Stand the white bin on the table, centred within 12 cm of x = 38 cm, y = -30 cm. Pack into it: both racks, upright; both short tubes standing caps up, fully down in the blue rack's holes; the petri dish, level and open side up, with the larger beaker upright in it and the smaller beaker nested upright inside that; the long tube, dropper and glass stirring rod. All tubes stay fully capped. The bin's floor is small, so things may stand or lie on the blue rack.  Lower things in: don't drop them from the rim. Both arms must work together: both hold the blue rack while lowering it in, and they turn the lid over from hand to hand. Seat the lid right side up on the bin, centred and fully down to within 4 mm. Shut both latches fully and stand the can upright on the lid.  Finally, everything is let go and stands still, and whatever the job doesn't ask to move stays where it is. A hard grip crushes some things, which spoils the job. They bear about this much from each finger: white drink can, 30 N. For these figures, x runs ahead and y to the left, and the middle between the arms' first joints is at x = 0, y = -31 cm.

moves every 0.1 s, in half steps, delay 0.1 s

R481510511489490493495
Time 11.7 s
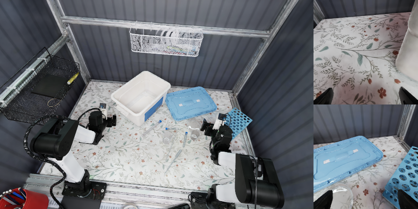C552 R585683365515531594598508482093 L427700386502547589600506494094

R463522523480480485495
R452528531471472478490
R446530536468468474490
R447534527466468474490
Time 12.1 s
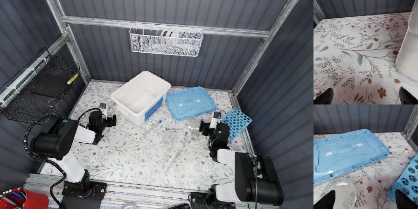C552 R581686367509539592599501490083 L427700386502547589600506494094

R446542521462466473490
R446542517462464473490
R444538518462464473490
R443532514464462475490
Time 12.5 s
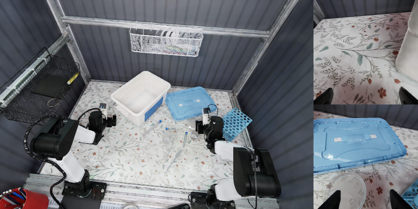C552 R572692372500555583599487509067 L427700386502547589600506494094

R443528512464460475490
R446524507464460475490
R446522503464460475490
R447520497462458475490
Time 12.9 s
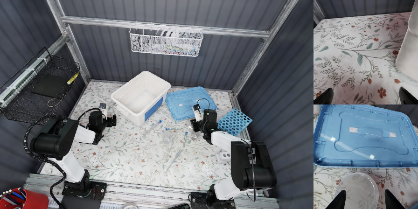C552 R563694375492568573593478530053 L427700386502547588600506494094

R449520493462458475490
R452518490462458475490
R451518484462458475490
R453518480460458475490
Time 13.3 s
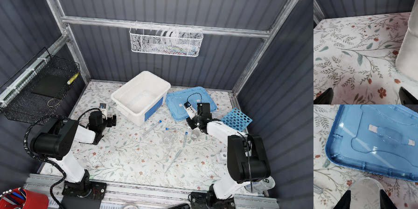C552 R556695377488579560582473551038 L427700386502547588600506494094

R455516478460458475494
R458514475460458475500
R462512471460456475500
R465512464460456475500
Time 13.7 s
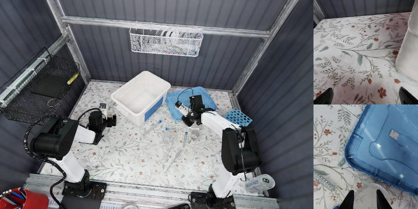C552 R548695377487588545566474570033 L427700386502547588600506494094

R468510458460456473500
R471508449460456473500
R474506445460456473500
R478502442460456473500
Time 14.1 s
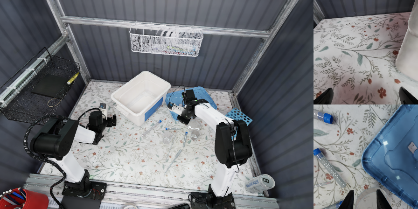C552 R541694375488595530547479586033 L427700386502547588600506494094

R480500442460456471500
R476498441460456471500
R476498441460454471500
R471506449464458475500
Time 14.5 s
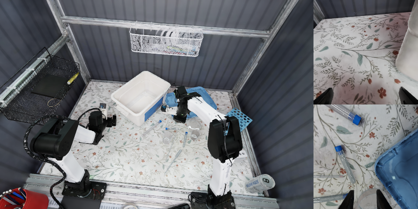C552 R535692371494599516525486596033 L427700386502547588600506494094

R472512457469466478500
R481516464475474481500
R488518467478482485500
R494518471482486486500
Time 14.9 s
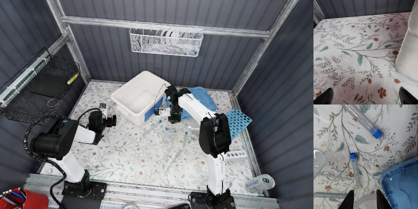C552 R528694369499600507510493599033 L427700386502547588600506494094

R497518476484490488500
R497518476486492490500
R495516478487492492500
R495516480489494491500
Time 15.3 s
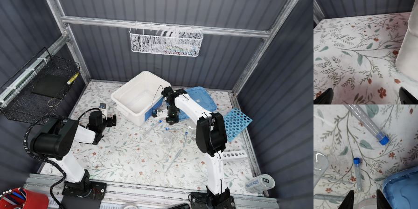C552 R526696369500600506507494600033 L427700386502547588600506494094

R496516482489494491500
R498514482489494491500
R502510484489496493500
R506506483489496493500
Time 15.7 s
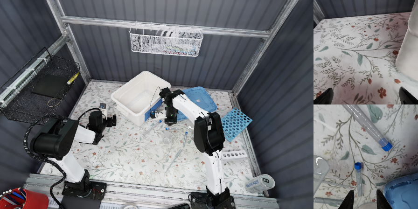C552 R524698369501600505505495600033 L427700386502547588600506494094

R508504483489496493500
R508504483489496493500
R507506481489496493500
R507506481491498493500
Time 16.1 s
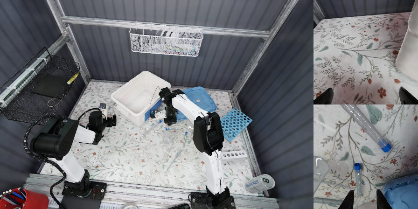C552 R524697369501600504504496600033 L427700386502547588600506494094

R506502483493498495500
R505500489
R501500496
hold
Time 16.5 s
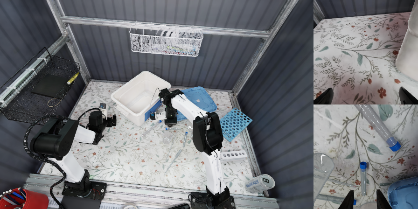C552 R525698366504600500503500600033 L427700386502547588600506494094

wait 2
R498520500
R496536501
R496548501
R497554496
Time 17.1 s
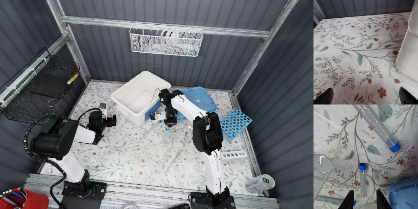C552 R525700367503600501503499600033 L427700386502547588600506494094

R495548497
R496538499
R496530499
R499530496
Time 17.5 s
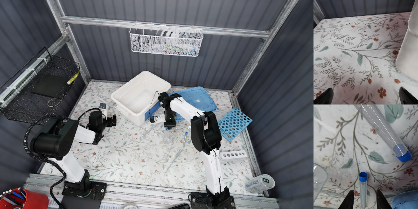C552 R524705367504600501502499600032 L427700386502547588600506494094

R503532494
R503528494
R503524494
R503520494
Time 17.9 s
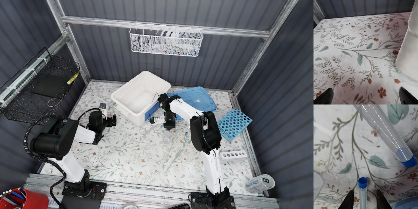C552 R524708367503600501502499600032 L427700386502547588600506494094

R503520494
R503518494
R503516494498500500494
R503514492498500500494
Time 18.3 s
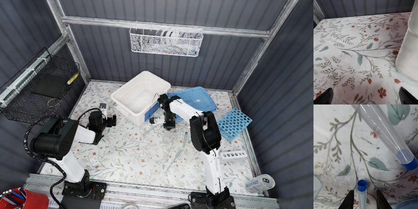C552 R524708367503600501502499600031 L427700386502547588600506494094

R505514491498500498488
R505514491498500498488
R505512491498500498488
R503510494498500500490
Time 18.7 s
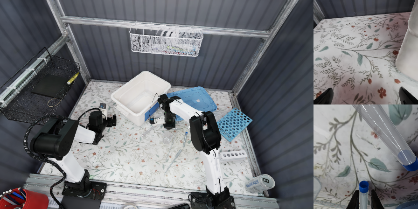C552 R524710366504600501502499600014 L427700386502547588600506494094

R502506498500500500492
R502504498500500500493
R503504495498500500495
R503504495498500500495
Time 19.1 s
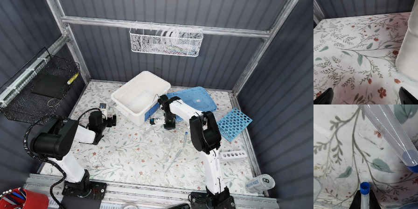C552 R524710366504600501502499600012 L427700386502547588600506494094

R503504495498500500504
R501504496
R501504496
R503504495
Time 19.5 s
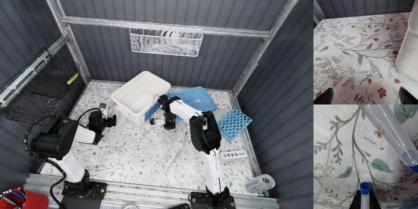C552 R524710366504600501502499600012 L427700386502547588600506494094

R503504495
R501504496
R499504496
R499504496
R501504496
R501504496
R501504496
R499504496
R499504496
R501458496
R503412495
R514386498503504504500
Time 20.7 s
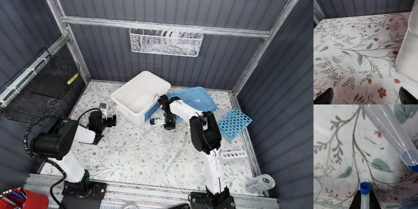C552 R525709365505600498502501600012 L427700386502547588600506494094

R519370509509506509500
R535376519519512518500
R547378536528518527500
R553392551535522534500
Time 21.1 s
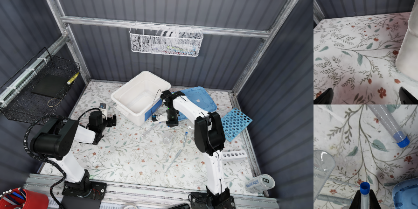C552 R530696367501600502507498600012 L427700386502547588600506494094

R550408556539522537500
R542424559542520541500
R537428566546520542500
R541424567548522542500
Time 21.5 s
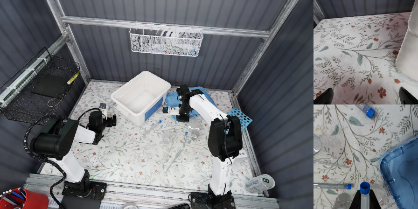C552 R542690371488598515522488597012 L427700386502547588600506494094

R548416570552524541500
R554412567554524541500
R557410565554524541500
R559410563554526541500
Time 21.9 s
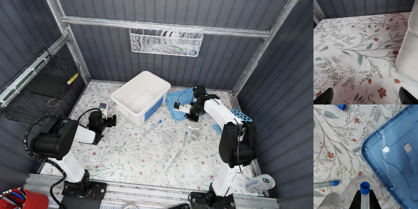C552 R552688375478593530536479591012 L427700386502547588600506494094

R561408562556526541500
R562406556558524541500
R564400556560524540500
R568394553562522538500
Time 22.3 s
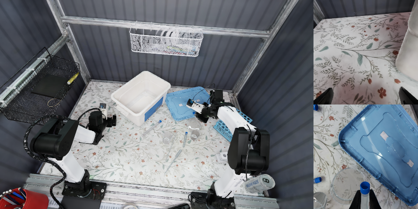C552 R567685378470581550556472578012 L427700386502547588600506494094

R570390551562522538500
R542396545552514527500
R544394538552512527500
R553392535554514527500
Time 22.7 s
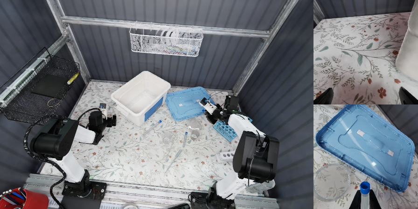C552 R578682381467568566569469565012 L427700386502547588600506494094

R540400529550510524500
R558396524549514522500
R560390522554512523500
R547392520549510520500
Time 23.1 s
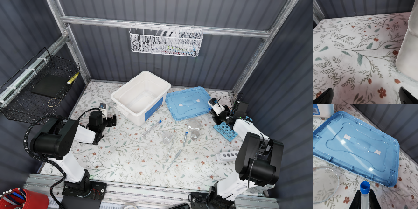C552 R587680381467555577579471554012 L427700386502547588600506494094

R558390510551512519500
R561386506553512519500
R553390503551508517500
R562386498551510515500
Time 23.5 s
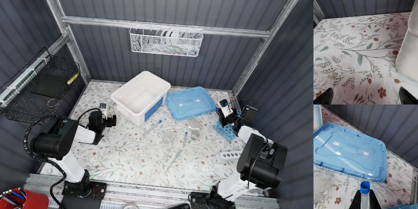C552 R597677379471541586587474542012 L427700386502547588600506494094

R562382494553510515500
R557390490548508514500
R562390483548508514500
R564390479548508514500
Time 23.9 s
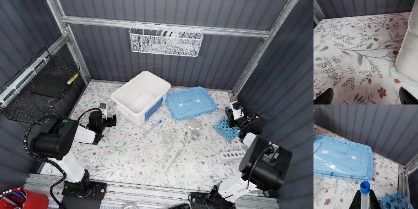C552 R606672376476527593592478531012 L427700386502547588600506494094

R563400475546508512500
R563414471542508510500
R559424472539508507500
R551454475529506506500
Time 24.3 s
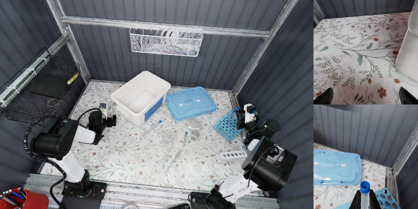C552 R619665371483510598597484518012 L427700386502547588600506494094

R544474480521506505500
R531482488514504502500
R522486495510502501500
R516484500508500499500
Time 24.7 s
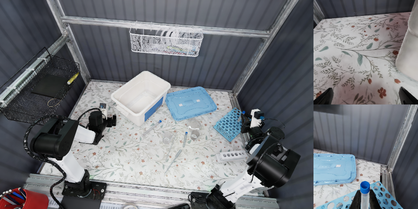C552 R624669368487507599599490513012 L427700386502547588600506494094

R514488502508500499500
R512488502508500499500
R512486502508500497500
R512480502508500497500
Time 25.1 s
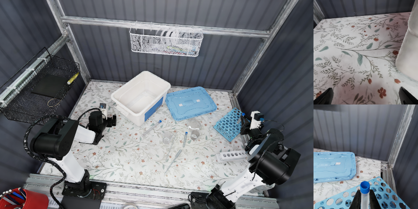C552 R625673367488509599599494513012 L427700386502547588600506494094

R512478502508500497500
R512480502508500497500
R513482504508500497500
R513478504508500497500
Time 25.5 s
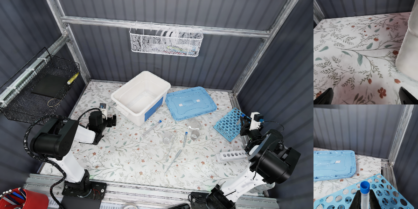C552 R626676367488510599599495513012 L427700386502547588600506494094

R511472505509500495500
R511466505511500492500
R511466505511500492500
R511464505511500492500
R511464505511500492500
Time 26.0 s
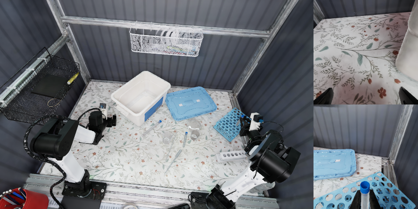C552 R626676367488510599599496512012 L427700386502547588600506494094

R509466505509498495500
R507472505507498495500
R505476505505498495500
R505482503505500495500
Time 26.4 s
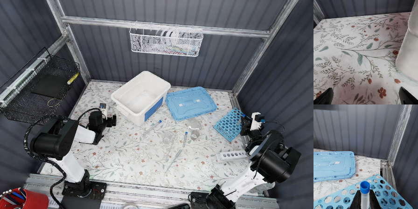C552 R627674367488507599599494513012 L427700386502547588600506494094

R502488502
R500494502
R500496500
hold
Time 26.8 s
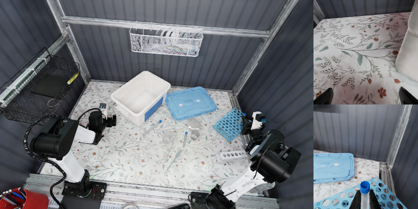C552 R627672368488506599599493513012 L427700386502547588600506494094

hold
R499500496 L495490476488506504494
R501504492498500500500 L489482451477510507494
R501508494 L495474430465516509488
R499514494496500503500 L497482416455520512488
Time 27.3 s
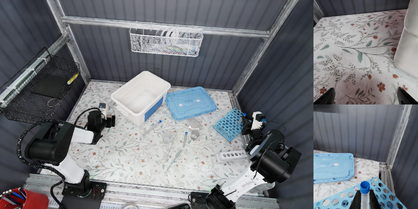C552 R627672367488506599599493512012 L426694382503550586599508492084

R495514497 L505500406443522514488
R495514497 L511500402437522515488
R495514497 L508502424449518511488
R495514497 L512488426455516510488
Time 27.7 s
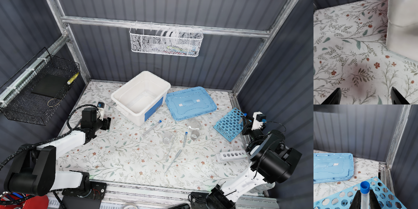C552 R628672367488506599599493512012 L427689371506567574598511482065

R495514497 L516478423455516508488
R495514497 L519466433463514507488
R495514497 L525442448473514506488
R495514497 L528440456475512505488
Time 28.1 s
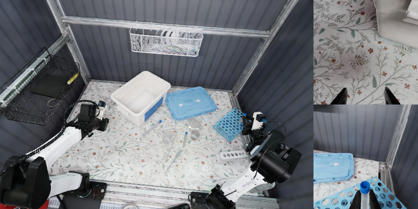C552 R627672367488506599599493512012 L429684364508578562596511474048

R495512497 L529436460477512507488
R497512496 L534430471481510507492
R498510498 L539434477483510506500
R500506498 L538442483483506506500
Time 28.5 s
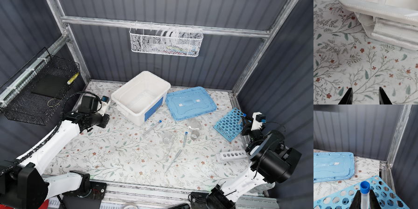C552 R627674367488507599599494512012 L437671362512581557593510465036

L547456490481506507500
L554464493481506507500
L560466496481506509500
L564472493483506508500
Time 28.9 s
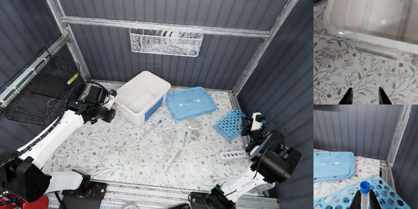C552 R627674367488507599599494512012 L448663363515585551590510458036

L568476493483506508500
L569482491483506508500
L545488492485502508500
L545490490485502510500
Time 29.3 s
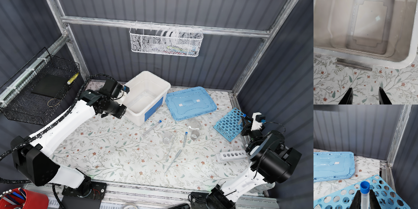C552 R627674367488507599599494512012 L462659364517588545587509451036

L551492487485504510500
L569492489485506510500
L552498485487504510500
L548500483487502510500
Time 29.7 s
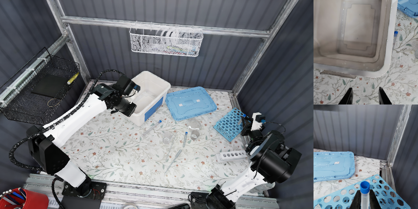C552 R627674367488508599599494512012 L474658364517590540583508445036

L550500481487504510500
L566498483489506510500
L550504483489504510500
L546510482489504510500
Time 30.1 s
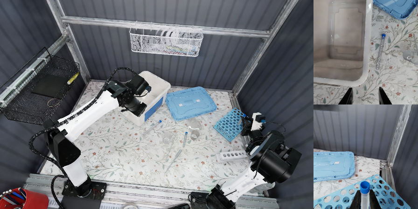C552 R627674367488508599599494512012 L486657362518592535580507441036

L548512483489504510500
L564510483491508507500
L550510483491506507500
L548520483491508507500
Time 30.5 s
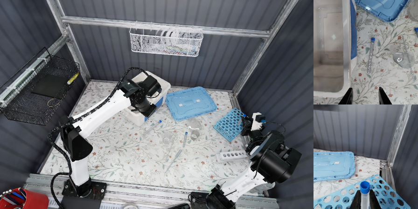C552 R627674367488508599599494512012 L495658361518593532577507437036

L551524489491508505500
L559528492490510503500
L564544495488512504500
L561556500486514504500
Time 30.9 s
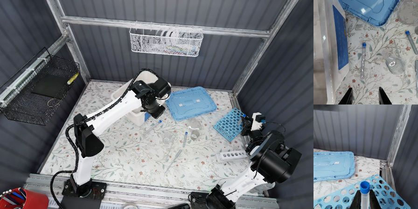C552 R627674367488508599599494512012 L506661361520593530574506433036

L540548501489512506500
L528556510489512506500
L520562515489512506500
L516550516490510503500
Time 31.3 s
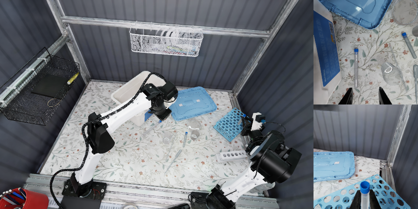C552 R627674367488508599599494512012 L513671363519595524570504429036

L507558523490508503500
L494560531491504505500
L485562538490502503500
L481570537491502505500
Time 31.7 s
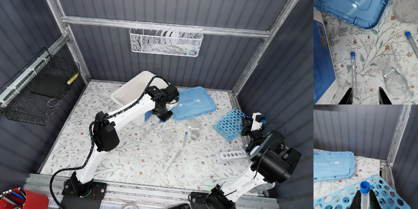C552 R627674367488508599599494512012 L514680367518596521569503427036

L480572529489504506500
L479572521489506506500
L484558512491506505500
L479552507491504505500
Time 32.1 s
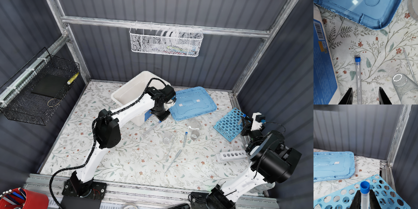C552 R627674367488508599599494512012 L512688372517597518568502427036

L478546505491502505500
L476546503489502506500
L476542503489502506500
L476540501489502508500
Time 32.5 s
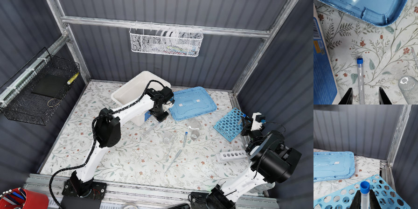C552 R627674367488508599599494512012 L510691373517597517568501426036

L477540497489502508500
L477540495489502508500
L477540495489500508500
L477540497489500508500
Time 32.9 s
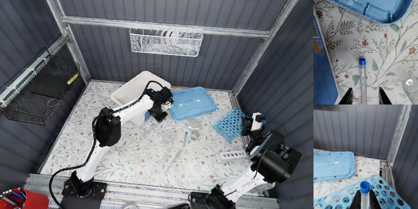C552 R627674367488508599599494512012 L509694374516598516568501426036

L479534497491500505500
L481530494491500505500
L483526492491500505500
L487518494491502505500
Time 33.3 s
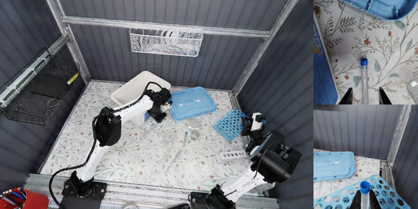C552 R627674367488508599599494512012 L508696374515598515568501427036

L487518494491502505500
L487518494491500505500
L487512494493500505500
L491504495
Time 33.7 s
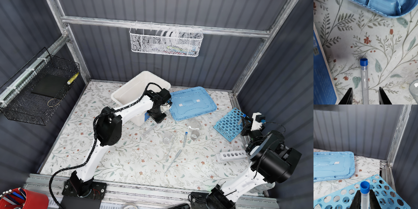C552 R627674367488508599599494512012 L507699374513598512568500426036

L495496497
L500494498
L500496500
hold
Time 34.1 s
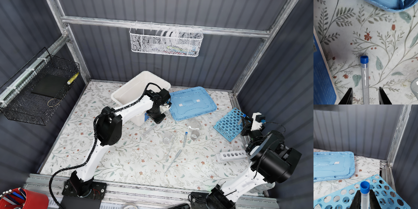C552 R627674367488508599599494512012 L506699373512599511568500426036

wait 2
R500504502 L503528506500498500500
R500508502498500502500 L506558511500494500500
R500510502 L506572513502494498500
R500512502496500503500 L501570508
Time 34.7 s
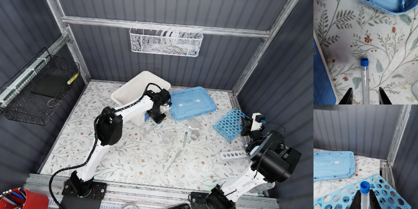C552 R627675367488508599599495513012 L507703374513599511568500426036

R500514502497500505500 L499552506
R501518504497500505500 L505528509502494498500
R501522504495500505500 L505522507
R500522502495500505500 L502522502
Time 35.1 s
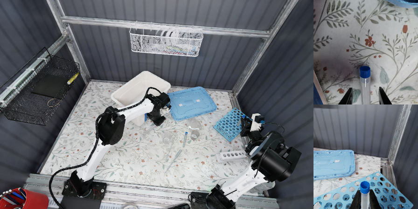C552 R627677367488509599599497513012 L507707374513599511568500427036

R500520502497500505500 L500518502
R502524502 L500514500
R502530502 L498514500
R502528500502500498500 L498516498
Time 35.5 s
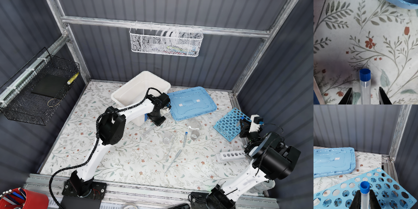C552 R627681367488511599599499513012 L507708375513599511568499427036

R504522497 L498514498
R501516496503500495500 L498514498
R501512496503498495500 L498508500500498500494
R498510498 L498506500500500500494
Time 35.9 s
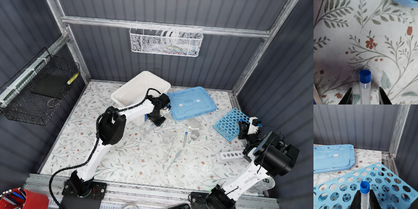C552 R628686366488511599599499512012 L507709375513598511569499428033

R498512500 L498504498500500502488
R498510500 L500502500500500500488
R498510500 L500500500500500500488
R498506500 L500500500500500500489
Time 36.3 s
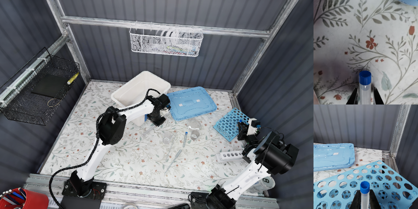C552 R628688366487511599599499513012 L507710375513599511570499428017

R498504500 L498500500500500500491
L498500500500500502492
L498500500500500500495
L500500500500500500495
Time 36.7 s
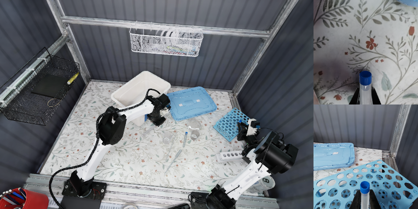C552 R628689366488510599599498513012 L507710375513599511570499428015

L500500500500500500504
hold
hold
R500502500500500500515
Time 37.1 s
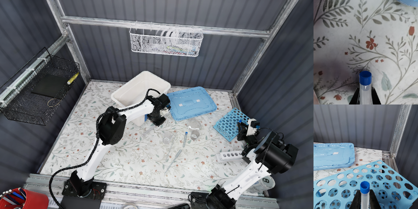C552 R628689366487510599599498513012 L507710375513599511570499428015

R500500500500500500515
R500500500500500500510
hold
hold
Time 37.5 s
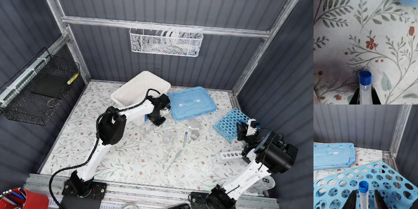C552 R628689366487510599599498513026 L507710375513599511570499428015

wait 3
R501472480
R502442457
R494430456496502501500
R484422472494500497500
R464456487484500502500
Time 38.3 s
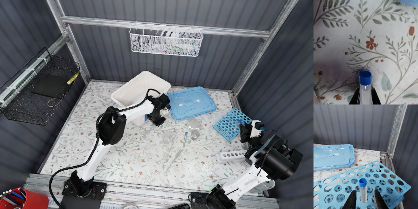C552 R629679360490510599599495511026 L507710375513599511570499428015

R452492490471504512500
R438524486460508516540
R433536483452514515540
R426546478447516511529
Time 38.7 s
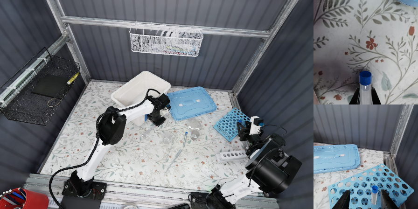C552 R620677359489522597599499511064 L507710375513599511570499428015

R424554472443516510509
R448552473455514508505
R447550469454514504500
R439548466454512502500
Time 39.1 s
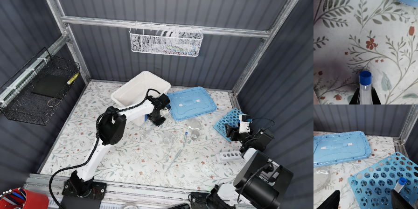C552 R609681357492541591600504507073 L507710375513599511570499428015

R437536466460510499500
R433528465461506497500
R434530459457508498500
R434532459457508498500
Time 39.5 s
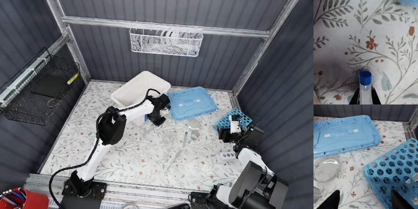C552 R597685354492556582600503507073 L507710375513599511570499428015

R429526455459510497500
R433520455459512497500
R435514454461512495500
R439506464467512494500
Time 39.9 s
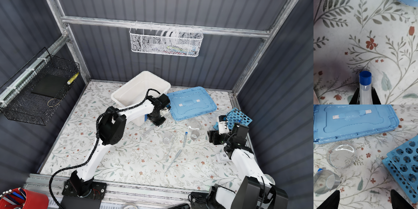C552 R582689348491571570599503510073 L507710375513599511570499428015

R444494477475512493500
R470484488485514494500
R476480499493510495500
R477478507497506494500
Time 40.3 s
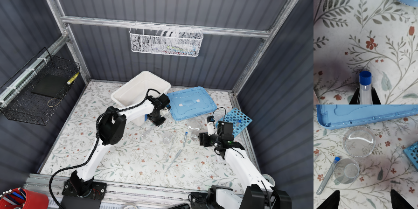C552 R572691345492579561599502511073 L507710375513599511570499428015

R472476514
R472482514500500498500
R483490510498500498500
R489494508
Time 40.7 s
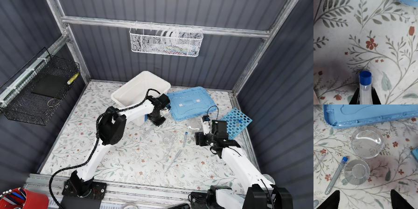C552 R567692345491581558599502513073 L507710375513599511570499428015

R489492508500500498500
R487490510500498498500
R489490510
R487490510500498498500
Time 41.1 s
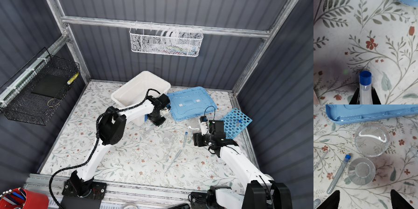C552 R564694345490583556599502515073 L507710375513599511570499428015

R489486512
R496484513
R500480512
R502478514504504497500
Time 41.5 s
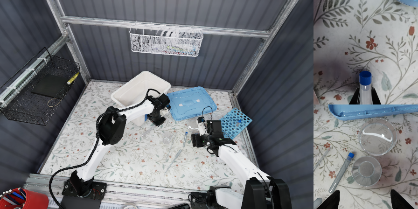C552 R563695344489583554598502517073 L507710375513599511570499428015

R502476514506504497500
R502478514504504497500
R502478512
R501482510
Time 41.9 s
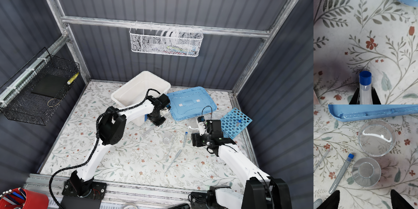C552 R563693346490583555599501517073 L507710375513599511570499428015

R503490504
hold
hold
hold
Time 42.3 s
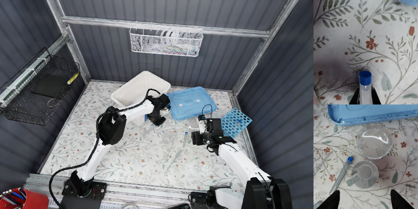C552 R563692346491583555599501515073 L507710375513599511570499428015

hold
hold
R498512512
R495524521
R494530529
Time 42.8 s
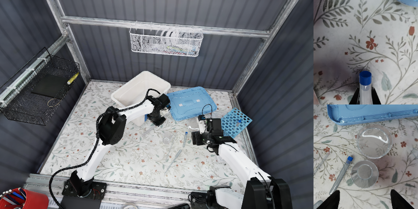C552 R563693347491583555599501515073 L507710375513599511570499428015

R494530529
R496520529506500501500
R498516527508500501500
R497514521506500501500
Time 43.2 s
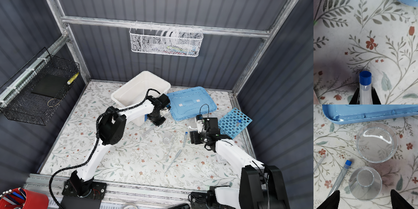C552 R562697350491583554599501516073 L507710375513599511570499428015

R498516516
R498518514
R497516510
R497516508
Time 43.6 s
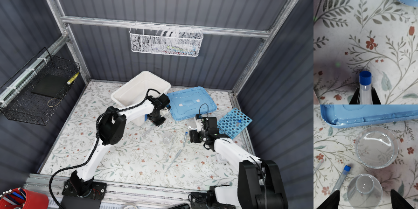C552 R562699352491583555599501515073 L507710375513599511570499428015

R497512506
R499512506
R499512504
R498512502502500500495
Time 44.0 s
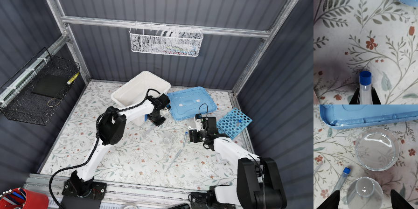C552 R562700353490583556599501516073 L507710375513599511570499428015

R500510500502500500495
R500510500502500500492
R500512498500500500492
R499514496498500500492
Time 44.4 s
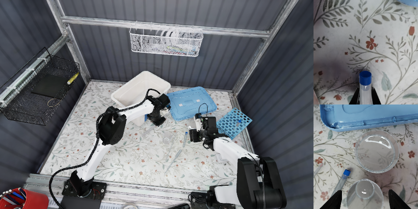C552 R562699354490581557599501516063 L507710375513599511570499428015

R501514492498500500492
R501512492498500500492
R501506494498500500492
R500500500500500500492
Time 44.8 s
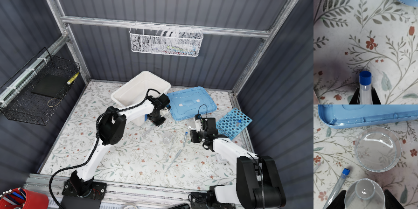C552 R562701353490582556599501516052 L507710375513599511570499428015

R500498500500500500492
R500498500500500500492
R500498500500500500495
R500498500500500500495
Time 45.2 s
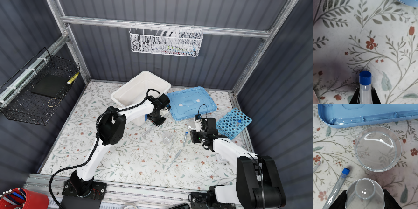C552 R562701353490582556599501516051 L507710375513599511570499428015

R500498500500500500506
hold
hold
hold
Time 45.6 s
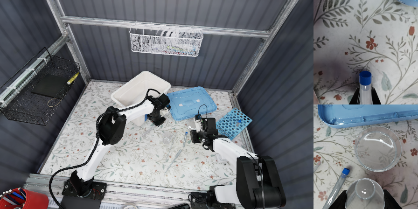C552 R562701353490582556599501516051 L507710375513599511570499428015

R498458500
R498418500
R484398498500496500500
R471398498502494500500
R443424480496490501500
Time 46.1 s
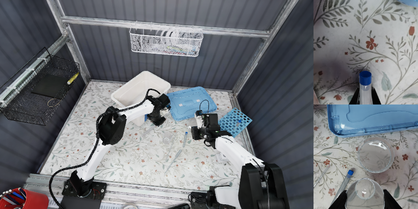C552 R561690355490581558599501517051 L507710375513599511570499428015

R423444466490490499500
R415450469492490499500
R421448480500494500500
R432450487504496501500
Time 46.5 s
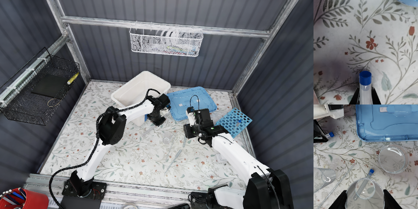C552 R545681351483582555596501527051 L507710375513599511570499428015

R461462493
R456460504509500505500
R445458510515498508500
R431452513519496509500
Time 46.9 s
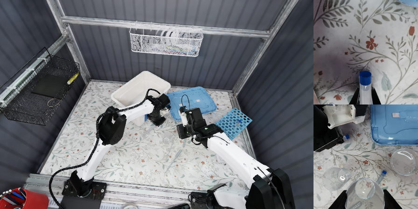C552 R537678349481581555595502530051 L507710375513599511570499428015

R421458513520492511500
R425462516520492511500
R448470519517496508500
R459484512511496505500
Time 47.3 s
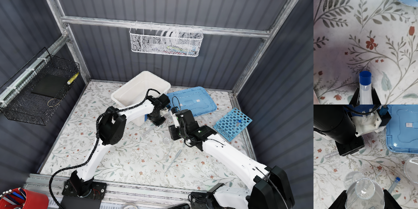C552 R525675347474577558593504537051 L507710375513599511570499428015

R469494506508496503500
R470502500504496501500
R478502503
R488510504502500498500
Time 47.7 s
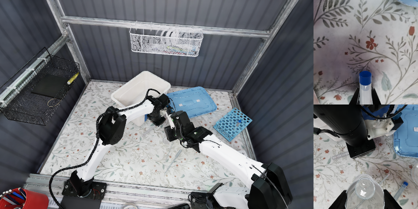C552 R520676346471576558591504540051 L507710375513599511570499428015

R495514505499500496500
R495518505
R495520505497500496500
R496520503
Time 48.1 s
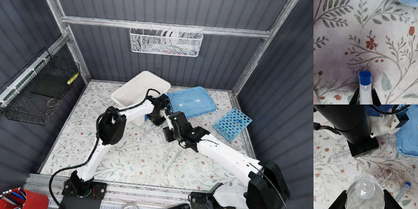C552 R519678347472578556591503541051 L507710375513599511570499428015

R496520503497500496500
R496518501
R496514503
R498510502
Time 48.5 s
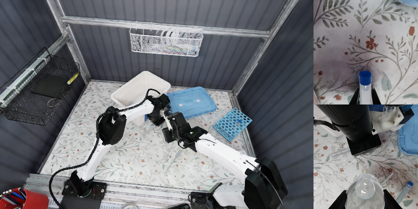C552 R519680346473579555591503541051 L507710375513599511570499428015

R498506502
R500508502
R500506502
R500506502
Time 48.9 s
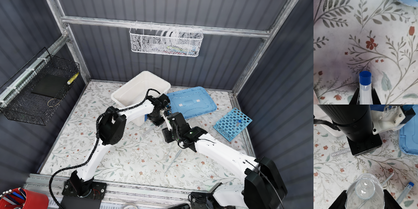C552 R519680346473579555591503541051 L507710375513599511570499428015

R500506502
R500504502
hold
hold
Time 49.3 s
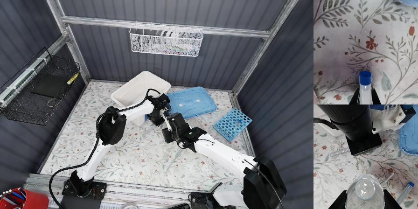C552 R519681347473579555591502541051 L507710375513599511570499428015

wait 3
R502506500498498498500
R502512502495498497500
R502520502493498495500
R502524500493498495500
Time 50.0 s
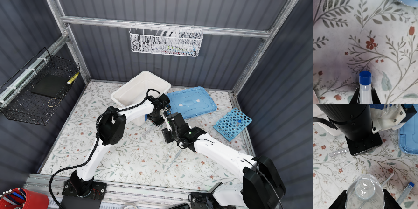C552 R519683347474580554591502541051 L507710375513599511570499428015

R502522500493498495500
R502520500493498495500
R502520500495498497500
R502520500
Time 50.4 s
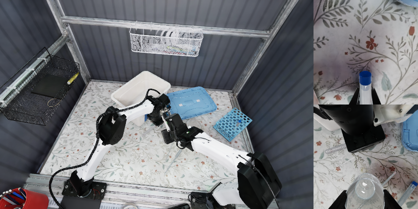C552 R519686346476582552591501541051 L507710375513599511570499428015

R500518500
R500518502
R500514502502498502500
R500514502
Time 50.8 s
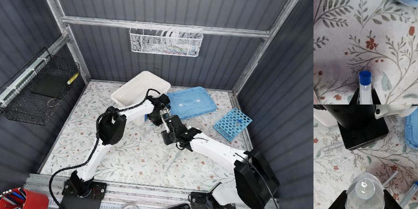C552 R519690346477583551591501541051 L507710375513599511570499428015

R498512502
R499508504
R499508504
R500506502500498500514
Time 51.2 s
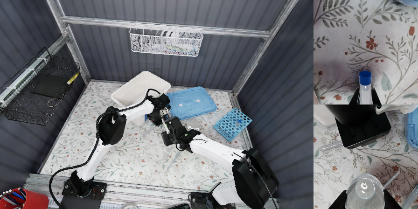C552 R519691346476582552591501541051 L507710375513599511570499428015

R500504502500498500514
R500502502500498500510
hold
hold
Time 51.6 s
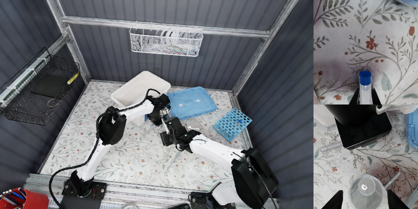C552 R519692347476582552591501541064 L507710375513599511570499428015

hold
hold
hold
hold
hold
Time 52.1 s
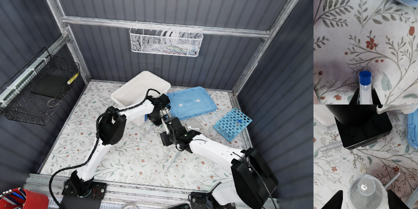C552 R519692347476582552591501541064 L507710375513599511570499428015

hold
hold
hold
R505462491498502500500 L497474494
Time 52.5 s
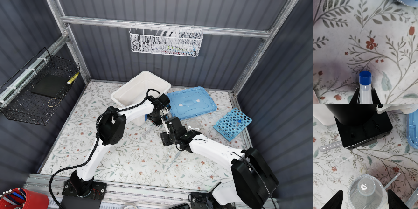C552 R519692347476582552591501542064 L507710375513599511570499428015

R510422485 L494448489498500500500
R520412485490508499500 L488444471496500501500
R525404493486512502500 L484440458494500499500
R541438490474520500500 L482440444493500493500
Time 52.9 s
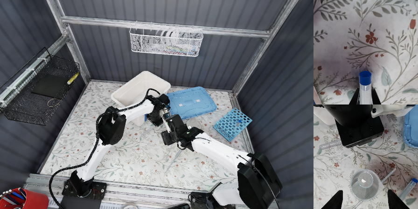C552 R520685346477583550591501541064 L505709373511599509570499428015

R554474481459524495500 L481446432492500489500
R555496476453528494495 L480454424492500485500
R549506477449530495495 L484460425494500483500
R546510482449530495490 L486464425495500480500
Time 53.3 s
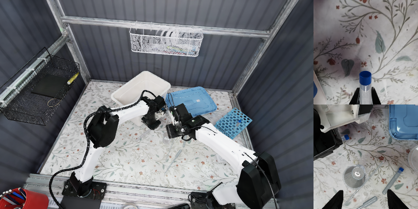C552 R529680347484592537596505527060 L497705361511599502571494430015

R545508486453532496490 L486466425497500480500
R533500488464524499490 L495468446500500482500
R530500486466524499490 L487472451504496485500
R531500490466524499490 L478476455507494489500
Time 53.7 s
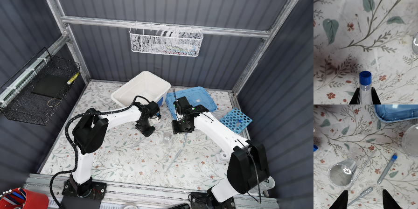C552 R534682348490597522599507514048 L492704351514599499571489431015

R527500494469522498490 L471480453507494493500
R534506497465526497490 L475474461514492498500
R536508495461530497493 L475474467520492501500
R539514503457534498500 L490474469524496501500
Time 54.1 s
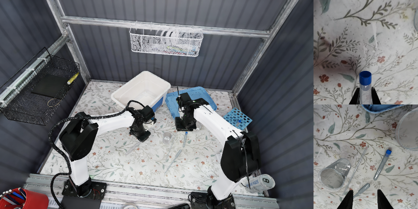C552 R539685351493599508600507499032 L485703342515599502574490433015

R542520500453536496500 L506474473526500498500
R541532505455536498500 L525478476522504497500
R536538509460534499500 L531484474518508496500
R525528503470526500500 L524488481512506496500
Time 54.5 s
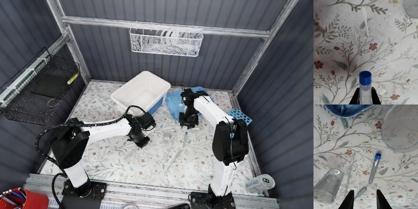C552 R546692357493599491598505480032 L486702336514599509572497431015

R519526489473518498500 L513496476508508499500
R514522482475514497500 L507500475504508501500
R511524480477510497500 L504504469503508504500
R510516483482508498500 L503498479504506501500
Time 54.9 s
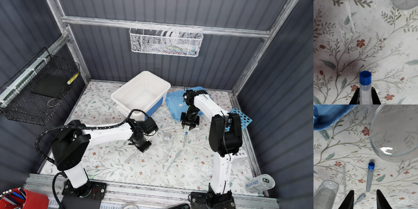C552 R549698358493598483596502473032 L487704332512599509569498427015

R507502481486506498500 L500504488
R502490482488504500500 L497508496
R500488482490504499500 L500506498
R500488482490504499500 L504504501505500495500
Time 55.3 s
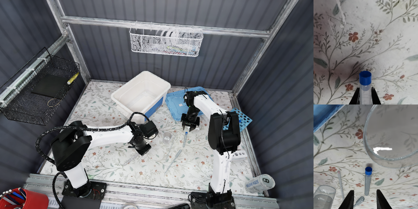C552 R550700358493598481596502471032 L486706330511599508568499427015

R502488482490504497500 L506504503505500495500
R502490484490502499500 L506502503506500497500
R502494486492502499500 L506504501
R500498488494500499500 L506506501
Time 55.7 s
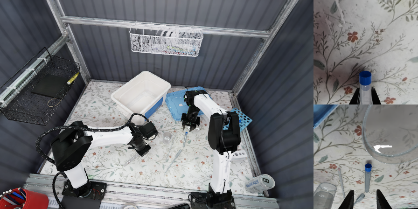C552 R550698357492597479595501470032 L486707330512599509568498427015

R501500492 L504508499
L504510499
L504510499
L502510498
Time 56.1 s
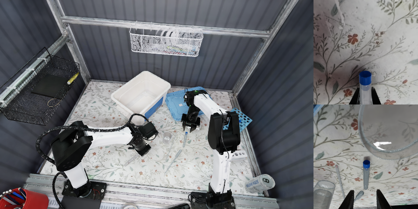C552 R550698355493597477595500470032 L487708330513599510568498427015

L502508498502502502514
L500508498500502502507
L502506498
L500506498
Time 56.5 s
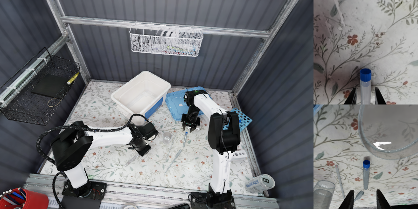C552 R550698355493597477595500470032 L487709330513599510568498427022

L502504498
hold
hold
hold
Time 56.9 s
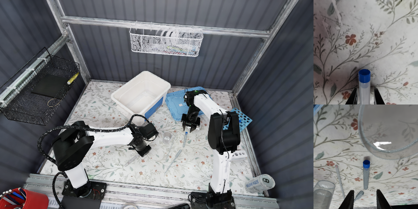C552 R550698355493597477595500470032 L487709330513599510568499427022

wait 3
R500530502 L498470500
R500556502500502500500 L498440500
R502570498 L498424500
R503560494 L508400515505500495500
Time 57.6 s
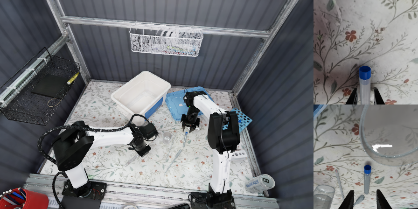C552 R550704356493597476595500470032 L486706330511599509568499427022

R502538498 L507390523507498495500
R500518500 L505402524506498497500
R502512500 L502406532506498501524
R503510494 L499410538506498503524
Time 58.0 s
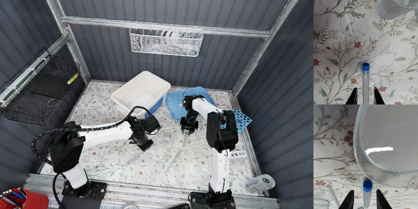C552 R550708356493597477595500470032 L490693333513598512568500427032

R503510492 L499406551508498503513
R503508490 L493438535505498505500
R503506492 L493450535503498508500
R503506492 L495452541503498510500
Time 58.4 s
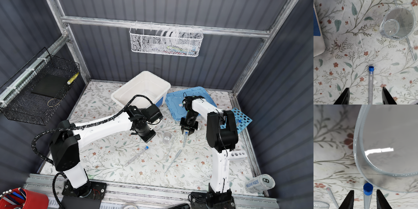C552 R550709356492597478595500470032 L493682339515597517569502428045

R503506490 L504434558507498505500
R503504492 L500446546506498503500
R501502496 L498448545506498501500
L500450546506498501500
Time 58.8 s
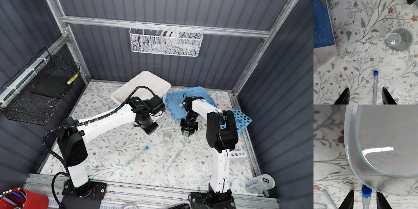C552 R550710355493597477595500470032 L495674347513597521570506429045

L511440563510498499500
L505452550508498499500
L503454552510498499500
L504458556510498499500
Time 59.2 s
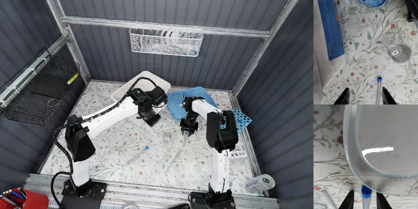C552 R550710355493597477595500469032 L498668355515596525571507430045

L512450575511498494500
L504460558510498497500
R502498500500500500494 L500468561509498495500
R500498500500500500494 L499474565509498495500
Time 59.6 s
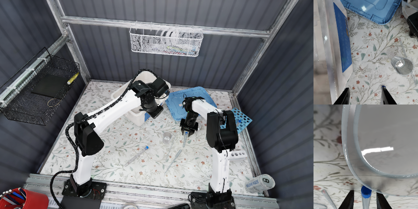C552 R550710355493597477595500469030 L501663365517594530572509431045

R500498500500500500488 L507470582513498492500
R500498500500500500488 L506478586513498490500
R500498500500500500488 L504486574511498492500
R500498500500500500490 L502490562511498492500
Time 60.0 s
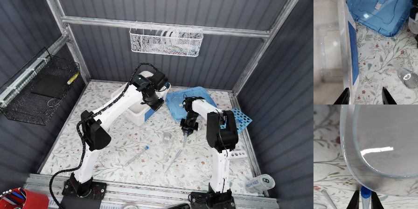C552 R550710355493597477595500469014 L503662378520591536574510434045

R500498500500500500492 L505488554511500492500
R500498500500500500493 L503484538509500493500
R500498500500500500495 L501484536509500493500
R500498500500500500495 L498486533507498493500
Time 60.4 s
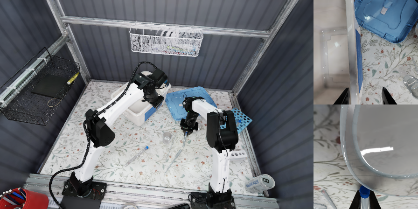C552 R550710355493597477595500469012 L503664382520591537575511434045

R500498500500500500504 L499490534505498493500
L499492534505498493500
L496494531505498493500
L495496525503498495500
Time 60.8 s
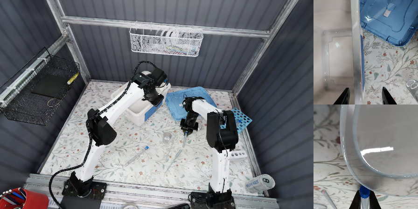C552 R550710355493597477595500469012 L503665385519591538576511435045

L497494525503498495500
L499496522503500495500
L498492518503500495500
L498484514503500494500
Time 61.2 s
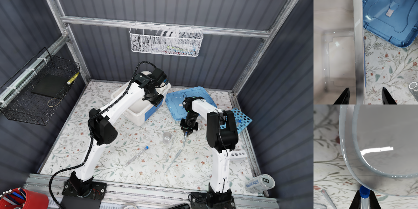C552 R550710355493597476595500469012 L503667387519591538576511436045

L498482512505500493500
L498482512505500493500
L498482512505500493500
L499482510503500495500
L501484504
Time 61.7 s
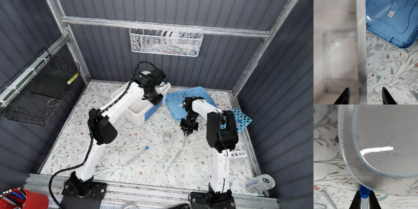C552 R550710355493597476595500469012 L502667388519590539576511436045

L502484502
L502496498
L502498498
hold
hold
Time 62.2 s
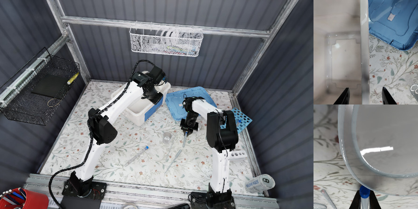C552 R550710355493597476595500469012 L503665389520589540576511437045

hold
hold
L500504498
L500504498
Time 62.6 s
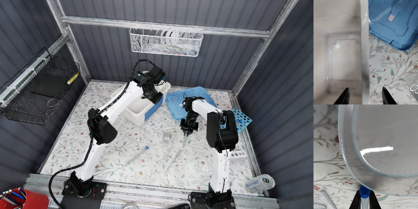C552 R550710355493597476595500469012 L502664389520589540576511437045

hold
hold
R500468502502500500490 L503524506
R500438502 L506546513
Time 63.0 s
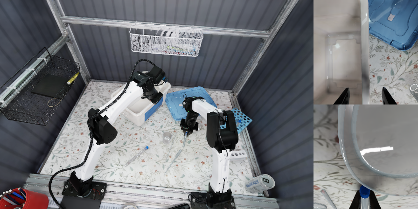C552 R550710354493597476595499469012 L502664389520589540576511436045

R500412502 L509564521
R500422500 L509544521
R513424494503506494490 L509520523507500493500
R525430491502510488490 L507510521507500493500
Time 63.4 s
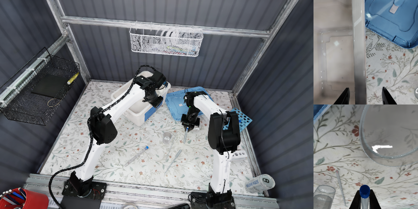C552 R550699356492598479595501469012 L503673390518591537576511436045

R544432500507518477490 L502508516505500495500
R560432512514524468490 L502498514505500495500
R571442519519528461490 L501496510505500495500
R576452522520530457490 L499498508
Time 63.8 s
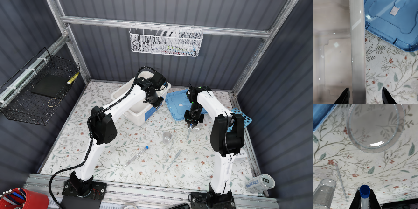C552 R555689357500599484592494461012 L504676391519590538576511436045

R578458524522530457490 L497498506
R580460527526532456490 L497490506
R583458529528532456490 L497486506
R583456533532532455490 L497486505
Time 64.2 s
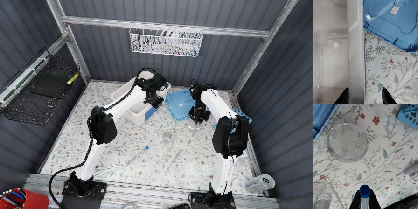C552 R567683360519598491581480446012 L504677391519590538576511436045

R582456537534532455490 L497486505504498497460
R582456539534532455490 L497484505504498497460
R584454539536532453490 L497482505504498497476
R584452539536532453490 L504484497504500497488
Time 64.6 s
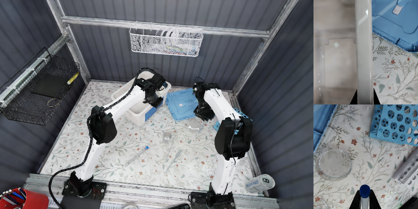C552 R577679363536593498568472432012 L503678392519590538576511436013

R584450539538532452490 L504484497504500497488
R584446539538532452490 L504484497504500497488
R584446537540532452490 L504484499
R586446537540532450490 L502484502
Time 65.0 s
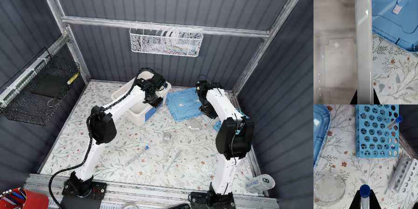C552 R588674366553585503551470420012 L503678392519590538576511436013

R585448535538532450490 L502484502
R585450533538532450490 L502486502
R583452533537532449490 L502486502
R583458531535532449490 L501488504
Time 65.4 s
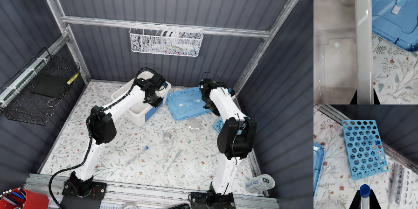C552 R599668369569572505533475409012 L503677391520590538576510436013

R581462531533532449490 L499490506
R581466531533532447490 L499490506
R581468529533530447490 L499492506
R580468527533530447490 L501492506
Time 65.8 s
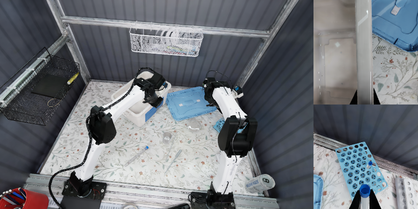C552 R609664371582557503515483403012 L503677391520590538576509436013

R578466526533530447490 L499492506
R578466526535530445490 L501492506
R576474524535530445490 L499494506
R574480522535528445490 L501494506
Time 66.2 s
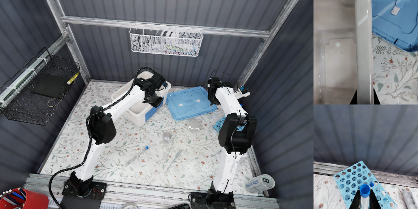C552 R621660373591540497498496400012 L503677391520590538576509436013

R565500521526524452490 L501494506
R553514519519520461490 L501494504
R535512518512514470490 L499494506
R522518515505508477490 L499494506
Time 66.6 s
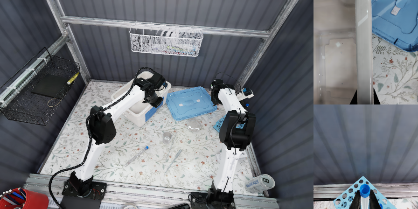C552 R629663375595528490488505401012 L503677391520590538576509436013

R514518510500504482490 L499496504
R511522509498504484490 L501494504
R511528507492504485490 L501496504
R511534505490504485490 L501498504
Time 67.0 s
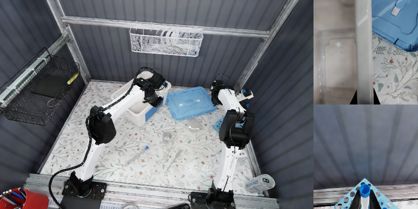C552 R630664376596526489487507401012 L503676392520590538577510436013

R511528505490502487490
R511520505494502487490
R510520503492502487490
R508524503490502487490
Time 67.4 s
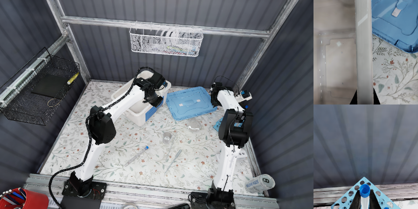C552 R631668376596526488486505401012 L503676392520590539577510437013

R508524501488502487490
R506522501490502487490
R506514501492502487490
R506510501492502487490
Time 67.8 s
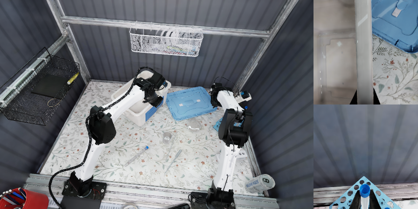C552 R631669376596526487486504401012 L503676392520590539577510437013

R506510501494502487490
R506510503494500487490
R505506503496500488490
R504500501497500490490
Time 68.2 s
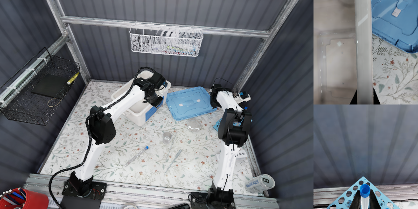C552 R632671376596523487486502401012 L503676392520590539577511437013

R502500500497500494490
hold
R500504500
R500504498
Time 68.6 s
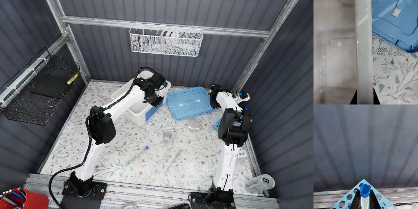C552 R632670376597520486486502401012 L503676392520590539577511437013

hold
hold
hold
hold
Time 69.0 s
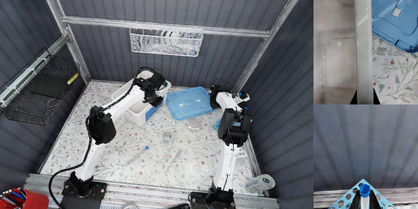C552 R632671376597520486486501401012 L503676392520590539577511437013

hold
R502502502500500502504
R505506503
R505510503498500502500
R503516504
R501516504
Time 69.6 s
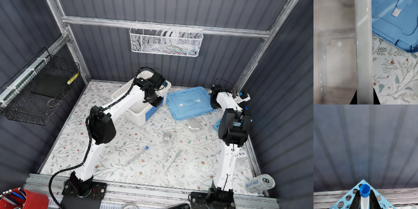C552 R633671376597520486486501401012 L503676392520590539577511437013

R499514504
R498510502
R498508502
R498506502
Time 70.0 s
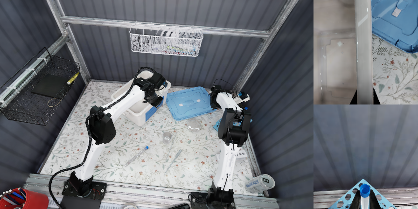C552 R633672376597520486486500401012 L503676392520590539577511437013

R498506502
R498506502
R498506502
R498504502
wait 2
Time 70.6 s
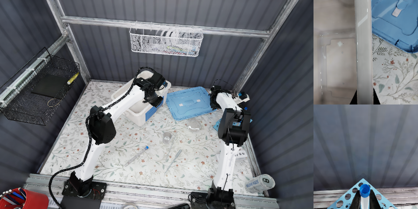C552 R633673377597520486486500401012 L503676392520590539577511437013

hold
R498506502498500502500
R498512502
R499518504496500503500
R499516504
R499514504498500500500
R499510504
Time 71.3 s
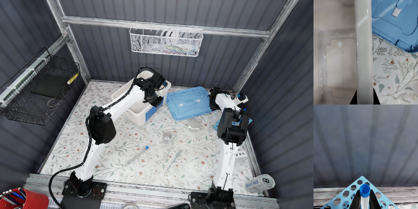C552 R633676377597520485486496401012 L503676392520590539577511437013

R499512504498500500500
R499514504
R500518502
R500520502
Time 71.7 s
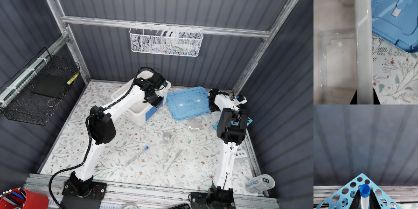C552 R633679377597520485486493401012 L503676392520590539577511437013

R500522500
R502530498504500499500
R501530496
R502526498
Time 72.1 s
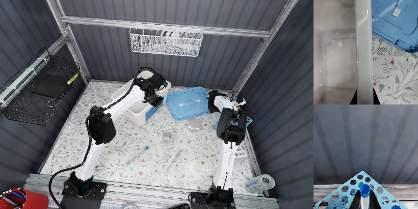C552 R633683376597520485486494401012 L503676392520590539577511437013

R502520500
R502518500
R502520500
R502520500
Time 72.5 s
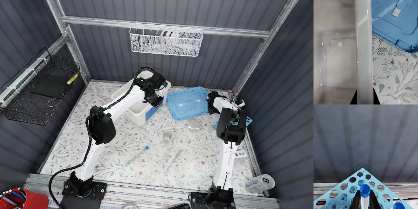C552 R633685377597520485486496401012 L503676392520590539577511436013

R502518498
R502514498
R501510496
R501506496
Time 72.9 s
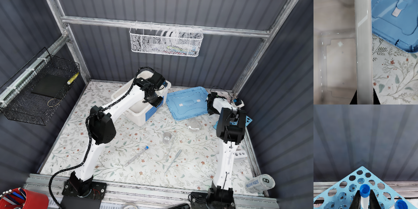C552 R633687377597520485486496401012 L503676392520590539577511436013

R501506496
R501504496
R501504496
R502504498
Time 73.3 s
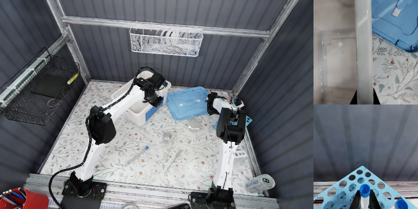C552 R633687377597520485486496401012 L503676392520590539577511436013

hold
hold
hold
R502500500502500500515
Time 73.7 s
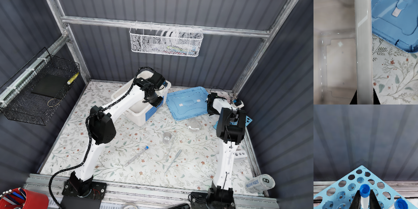C552 R633687377597520485486496401012 L503676392520590539577511436013

R500500500502500500515
R500500500502500500510
hold
R500496500
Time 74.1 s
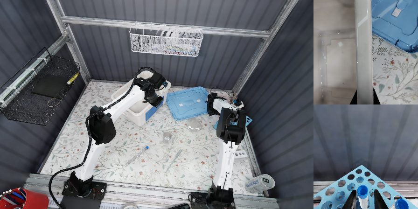C552 R633688376597520485486496401026 L503676392520590539577511436013

R500496500
R500496500
R500496500
R482472500
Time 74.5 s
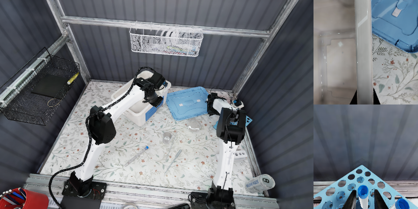C552 R633688376597520485486496401026 L503676392520590539577511437013

R462448503
R456436506500498502500
R448452505501496504500 L478478501
R445478495493492507500 L458456502
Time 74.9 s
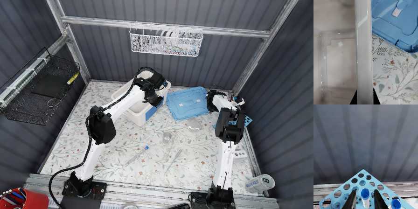C552 R629680378597520486486499401026 L503676392520590539576511436013

R451488493495492507500 L447440499500502500490
R437494496500486512500 L443434494502508502490
R421496499504478516500 L450434487504512501490
R420488503508476517500 L463448479505516503490
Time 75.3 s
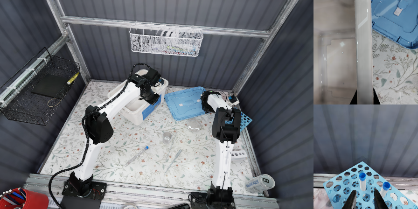C552 R622683377597523490491492401026 L498670392522590538577508436013

R415482514517470520500 L478464459503526504490
R416488518517466522500 L486482443499536506490
R437494515515472518500 L489498451497532508490
R434498519515468518500 L501498447501538506490
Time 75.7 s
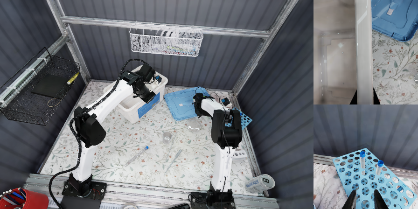C552 R608684374594532506509492401026 L494661386527589536568509428013

R427504516515464520500 L506500437503544504490
R418508503513456520500 L509500420503552504490
R412504506515452522500 L522494412504556501490
R417502513519450522500 L533488415510558497490
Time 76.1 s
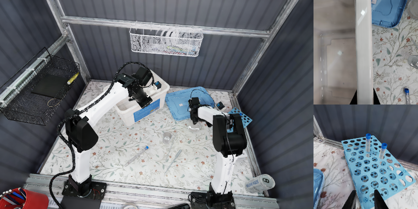C552 R597689371588541523528493404026 L492661375531591529553509416013

R426504520521450523500 L537492418513558494490
R437508527521450521500 L531504429511548494490
R444506534523448521500 L524512442509538495490
R458504536521454517500 L514526456504526497490
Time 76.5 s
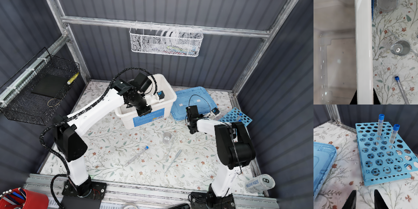C552 R589695368577548542549498413026 L495659361538590523532511406013

R470500532520462513500 L505538461500518500490
R491500521514476510500 L503550475500512500490
R505502509509488507500 L504554487500510500490
R517500504507496505500 L510548499504508497490
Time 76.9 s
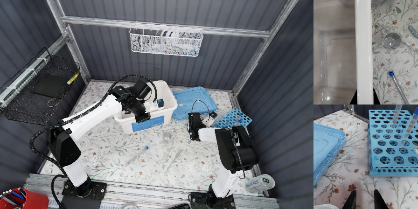C552 R588701366569552551560499420026 L493666355537591519527509404013

R514498502506500503500 L515540504505506495490
R510498503506500503500 L515532506507506495490
R508498503506500503500 L515526504507506495490
R505496505508500503500 L513516504505506495490
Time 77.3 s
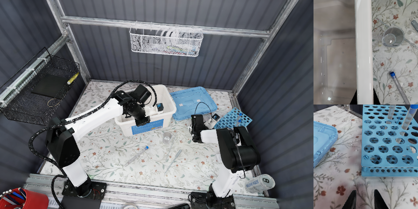C552 R591703364570553549559497419026 L493671355537591519527509404013

R499492510509498505500 L512516502505506495490
R496488517511498505500 L512520500505506495490
R494488517511498505500 L510522501503506495490
R494486517511498505500 L510522499504506497490
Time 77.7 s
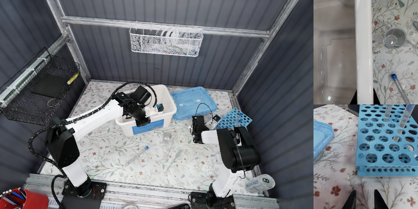C552 R592703363570553548559496419026 L494672356538591520527510404013

R494486517510498503500 L510520501504506497490
R496488515508498503500 L510520501504506497490
R496490513506498503500 L510522501504506497490
R497492508 L508520499504506497490
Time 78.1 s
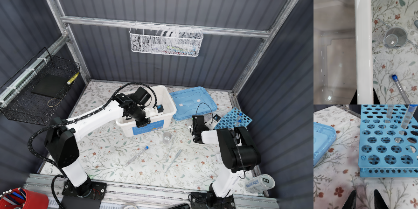C552 R591703364569553550559499419026 L494674356538590520527510404013

R499492506 L508518499504506497490
R501492504 L508516499502506498540
R501492504 L510512499504506497540
R501492504 L507514495500506498530
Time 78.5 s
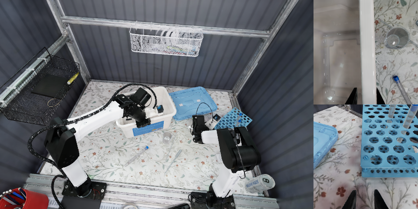C552 R591702365568553551560500420026 L495672357541588524526513404051

R500494502 L500532488493504505500
R500496502 L496546482487504508500
L495548480485502510500
L493548481485502508500
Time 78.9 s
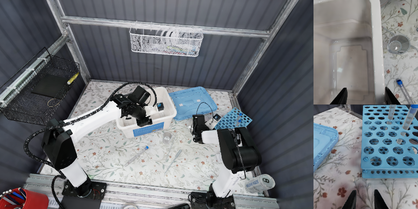C552 R591702365568553551560501420026 L496671358542587526526516405052

L496542484487502508500
L496530486489502506500
L499514490494500503500
L497504492
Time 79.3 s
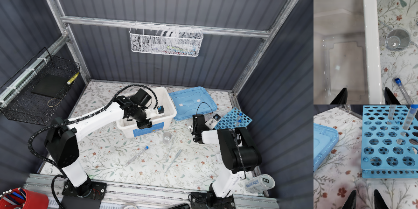C552 R591702365568553551560501420026 L495676357539589522525512404052

L497500494
L498498498
L500496500
L500494500
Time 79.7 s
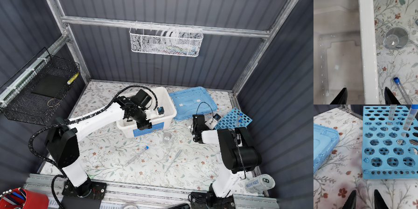C552 R591702365568553551560501420026 L495677356539590520524511404052

L500494500
L500494500
L500494502
L500494502
L500494502
L500494502
R502502500 L491468493
R504504497498500498500 L480440487
R504504497496500499500 L473412481
R504504497 L481418491
R506506501 L468426490503496495500
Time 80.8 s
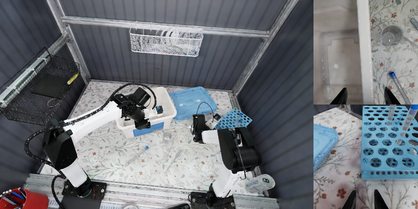C552 R592702365568553551559500420026 L493670354539590520524511404052

R511506507 L454444488498490498500
R516508512 L433448495497480496500
R517512518500498500500 L420442503499470492500
R512516516 L426450506501470490500
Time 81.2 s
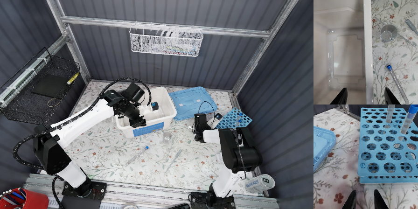C552 R595701366569552550559500419026 L485660352539589523532511406052

R513520518 L422468507499466490500
R513520518 L418488507497462490500
R511518519 L428500508495466493500
R509518519502496502500 L426496508499464492500
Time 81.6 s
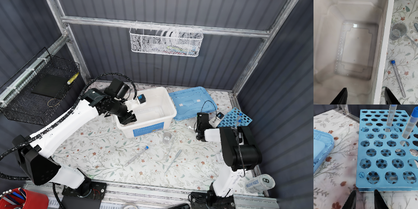C552 R598702368569552550559499419026 L472655353539587531549509413052

R506518517 L425494510501464490500
R506518515 L431496511501466492500
R506518515 L427494516503464490500
R504516516 L425496516505462489500
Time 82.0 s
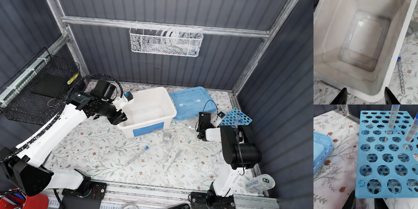C552 R599702369569552550559500419026 L461654353536586537564506423052

R504516514 L431500515505466491500
R504516514 L430496518507466489500
R506516513 L426494520509464489500
R504516512 L436496519507468491500
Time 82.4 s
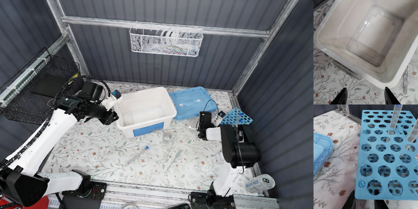C552 R600703371568552551560500420026 L448654354532584544578504437052

R501514510 L436496517507466489500
R499514508 L440496516509468489500
R499514506 L436498517507468491500
R499514506 L446498515507474493500
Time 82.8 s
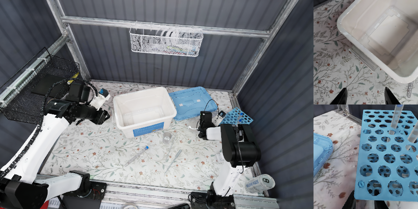C552 R601703371568552551560500420026 L439654354527583549587501450052

R499514506 L458496516507478495500
R499512504 L463500513507482495500
R499506504 L467500512508486497500
L471498512508488497500
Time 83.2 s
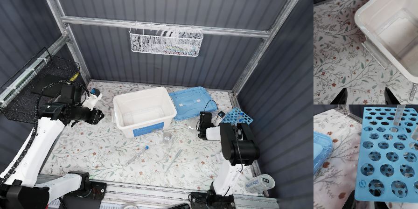C552 R600704372568553551560500420026 L432655354523582553592500461052

L476498513506490497500
L478498513506490499500
L478498513506490499500
L477500511506490499500
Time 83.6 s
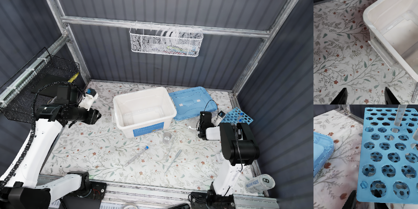C552 R600704372568552552560501420026 L429655354521581555594499466052

L482498513506492499500
L488498514506494499500
L492498513506496499500
L492498513506498499500
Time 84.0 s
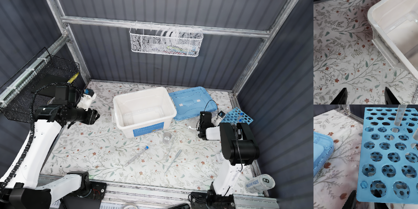C552 R600704372568552552560501420026 L427655354520581555595498468052

L492498513506498501500
L494496513506498501500
L495496511
L495498509
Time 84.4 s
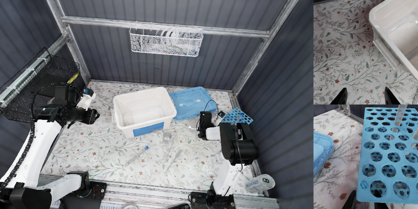C552 R600704372568552552560501420026 L427655355520580557595499469052

L497500505
hold
hold
hold
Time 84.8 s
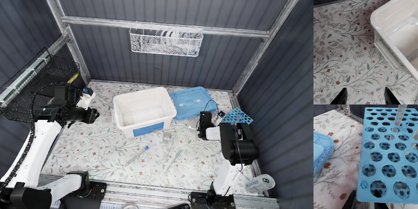C552 R600704372568552552560501420026 L427654356519579558595499469052

hold
R502502502500502500500
R505502505500504500500
R507502507500506500500
R509502507500508500500
R508500503502508500500
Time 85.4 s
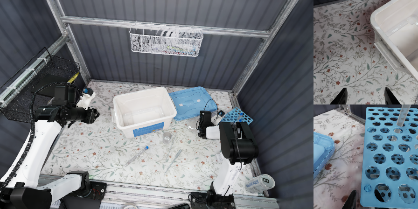C552 R601705374568553551560501420026 L427654356519579558595499469052

R508500497502508500500
R507498493502506498500
R507498493502506498500
R507498493502506498500
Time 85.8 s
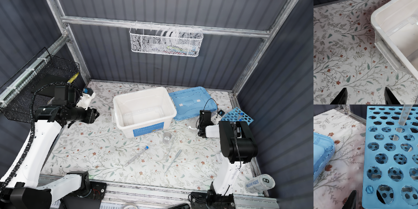C552 R601705374568553551559501419026 L426654356519579558595499470052

R507498493502506498500
R505498495502506498500
R505498495
R503498495
hold
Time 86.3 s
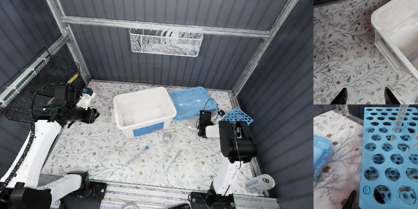C552 R601705374569552550557501418026 L426654356519579558595499470052

hold
hold
hold
R500500500498500500474
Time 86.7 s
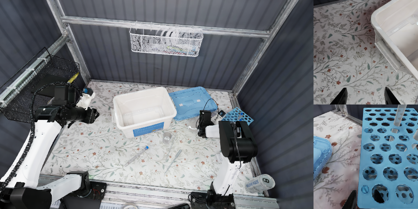C552 R602705374570552549557501418026 L426654356519579558595499470052

R500500500498500500474
R498500500500498500490
R498500502500498500491
R498500502500498500491
R498500502500498500491
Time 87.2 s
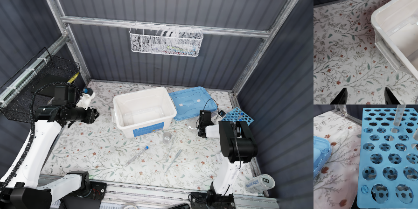C552 R602705373570552549557501418009 L426654356519579558595499470052

hold
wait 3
R496496503 L526488500502492498476
R494494501 L555476501504484497476
R492492501 L565468501506480497487
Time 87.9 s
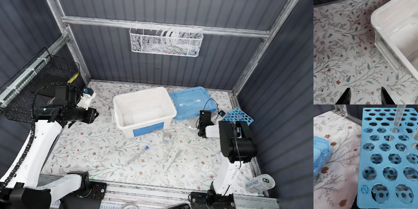C552 R602705373570552549557501418009 L431654355519580557595500469029

R486482502 L562456508510466497500
R480472503 L553444517516454496500
R480468501 L539450521513456494500
R464446501 L537460523515458492500
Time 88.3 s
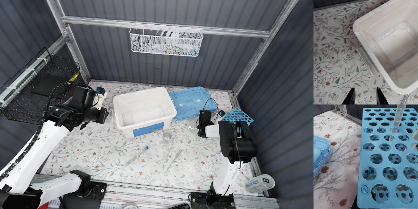C552 R601704373570552548557500418009 L443650354516578561597500474029

R454424502502498502491 L536464527515458492500
R448404505504496501491 L552458527519462491500
R466414505506500499491 L538460527517470492500
R469416494504494497491 L530466526517478494500
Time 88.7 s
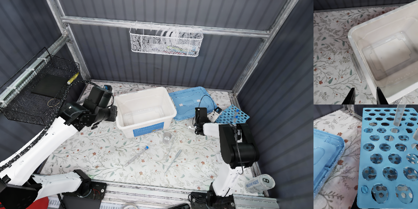C552 R592696375566554552561501421009 L454647355509574566599499487029

R468420484497486496491 L534472526515484494500
R463418481495480497491 L544472526515490494500
R453408484497468496491 L558486526510498497500
R447410483496458499491 L558498526506500499500
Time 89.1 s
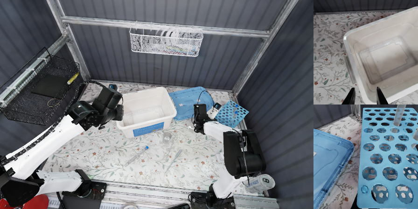C552 R588687373563555555566499425009 L458647356508573568599499490029

R460436485494466499491 L544496524
R457444480492460499491 L527490521506496497500
R452452474490454497491 L511478519508494497500
R443442465494446499491 L507474519509494495500
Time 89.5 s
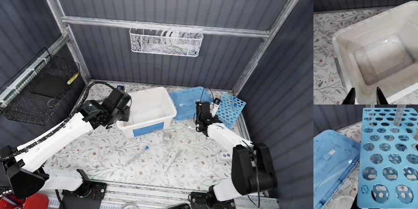C552 R582676371551556565579497439009 L464649357508574567599501487029

R436428460498442500491 L506478517510494497500
R436430458502440502491 L506482515508494497500
R436440456500438502491 L506484513506496497500
R435456454500438502491 L503488510
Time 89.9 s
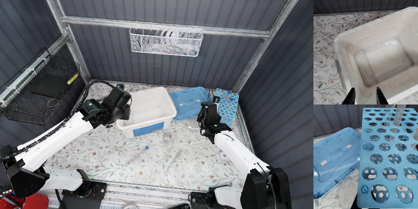C552 R574664365532556576592499462009 L464647359507572569599500489029

R434462457498438502491 L501494504
R434462459500436502491
R434460459502436502491
R434456460504436501491
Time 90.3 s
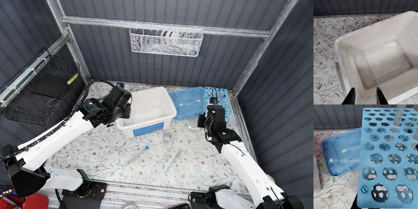C552 R567660359512558581599499486009 L465646359508571570599499490029

R430454461506436503491
R428452463509436505491
R429442467513434504491
R430432473517434506491
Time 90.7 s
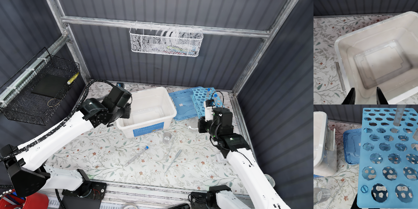C552 R559658351488560579599500515009 L465646359508571570599499490029

R429422481521434505491
R426418488523432507491
R424420492523432507491
R425432500519432506491
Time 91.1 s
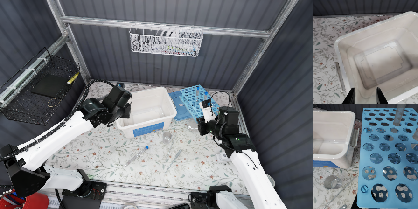C552 R552652349466558574591501541009 L465646359508571570599499490029

R426444504515430506491
R428454506513430506491
R430460505513430506491
R435462499513430506491
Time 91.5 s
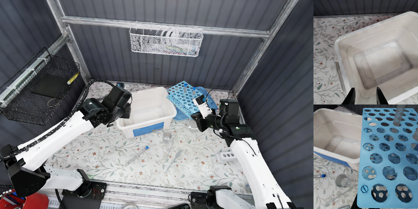C552 R546650352449558563579502562009 L465646359508571570599499490029

R441464494511430509491
R451464478512430511491
R455466466510430511491
R459466451508430513491
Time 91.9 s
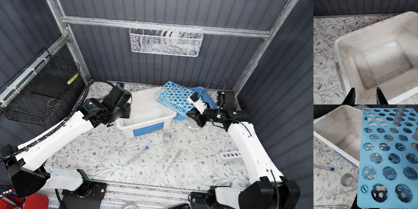C552 R540650354432559544556502583009 L465646359508571570599499490029

R460464445506432515491
R454462462500432516491
R445458479496434519491
R434458507494442519491
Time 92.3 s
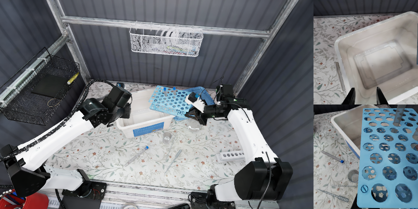C552 R538648354424561524530501595009 L465646359508571570599499490029

R425460516493450521491
R425460516493458521491
R426462522495468523491
R429468528497474523491
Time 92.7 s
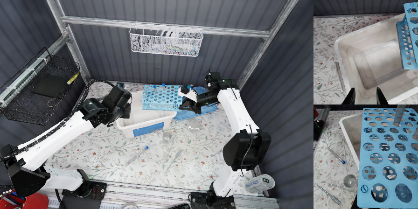C552 R529647363421561508510501599009 L465646359508571570599499490029

R433470525497478523491
R426478518497480523491
R420486509495482521491
R434484493495486521491
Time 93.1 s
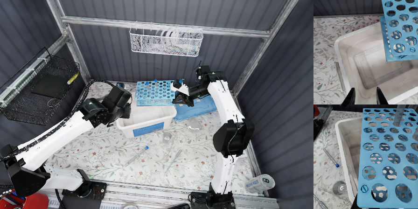C552 R521649371420561503502498600009 L465646359508571570599499490029

R436484490495490521491
R444484489495494521491
R444490489493494519491
R456490486491494519491
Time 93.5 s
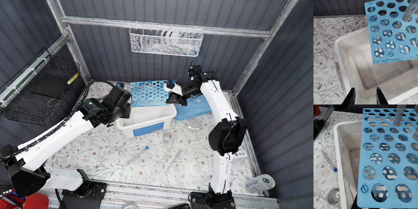C552 R515651372420560501499497600009 L465646359508571570599499490029

R458488486491494519491
R462492485490496517491
R462494485488496518491
R461492481490494517491
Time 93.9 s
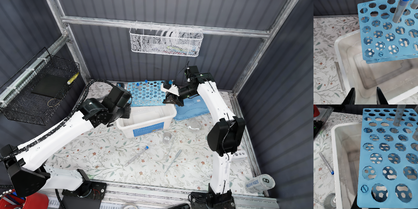C552 R511652373419559501499497600009 L465646359508571570599499490029

R461488483492494517491
R463488483492494515491
R465488482492494515491
R471486482492496515491
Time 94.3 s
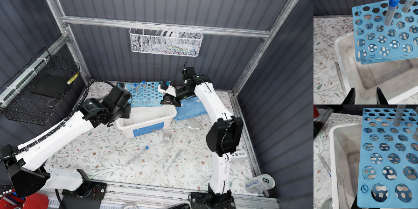C552 R508653373419558501499496600009 L465646359508571570599499490029

R477488481490496515491
R481486480490496514491
R483478480492494515491
R483476480494494515491
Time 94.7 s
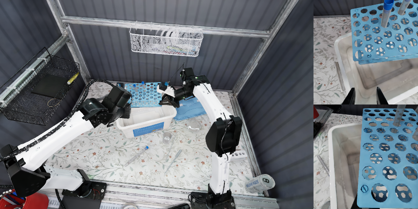C552 R507654373419558501500498600009 L465646359508571570599499490029

R483476480494494515491
R483476480494494513491
R485478482494494513491
R488480484495494511491
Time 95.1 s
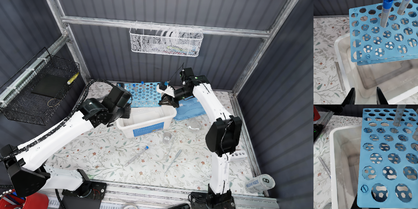C552 R506653372417556499499499600009 L465646359508571570599499490029

R494484489497496508491
R497488492
R499492496
R502496498
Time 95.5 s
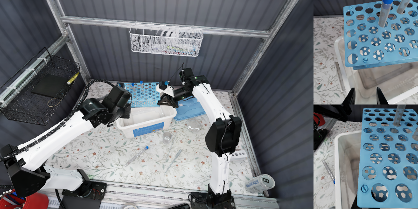C552 R505652371415553497497501600009 L465646359508571570599499490029

R502496500
hold
R502496500
R502496502
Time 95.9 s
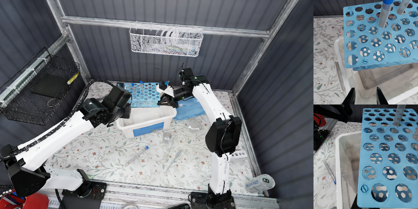C552 R505652371415553496497502600009 L465646359508572569599499490029

R502496502
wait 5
L503512506496500499500
L505522509491498495500
L506524513493498495500
L504522518
L503518524
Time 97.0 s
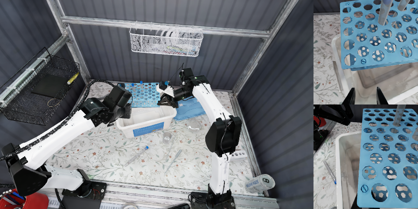C552 R505652371415553496497502600009 L465648360509573567599498489029

L504520532
L505522536
L507522533504500497500
L507518525
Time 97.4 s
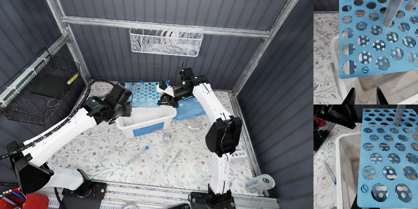C552 R505651371415553497497501600009 L465650363509574567600496491029

L505518522
L503524522
L501526520
L501528520
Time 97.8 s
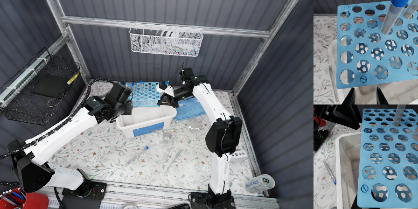C552 R505651371415553497497501600009 L466650366510572569599495491029

L500528518
L500526518
L500526518
L500526514
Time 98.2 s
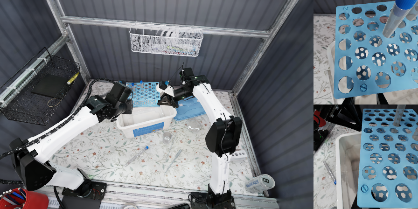C552 R505651371415553497497501600009 L466651368510572568599495491029

L500524512
L499522508
L499522508
L499522506
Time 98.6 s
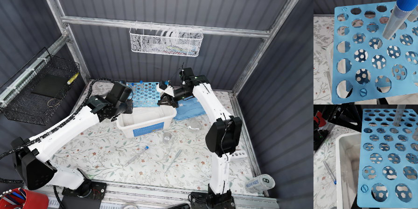C552 R505651371415553497497501600009 L466651368510572569599495491029

L499522506
L499518506
L501510504
hold
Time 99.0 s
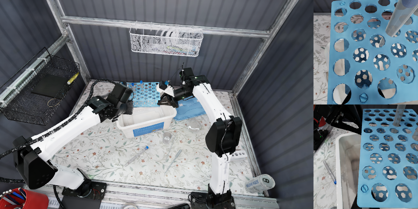C552 R505651371415553497497501600009 L466654369509573568599496491029

hold
hold
hold
L500500500500500500472
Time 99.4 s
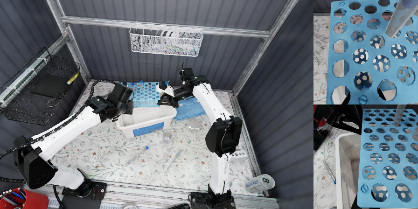C552 R505651371415553497497501600009 L466654369510573568599496490029

L500500500500500500472
L500500500500502500489
L502500498500502498492
L502500498500502498492
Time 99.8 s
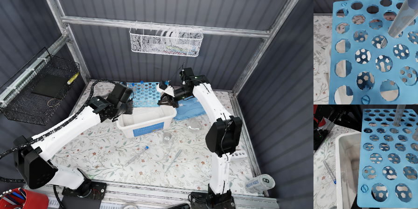C552 R505651371415553497497501600009 L466654369509573568600496491009

L502498498500502500492
hold
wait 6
R498500500500500500519
R498500500500500500519
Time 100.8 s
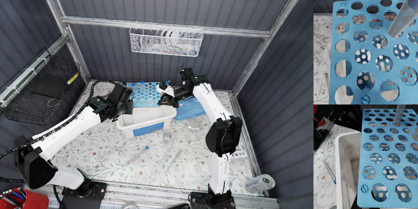C552 R505652371415553497497501600012 L466654369510573568599496490009

R498500500500500500515
hold
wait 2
R522486499497500496500
R542476498497500492500
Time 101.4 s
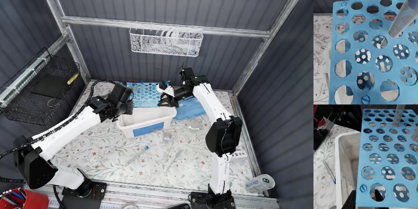C552 R505651371415553497497501600026 L466654369510573568599496490009

R542478498497500492500
R533502493491514493500 L502504500500496502492
R525528489485528492500 L504504497498492502492
R524532487482542488500 L508498501502488500492
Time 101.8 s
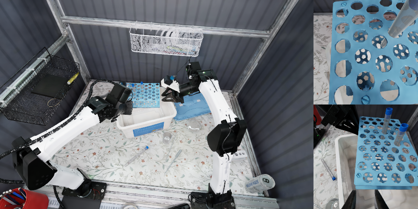C552 R511645370416554502501498600026 L466655368510574567599497489009

R528510498492552487500 L506494503504484497492
R521502509498558486500 L503482508508480497492
R516514514496560486500 L501476510510476497492
R511528521492564487500 L501474510512476496492
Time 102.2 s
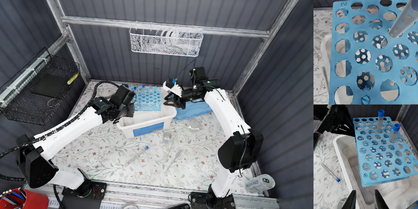C552 R513642365420557520523498597026 L467656366507576565600499491009

R512534527490566487500 L501478508510476497492
R512534529488568487500 L499480508510476497492
R514528528490568487500 L499480508510474497492
R516526528490570487500 L497480508510474497492
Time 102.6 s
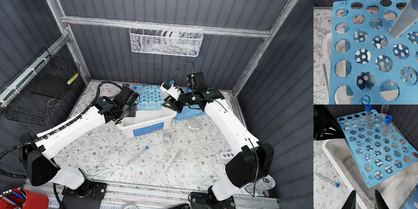C552 R511643364429561536546500589026 L469656365503575566600499497009

R518528528490570487500 L497480508510474499492
R518528528490572489500 L497480508510476499492
R520530528490572489500 L497480506510476499492
R520528528490574489500 L497482506510476499492
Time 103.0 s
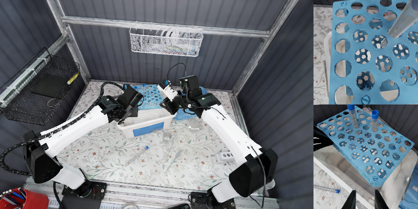C552 R510643364441564548564501577026 L470655364499575566600499502009

R522526527491574491500 L495482507510474499492
R522522527491574491500 L495482507510474501492
R522518529491574491500 L495484507510474501492
R526516531495558491500 L493484507510478501492
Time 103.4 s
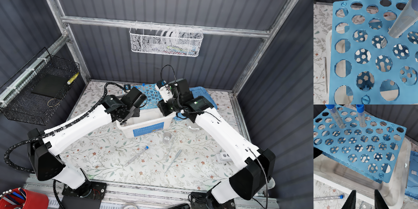C552 R508644363456568558582504557026 L471655364495575566600500508009

R528526530497544490500 L489484510510482501492
R532534526497530490500 L487484510510486501492
R526534525497522490500 L489484512512486500492
R523534523497518490500 L492484513512488500492
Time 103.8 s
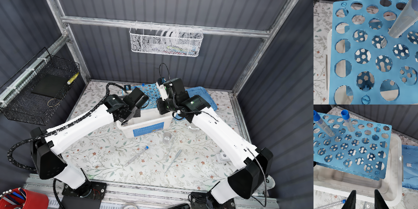C552 R508642364465569564589505545026 L471655363492575566599500512009

R521532521496516488500 L493484511510490501492
R517530518499514490500 L495488509508494499492
R512520513499510492500 L497494505
R509508507501506496500
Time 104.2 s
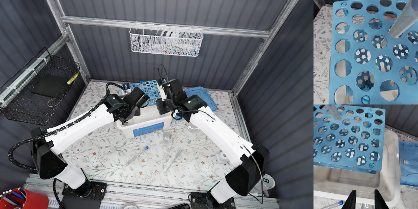C552 R510646366471571564592502539026 L470653365489572568599500516009

R506504503
R502504500
R498504498
R498504498
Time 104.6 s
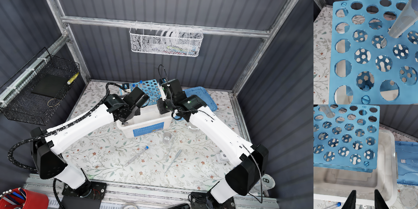C552 R511646367473571565593501538026 L470652365489572569599499517009

hold
hold
R498496500 L500504498
R496494501 L500502498
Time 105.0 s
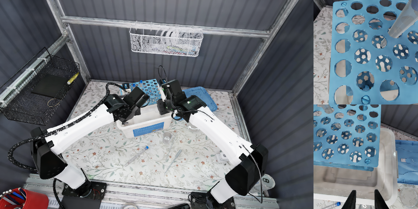C552 R511647367473571565593500538026 L470652365489572569599499517009

R498496500 L500500498
R498496500
hold
R499502506
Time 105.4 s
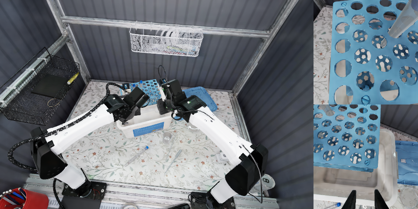C552 R511647367473571565593501538026 L470653365489572569599499517009

R500508512
R496510517
R494514519
R491520523498500500500
R488520528
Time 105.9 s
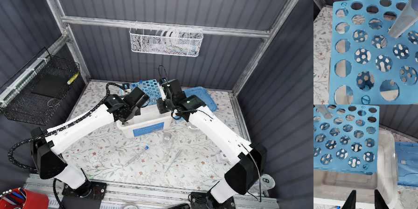C552 R510648369473571566593501537026 L470653365489572569599499517009

R488516530
R488508530503498504500
R489496524505498503500
R489490522505498503500
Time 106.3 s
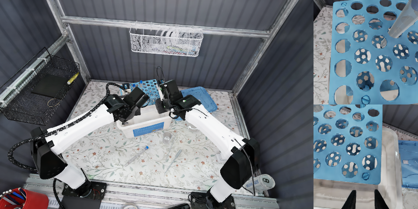C552 R509652372474571565593501536026 L470653365489572569599499517009

R489492522505498503500
R491494521
R491492521
R491490521505498503500
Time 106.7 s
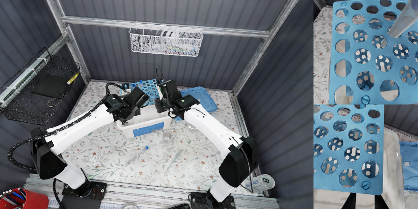C552 R508653373474571565593501536026 L470652365489572569599499516009

R491490521505498503500
R489488522505498503500
R491486519
R492484517505496503500
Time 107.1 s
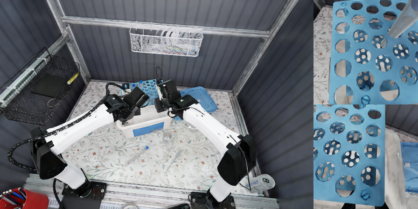C552 R508654375474571565593501536026 L470653365489572569599499516009

R494482513
R494484513
R494484513
R496484513
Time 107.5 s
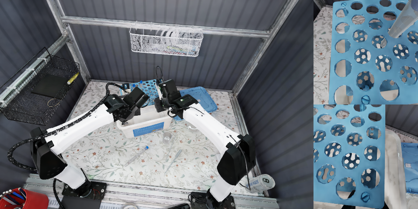C552 R507654375473571565593502537026 L470653365489572569599499516009

R495486511
R497492505
R498496500
R498500500
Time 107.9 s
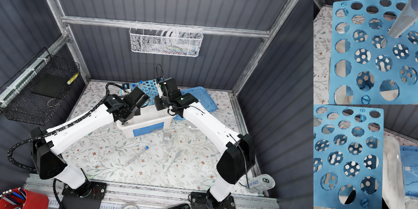C552 R507652377472569566593502538026 L470653365490572569599499516009

hold
R498500500500500500473
R500500500500502500473
R498500498500500498483
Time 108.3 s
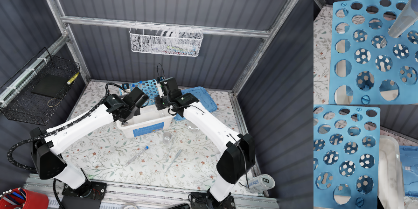C552 R508652377471569566593503538017 L470652365489572569599499517009

R500502498502502498483
R500502500502502498483
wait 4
R500502500500502498514
R500502500500502498508
R500502500500500498507
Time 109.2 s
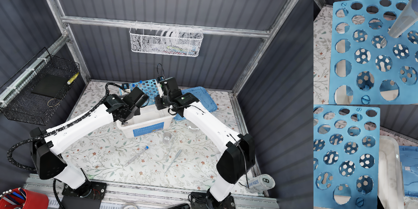C552 R507652377473569567593501537027 L470652365489572569599499516009

R504500501
R504498501
hold
hold
R497502496
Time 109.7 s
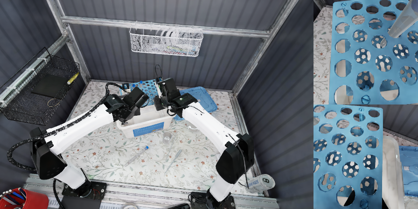C552 R507652377473569567593500537026 L470652365489572569599499516009

R497506492
R499506492
R499506494
R499504494
R499504494
R499504494
R499504494
R499504494
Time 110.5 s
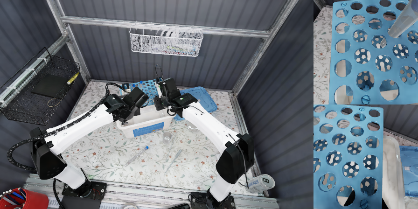C552 R507653377473570566593501537026 L470652365489572569599499516009

R501504494
R501502494
R501498494
R501494496
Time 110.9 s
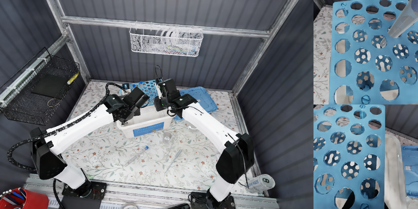C552 R507654377473570566593501537026 L470653364489572569599499516009

R503492495
R503494495
R501494496500500500474
R502494498500500500474
R497496496502498498484
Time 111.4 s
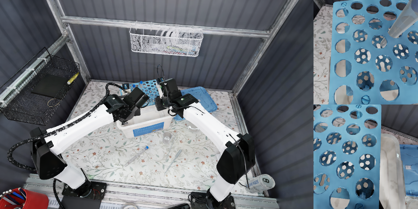C552 R508653377472569566593504536016 L471652365490572569599498516009

R495502497501498496484 L496502501
R495502497501498496485 L496502501
R495502497 L496502501
R495502497 L496502501
R495502497 L496502501
R495504497 L496502501
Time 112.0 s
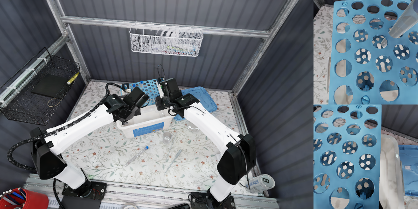C552 R508653377472569567593503536016 L470652365490572569599497517009

R496504499
R496504499
R498504498
R498504498
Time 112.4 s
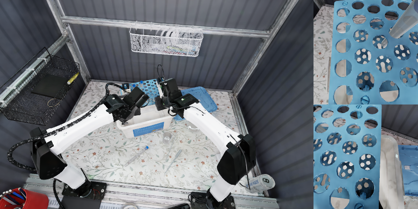C552 R508652377472569567593503536016 L470652365490572569599497517009

R498504498
R498504498
R498504498
R498504498
R498504498
R498504498
R498504498500498498514
R498504498498498498506
R498504498
R501498508497506510500
R497492510498506514500 L502502498499496496492
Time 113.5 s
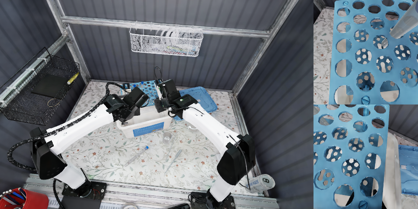C552 R508654375476571566592495539022 L470652365489572569599501514009

R495492511500506514500 L502502500499496496492
R495492511500506514500 L502502500499496496492
R497492506502506512500 L504502499499496496492
R498494500501504510500
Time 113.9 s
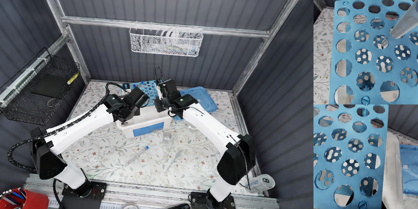C552 R508653376473570566593499538022 L470652365489572569599501515009

hold
hold
R502494498 L502498502
R502494498 L502496502
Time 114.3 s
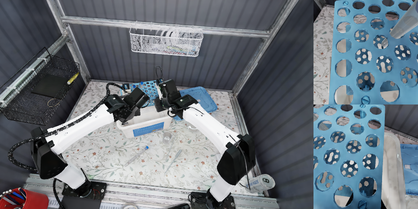C552 R508654376473570566593501537022 L470653365488572568599500516009

R502492498 L502496502
R502492498 L502494502
R502490498 L502494502
R502490498 L502492502
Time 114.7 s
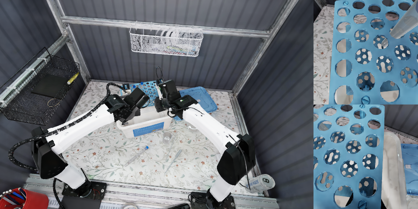C552 R508654376473570566593502537022 L470653365488572568599501517009

R502490498 L502494502
R502490498 L502494502
R502492498 L502494502
R502494498 L502496502
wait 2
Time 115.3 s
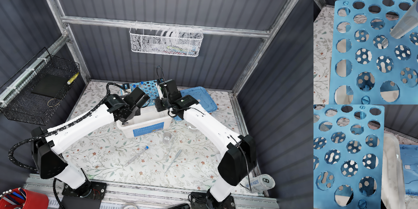C552 R508653376472569567593502537022 L470653365489572569599500516009

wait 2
R497502496
R495502493
R495502493
R495502493
R495502495
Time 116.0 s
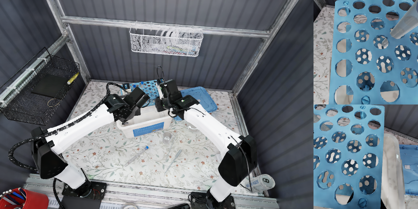C552 R508653375472569567593502537022 L470653365489572569599500516009

R495502495
R495502495
R495502495
R495502495
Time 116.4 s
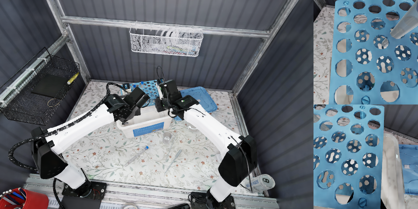C552 R508653375473569567593501536022 L470653365489572568599500516009

R495502497
R495502497
R495500497
R495500497
R495500497
R495502497
R495502497
R496500499
R496500499
R496500499
R496500499
R496500499
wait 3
R495500495
R495502493
R495502493
R495502493
R495502493
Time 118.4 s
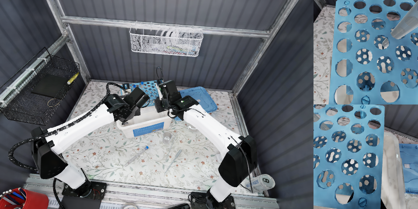C552 R508653374473569567593501536022 L470653365488572568599501517009

R495500495
R495500495
R495500495
R495500497
R497500496
R497500496
R497500496
R496500499
R496500499
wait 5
R496500499500498500508
R496500499500498500508
R498500500500500500505
R503500504
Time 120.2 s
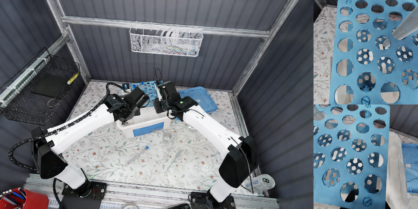C552 R507653374473569567593501536030 L470653365488572568599501517009

R503500504
R503500504
R504500501500506500500
R506500499500510500500
R506500499500510500500
R506500499500508500500
R506502499500506498500
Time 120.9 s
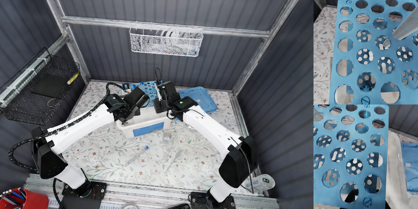C552 R507653374474569567594502534030 L470653365488572568599501516009

R506502499
R506502499
R504502499
R504502499
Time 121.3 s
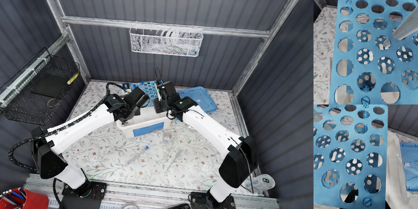C552 R507653374475569568594502533030 L470653365488572568599500516009

R504502499
R504502499
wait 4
R504502501
R508504501
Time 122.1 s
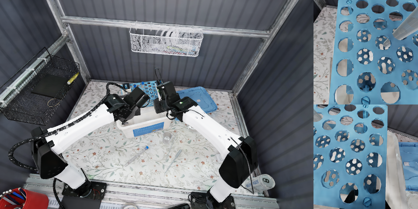C552 R508653373476569568595501533030 L470653365489572568599500516009

R510504503
R512504502
R512504502
R510504503
R510506503
R508508503 L496502499
R508508503 L496502499
R508508503 L496502499
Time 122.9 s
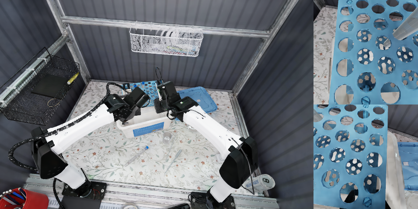C552 R508653373476569568595501533030 L471652365490572569599499516009

R506508503 L496502499
R507508505 L494500499
R511504509 L489502495
R514504510502506498500 L489502495
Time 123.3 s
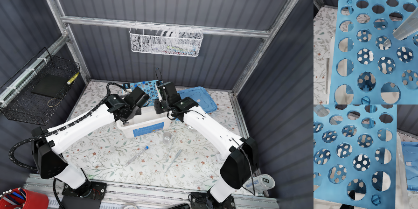C552 R507653372473570566594503535030 L471652365490572569599498516009

R514504510502506498500 L489502495
R512502511502506498500 L489502495
R509502509 L489502495
R507502507 L489502495
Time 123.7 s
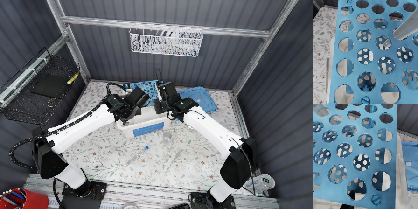C552 R507653372473570567594503535030 L471653365490572569599498516009

R505502505 L491502495
R505502505 L491502495
R505502505 L491502495
R505502505 L491502495
R505502505 L493500495
R505502505 L495500497
R503502504 L495498497
R503502504 L496498499
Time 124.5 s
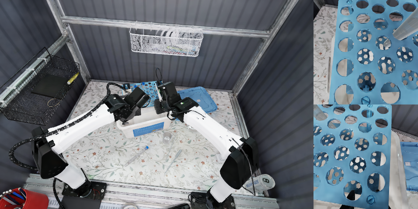C552 R508653373474569567594502534030 L471653365489572568599500516009

hold
hold
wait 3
L500496500
L500496500
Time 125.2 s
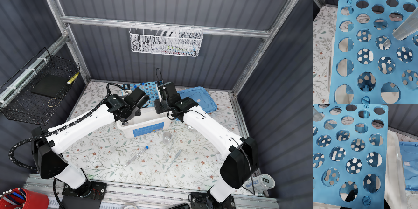C552 R508654373475570567594502534030 L470653365489572568599500516009

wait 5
R498498500500500502470
R498498500500500502470
R498498498500500500488
R498498498500500502491
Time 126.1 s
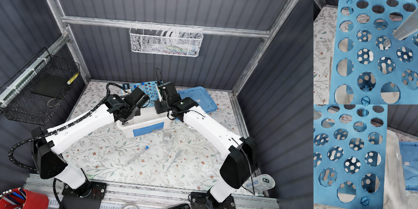C552 R508654373475570567594501534009 L470653365489572568599500516009

R498498498500500502491
R498498498500500502491
hold
hold
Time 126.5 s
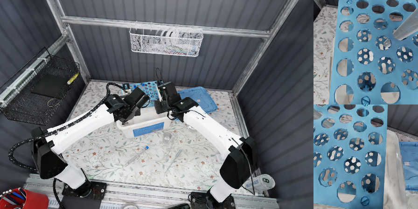C552 R508654373475570567594502534009 L470653365489572568599500516009

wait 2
R497520508492494497491 L501522504491496495492
R494542517481490494491 L499544508481492493492
R493562523471486492491 L503564508470492490492
R499578522462486487491 L509582507464492487492
R509580509456490486491 L518586500458498486492
R514576496453494484491 L519580493455502484492
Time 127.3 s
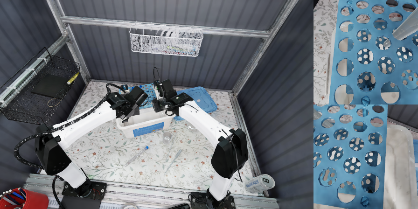C552 R505663378472578556592504540009 L467662367486580558597500523009

R518576485453498484491 L521580489455506484492
R520578481456498486491 L522582487457508484492
R521584479458500486491 L524588485459508483492
R521588477460500487491 L524592485460510485492
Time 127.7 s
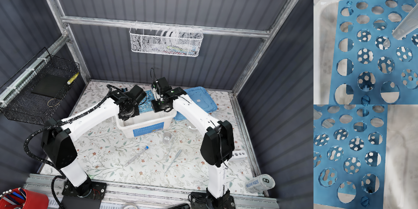C552 R505671379476587542591505541009 L467670367490588546597498525009

R519590477464500489491 L522594485464510485492
R519590479468500488491 L522594487468510486492
R518572483474500489491 L522580487474508487492
R518560485479500491491 L523566489480508489492
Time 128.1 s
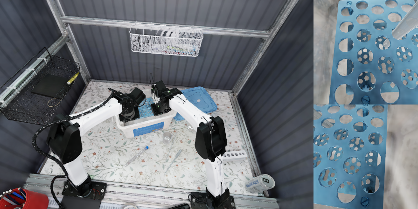C552 R505684377479593530592508540009 L467683366493594533597498524009

R518546485483500492491 L523552489485508490492
R516540488485500494491 L521546491486508490492
R516536488487500494491 L519542491487506492492
R518534487487500494491 L521540491487506492492
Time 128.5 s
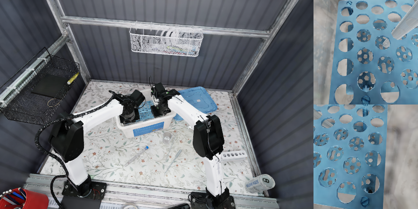C552 R505687377481594527592508539009 L468686366495595531597497524009

R518532487487500494491 L519536489487506492492
R516530486489500493491 L519534489487506492492
R516530486489500495509 L516532488487506494509
R514528486489500495500 L516532488487506494500
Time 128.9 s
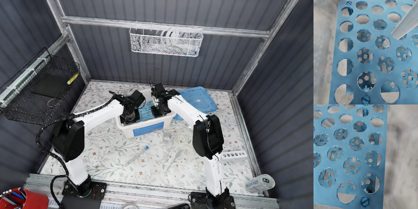C552 R505688377481594527592507539009 L468687366495595531597497524009

R514526486489500495500 L516530488487506494500
R514524486489500495500 L516530488487506494500
R512524486489500495500 L515528488487506494500
R510526485487500494500 L510530485487506494500
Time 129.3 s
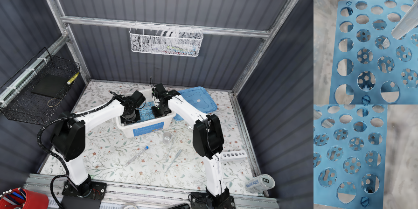C552 R507690377482595525592507538010 L469689366497596529597496523009

R504524485487500494500 L506528483487506494500
R500522486489500493500 L504526485487506496500
R498520488489502493500 L504524487487506496500
R500526486487502494500 L502530484487506496500
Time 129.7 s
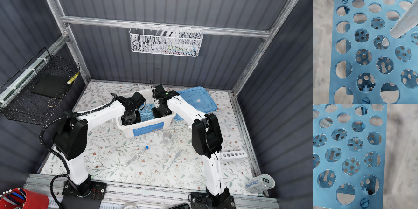C552 R508692377484596522593506537010 L470692365501597525598494521010

R504532483483502492500 L503538479483508494500
R505534477481502493514 L504540473479506495514
R506534471477500491506 L506542467473506494507
R506528467475498491500 L503538465473504496500
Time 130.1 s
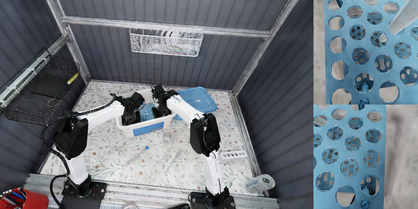C552 R509697376488598517593506535020 L472696364506598520598491518020

R503506477481498494500 L496522472478500499500
R498490484488498498500 L491512475480500501500
R498490484488498498500 L489514475478500501500
R500494484486496498500 L489508477482500504500
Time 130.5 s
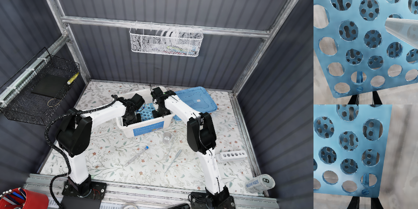C552 R509699373490599510594506534016 L473699362510599512598488519017

R502498482483498496500 L487504482487500506500
R502498482486496498500 L490496485491500505500
R500496482490496497500 L490496487493500505500
R500494484492496499500 L490496487493500505500
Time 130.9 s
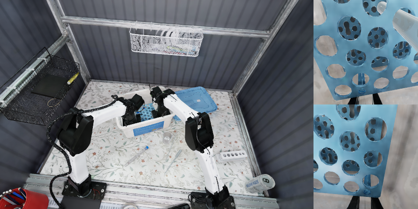C552 R509700373491599505594507534016 L473700361509599510598489519017

R500490486494496499500 L488496487493500505500
R500490488494498499500 L490498487493500505500
R500492488494498499500 L490500489495500505500
R501494490 L493502493
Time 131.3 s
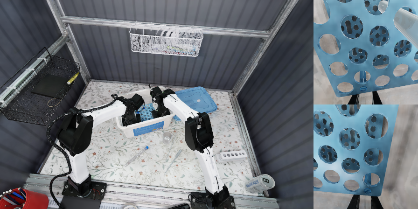C552 R509699372491600504594507534016 L472699361509599509598490519017

R501498492 L495502495
R501500494 L495502497
hold
hold
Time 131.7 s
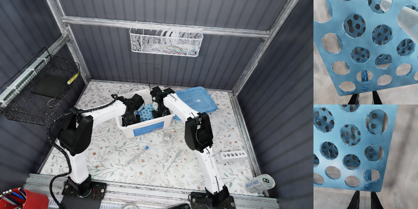C552 R509699371492600502594507534016 L472699360508599507598491519017

hold
hold
R496472503504500501500 L501474504
R495446505505500503500 L503448508500502500500
R491426509507502505500 L503430510502506500500
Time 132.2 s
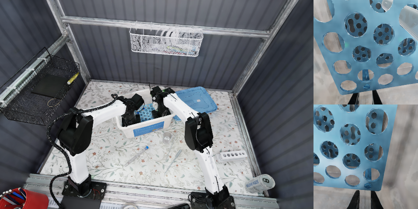C552 R509697371492600502594507534016 L472698360507600506598492519017

R491420509509504507500 L504426512504508499500
R498426498505510507500 L494424501498514502500
R501428492503514506500 L489418493497520505500
R509404493509526507500 L488404487499528504500
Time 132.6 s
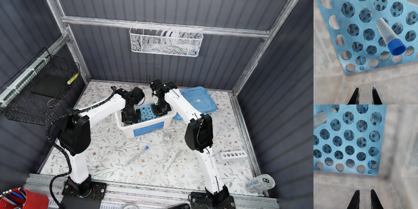C552 R508686374488599507594509533016 L473686361507600507599492514017

R514382496517534506500 L489400479499532506500
R529376488521540503540 L502394473506536503517
R538362483526544500540 L520390467512540500517
R557368476530548496525 L531408458516540498510
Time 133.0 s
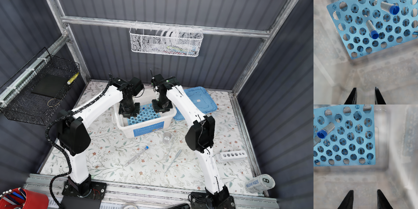C552 R509673373488598513598510518055 L473669360508599507600492497033

R571382474529550494505 L540420450518538498500
R586418468523552491500 L540438440520538495500
R593446471518554487500 L542446438522538495500
R574468482517544490500 L532456453521530493500
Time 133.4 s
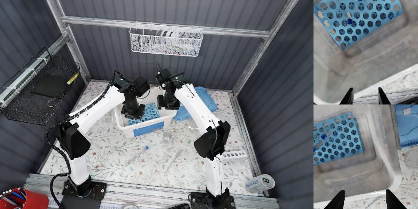C552 R519660366496597523600505498059 L481661350511599509597492475034

R575476488519544489500 L528476456522528495500
R583478485519546489500 L531494459521530493500
R575476488519540491500 L530496470521526493500
R581474485523544491500 L538506471523530489500
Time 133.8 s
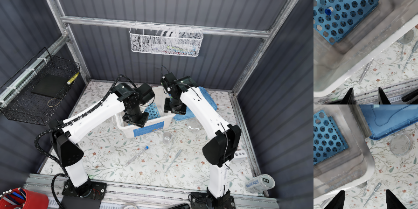C552 R529660361507597523598498480059 L485662340512599510591493460034

R584480482525546491500 L541516472525532489500
R575486484523540491500 L534518479521526489500
R575488486523540491500 L538526483521528489500
R573494488525540491500 L539534487522528487500
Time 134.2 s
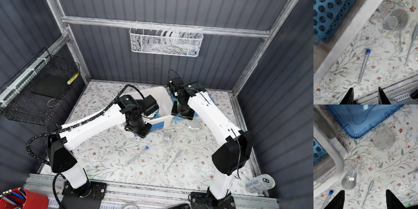C552 R539661356515596525593495464059 L488668333513599510584494446034

R575500484523540491500 L534542483522530487500
R578502481523542489500 L537546487520532487500
R580502481525544489500 L536550497520530485500
R578504481525542489500 L534548501520528483500
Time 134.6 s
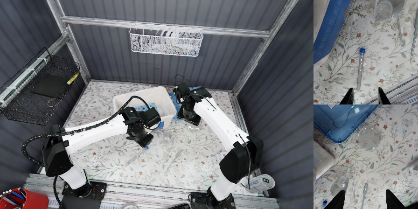C552 R549665351523594525585493448059 L490680327513599510574497433034

R582508477524542487500 L525548509518522485500
R585510474526544486500 L523542517516518484500
R576508478524540487500 L523530523516514484500
R578508477524542487500 L505536524509506491500
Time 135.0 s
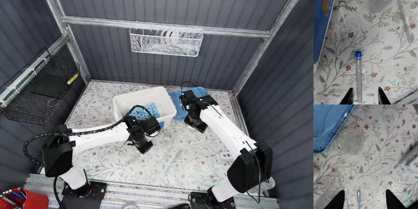C552 R558669346531592524575491435059 L489690326513599510568498426034

R578510477526542486500 L489544522504500499500
R575512476524540485500 L479548521501496504500
R579514471524540485500 L486536516
R581514471526542482500 L500518512
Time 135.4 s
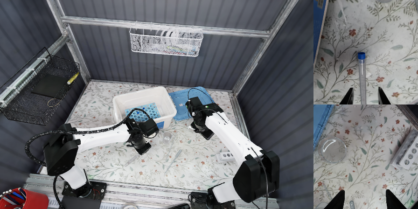C552 R569673341540589521561492421059 L485698327510599508567499426034

R575514474524538483500 L508504513505498493500
R577514473526540482500 L510500513507498493500
R579516473526540482500 L508502511505498493500
R575514472524538483500 L508502511505498493500
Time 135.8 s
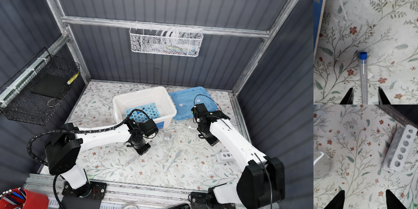C552 R579679335547586518545494411059 L486698327510599508567499426034

R577516473526538480500 L505500509505498493500
R580520477530538480500 L505498507503500495500
R576520480528534480500 L505494505
R576522484526532480500 L503494504
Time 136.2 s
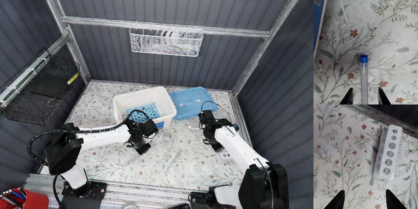C552 R587684330553584514530497405059 L486699328512599509567499426034

R572520492526526482500 L502494502
R562514496522522483500 L500494502
R549510489516516484500 L500494500
R539504487510512485500 L500494500
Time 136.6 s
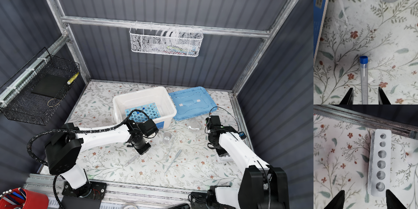C552 R595690327557581512518502402059 L486699329512599510567499426034

R537506477504512485500 L500494500
R535506473500510486500 L500494500
R531502476500508486500
R529502478500508486500
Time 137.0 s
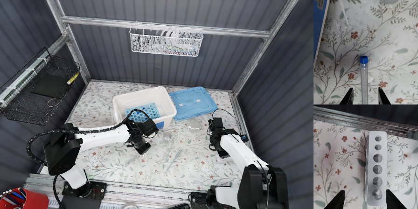C552 R599692325558581509513502401059 L486698329513599510567499426034

R527500478500506486500
R527500478500506486500
R527502476498506486500
R526500480500506486500
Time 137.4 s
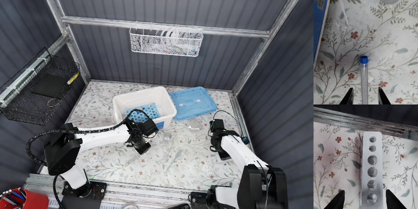C552 R600694323558581507511500401059 L486698329513599510567499426034

R522496485500506486500
R520494487502504486500
R518492487502504486500
R518494487502504486500
R518492487502504488500
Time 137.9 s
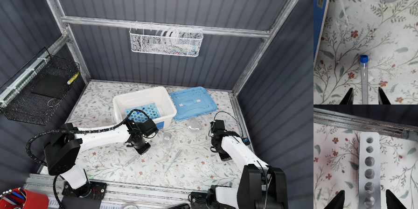C552 R601695322559580506510500401059 L486698328512599510567499426034

R515492490503504490500
R512490496503502492500
R506494499501502494500
hold
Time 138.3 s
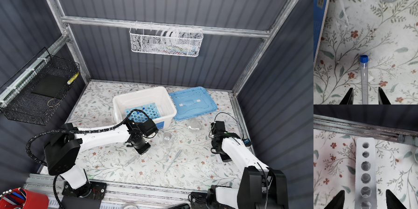C552 R603693321563577506509500400059 L486698328512599510567499426034

hold
hold
hold
hold
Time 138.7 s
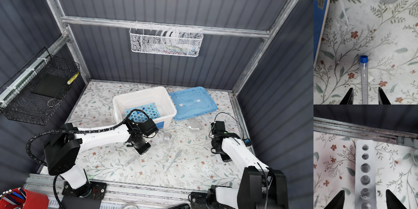C552 R603693321564577506508500400059 L486698329513599510567499426034

hold
R512516500 L503520504
R523526503498498502500 L503536508
R527534504 L503548510
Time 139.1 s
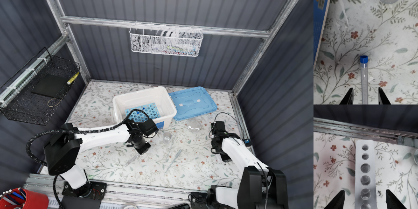C552 R605695320564577504507500400059 L487698329514598511567499426034

R524530511500494502500 L499558506
R517524518502492502500 L494564501
R513520518505492503500 L494558499
R511516519503492504500 L496552499
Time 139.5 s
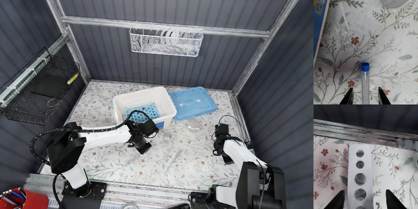C552 R608699320565576504507499400059 L488702331514598511567499426034

R508516517503494504500 L494550497
R506518515503494506500 L491550495
R504516514503494506500 L489546493497500505500
R502514512503494506500 L491542493497500505500
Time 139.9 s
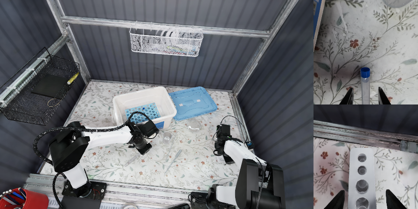C552 R611700320566575504507499400059 L488705331515598512567499426034

R500512514503494506500 L491540493497500505500
R498512512501494508500 L489538491497500506500
R497512510501496508500 L486538490495500507500
R495510511501496508492 L486536490495500507492
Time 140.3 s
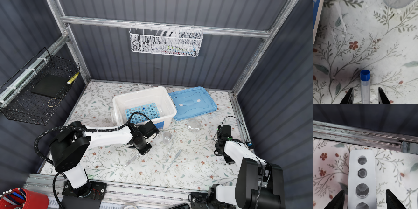C552 R611701320566575504507499400059 L488706331516598513567499426034

R495510511501496506492 L486536490495500507492
R495508511503496506484 L486536490495500507484
R495506511503496506484 L486536490495500507484
R495504509503496506484 L489528491495500507487
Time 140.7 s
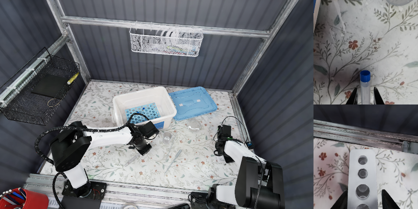C552 R611702321565576505508500400039 L488708331515598512567499426015

R497504505501496504484 L493518495497500505490
R496504503501498504484 L493518495497500505494
R496504503501498504492 L493518495497500505495
R494504503501498504492 L493518495497500505495
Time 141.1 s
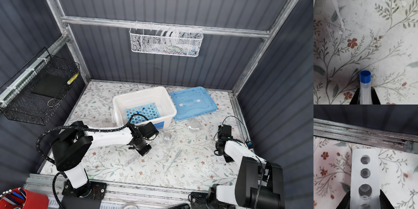C552 R611702322565576506509500400037 L488708331515598512567499426014

R496504503501498504492 L493518495
R496504501 L493518495
R496504501 L493518495
R494504501 L493518495
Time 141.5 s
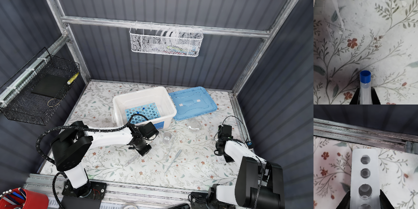C552 R611702322564576506509500400037 L488708331515598512567499426014

R494504501 L493518495
R496502501 L493518495
R496502501 L493518495
L493518495
L493518495
L493518495
L493518495
L493518495
L493518495
L493518495497500505514
L493518495497500505513
L493516495497500505509
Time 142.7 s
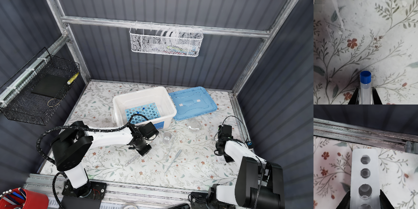C552 R611702322564576506509500400037 L487710330513599511567499426026

hold
hold
hold
hold
L498504498
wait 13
L498504498500500500495
L498502498500500500495
L498502498500500500490
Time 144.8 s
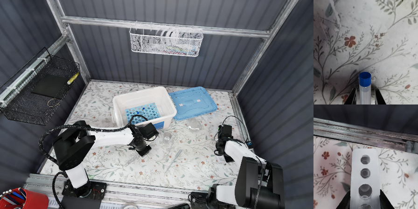C552 R611702322564577506510500400037 L487710330514599510567498426022

L496502501500498502490
L494502501503498504491
L492502501503498504493
L492502501503498504495
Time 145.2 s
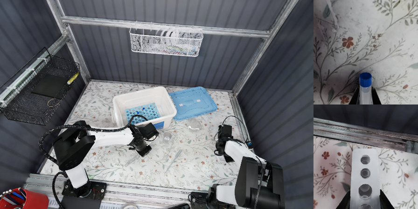C552 R611702322564577506510500400037 L488710330514598510567497426015

L492502501503498504495
L492502501503498504505
L492502501
L492502501
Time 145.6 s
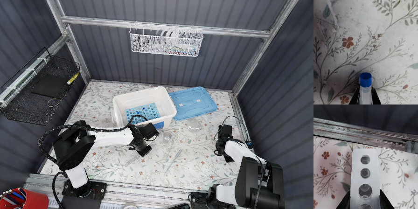C552 R611702322564577506510500400037 L488710330514598510567497426015

L492502501
L492502501
L492502501
L492502501
L492502501
L492502501
L492502501
L492502501
L492502501
L492502501
L494458499
L494414499
L498390486503504504500
L515370480503508495500
L514370470499516494500
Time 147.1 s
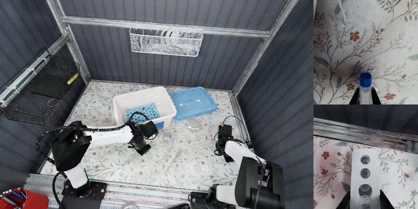C552 R611702322564577506510500400037 L487701330511599511567500426015

L505378463496524499500
L499366476491536495500
L496352488487544492500
L498340512488548484500
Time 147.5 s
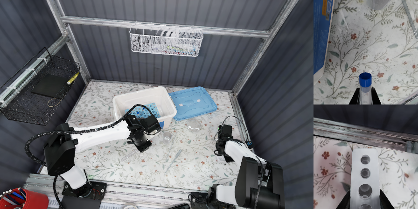C552 R611702322564577506510500400037 L488685329512599508556500417015

L496338529487546480500
L496354545489546475500
L503374550488546473500
L511406549490542471500
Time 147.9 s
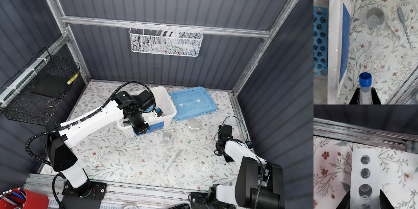C552 R611702322564577506510500400037 L489662342525597505542494409015

L518426542494536469500
L523436535496532468500
L532444542499526466500
L538452555501522462500
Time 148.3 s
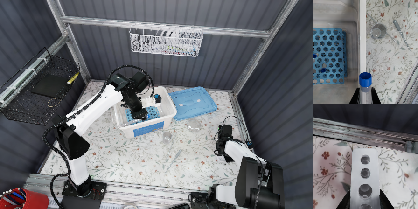C552 R611702322564577506510500400037 L490655354535594501530489405015

L536462546501516464500
L538476543499516466500
L542486543499514464500
L544506544497514462500
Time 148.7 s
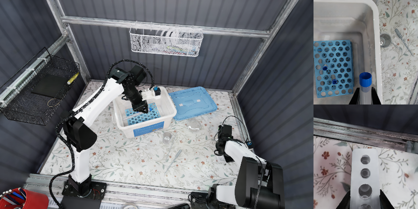C552 R611702322564577506510500400037 L492657363544590497526485405015

L540524541493514465500
L536518525494512469500
L532530510492512473500
L526538500491512475500
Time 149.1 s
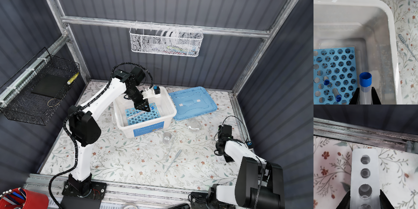C552 R611702322564577506510500400037 L494667369550586492522478405015

L524546501489510475500
L523524505495508476500
L524528501495508478500
L523534493493508481500
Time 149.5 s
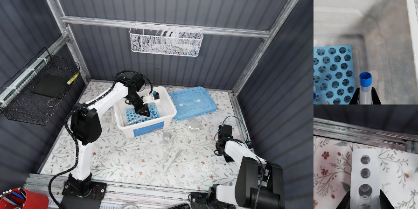C552 R611702322564577506510500400037 L494678369552584486520471406015

L523528491493508481500
L518532485492508483500
L516532484492506485500
L516514486494506485500
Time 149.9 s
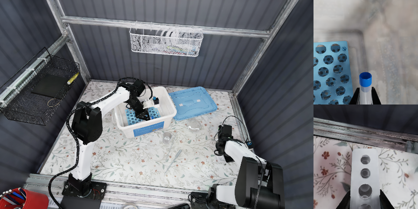C552 R611702322564577506510500400037 L493688366551584480519467408015

L514512486492504487500
L516508486492504487500
L514508482490504487500
L512508482490504487500
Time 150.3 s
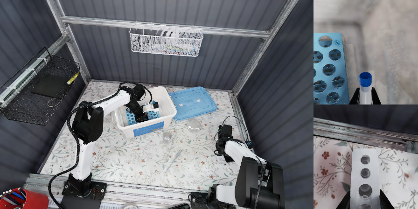C552 R611702322564577506510500400037 L492694364550584477519464409015

L514504486494504485500
L515496490496504484500
L515496494498502484500
L515502494496502486500
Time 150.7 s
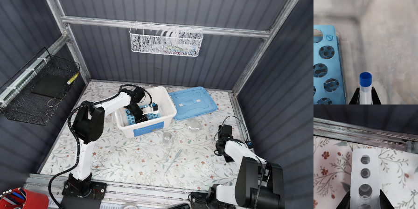C552 R611702322564577506510500400037 L492696363550583476518463409015

L514502496496502486500
L514506496496502488500
L514510496496502488500
L514514496494502489500
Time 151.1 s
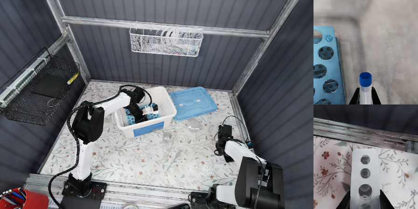C552 R611702322564577506510500400037 L492696363551583477517463409015

L514516496495502491500
L514516496495502491500
L512518496495502491500
L512518496495502491514
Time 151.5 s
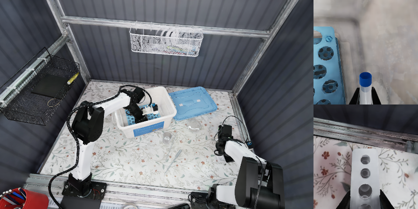C552 R611702322564577506510500400037 L493696363552582477517463409015

L512516496495502491507
L512516496495502491500
L512516496495502491500
L512516496495502491500
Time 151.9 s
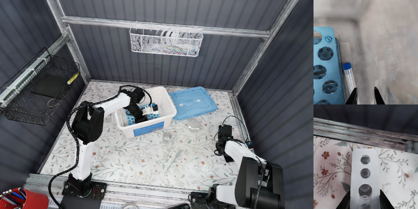C552 R611702322564577506510500400037 L493696363552582477517463409022

L512516496495502491500
L512516496495502491500
L512516496495502491500
L512516496495502493500
L512516496495502493500
L512516496495502493500
L512516496495502493500
L512516496495502493500
L512516496495502493500
L512516496495502493500
L512516496495502493500
L512516496495502493500
L512516496495502493500
L512516496495502493500
L512516496495502493500
L502478502495502493500
L493438505497502492500
L484420512504500497500
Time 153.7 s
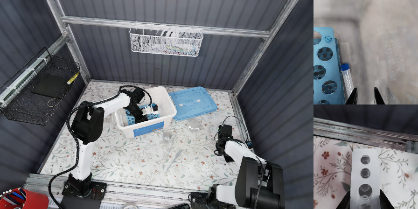C552 R611702322564577506510500400037 L492696363552582476517463409022

L479406521512498498500
L475410524523496505500
L472408528534496510500
L471402536546494512500
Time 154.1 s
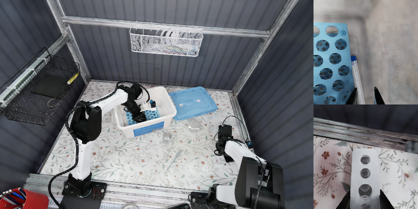C552 R611702322564577506510500400037 L487690367547586482521469407022

L471402542552492513500
L474410544554490513500
L475422540552488513500
L477432535552488513500
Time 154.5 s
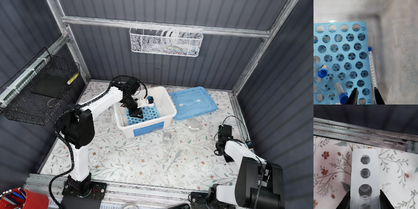C552 R611702322564577506510500400037 L481682373538592504527493404022

L482432535554488513500
L489428536556490511500
L493424541560490510500
L498426547559490506500
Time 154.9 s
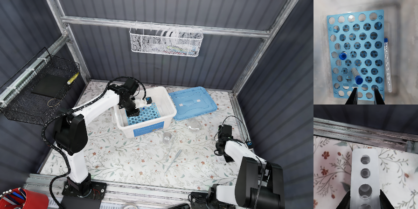C552 R611702322564577506510500400037 L476680376526593525530517406022

L502430548559490502500
L509444535544494498510
L511456521532496496510
L516460512523500493506
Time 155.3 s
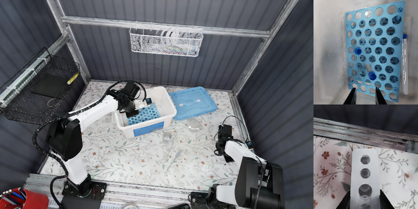C552 R611702322564577506510500400037 L474680379518590540531534411031

L517462506519502491500
L519458504517502490500
L519454504515502490500
L520456501515502488500
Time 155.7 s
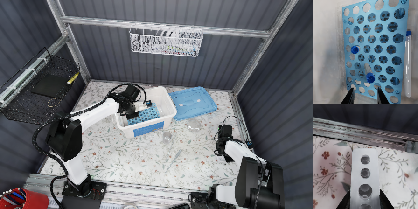C552 R611702322564577506510500400037 L473683378516590541530535411031

L520458499513504488500
L520458499513504488500
L521450503515502488500
L523446505515502488500
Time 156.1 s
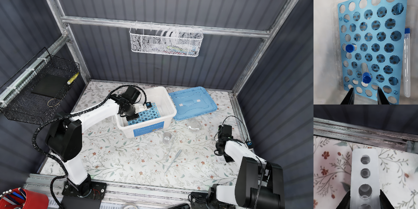C552 R611702322564577506510500400037 L473685377515590541530535411031

L523446507515502488500
L521446507514502486500
L521446507514502486500
L519450507513502488500
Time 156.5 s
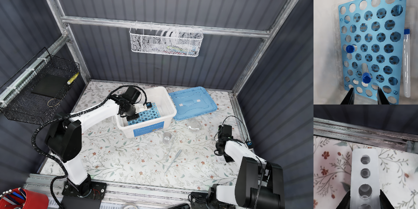C552 R611702322564577506510500400037 L473682377517589543530538412031

L515468506507502491500
L511486505503500494500
L507492505
L507492505
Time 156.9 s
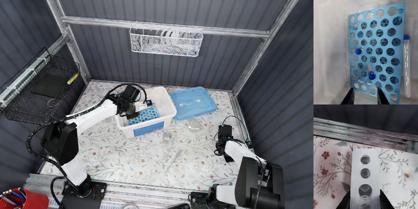C552 R611702322564577506510500400037 L475679378519587546531540414031

L506494503
L505496503
hold
hold
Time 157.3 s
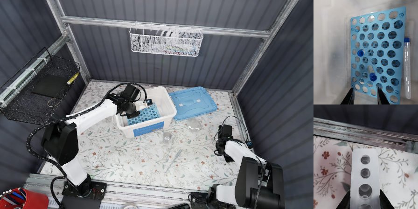C552 R611702322564577506510500400037 L475678378520586547531540414031

hold
hold
L503520504503500504500
L505536507505500505500
L505548507505500505500
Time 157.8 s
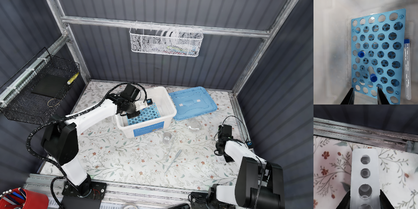C552 R611702322564577506510500400037 L477677379522585549532541414031

L501562504501500510500
L496568501499498510500
L494564503500498512500
L492558499500498512500
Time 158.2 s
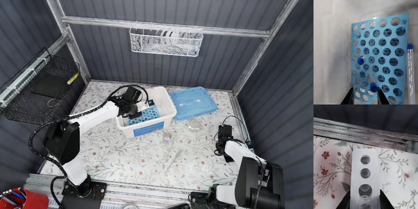C552 R611702322564577506510500400037 L478681380522583550531543415031

L492554501499498510500
L490554499497498510500
L490552497495500511500
L489550495495500511500
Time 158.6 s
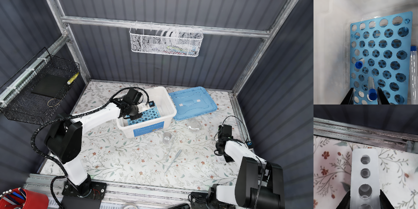C552 R611702322564577506510500400037 L479683381522582552531544416031

L487550494495500511500
L487550492493500511500
L485550492493500511500
L485548492493498511500
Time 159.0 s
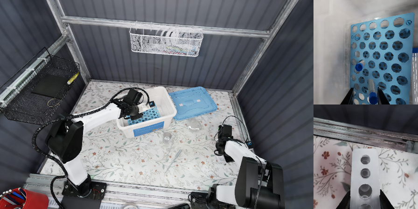C552 R611702322564577506510500400037 L479684382523582553532545417031

L485548490493500511500
L485548490494500513500
L483546490492498513500
L483542490491498511500
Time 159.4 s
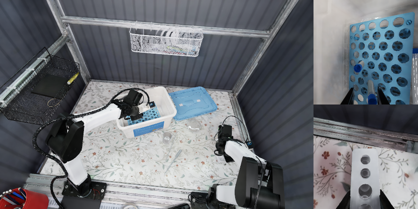C552 R611702322564577506510500400037 L479687381521583552531545416031

L489522493495500507500
L491506495
L496498499
hold
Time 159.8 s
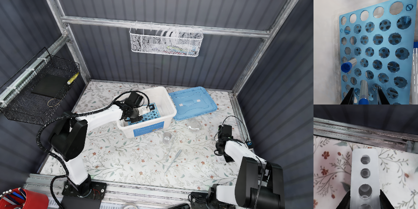C552 R611702322564577506510500400037 L478690381519584550530544415031

hold
hold
hold
hold
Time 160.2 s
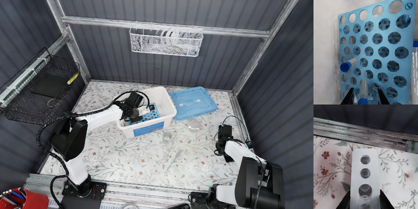C552 R611702322564577506510500400037 L478690380518585550529544415031

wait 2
L502496500
L502496500
L502496500502500500494
L502496500502500500494
L500496500502500500488
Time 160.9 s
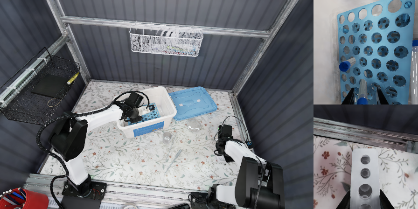C552 R611702322564577506510500400037 L478690380518585550529543415028

L498496502502498500488
L498496502502498500488
L500498500500500500491
L500498498500500500493
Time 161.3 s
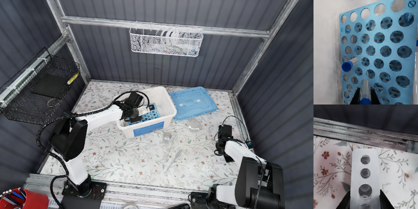C552 R611702322564577506510500400037 L477690381518585550530544415013

L502498498500500498493
L502498498500500498495
L500498498500500500495
L500490498492500497504
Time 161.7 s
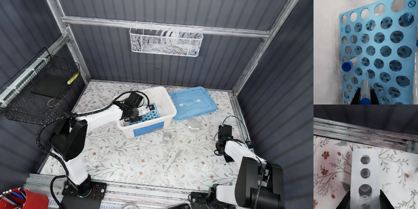C552 R611702322564577506510500400037 L477690380518585550530544415012

L502480498485500494500
L503470495479500491500
L506464497474500489500
L505472507474500487500
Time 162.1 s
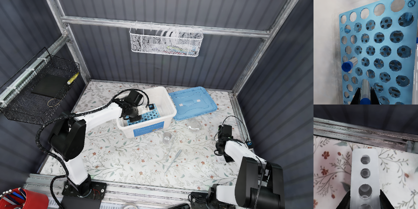C552 R611702322564577506510500400037 L477687379519588544529537412012

L506484511474500487500
L504502512470500488500
L503510510468500490500
L505506509470500488500
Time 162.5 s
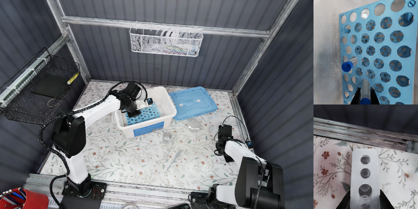C552 R611702322564577506510500400037 L476684381523591533532526409012

L507502509472500488500
L507500509472502488500
L508500511470502488500
L505502509470502486500
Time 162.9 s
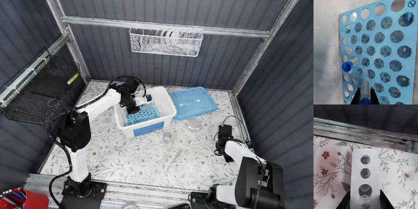C552 R611702322564577506510500400037 L476683382526594525533515407012

L505504505468502486500
L506514497474504489500
L509520495483504492500
L511526490487506494500
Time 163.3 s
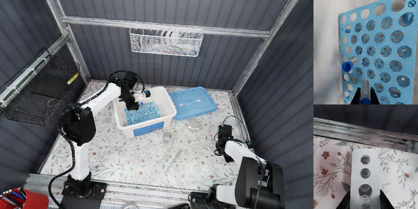C552 R611702322564577506510500400037 L475682384529595514535504406012

L511528494491504493500
L510534497491504495500
L510538499493504495500
L510530503495504495519
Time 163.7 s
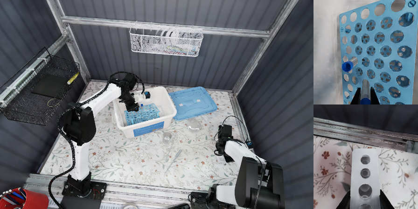C552 R611702322564577506510500400037 L475684383529595512534502406012

L511524505495504495519
L508522503495502497513
L509520505495502497500
L507520505
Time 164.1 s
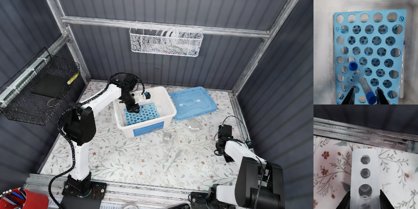C552 R611702322564577506510500400037 L476685383530595512534501406030

L507520505
L507520505
L503516506
L501508508
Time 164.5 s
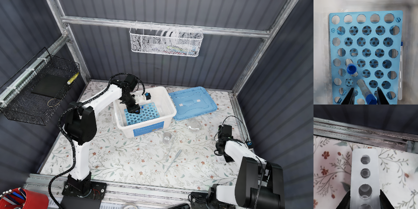C552 R611702322564577506510500400037 L477687382532594509533498406030

L499502508
L497498508
L497498508
L497498506
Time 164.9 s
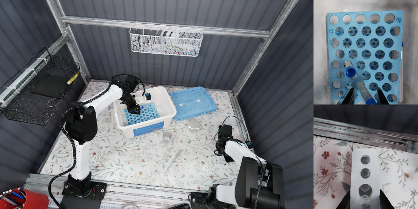C552 R611702322564577506510500400037 L477687383532594509533498406030

L497498506
L497498506
L497498505
L497498505
L497498505
L496498503
hold
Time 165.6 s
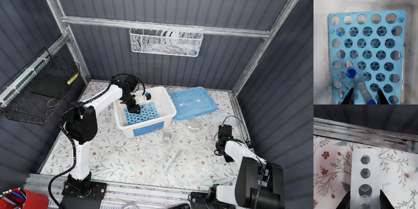C552 R611702322564577507510500400037 L477687384532594510533499406030

hold
hold
hold
L497502496511500505500
L495504495521500507500
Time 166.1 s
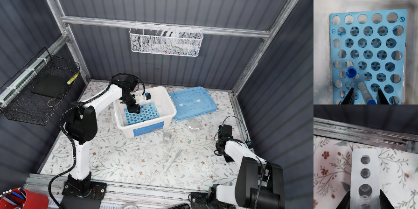C552 R611702322564577507510500400037 L476687384531594511533500406030

L495504491532500510494
L499486492540502511494
L506468501545502508493
L509466507545502506500
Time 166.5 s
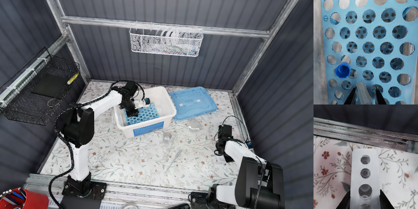C552 R611702322564577507510500400037 L473693382524595520533511406024

L509468507539502505500
L509470505535502503500
L508470503526500500500
L510470501518500498500
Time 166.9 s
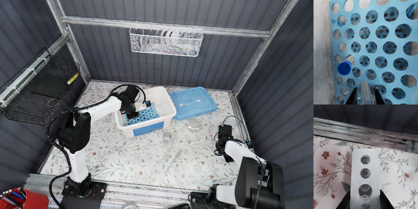C552 R611702322564577507510500400037 L473693383520592534531527409022

L510470501514500496500
L510472497509502495500
L509474495507502495500
L511474490507502495500
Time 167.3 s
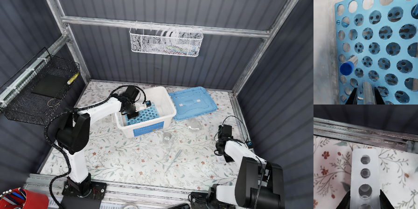C552 R611702322564577507510500400037 L473692384519590538532531410022

L511476492505502495500
L509482493
L508492497
hold
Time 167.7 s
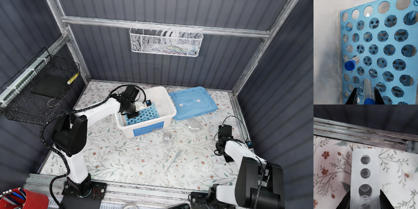C552 R611702322564577507510500400037 L474689383521589541531534411022

L502504498
L502504498
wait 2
L500502500500500500494
L500502500500500500494
L500502500500500500489
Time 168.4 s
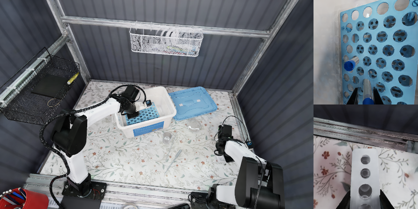C552 R611702322564577507510500400037 L474689383521589541531533411018

L498502500500500500491
L498502500500498500493
L498502500500498500495
L498502500500500500495
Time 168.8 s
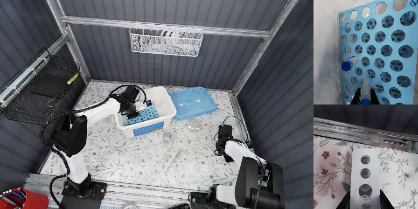C552 R611702322564577507510500400037 L474689383521589541531533411012

L498502500500500500504
hold
hold
hold
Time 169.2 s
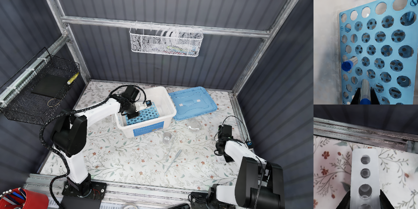C552 R611702322564577507510500400037 L474689383521589541531534411012

L500500498
L501500496
L501500494
L501500492
L502498488
L504498485
L504496481
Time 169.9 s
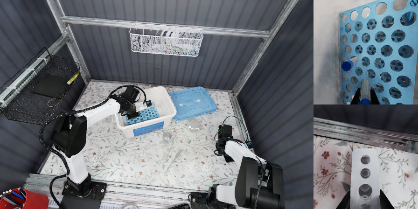C552 R611702322564577507510500400037 L474689383521588542531535411012

L505494479
L504494481
L504494485
L502494488
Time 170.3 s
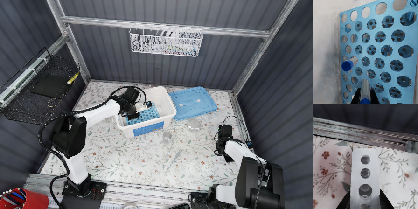C552 R611702322564577507510500400037 L475689382521588542531535412012

L502494488
L502494488
L502494488
L500496488
L501496492
L499496496
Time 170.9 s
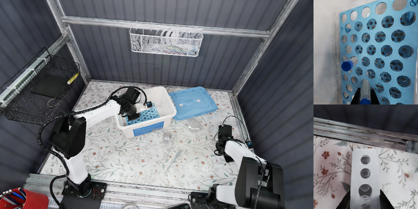C552 R611702322564577507510500400037 L475689380521589541531534411012

hold
hold
hold
hold
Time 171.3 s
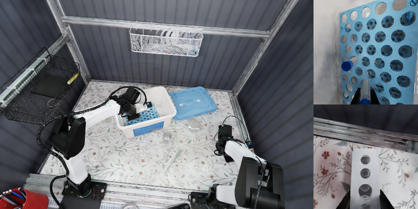C552 R611702322564577507510500400037 L475689380521589541531533411012

L501498504
L499496508
L498494512501492496500
L498494516501486494500
L500494516503474490500
L498492518506464485500
L498492516508456483500
L496494515510450483500
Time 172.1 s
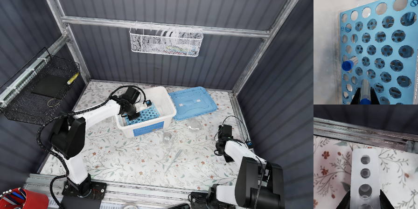C552 R611702322564577507510500400037 L475688381520588543541532415012

L498496512510448483500
L496498517510446483500
L491498521511444480500
L489498522511442480500
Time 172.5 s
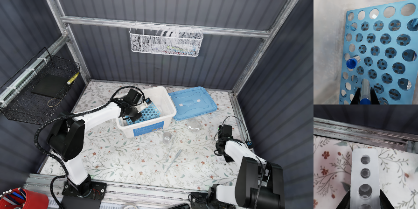C552 R611702322564577507510500400037 L476688380517586548563528427012

L489494522514446484500
L493492519514450486500
L490494517513456488500
L490496517511462490500
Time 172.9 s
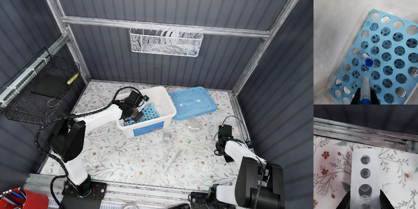C552 R611702322564577507510500400037 L476688380513584553579524443012

L490496517511474494500
L490498515510482499500
L492498515508488501500
L492498515508490501500
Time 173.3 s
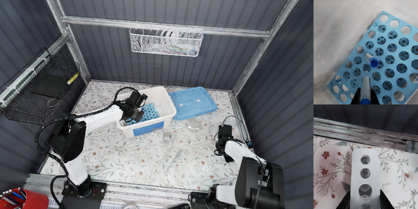C552 R611702322564577507510500400037 L475687381511583555584522451012

L492498515508492503500
L494500513506494503500
L495502509505498503500
L495502507
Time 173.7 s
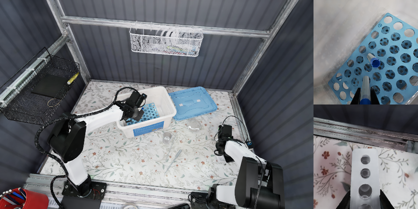C552 R611702322564577507510500400037 L475687381509582557585523453012

L495502507
L497502506
L499502504
hold
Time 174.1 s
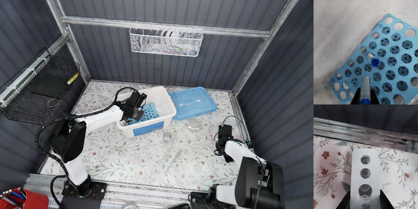C552 R611702322564577507510500400037 L475687382508581559586524454012

L500504500
L500504500
L500504500
L500504500
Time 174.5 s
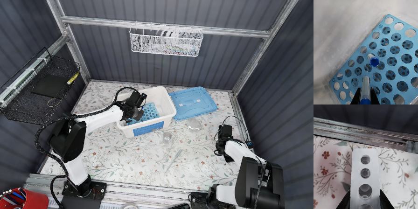C552 R611702322564577507510500400037 L475687382508581559585525454012

L502504500
L502504500
L502504500
L500504500
hold
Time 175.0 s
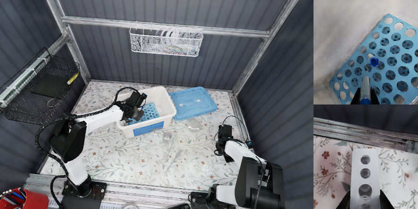C552 R611702322564577507510500400037 L475687382508581559585525454012

hold
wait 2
L500500498492500497500
L500498498485500494500
L500496500474500489500
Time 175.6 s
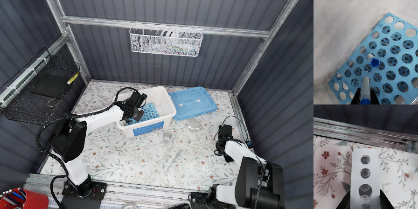C552 R611702322564577507510500400037 L475688382508582557585524453012

L497492505466500484500
L497492505461498483500
L496498499459500481500
L497504490459500483500
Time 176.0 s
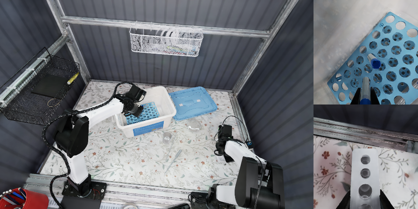C552 R611702322564577507510500400037 L474686386512588546586514451012

L498506484462502485500
L500504482468500488500
L500502482474500489500
L500504482481500493500
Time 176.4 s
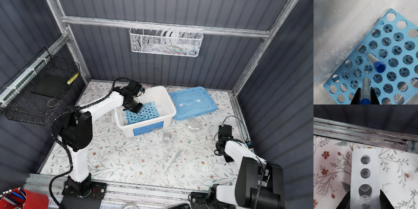C552 R611702322564577507510500400037 L474687386516592535586504450012

L498504486487500494500
L497504490489498495500
L495506493491498495500
L497506492491498495500
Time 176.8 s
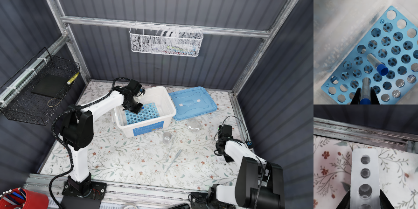C552 R611702322564577507510500400037 L475688385517594531586501449012

L497506492493498495500
L497504492493498495500
L497504492493498495500
L497506492493498495500
L497504492493498495500
L497504492494498497500
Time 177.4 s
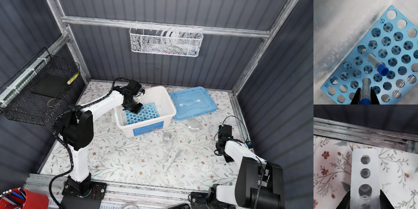C552 R611702322564577507510500400037 L475688385518594530586500449012

L497504492494498499500
L497504492
L497504492
L497504492
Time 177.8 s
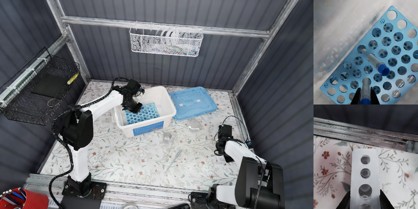C552 R611702322564577507510500400037 L474688385519594530587499450012

L497504494
L499504496
hold
hold
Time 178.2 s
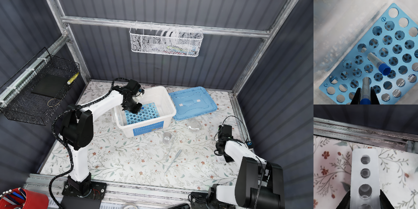C552 R611702322564577507510500400037 L474688384518594529587498451012

hold
hold
L500500498500502500517
L500498498500502500517
L500498500500502500511
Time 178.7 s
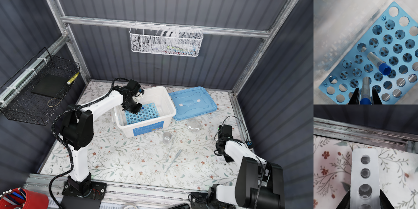C552 R611702322564577507510500400037 L474689384518594528587498451028

L502498502
L503496506
L503496506
L503496506
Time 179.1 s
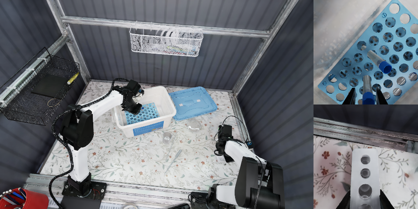C552 R611702322564577507510500400037 L474689384517595527587498451028

L503496506
L505454503504502499500
L505412503506504499500
L509402505515514504500
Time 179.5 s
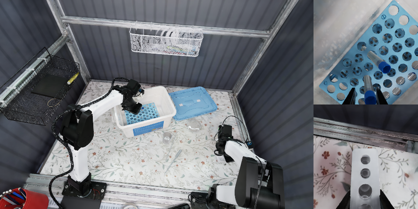C552 R611702322564577507510500400037 L474684385518594529587498450028

L508420497519522509500
L507452489521530517500
L509454493529534518500
L516450502537536517500
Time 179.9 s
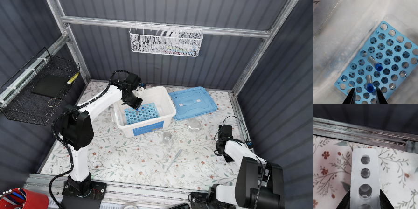C552 R611702322564577507510500400037 L476678387518593533582504442028

L517450510542536514500
L523458517544534514500
L525464521546534514500
L529474522544532512500
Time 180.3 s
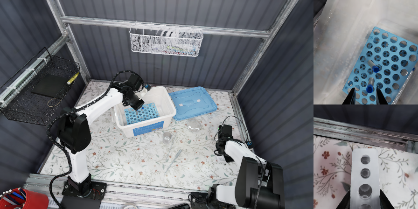C552 R611702322564577507510500400037 L479675388519588544567521429028

L531478520544530508500
L522482513533522506500
L515484506525514503500
L508482503518508502500
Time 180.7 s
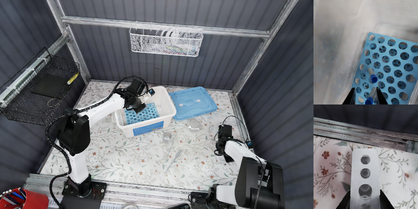C552 R611702322564577507510500400037 L481679389520584550557531424028

L506482499514504500500
L503484495510504501500
L503486494510502499500
L503490492508502499500
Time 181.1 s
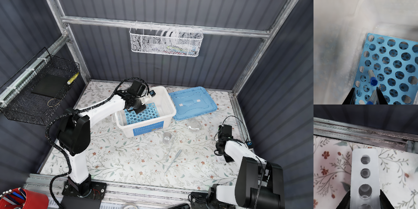C552 R611702322564577507510500400037 L482680389520584551554534423028

L502496488506502501500
L505486491508502499500
L505482493508502499500
L503480495510500499500
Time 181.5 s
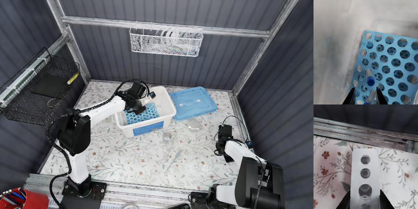C552 R611702322564577507510500400037 L482682388520584550553534422028

L504480497510500497500
L504480497510500497500
L503478495508500497500
L504478497508500497500
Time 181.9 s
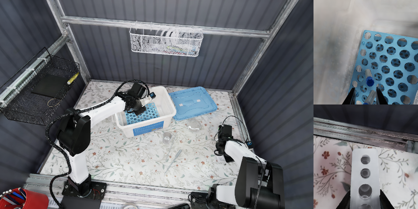C552 R611702322564577507510500400037 L482682388520584551553534423028

L504478499508500497500
L500488502
hold
L498506500
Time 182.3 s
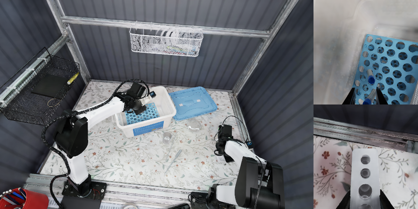C552 R611702322564577507510500400037 L482679388521582554554536424028

L498506498
L500506498
L500504500
hold
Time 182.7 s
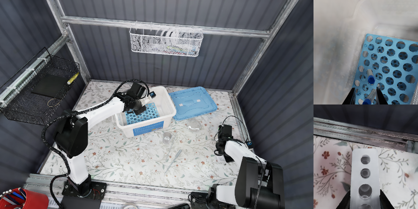C552 R611702322564577507510500400037 L482679388521582554554536424028

hold
L501512504493500507500
L503522506488500514500
L505532509485500520500
L505544509481502525500
L500552502483502521500
L496550499486502516500
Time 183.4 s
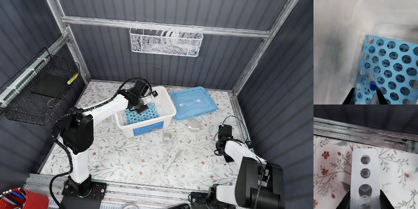C552 R611702322564577507510500400037 L484681390516585551551537422028

L494542497489502512500
L496536501493502507500
L498538502493500507500
L499540504493500507500
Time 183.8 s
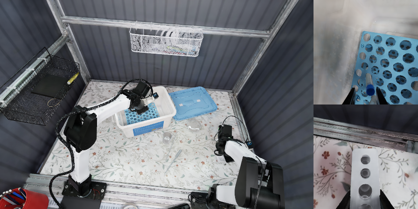C552 R611702322564577507510500400037 L483685390513587548550536421028

L499540504493500505500
L499534504495500505500
L499530504
L499528504
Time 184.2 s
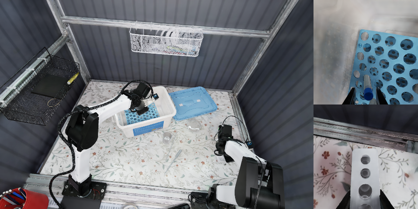C552 R611702322564577507510500400037 L483687390513587548549536421028

L498530502495500505500
L496532501495500505500
L496532501495500505500
L496532501495500505500
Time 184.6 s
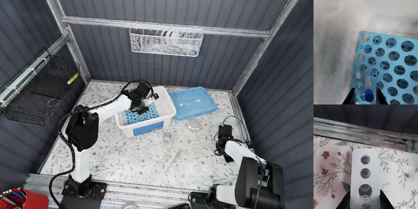C552 R611702322564577507510500400037 L484687391513587548550536421028

L496532499495500505500
L496528499495500505500
L496518499
L498506500
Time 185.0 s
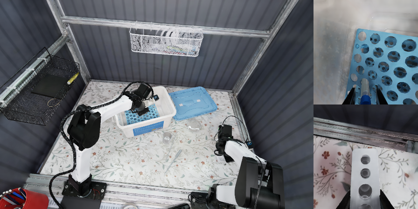C552 R611702322564577507510500400037 L484691390511588546549535420028

hold
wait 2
L500498500500500500494
L500498500500500500494
L500498500500500500488
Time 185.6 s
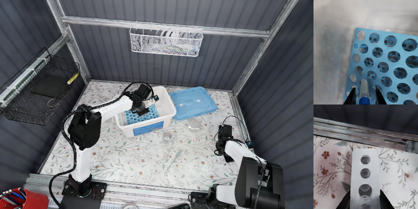C552 R611702322564577507510500400037 L484691390511588546549536420023

L500498500500500500488
L500498500500500500490
L502500498498500500493
L500498498498500500495
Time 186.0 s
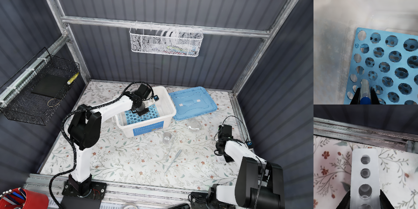C552 R611702322564577507510500400037 L483691391511588546549536420012

L500500498498500500495
L501494496498500500504
L503490495
L503484494
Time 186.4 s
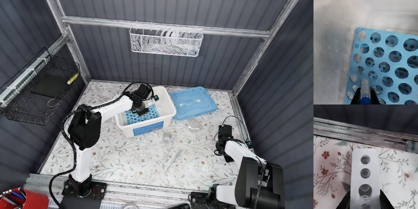C552 R611702322564577507510500400037 L483691390511588546549536420012

L503480494
L503478495497500496500
L504476497493500495500
L504474501484500488500
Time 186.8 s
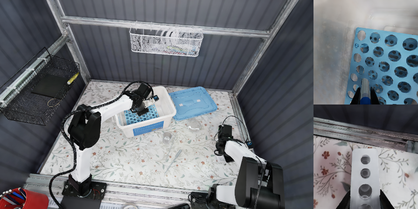C552 R611702322564577507510500400037 L483689390510589544548535419012

L503478506478500485500
L499488510469500480500
L491498507463500479500
L493498507461500479500
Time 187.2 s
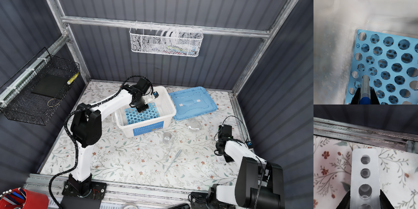C552 R611702322564577507510500400037 L484687391516592535549524416012

L495496505463500479500
L494496501472500484500
L495498497476502487500
L497502494485502492500
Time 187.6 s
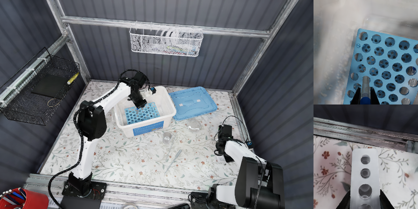C552 R611702322564577507510500400037 L483687393524595519552504415012

L497506496491502493500
L497510494495502495500
L497512496
L499512496
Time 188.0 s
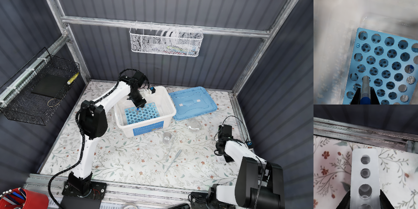C552 R611702322564577507510500400037 L482688393524596516552501414012

L502506498
L502504498
hold
hold
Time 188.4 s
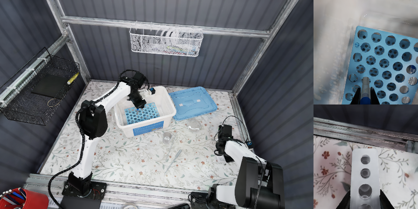C552 R611702322564577507510500400037 L482689393524596516552501414012

hold
hold
hold
hold
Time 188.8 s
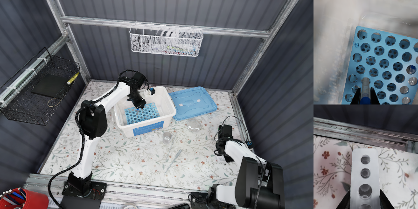C552 R611702322564577507510500400037 L482689393526595515552500414012

hold
hold
hold
L502500498500500500517
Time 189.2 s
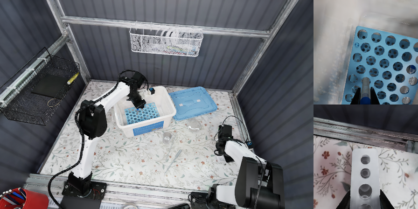C552 R611702322564577507510500400037 L482689393526595515551499414012

L502498498500500500517
L502496498500500500511
L500492502
L500492502
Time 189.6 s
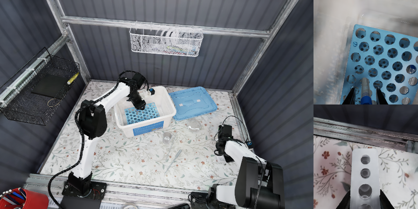C552 R611702322564577507510500400037 L482690392526595514551499414028

L500492502
L500492502
L500492502
L500454502
L502416500
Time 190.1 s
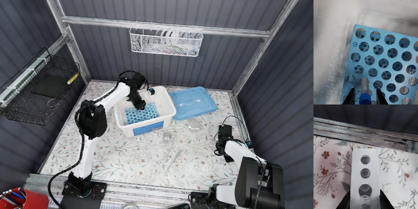C552 R611702322564577507510500400037 L482689392526595514551499414028

L510400485502496500500
L513422460496494503500
L521454420487486506500
L537440400491478505500
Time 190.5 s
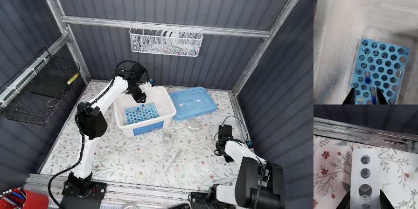C552 R611702322564577507510500400037 L485674391528594517552500415028

L541426404500474502500
L535428413504470499500
L524448426504468499500
L508480456500472502500
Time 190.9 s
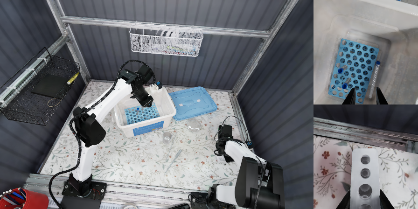C552 R611702322564577507510500400037 L494662376529593520557500418028

L511492460500474502500
L520492455502476502500
L530482439506478499500
L528478456508484497500
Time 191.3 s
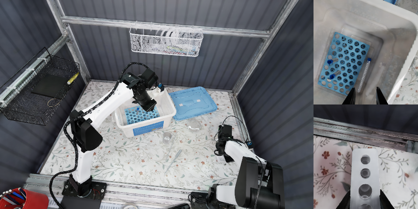C552 R611702322564577507510500400037 L499660366527594521565499424028

L529480458509484495500
L533490461509480495500
L540498450510480497500
L533496463508484497500
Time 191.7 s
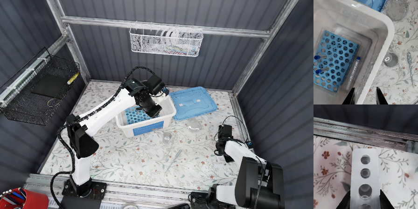C552 R611702322564577507510500400037 L503658358528593524568499426028

L536502465507484495500
L536512469507482495500
L536518467508482497500
L547528461506486497500
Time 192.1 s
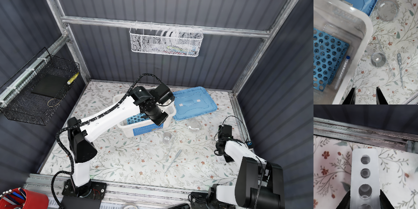C552 R611702322564577507510500400037 L510660349528593525570498429028

L551534463505484495500
L550546467504482497500
L536538483504484497500
L539548487504484499500
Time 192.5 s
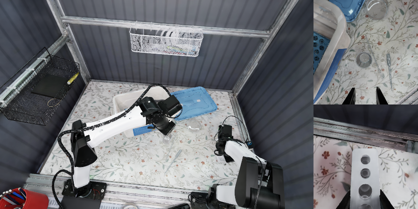C552 R611702322564577507510500400037 L519663338530592525572496430028

L541566488502484502500
L548584481503484504500
L538576485501488506500
L540578484503488506500
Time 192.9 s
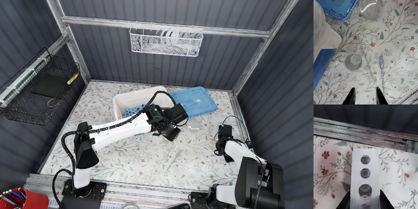C552 R611702322564577507510500400037 L525671333530592525574494433028

L541576488503486504500
L546588484503486504500
L535578489503488504500
L533582489503490504500
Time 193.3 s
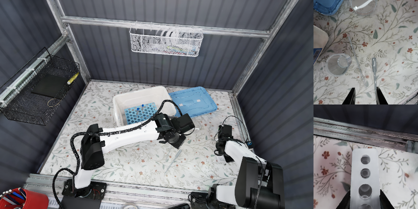C552 R611702322564577507510500400037 L531679329530592525575493435028

L529578494505490503500
L532578496506490503500
L524574495505492505500
L510570497505494509500
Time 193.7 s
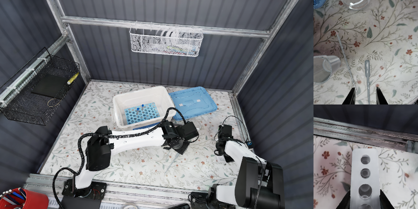C552 R611702322564577507510500400037 L536686326530592524576492436028

L500562502505494509500
L494560503504494512500
L494560501504496514500
L494558501504496514500
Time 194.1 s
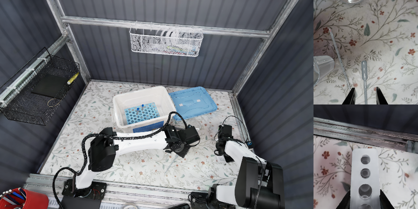C552 R611702322564577507510500400037 L536690325529593524577493436028

L492556501504496514500
L492552501504496512500
L490552501504496512500
L490552501504496514500
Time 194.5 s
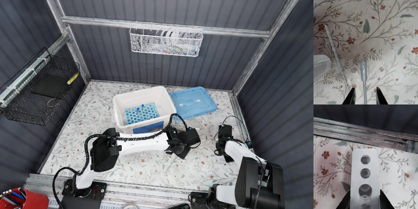C552 R611702322564577507510500400037 L536693325527593523577494436028

L490550501504496512500
L490544503506496511500
L491538505505496509500
L491536505505496509500
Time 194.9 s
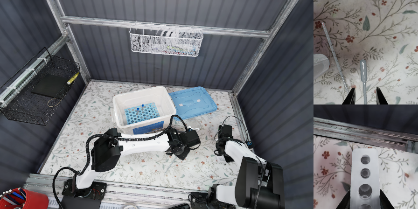C552 R611702322564577507510500400037 L536695324526594523577495436028

L491536505505496509500
L491536505505496509500
L491532505505496509500
L492522503503496506500
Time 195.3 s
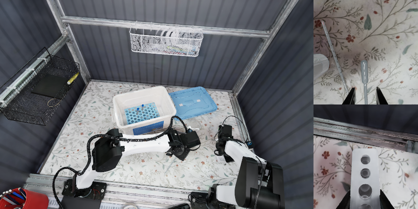C552 R611702322564577507510500400037 L535698324523594525577498436028

L497506505
hold
L502496502
L502496500
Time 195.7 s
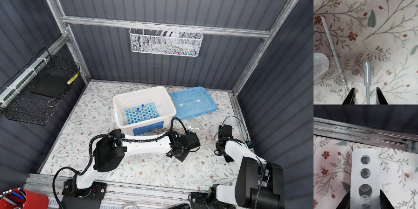C552 R611702322564577507510500400037 L535699325521594526578499437028

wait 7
L506514503
L509528505500498500500
L511540507
L509544507
L509538507500496500500
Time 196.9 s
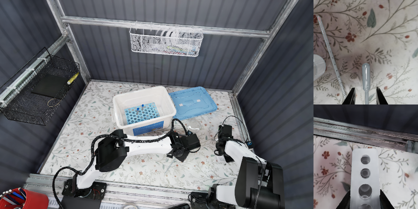C552 R611702322564577507510500400037 L536704325521594526578500438028

L507530505
L505526505
L501524506
L497526506
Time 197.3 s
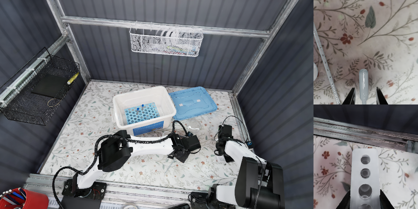C552 R611702322564577507510500400037 L537706325522594526579499439028

L495524505
L492526503
L490526503
L490524503
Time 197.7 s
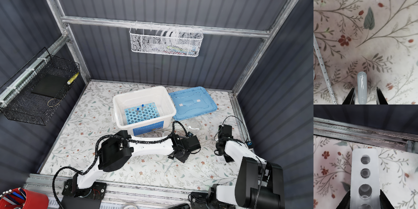C552 R611702322564577507510500400037 L538707326523594526579498439028

L490524503
L490522503
L490520503
L488520504
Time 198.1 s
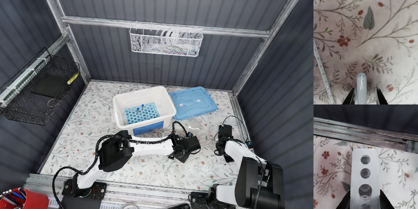C552 R611702322564577507510500400037 L538708326523594526579498439028

L488520504
L490518501
L494510501
hold
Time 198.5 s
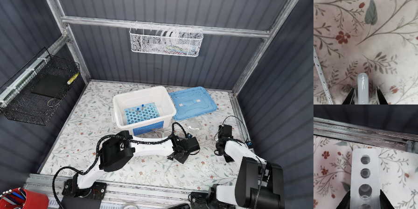C552 R611702322564577507510500400037 L537710325521594526579499439028

hold
hold
L498500500500500500495
L498500500500500500495
L498500500500500500492
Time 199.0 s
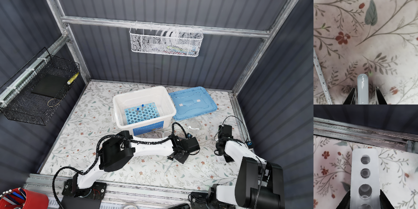C552 R611702322564577507510500400037 L537710326522594526579499439024

L496500501500500502492
L496500499500500502492
L496500499500500502492
L494500499498500502494
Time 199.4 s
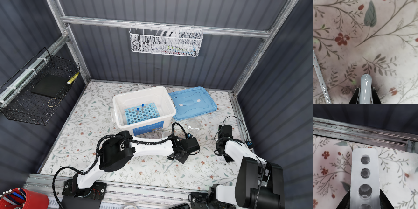C552 R611702322564577507510500400037 L538710326522594527579499439014

L494500499498500502495
L496500499498500502495
L494500499498500502495
L494500499498500502506
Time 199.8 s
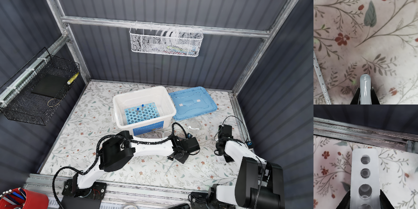C552 R611702322564577507510500400037 L538710326522594527579499439012

L496500499
L496500499
L496500499
L496500499
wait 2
L496452501
L496406503
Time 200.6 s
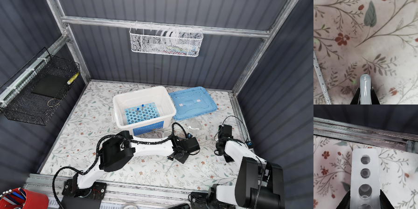C552 R611702322564577507510500400037 L536710325520594526579500439012

L492370515500508498500
L500340532500514488500
L486330548498526484500
L478326558496536482500
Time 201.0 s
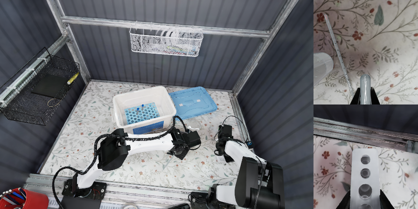C552 R611702322564577507510500400037 L532695329516596523577502437012

L470334561493546481500
L466342561495554476500
L464352561496556472500
L464356565500554468500
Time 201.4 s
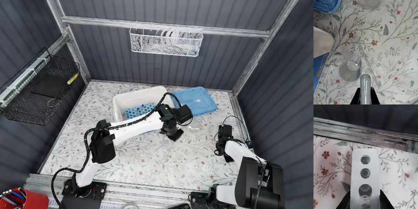C552 R611702322564577507510500400037 L523676342523596514566495425012

L468360573505554461500
L466366575508554456500
L475386570512552454500
L487400564516548451500
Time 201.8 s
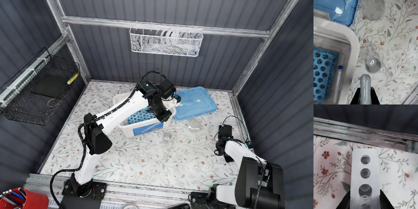C552 R611702322564577507510500400037 L514662355535593508553487416012

L504420548516544455500
L517432552520536455500
L523440566522532453500
L528468571518526455500
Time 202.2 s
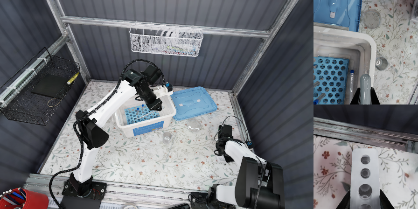C552 R611702322564577507510500400037 L508655365550587503537482409012

L534486574516520457500
L544516559513520462500
L552542543507522465500
L551538533508520469500
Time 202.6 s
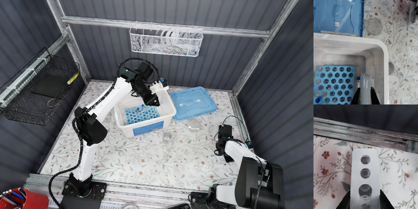C552 R611702322564577507510500400037 L507660372558581499532476408012

L553538531510518468500
L552540527510518468500
L553550521508518469500
L549524522512516470500
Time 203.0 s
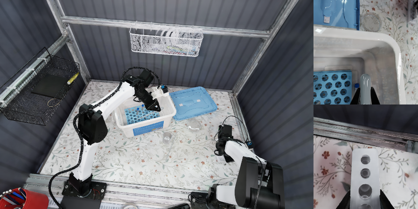C552 R611702322564577507510500400037 L509672373561579492526470408012

L545530518510514472500
L540536515511514474500
L538532513509512477500
L534534510507512481500
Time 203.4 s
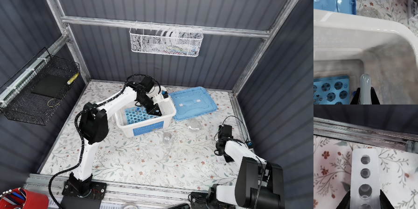C552 R611702322564577507510500400037 L510681372563577488523467408012

L531534508506510481500
L529536502504510483500
L526536500502510484500
L529526502504510483500
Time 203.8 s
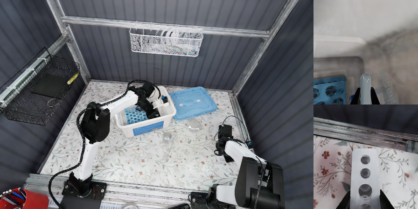C552 R611702322564577507510500400037 L510691370561577484523464410012

L527518504508508483500
L527510508509508481500
L528502510511508480500
L530496514513508480500
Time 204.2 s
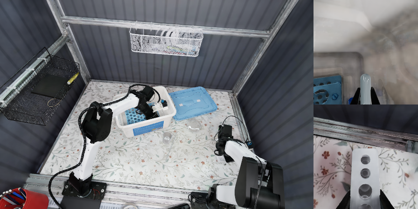C552 R611702322564577507510500400037 L509696368560578482523462410012

L532496514511508480500
L530494514511508480500
L530496514511508480500
L530500512509508481500
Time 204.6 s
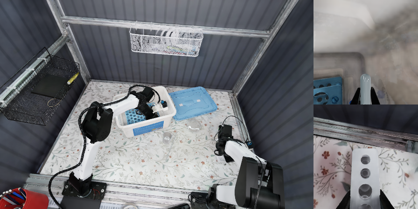C552 R611702322564577507510500400037 L509697369561578483522463410012

L530500512509506481500
L530498512509506481500
L530496512509506481500
L530492514509506481500
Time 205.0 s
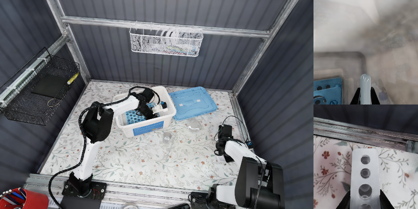C552 R611702322564577507510500400037 L509699368561577483522463410012

L530490514510506483514
L528490512508506483508
L526492515510506485500
L523498519513504488500
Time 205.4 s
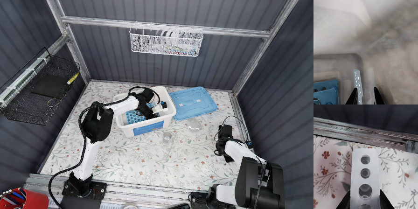C552 R611702322564577507510500400037 L510698368563575481520461410021

L523496519513504488500
L523496519513504488500
L521498517511504490500
L516498514509504493500
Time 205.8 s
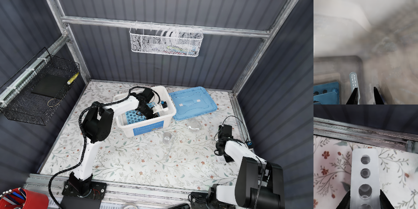C552 R611702322564577507510500400037 L511698369565574482519462409020

L510500513507502495500
L506500511506500497500
L503500508
L501502504
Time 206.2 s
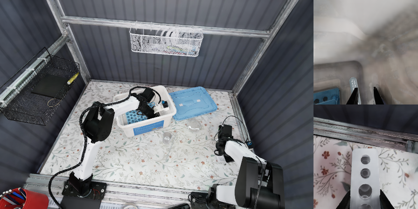C552 R611702322564577507510500400037 L513697370568572484515464408020

L498502502
L496502501
L496502501
L496502501
L496502501
L496502501
L496502501
L496502501
L496502501
L486460504
L478420505
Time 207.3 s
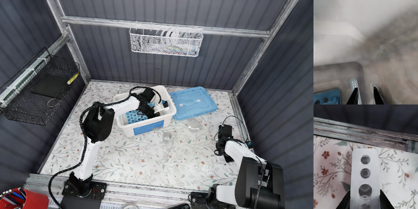C552 R611702322564577507510500400037 L513697370567573485516465408020

L477390509497492506500
L480370505493488507500
L487370494485480512500
L489380481478472519500
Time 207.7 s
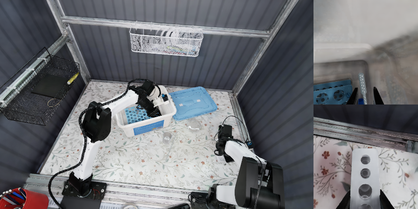C552 R611702322564577507510500400037 L511686375564577490523469408020

L496398472477464523500
L501418466477458525500
L518436457481460523500
L531440459488462516500
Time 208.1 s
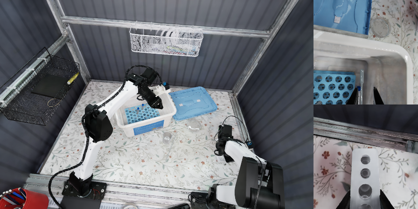C552 R611702322564577507510500400037 L513668377556583501544472415020

L537444457495466511500
L539448448499470506500
L543448444502470502500
L549438443508470497500
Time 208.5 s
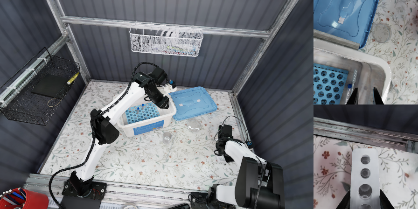C552 R611702322564577507510500400037 L520664372548587510558477422020

L542434440511470492500
L536432439515470488500
L525442430515466488500
L523450430518462485500
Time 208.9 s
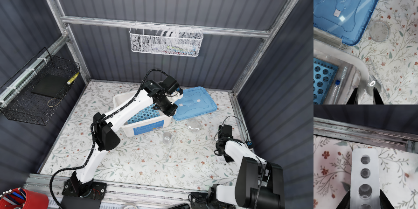C552 R611702322564577507510500400037 L526665361540590518569484429020

L521454445516466484500
L515470447514468484500
L509480450514468484500
L498492440512466486500
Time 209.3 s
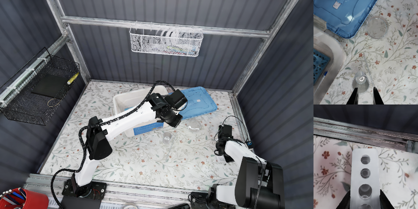C552 R611702322564577507510500400037 L527670351534590529578490439020

L502474455512474482500
L506474453511476480500
L502480453513476480500
L492498443512474482500
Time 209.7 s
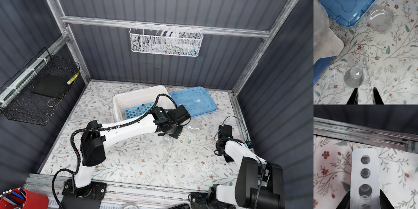C552 R611702322564577507510500400037 L526676342529588537585494447020

L496486454510480483500
L502488453509480481500
L502492455511478478500
L492508445509478481500
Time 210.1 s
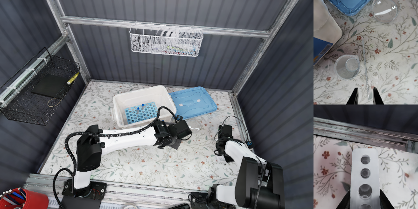C552 R611702322564577507510500400037 L525683334525587543589496455020

L498496454507484481500
L502500457507488481500
L503502465507490481500
L499512464506492485500
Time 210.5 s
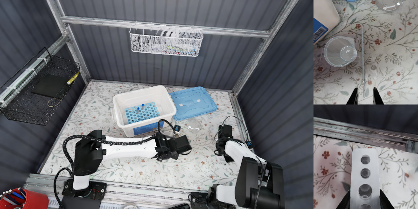C552 R611702322564577507510500400037 L524691327524585547591497459020

L502498471504494485500
L501496478502496488500
L494500485499498494500
L486508486
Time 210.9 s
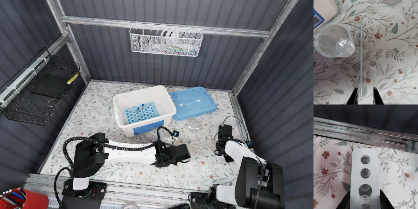C552 R611702322564577507510500400037 L524695324524584549592497461020

L488508484498500500500
L487508482
L490506483498500500500
L488508484498502502500
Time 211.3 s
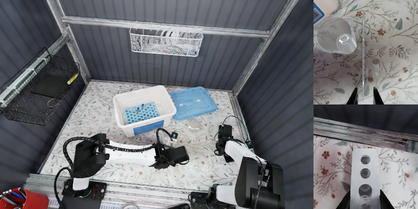C552 R611702322564577507510500400037 L522698322523584549592498461020

L488508485
L488512485497502505500
L488512485
L490508487
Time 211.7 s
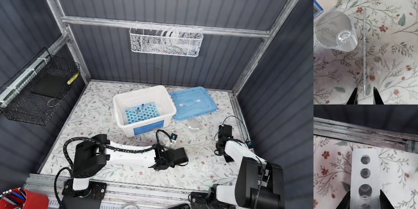C552 R611702322564577507510500400037 L521699322522584549592499461020

L492504487
L492500487
L492500487
L492500487
L492500487
L492500489
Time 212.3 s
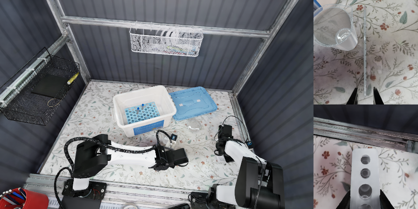C552 R611702322564577507510500400037 L521700321521585549592500460020

L495496493
L497492494
L499490496
L499490496
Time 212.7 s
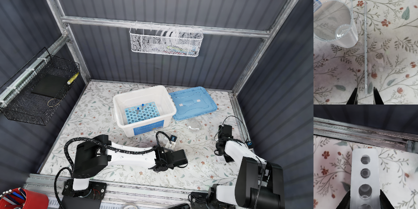C552 R611702322564577507510500400037 L520701321520585548592501460020

L499490496
L499492496
L502494498
hold
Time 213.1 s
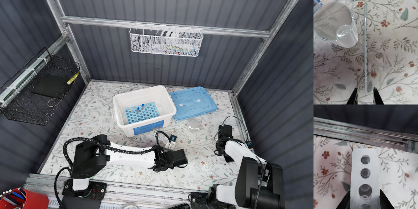C552 R611702322564577507510500400037 L520700320521585548592500460020

hold
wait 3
L503518506
L503532510
L504544514
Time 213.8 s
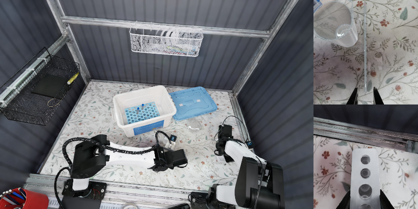C552 R611702322564577507510500400037 L520700320521585548592499460020

L506548513
L508550513
L506548515
L504544516
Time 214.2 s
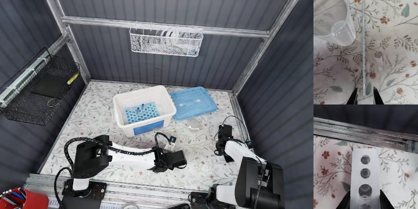C552 R611702322564577507510500400037 L521704320523585547592498460020

L502542518
L502540516
L502540514
L502540514
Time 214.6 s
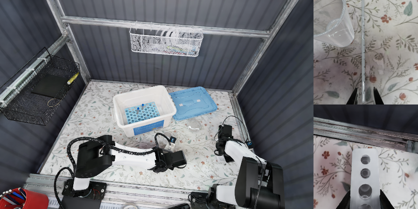C552 R611702322564577507510500400037 L521706321523585548592497460020

L500536512
L498534512
L498532512
L498530512
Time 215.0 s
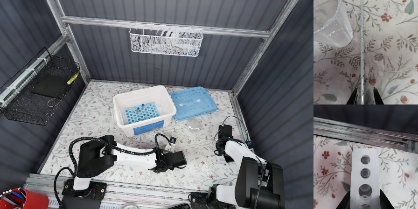C552 R611702322564577507510500400037 L522707321523585548592497460020

L497530510
L495528511
L495524509
L497512506
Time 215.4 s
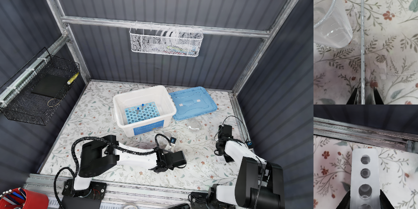C552 R611702322564577507510500400037 L521710322522585548592499460020

L498508502
L498508500
L496508499
L496508499
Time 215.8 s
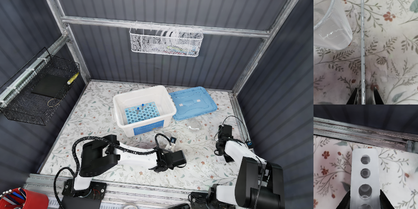C552 R611702322564577507510500400037 L522710323523585548591498459020

L496508499
L496508499
L496508499
L496508499
L496508499
L496508499
L496508499
L496508499498502502495
L496508499498502502495
L495506497498502502491
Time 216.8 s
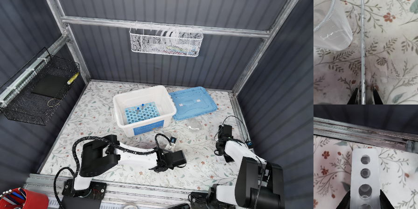C552 R611702322564577507510500400037 L522710323523584549591499459016

L497508496498502502492
L497508494496500503494
L499508492496502501495
L499506492496502501495
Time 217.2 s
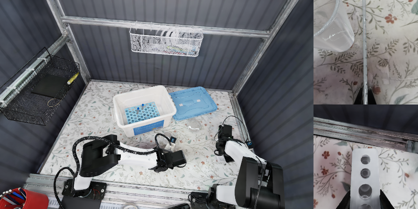C552 R611702322564577507510500400037 L521710324522584550591500460005

L499506492
L497506494
L497506494
L497506494496502501505
L497506494
L497506492
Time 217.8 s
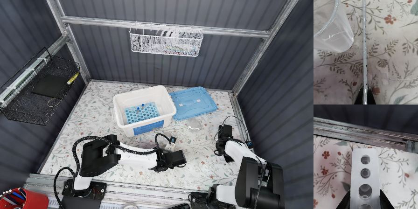C552 R611702322564577507510500400037 L522710324523584550591499459005

L495506493
L493506493
L493506493
L493506493
L493506493
L493506493
L493506493
L493506493
L493506493
L493506493
L493460493
L493414491
L494394489496504503500
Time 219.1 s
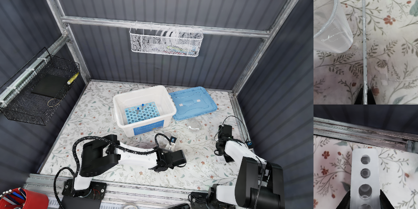C552 R611702322563577507510500400037 L521710323522585548591500459005

L503376490498506498500
L505360493499516496500
L507346495499524494500
L496340499497534496500
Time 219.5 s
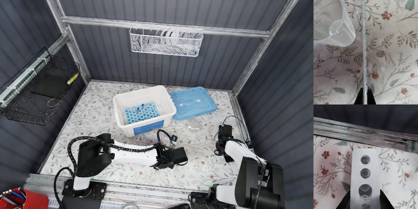C552 R611702322563577507510500400037 L520700320519589541588502453005

L486340502496540499500
L470334516495544495500
L461326523493548493500
L470356520497536490500
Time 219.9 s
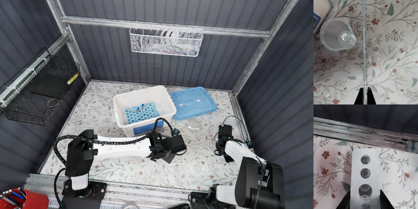C552 R611702322563577507510500400037 L516685322523593530579500438005

L465354525498538484500
L455354528498542482500
L441352542497544480500
L459368538503532479500
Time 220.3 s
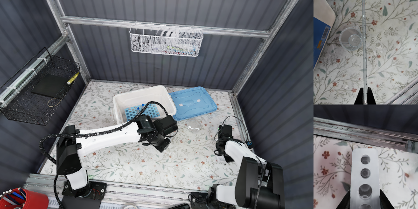C552 R611702322563577507510500400037 L509672329529594518568492427005

L456378532505532479500
L451404527504532481500
L440410536502530482500
L432412550504526481500
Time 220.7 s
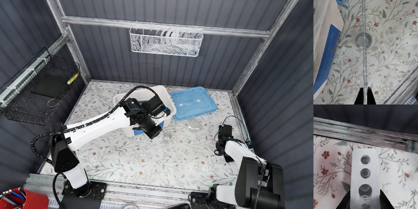C552 R611702322563577507510500400037 L500665337534594509560486421005

L438418547506528481500
L443428542506528481500
L443444542504528483500
L464450531508522487500
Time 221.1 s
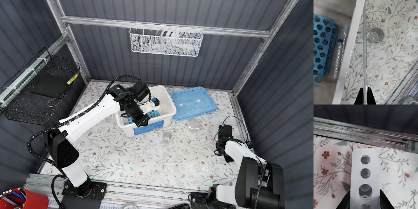C552 R611702322563577507510500400037 L489662346539592500552478418005

L470462544508518487500
L471470556510518486500
L470474563508514487500
L471490571509510491500
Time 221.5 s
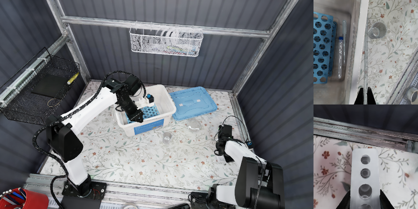C552 R611702322563577507510500400037 L484664352542590491545471415005

L475502570509510493500
L485496554511508492500
L493512549509508495500
L497540551510508501500
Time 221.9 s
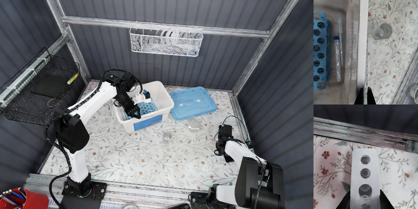C552 R611702322563577507510500400037 L482666358547587485541464416005

L497548551511506505500
L499576551509506509500
L503606550508508515500
L501610550509506519500
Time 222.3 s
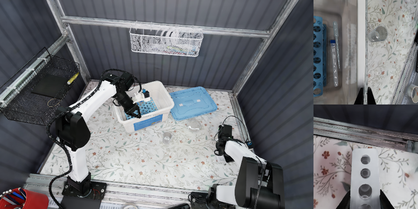C552 R611702322563577507510500400037 L483666359554582480535457417005

L496632545507506525500
L488650544509506533500
L482646549513506535500
L478642560520506540500
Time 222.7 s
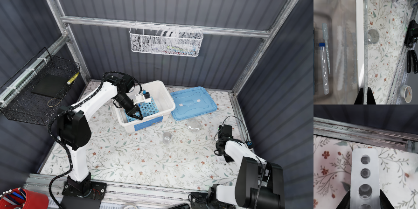C552 R611702322563577507510500400037 L486668354559575471531446422005

L470636573528504543500
L461628586536504546500
L450620594541500547500
L500500500500500500500
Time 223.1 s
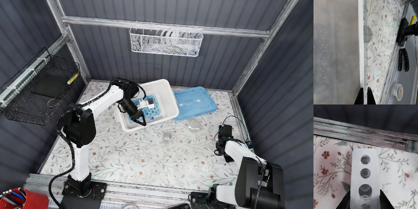C552 R611702322563577507510500400037 L489674350558571461528437428005

L500500500500500500500
L501488496
L498488500
L496488501
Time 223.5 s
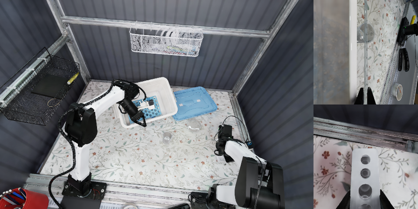C552 R611702322563577507510500400037 L490676351558571460528436429005

L494490503506500501500
L496490501506502503500
L494490501506502503500
L496492501506502503500
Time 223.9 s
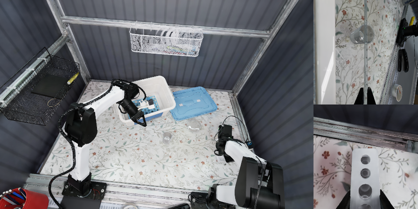C552 R611702322563577507510500400037 L490676351559570460528436429005

L496492503506502503500
L496492503506502503500
L496492503506502503500
L496494503
L497492505
L497490506
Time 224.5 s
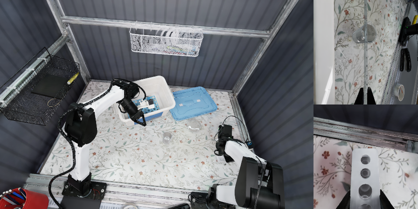C552 R611702322563577507510500400037 L489676352557573462529439426005

L497486508
L499484510495498497500
L499486508491498495500
L501492504487498496500
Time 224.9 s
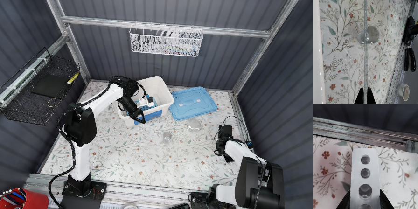C552 R611702322563577507510500400037 L488673356557575467529444423005

L500498502484500498500
L503492510487498496500
L502490512491498495500
L500488514493498493500
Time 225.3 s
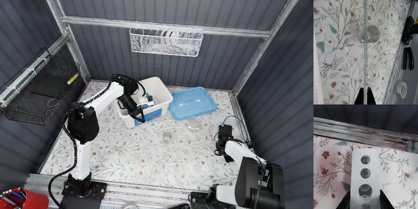C552 R611702322563577507510500400037 L487673356555575463530441425005

L500488518495498493500
L502488518495498493500
L502492516495498493500
L502492516495498493500
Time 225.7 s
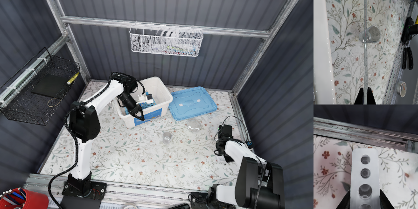C552 R611702322563577507510501400037 L486672358555575463530441425005

L504494516495498493500
L504494516495498493500
L504486512495498493500
L505478509497498492500
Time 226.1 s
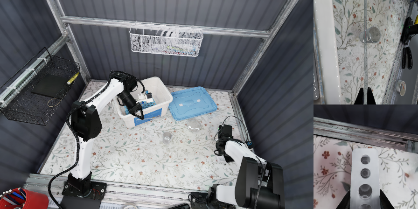C552 R611702322563577507510501400037 L486671360555574462529440425005

L505462507501498490500
L506448501504498485500
L508430497509498481500
L507408495515498476500
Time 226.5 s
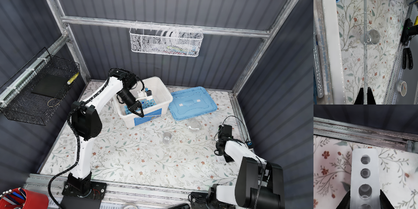C552 R611702322563577507510501400037 L486668361556575464528442424005

L511392488509488481500
L512400486507488481500
L512424484500490484500
L512452484494494487500
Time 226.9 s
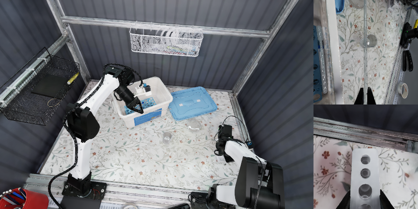C552 R611702322563577507510501400037 L485659361559575471529447420005

L513464488492494487500
L513466488494496487500
L513466488494496487500
L513466488494498487500
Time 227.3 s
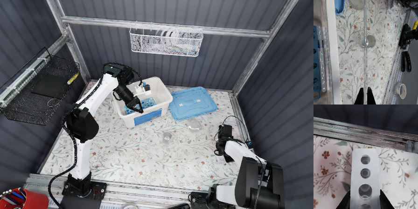C552 R611702322563577507510501400037 L486659361560575471529446421005

L511470490497498490500
L507476491497498492500
L501486490
L499494490
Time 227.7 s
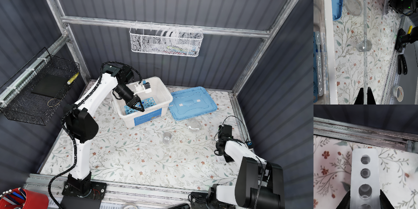C552 R611702322563577507510501400037 L487655361564571472528444422005

L497502494
L497508496
L497510496
L497510496
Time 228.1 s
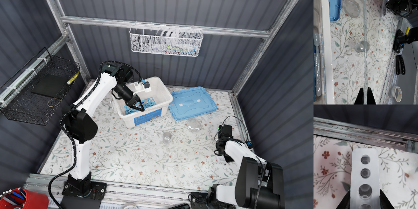C552 R611702322563577507510501400037 L487654360565570472527444422005

L497510496
L497510496
L497510496
L497510496
L498508498
L498506498
L498506498
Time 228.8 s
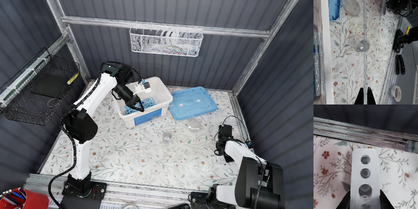C552 R611702322563577507510501400037 L487654360565570471527443423005

L498506498
L498506498
L498504498
L498504498
L498504498
L498504498
L481502525513498508500
L465498551528496512500
L467498551528496512500
L459496568536496515500
L456500581543498518500
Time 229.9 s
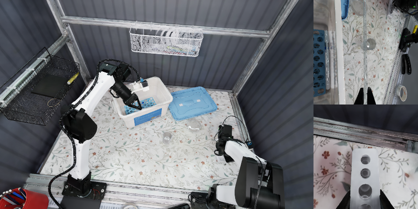C552 R611702322563577507510501400037 L483654364561576478532451419005

L467500569538500513500
L462506576543500516500
L461510586547500520500
L456512605556500527500
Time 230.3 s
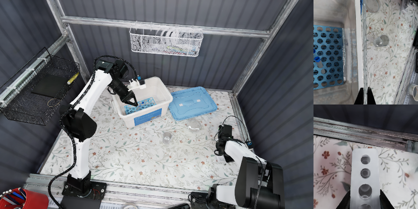C552 R611702322563577507510501400037 L477656370553584487536464414005

L454514623564500528500
L456518639571500531500
L459520647573502532500
L464524652571502533500
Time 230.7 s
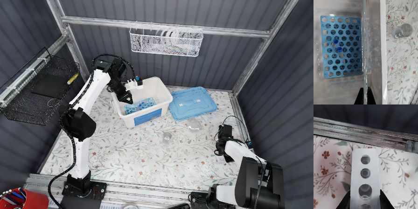C552 R611702322563577507510501400037 L469661379539592501539485409005

L469522658573502532500
L483528660571502531500
L494532662571502529500
L505518645563502520500
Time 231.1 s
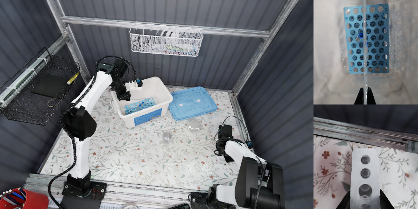C552 R611702322563577507510501400037 L464667390524596516537506407005

L517520639560504514500
L528520633560506510500
L531512621555506505500
L527522613551506503500
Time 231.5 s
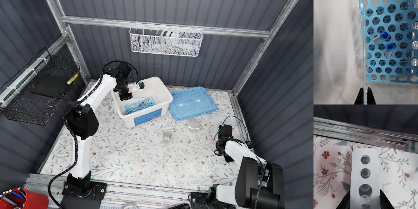C552 R611702322563577507510501400037 L463677400514595527532522408005

L523528610549506501500
L517534599544506500500
L510542585536504501500
L501544568529502502500
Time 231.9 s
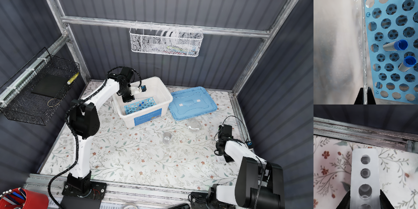C552 R611702322563577507510501400037 L464684405515593533529528408005

L496540559525500503500
L497532551523500505500
L494530547521500503500
L494526545521500503500
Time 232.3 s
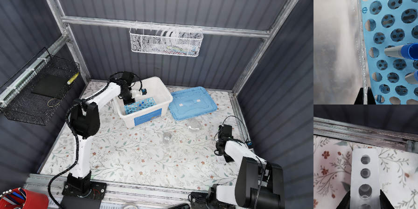C552 R611702322563577507510501400037 L465691406515593534527530408005

L496522545521498503500
L496518545521498503500
L496516545521498503500
L498514543519498504500
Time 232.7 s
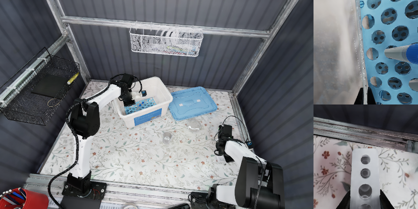C552 R611702322563577507510501400037 L464695406515592535527531409005

L498514543519500504500
L497516541518500502500
L497520541518498502500
L497520539516498502500
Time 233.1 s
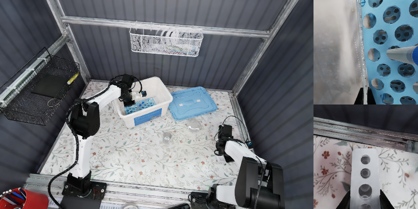C552 R611702322563577507510501400037 L464696407515592537527532409005

L499518534515498504500
L499516534514498502500
L499516534514500502514
L500516532514500502509
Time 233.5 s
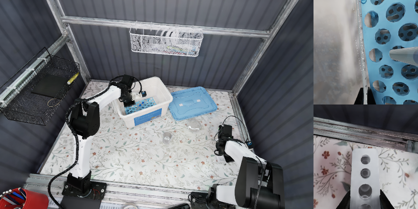C552 R611702322563577507510501400037 L463696408514592538527533410008

L501512534514500502505
L506508531514500500500
L507502533514500498500
L508496529514500496500
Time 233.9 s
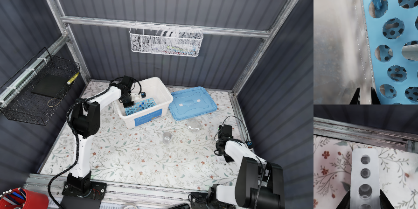C552 R611702322563577507510501400037 L462699409511592538527534410014

L509492525512500496500
L509488521510500497500
L508486517510500497500
L506484515508500497500
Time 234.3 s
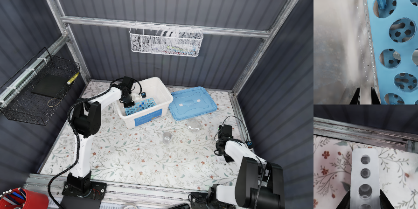C552 R611702322563577507510501400037 L462700410511591540527536411014

L506482513508500497500
L506482511508500497500
L504484512506500497500
L503486508
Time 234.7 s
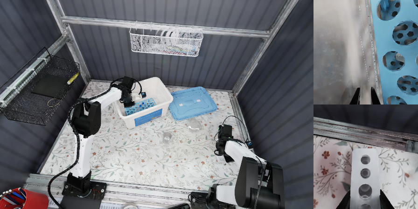C552 R611702322563577507510501400037 L462700411512590541527537411014

L503486506
L503488506
L503488506
L503488506
L503488504
L503490504
L500492502
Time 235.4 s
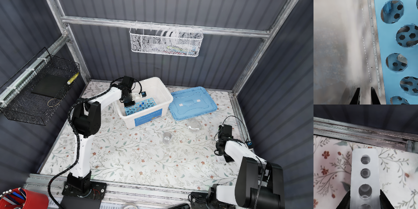C552 R611702322563577507510501400037 L463699412512590542527538411014

L500492502
L500494500
hold
hold
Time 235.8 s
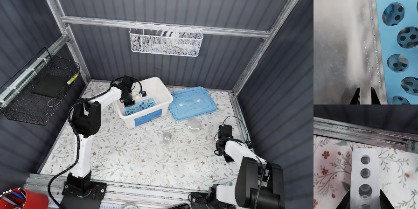C552 R611702322563577507510501400037 L463699412513590542527538412014

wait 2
L499460492
L500422484
L504408481500498498500
L507408477
L512426466495498497500
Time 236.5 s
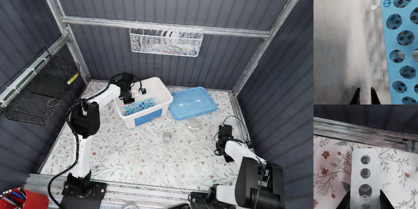C552 R611702322563577507510501400037 L463688412514588545528540413014

L516448453489496495500
L520452439483494492500
L525444428482492488500
L530426421482490484500
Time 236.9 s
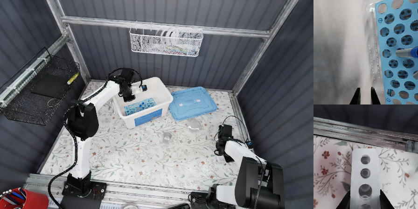C552 R611702322563577507510501400037 L466681406516590540529535411014

L535414417483490482500
L539412416485490480532
L541418414485490480532
L544430411483488480517
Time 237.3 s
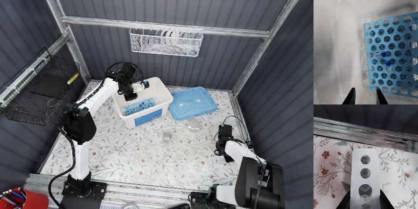C552 R611702322563577507510501400037 L472669397522590538534529411037

L549436413485488478500
L555452416485490478500
L558464421487492480500
L551494429486494486500
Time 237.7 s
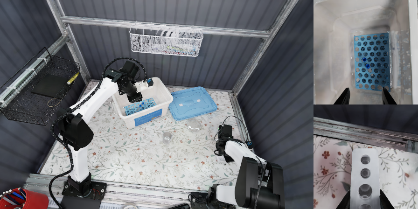C552 R611702322563577507510501400037 L482656385532588536540522411045

L542522436483496492500
L524530456485496496500
L520530469488496498500
L517524474490498499500
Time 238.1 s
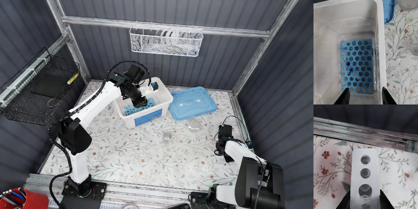C552 R611702322563577507510501400037 L488659377534589530541515410045

L518522471492500499500
L516522472492502501500
L511520478492500501500
L504518485
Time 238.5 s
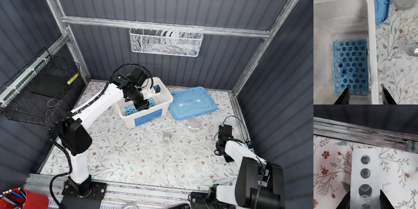C552 R611702322563577507510501400037 L490661374535590527540512409045

L501524490
L499528490
L501526492
L501520494
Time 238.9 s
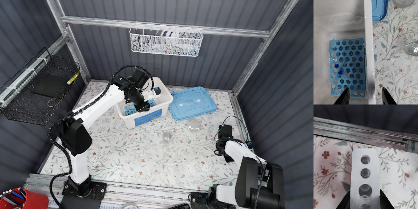C552 R611702322563577507510501400037 L490664373534591526540511409045

L501512494
L501506494
L501502494
L501504492
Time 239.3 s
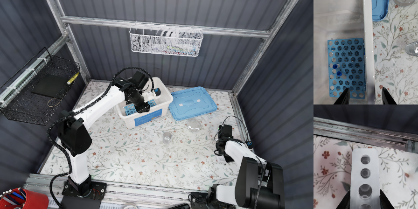C552 R611702322563577507510501400037 L491665374534590526540511409045

L501504492
L499504492
L499504492
L501502494
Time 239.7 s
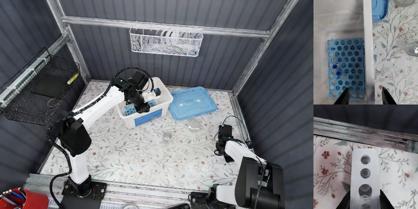C552 R611702322563577507510501400037 L490665373534590526541511409045

L501502496
hold
hold
hold
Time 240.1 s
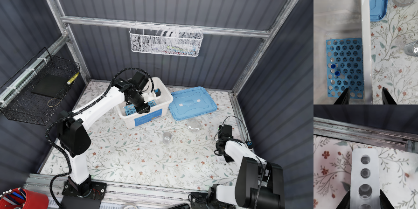C552 R611702322563577507510501400037 L491666373534590526541510409045

hold
L505516505
L511528509502498500500
L514536510
L515536510
L516530514
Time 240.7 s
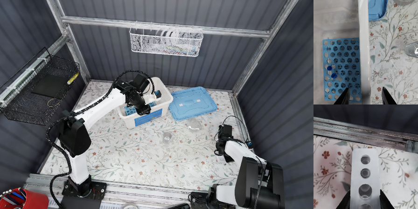C552 R611702322563577507510501400037 L492669372535590526541510409045

L512528515502496500500
L510526515
L506532511
L506534511
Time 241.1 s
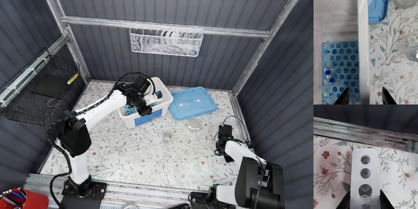C552 R611702322563577507510501400037 L494670373536589527542511410045

L503534508
L503532508
L501532508
L501532508
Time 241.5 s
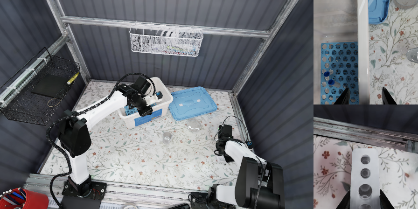C552 R611702322563577507510501400037 L494672374537589528542511410045

L499530508
L499528508
L499528506
L499528506497500506500
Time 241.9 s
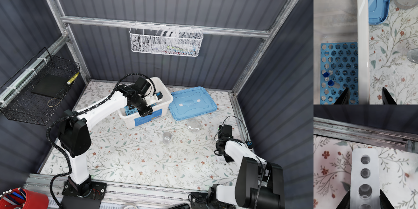C552 R611702322563577507510501400037 L494672374537589528542511410045

L499526506497500506500
L499526506
L499520506
L499508504
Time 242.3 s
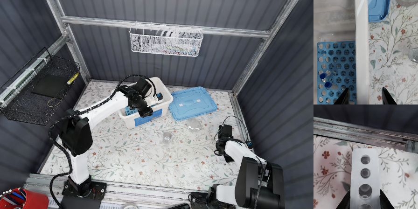C552 R611702322563577507510501400037 L494676374535590526542510410045

L499498504
L500494502
L500494502
L500494502
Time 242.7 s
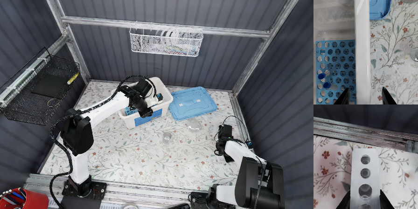C552 R611702322563577507510501400037 L494676374534590527542510410045

L502496502
L500494502
L500496502
L502494502
L500496500
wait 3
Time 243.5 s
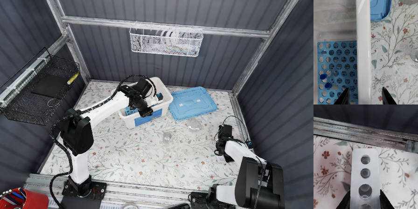C552 R611702322563577507510501400037 L494676375535590527542511410045

L500500498500500500460
L500500498500500500460
L500500498500500500477
L500500498500500498487
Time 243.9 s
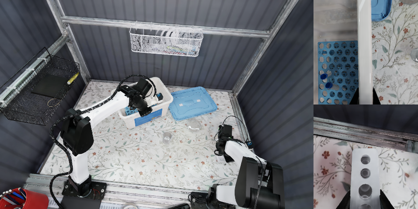C552 R611702322563577507510501400037 L494676375534590527542511410014

L500502498500500498487
L500502498500500498487
hold
hold
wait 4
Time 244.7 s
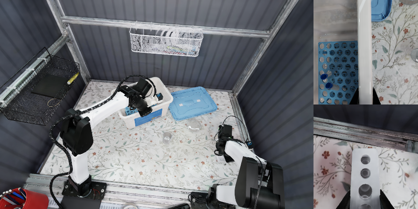C552 R611702322563577507510501400037 L494676375535589528542511410014

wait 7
L500498498
L500496500496500501490
L498494502494500499490
L498492502494500499490
L498488502492502497490
L499484504490502497490
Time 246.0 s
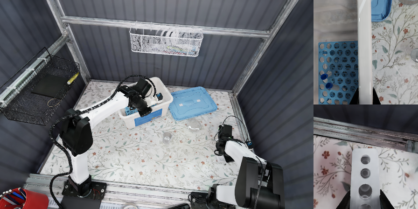C552 R611702322563577507510501400037 L494675375535589527542511410014

L500484500490502497490
L501486494490504497490
L502488484492506497490
L503490475492508497490
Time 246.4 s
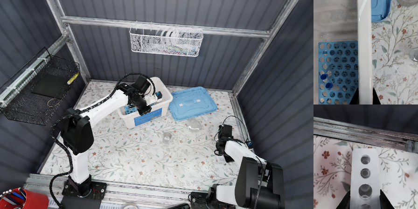C552 R611702322563577507510501400037 L493674375536590525542509409014

L505490463492510497490
L505490451492512497490
L502490443492514497490
L506488437492516497490
L509486432492516497490
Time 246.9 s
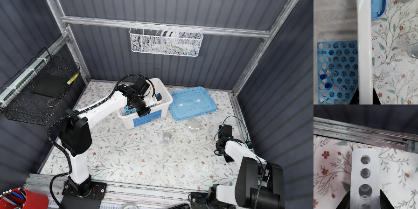C552 R611702322563577507510501400037 L492675372536590523537509408014

L513486432492516497490
L513486432493516495490
L513486436493514495490
L511484450495512495490
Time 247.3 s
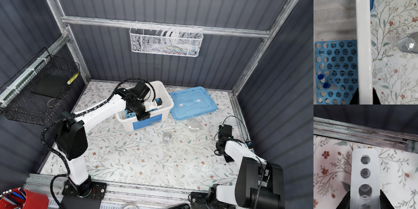C552 R611702322563577507510501400037 L493676365537591520532509406014

L514484456495510495490
L513486460497508494490
L513488460497508496490
L513490462499508496490
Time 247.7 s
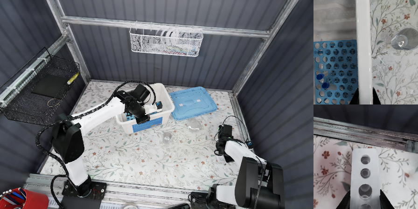C552 R611702322563577507510501400037 L493676360538591519529508405014

L514492468502506498490
L512492472
L511496478
L508498483504502499490
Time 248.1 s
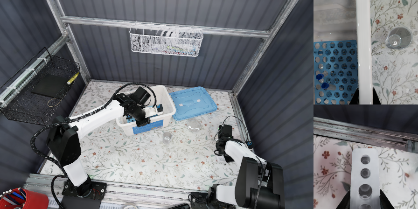C552 R611702322563577507510501400037 L494676357539590519527509404014

L508500485
L508502485
L507502489
L505502489
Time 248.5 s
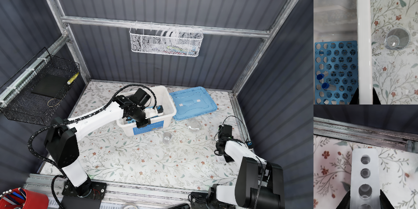C552 R611702322563577507510501400037 L494676356540589520526510404014

L505502491
L505500491
L505502491
L505502491
L503502492
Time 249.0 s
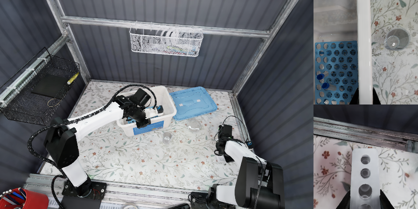C552 R611702322563577507510501400037 L495676356540589521527510404014

L501502494
L497502496
L497502496
L498502498
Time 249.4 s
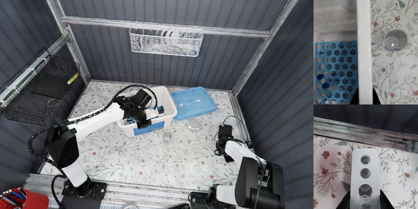C552 R611702322563577507510501400037 L495676356540589521526510404014

L498502498
hold
L498502498
L498502498
L498502498
L498502498
hold
L498502498500500502532
L498502498500500502532
L498500500500500502525
L498496514
L498494518506496497500
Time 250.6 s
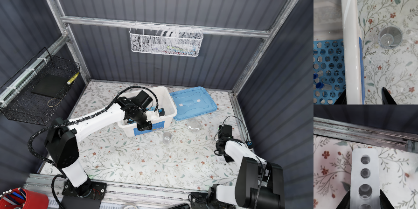C552 R611702322563577507510501400037 L495677353538591518524509403045

L500494516506498497500
L502494516506498497500
L500494516506498497500
L486456504506498497500
L475418491
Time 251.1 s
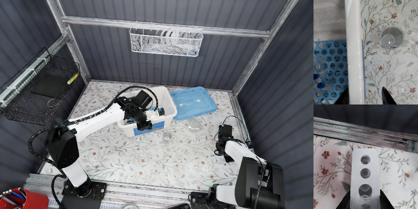C552 R611702322563577507510501400037 L495676354538591519525509404045

L469406492502498500500
L468400500504498499500
L458428516499494508500
L447456525494492517500
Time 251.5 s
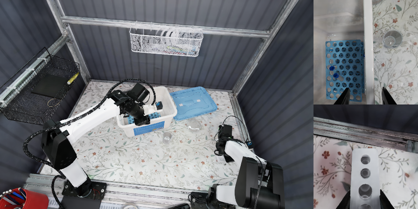C552 R611702322563577507510501400037 L492663356539589522527512405045

L445484544491490523494
L447512556490488530494
L455540559488486530488
L465552557490486528488
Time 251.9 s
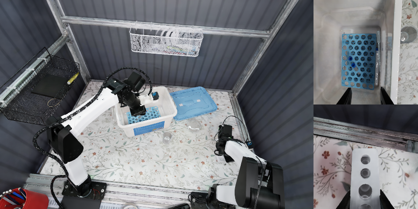C552 R611702322563577507510501400037 L486660365530592524533514406038

L477536535493492519489
L486538530494494517495
L493538525496494513500
L498542529496494513500
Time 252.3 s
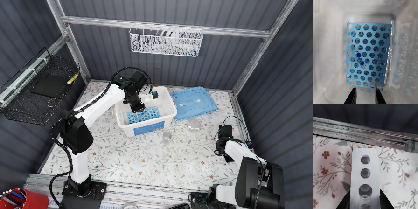C552 R611702322563577507510501400037 L483668373519596522536514408025

L497536523495496511500
L498530516497496506500
L497524510497496505500
L499524508497496505500
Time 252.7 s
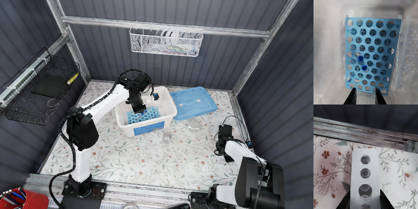C552 R611702322563577507510501400037 L483674376515597520536514408025

R501500496 L499530504495496507500
L496532503493498507500
L496528503493498505500
L496526501495498505500
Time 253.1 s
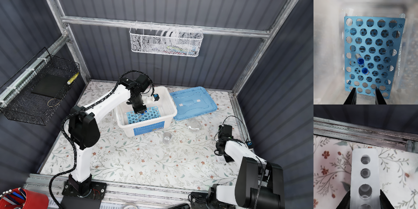C552 R611702322563577507510501400037 L483677376513597518536512408025

L496526503495496505500
L498524500495496505500
L498524498493498505500
L495520497495498505500
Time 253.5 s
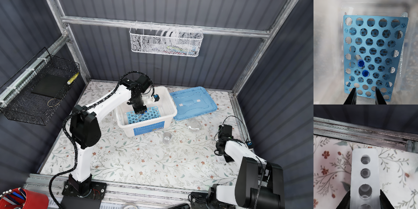C552 R611702322563577507510501400037 L483679377513598518536512408025

L495514497495498505500
L495510497
L495510497
L497510496
L497508496
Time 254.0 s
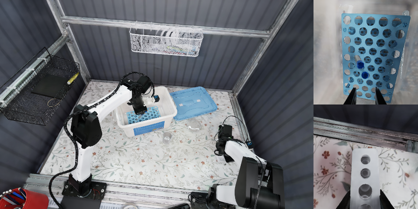C552 R611702322563577507510501400037 L483681377512598517536511408025

L497502496
L497496496
L500494498
L500496498
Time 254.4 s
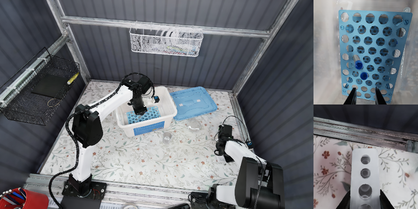C552 R611702322563577507510501400037 L482681376510598515537511408025

hold
hold
hold
L499508506496498499500
L498516514490496497500
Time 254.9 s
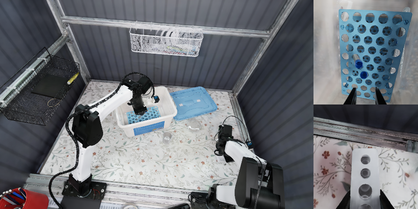C552 R611702322563577507510501400037 L482681376510598515537510408025

L498528516490496497500
L499538508490498499500
L501540496492500499500
L507536493494502497500
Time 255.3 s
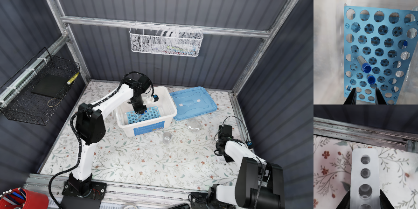C552 R611702322563577507510501400037 L481684380509599513539509408025

L507538493495502497500
L509536495
L510534497
L510530499
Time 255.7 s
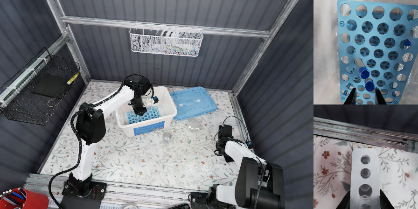C552 R611702322563577507510501400037 L481687379509599512539508408025

L510528497
L507526495
L507526495
L507524495
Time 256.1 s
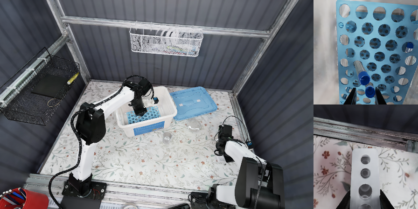C552 R611702322563577507510501400037 L481689380509599513539508408025

L507522495
L507520493
L505520493
L507520493
L505520493
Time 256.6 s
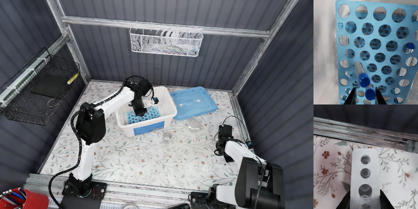C552 R611702322563577507510501400037 L482690380509599513539508408025

L505516493
L505510495
L504506497
hold
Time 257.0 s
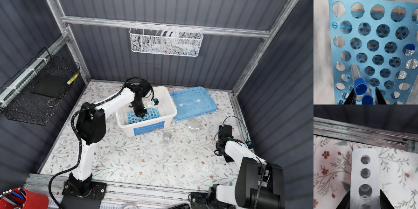C552 R611702322563577507510501400037 L482692379510599512539507408025

hold
hold
hold
L500500498500500500494
L500500498500500500494
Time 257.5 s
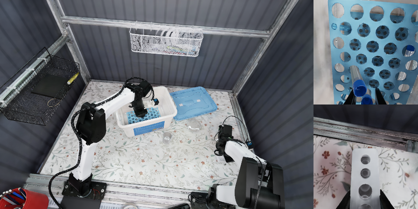C552 R611702322563577507510501400037 L482692379511599511539506408023

L500500500500500500488
L500496502500500500489
L500496502500500500491
L500496502500500500493
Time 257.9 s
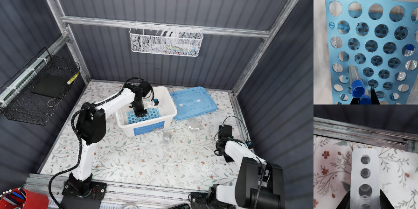C552 R611702322563577507510501400037 L482692379511599511539506408012

L500496502500500500495
L500496502500500500495
L502494502508488501504
L505492503515478504500
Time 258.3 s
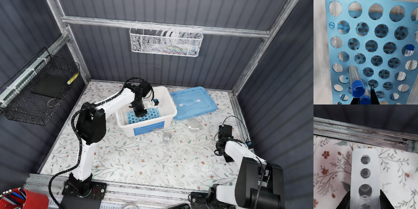C552 R611702322563577507510501400037 L482692379510599511539506408012

L503488508523466507500
L505482507529458508500
L507476509533454508500
L506470513535452507500
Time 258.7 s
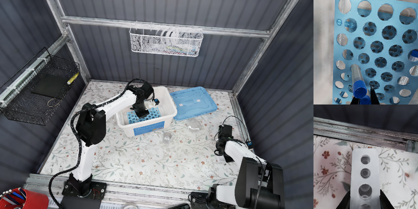C552 R611702322563577507510501400037 L483692379505598519550514415012

L502470512529462504500
L494470513523474503500
L489472512516482502500
L487474510512488500500
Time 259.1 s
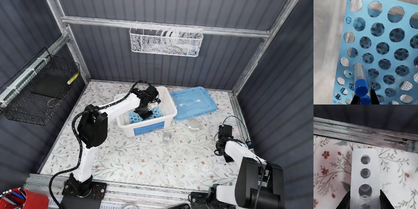C552 R611702322563577507510501400037 L485692379499596528562522425012

L489474508512492500500
L491474507512494500500
L491474507510496501500
L495474507510498501500
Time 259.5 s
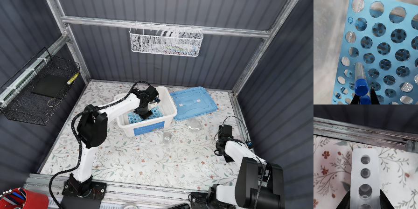C552 R611702322563577507510501400037 L484692380497595530564525427012

L499478504508498499500
L502486502
L502496500
L502506498
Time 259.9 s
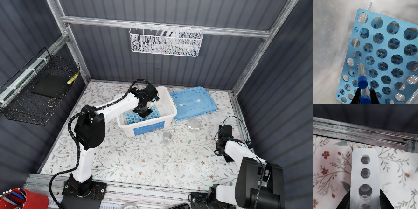C552 R611702322563577507510501400037 L484688381497594534565527429012

L500510498
L500510498
L500510498
L502508498
L502508498
L502508498
L502508498
L502508498
L498504498499502492500
L494504499502502484500
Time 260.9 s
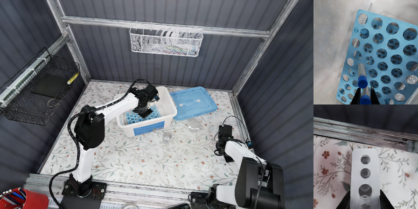C552 R611702322563577507510501400037 L484688380497594534565527429012

L492496499506502471500
L495476505512502458500
L497464508517502449500
L502464512521504447500
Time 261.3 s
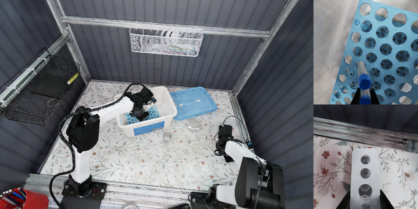C552 R611702322563577507510501400037 L480691378509593535569520430012

L506468513521506447500
L508470515523506444500
L508472513521506449500
L506476513520506451500
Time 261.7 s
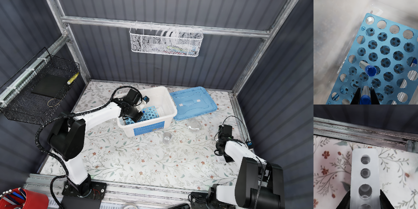C552 R611702322563577507510501400037 L478689377527586542572511432012

L508478513516506457500
L508480513513504464500
L510486515511504474500
L512490513508504483500
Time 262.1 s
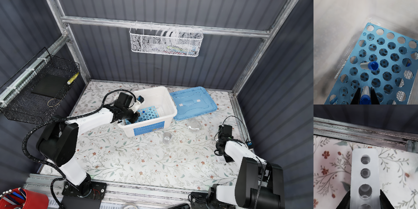C552 R611702322563577507510501400037 L477688378543577548573502431012

L512492511504504487500
L509496509505502491500
L507496507503502492500
L505498507503502494500
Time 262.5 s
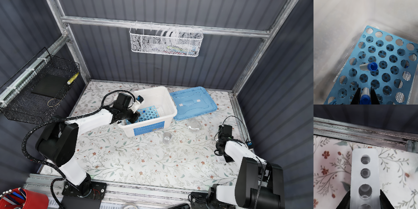C552 R611702322563577507510501400037 L478688378545575548573501431012

L505498507501502494500
L505498507501502494500
L505498505501502494500
L505498505501502494500
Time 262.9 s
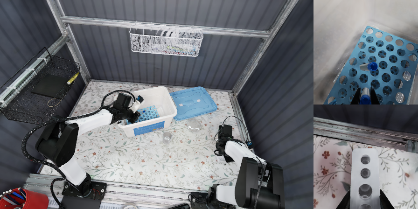C552 R611702322563577507510501400037 L478688378545575549572501431012

L505498505
L505498505
L505498505
L503498504
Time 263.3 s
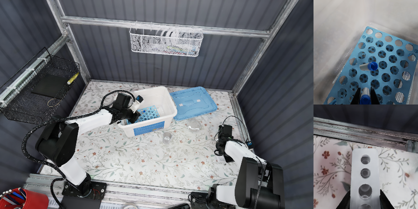C552 R611702322563577507510501400037 L478688378547574548572499431012

L501498504
hold
hold
L500498502502500500515
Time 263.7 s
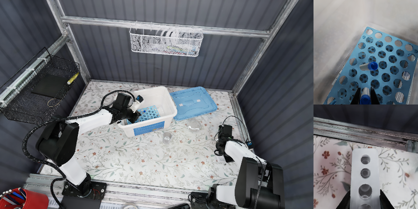C552 R611702322563577507510501400037 L479688379548573548572499430012

L500498502500500502515
L500498500500500502510
L498500500
hold
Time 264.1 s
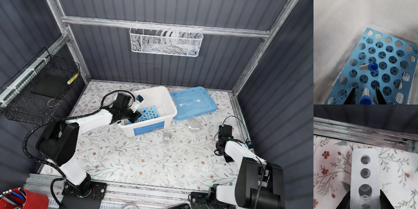C552 R611702322563577507510501400037 L479688379548573548572499430026

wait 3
L500458500
L500416500501500504500
L501402504500500514500
L498408498498500527500
L488442489493500541500
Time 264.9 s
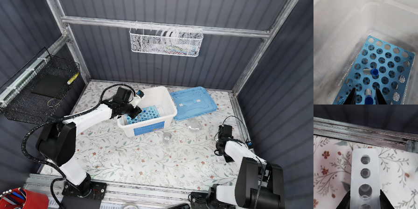C552 R611702322563577507510501400037 L480676382545575549573502431026

L485476480489502550500
L481512478484502559500
L477530479482500563500
L490534487490502560500
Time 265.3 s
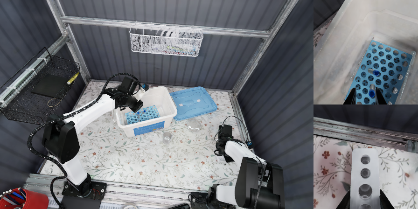C552 R611702322563577507510501400037 L481671382529584546570514430026

L501528494495504555500
L504522497500504544500
L502522498500502532500
L495520495499502522500
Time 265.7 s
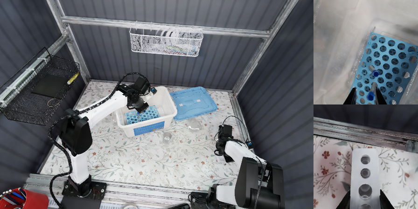C552 R611702322563577507510501400037 L484675383513589544563527427026

L497516496498502516500
L502514498500502512500
L508512497499502510500
L509512495499502510500
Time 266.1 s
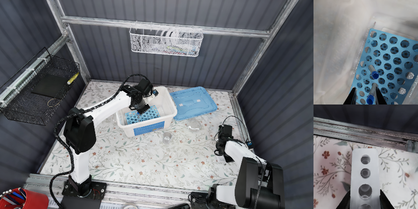C552 R611702322563577507510501400037 L484677383509590543562528427026

L510512497499504510500
L505510495499502508500
L501506496499502508500
L499500496501502508500
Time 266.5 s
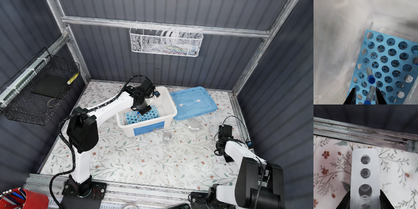C552 R611702322563577507510501400037 L486680383508591542561529426026

L497498496501502506500
L497500494501500506500
L497500494501500506500
L499500494
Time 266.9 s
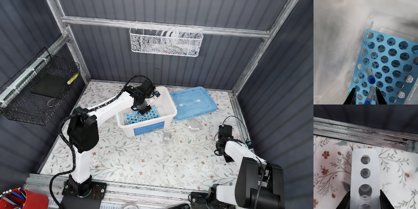C552 R611702322563577507510501400037 L486679383507591542560530426026

hold
hold
hold
hold
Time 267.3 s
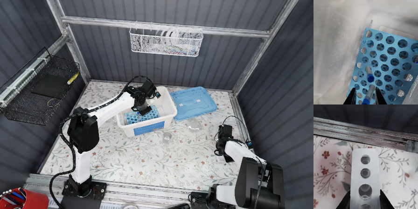C552 R611702322563577507510501400037 L486679382505591542559531426026

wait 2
L501518504
L501532508498500502500
L503540510
L501546510
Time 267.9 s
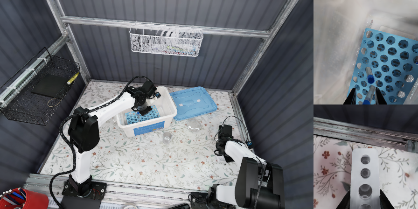C552 R611702322563577507510501400037 L486681383505591542559531426026

L499540508
L497534506
L499532506
L499534506
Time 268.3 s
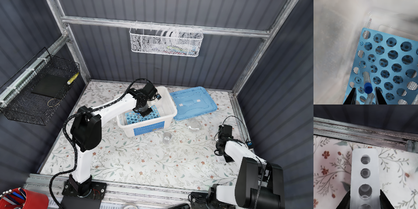C552 R611702322563577507510501400037 L487685383505591542559531426026

L497536506
L496532503
L496526503
L496524503
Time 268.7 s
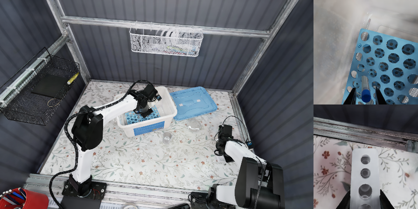C552 R611702322563577507510501400037 L487687384505591542559531426026

L496522501
L494524501
L494522499
L494520499
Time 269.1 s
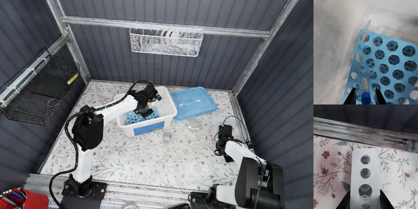C552 R611702322563577507510501400037 L487688384505591542559531426026

L494520499
L492520499
L494516499
L496508501
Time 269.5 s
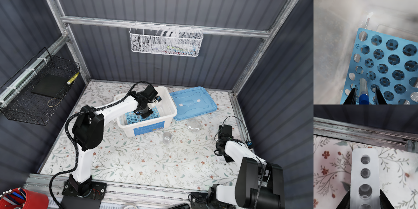C552 R611702322563577507510501400037 L487690384504591541559531425026

L496502503
L496500503
hold
hold
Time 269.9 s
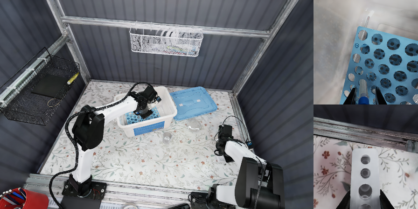C552 R611702322563577507510501400037 L486691384504591542559531425026

hold
hold
L502498498500500500494
L502498498500500500494
L502498498500500500488
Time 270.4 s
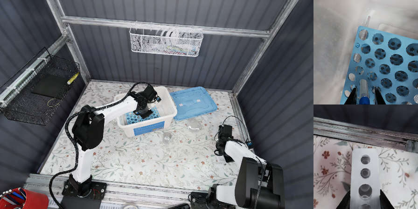C552 R611702322563577507510501400037 L486691384504591542559531425021

L502498498500500500489
L502498498500500500491
L502500498498500500493
L502500498498500500495
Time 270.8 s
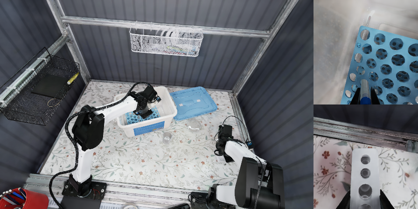C552 R611702322563577507510501400037 L486691385504591542559532426013

L502500498498500500495
L501498496500494498504
L501494496501488496500
L501492496503480494500
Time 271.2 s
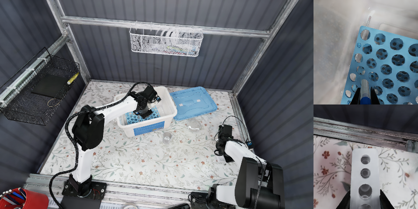C552 R611702322563577507510501400037 L486691385504591542560532426013

L500488498505474493500
L499484496505470491500
L501480494507468491500
L498476498496476486500
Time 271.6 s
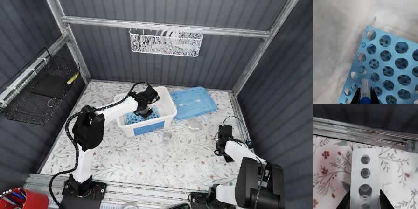C552 R611702322563577507510501400037 L486690384502590544569530435012

L496472503485484480500
L495472509476492475500
L491480511472494472500
L489496510468496472500
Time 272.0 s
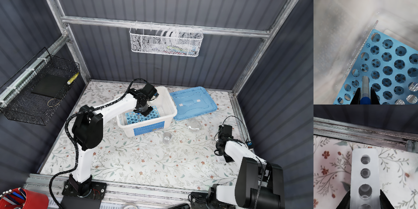C552 R611702322563577507510501400037 L486687385507592539575521437012

L492504503466500472500
L500504498475502479500
L503500495482502484500
L507502493491504491500
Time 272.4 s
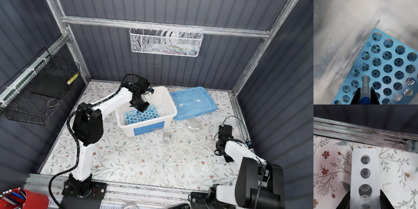C552 R611702322563577507510501400037 L484687387517595526578503438012

L509506495495504495500
L508510497495502497500
L506514497
L506516497
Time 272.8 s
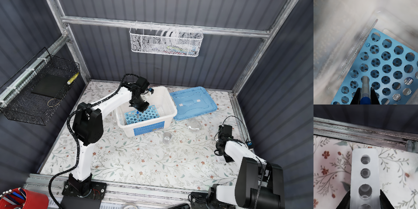C552 R611702322563577507510501400037 L484687387518595525578502437012

L506516499
L506514499
L506514499
L506512499
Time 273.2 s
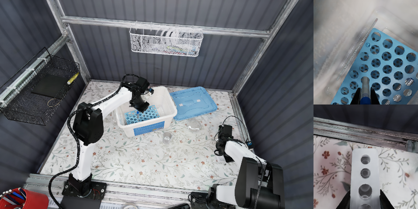C552 R611702322563577507510501400037 L484688387518595524578501437012

L504510499
L504510499
L504510499
L504508499
L502504500
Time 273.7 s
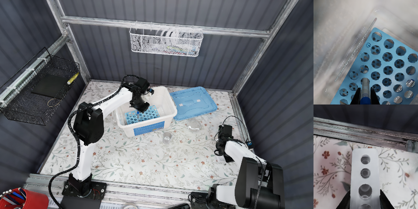C552 R611702322563577507510501400037 L485689386519595523578500437012

hold
hold
hold
hold
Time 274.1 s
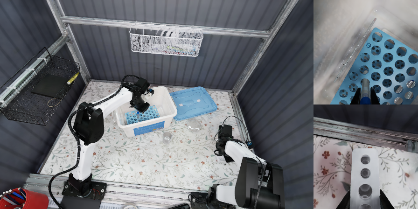C552 R611702322563577507510501400037 L485689387519595523578500437012

R500470500 L500500498500502500515
R500440502 L500500498500502500515
R498412502 L498500500500500500510
R506416511503500495490 L498494502
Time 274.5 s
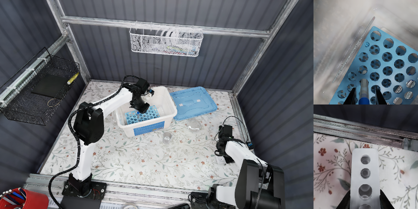C552 R609700319559580503510497401037 L485690386520595522577499436026

R502402528509494489490 L499494504
R492396533508488487490 L499494504
R497406535510490486490 L499494504
R482396545510482486490 L496456503
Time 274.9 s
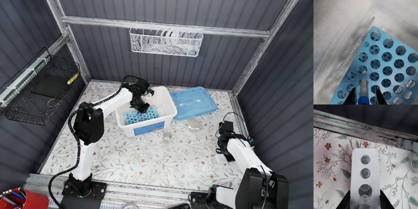C552 R606692320557582505515495401037 L485690386520595522577499436026

R462394550508474487490 L496418501
R446390562508466487490 L487402496504496499500
R448394562512468486490 L476412487504494499500
R457406552512472486490 L464438473498492502500
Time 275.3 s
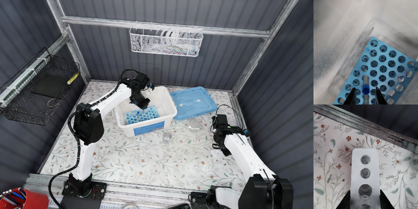C552 R595682326555582514533494406037 L485680387521594525577499436026

R457414552512472486490 L453426468504488499500
R453416559515472488490 L449406467511484494500
R456418562516472488490 L447404465515482494500
R453418567517470490490 L441410464517480492500
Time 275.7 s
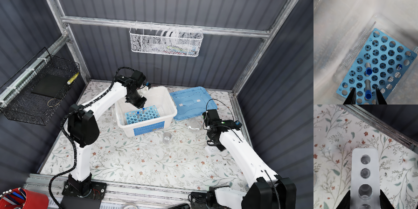C552 R585675331552582522548494412037 L480671383522594527580499440026

R448418566517468490490 L439422464517478492500
R447420568517468490490 L439434468517478494500
R444420566517468492490 L439434470519478491500
R442420566517466492490 L439438470521480491500
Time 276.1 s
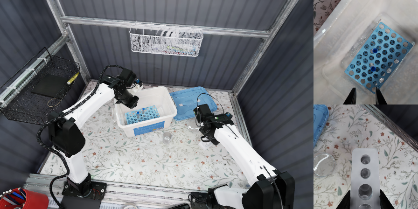C552 R575670337547582531562494421037 L471663377522592534585499447026

R442420564519468491490 L439442468521480491500
R438420565519466493490 L437448468523480491500
R434420565519466493490 L435452466523480489500
R436420565520466495490 L437460466521480491500
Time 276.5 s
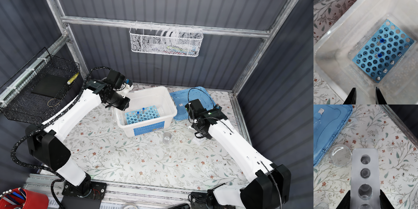C552 R564664343541583539575495434037 L461658370522588541589500454026

R434420563520466495490 L437464466521480491500
R432420564520464495490 L437472466521480491500
R432420564520466495490 L437480466521480491500
R430420564522466497490 L434484462519478493500
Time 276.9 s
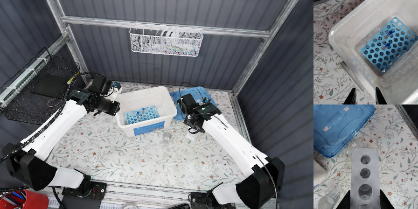C552 R553659349532583545585495448037 L450656362521585549592499462026

R428420564522466497490 L436488460519478493500
R430420562522466499490 L436490462517480494500
R426422567522468499490 L457490480514484496500
R425424569522468501490 L479486497512490496500
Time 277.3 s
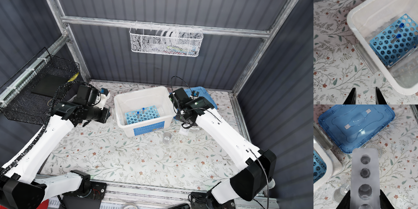C552 R543656354524583550592496462037 L441656356518582554595499469026

R425426569524470501490 L497488506508496499500
R423432571522470501490 L499492506506496499500
R421432573524470501490 L499490506506496499500
R421434573525470503490 L499490506506496499500
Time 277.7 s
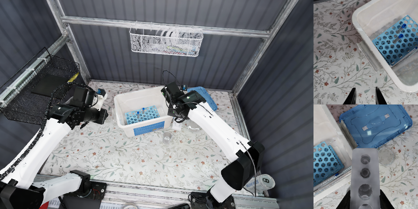C552 R530653361514584553598497478037 L440656355518581556596499471026

R421438571525470503490 L499492506506498499500
R417438574525470503490 L499492504
R417436574525470505490 L500494502
R415440574525468505490 L500496500
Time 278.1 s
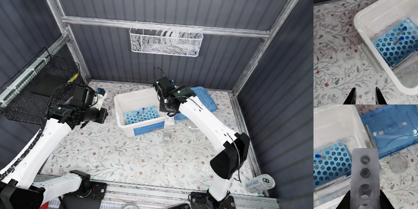C552 R518653368506584553600497493037 L440655356518580558596499472026

R415444570525468505490
R418444568525470505490
R414444568527470506490
R414444568529470508490
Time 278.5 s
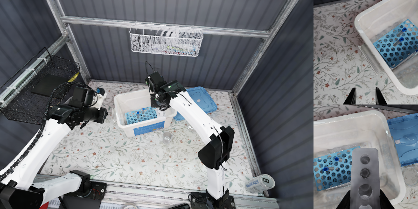C552 R506654375496584554600499508037 L440654356518579558596499472026

R418442566529472508490
R414442564534472512490
R410440563536474513490
R426440552536480513490
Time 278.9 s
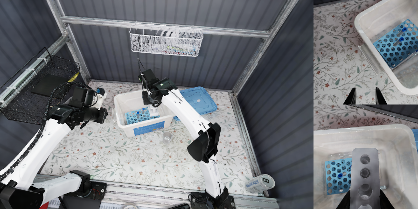C552 R494656380487583554597501522037 L440654356518579558596499472026

R419442545536482515490
R414448534536484515490
R420446533534486516490
R415462528532488514490
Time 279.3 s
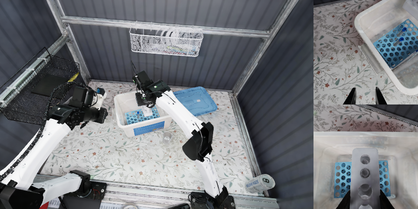C552 R484658380479581554595503532037 L440655356518579558596499472026

R418472523530490512490
R435460527530494514490
R439468524528494512490
R443480524526496511490
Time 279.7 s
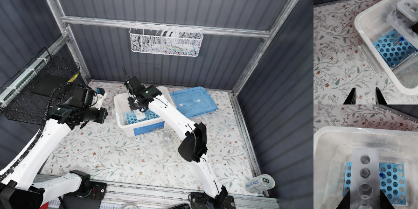C552 R475663378475581553593504537037 L440655356518579558596499472026

R443496526525496509490
R441508524523496509490
R445508528523496509490
R450504531526498511490
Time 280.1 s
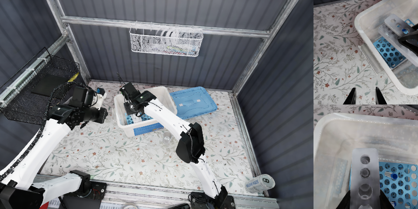C552 R469672375475582551591503541037 L440655356518579558596499472026

R454500532526498511490
R458500532526498511490
R458494534526500511490
R460492536525500509490
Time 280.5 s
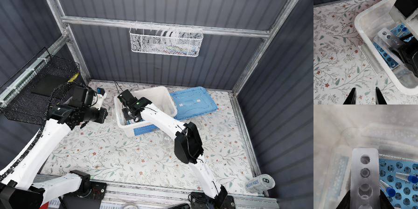C552 R467681374475583549591502542037 L440655356518579558596499472026

R462484535523500509490
R470482534523500509490
R476476533526502511490
R482476531523502509490
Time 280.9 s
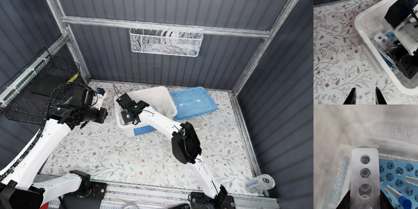C552 R464686375473582551590503543037 L440655356518579558596499472026

R487478524519502506490
R493482519517500504490
R494482517514500502490
R496486515512500502490
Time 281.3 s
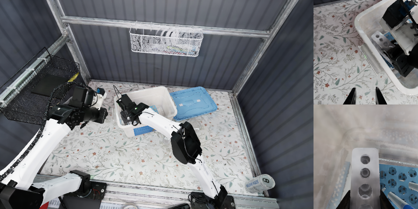C552 R463687376472580554590503543037 L440655356518579558596499472026

R496488515512500500490
R496492515510500501490
R498494514510502499490
R500494512510502499490
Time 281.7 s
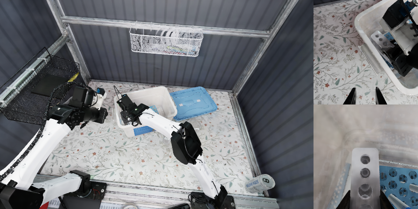C552 R463687376471579555590503543037 L440655356518579558596499472026

R500494512510502499490
R498494512510500499516
R498496512508500497516
R498492514510500499512
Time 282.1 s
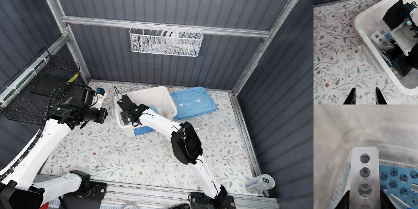C552 R464690375472580553590503543051 L440655356518579558596499472026

R491472521514502502500
R489464522515502506500
R489464522515502506500
R489466520511502507500
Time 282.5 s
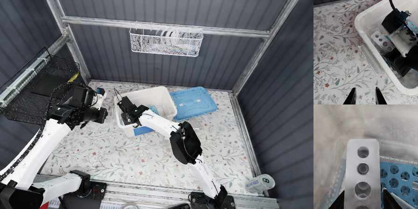C552 R464690376473580554590501544051 L440655356518579558596499472026

R492472515509502505500
R493476509507502505500
R497488505
R498494500
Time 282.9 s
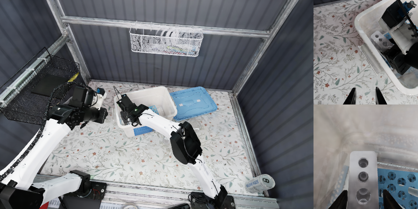C552 R463687378472577558590501543051 L440655356518579558596499472026

hold
hold
hold
R505468493 L492500483492490503540
R510440486 L485502466484480504540
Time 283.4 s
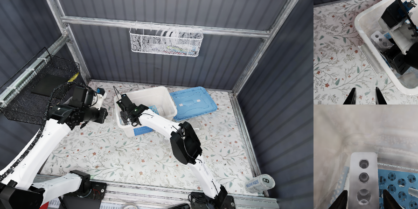C552 R462687378472577558590501543051 L439655356517580558596499473045

R514424484 L480500458481476507533
R530412484498500500500 L477492451479468507513
R548404485 L475488447475462509507
R571404490496502499500 L475492447473460510500
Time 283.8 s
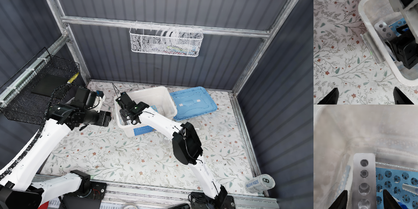C552 R464679376472577557590500543051 L438655349509586551599499484078

R582412493494500497500 L477498449473458512500
R588430496492500497500 L475504453475462511500
R590446496489500495495 L480500454477462511500
R591456490487498496495 L482496454480460513500
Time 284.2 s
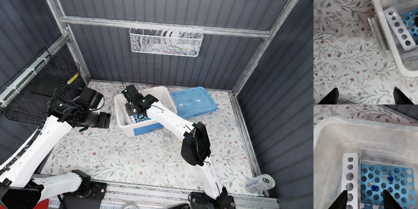C552 R475667378474577558591500541050 L437655342499591541600501499078

R589468484485498496490 L486492457482462513500
R593476483485498496490 L494492456483462510500
R595480485487498496490 L498492458485460510500
R591482486487498496490 L503492459487462510500
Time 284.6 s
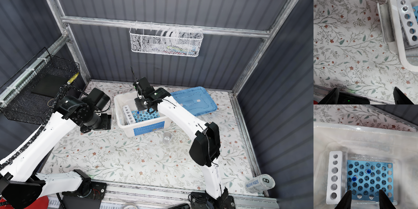C552 R488661379476579556592500539036 L440654337492594533599504514078

R591482486488498498491 L516500455491468509500
R591482486490498497495 L528506452497472508500
R588486482488498498500 L534508451499478508500
R590486482490498499500 L533516449501478508500
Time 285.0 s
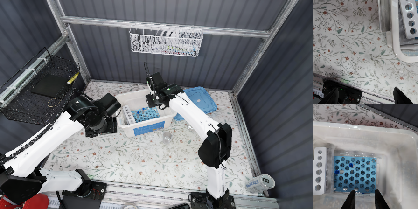C552 R503657380479581555593500536028 L447655330490595530598504522078

R590488480490498499500 L533524449503480510500
R588492478490498499500 L531530447504482512500
R586494480490498499500 L531532449506486513500
R586496482490498501500 L532532453510490513500
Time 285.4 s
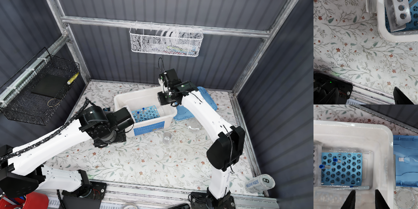C552 R517653381481581555594500533028 L457659321490594531597503524078

R584502481490498501500 L532530455512494511500
R586506480490498501500 L537532463515502508500
R586510480492498501500 L540536470517508504500
R580510481494498501500 L541538476517514504500
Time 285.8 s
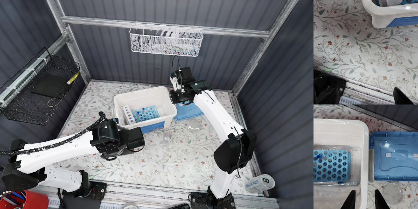C552 R532653382484582554596499530028 L466664313492593536598501519078

R578520483494500501500 L542542484517518504500
R575528488494500503500 L543546490519524504500
R565530489 L538546495519524504500
R561542490496500503500 L539548503519526504500
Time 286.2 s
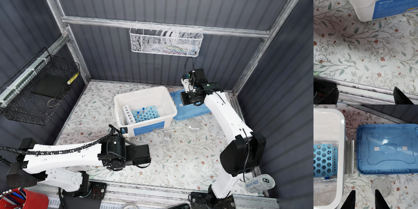C552 R546657381487584552597499525028 L473671308499591542600498507078

R557548488496500503500 L542548510519530504500
R553550487 L542548514519532504500
R553552487496500503500 L545548520521534503500
R553556487496500503500 L550546526523536503500
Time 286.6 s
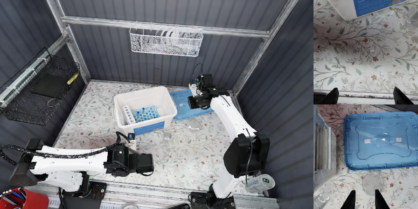C552 R557666380490586550597498522028 L480679308507588546600495493078

R547556488 L552544529523536503500
R545560488498500502500 L557540535523536503500
R545562488498500502500 L560534540524536501500
R541560490499500504500 L559530545524534501500
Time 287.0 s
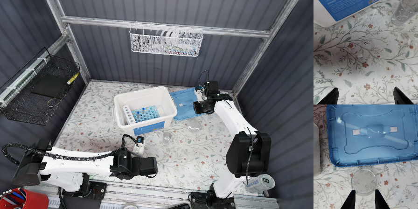C552 R565676379493588548598497519028 L488687310518585550597495475078

R541566492499500504500 L562526554526534500500
R539574493499500504500 L569520559528536500500
R529576492497500505500 L564514556526534500500
R520586481489500506500 L569506561526532498500
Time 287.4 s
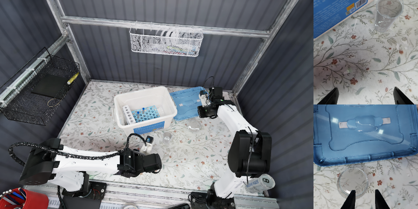C552 R573684378496587548599496516028 L497691317528580553591496459078

R513594474483500506500 L573500565524532499500
R509596464479500507500 L571498563522530497500
R506574467481500509500 L569496563518528498500
R501548476487498508500 L569488559513524494500
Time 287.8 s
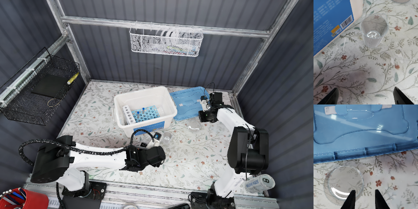C552 R576695376497590543599497515028 L505693326535575556585500448078

R496530482491498507500 L566482556511520494500
R494526483493496507500 L551480537509514493500
R493528481491496507500 L543482533507510495500
R493528479491496507500 L535486532505506495500
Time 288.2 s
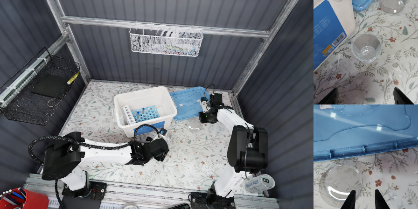C552 R576695376496590543599497515028 L511693332540573556582500442078

R493526481491498507500 L531490538503504495500
R496520484493498505500 L527490535
R497512490494500503500 L526488531
R497504494 L526488527
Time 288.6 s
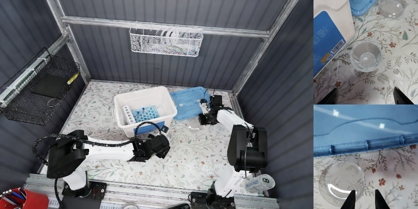C552 R576698374493591541599500516028 L513693336540573556581500442078

R499502494 L526488529
R499502496 L524490527
L524490525
L521490519
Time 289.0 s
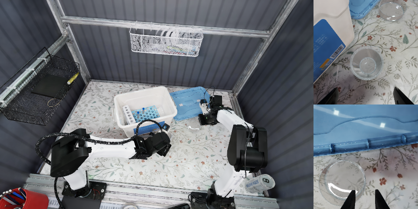C552 R575698374493592540599500516028 L514693338541573556581500441078

L518490516
L516490514
L516490514
L516490514
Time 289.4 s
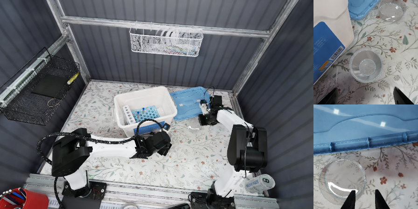C552 R575699373493592539599500516028 L515693339541573555581500441078

L514492512
L507494507
L502498502
hold
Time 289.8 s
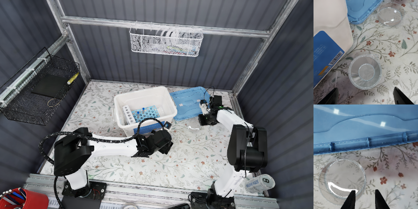C552 R575699373493592539599500516028 L516692340542571556581499441078

R500496502
hold
R502496502
R502498502
R499514508 L508512511
R498528514 L513522520502498500500
R498536518 L514528528
R498536518 L514524526
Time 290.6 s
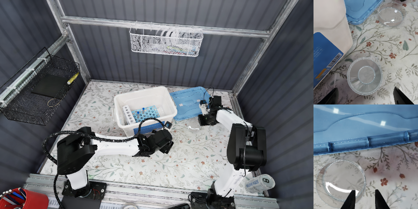C552 R576702374493592538599501515028 L517695342541572556581500441078

R498526518 L513512522
R496520517506500499500 L515504518
R496518513 L512504513
R495520509 L510508513
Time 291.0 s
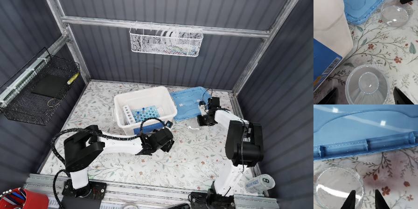C552 R576705376494592538599501515028 L519697345541571557581500442078

R497522505 L510510513
R496520501 L507506509
R497518496 L507504507
R497518496 L505502505
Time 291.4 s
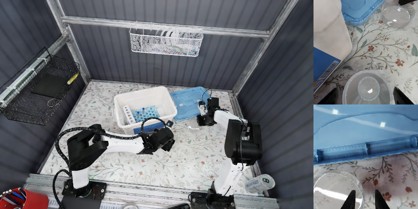C552 R576707377494592540599500515028 L520699347541571557581500441078

R495516497 L505504505
R495518495 L503504504
R497516494 L503502504
R497514492
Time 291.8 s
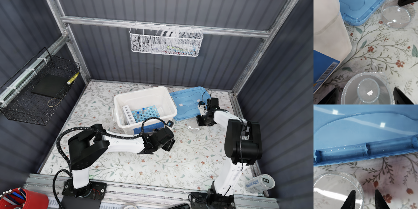C552 R576707377494591540599500515028 L520699347541571557581500441078

R497512494
R497512494
R497510494
R498506498
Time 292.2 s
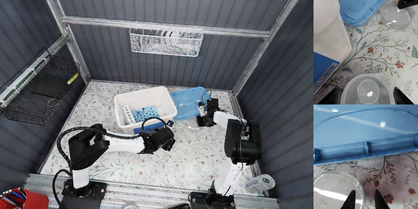C552 R575709377494592540599500515028 L520699347542571557581500441078

hold
hold
hold
hold
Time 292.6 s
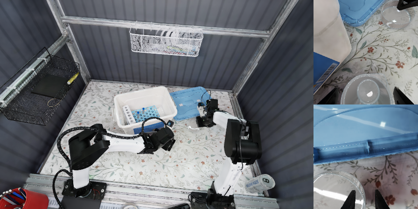C552 R575709377494592540599500515028 L521699347542571557581500441078

R500500500500498500494 L500500500500500500494
R500500500500498500494 L500500500500500500494
R500500500500500500488 L500500500500500500488
R500500500500500500488 L500500500500500500488
R500500500500500500489 L500500500500500500488
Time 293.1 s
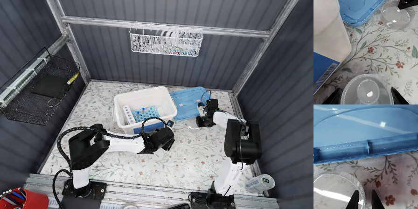C552 R575709377494592540599500515016 L521699347542571557581500441066

R500500500500500500492 L500500500500500500488
R500500500500500500494 L500500500500500500488
R500500500500500500495 L500500500500500500488
R500500500500500500495 L500500500500500500488
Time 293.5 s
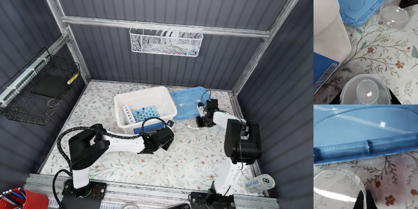C552 R575709377494592540599500515004 L521699347542571557581499441053

L498500500500500500494
R500500500500500500504 L500500500500500500494
L500500500500500500494
L500500500500500500504
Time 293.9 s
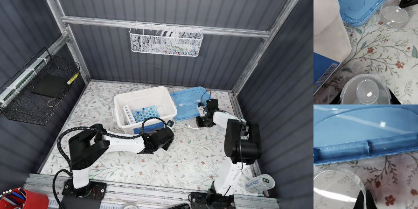C552 R575709377494592540599500515004 L521699347542571557581499441053

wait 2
R500452498
R498404498
R494364497498498500500
R490330499502498500500
R480322489498498500500
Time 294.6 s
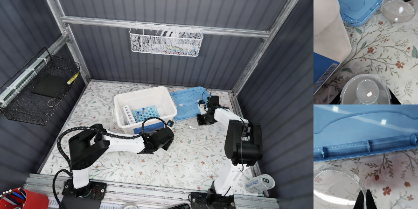C552 R575697378493592538599500516004 L521699347542571557581499441053

R475336467488500502500
R468356456482502502500
R467366450482504500500
R454372462488506500500
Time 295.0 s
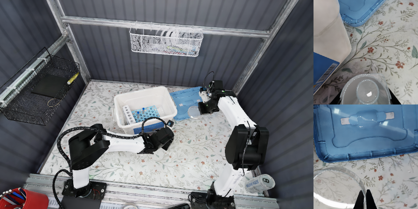C552 R570674378493593536598501518004 L521699347542571557581499441053

R446378475494506501500
R436406489496504501500
R434438493496504501500
R445468493494506499500
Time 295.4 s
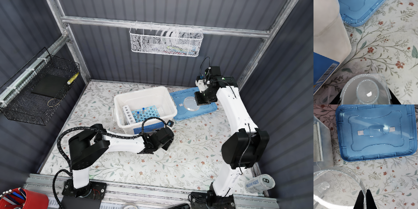C552 R558656379491592539598501519004 L521699347542571557581499441053

R443478494494506499500
R437474500498504498500
R432470505502502500500
R426474506
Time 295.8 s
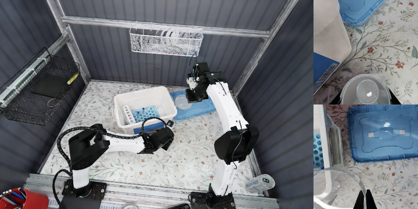C552 R546655380491593537598501521004 L521699347542571557581499441053

R426480508504502501500
R429484510504504501500
R427488512506502503500
R427488516508502503500
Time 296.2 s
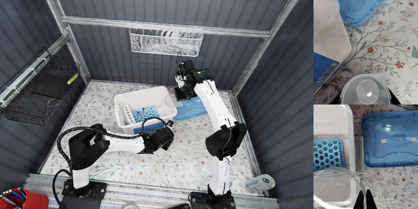C552 R534654381490592538597501524004 L521699347542571557581499441053

R430488518511502505500
R429494526513500506500
R430498532515500506500
R433498539519500507500
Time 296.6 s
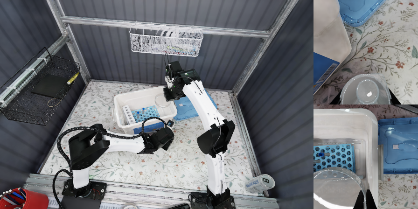C552 R519657384487591539596502527004 L521699347542571557581499441053

R435510543519500507500
R437518543519498509500
R451520539517500508500
R462542531511500505500
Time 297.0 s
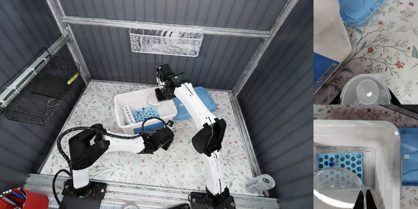C552 R509662387483589543595503531004 L521699347542571557581499441053

R468556529508498503500
R477544523508500503500
R486548516506500501500
R493548509504500501500
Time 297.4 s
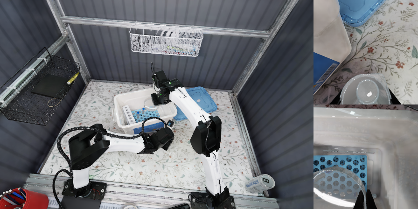C552 R506672388483589542595503532004 L521699347542571557581499441053

R499532506
R503524504504500499500
R503514504506500501500
R508520499504500499500
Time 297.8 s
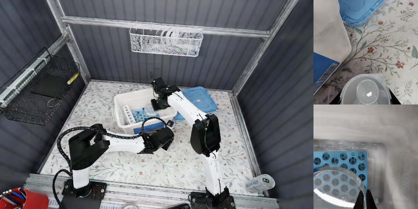C552 R506684387485591538595502532004 L521699347542571557581499441053

R511522492502500498500
R510504497504500499500
R506492503508500501500
R505488505510500503500
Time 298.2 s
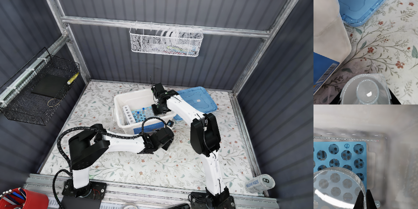C552 R508693384488593534595501532005 L521699347542571557581499441053

R505482507510500503500
R503478510510500503500
R505484505508500503500
R506484503506500501500
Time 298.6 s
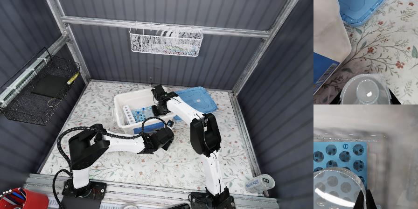C552 R508694385486592536595502532005 L521699347542571557581499441053

R508488501
R508492501
R508494501
R508498499
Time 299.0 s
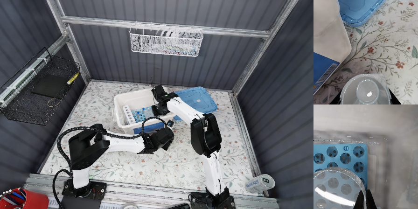C552 R507694385486592537595502532004 L521699347542571557581499441053

R510498497
R510500497
R512500496502500498514
R509500495500500498512
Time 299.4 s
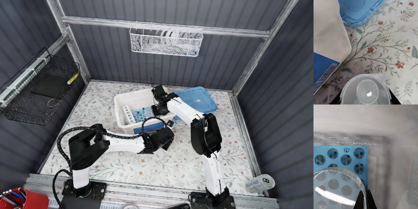C552 R507694386485591538595502532008 L521699347542571557581499441053

R511498494500500498508
R509498493
R507498491
R505498491
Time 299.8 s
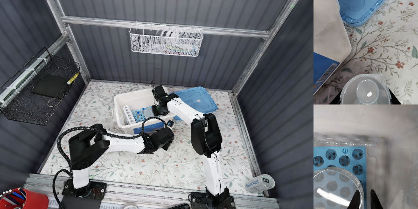C552 R507694386486591539595501532016 L521699347542571557581499441053

R505498491
R505498491
R505498491
R503498492
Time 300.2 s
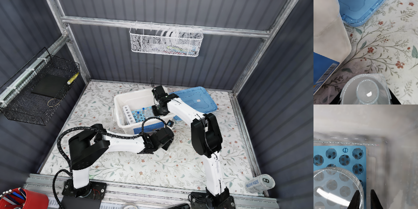C552 R508694386486591539595501532016 L521699347542571557581499441053

R501498496
hold
hold
hold
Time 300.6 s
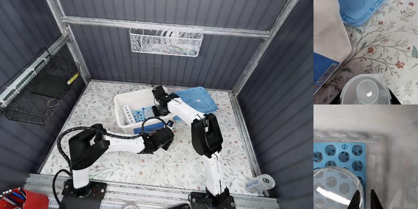C552 R508694385486592538595501532016 L521699347542571557581499441053

hold
R500468498 L500496500
R501438494 L500494500
R501418494 L500492500
R493398507509504505500 L498478500
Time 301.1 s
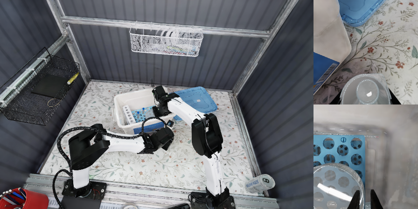C552 R510693382489594533595500532016 L521699347542571557581499441053

R486386516514508510500 L498464500
R489378506510520511500 L499432494
R492374489503530510500 L498402488
R509370479499540510513 L497380466500506500500
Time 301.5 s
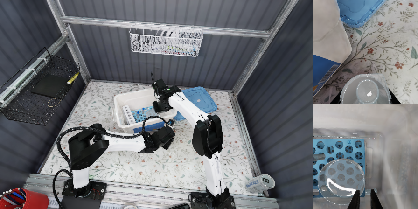C552 R509678382488593534596502528016 L521695348541572556581500441053

R527378474497548510513 L495374446498510500500
R552402481495552511507 L483382432495520509500
R565418491497554510500 L472390427492526515500
R573440506499552510500 L462398441492530517500
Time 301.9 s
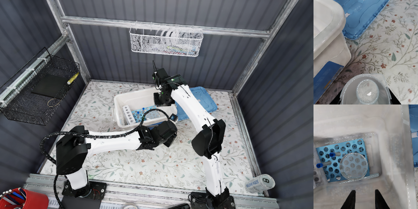C552 R511662377489594533599508511028 L523677342545571554578499437053

R579452520501550510500 L459402451492532515500
R570462523503544508500 L462420459494530513500
R568470525505544507500 L466422470495530509500
R568480527505544507500 L466420486497530505500
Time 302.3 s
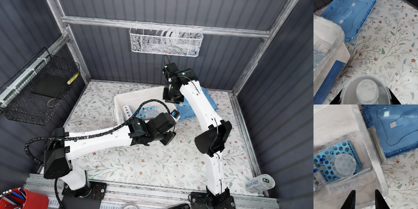C552 R524655377494595532598511486028 L520661336550574545566501425053

R562492526505540505500 L467424494498526502500
R570496527503544506500 L469420510501524496500
R576502524501548506500 L470420518501524494500
R558494522505538505500 L476440513501520496500
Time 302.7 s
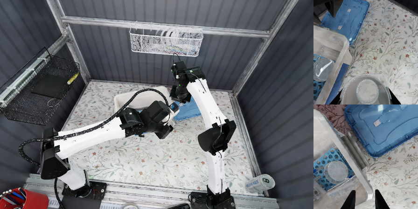C552 R535657379498596528593512467028 L517651340555574540559500419053

R556502523505538503500 L473448528503518494500
R554506523505540503500 L473460536503518495500
R548504524505536503500 L473464538503516495500
R546510528506538503500 L474466550505514493500
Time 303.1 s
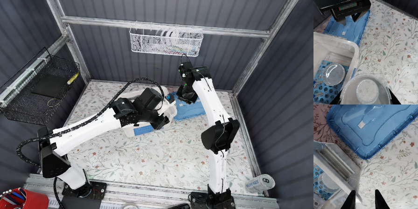C552 R543660380501597524586511451028 L512645349558572539555500417053

R548518530504540501500 L483482553503518495500
R544524530502540502500 L485492556501518496500
R541530535504540501500 L487504564503516495500
R541546537500542500500 L488510562505518495500
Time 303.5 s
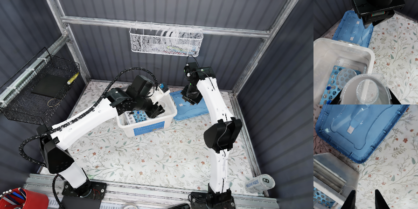C552 R550661380503598522576512436028 L508644360560570538552501415053

R537554537498540498500 L494506557507516493500
R538564539498542498500 L498514559509516491500
R538570541498546498500 L502520558509516491500
R533560538500540498500 L504518548509516491500
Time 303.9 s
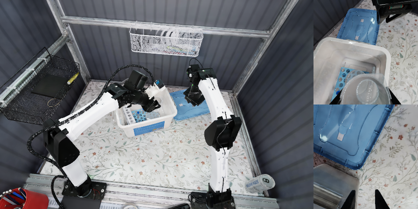C552 R554669382505599516563509423028 L504649371562569537549502413053

R534564544502542498500 L506538542507516493500
R534570544502542498500 L505552538505516493500
R534570544502542498500 L505560534503514495500
R536584546502540498500 L502570532501512496500
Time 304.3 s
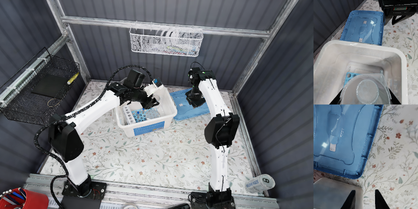C552 R558676384507599512549507413028 L503656379564568535545504411053

R537592549504538497500 L503570526503512495500
R532584546504532497500 L504556516503510495500
R530586530497526494500 L503552508499508496500
R528584514493518493500 L502548500497508496500
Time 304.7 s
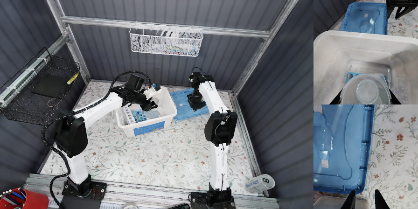C552 R562687387507599508535505407028 L502666383564569534543504410053

R523570505493514493500 L501538496495506497500
R519550509497510494500 L497546490492504499500
R517532518501508494500 L494548489490504501500
R515522520503506494500 L494548487490504501500
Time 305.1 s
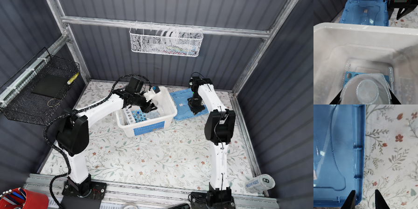C552 R563693386508600503532500405028 L501672383564570532543503410053

R513522518503506494500 L494546487492504501500
R513520518503506494500 L496542486494504499500
R513520518503506494500 L498532486495504497500
R512516516503504495500 L501526490497504496500
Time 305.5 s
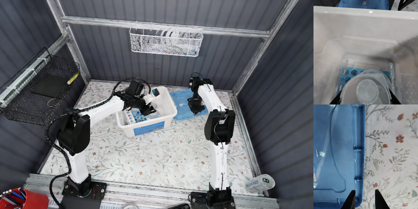C552 R564695386509600502531499405028 L500677382563572530542501409053

R510508515505502495500 L503524492497504496500
R506496511506502497500 L503518492497504496500
R501492508 L503522492495504497500
R498494502 L503524492495504497500
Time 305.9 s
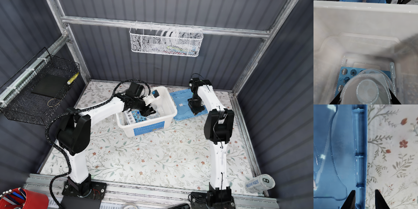C552 R565697388511599503530500405028 L500679382563571531542502409053

R498494500 L503526490495504497500
L501526490495504497500
L501522490495504497500
L503518490
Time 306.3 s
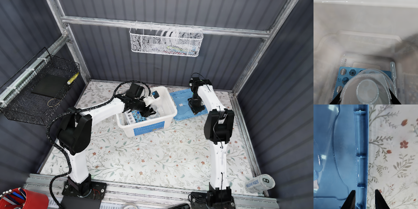C552 R565696388511599504530500404028 L500680382563571531542502409053

L503516490495504497520
L502516488496504499520
L502514488496504499513
L500516488494504499500
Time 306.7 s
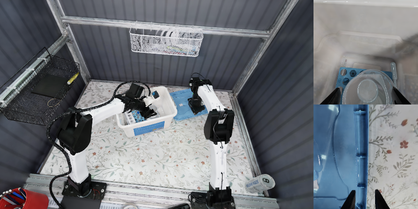C552 R565696388511599504530500404028 L500681382563571531542502409072

L500516488494502499500
L500514488
L501510492
L501504496
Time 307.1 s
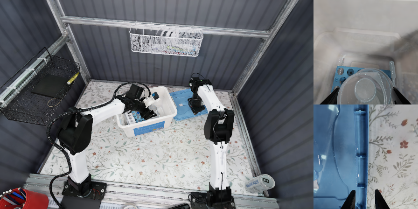C552 R565696388511599504530500404028 L500683381564571529541500409072

hold
hold
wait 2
R504528499 L491472495
R508556499 L483442492
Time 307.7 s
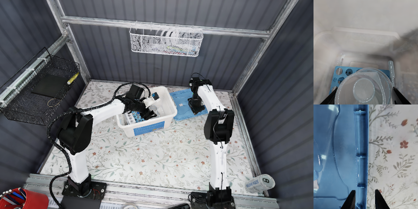C552 R565697388511599504530500404028 L500683381564571528541500409072

R510568497 L479426491
R508546503 L473408494504496497500
R508522513508500501500 L469396494506494497500
R506510513508500501500 L454398486504490499500
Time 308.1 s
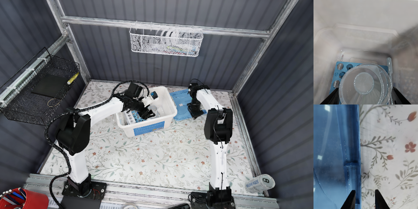C552 R566707386511599501529498404028 L497678380563573527542497409072

R505506507506498501500 L439404484500486502500
R504502501504498501486 L422416476496478503500
R504500499502498500486 L412422474497472505500
R506498497500498500492 L418434475497472506500
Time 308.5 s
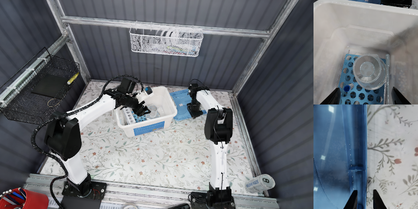C552 R566708388511599504529500404019 L490669378561573530548496412072

R505498495 L413450469495472509500
R505498495 L409466466493470509500
R505498495 L411474466493470509500
R505498495 L408470464495470509500
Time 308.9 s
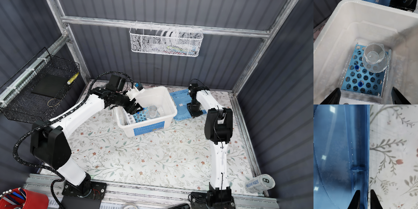C552 R566708388511599504530501405015 L477662374555575537560495420072

R505498495 L406466464497468508500
R501498494 L411470466497470508500
R501498496 L408476464497468508500
R499500496 L406480462495468509500
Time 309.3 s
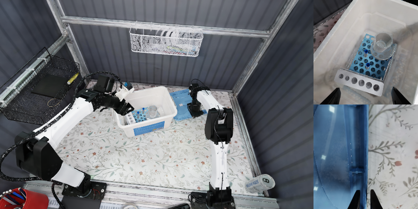C552 R566708388511599504530500405015 L465657371549575543570495429072

L410486462495470509500
R500498498500502500485 L408488460495468509500
R500498500500502500485 L407492456495468509500
L411494458495468509500
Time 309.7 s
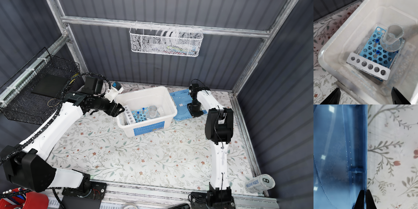C552 R566708387511599504530500405002 L452656367542577548580495440072

L411494458495468511500
L413498457495468511500
L415500457495470509500
L439502464495476509500
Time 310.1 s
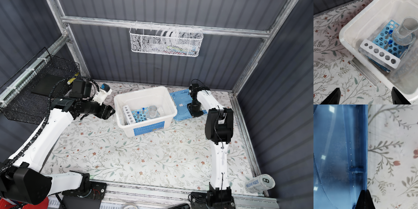C552 R566708387511599504530500405001 L440655362532578553588496452072

L447498469497480506500
L454498474499482506500
L450498474499480506500
L456496474501484506500
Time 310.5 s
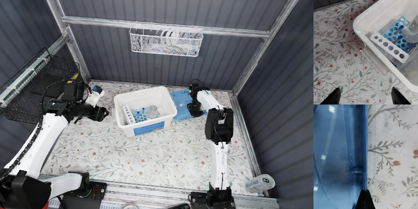C552 R566708387511599504530500405001 L434655360527579555591496460072

L463494477501486506500
L467496478499486506500
L471496480499488506500
L469498480499488506500
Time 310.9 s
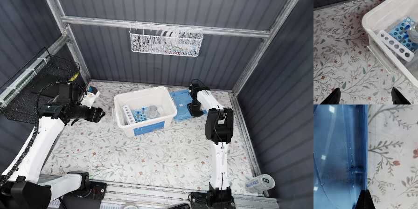C552 R567708387511599504530500405001 L431655358525578557593497464072

L469498478499488506500
L473496479499490506500
L479496483499492506500
L484498484499494506500
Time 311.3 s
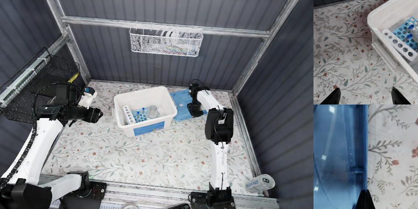C552 R567707387511599503529500404001 L428655358523578558594497467072

L486498486499494506500
L486498486499494506500
L486496486499494506500
L488496487499496504500
L491498491
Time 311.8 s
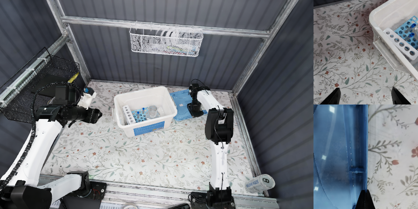C552 R567707387511599503529500404001 L427655356521579558595498468072

L495500497
hold
hold
L502496502
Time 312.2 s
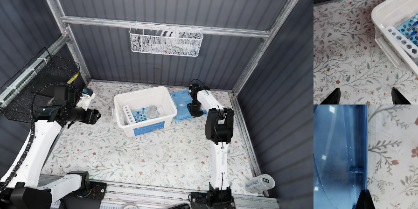C552 R567707387511599503529500404001 L426655355519580557595499470072

L502496502
L502496502
L502496502
L502496502
L502496502
L502496502
L502496502
R493474495 L516486502510506497472
R486444488 L531474502519514491472
R482424484 L537466503525518489485
R495418480502502502499 L551460505532526486500
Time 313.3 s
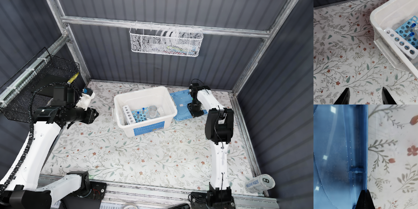C552 R567705385511599500529497404001 L428651355522576562594499467045

R504416481505504503499 L562460510534530483500
R531420478505506507499 L566460509536534483500
R551426475506508511499 L564454511536534483500
R559438476504510514499 L554460511532528486500
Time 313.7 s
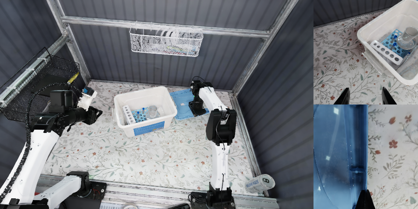C552 R569696382509600499527497404001 L435646355536564569590498456045

R562444465501510520499 L557454506534530485500
R552450455498506527499 L561450502538534485500
R531442445499504534499 L562446498542536484500
R516428437501504538499 L562442496542536484500
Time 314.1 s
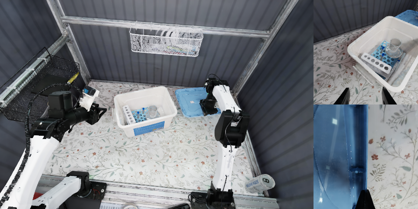C552 R582689377500600498519498402001 L442640355548550572583499445045

R499432448503502534499 L552452497537530487500
R483424450507500533499 L552452495535530487500
R473424449509500535499 L552452493537532487500
R471434453506500531499 L547458492533528488500
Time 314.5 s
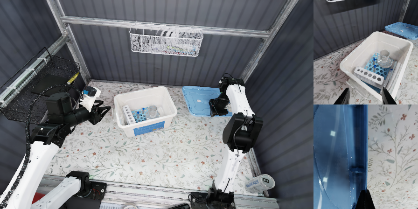C552 R585680371488599500514501401001 L448634354559537572577502436045

R455432452508498529499 L549452489535530487500
R443434451506498529499 L552446485539532487500
R444450459505496525499 L543454486533528488500
R432450463506496527499 L540456484533526488500
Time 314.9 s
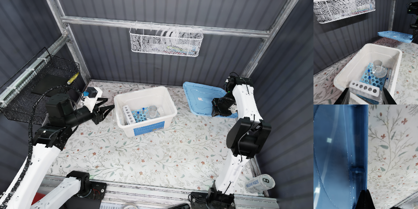C552 R580670364477597503512505401001 L455628352570522567567509427045

R422454464506494529499 L538456483531526488500
R412452461506494529499 L540456480531528488500
R404446461508494531499 L539454479533528488500
R402440463509496533499 L539456475533528488500
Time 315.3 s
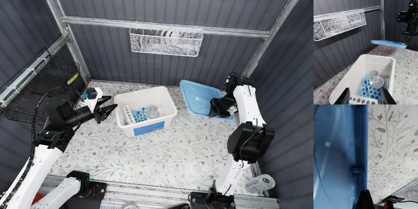C552 R573665359469595503513508401001 L459623350577512563561514422045

R407440466509496533499 L539458475533528488500
R407442466509496535499 L537456473533528489500
R404444465507496535499 L536456471533528489500
R406444464507496535499 L534460471531528490500
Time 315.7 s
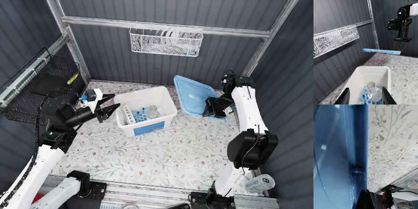C552 R560656354458590507514514402001 L465616347585498552551524418045

R406438464509496535499 L534466471531528490500
R408436464509494537499 L532468471531528490500
R410436464509494537499 L532468469529528490500
R412434463507492537499 L532468467529528490500
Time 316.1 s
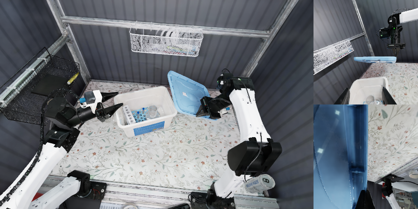C552 R550649350449586509514518403001 L469611344590489542543532416045

R414432463507492537499 L532468465529528490500
R416432463507492537499 L530472468529526490500
R417424465509490539499 L530474468529526490500
R419416465514490541499 L530476468529524490500
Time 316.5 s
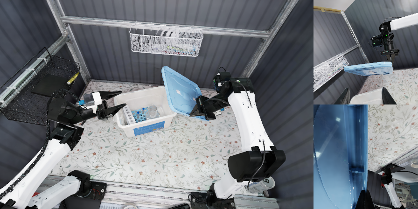C552 R539640344439578509514522403001 L474605339594479526533544416045

R421414468514488541499 L530476468529524490500
R424406472518488542499 L531478474525522491500
R424400476520486544499 L534480481523518493500
R424398478522486545499 L534478485521516493500
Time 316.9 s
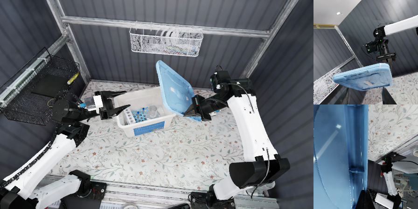C552 R530631339429570508514525404001 L480602335596473512525552418045

R424392478524484545499 L540470482519516493500
R424388478525482547499 L546466480517518494500
R428386477527480547499 L550470479513518494500
R430384477527478547499 L535482489509512495500
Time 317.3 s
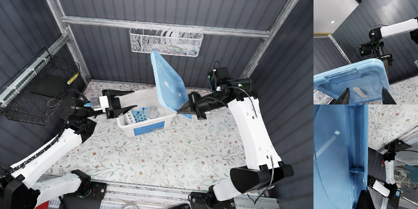C552 R522622336421560509513531406001 L486599333596470501518556419045

R432384473527476549499 L518492498506504497500
R432382473527476549499 L505494503
R435380468527474549499 L502494502
R439378470529472547499 L502494502
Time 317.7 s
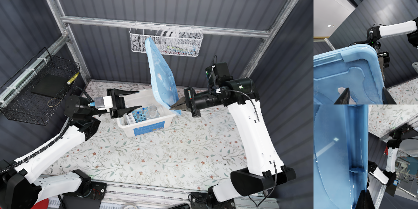C552 R513610332411546506514538409001 L489598332595470497516558420045

R447382469530472544499 L502496502
R456396474527476539499 L502496502
R462414475525476535499 L501496504
R468424474522478529499 L501498504
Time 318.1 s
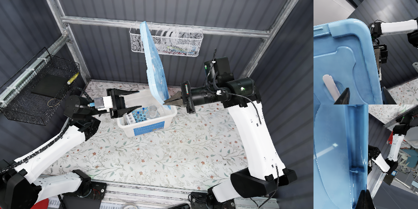C552 R507600330406535502514544411001 L489597331595469496516559421045

R472428473524478527499 L501500504
R476430473526478525499
R477438477526480525499
R477444481523480523499
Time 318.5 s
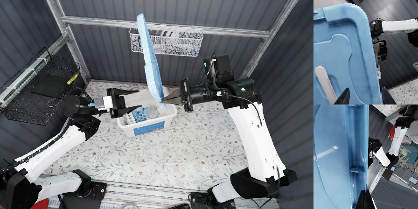C552 R505595327405530499515547413001 L489597332595469496516559421045

R477448483521482521499
R479450481521482521499
R481450482523482521499
R486452484523482519499
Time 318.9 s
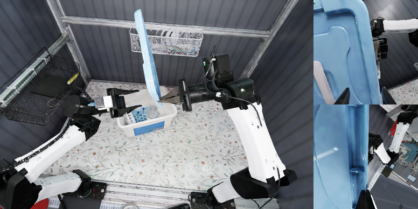C552 R503593326404527498516548414001 L489597332595469497517559421045

R488456485523484517499
R490460487523484517499
R488468489518486516499
R489472491518486514499
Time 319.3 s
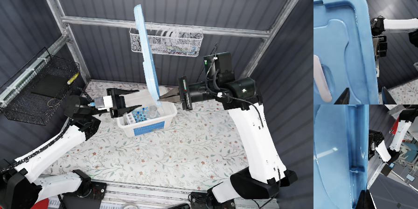C552 R503591326403526497516550415001 L489597332595469497517559421045

R489472491518486514499
R491474493518486514499
R492480497515490510499
R494486501513494508499
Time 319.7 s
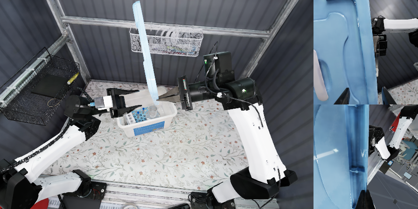C552 R502588324403522493518554418001 L489597332595469497517559421045

R496492503509498505499
R499498504
R501504504
R500508502
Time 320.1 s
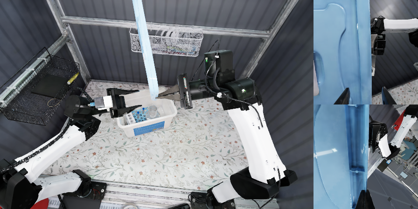C552 R501586324402519493517559421001 L489597332595469497517559421045

R500508502
R502506500
hold
R504498497
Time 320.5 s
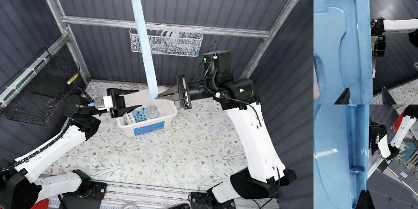C552 R501588325402519492518558420001 L489597332595469497517559421045

R504496497
R504496497
R504496497
R504496497 L518496500497496496500
R502498498 L534492499495492495500
R502498498 L542492500493488493500
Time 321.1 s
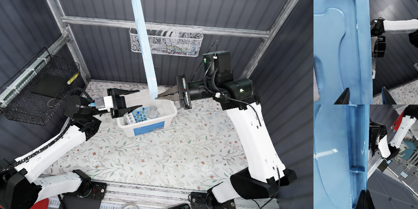C552 R501588325402519492518558420001 L491597331595468497517558421045

L536490511493484495500
L526488517495482495500
L519486518497486496500
L516482514499490496500
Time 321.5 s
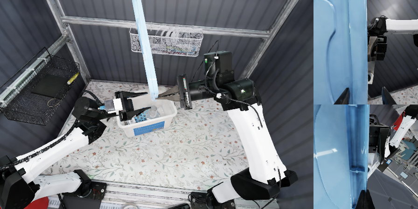C552 R501587324402519493517558421001 L498597330594466502522555419045

L514480510502492498500
L511480507
L508480503
L508480503
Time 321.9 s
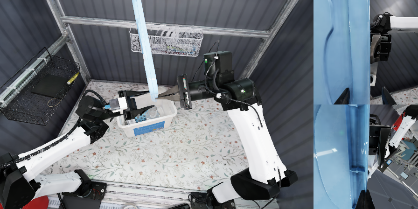C552 R501587324402520493517558420001 L500596331594466505524555420045

L506482501
L506482499
R497498496 L503482495
R497498494 L503482495
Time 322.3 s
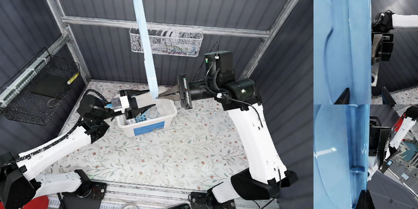C552 R502588325402520495516558420001 L501596332594466506525555420045

R497500494 L503484495
R497500496 L503486495
R497502496 L501486496
R495502497 L501490496
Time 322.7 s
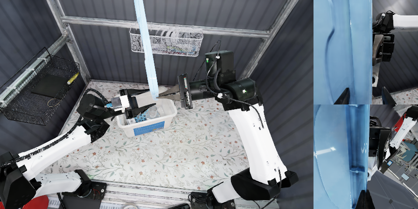C552 R502587325402520495516559421001 L501595332594465506525555420045

R495506497 L501494496
R495504497 L501498496
R496504499 L501500496
R496504499
R496504499
R496504499
R496504499
R498504498 L502500498500502500460
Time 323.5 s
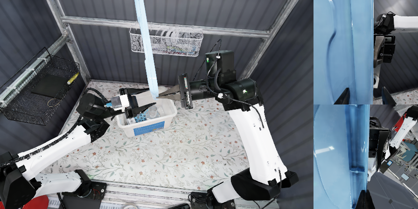C552 R502587325402520495516559421001 L501594332593465506526555421045

R498504498 L500500498500502500460
R498504500 L501504494500504500476
R496504503 L501504496500504502480
R496504503 L501504496500504502480
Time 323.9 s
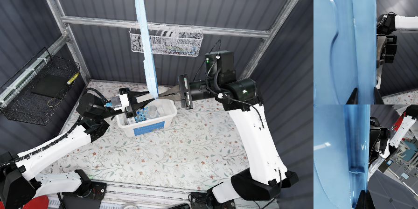C552 R502587324402520494517558420001 L501593332593464506526555421021

R496504503 L501504496500504502480
R496504503 L501504496
R496504503 L501504496
R496504503 L501504496
R496504503 L501504496
R496504503 L501504496
R496504503 L501504496
R496504503 L501504496
R496504503 L501504496
R497504505 L501504496
R497504505 L501504496
R497504505 L501504496
R497504505 L501504496
R496504503 L501504496
R497504505500500498515 L501504496
R497504505500500498515 L501504496
R499504506500500498511 L502506498
R498506514 L504512499
R500508516501506496500 L504514501
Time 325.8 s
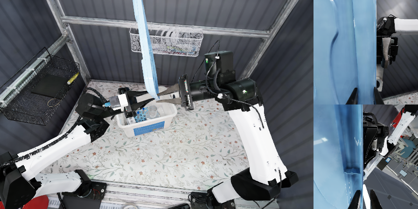C552 R501586322402518490519557420015 L500592332593463505527555421021

R500508516501506496500 L504514501
R500508518501506496500 L504514501
R500508518501506496500 L504514501
R529504520502508498500 L505514503
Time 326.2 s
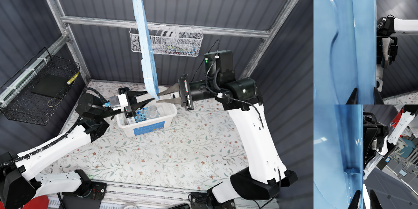C552 R501586322402519490519557420015 L500592332593463505526555421021

R558500524502508498500 L505514503
R564498524502508498500 L503512504
R563508532506508497500 L492498503
R559518536512510500500 L487488494507498495490
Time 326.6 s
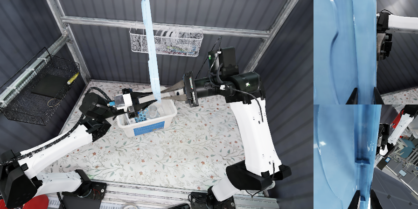C552 R507585326402518491518559422015 L503596332595468504522553418021

R553532551518510500540 L485482494509496493490
R547542566524512501540 L485480494507496493490
R538548576526510500540 L485480496507496493490
R537550582528512500536 L496494515500496502490
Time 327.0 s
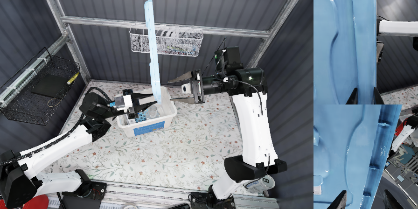C552 R513590335402518496515567427063 L503596331595468504522554419021

R538544586534512501527 L509512539494494513490
R540542583537512503510 L522526558487494522490
R540546585534512501500 L529538565480494529490
R542550585531514502500 L531550564476496532490
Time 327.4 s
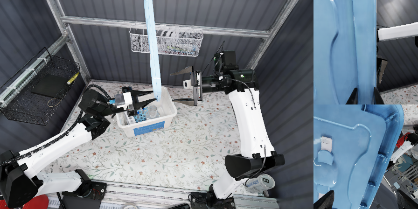C552 R516598346401516502511577438089 L503596336596472507521554419021

R543550581528514500500 L528556559474496534490
R545554579526514500500 L521558552474494534490
R547550578528514500500 L516558544474492534490
R547554576526512500500 L511556539476492533490
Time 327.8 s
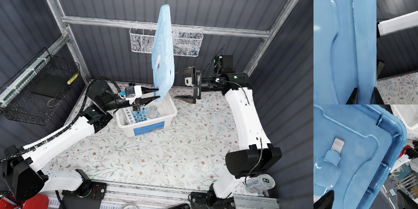C552 R520606357401514507508584447089 L506603343599488512516548414021

R549558576526512500500 L505554536476490533490
R551560576526514500500 L501556534476488533490
R552560572526514500500 L496556531476486532490
R554558571526514500500 L493552525476484533490
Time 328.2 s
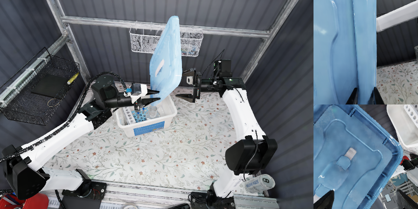C552 R525616367401512512505589455089 L506610346599503516513542410021

R554556571528514498500 L489550522476484533490
R556558569528514498500 L488546518478484533490
R556562567526514498500 L485546512480486533490
R559564565526514498500 L483548508478486533490
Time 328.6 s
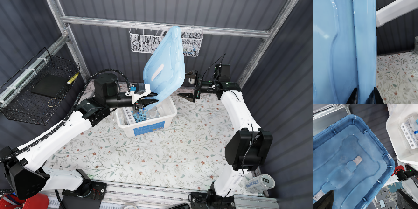C552 R529625376402509516503594466089 L504615348596519522514535407021

R559564565526514498500 L482546504480486533490
R559564563528514496500 L482544500479488535490
R559566563528514496500 L480544499481488535490
R558564559528514496500 L481542496480488533490
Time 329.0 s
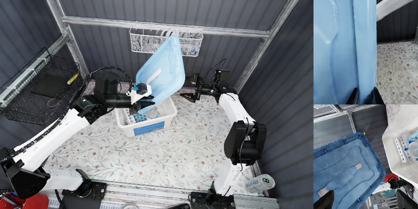C552 R534636385402507520502597476089 L500620348590535527516529406021

R558568559528516496500 L479546493479488535490
R558570559530516496500 L479546493479488535490
R556568557530518496500 L477544493481490535490
R548572556527518494500 L474546489479488537490
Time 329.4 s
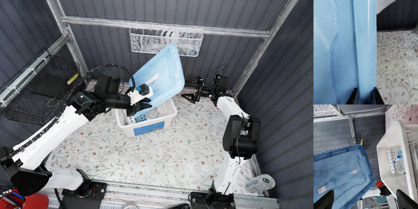C552 R539648393403505523503599490089 L497625347582550528518524405021

R540574553525520495500 L470548488477488539490
R535560548522520495500 L474542487478490533490
R520564542514522496500 L470548488477488537490
R507566539510522497500 L468552486475488540490
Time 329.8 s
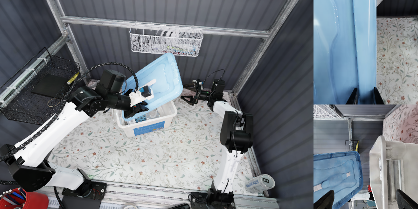C552 R540659397403503525503600500089 L493630346571564528520519404021

R509552535506522497500 L474544489481490535490
R493556521498516498500 L472548488479488535490
R483556510490512499500 L470552488477486537490
R485552506488512500500 L474548489476488533490
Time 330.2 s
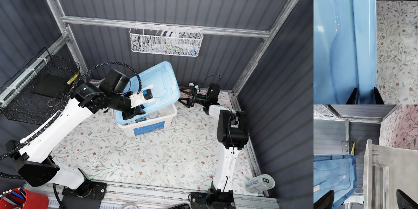C552 R536666398403503526504600503089 L490634345561575526521516404021

R500540512490514499500 L475562493473486538490
R519524518492518497500 L475572495471484540490
R531512522494520497500 L481562494474486534490
R531510522494518497500 L487560494478488529490
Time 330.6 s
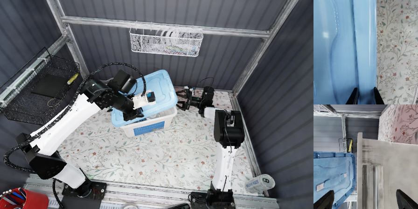C552 R530671397403503523504600500089 L487643346546587520524510403021

R531510522494518499500 L491550493481490523490
R531508520494518499500 L495544495482492519490
R531508518496516499500 L495542497482494519490
R524506513496512499500 L495538495484494516490
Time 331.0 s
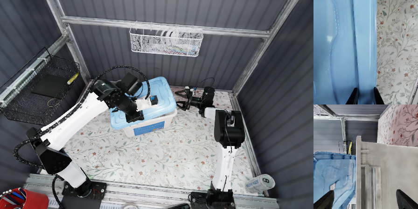C552 R533672398404504527504600498089 L488648346539590517526507404021

R511498509498506500500 L495534493484494516490
L495530493486494516490
R496496499 L495530491486494516490
R495496497 L495532491486494516490
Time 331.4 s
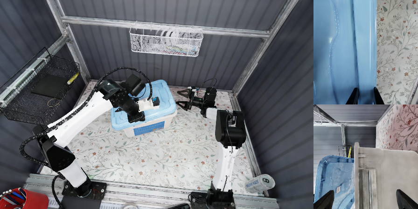C552 R535672400405505531504600497089 L488651347537592515526505404021

R497496496 L493528491486494514490
R498496498 L490524489488494514490
R498496498 L490518489489496512490
R500496498 L490514487489496512490
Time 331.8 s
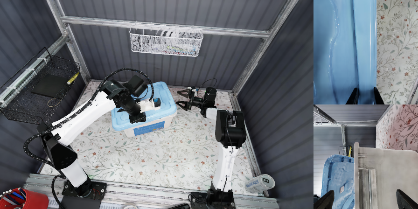C552 R535672400405505531504600496089 L489653347535593513526504404021

R500496498 L490514487489496512490
L490514487489496512490
L490514489491496509490
L490512489493496507490
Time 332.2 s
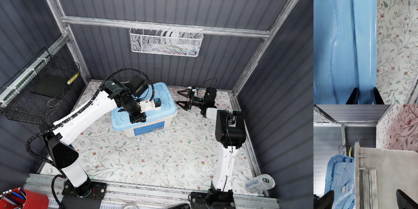C552 R535672400405505531504600497089 L488654347532594512527503404021

L493506493495498505490
L495504495
L499502496
hold
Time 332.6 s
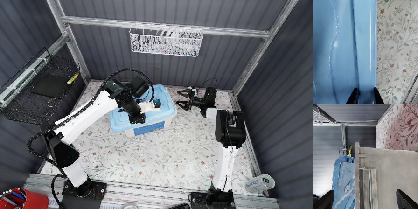C552 R535672399405505530504600497089 L487655346530595510528502404021

hold
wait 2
L508504517
L515508534500498500490
L515508534
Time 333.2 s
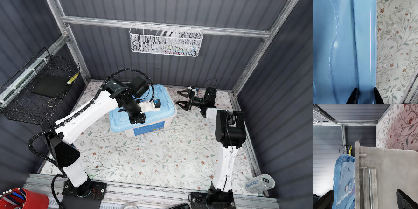C552 R535672399405505530504600497089 L488655347529595510528501404021

L515508536
L509506535
L509504539
L506504527
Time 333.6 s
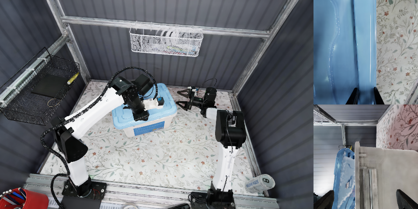C552 R535672399405505530504600497089 L491657352528595510529502404021

L502508518
L502512512
L502514512
L502516512
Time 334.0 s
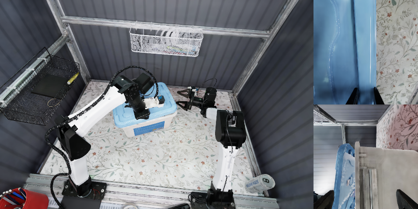C552 R535672399405505530504600497089 L492657353528595510530502405021

L502522512
L499528510
L499528508
L499520506
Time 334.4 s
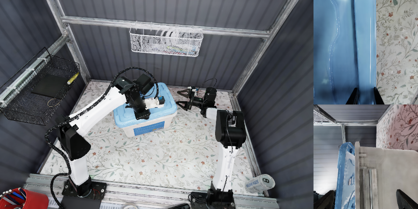C552 R535672399405505530504600497089 L492660354528596510529501404021

L499508506
L499504506
L499504506
L499504506
L499504506
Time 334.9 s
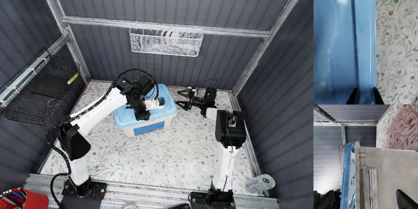C552 R535672399405505530504600497089 L492661354528596510529501404021

hold
L500496500
L502492498
L501490496
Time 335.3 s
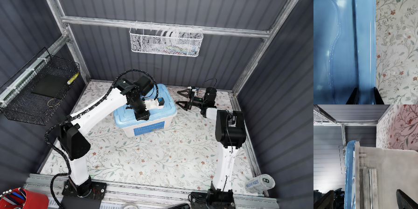C552 R535672399405505530504600497089 L491662355528596510529502404021

L501492496
L501492496
L501494496
L502496498
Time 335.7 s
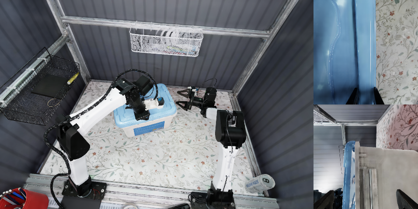C552 R535672399405505530504600497089 L492662355529595510529501404021

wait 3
L504502499502498502490
L510504499
L512508500503498504490
L514510502
L512518502503498508490
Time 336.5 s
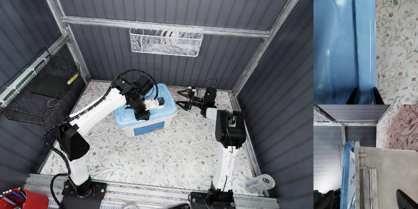C552 R535672399405505530504600497089 L493661354530595510528501404021

L509524505503496510490
L505528507504496512490
L503534508504496514490
L503538508504496516490
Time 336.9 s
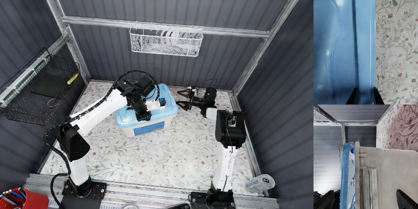C552 R535672399405505530504600497089 L493662354529595511528503404021

L503540508504496516490
L501534508502498514520
L501530508502498514520
L501528506500498512518
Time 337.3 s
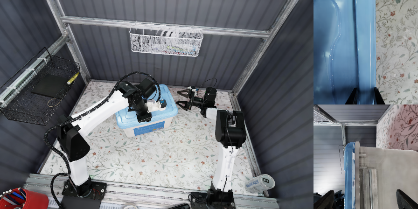C552 R535672399405505530504600497089 L494663354527595513528505404031

L497530505498496512500
L495530507498496512500
L493530507498496512500
L495528505498496512500
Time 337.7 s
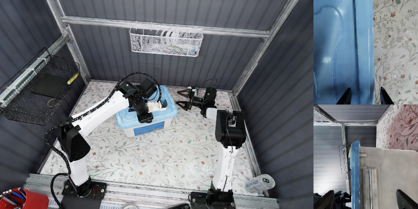C552 R535672399405505530504600497089 L494664355527595514528506404040

L496520503497498508500
L496508499499498506500
L496508499
L496508499
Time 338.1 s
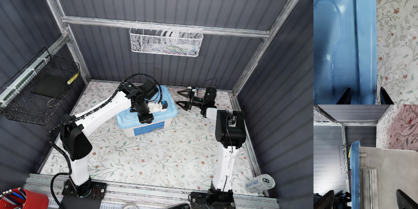C552 R535672399405505530504600497089 L494666355524596514528507404040

L496506499
L495506497
L495506497
L495506497
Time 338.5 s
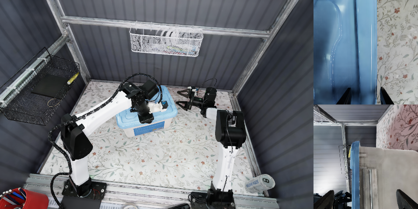C552 R535672399405505530504600497089 L494666355523596514529507404040

L495506497
L495506497
L496506499
L495506497
R487498496 L487478494498498500500
R475498493 L480450489498496498500
R473496492 L474432485
R460494491 L467412496502486482540
R456490490 L460404505504476469540
R458490492 L455410510504468457532
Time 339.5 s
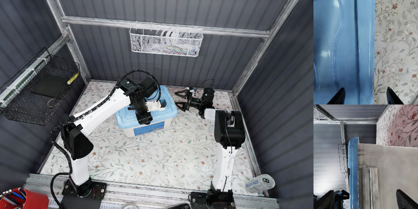C552 R529672397404505529504600497089 L489661354521597511534503406079

R461490495 L461408509507466449511
R478490501502506500500 L471416510511468444506
R491494505500506500500 L480422519512468440500
R501494506500506500500 L477432523514466440500
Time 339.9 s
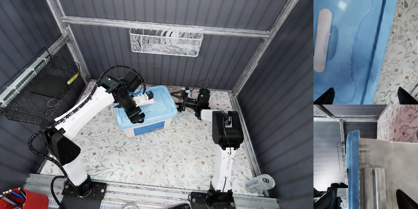C552 R524671396404505529505600497089 L480656355534593514553494415090

R501496506 L473432524516466441500
R501496504 L471430524518466441500
R501498504 L471424524520466441500
L469426524522466442500
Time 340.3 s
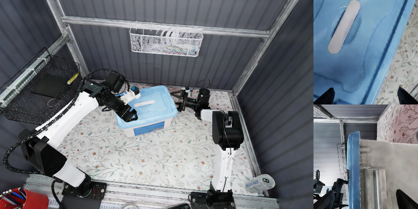C552 R524671396405506530505600497089 L470655357546586522568482429090

L469428522524466442500
L468428520527466444500
L468428520527468444500
L468426520529468446500
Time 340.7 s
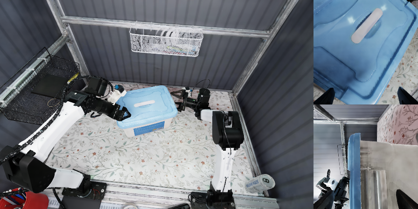C552 R525671396405505531505600497089 L461654357555576535578468447090

L468426520531468447500
L468428516533468449500
L468428516535468449500
L468432516538468450500
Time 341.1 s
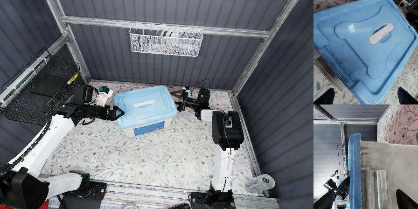C552 R525671396405505531505600497089 L453655358559564550581454464090

L468434514538468450500
L467440512540470452500
L465440513540470452500
L465444511540470452500
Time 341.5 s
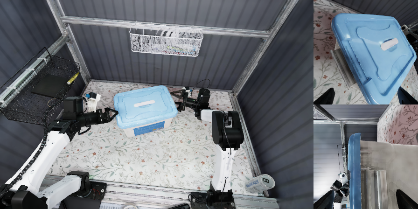C552 R524671396405505531505600497089 L446659357557551565577439481090

L465444513540470454500
L471452510536472453500
L477458509532474453500
L487458510530480452500
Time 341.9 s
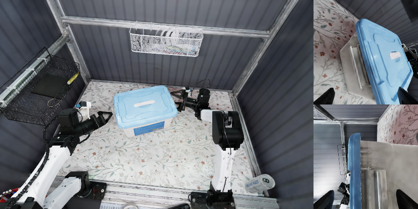C552 R524671396405505531505600497089 L440665357551539576565424495090

L495454511528486450500
L497436525529492448500
L497422535533496445500
L496420547533500447500
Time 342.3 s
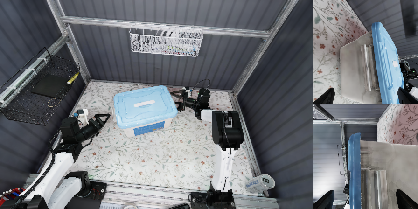C552 R524671396405505531505600497089 L438670359551530581544410506090

L499422549533504449500
L504424544536508453500
L507426537537510457500
L508446529531510461500
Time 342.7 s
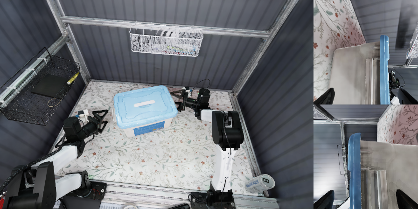C552 R524671396405505531505600497089 L437675367554521582518402513090

L506458527526510468500
L504456518525508478500
L514442514529506488500
L524430513534506495500
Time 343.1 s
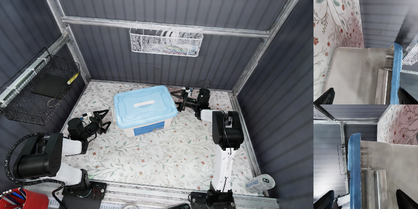C552 R524671396405505531505600497089 L437680370557516581502402519090

L536430513532506500500
L538434515531504502500
L530430516531502504500
L521430519533498504500
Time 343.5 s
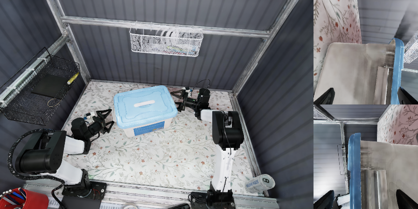C552 R524671396405505531505600497089 L442680371559515579501402518090

L515428520533498504500
L515428522533498502500
L515424522533500502500
L517424522533500502500
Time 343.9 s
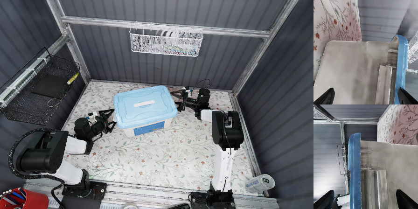C552 R524671396405505531505600497089 L445680371559516580501402518090

L517424520533500502500
L516426516533502502500
L514426514533504502500
L514426512533506502500
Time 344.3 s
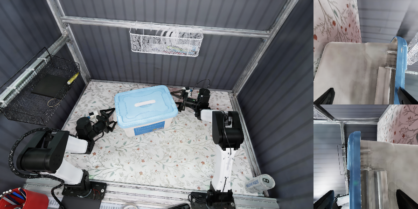C552 R524671396405505531505600497089 L446680372556516581501402518090

L514426512533506502500
L514426512533506502500
L514426510533506502500
L511430509531506502500
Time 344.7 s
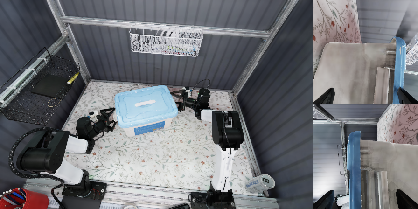C552 R524671396405505531505600497089 L446678373556514581501401516090

L510440503526506500500
L506454499520504501500
L498474498512502500500
L496490499
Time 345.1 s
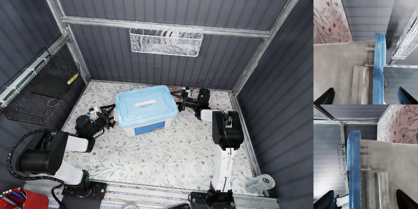C552 R524671396405505531505600497089 L448671374559505581502400505090

L496500501
L496504501
L496506501
L496504501
L496504501
L496504501
L496504501
L496504501
L498504500
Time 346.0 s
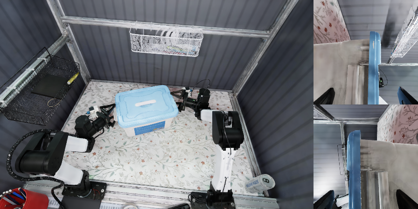C552 R524671396405505531505600497089 L448670374560504580502400504090

L500504500
L500504500
R500488500 L500494500
R500478500 L500482500
R502472500 L498478500
R504470501 L496478503
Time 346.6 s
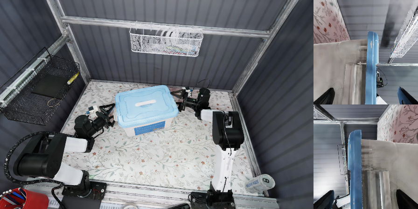C552 R524670396405505531505600497089 L448667373559503580502400503090

R508472503 L492488501
R511476507 L490490501
R515470508 L490486499
R515466510 L492486499
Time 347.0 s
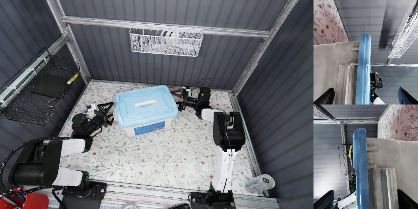C552 R524669395405506530505600495089 L446665373559504581502400504090

R516460512506500501500 L494486499
R518454512508500501500 L494486499
R517450510508500501500 L496486501
R515448510508500501500 L496484501
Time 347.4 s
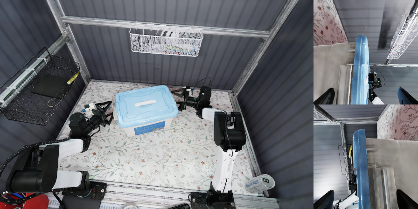C552 R526668396405507531505600493089 L444663373558504581502400504090

R509446509510500501500 L500484502
R505446507510498501500 L500482502
R503450506510498501500 L504484501
R503458506508500501500 L506484503
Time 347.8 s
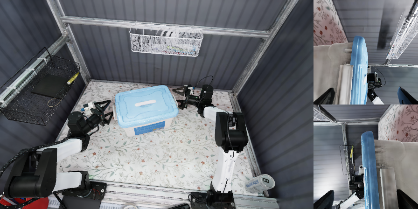C552 R527664396405507531505600494089 L444661373559505581502400505090

R503464506508500501500 L506486503
R503462506508500501500 L506490503
R505464505508500501500 L505492503
R505462507508500501500 L506492503
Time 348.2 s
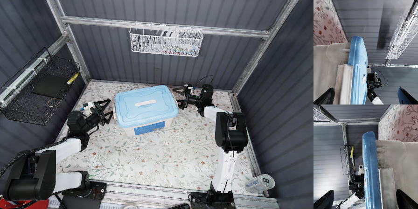C552 R527664396405507531505600494090 L444660373559505581502400505090

R505464507508500501500 L506492503
R505464507508500501500 L506492503
R503464506510500501500 L504494501
R503464504510500501500 L502496502
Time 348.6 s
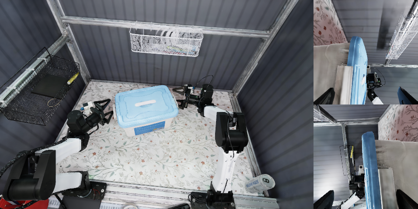C552 R527664396405507531505600492090 L444660373559505581502400505090

R501466504510498501500
R500472502510498501500
R500482500506498501500
R499496496
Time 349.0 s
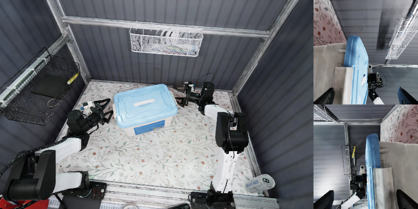C552 R528658398405505532505600498090 L444659373558505581502400505090

R497512496
R496534501490500499500
R499544504486502500500
R500500500500500500500 L500500500
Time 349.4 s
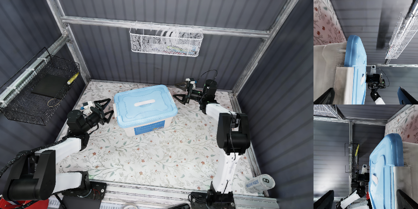C552 R528654397405503530504600504090 L444659373559505581502400505090

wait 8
R503506504498500500500
R505512507496500501500
R505512507
R505518509494500499500
R504524512490502499500
R502532514488502500500
R502540514488502500500
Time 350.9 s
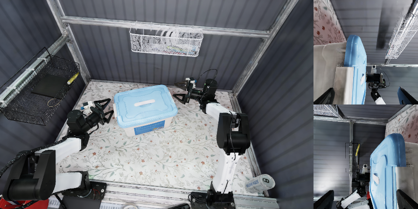C552 R528653397405503530504600504090 L444659373559505581502400505090

R500542516486502500500
R500540514486502500500
R500536512488502500500
R499532510490502499500
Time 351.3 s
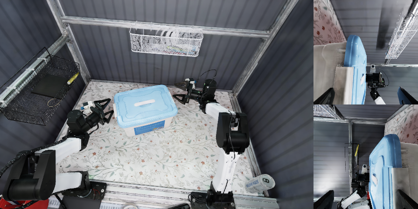C552 R528655397405503530504600502090 L444659373559505581502400505090

R501530510490502499500
R501530510490502499500
R501528510490502499500
R501526508492502499500
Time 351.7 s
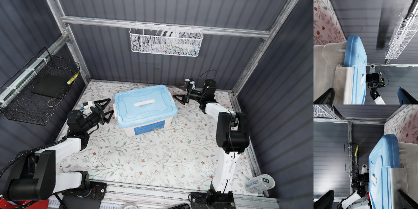C552 R528656398405504530504600500090 L444659373559505581502400505090

R501518506
R501506504
hold
R500496502
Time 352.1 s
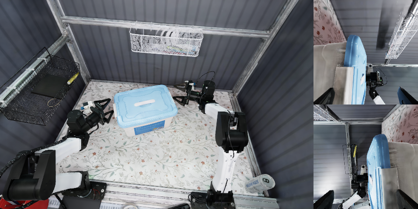C552 R528659398405505530504600496090 L444659373559505581502400505090

hold
hold
hold
R498498500 L505498503
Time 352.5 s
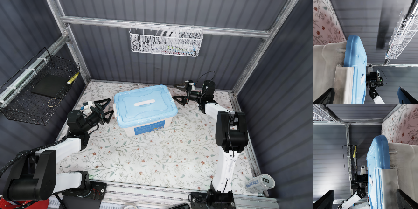C552 R528659399405505530504600497090 L444659373559505581502400505090

R496500501504500499500 L509494507500496500500
R494500501 L509494507
R492500499 L511496507
R487498496 L511496507
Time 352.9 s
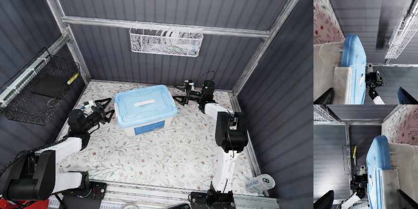C552 R527659399405505531505600497090 L446658374559505581502400504090

R487498496 L507498505
R487498494 L508496503
R489498491 L508496501
R489498491 L508496501
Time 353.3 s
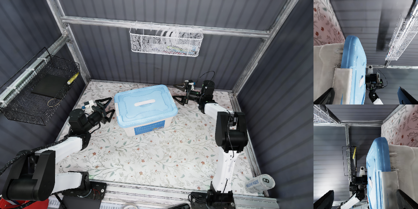C552 R527659400405506532505600497090 L446658375557505582502400505090

R488498489 L508496501
R488498489 L508496499
R488498489 L508496499
R488500489 L508496499
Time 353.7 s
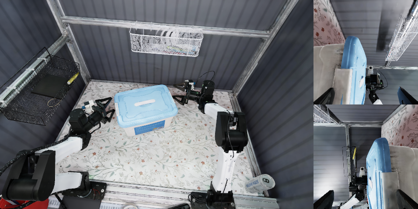C552 R527659400406505533505600498090 L446658375556505583502400505090

R488502489 L508496499
R490502489 L508496497
R490502489498494500500 L506496497
R490502489496494501500 L506496497
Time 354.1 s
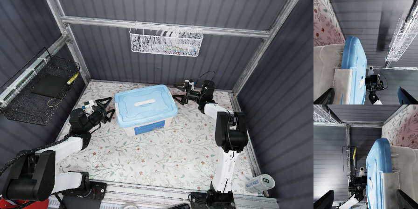C552 R527659400406505533505600500090 L446658375556506583502400505090

R491502491496496501500 L506496497
R521502493 L486496484
R552502495 L464494473502504502500
R562502494 L457494467
R578502492497502496500 L461496465499502510500
R588500494501508494500 L473508467494498515500
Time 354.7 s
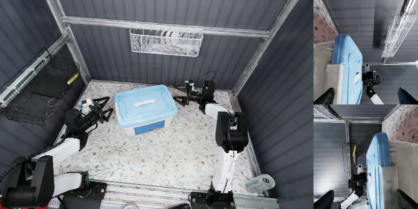C552 R529660397404505526505600497090 L444652371560501580502400499090

R605504486504520487495 L484518470489496526500
R613504473507526481495 L487522478488494532500
R601500468509524479491 L486528488486492532500
R596500461511526474494 L485538494484492534500
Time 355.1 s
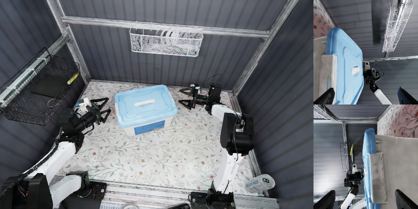C552 R539662391405510531509600497083 L445648366563506577513401497090

R593510455508528471500 L482544498485490538500
R594520447504530469500 L478542501487490540500
R598516446504530467500 L472538504492490542500
R597514442504530467500 L469536506492488544500
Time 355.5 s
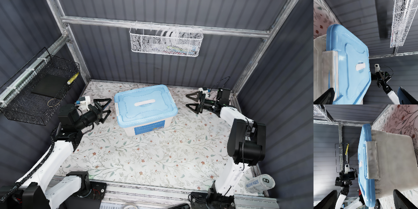C552 R548662382409518538520598499080 L447648365564517575527404499090

R593512439504528467500 L467536509492488544500
R592512435503526465500 L463536513492490544500
R590512433501526466500 L460538516492490545500
R588514432501524466500 L458544516492490545500
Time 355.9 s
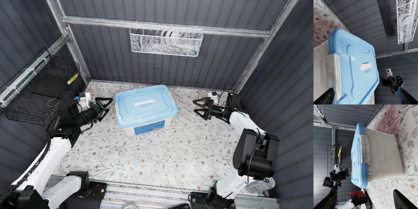C552 R557661372416528547532595500080 L446647366561526575543410496090

R587516428499524466500 L458548516490490546500
R587516426499524466500 L457548514488490546500
R583516424497522466500 L458548516488490546500
R582516420497522466500 L455548514488490546500
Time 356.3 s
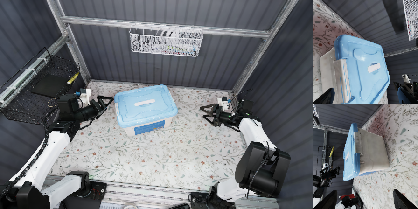C552 R566661361425537555544590500080 L445648368556537574558419496090

R580516419495520466500 L453550512488492546500
R578518417496520468500 L451548513488492546500
R573518413496520468500 L451546513488492546500
R571518410493518467500 L451546511486494548500
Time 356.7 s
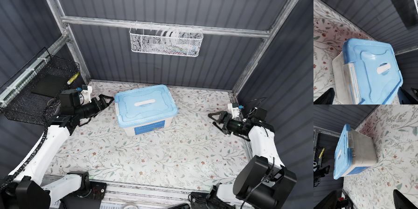C552 R575660350435545562556583499080 L443649370551546573571430495090

R569516410494518469500 L451546509486494546500
R567514410493518467500 L449546509486494546500
R564518405494518469500 L446548507484494549500
R558516405494518469500 L446546505484494549500
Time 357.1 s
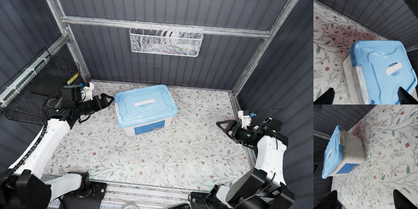C552 R583659340447551568567575496080 L441650372544554571581441495090

R558516403494518469500 L444544506484494549500
R553514402491518467500 L444542504484496549500
R550514406492516471500 L444542504484496547500
R546512405492516469500 L442542504484496549500
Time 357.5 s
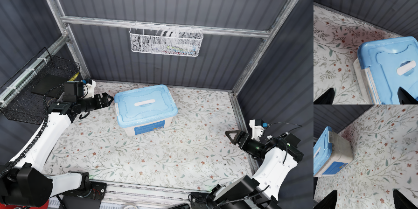C552 R593659326465557574579561490080 L438651374535564569590458493090

R543512403492518469500 L440542502483496553500
R535510413492516473500 L441540500484496549500
R533510413492516473500 L439538500483496551500
R532510411492516473500 L436538501481498553500
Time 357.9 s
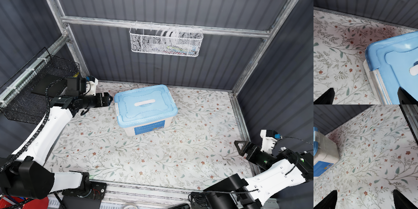C552 R600658315483560578587546483080 L435651376525570567596474491090

R528510422491514479500 L439536500482496547500
R523508420493514477500 L446532505484496543500
R523506418493516475500 L452526506485496538500
R519504429493516481500 L457524508486496532500
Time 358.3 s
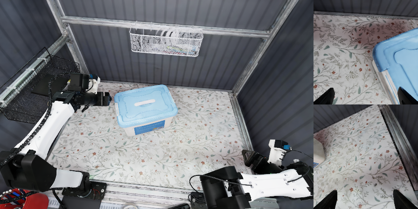C552 R607658304502561579591531474080 L434651378517575564599489487090

R517506429493514479500 L458526500487494524500
R518508425495516475500 L456532492487492520500
R513508434496516482500 L458532490488490516500
R513512432497516480500 L458530492488490516500
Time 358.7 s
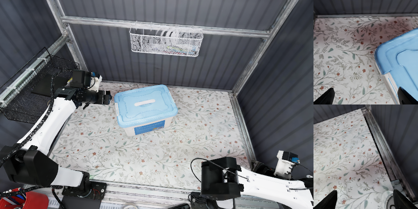C552 R613659293521561576592514463080 L433651379514576564599493486090

R515512431499516478500 L460530491490490514500
R512512442500516484500 L460530491490490514500
R515514444502516482500 L467528492489492512500
R520520441503518479500 L473526494491492509500
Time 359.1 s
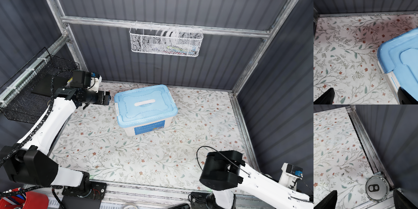C552 R616661284534560572591500458080 L431652379511577563599497487090

R520518443504520483500 L481520494493494505500
R521528449506522485500 L491514495
R522538453509526489500 L495510495
R515532464509524495500 L499508496
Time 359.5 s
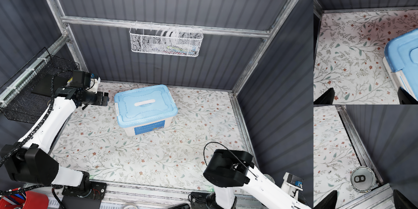C552 R620666276547556569586491449080 L429654378507579561599499490090

R509532475512520498500
R506532485514518500500
R499530490517516506500
R494524497515514508500
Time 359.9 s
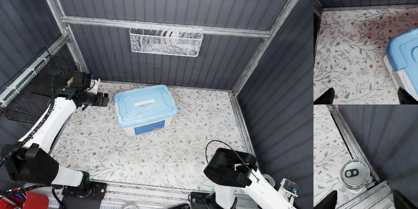C552 R621672275552553568583489445080 L429655378507580560600499490090

R490516501515510510500
R485516508516510514500
R483512508516508514500 L502496500
R485510508516508514500 L502496500
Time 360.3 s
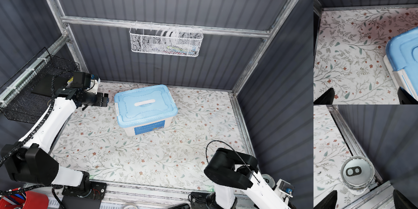C552 R621675276552552568583491444080 L429655378507580560600499490090

R485508508516508514500
R485508510514508514500
R485508508514508514500
R487506506514508514500
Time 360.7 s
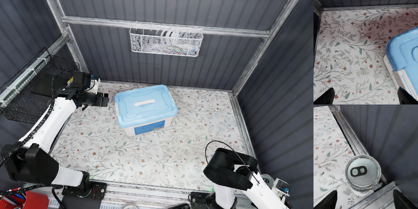C552 R619677278550551570583494445080 L429655378507580560600499490090

R488502502514510512500
R490500499514510512500
R492498499512510513500
R492496499512510513500
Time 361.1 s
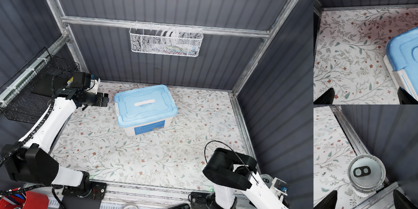C552 R619678279550551570583495445080 L429655378507580560600499490090

R492496497512510511500
R492496497512510511500
R492496499512508511500
R492498501509506509500
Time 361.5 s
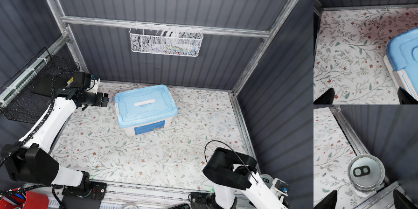C552 R619678278550550570583496444080 L429655378507580560600499490090

R494498503507504507500
hold
hold
hold
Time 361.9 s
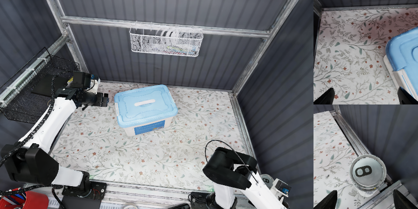C552 R618677279550550571581501442080 L429655378507580560600499490090

hold
hold
R512508511
R519514520
R525516523
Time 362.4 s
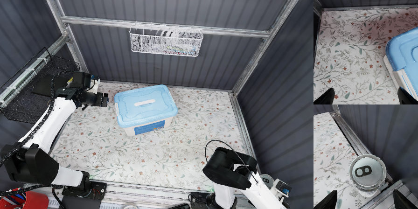C552 R618679281549550572581504442080 L429655378507579560600499490090

R530510514495502495500
R533506508495504495500
R531506504495504495500
R526504500495504495500
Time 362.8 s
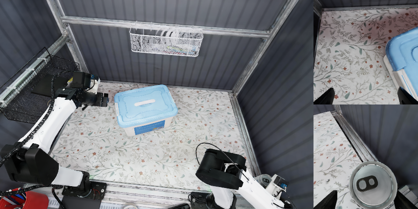C552 R620681284548550572582505443080 L429655378507579560600499490090

R524504501495504493500
R523506503495502493500
R520504501493500493500
R520502497493500493500
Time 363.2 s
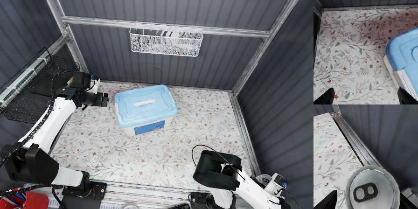C552 R621682286548549572581506442080 L429655378507579560600499490090

R520500495493502491500
R516502496493500491500
R514502498491500493500
R514500496491500491495
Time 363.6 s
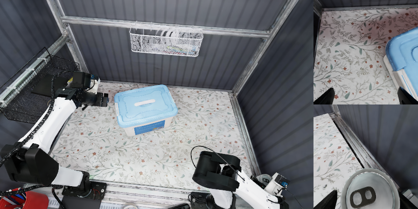C552 R622682286549549572581507441080 L429655378507579560600499490090

R512500496491500491495
R511502492491500491495
R511502492491500493495
R509502493491500493495
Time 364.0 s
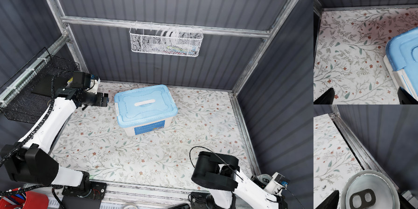C552 R623682286550549572581505441073 L429655378507579560600499490090

R507502495494500497495
R503502495494500499495
R502502498496500501495
R502500498498500500495
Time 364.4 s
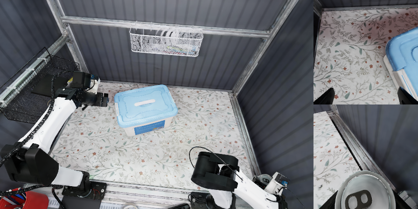C552 R624682286550550571581502441067 L429655378507579560600499490090

R502498500500500500495
R502498500500500500495
R502498500500500500495
R500498500500500500495
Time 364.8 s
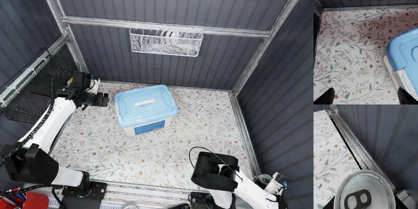C552 R624683286550550570581502441060 L429655378507579560600499490090

R500498500500500498495
R500498500500500498495
R500498500500500498495
R500498500500500500495
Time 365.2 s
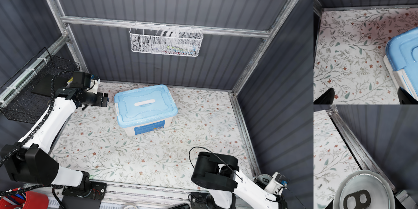C552 R624682286550550570581502441057 L429655378507579560600499490090

R500498500500500500508
hold
hold
hold
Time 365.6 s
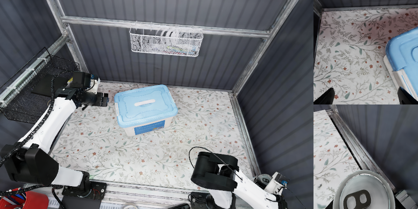C552 R624682286550550570581501441057 L429654378507579561600499490090

R500452500
R500406502
R494384513502496500500
R482396529503492504500
R458420560508488517500
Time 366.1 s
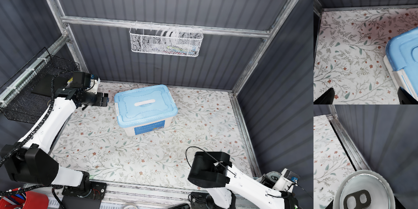C552 R625666286552549570582495443057 L429654378507579561600499490090

R449426582509486521500
R444424592505486520500
R448426592502490518500
R456438577502494514500
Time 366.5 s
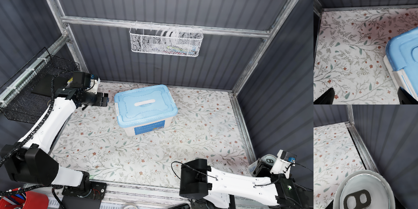C552 R614653303537550578591499458057 L429654378507579561600499490090

R472450562501498510500
R483452553500500502500
R483446553501498496500
R481442555503496492500
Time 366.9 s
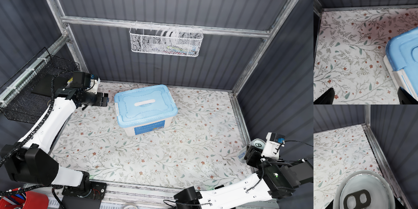C552 R605648314524553581595506468057 L429654378507579561600499490090

R481438555504496487500
R481438557506496487500
R480438559508494487500
R480440561509496489500
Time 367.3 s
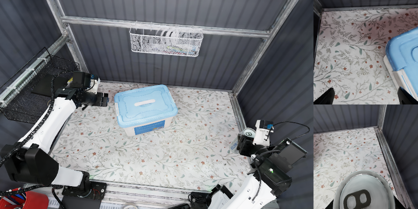C552 R595642323515554583598504480057 L429654378507579561600499490090

R481442565509496491500
R477440566511496490500
R477438568513496490500
R471438567515498490500
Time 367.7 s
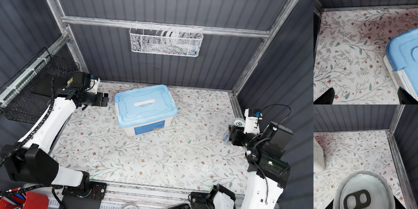C552 R586638332505555583600504491057 L429654378507579561600499490090

R467436569517498492500
R465436569519498491500
R465434569519498493500
R461434570519498493500
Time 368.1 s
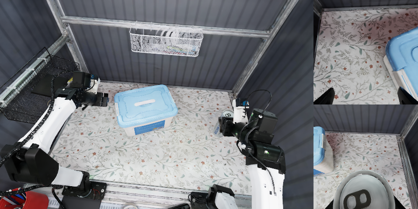C552 R576635340498556583600503501057 L429654378507579561600499490090

R457434568520498495500
R453436567522500497500
R451438567520500497500
R448434566522500499500
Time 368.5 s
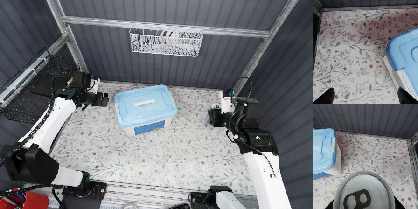C552 R565633348491557581600502509057 L429654378507579561600499490090

R447432568522500499500
R445438568522502501500
R444440566520502501500
R440442567520502501500
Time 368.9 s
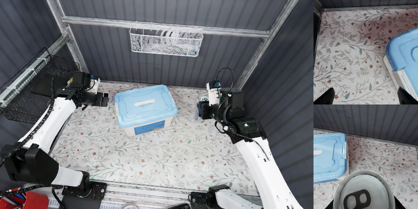C552 R553631356486557581599501516057 L429654378507579561600499490090

R438440565521502503500
R436442563521502503500
R436444563521502503500
R434446563521502505500
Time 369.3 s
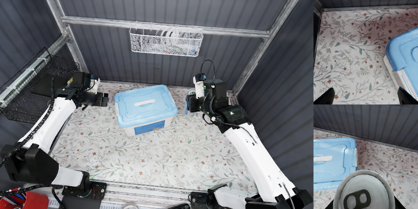C552 R541629363483557580598500521057 L429654378507579561600499490090

R434448563519502506500
R432450562519502506500
R430450562521502507500
R433454558521502507500
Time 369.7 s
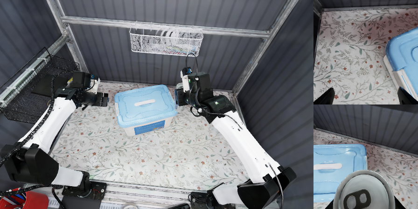C552 R528627370480557580597500525057 L429654378507579561600499490090

R431454560521504509500
R430452562524504511500
R445450554524504511500
R452462547521504509500
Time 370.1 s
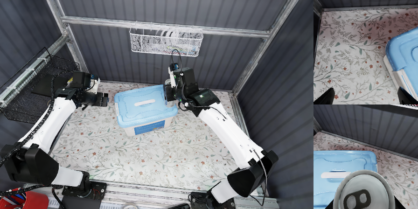C552 R516628376476555580596501528057 L429654378507579561600499490090

R455470542521504509500
R456486536517502506500
R462502531513502504500
R477494527511504505500
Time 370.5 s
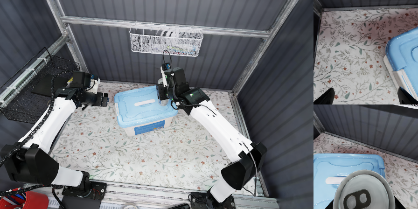C552 R510631379475555579595500530057 L429654378507579561600499490090

R491498523513506504500
R496504519515506506500
R500510516515506506500
R502504514515506506500
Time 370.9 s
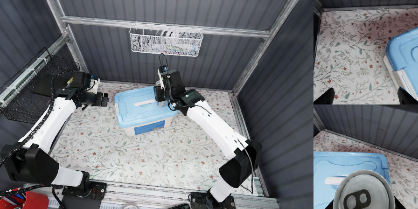C552 R509636380475557578595500530057 L429654378507579561600499490090

R502474514519506509500
R503478510515506508500
R503484510513506506500
R503484510513506504500
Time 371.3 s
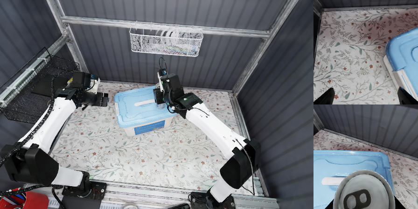C552 R508638380475555580595500530057 L429654378507579561600499490090

R505488507511504505500
R505492505510504503500
R505496505508504503500
R505498505508504503500
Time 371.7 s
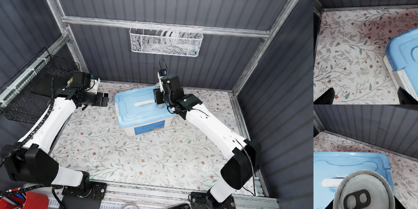C552 R508638381474553581595501530057 L429654378507579561600499490090

R505498505508504501500
R507500505506504501500
R507500505506504501500
R507500505506504499500
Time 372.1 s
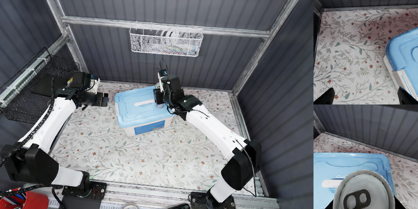C552 R508638381474552581595501530057 L429654378507579561600499490090

R506500503504504499500
R506500503504504499500
R506500503
R506500503
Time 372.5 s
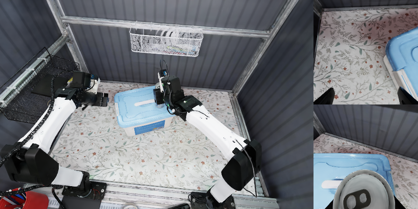C552 R508638381474551582596502530057 L429654378507579561600499490090

R505500503
R504500501
hold
hold
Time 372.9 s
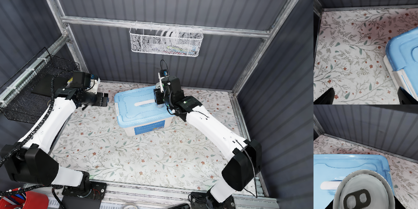C552 R509638381475550583596501528057 L429654378507579561600499490090

hold
hold
hold
R500500500500500500523
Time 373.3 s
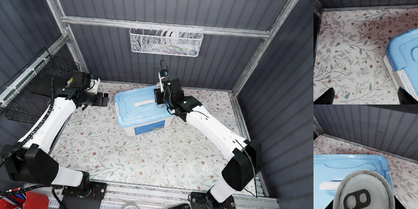C552 R509638381475550583596501528057 L429654378507579561600499490090

R500500500500500500523
R498496500500500502513
R496490503
R496488503
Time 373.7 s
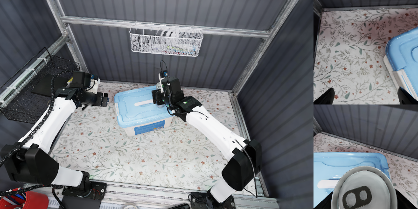C552 R509640381476551582596500527079 L429654378507579561600499490090

R496490503
R503474477
R510462454
R516452437
R517454443
R522444440
R524442436
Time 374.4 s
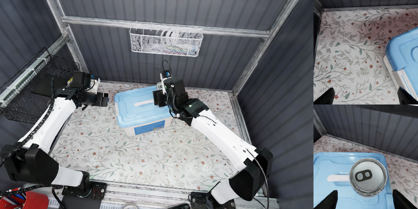C552 R511631372474548584596501529079 L429654378507579561600499490090

R519458449
R514462470
R513474488
R507486495
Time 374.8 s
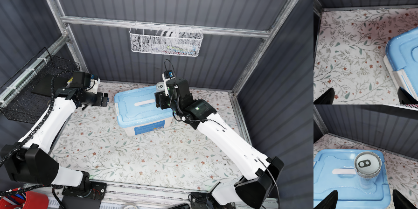C552 R513628366475551583596500529079 L429654378507579561600499490090

R504486497
R504482499
R502482500
R500484500
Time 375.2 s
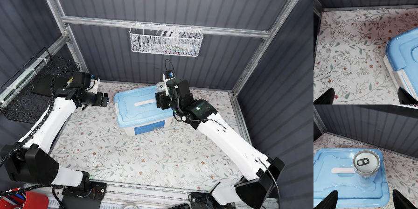C552 R513627366476551583596500528079 L429654378507579561600499490090

R500492500
hold
hold
hold
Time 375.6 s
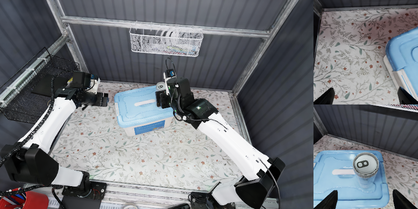C552 R513626366476550583596501528079 L429654378507579561600499490090

hold
hold
hold
hold
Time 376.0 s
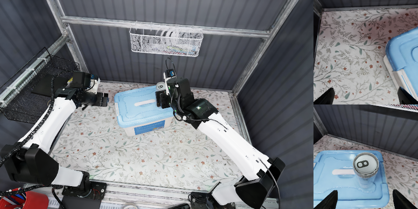C552 R513626366476550583596501528079 L429654378507579561600499490090

hold
hold
hold
hold
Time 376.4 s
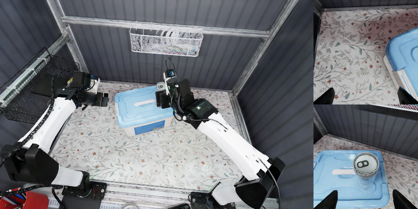C552 R513626366476550583596501528079 L429654378507579561600499490090

hold
hold
hold
hold
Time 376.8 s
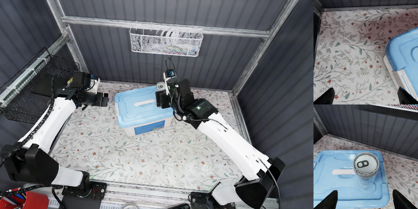C552 R513626366476550583596501528079 L429654378507579561600499490090

done
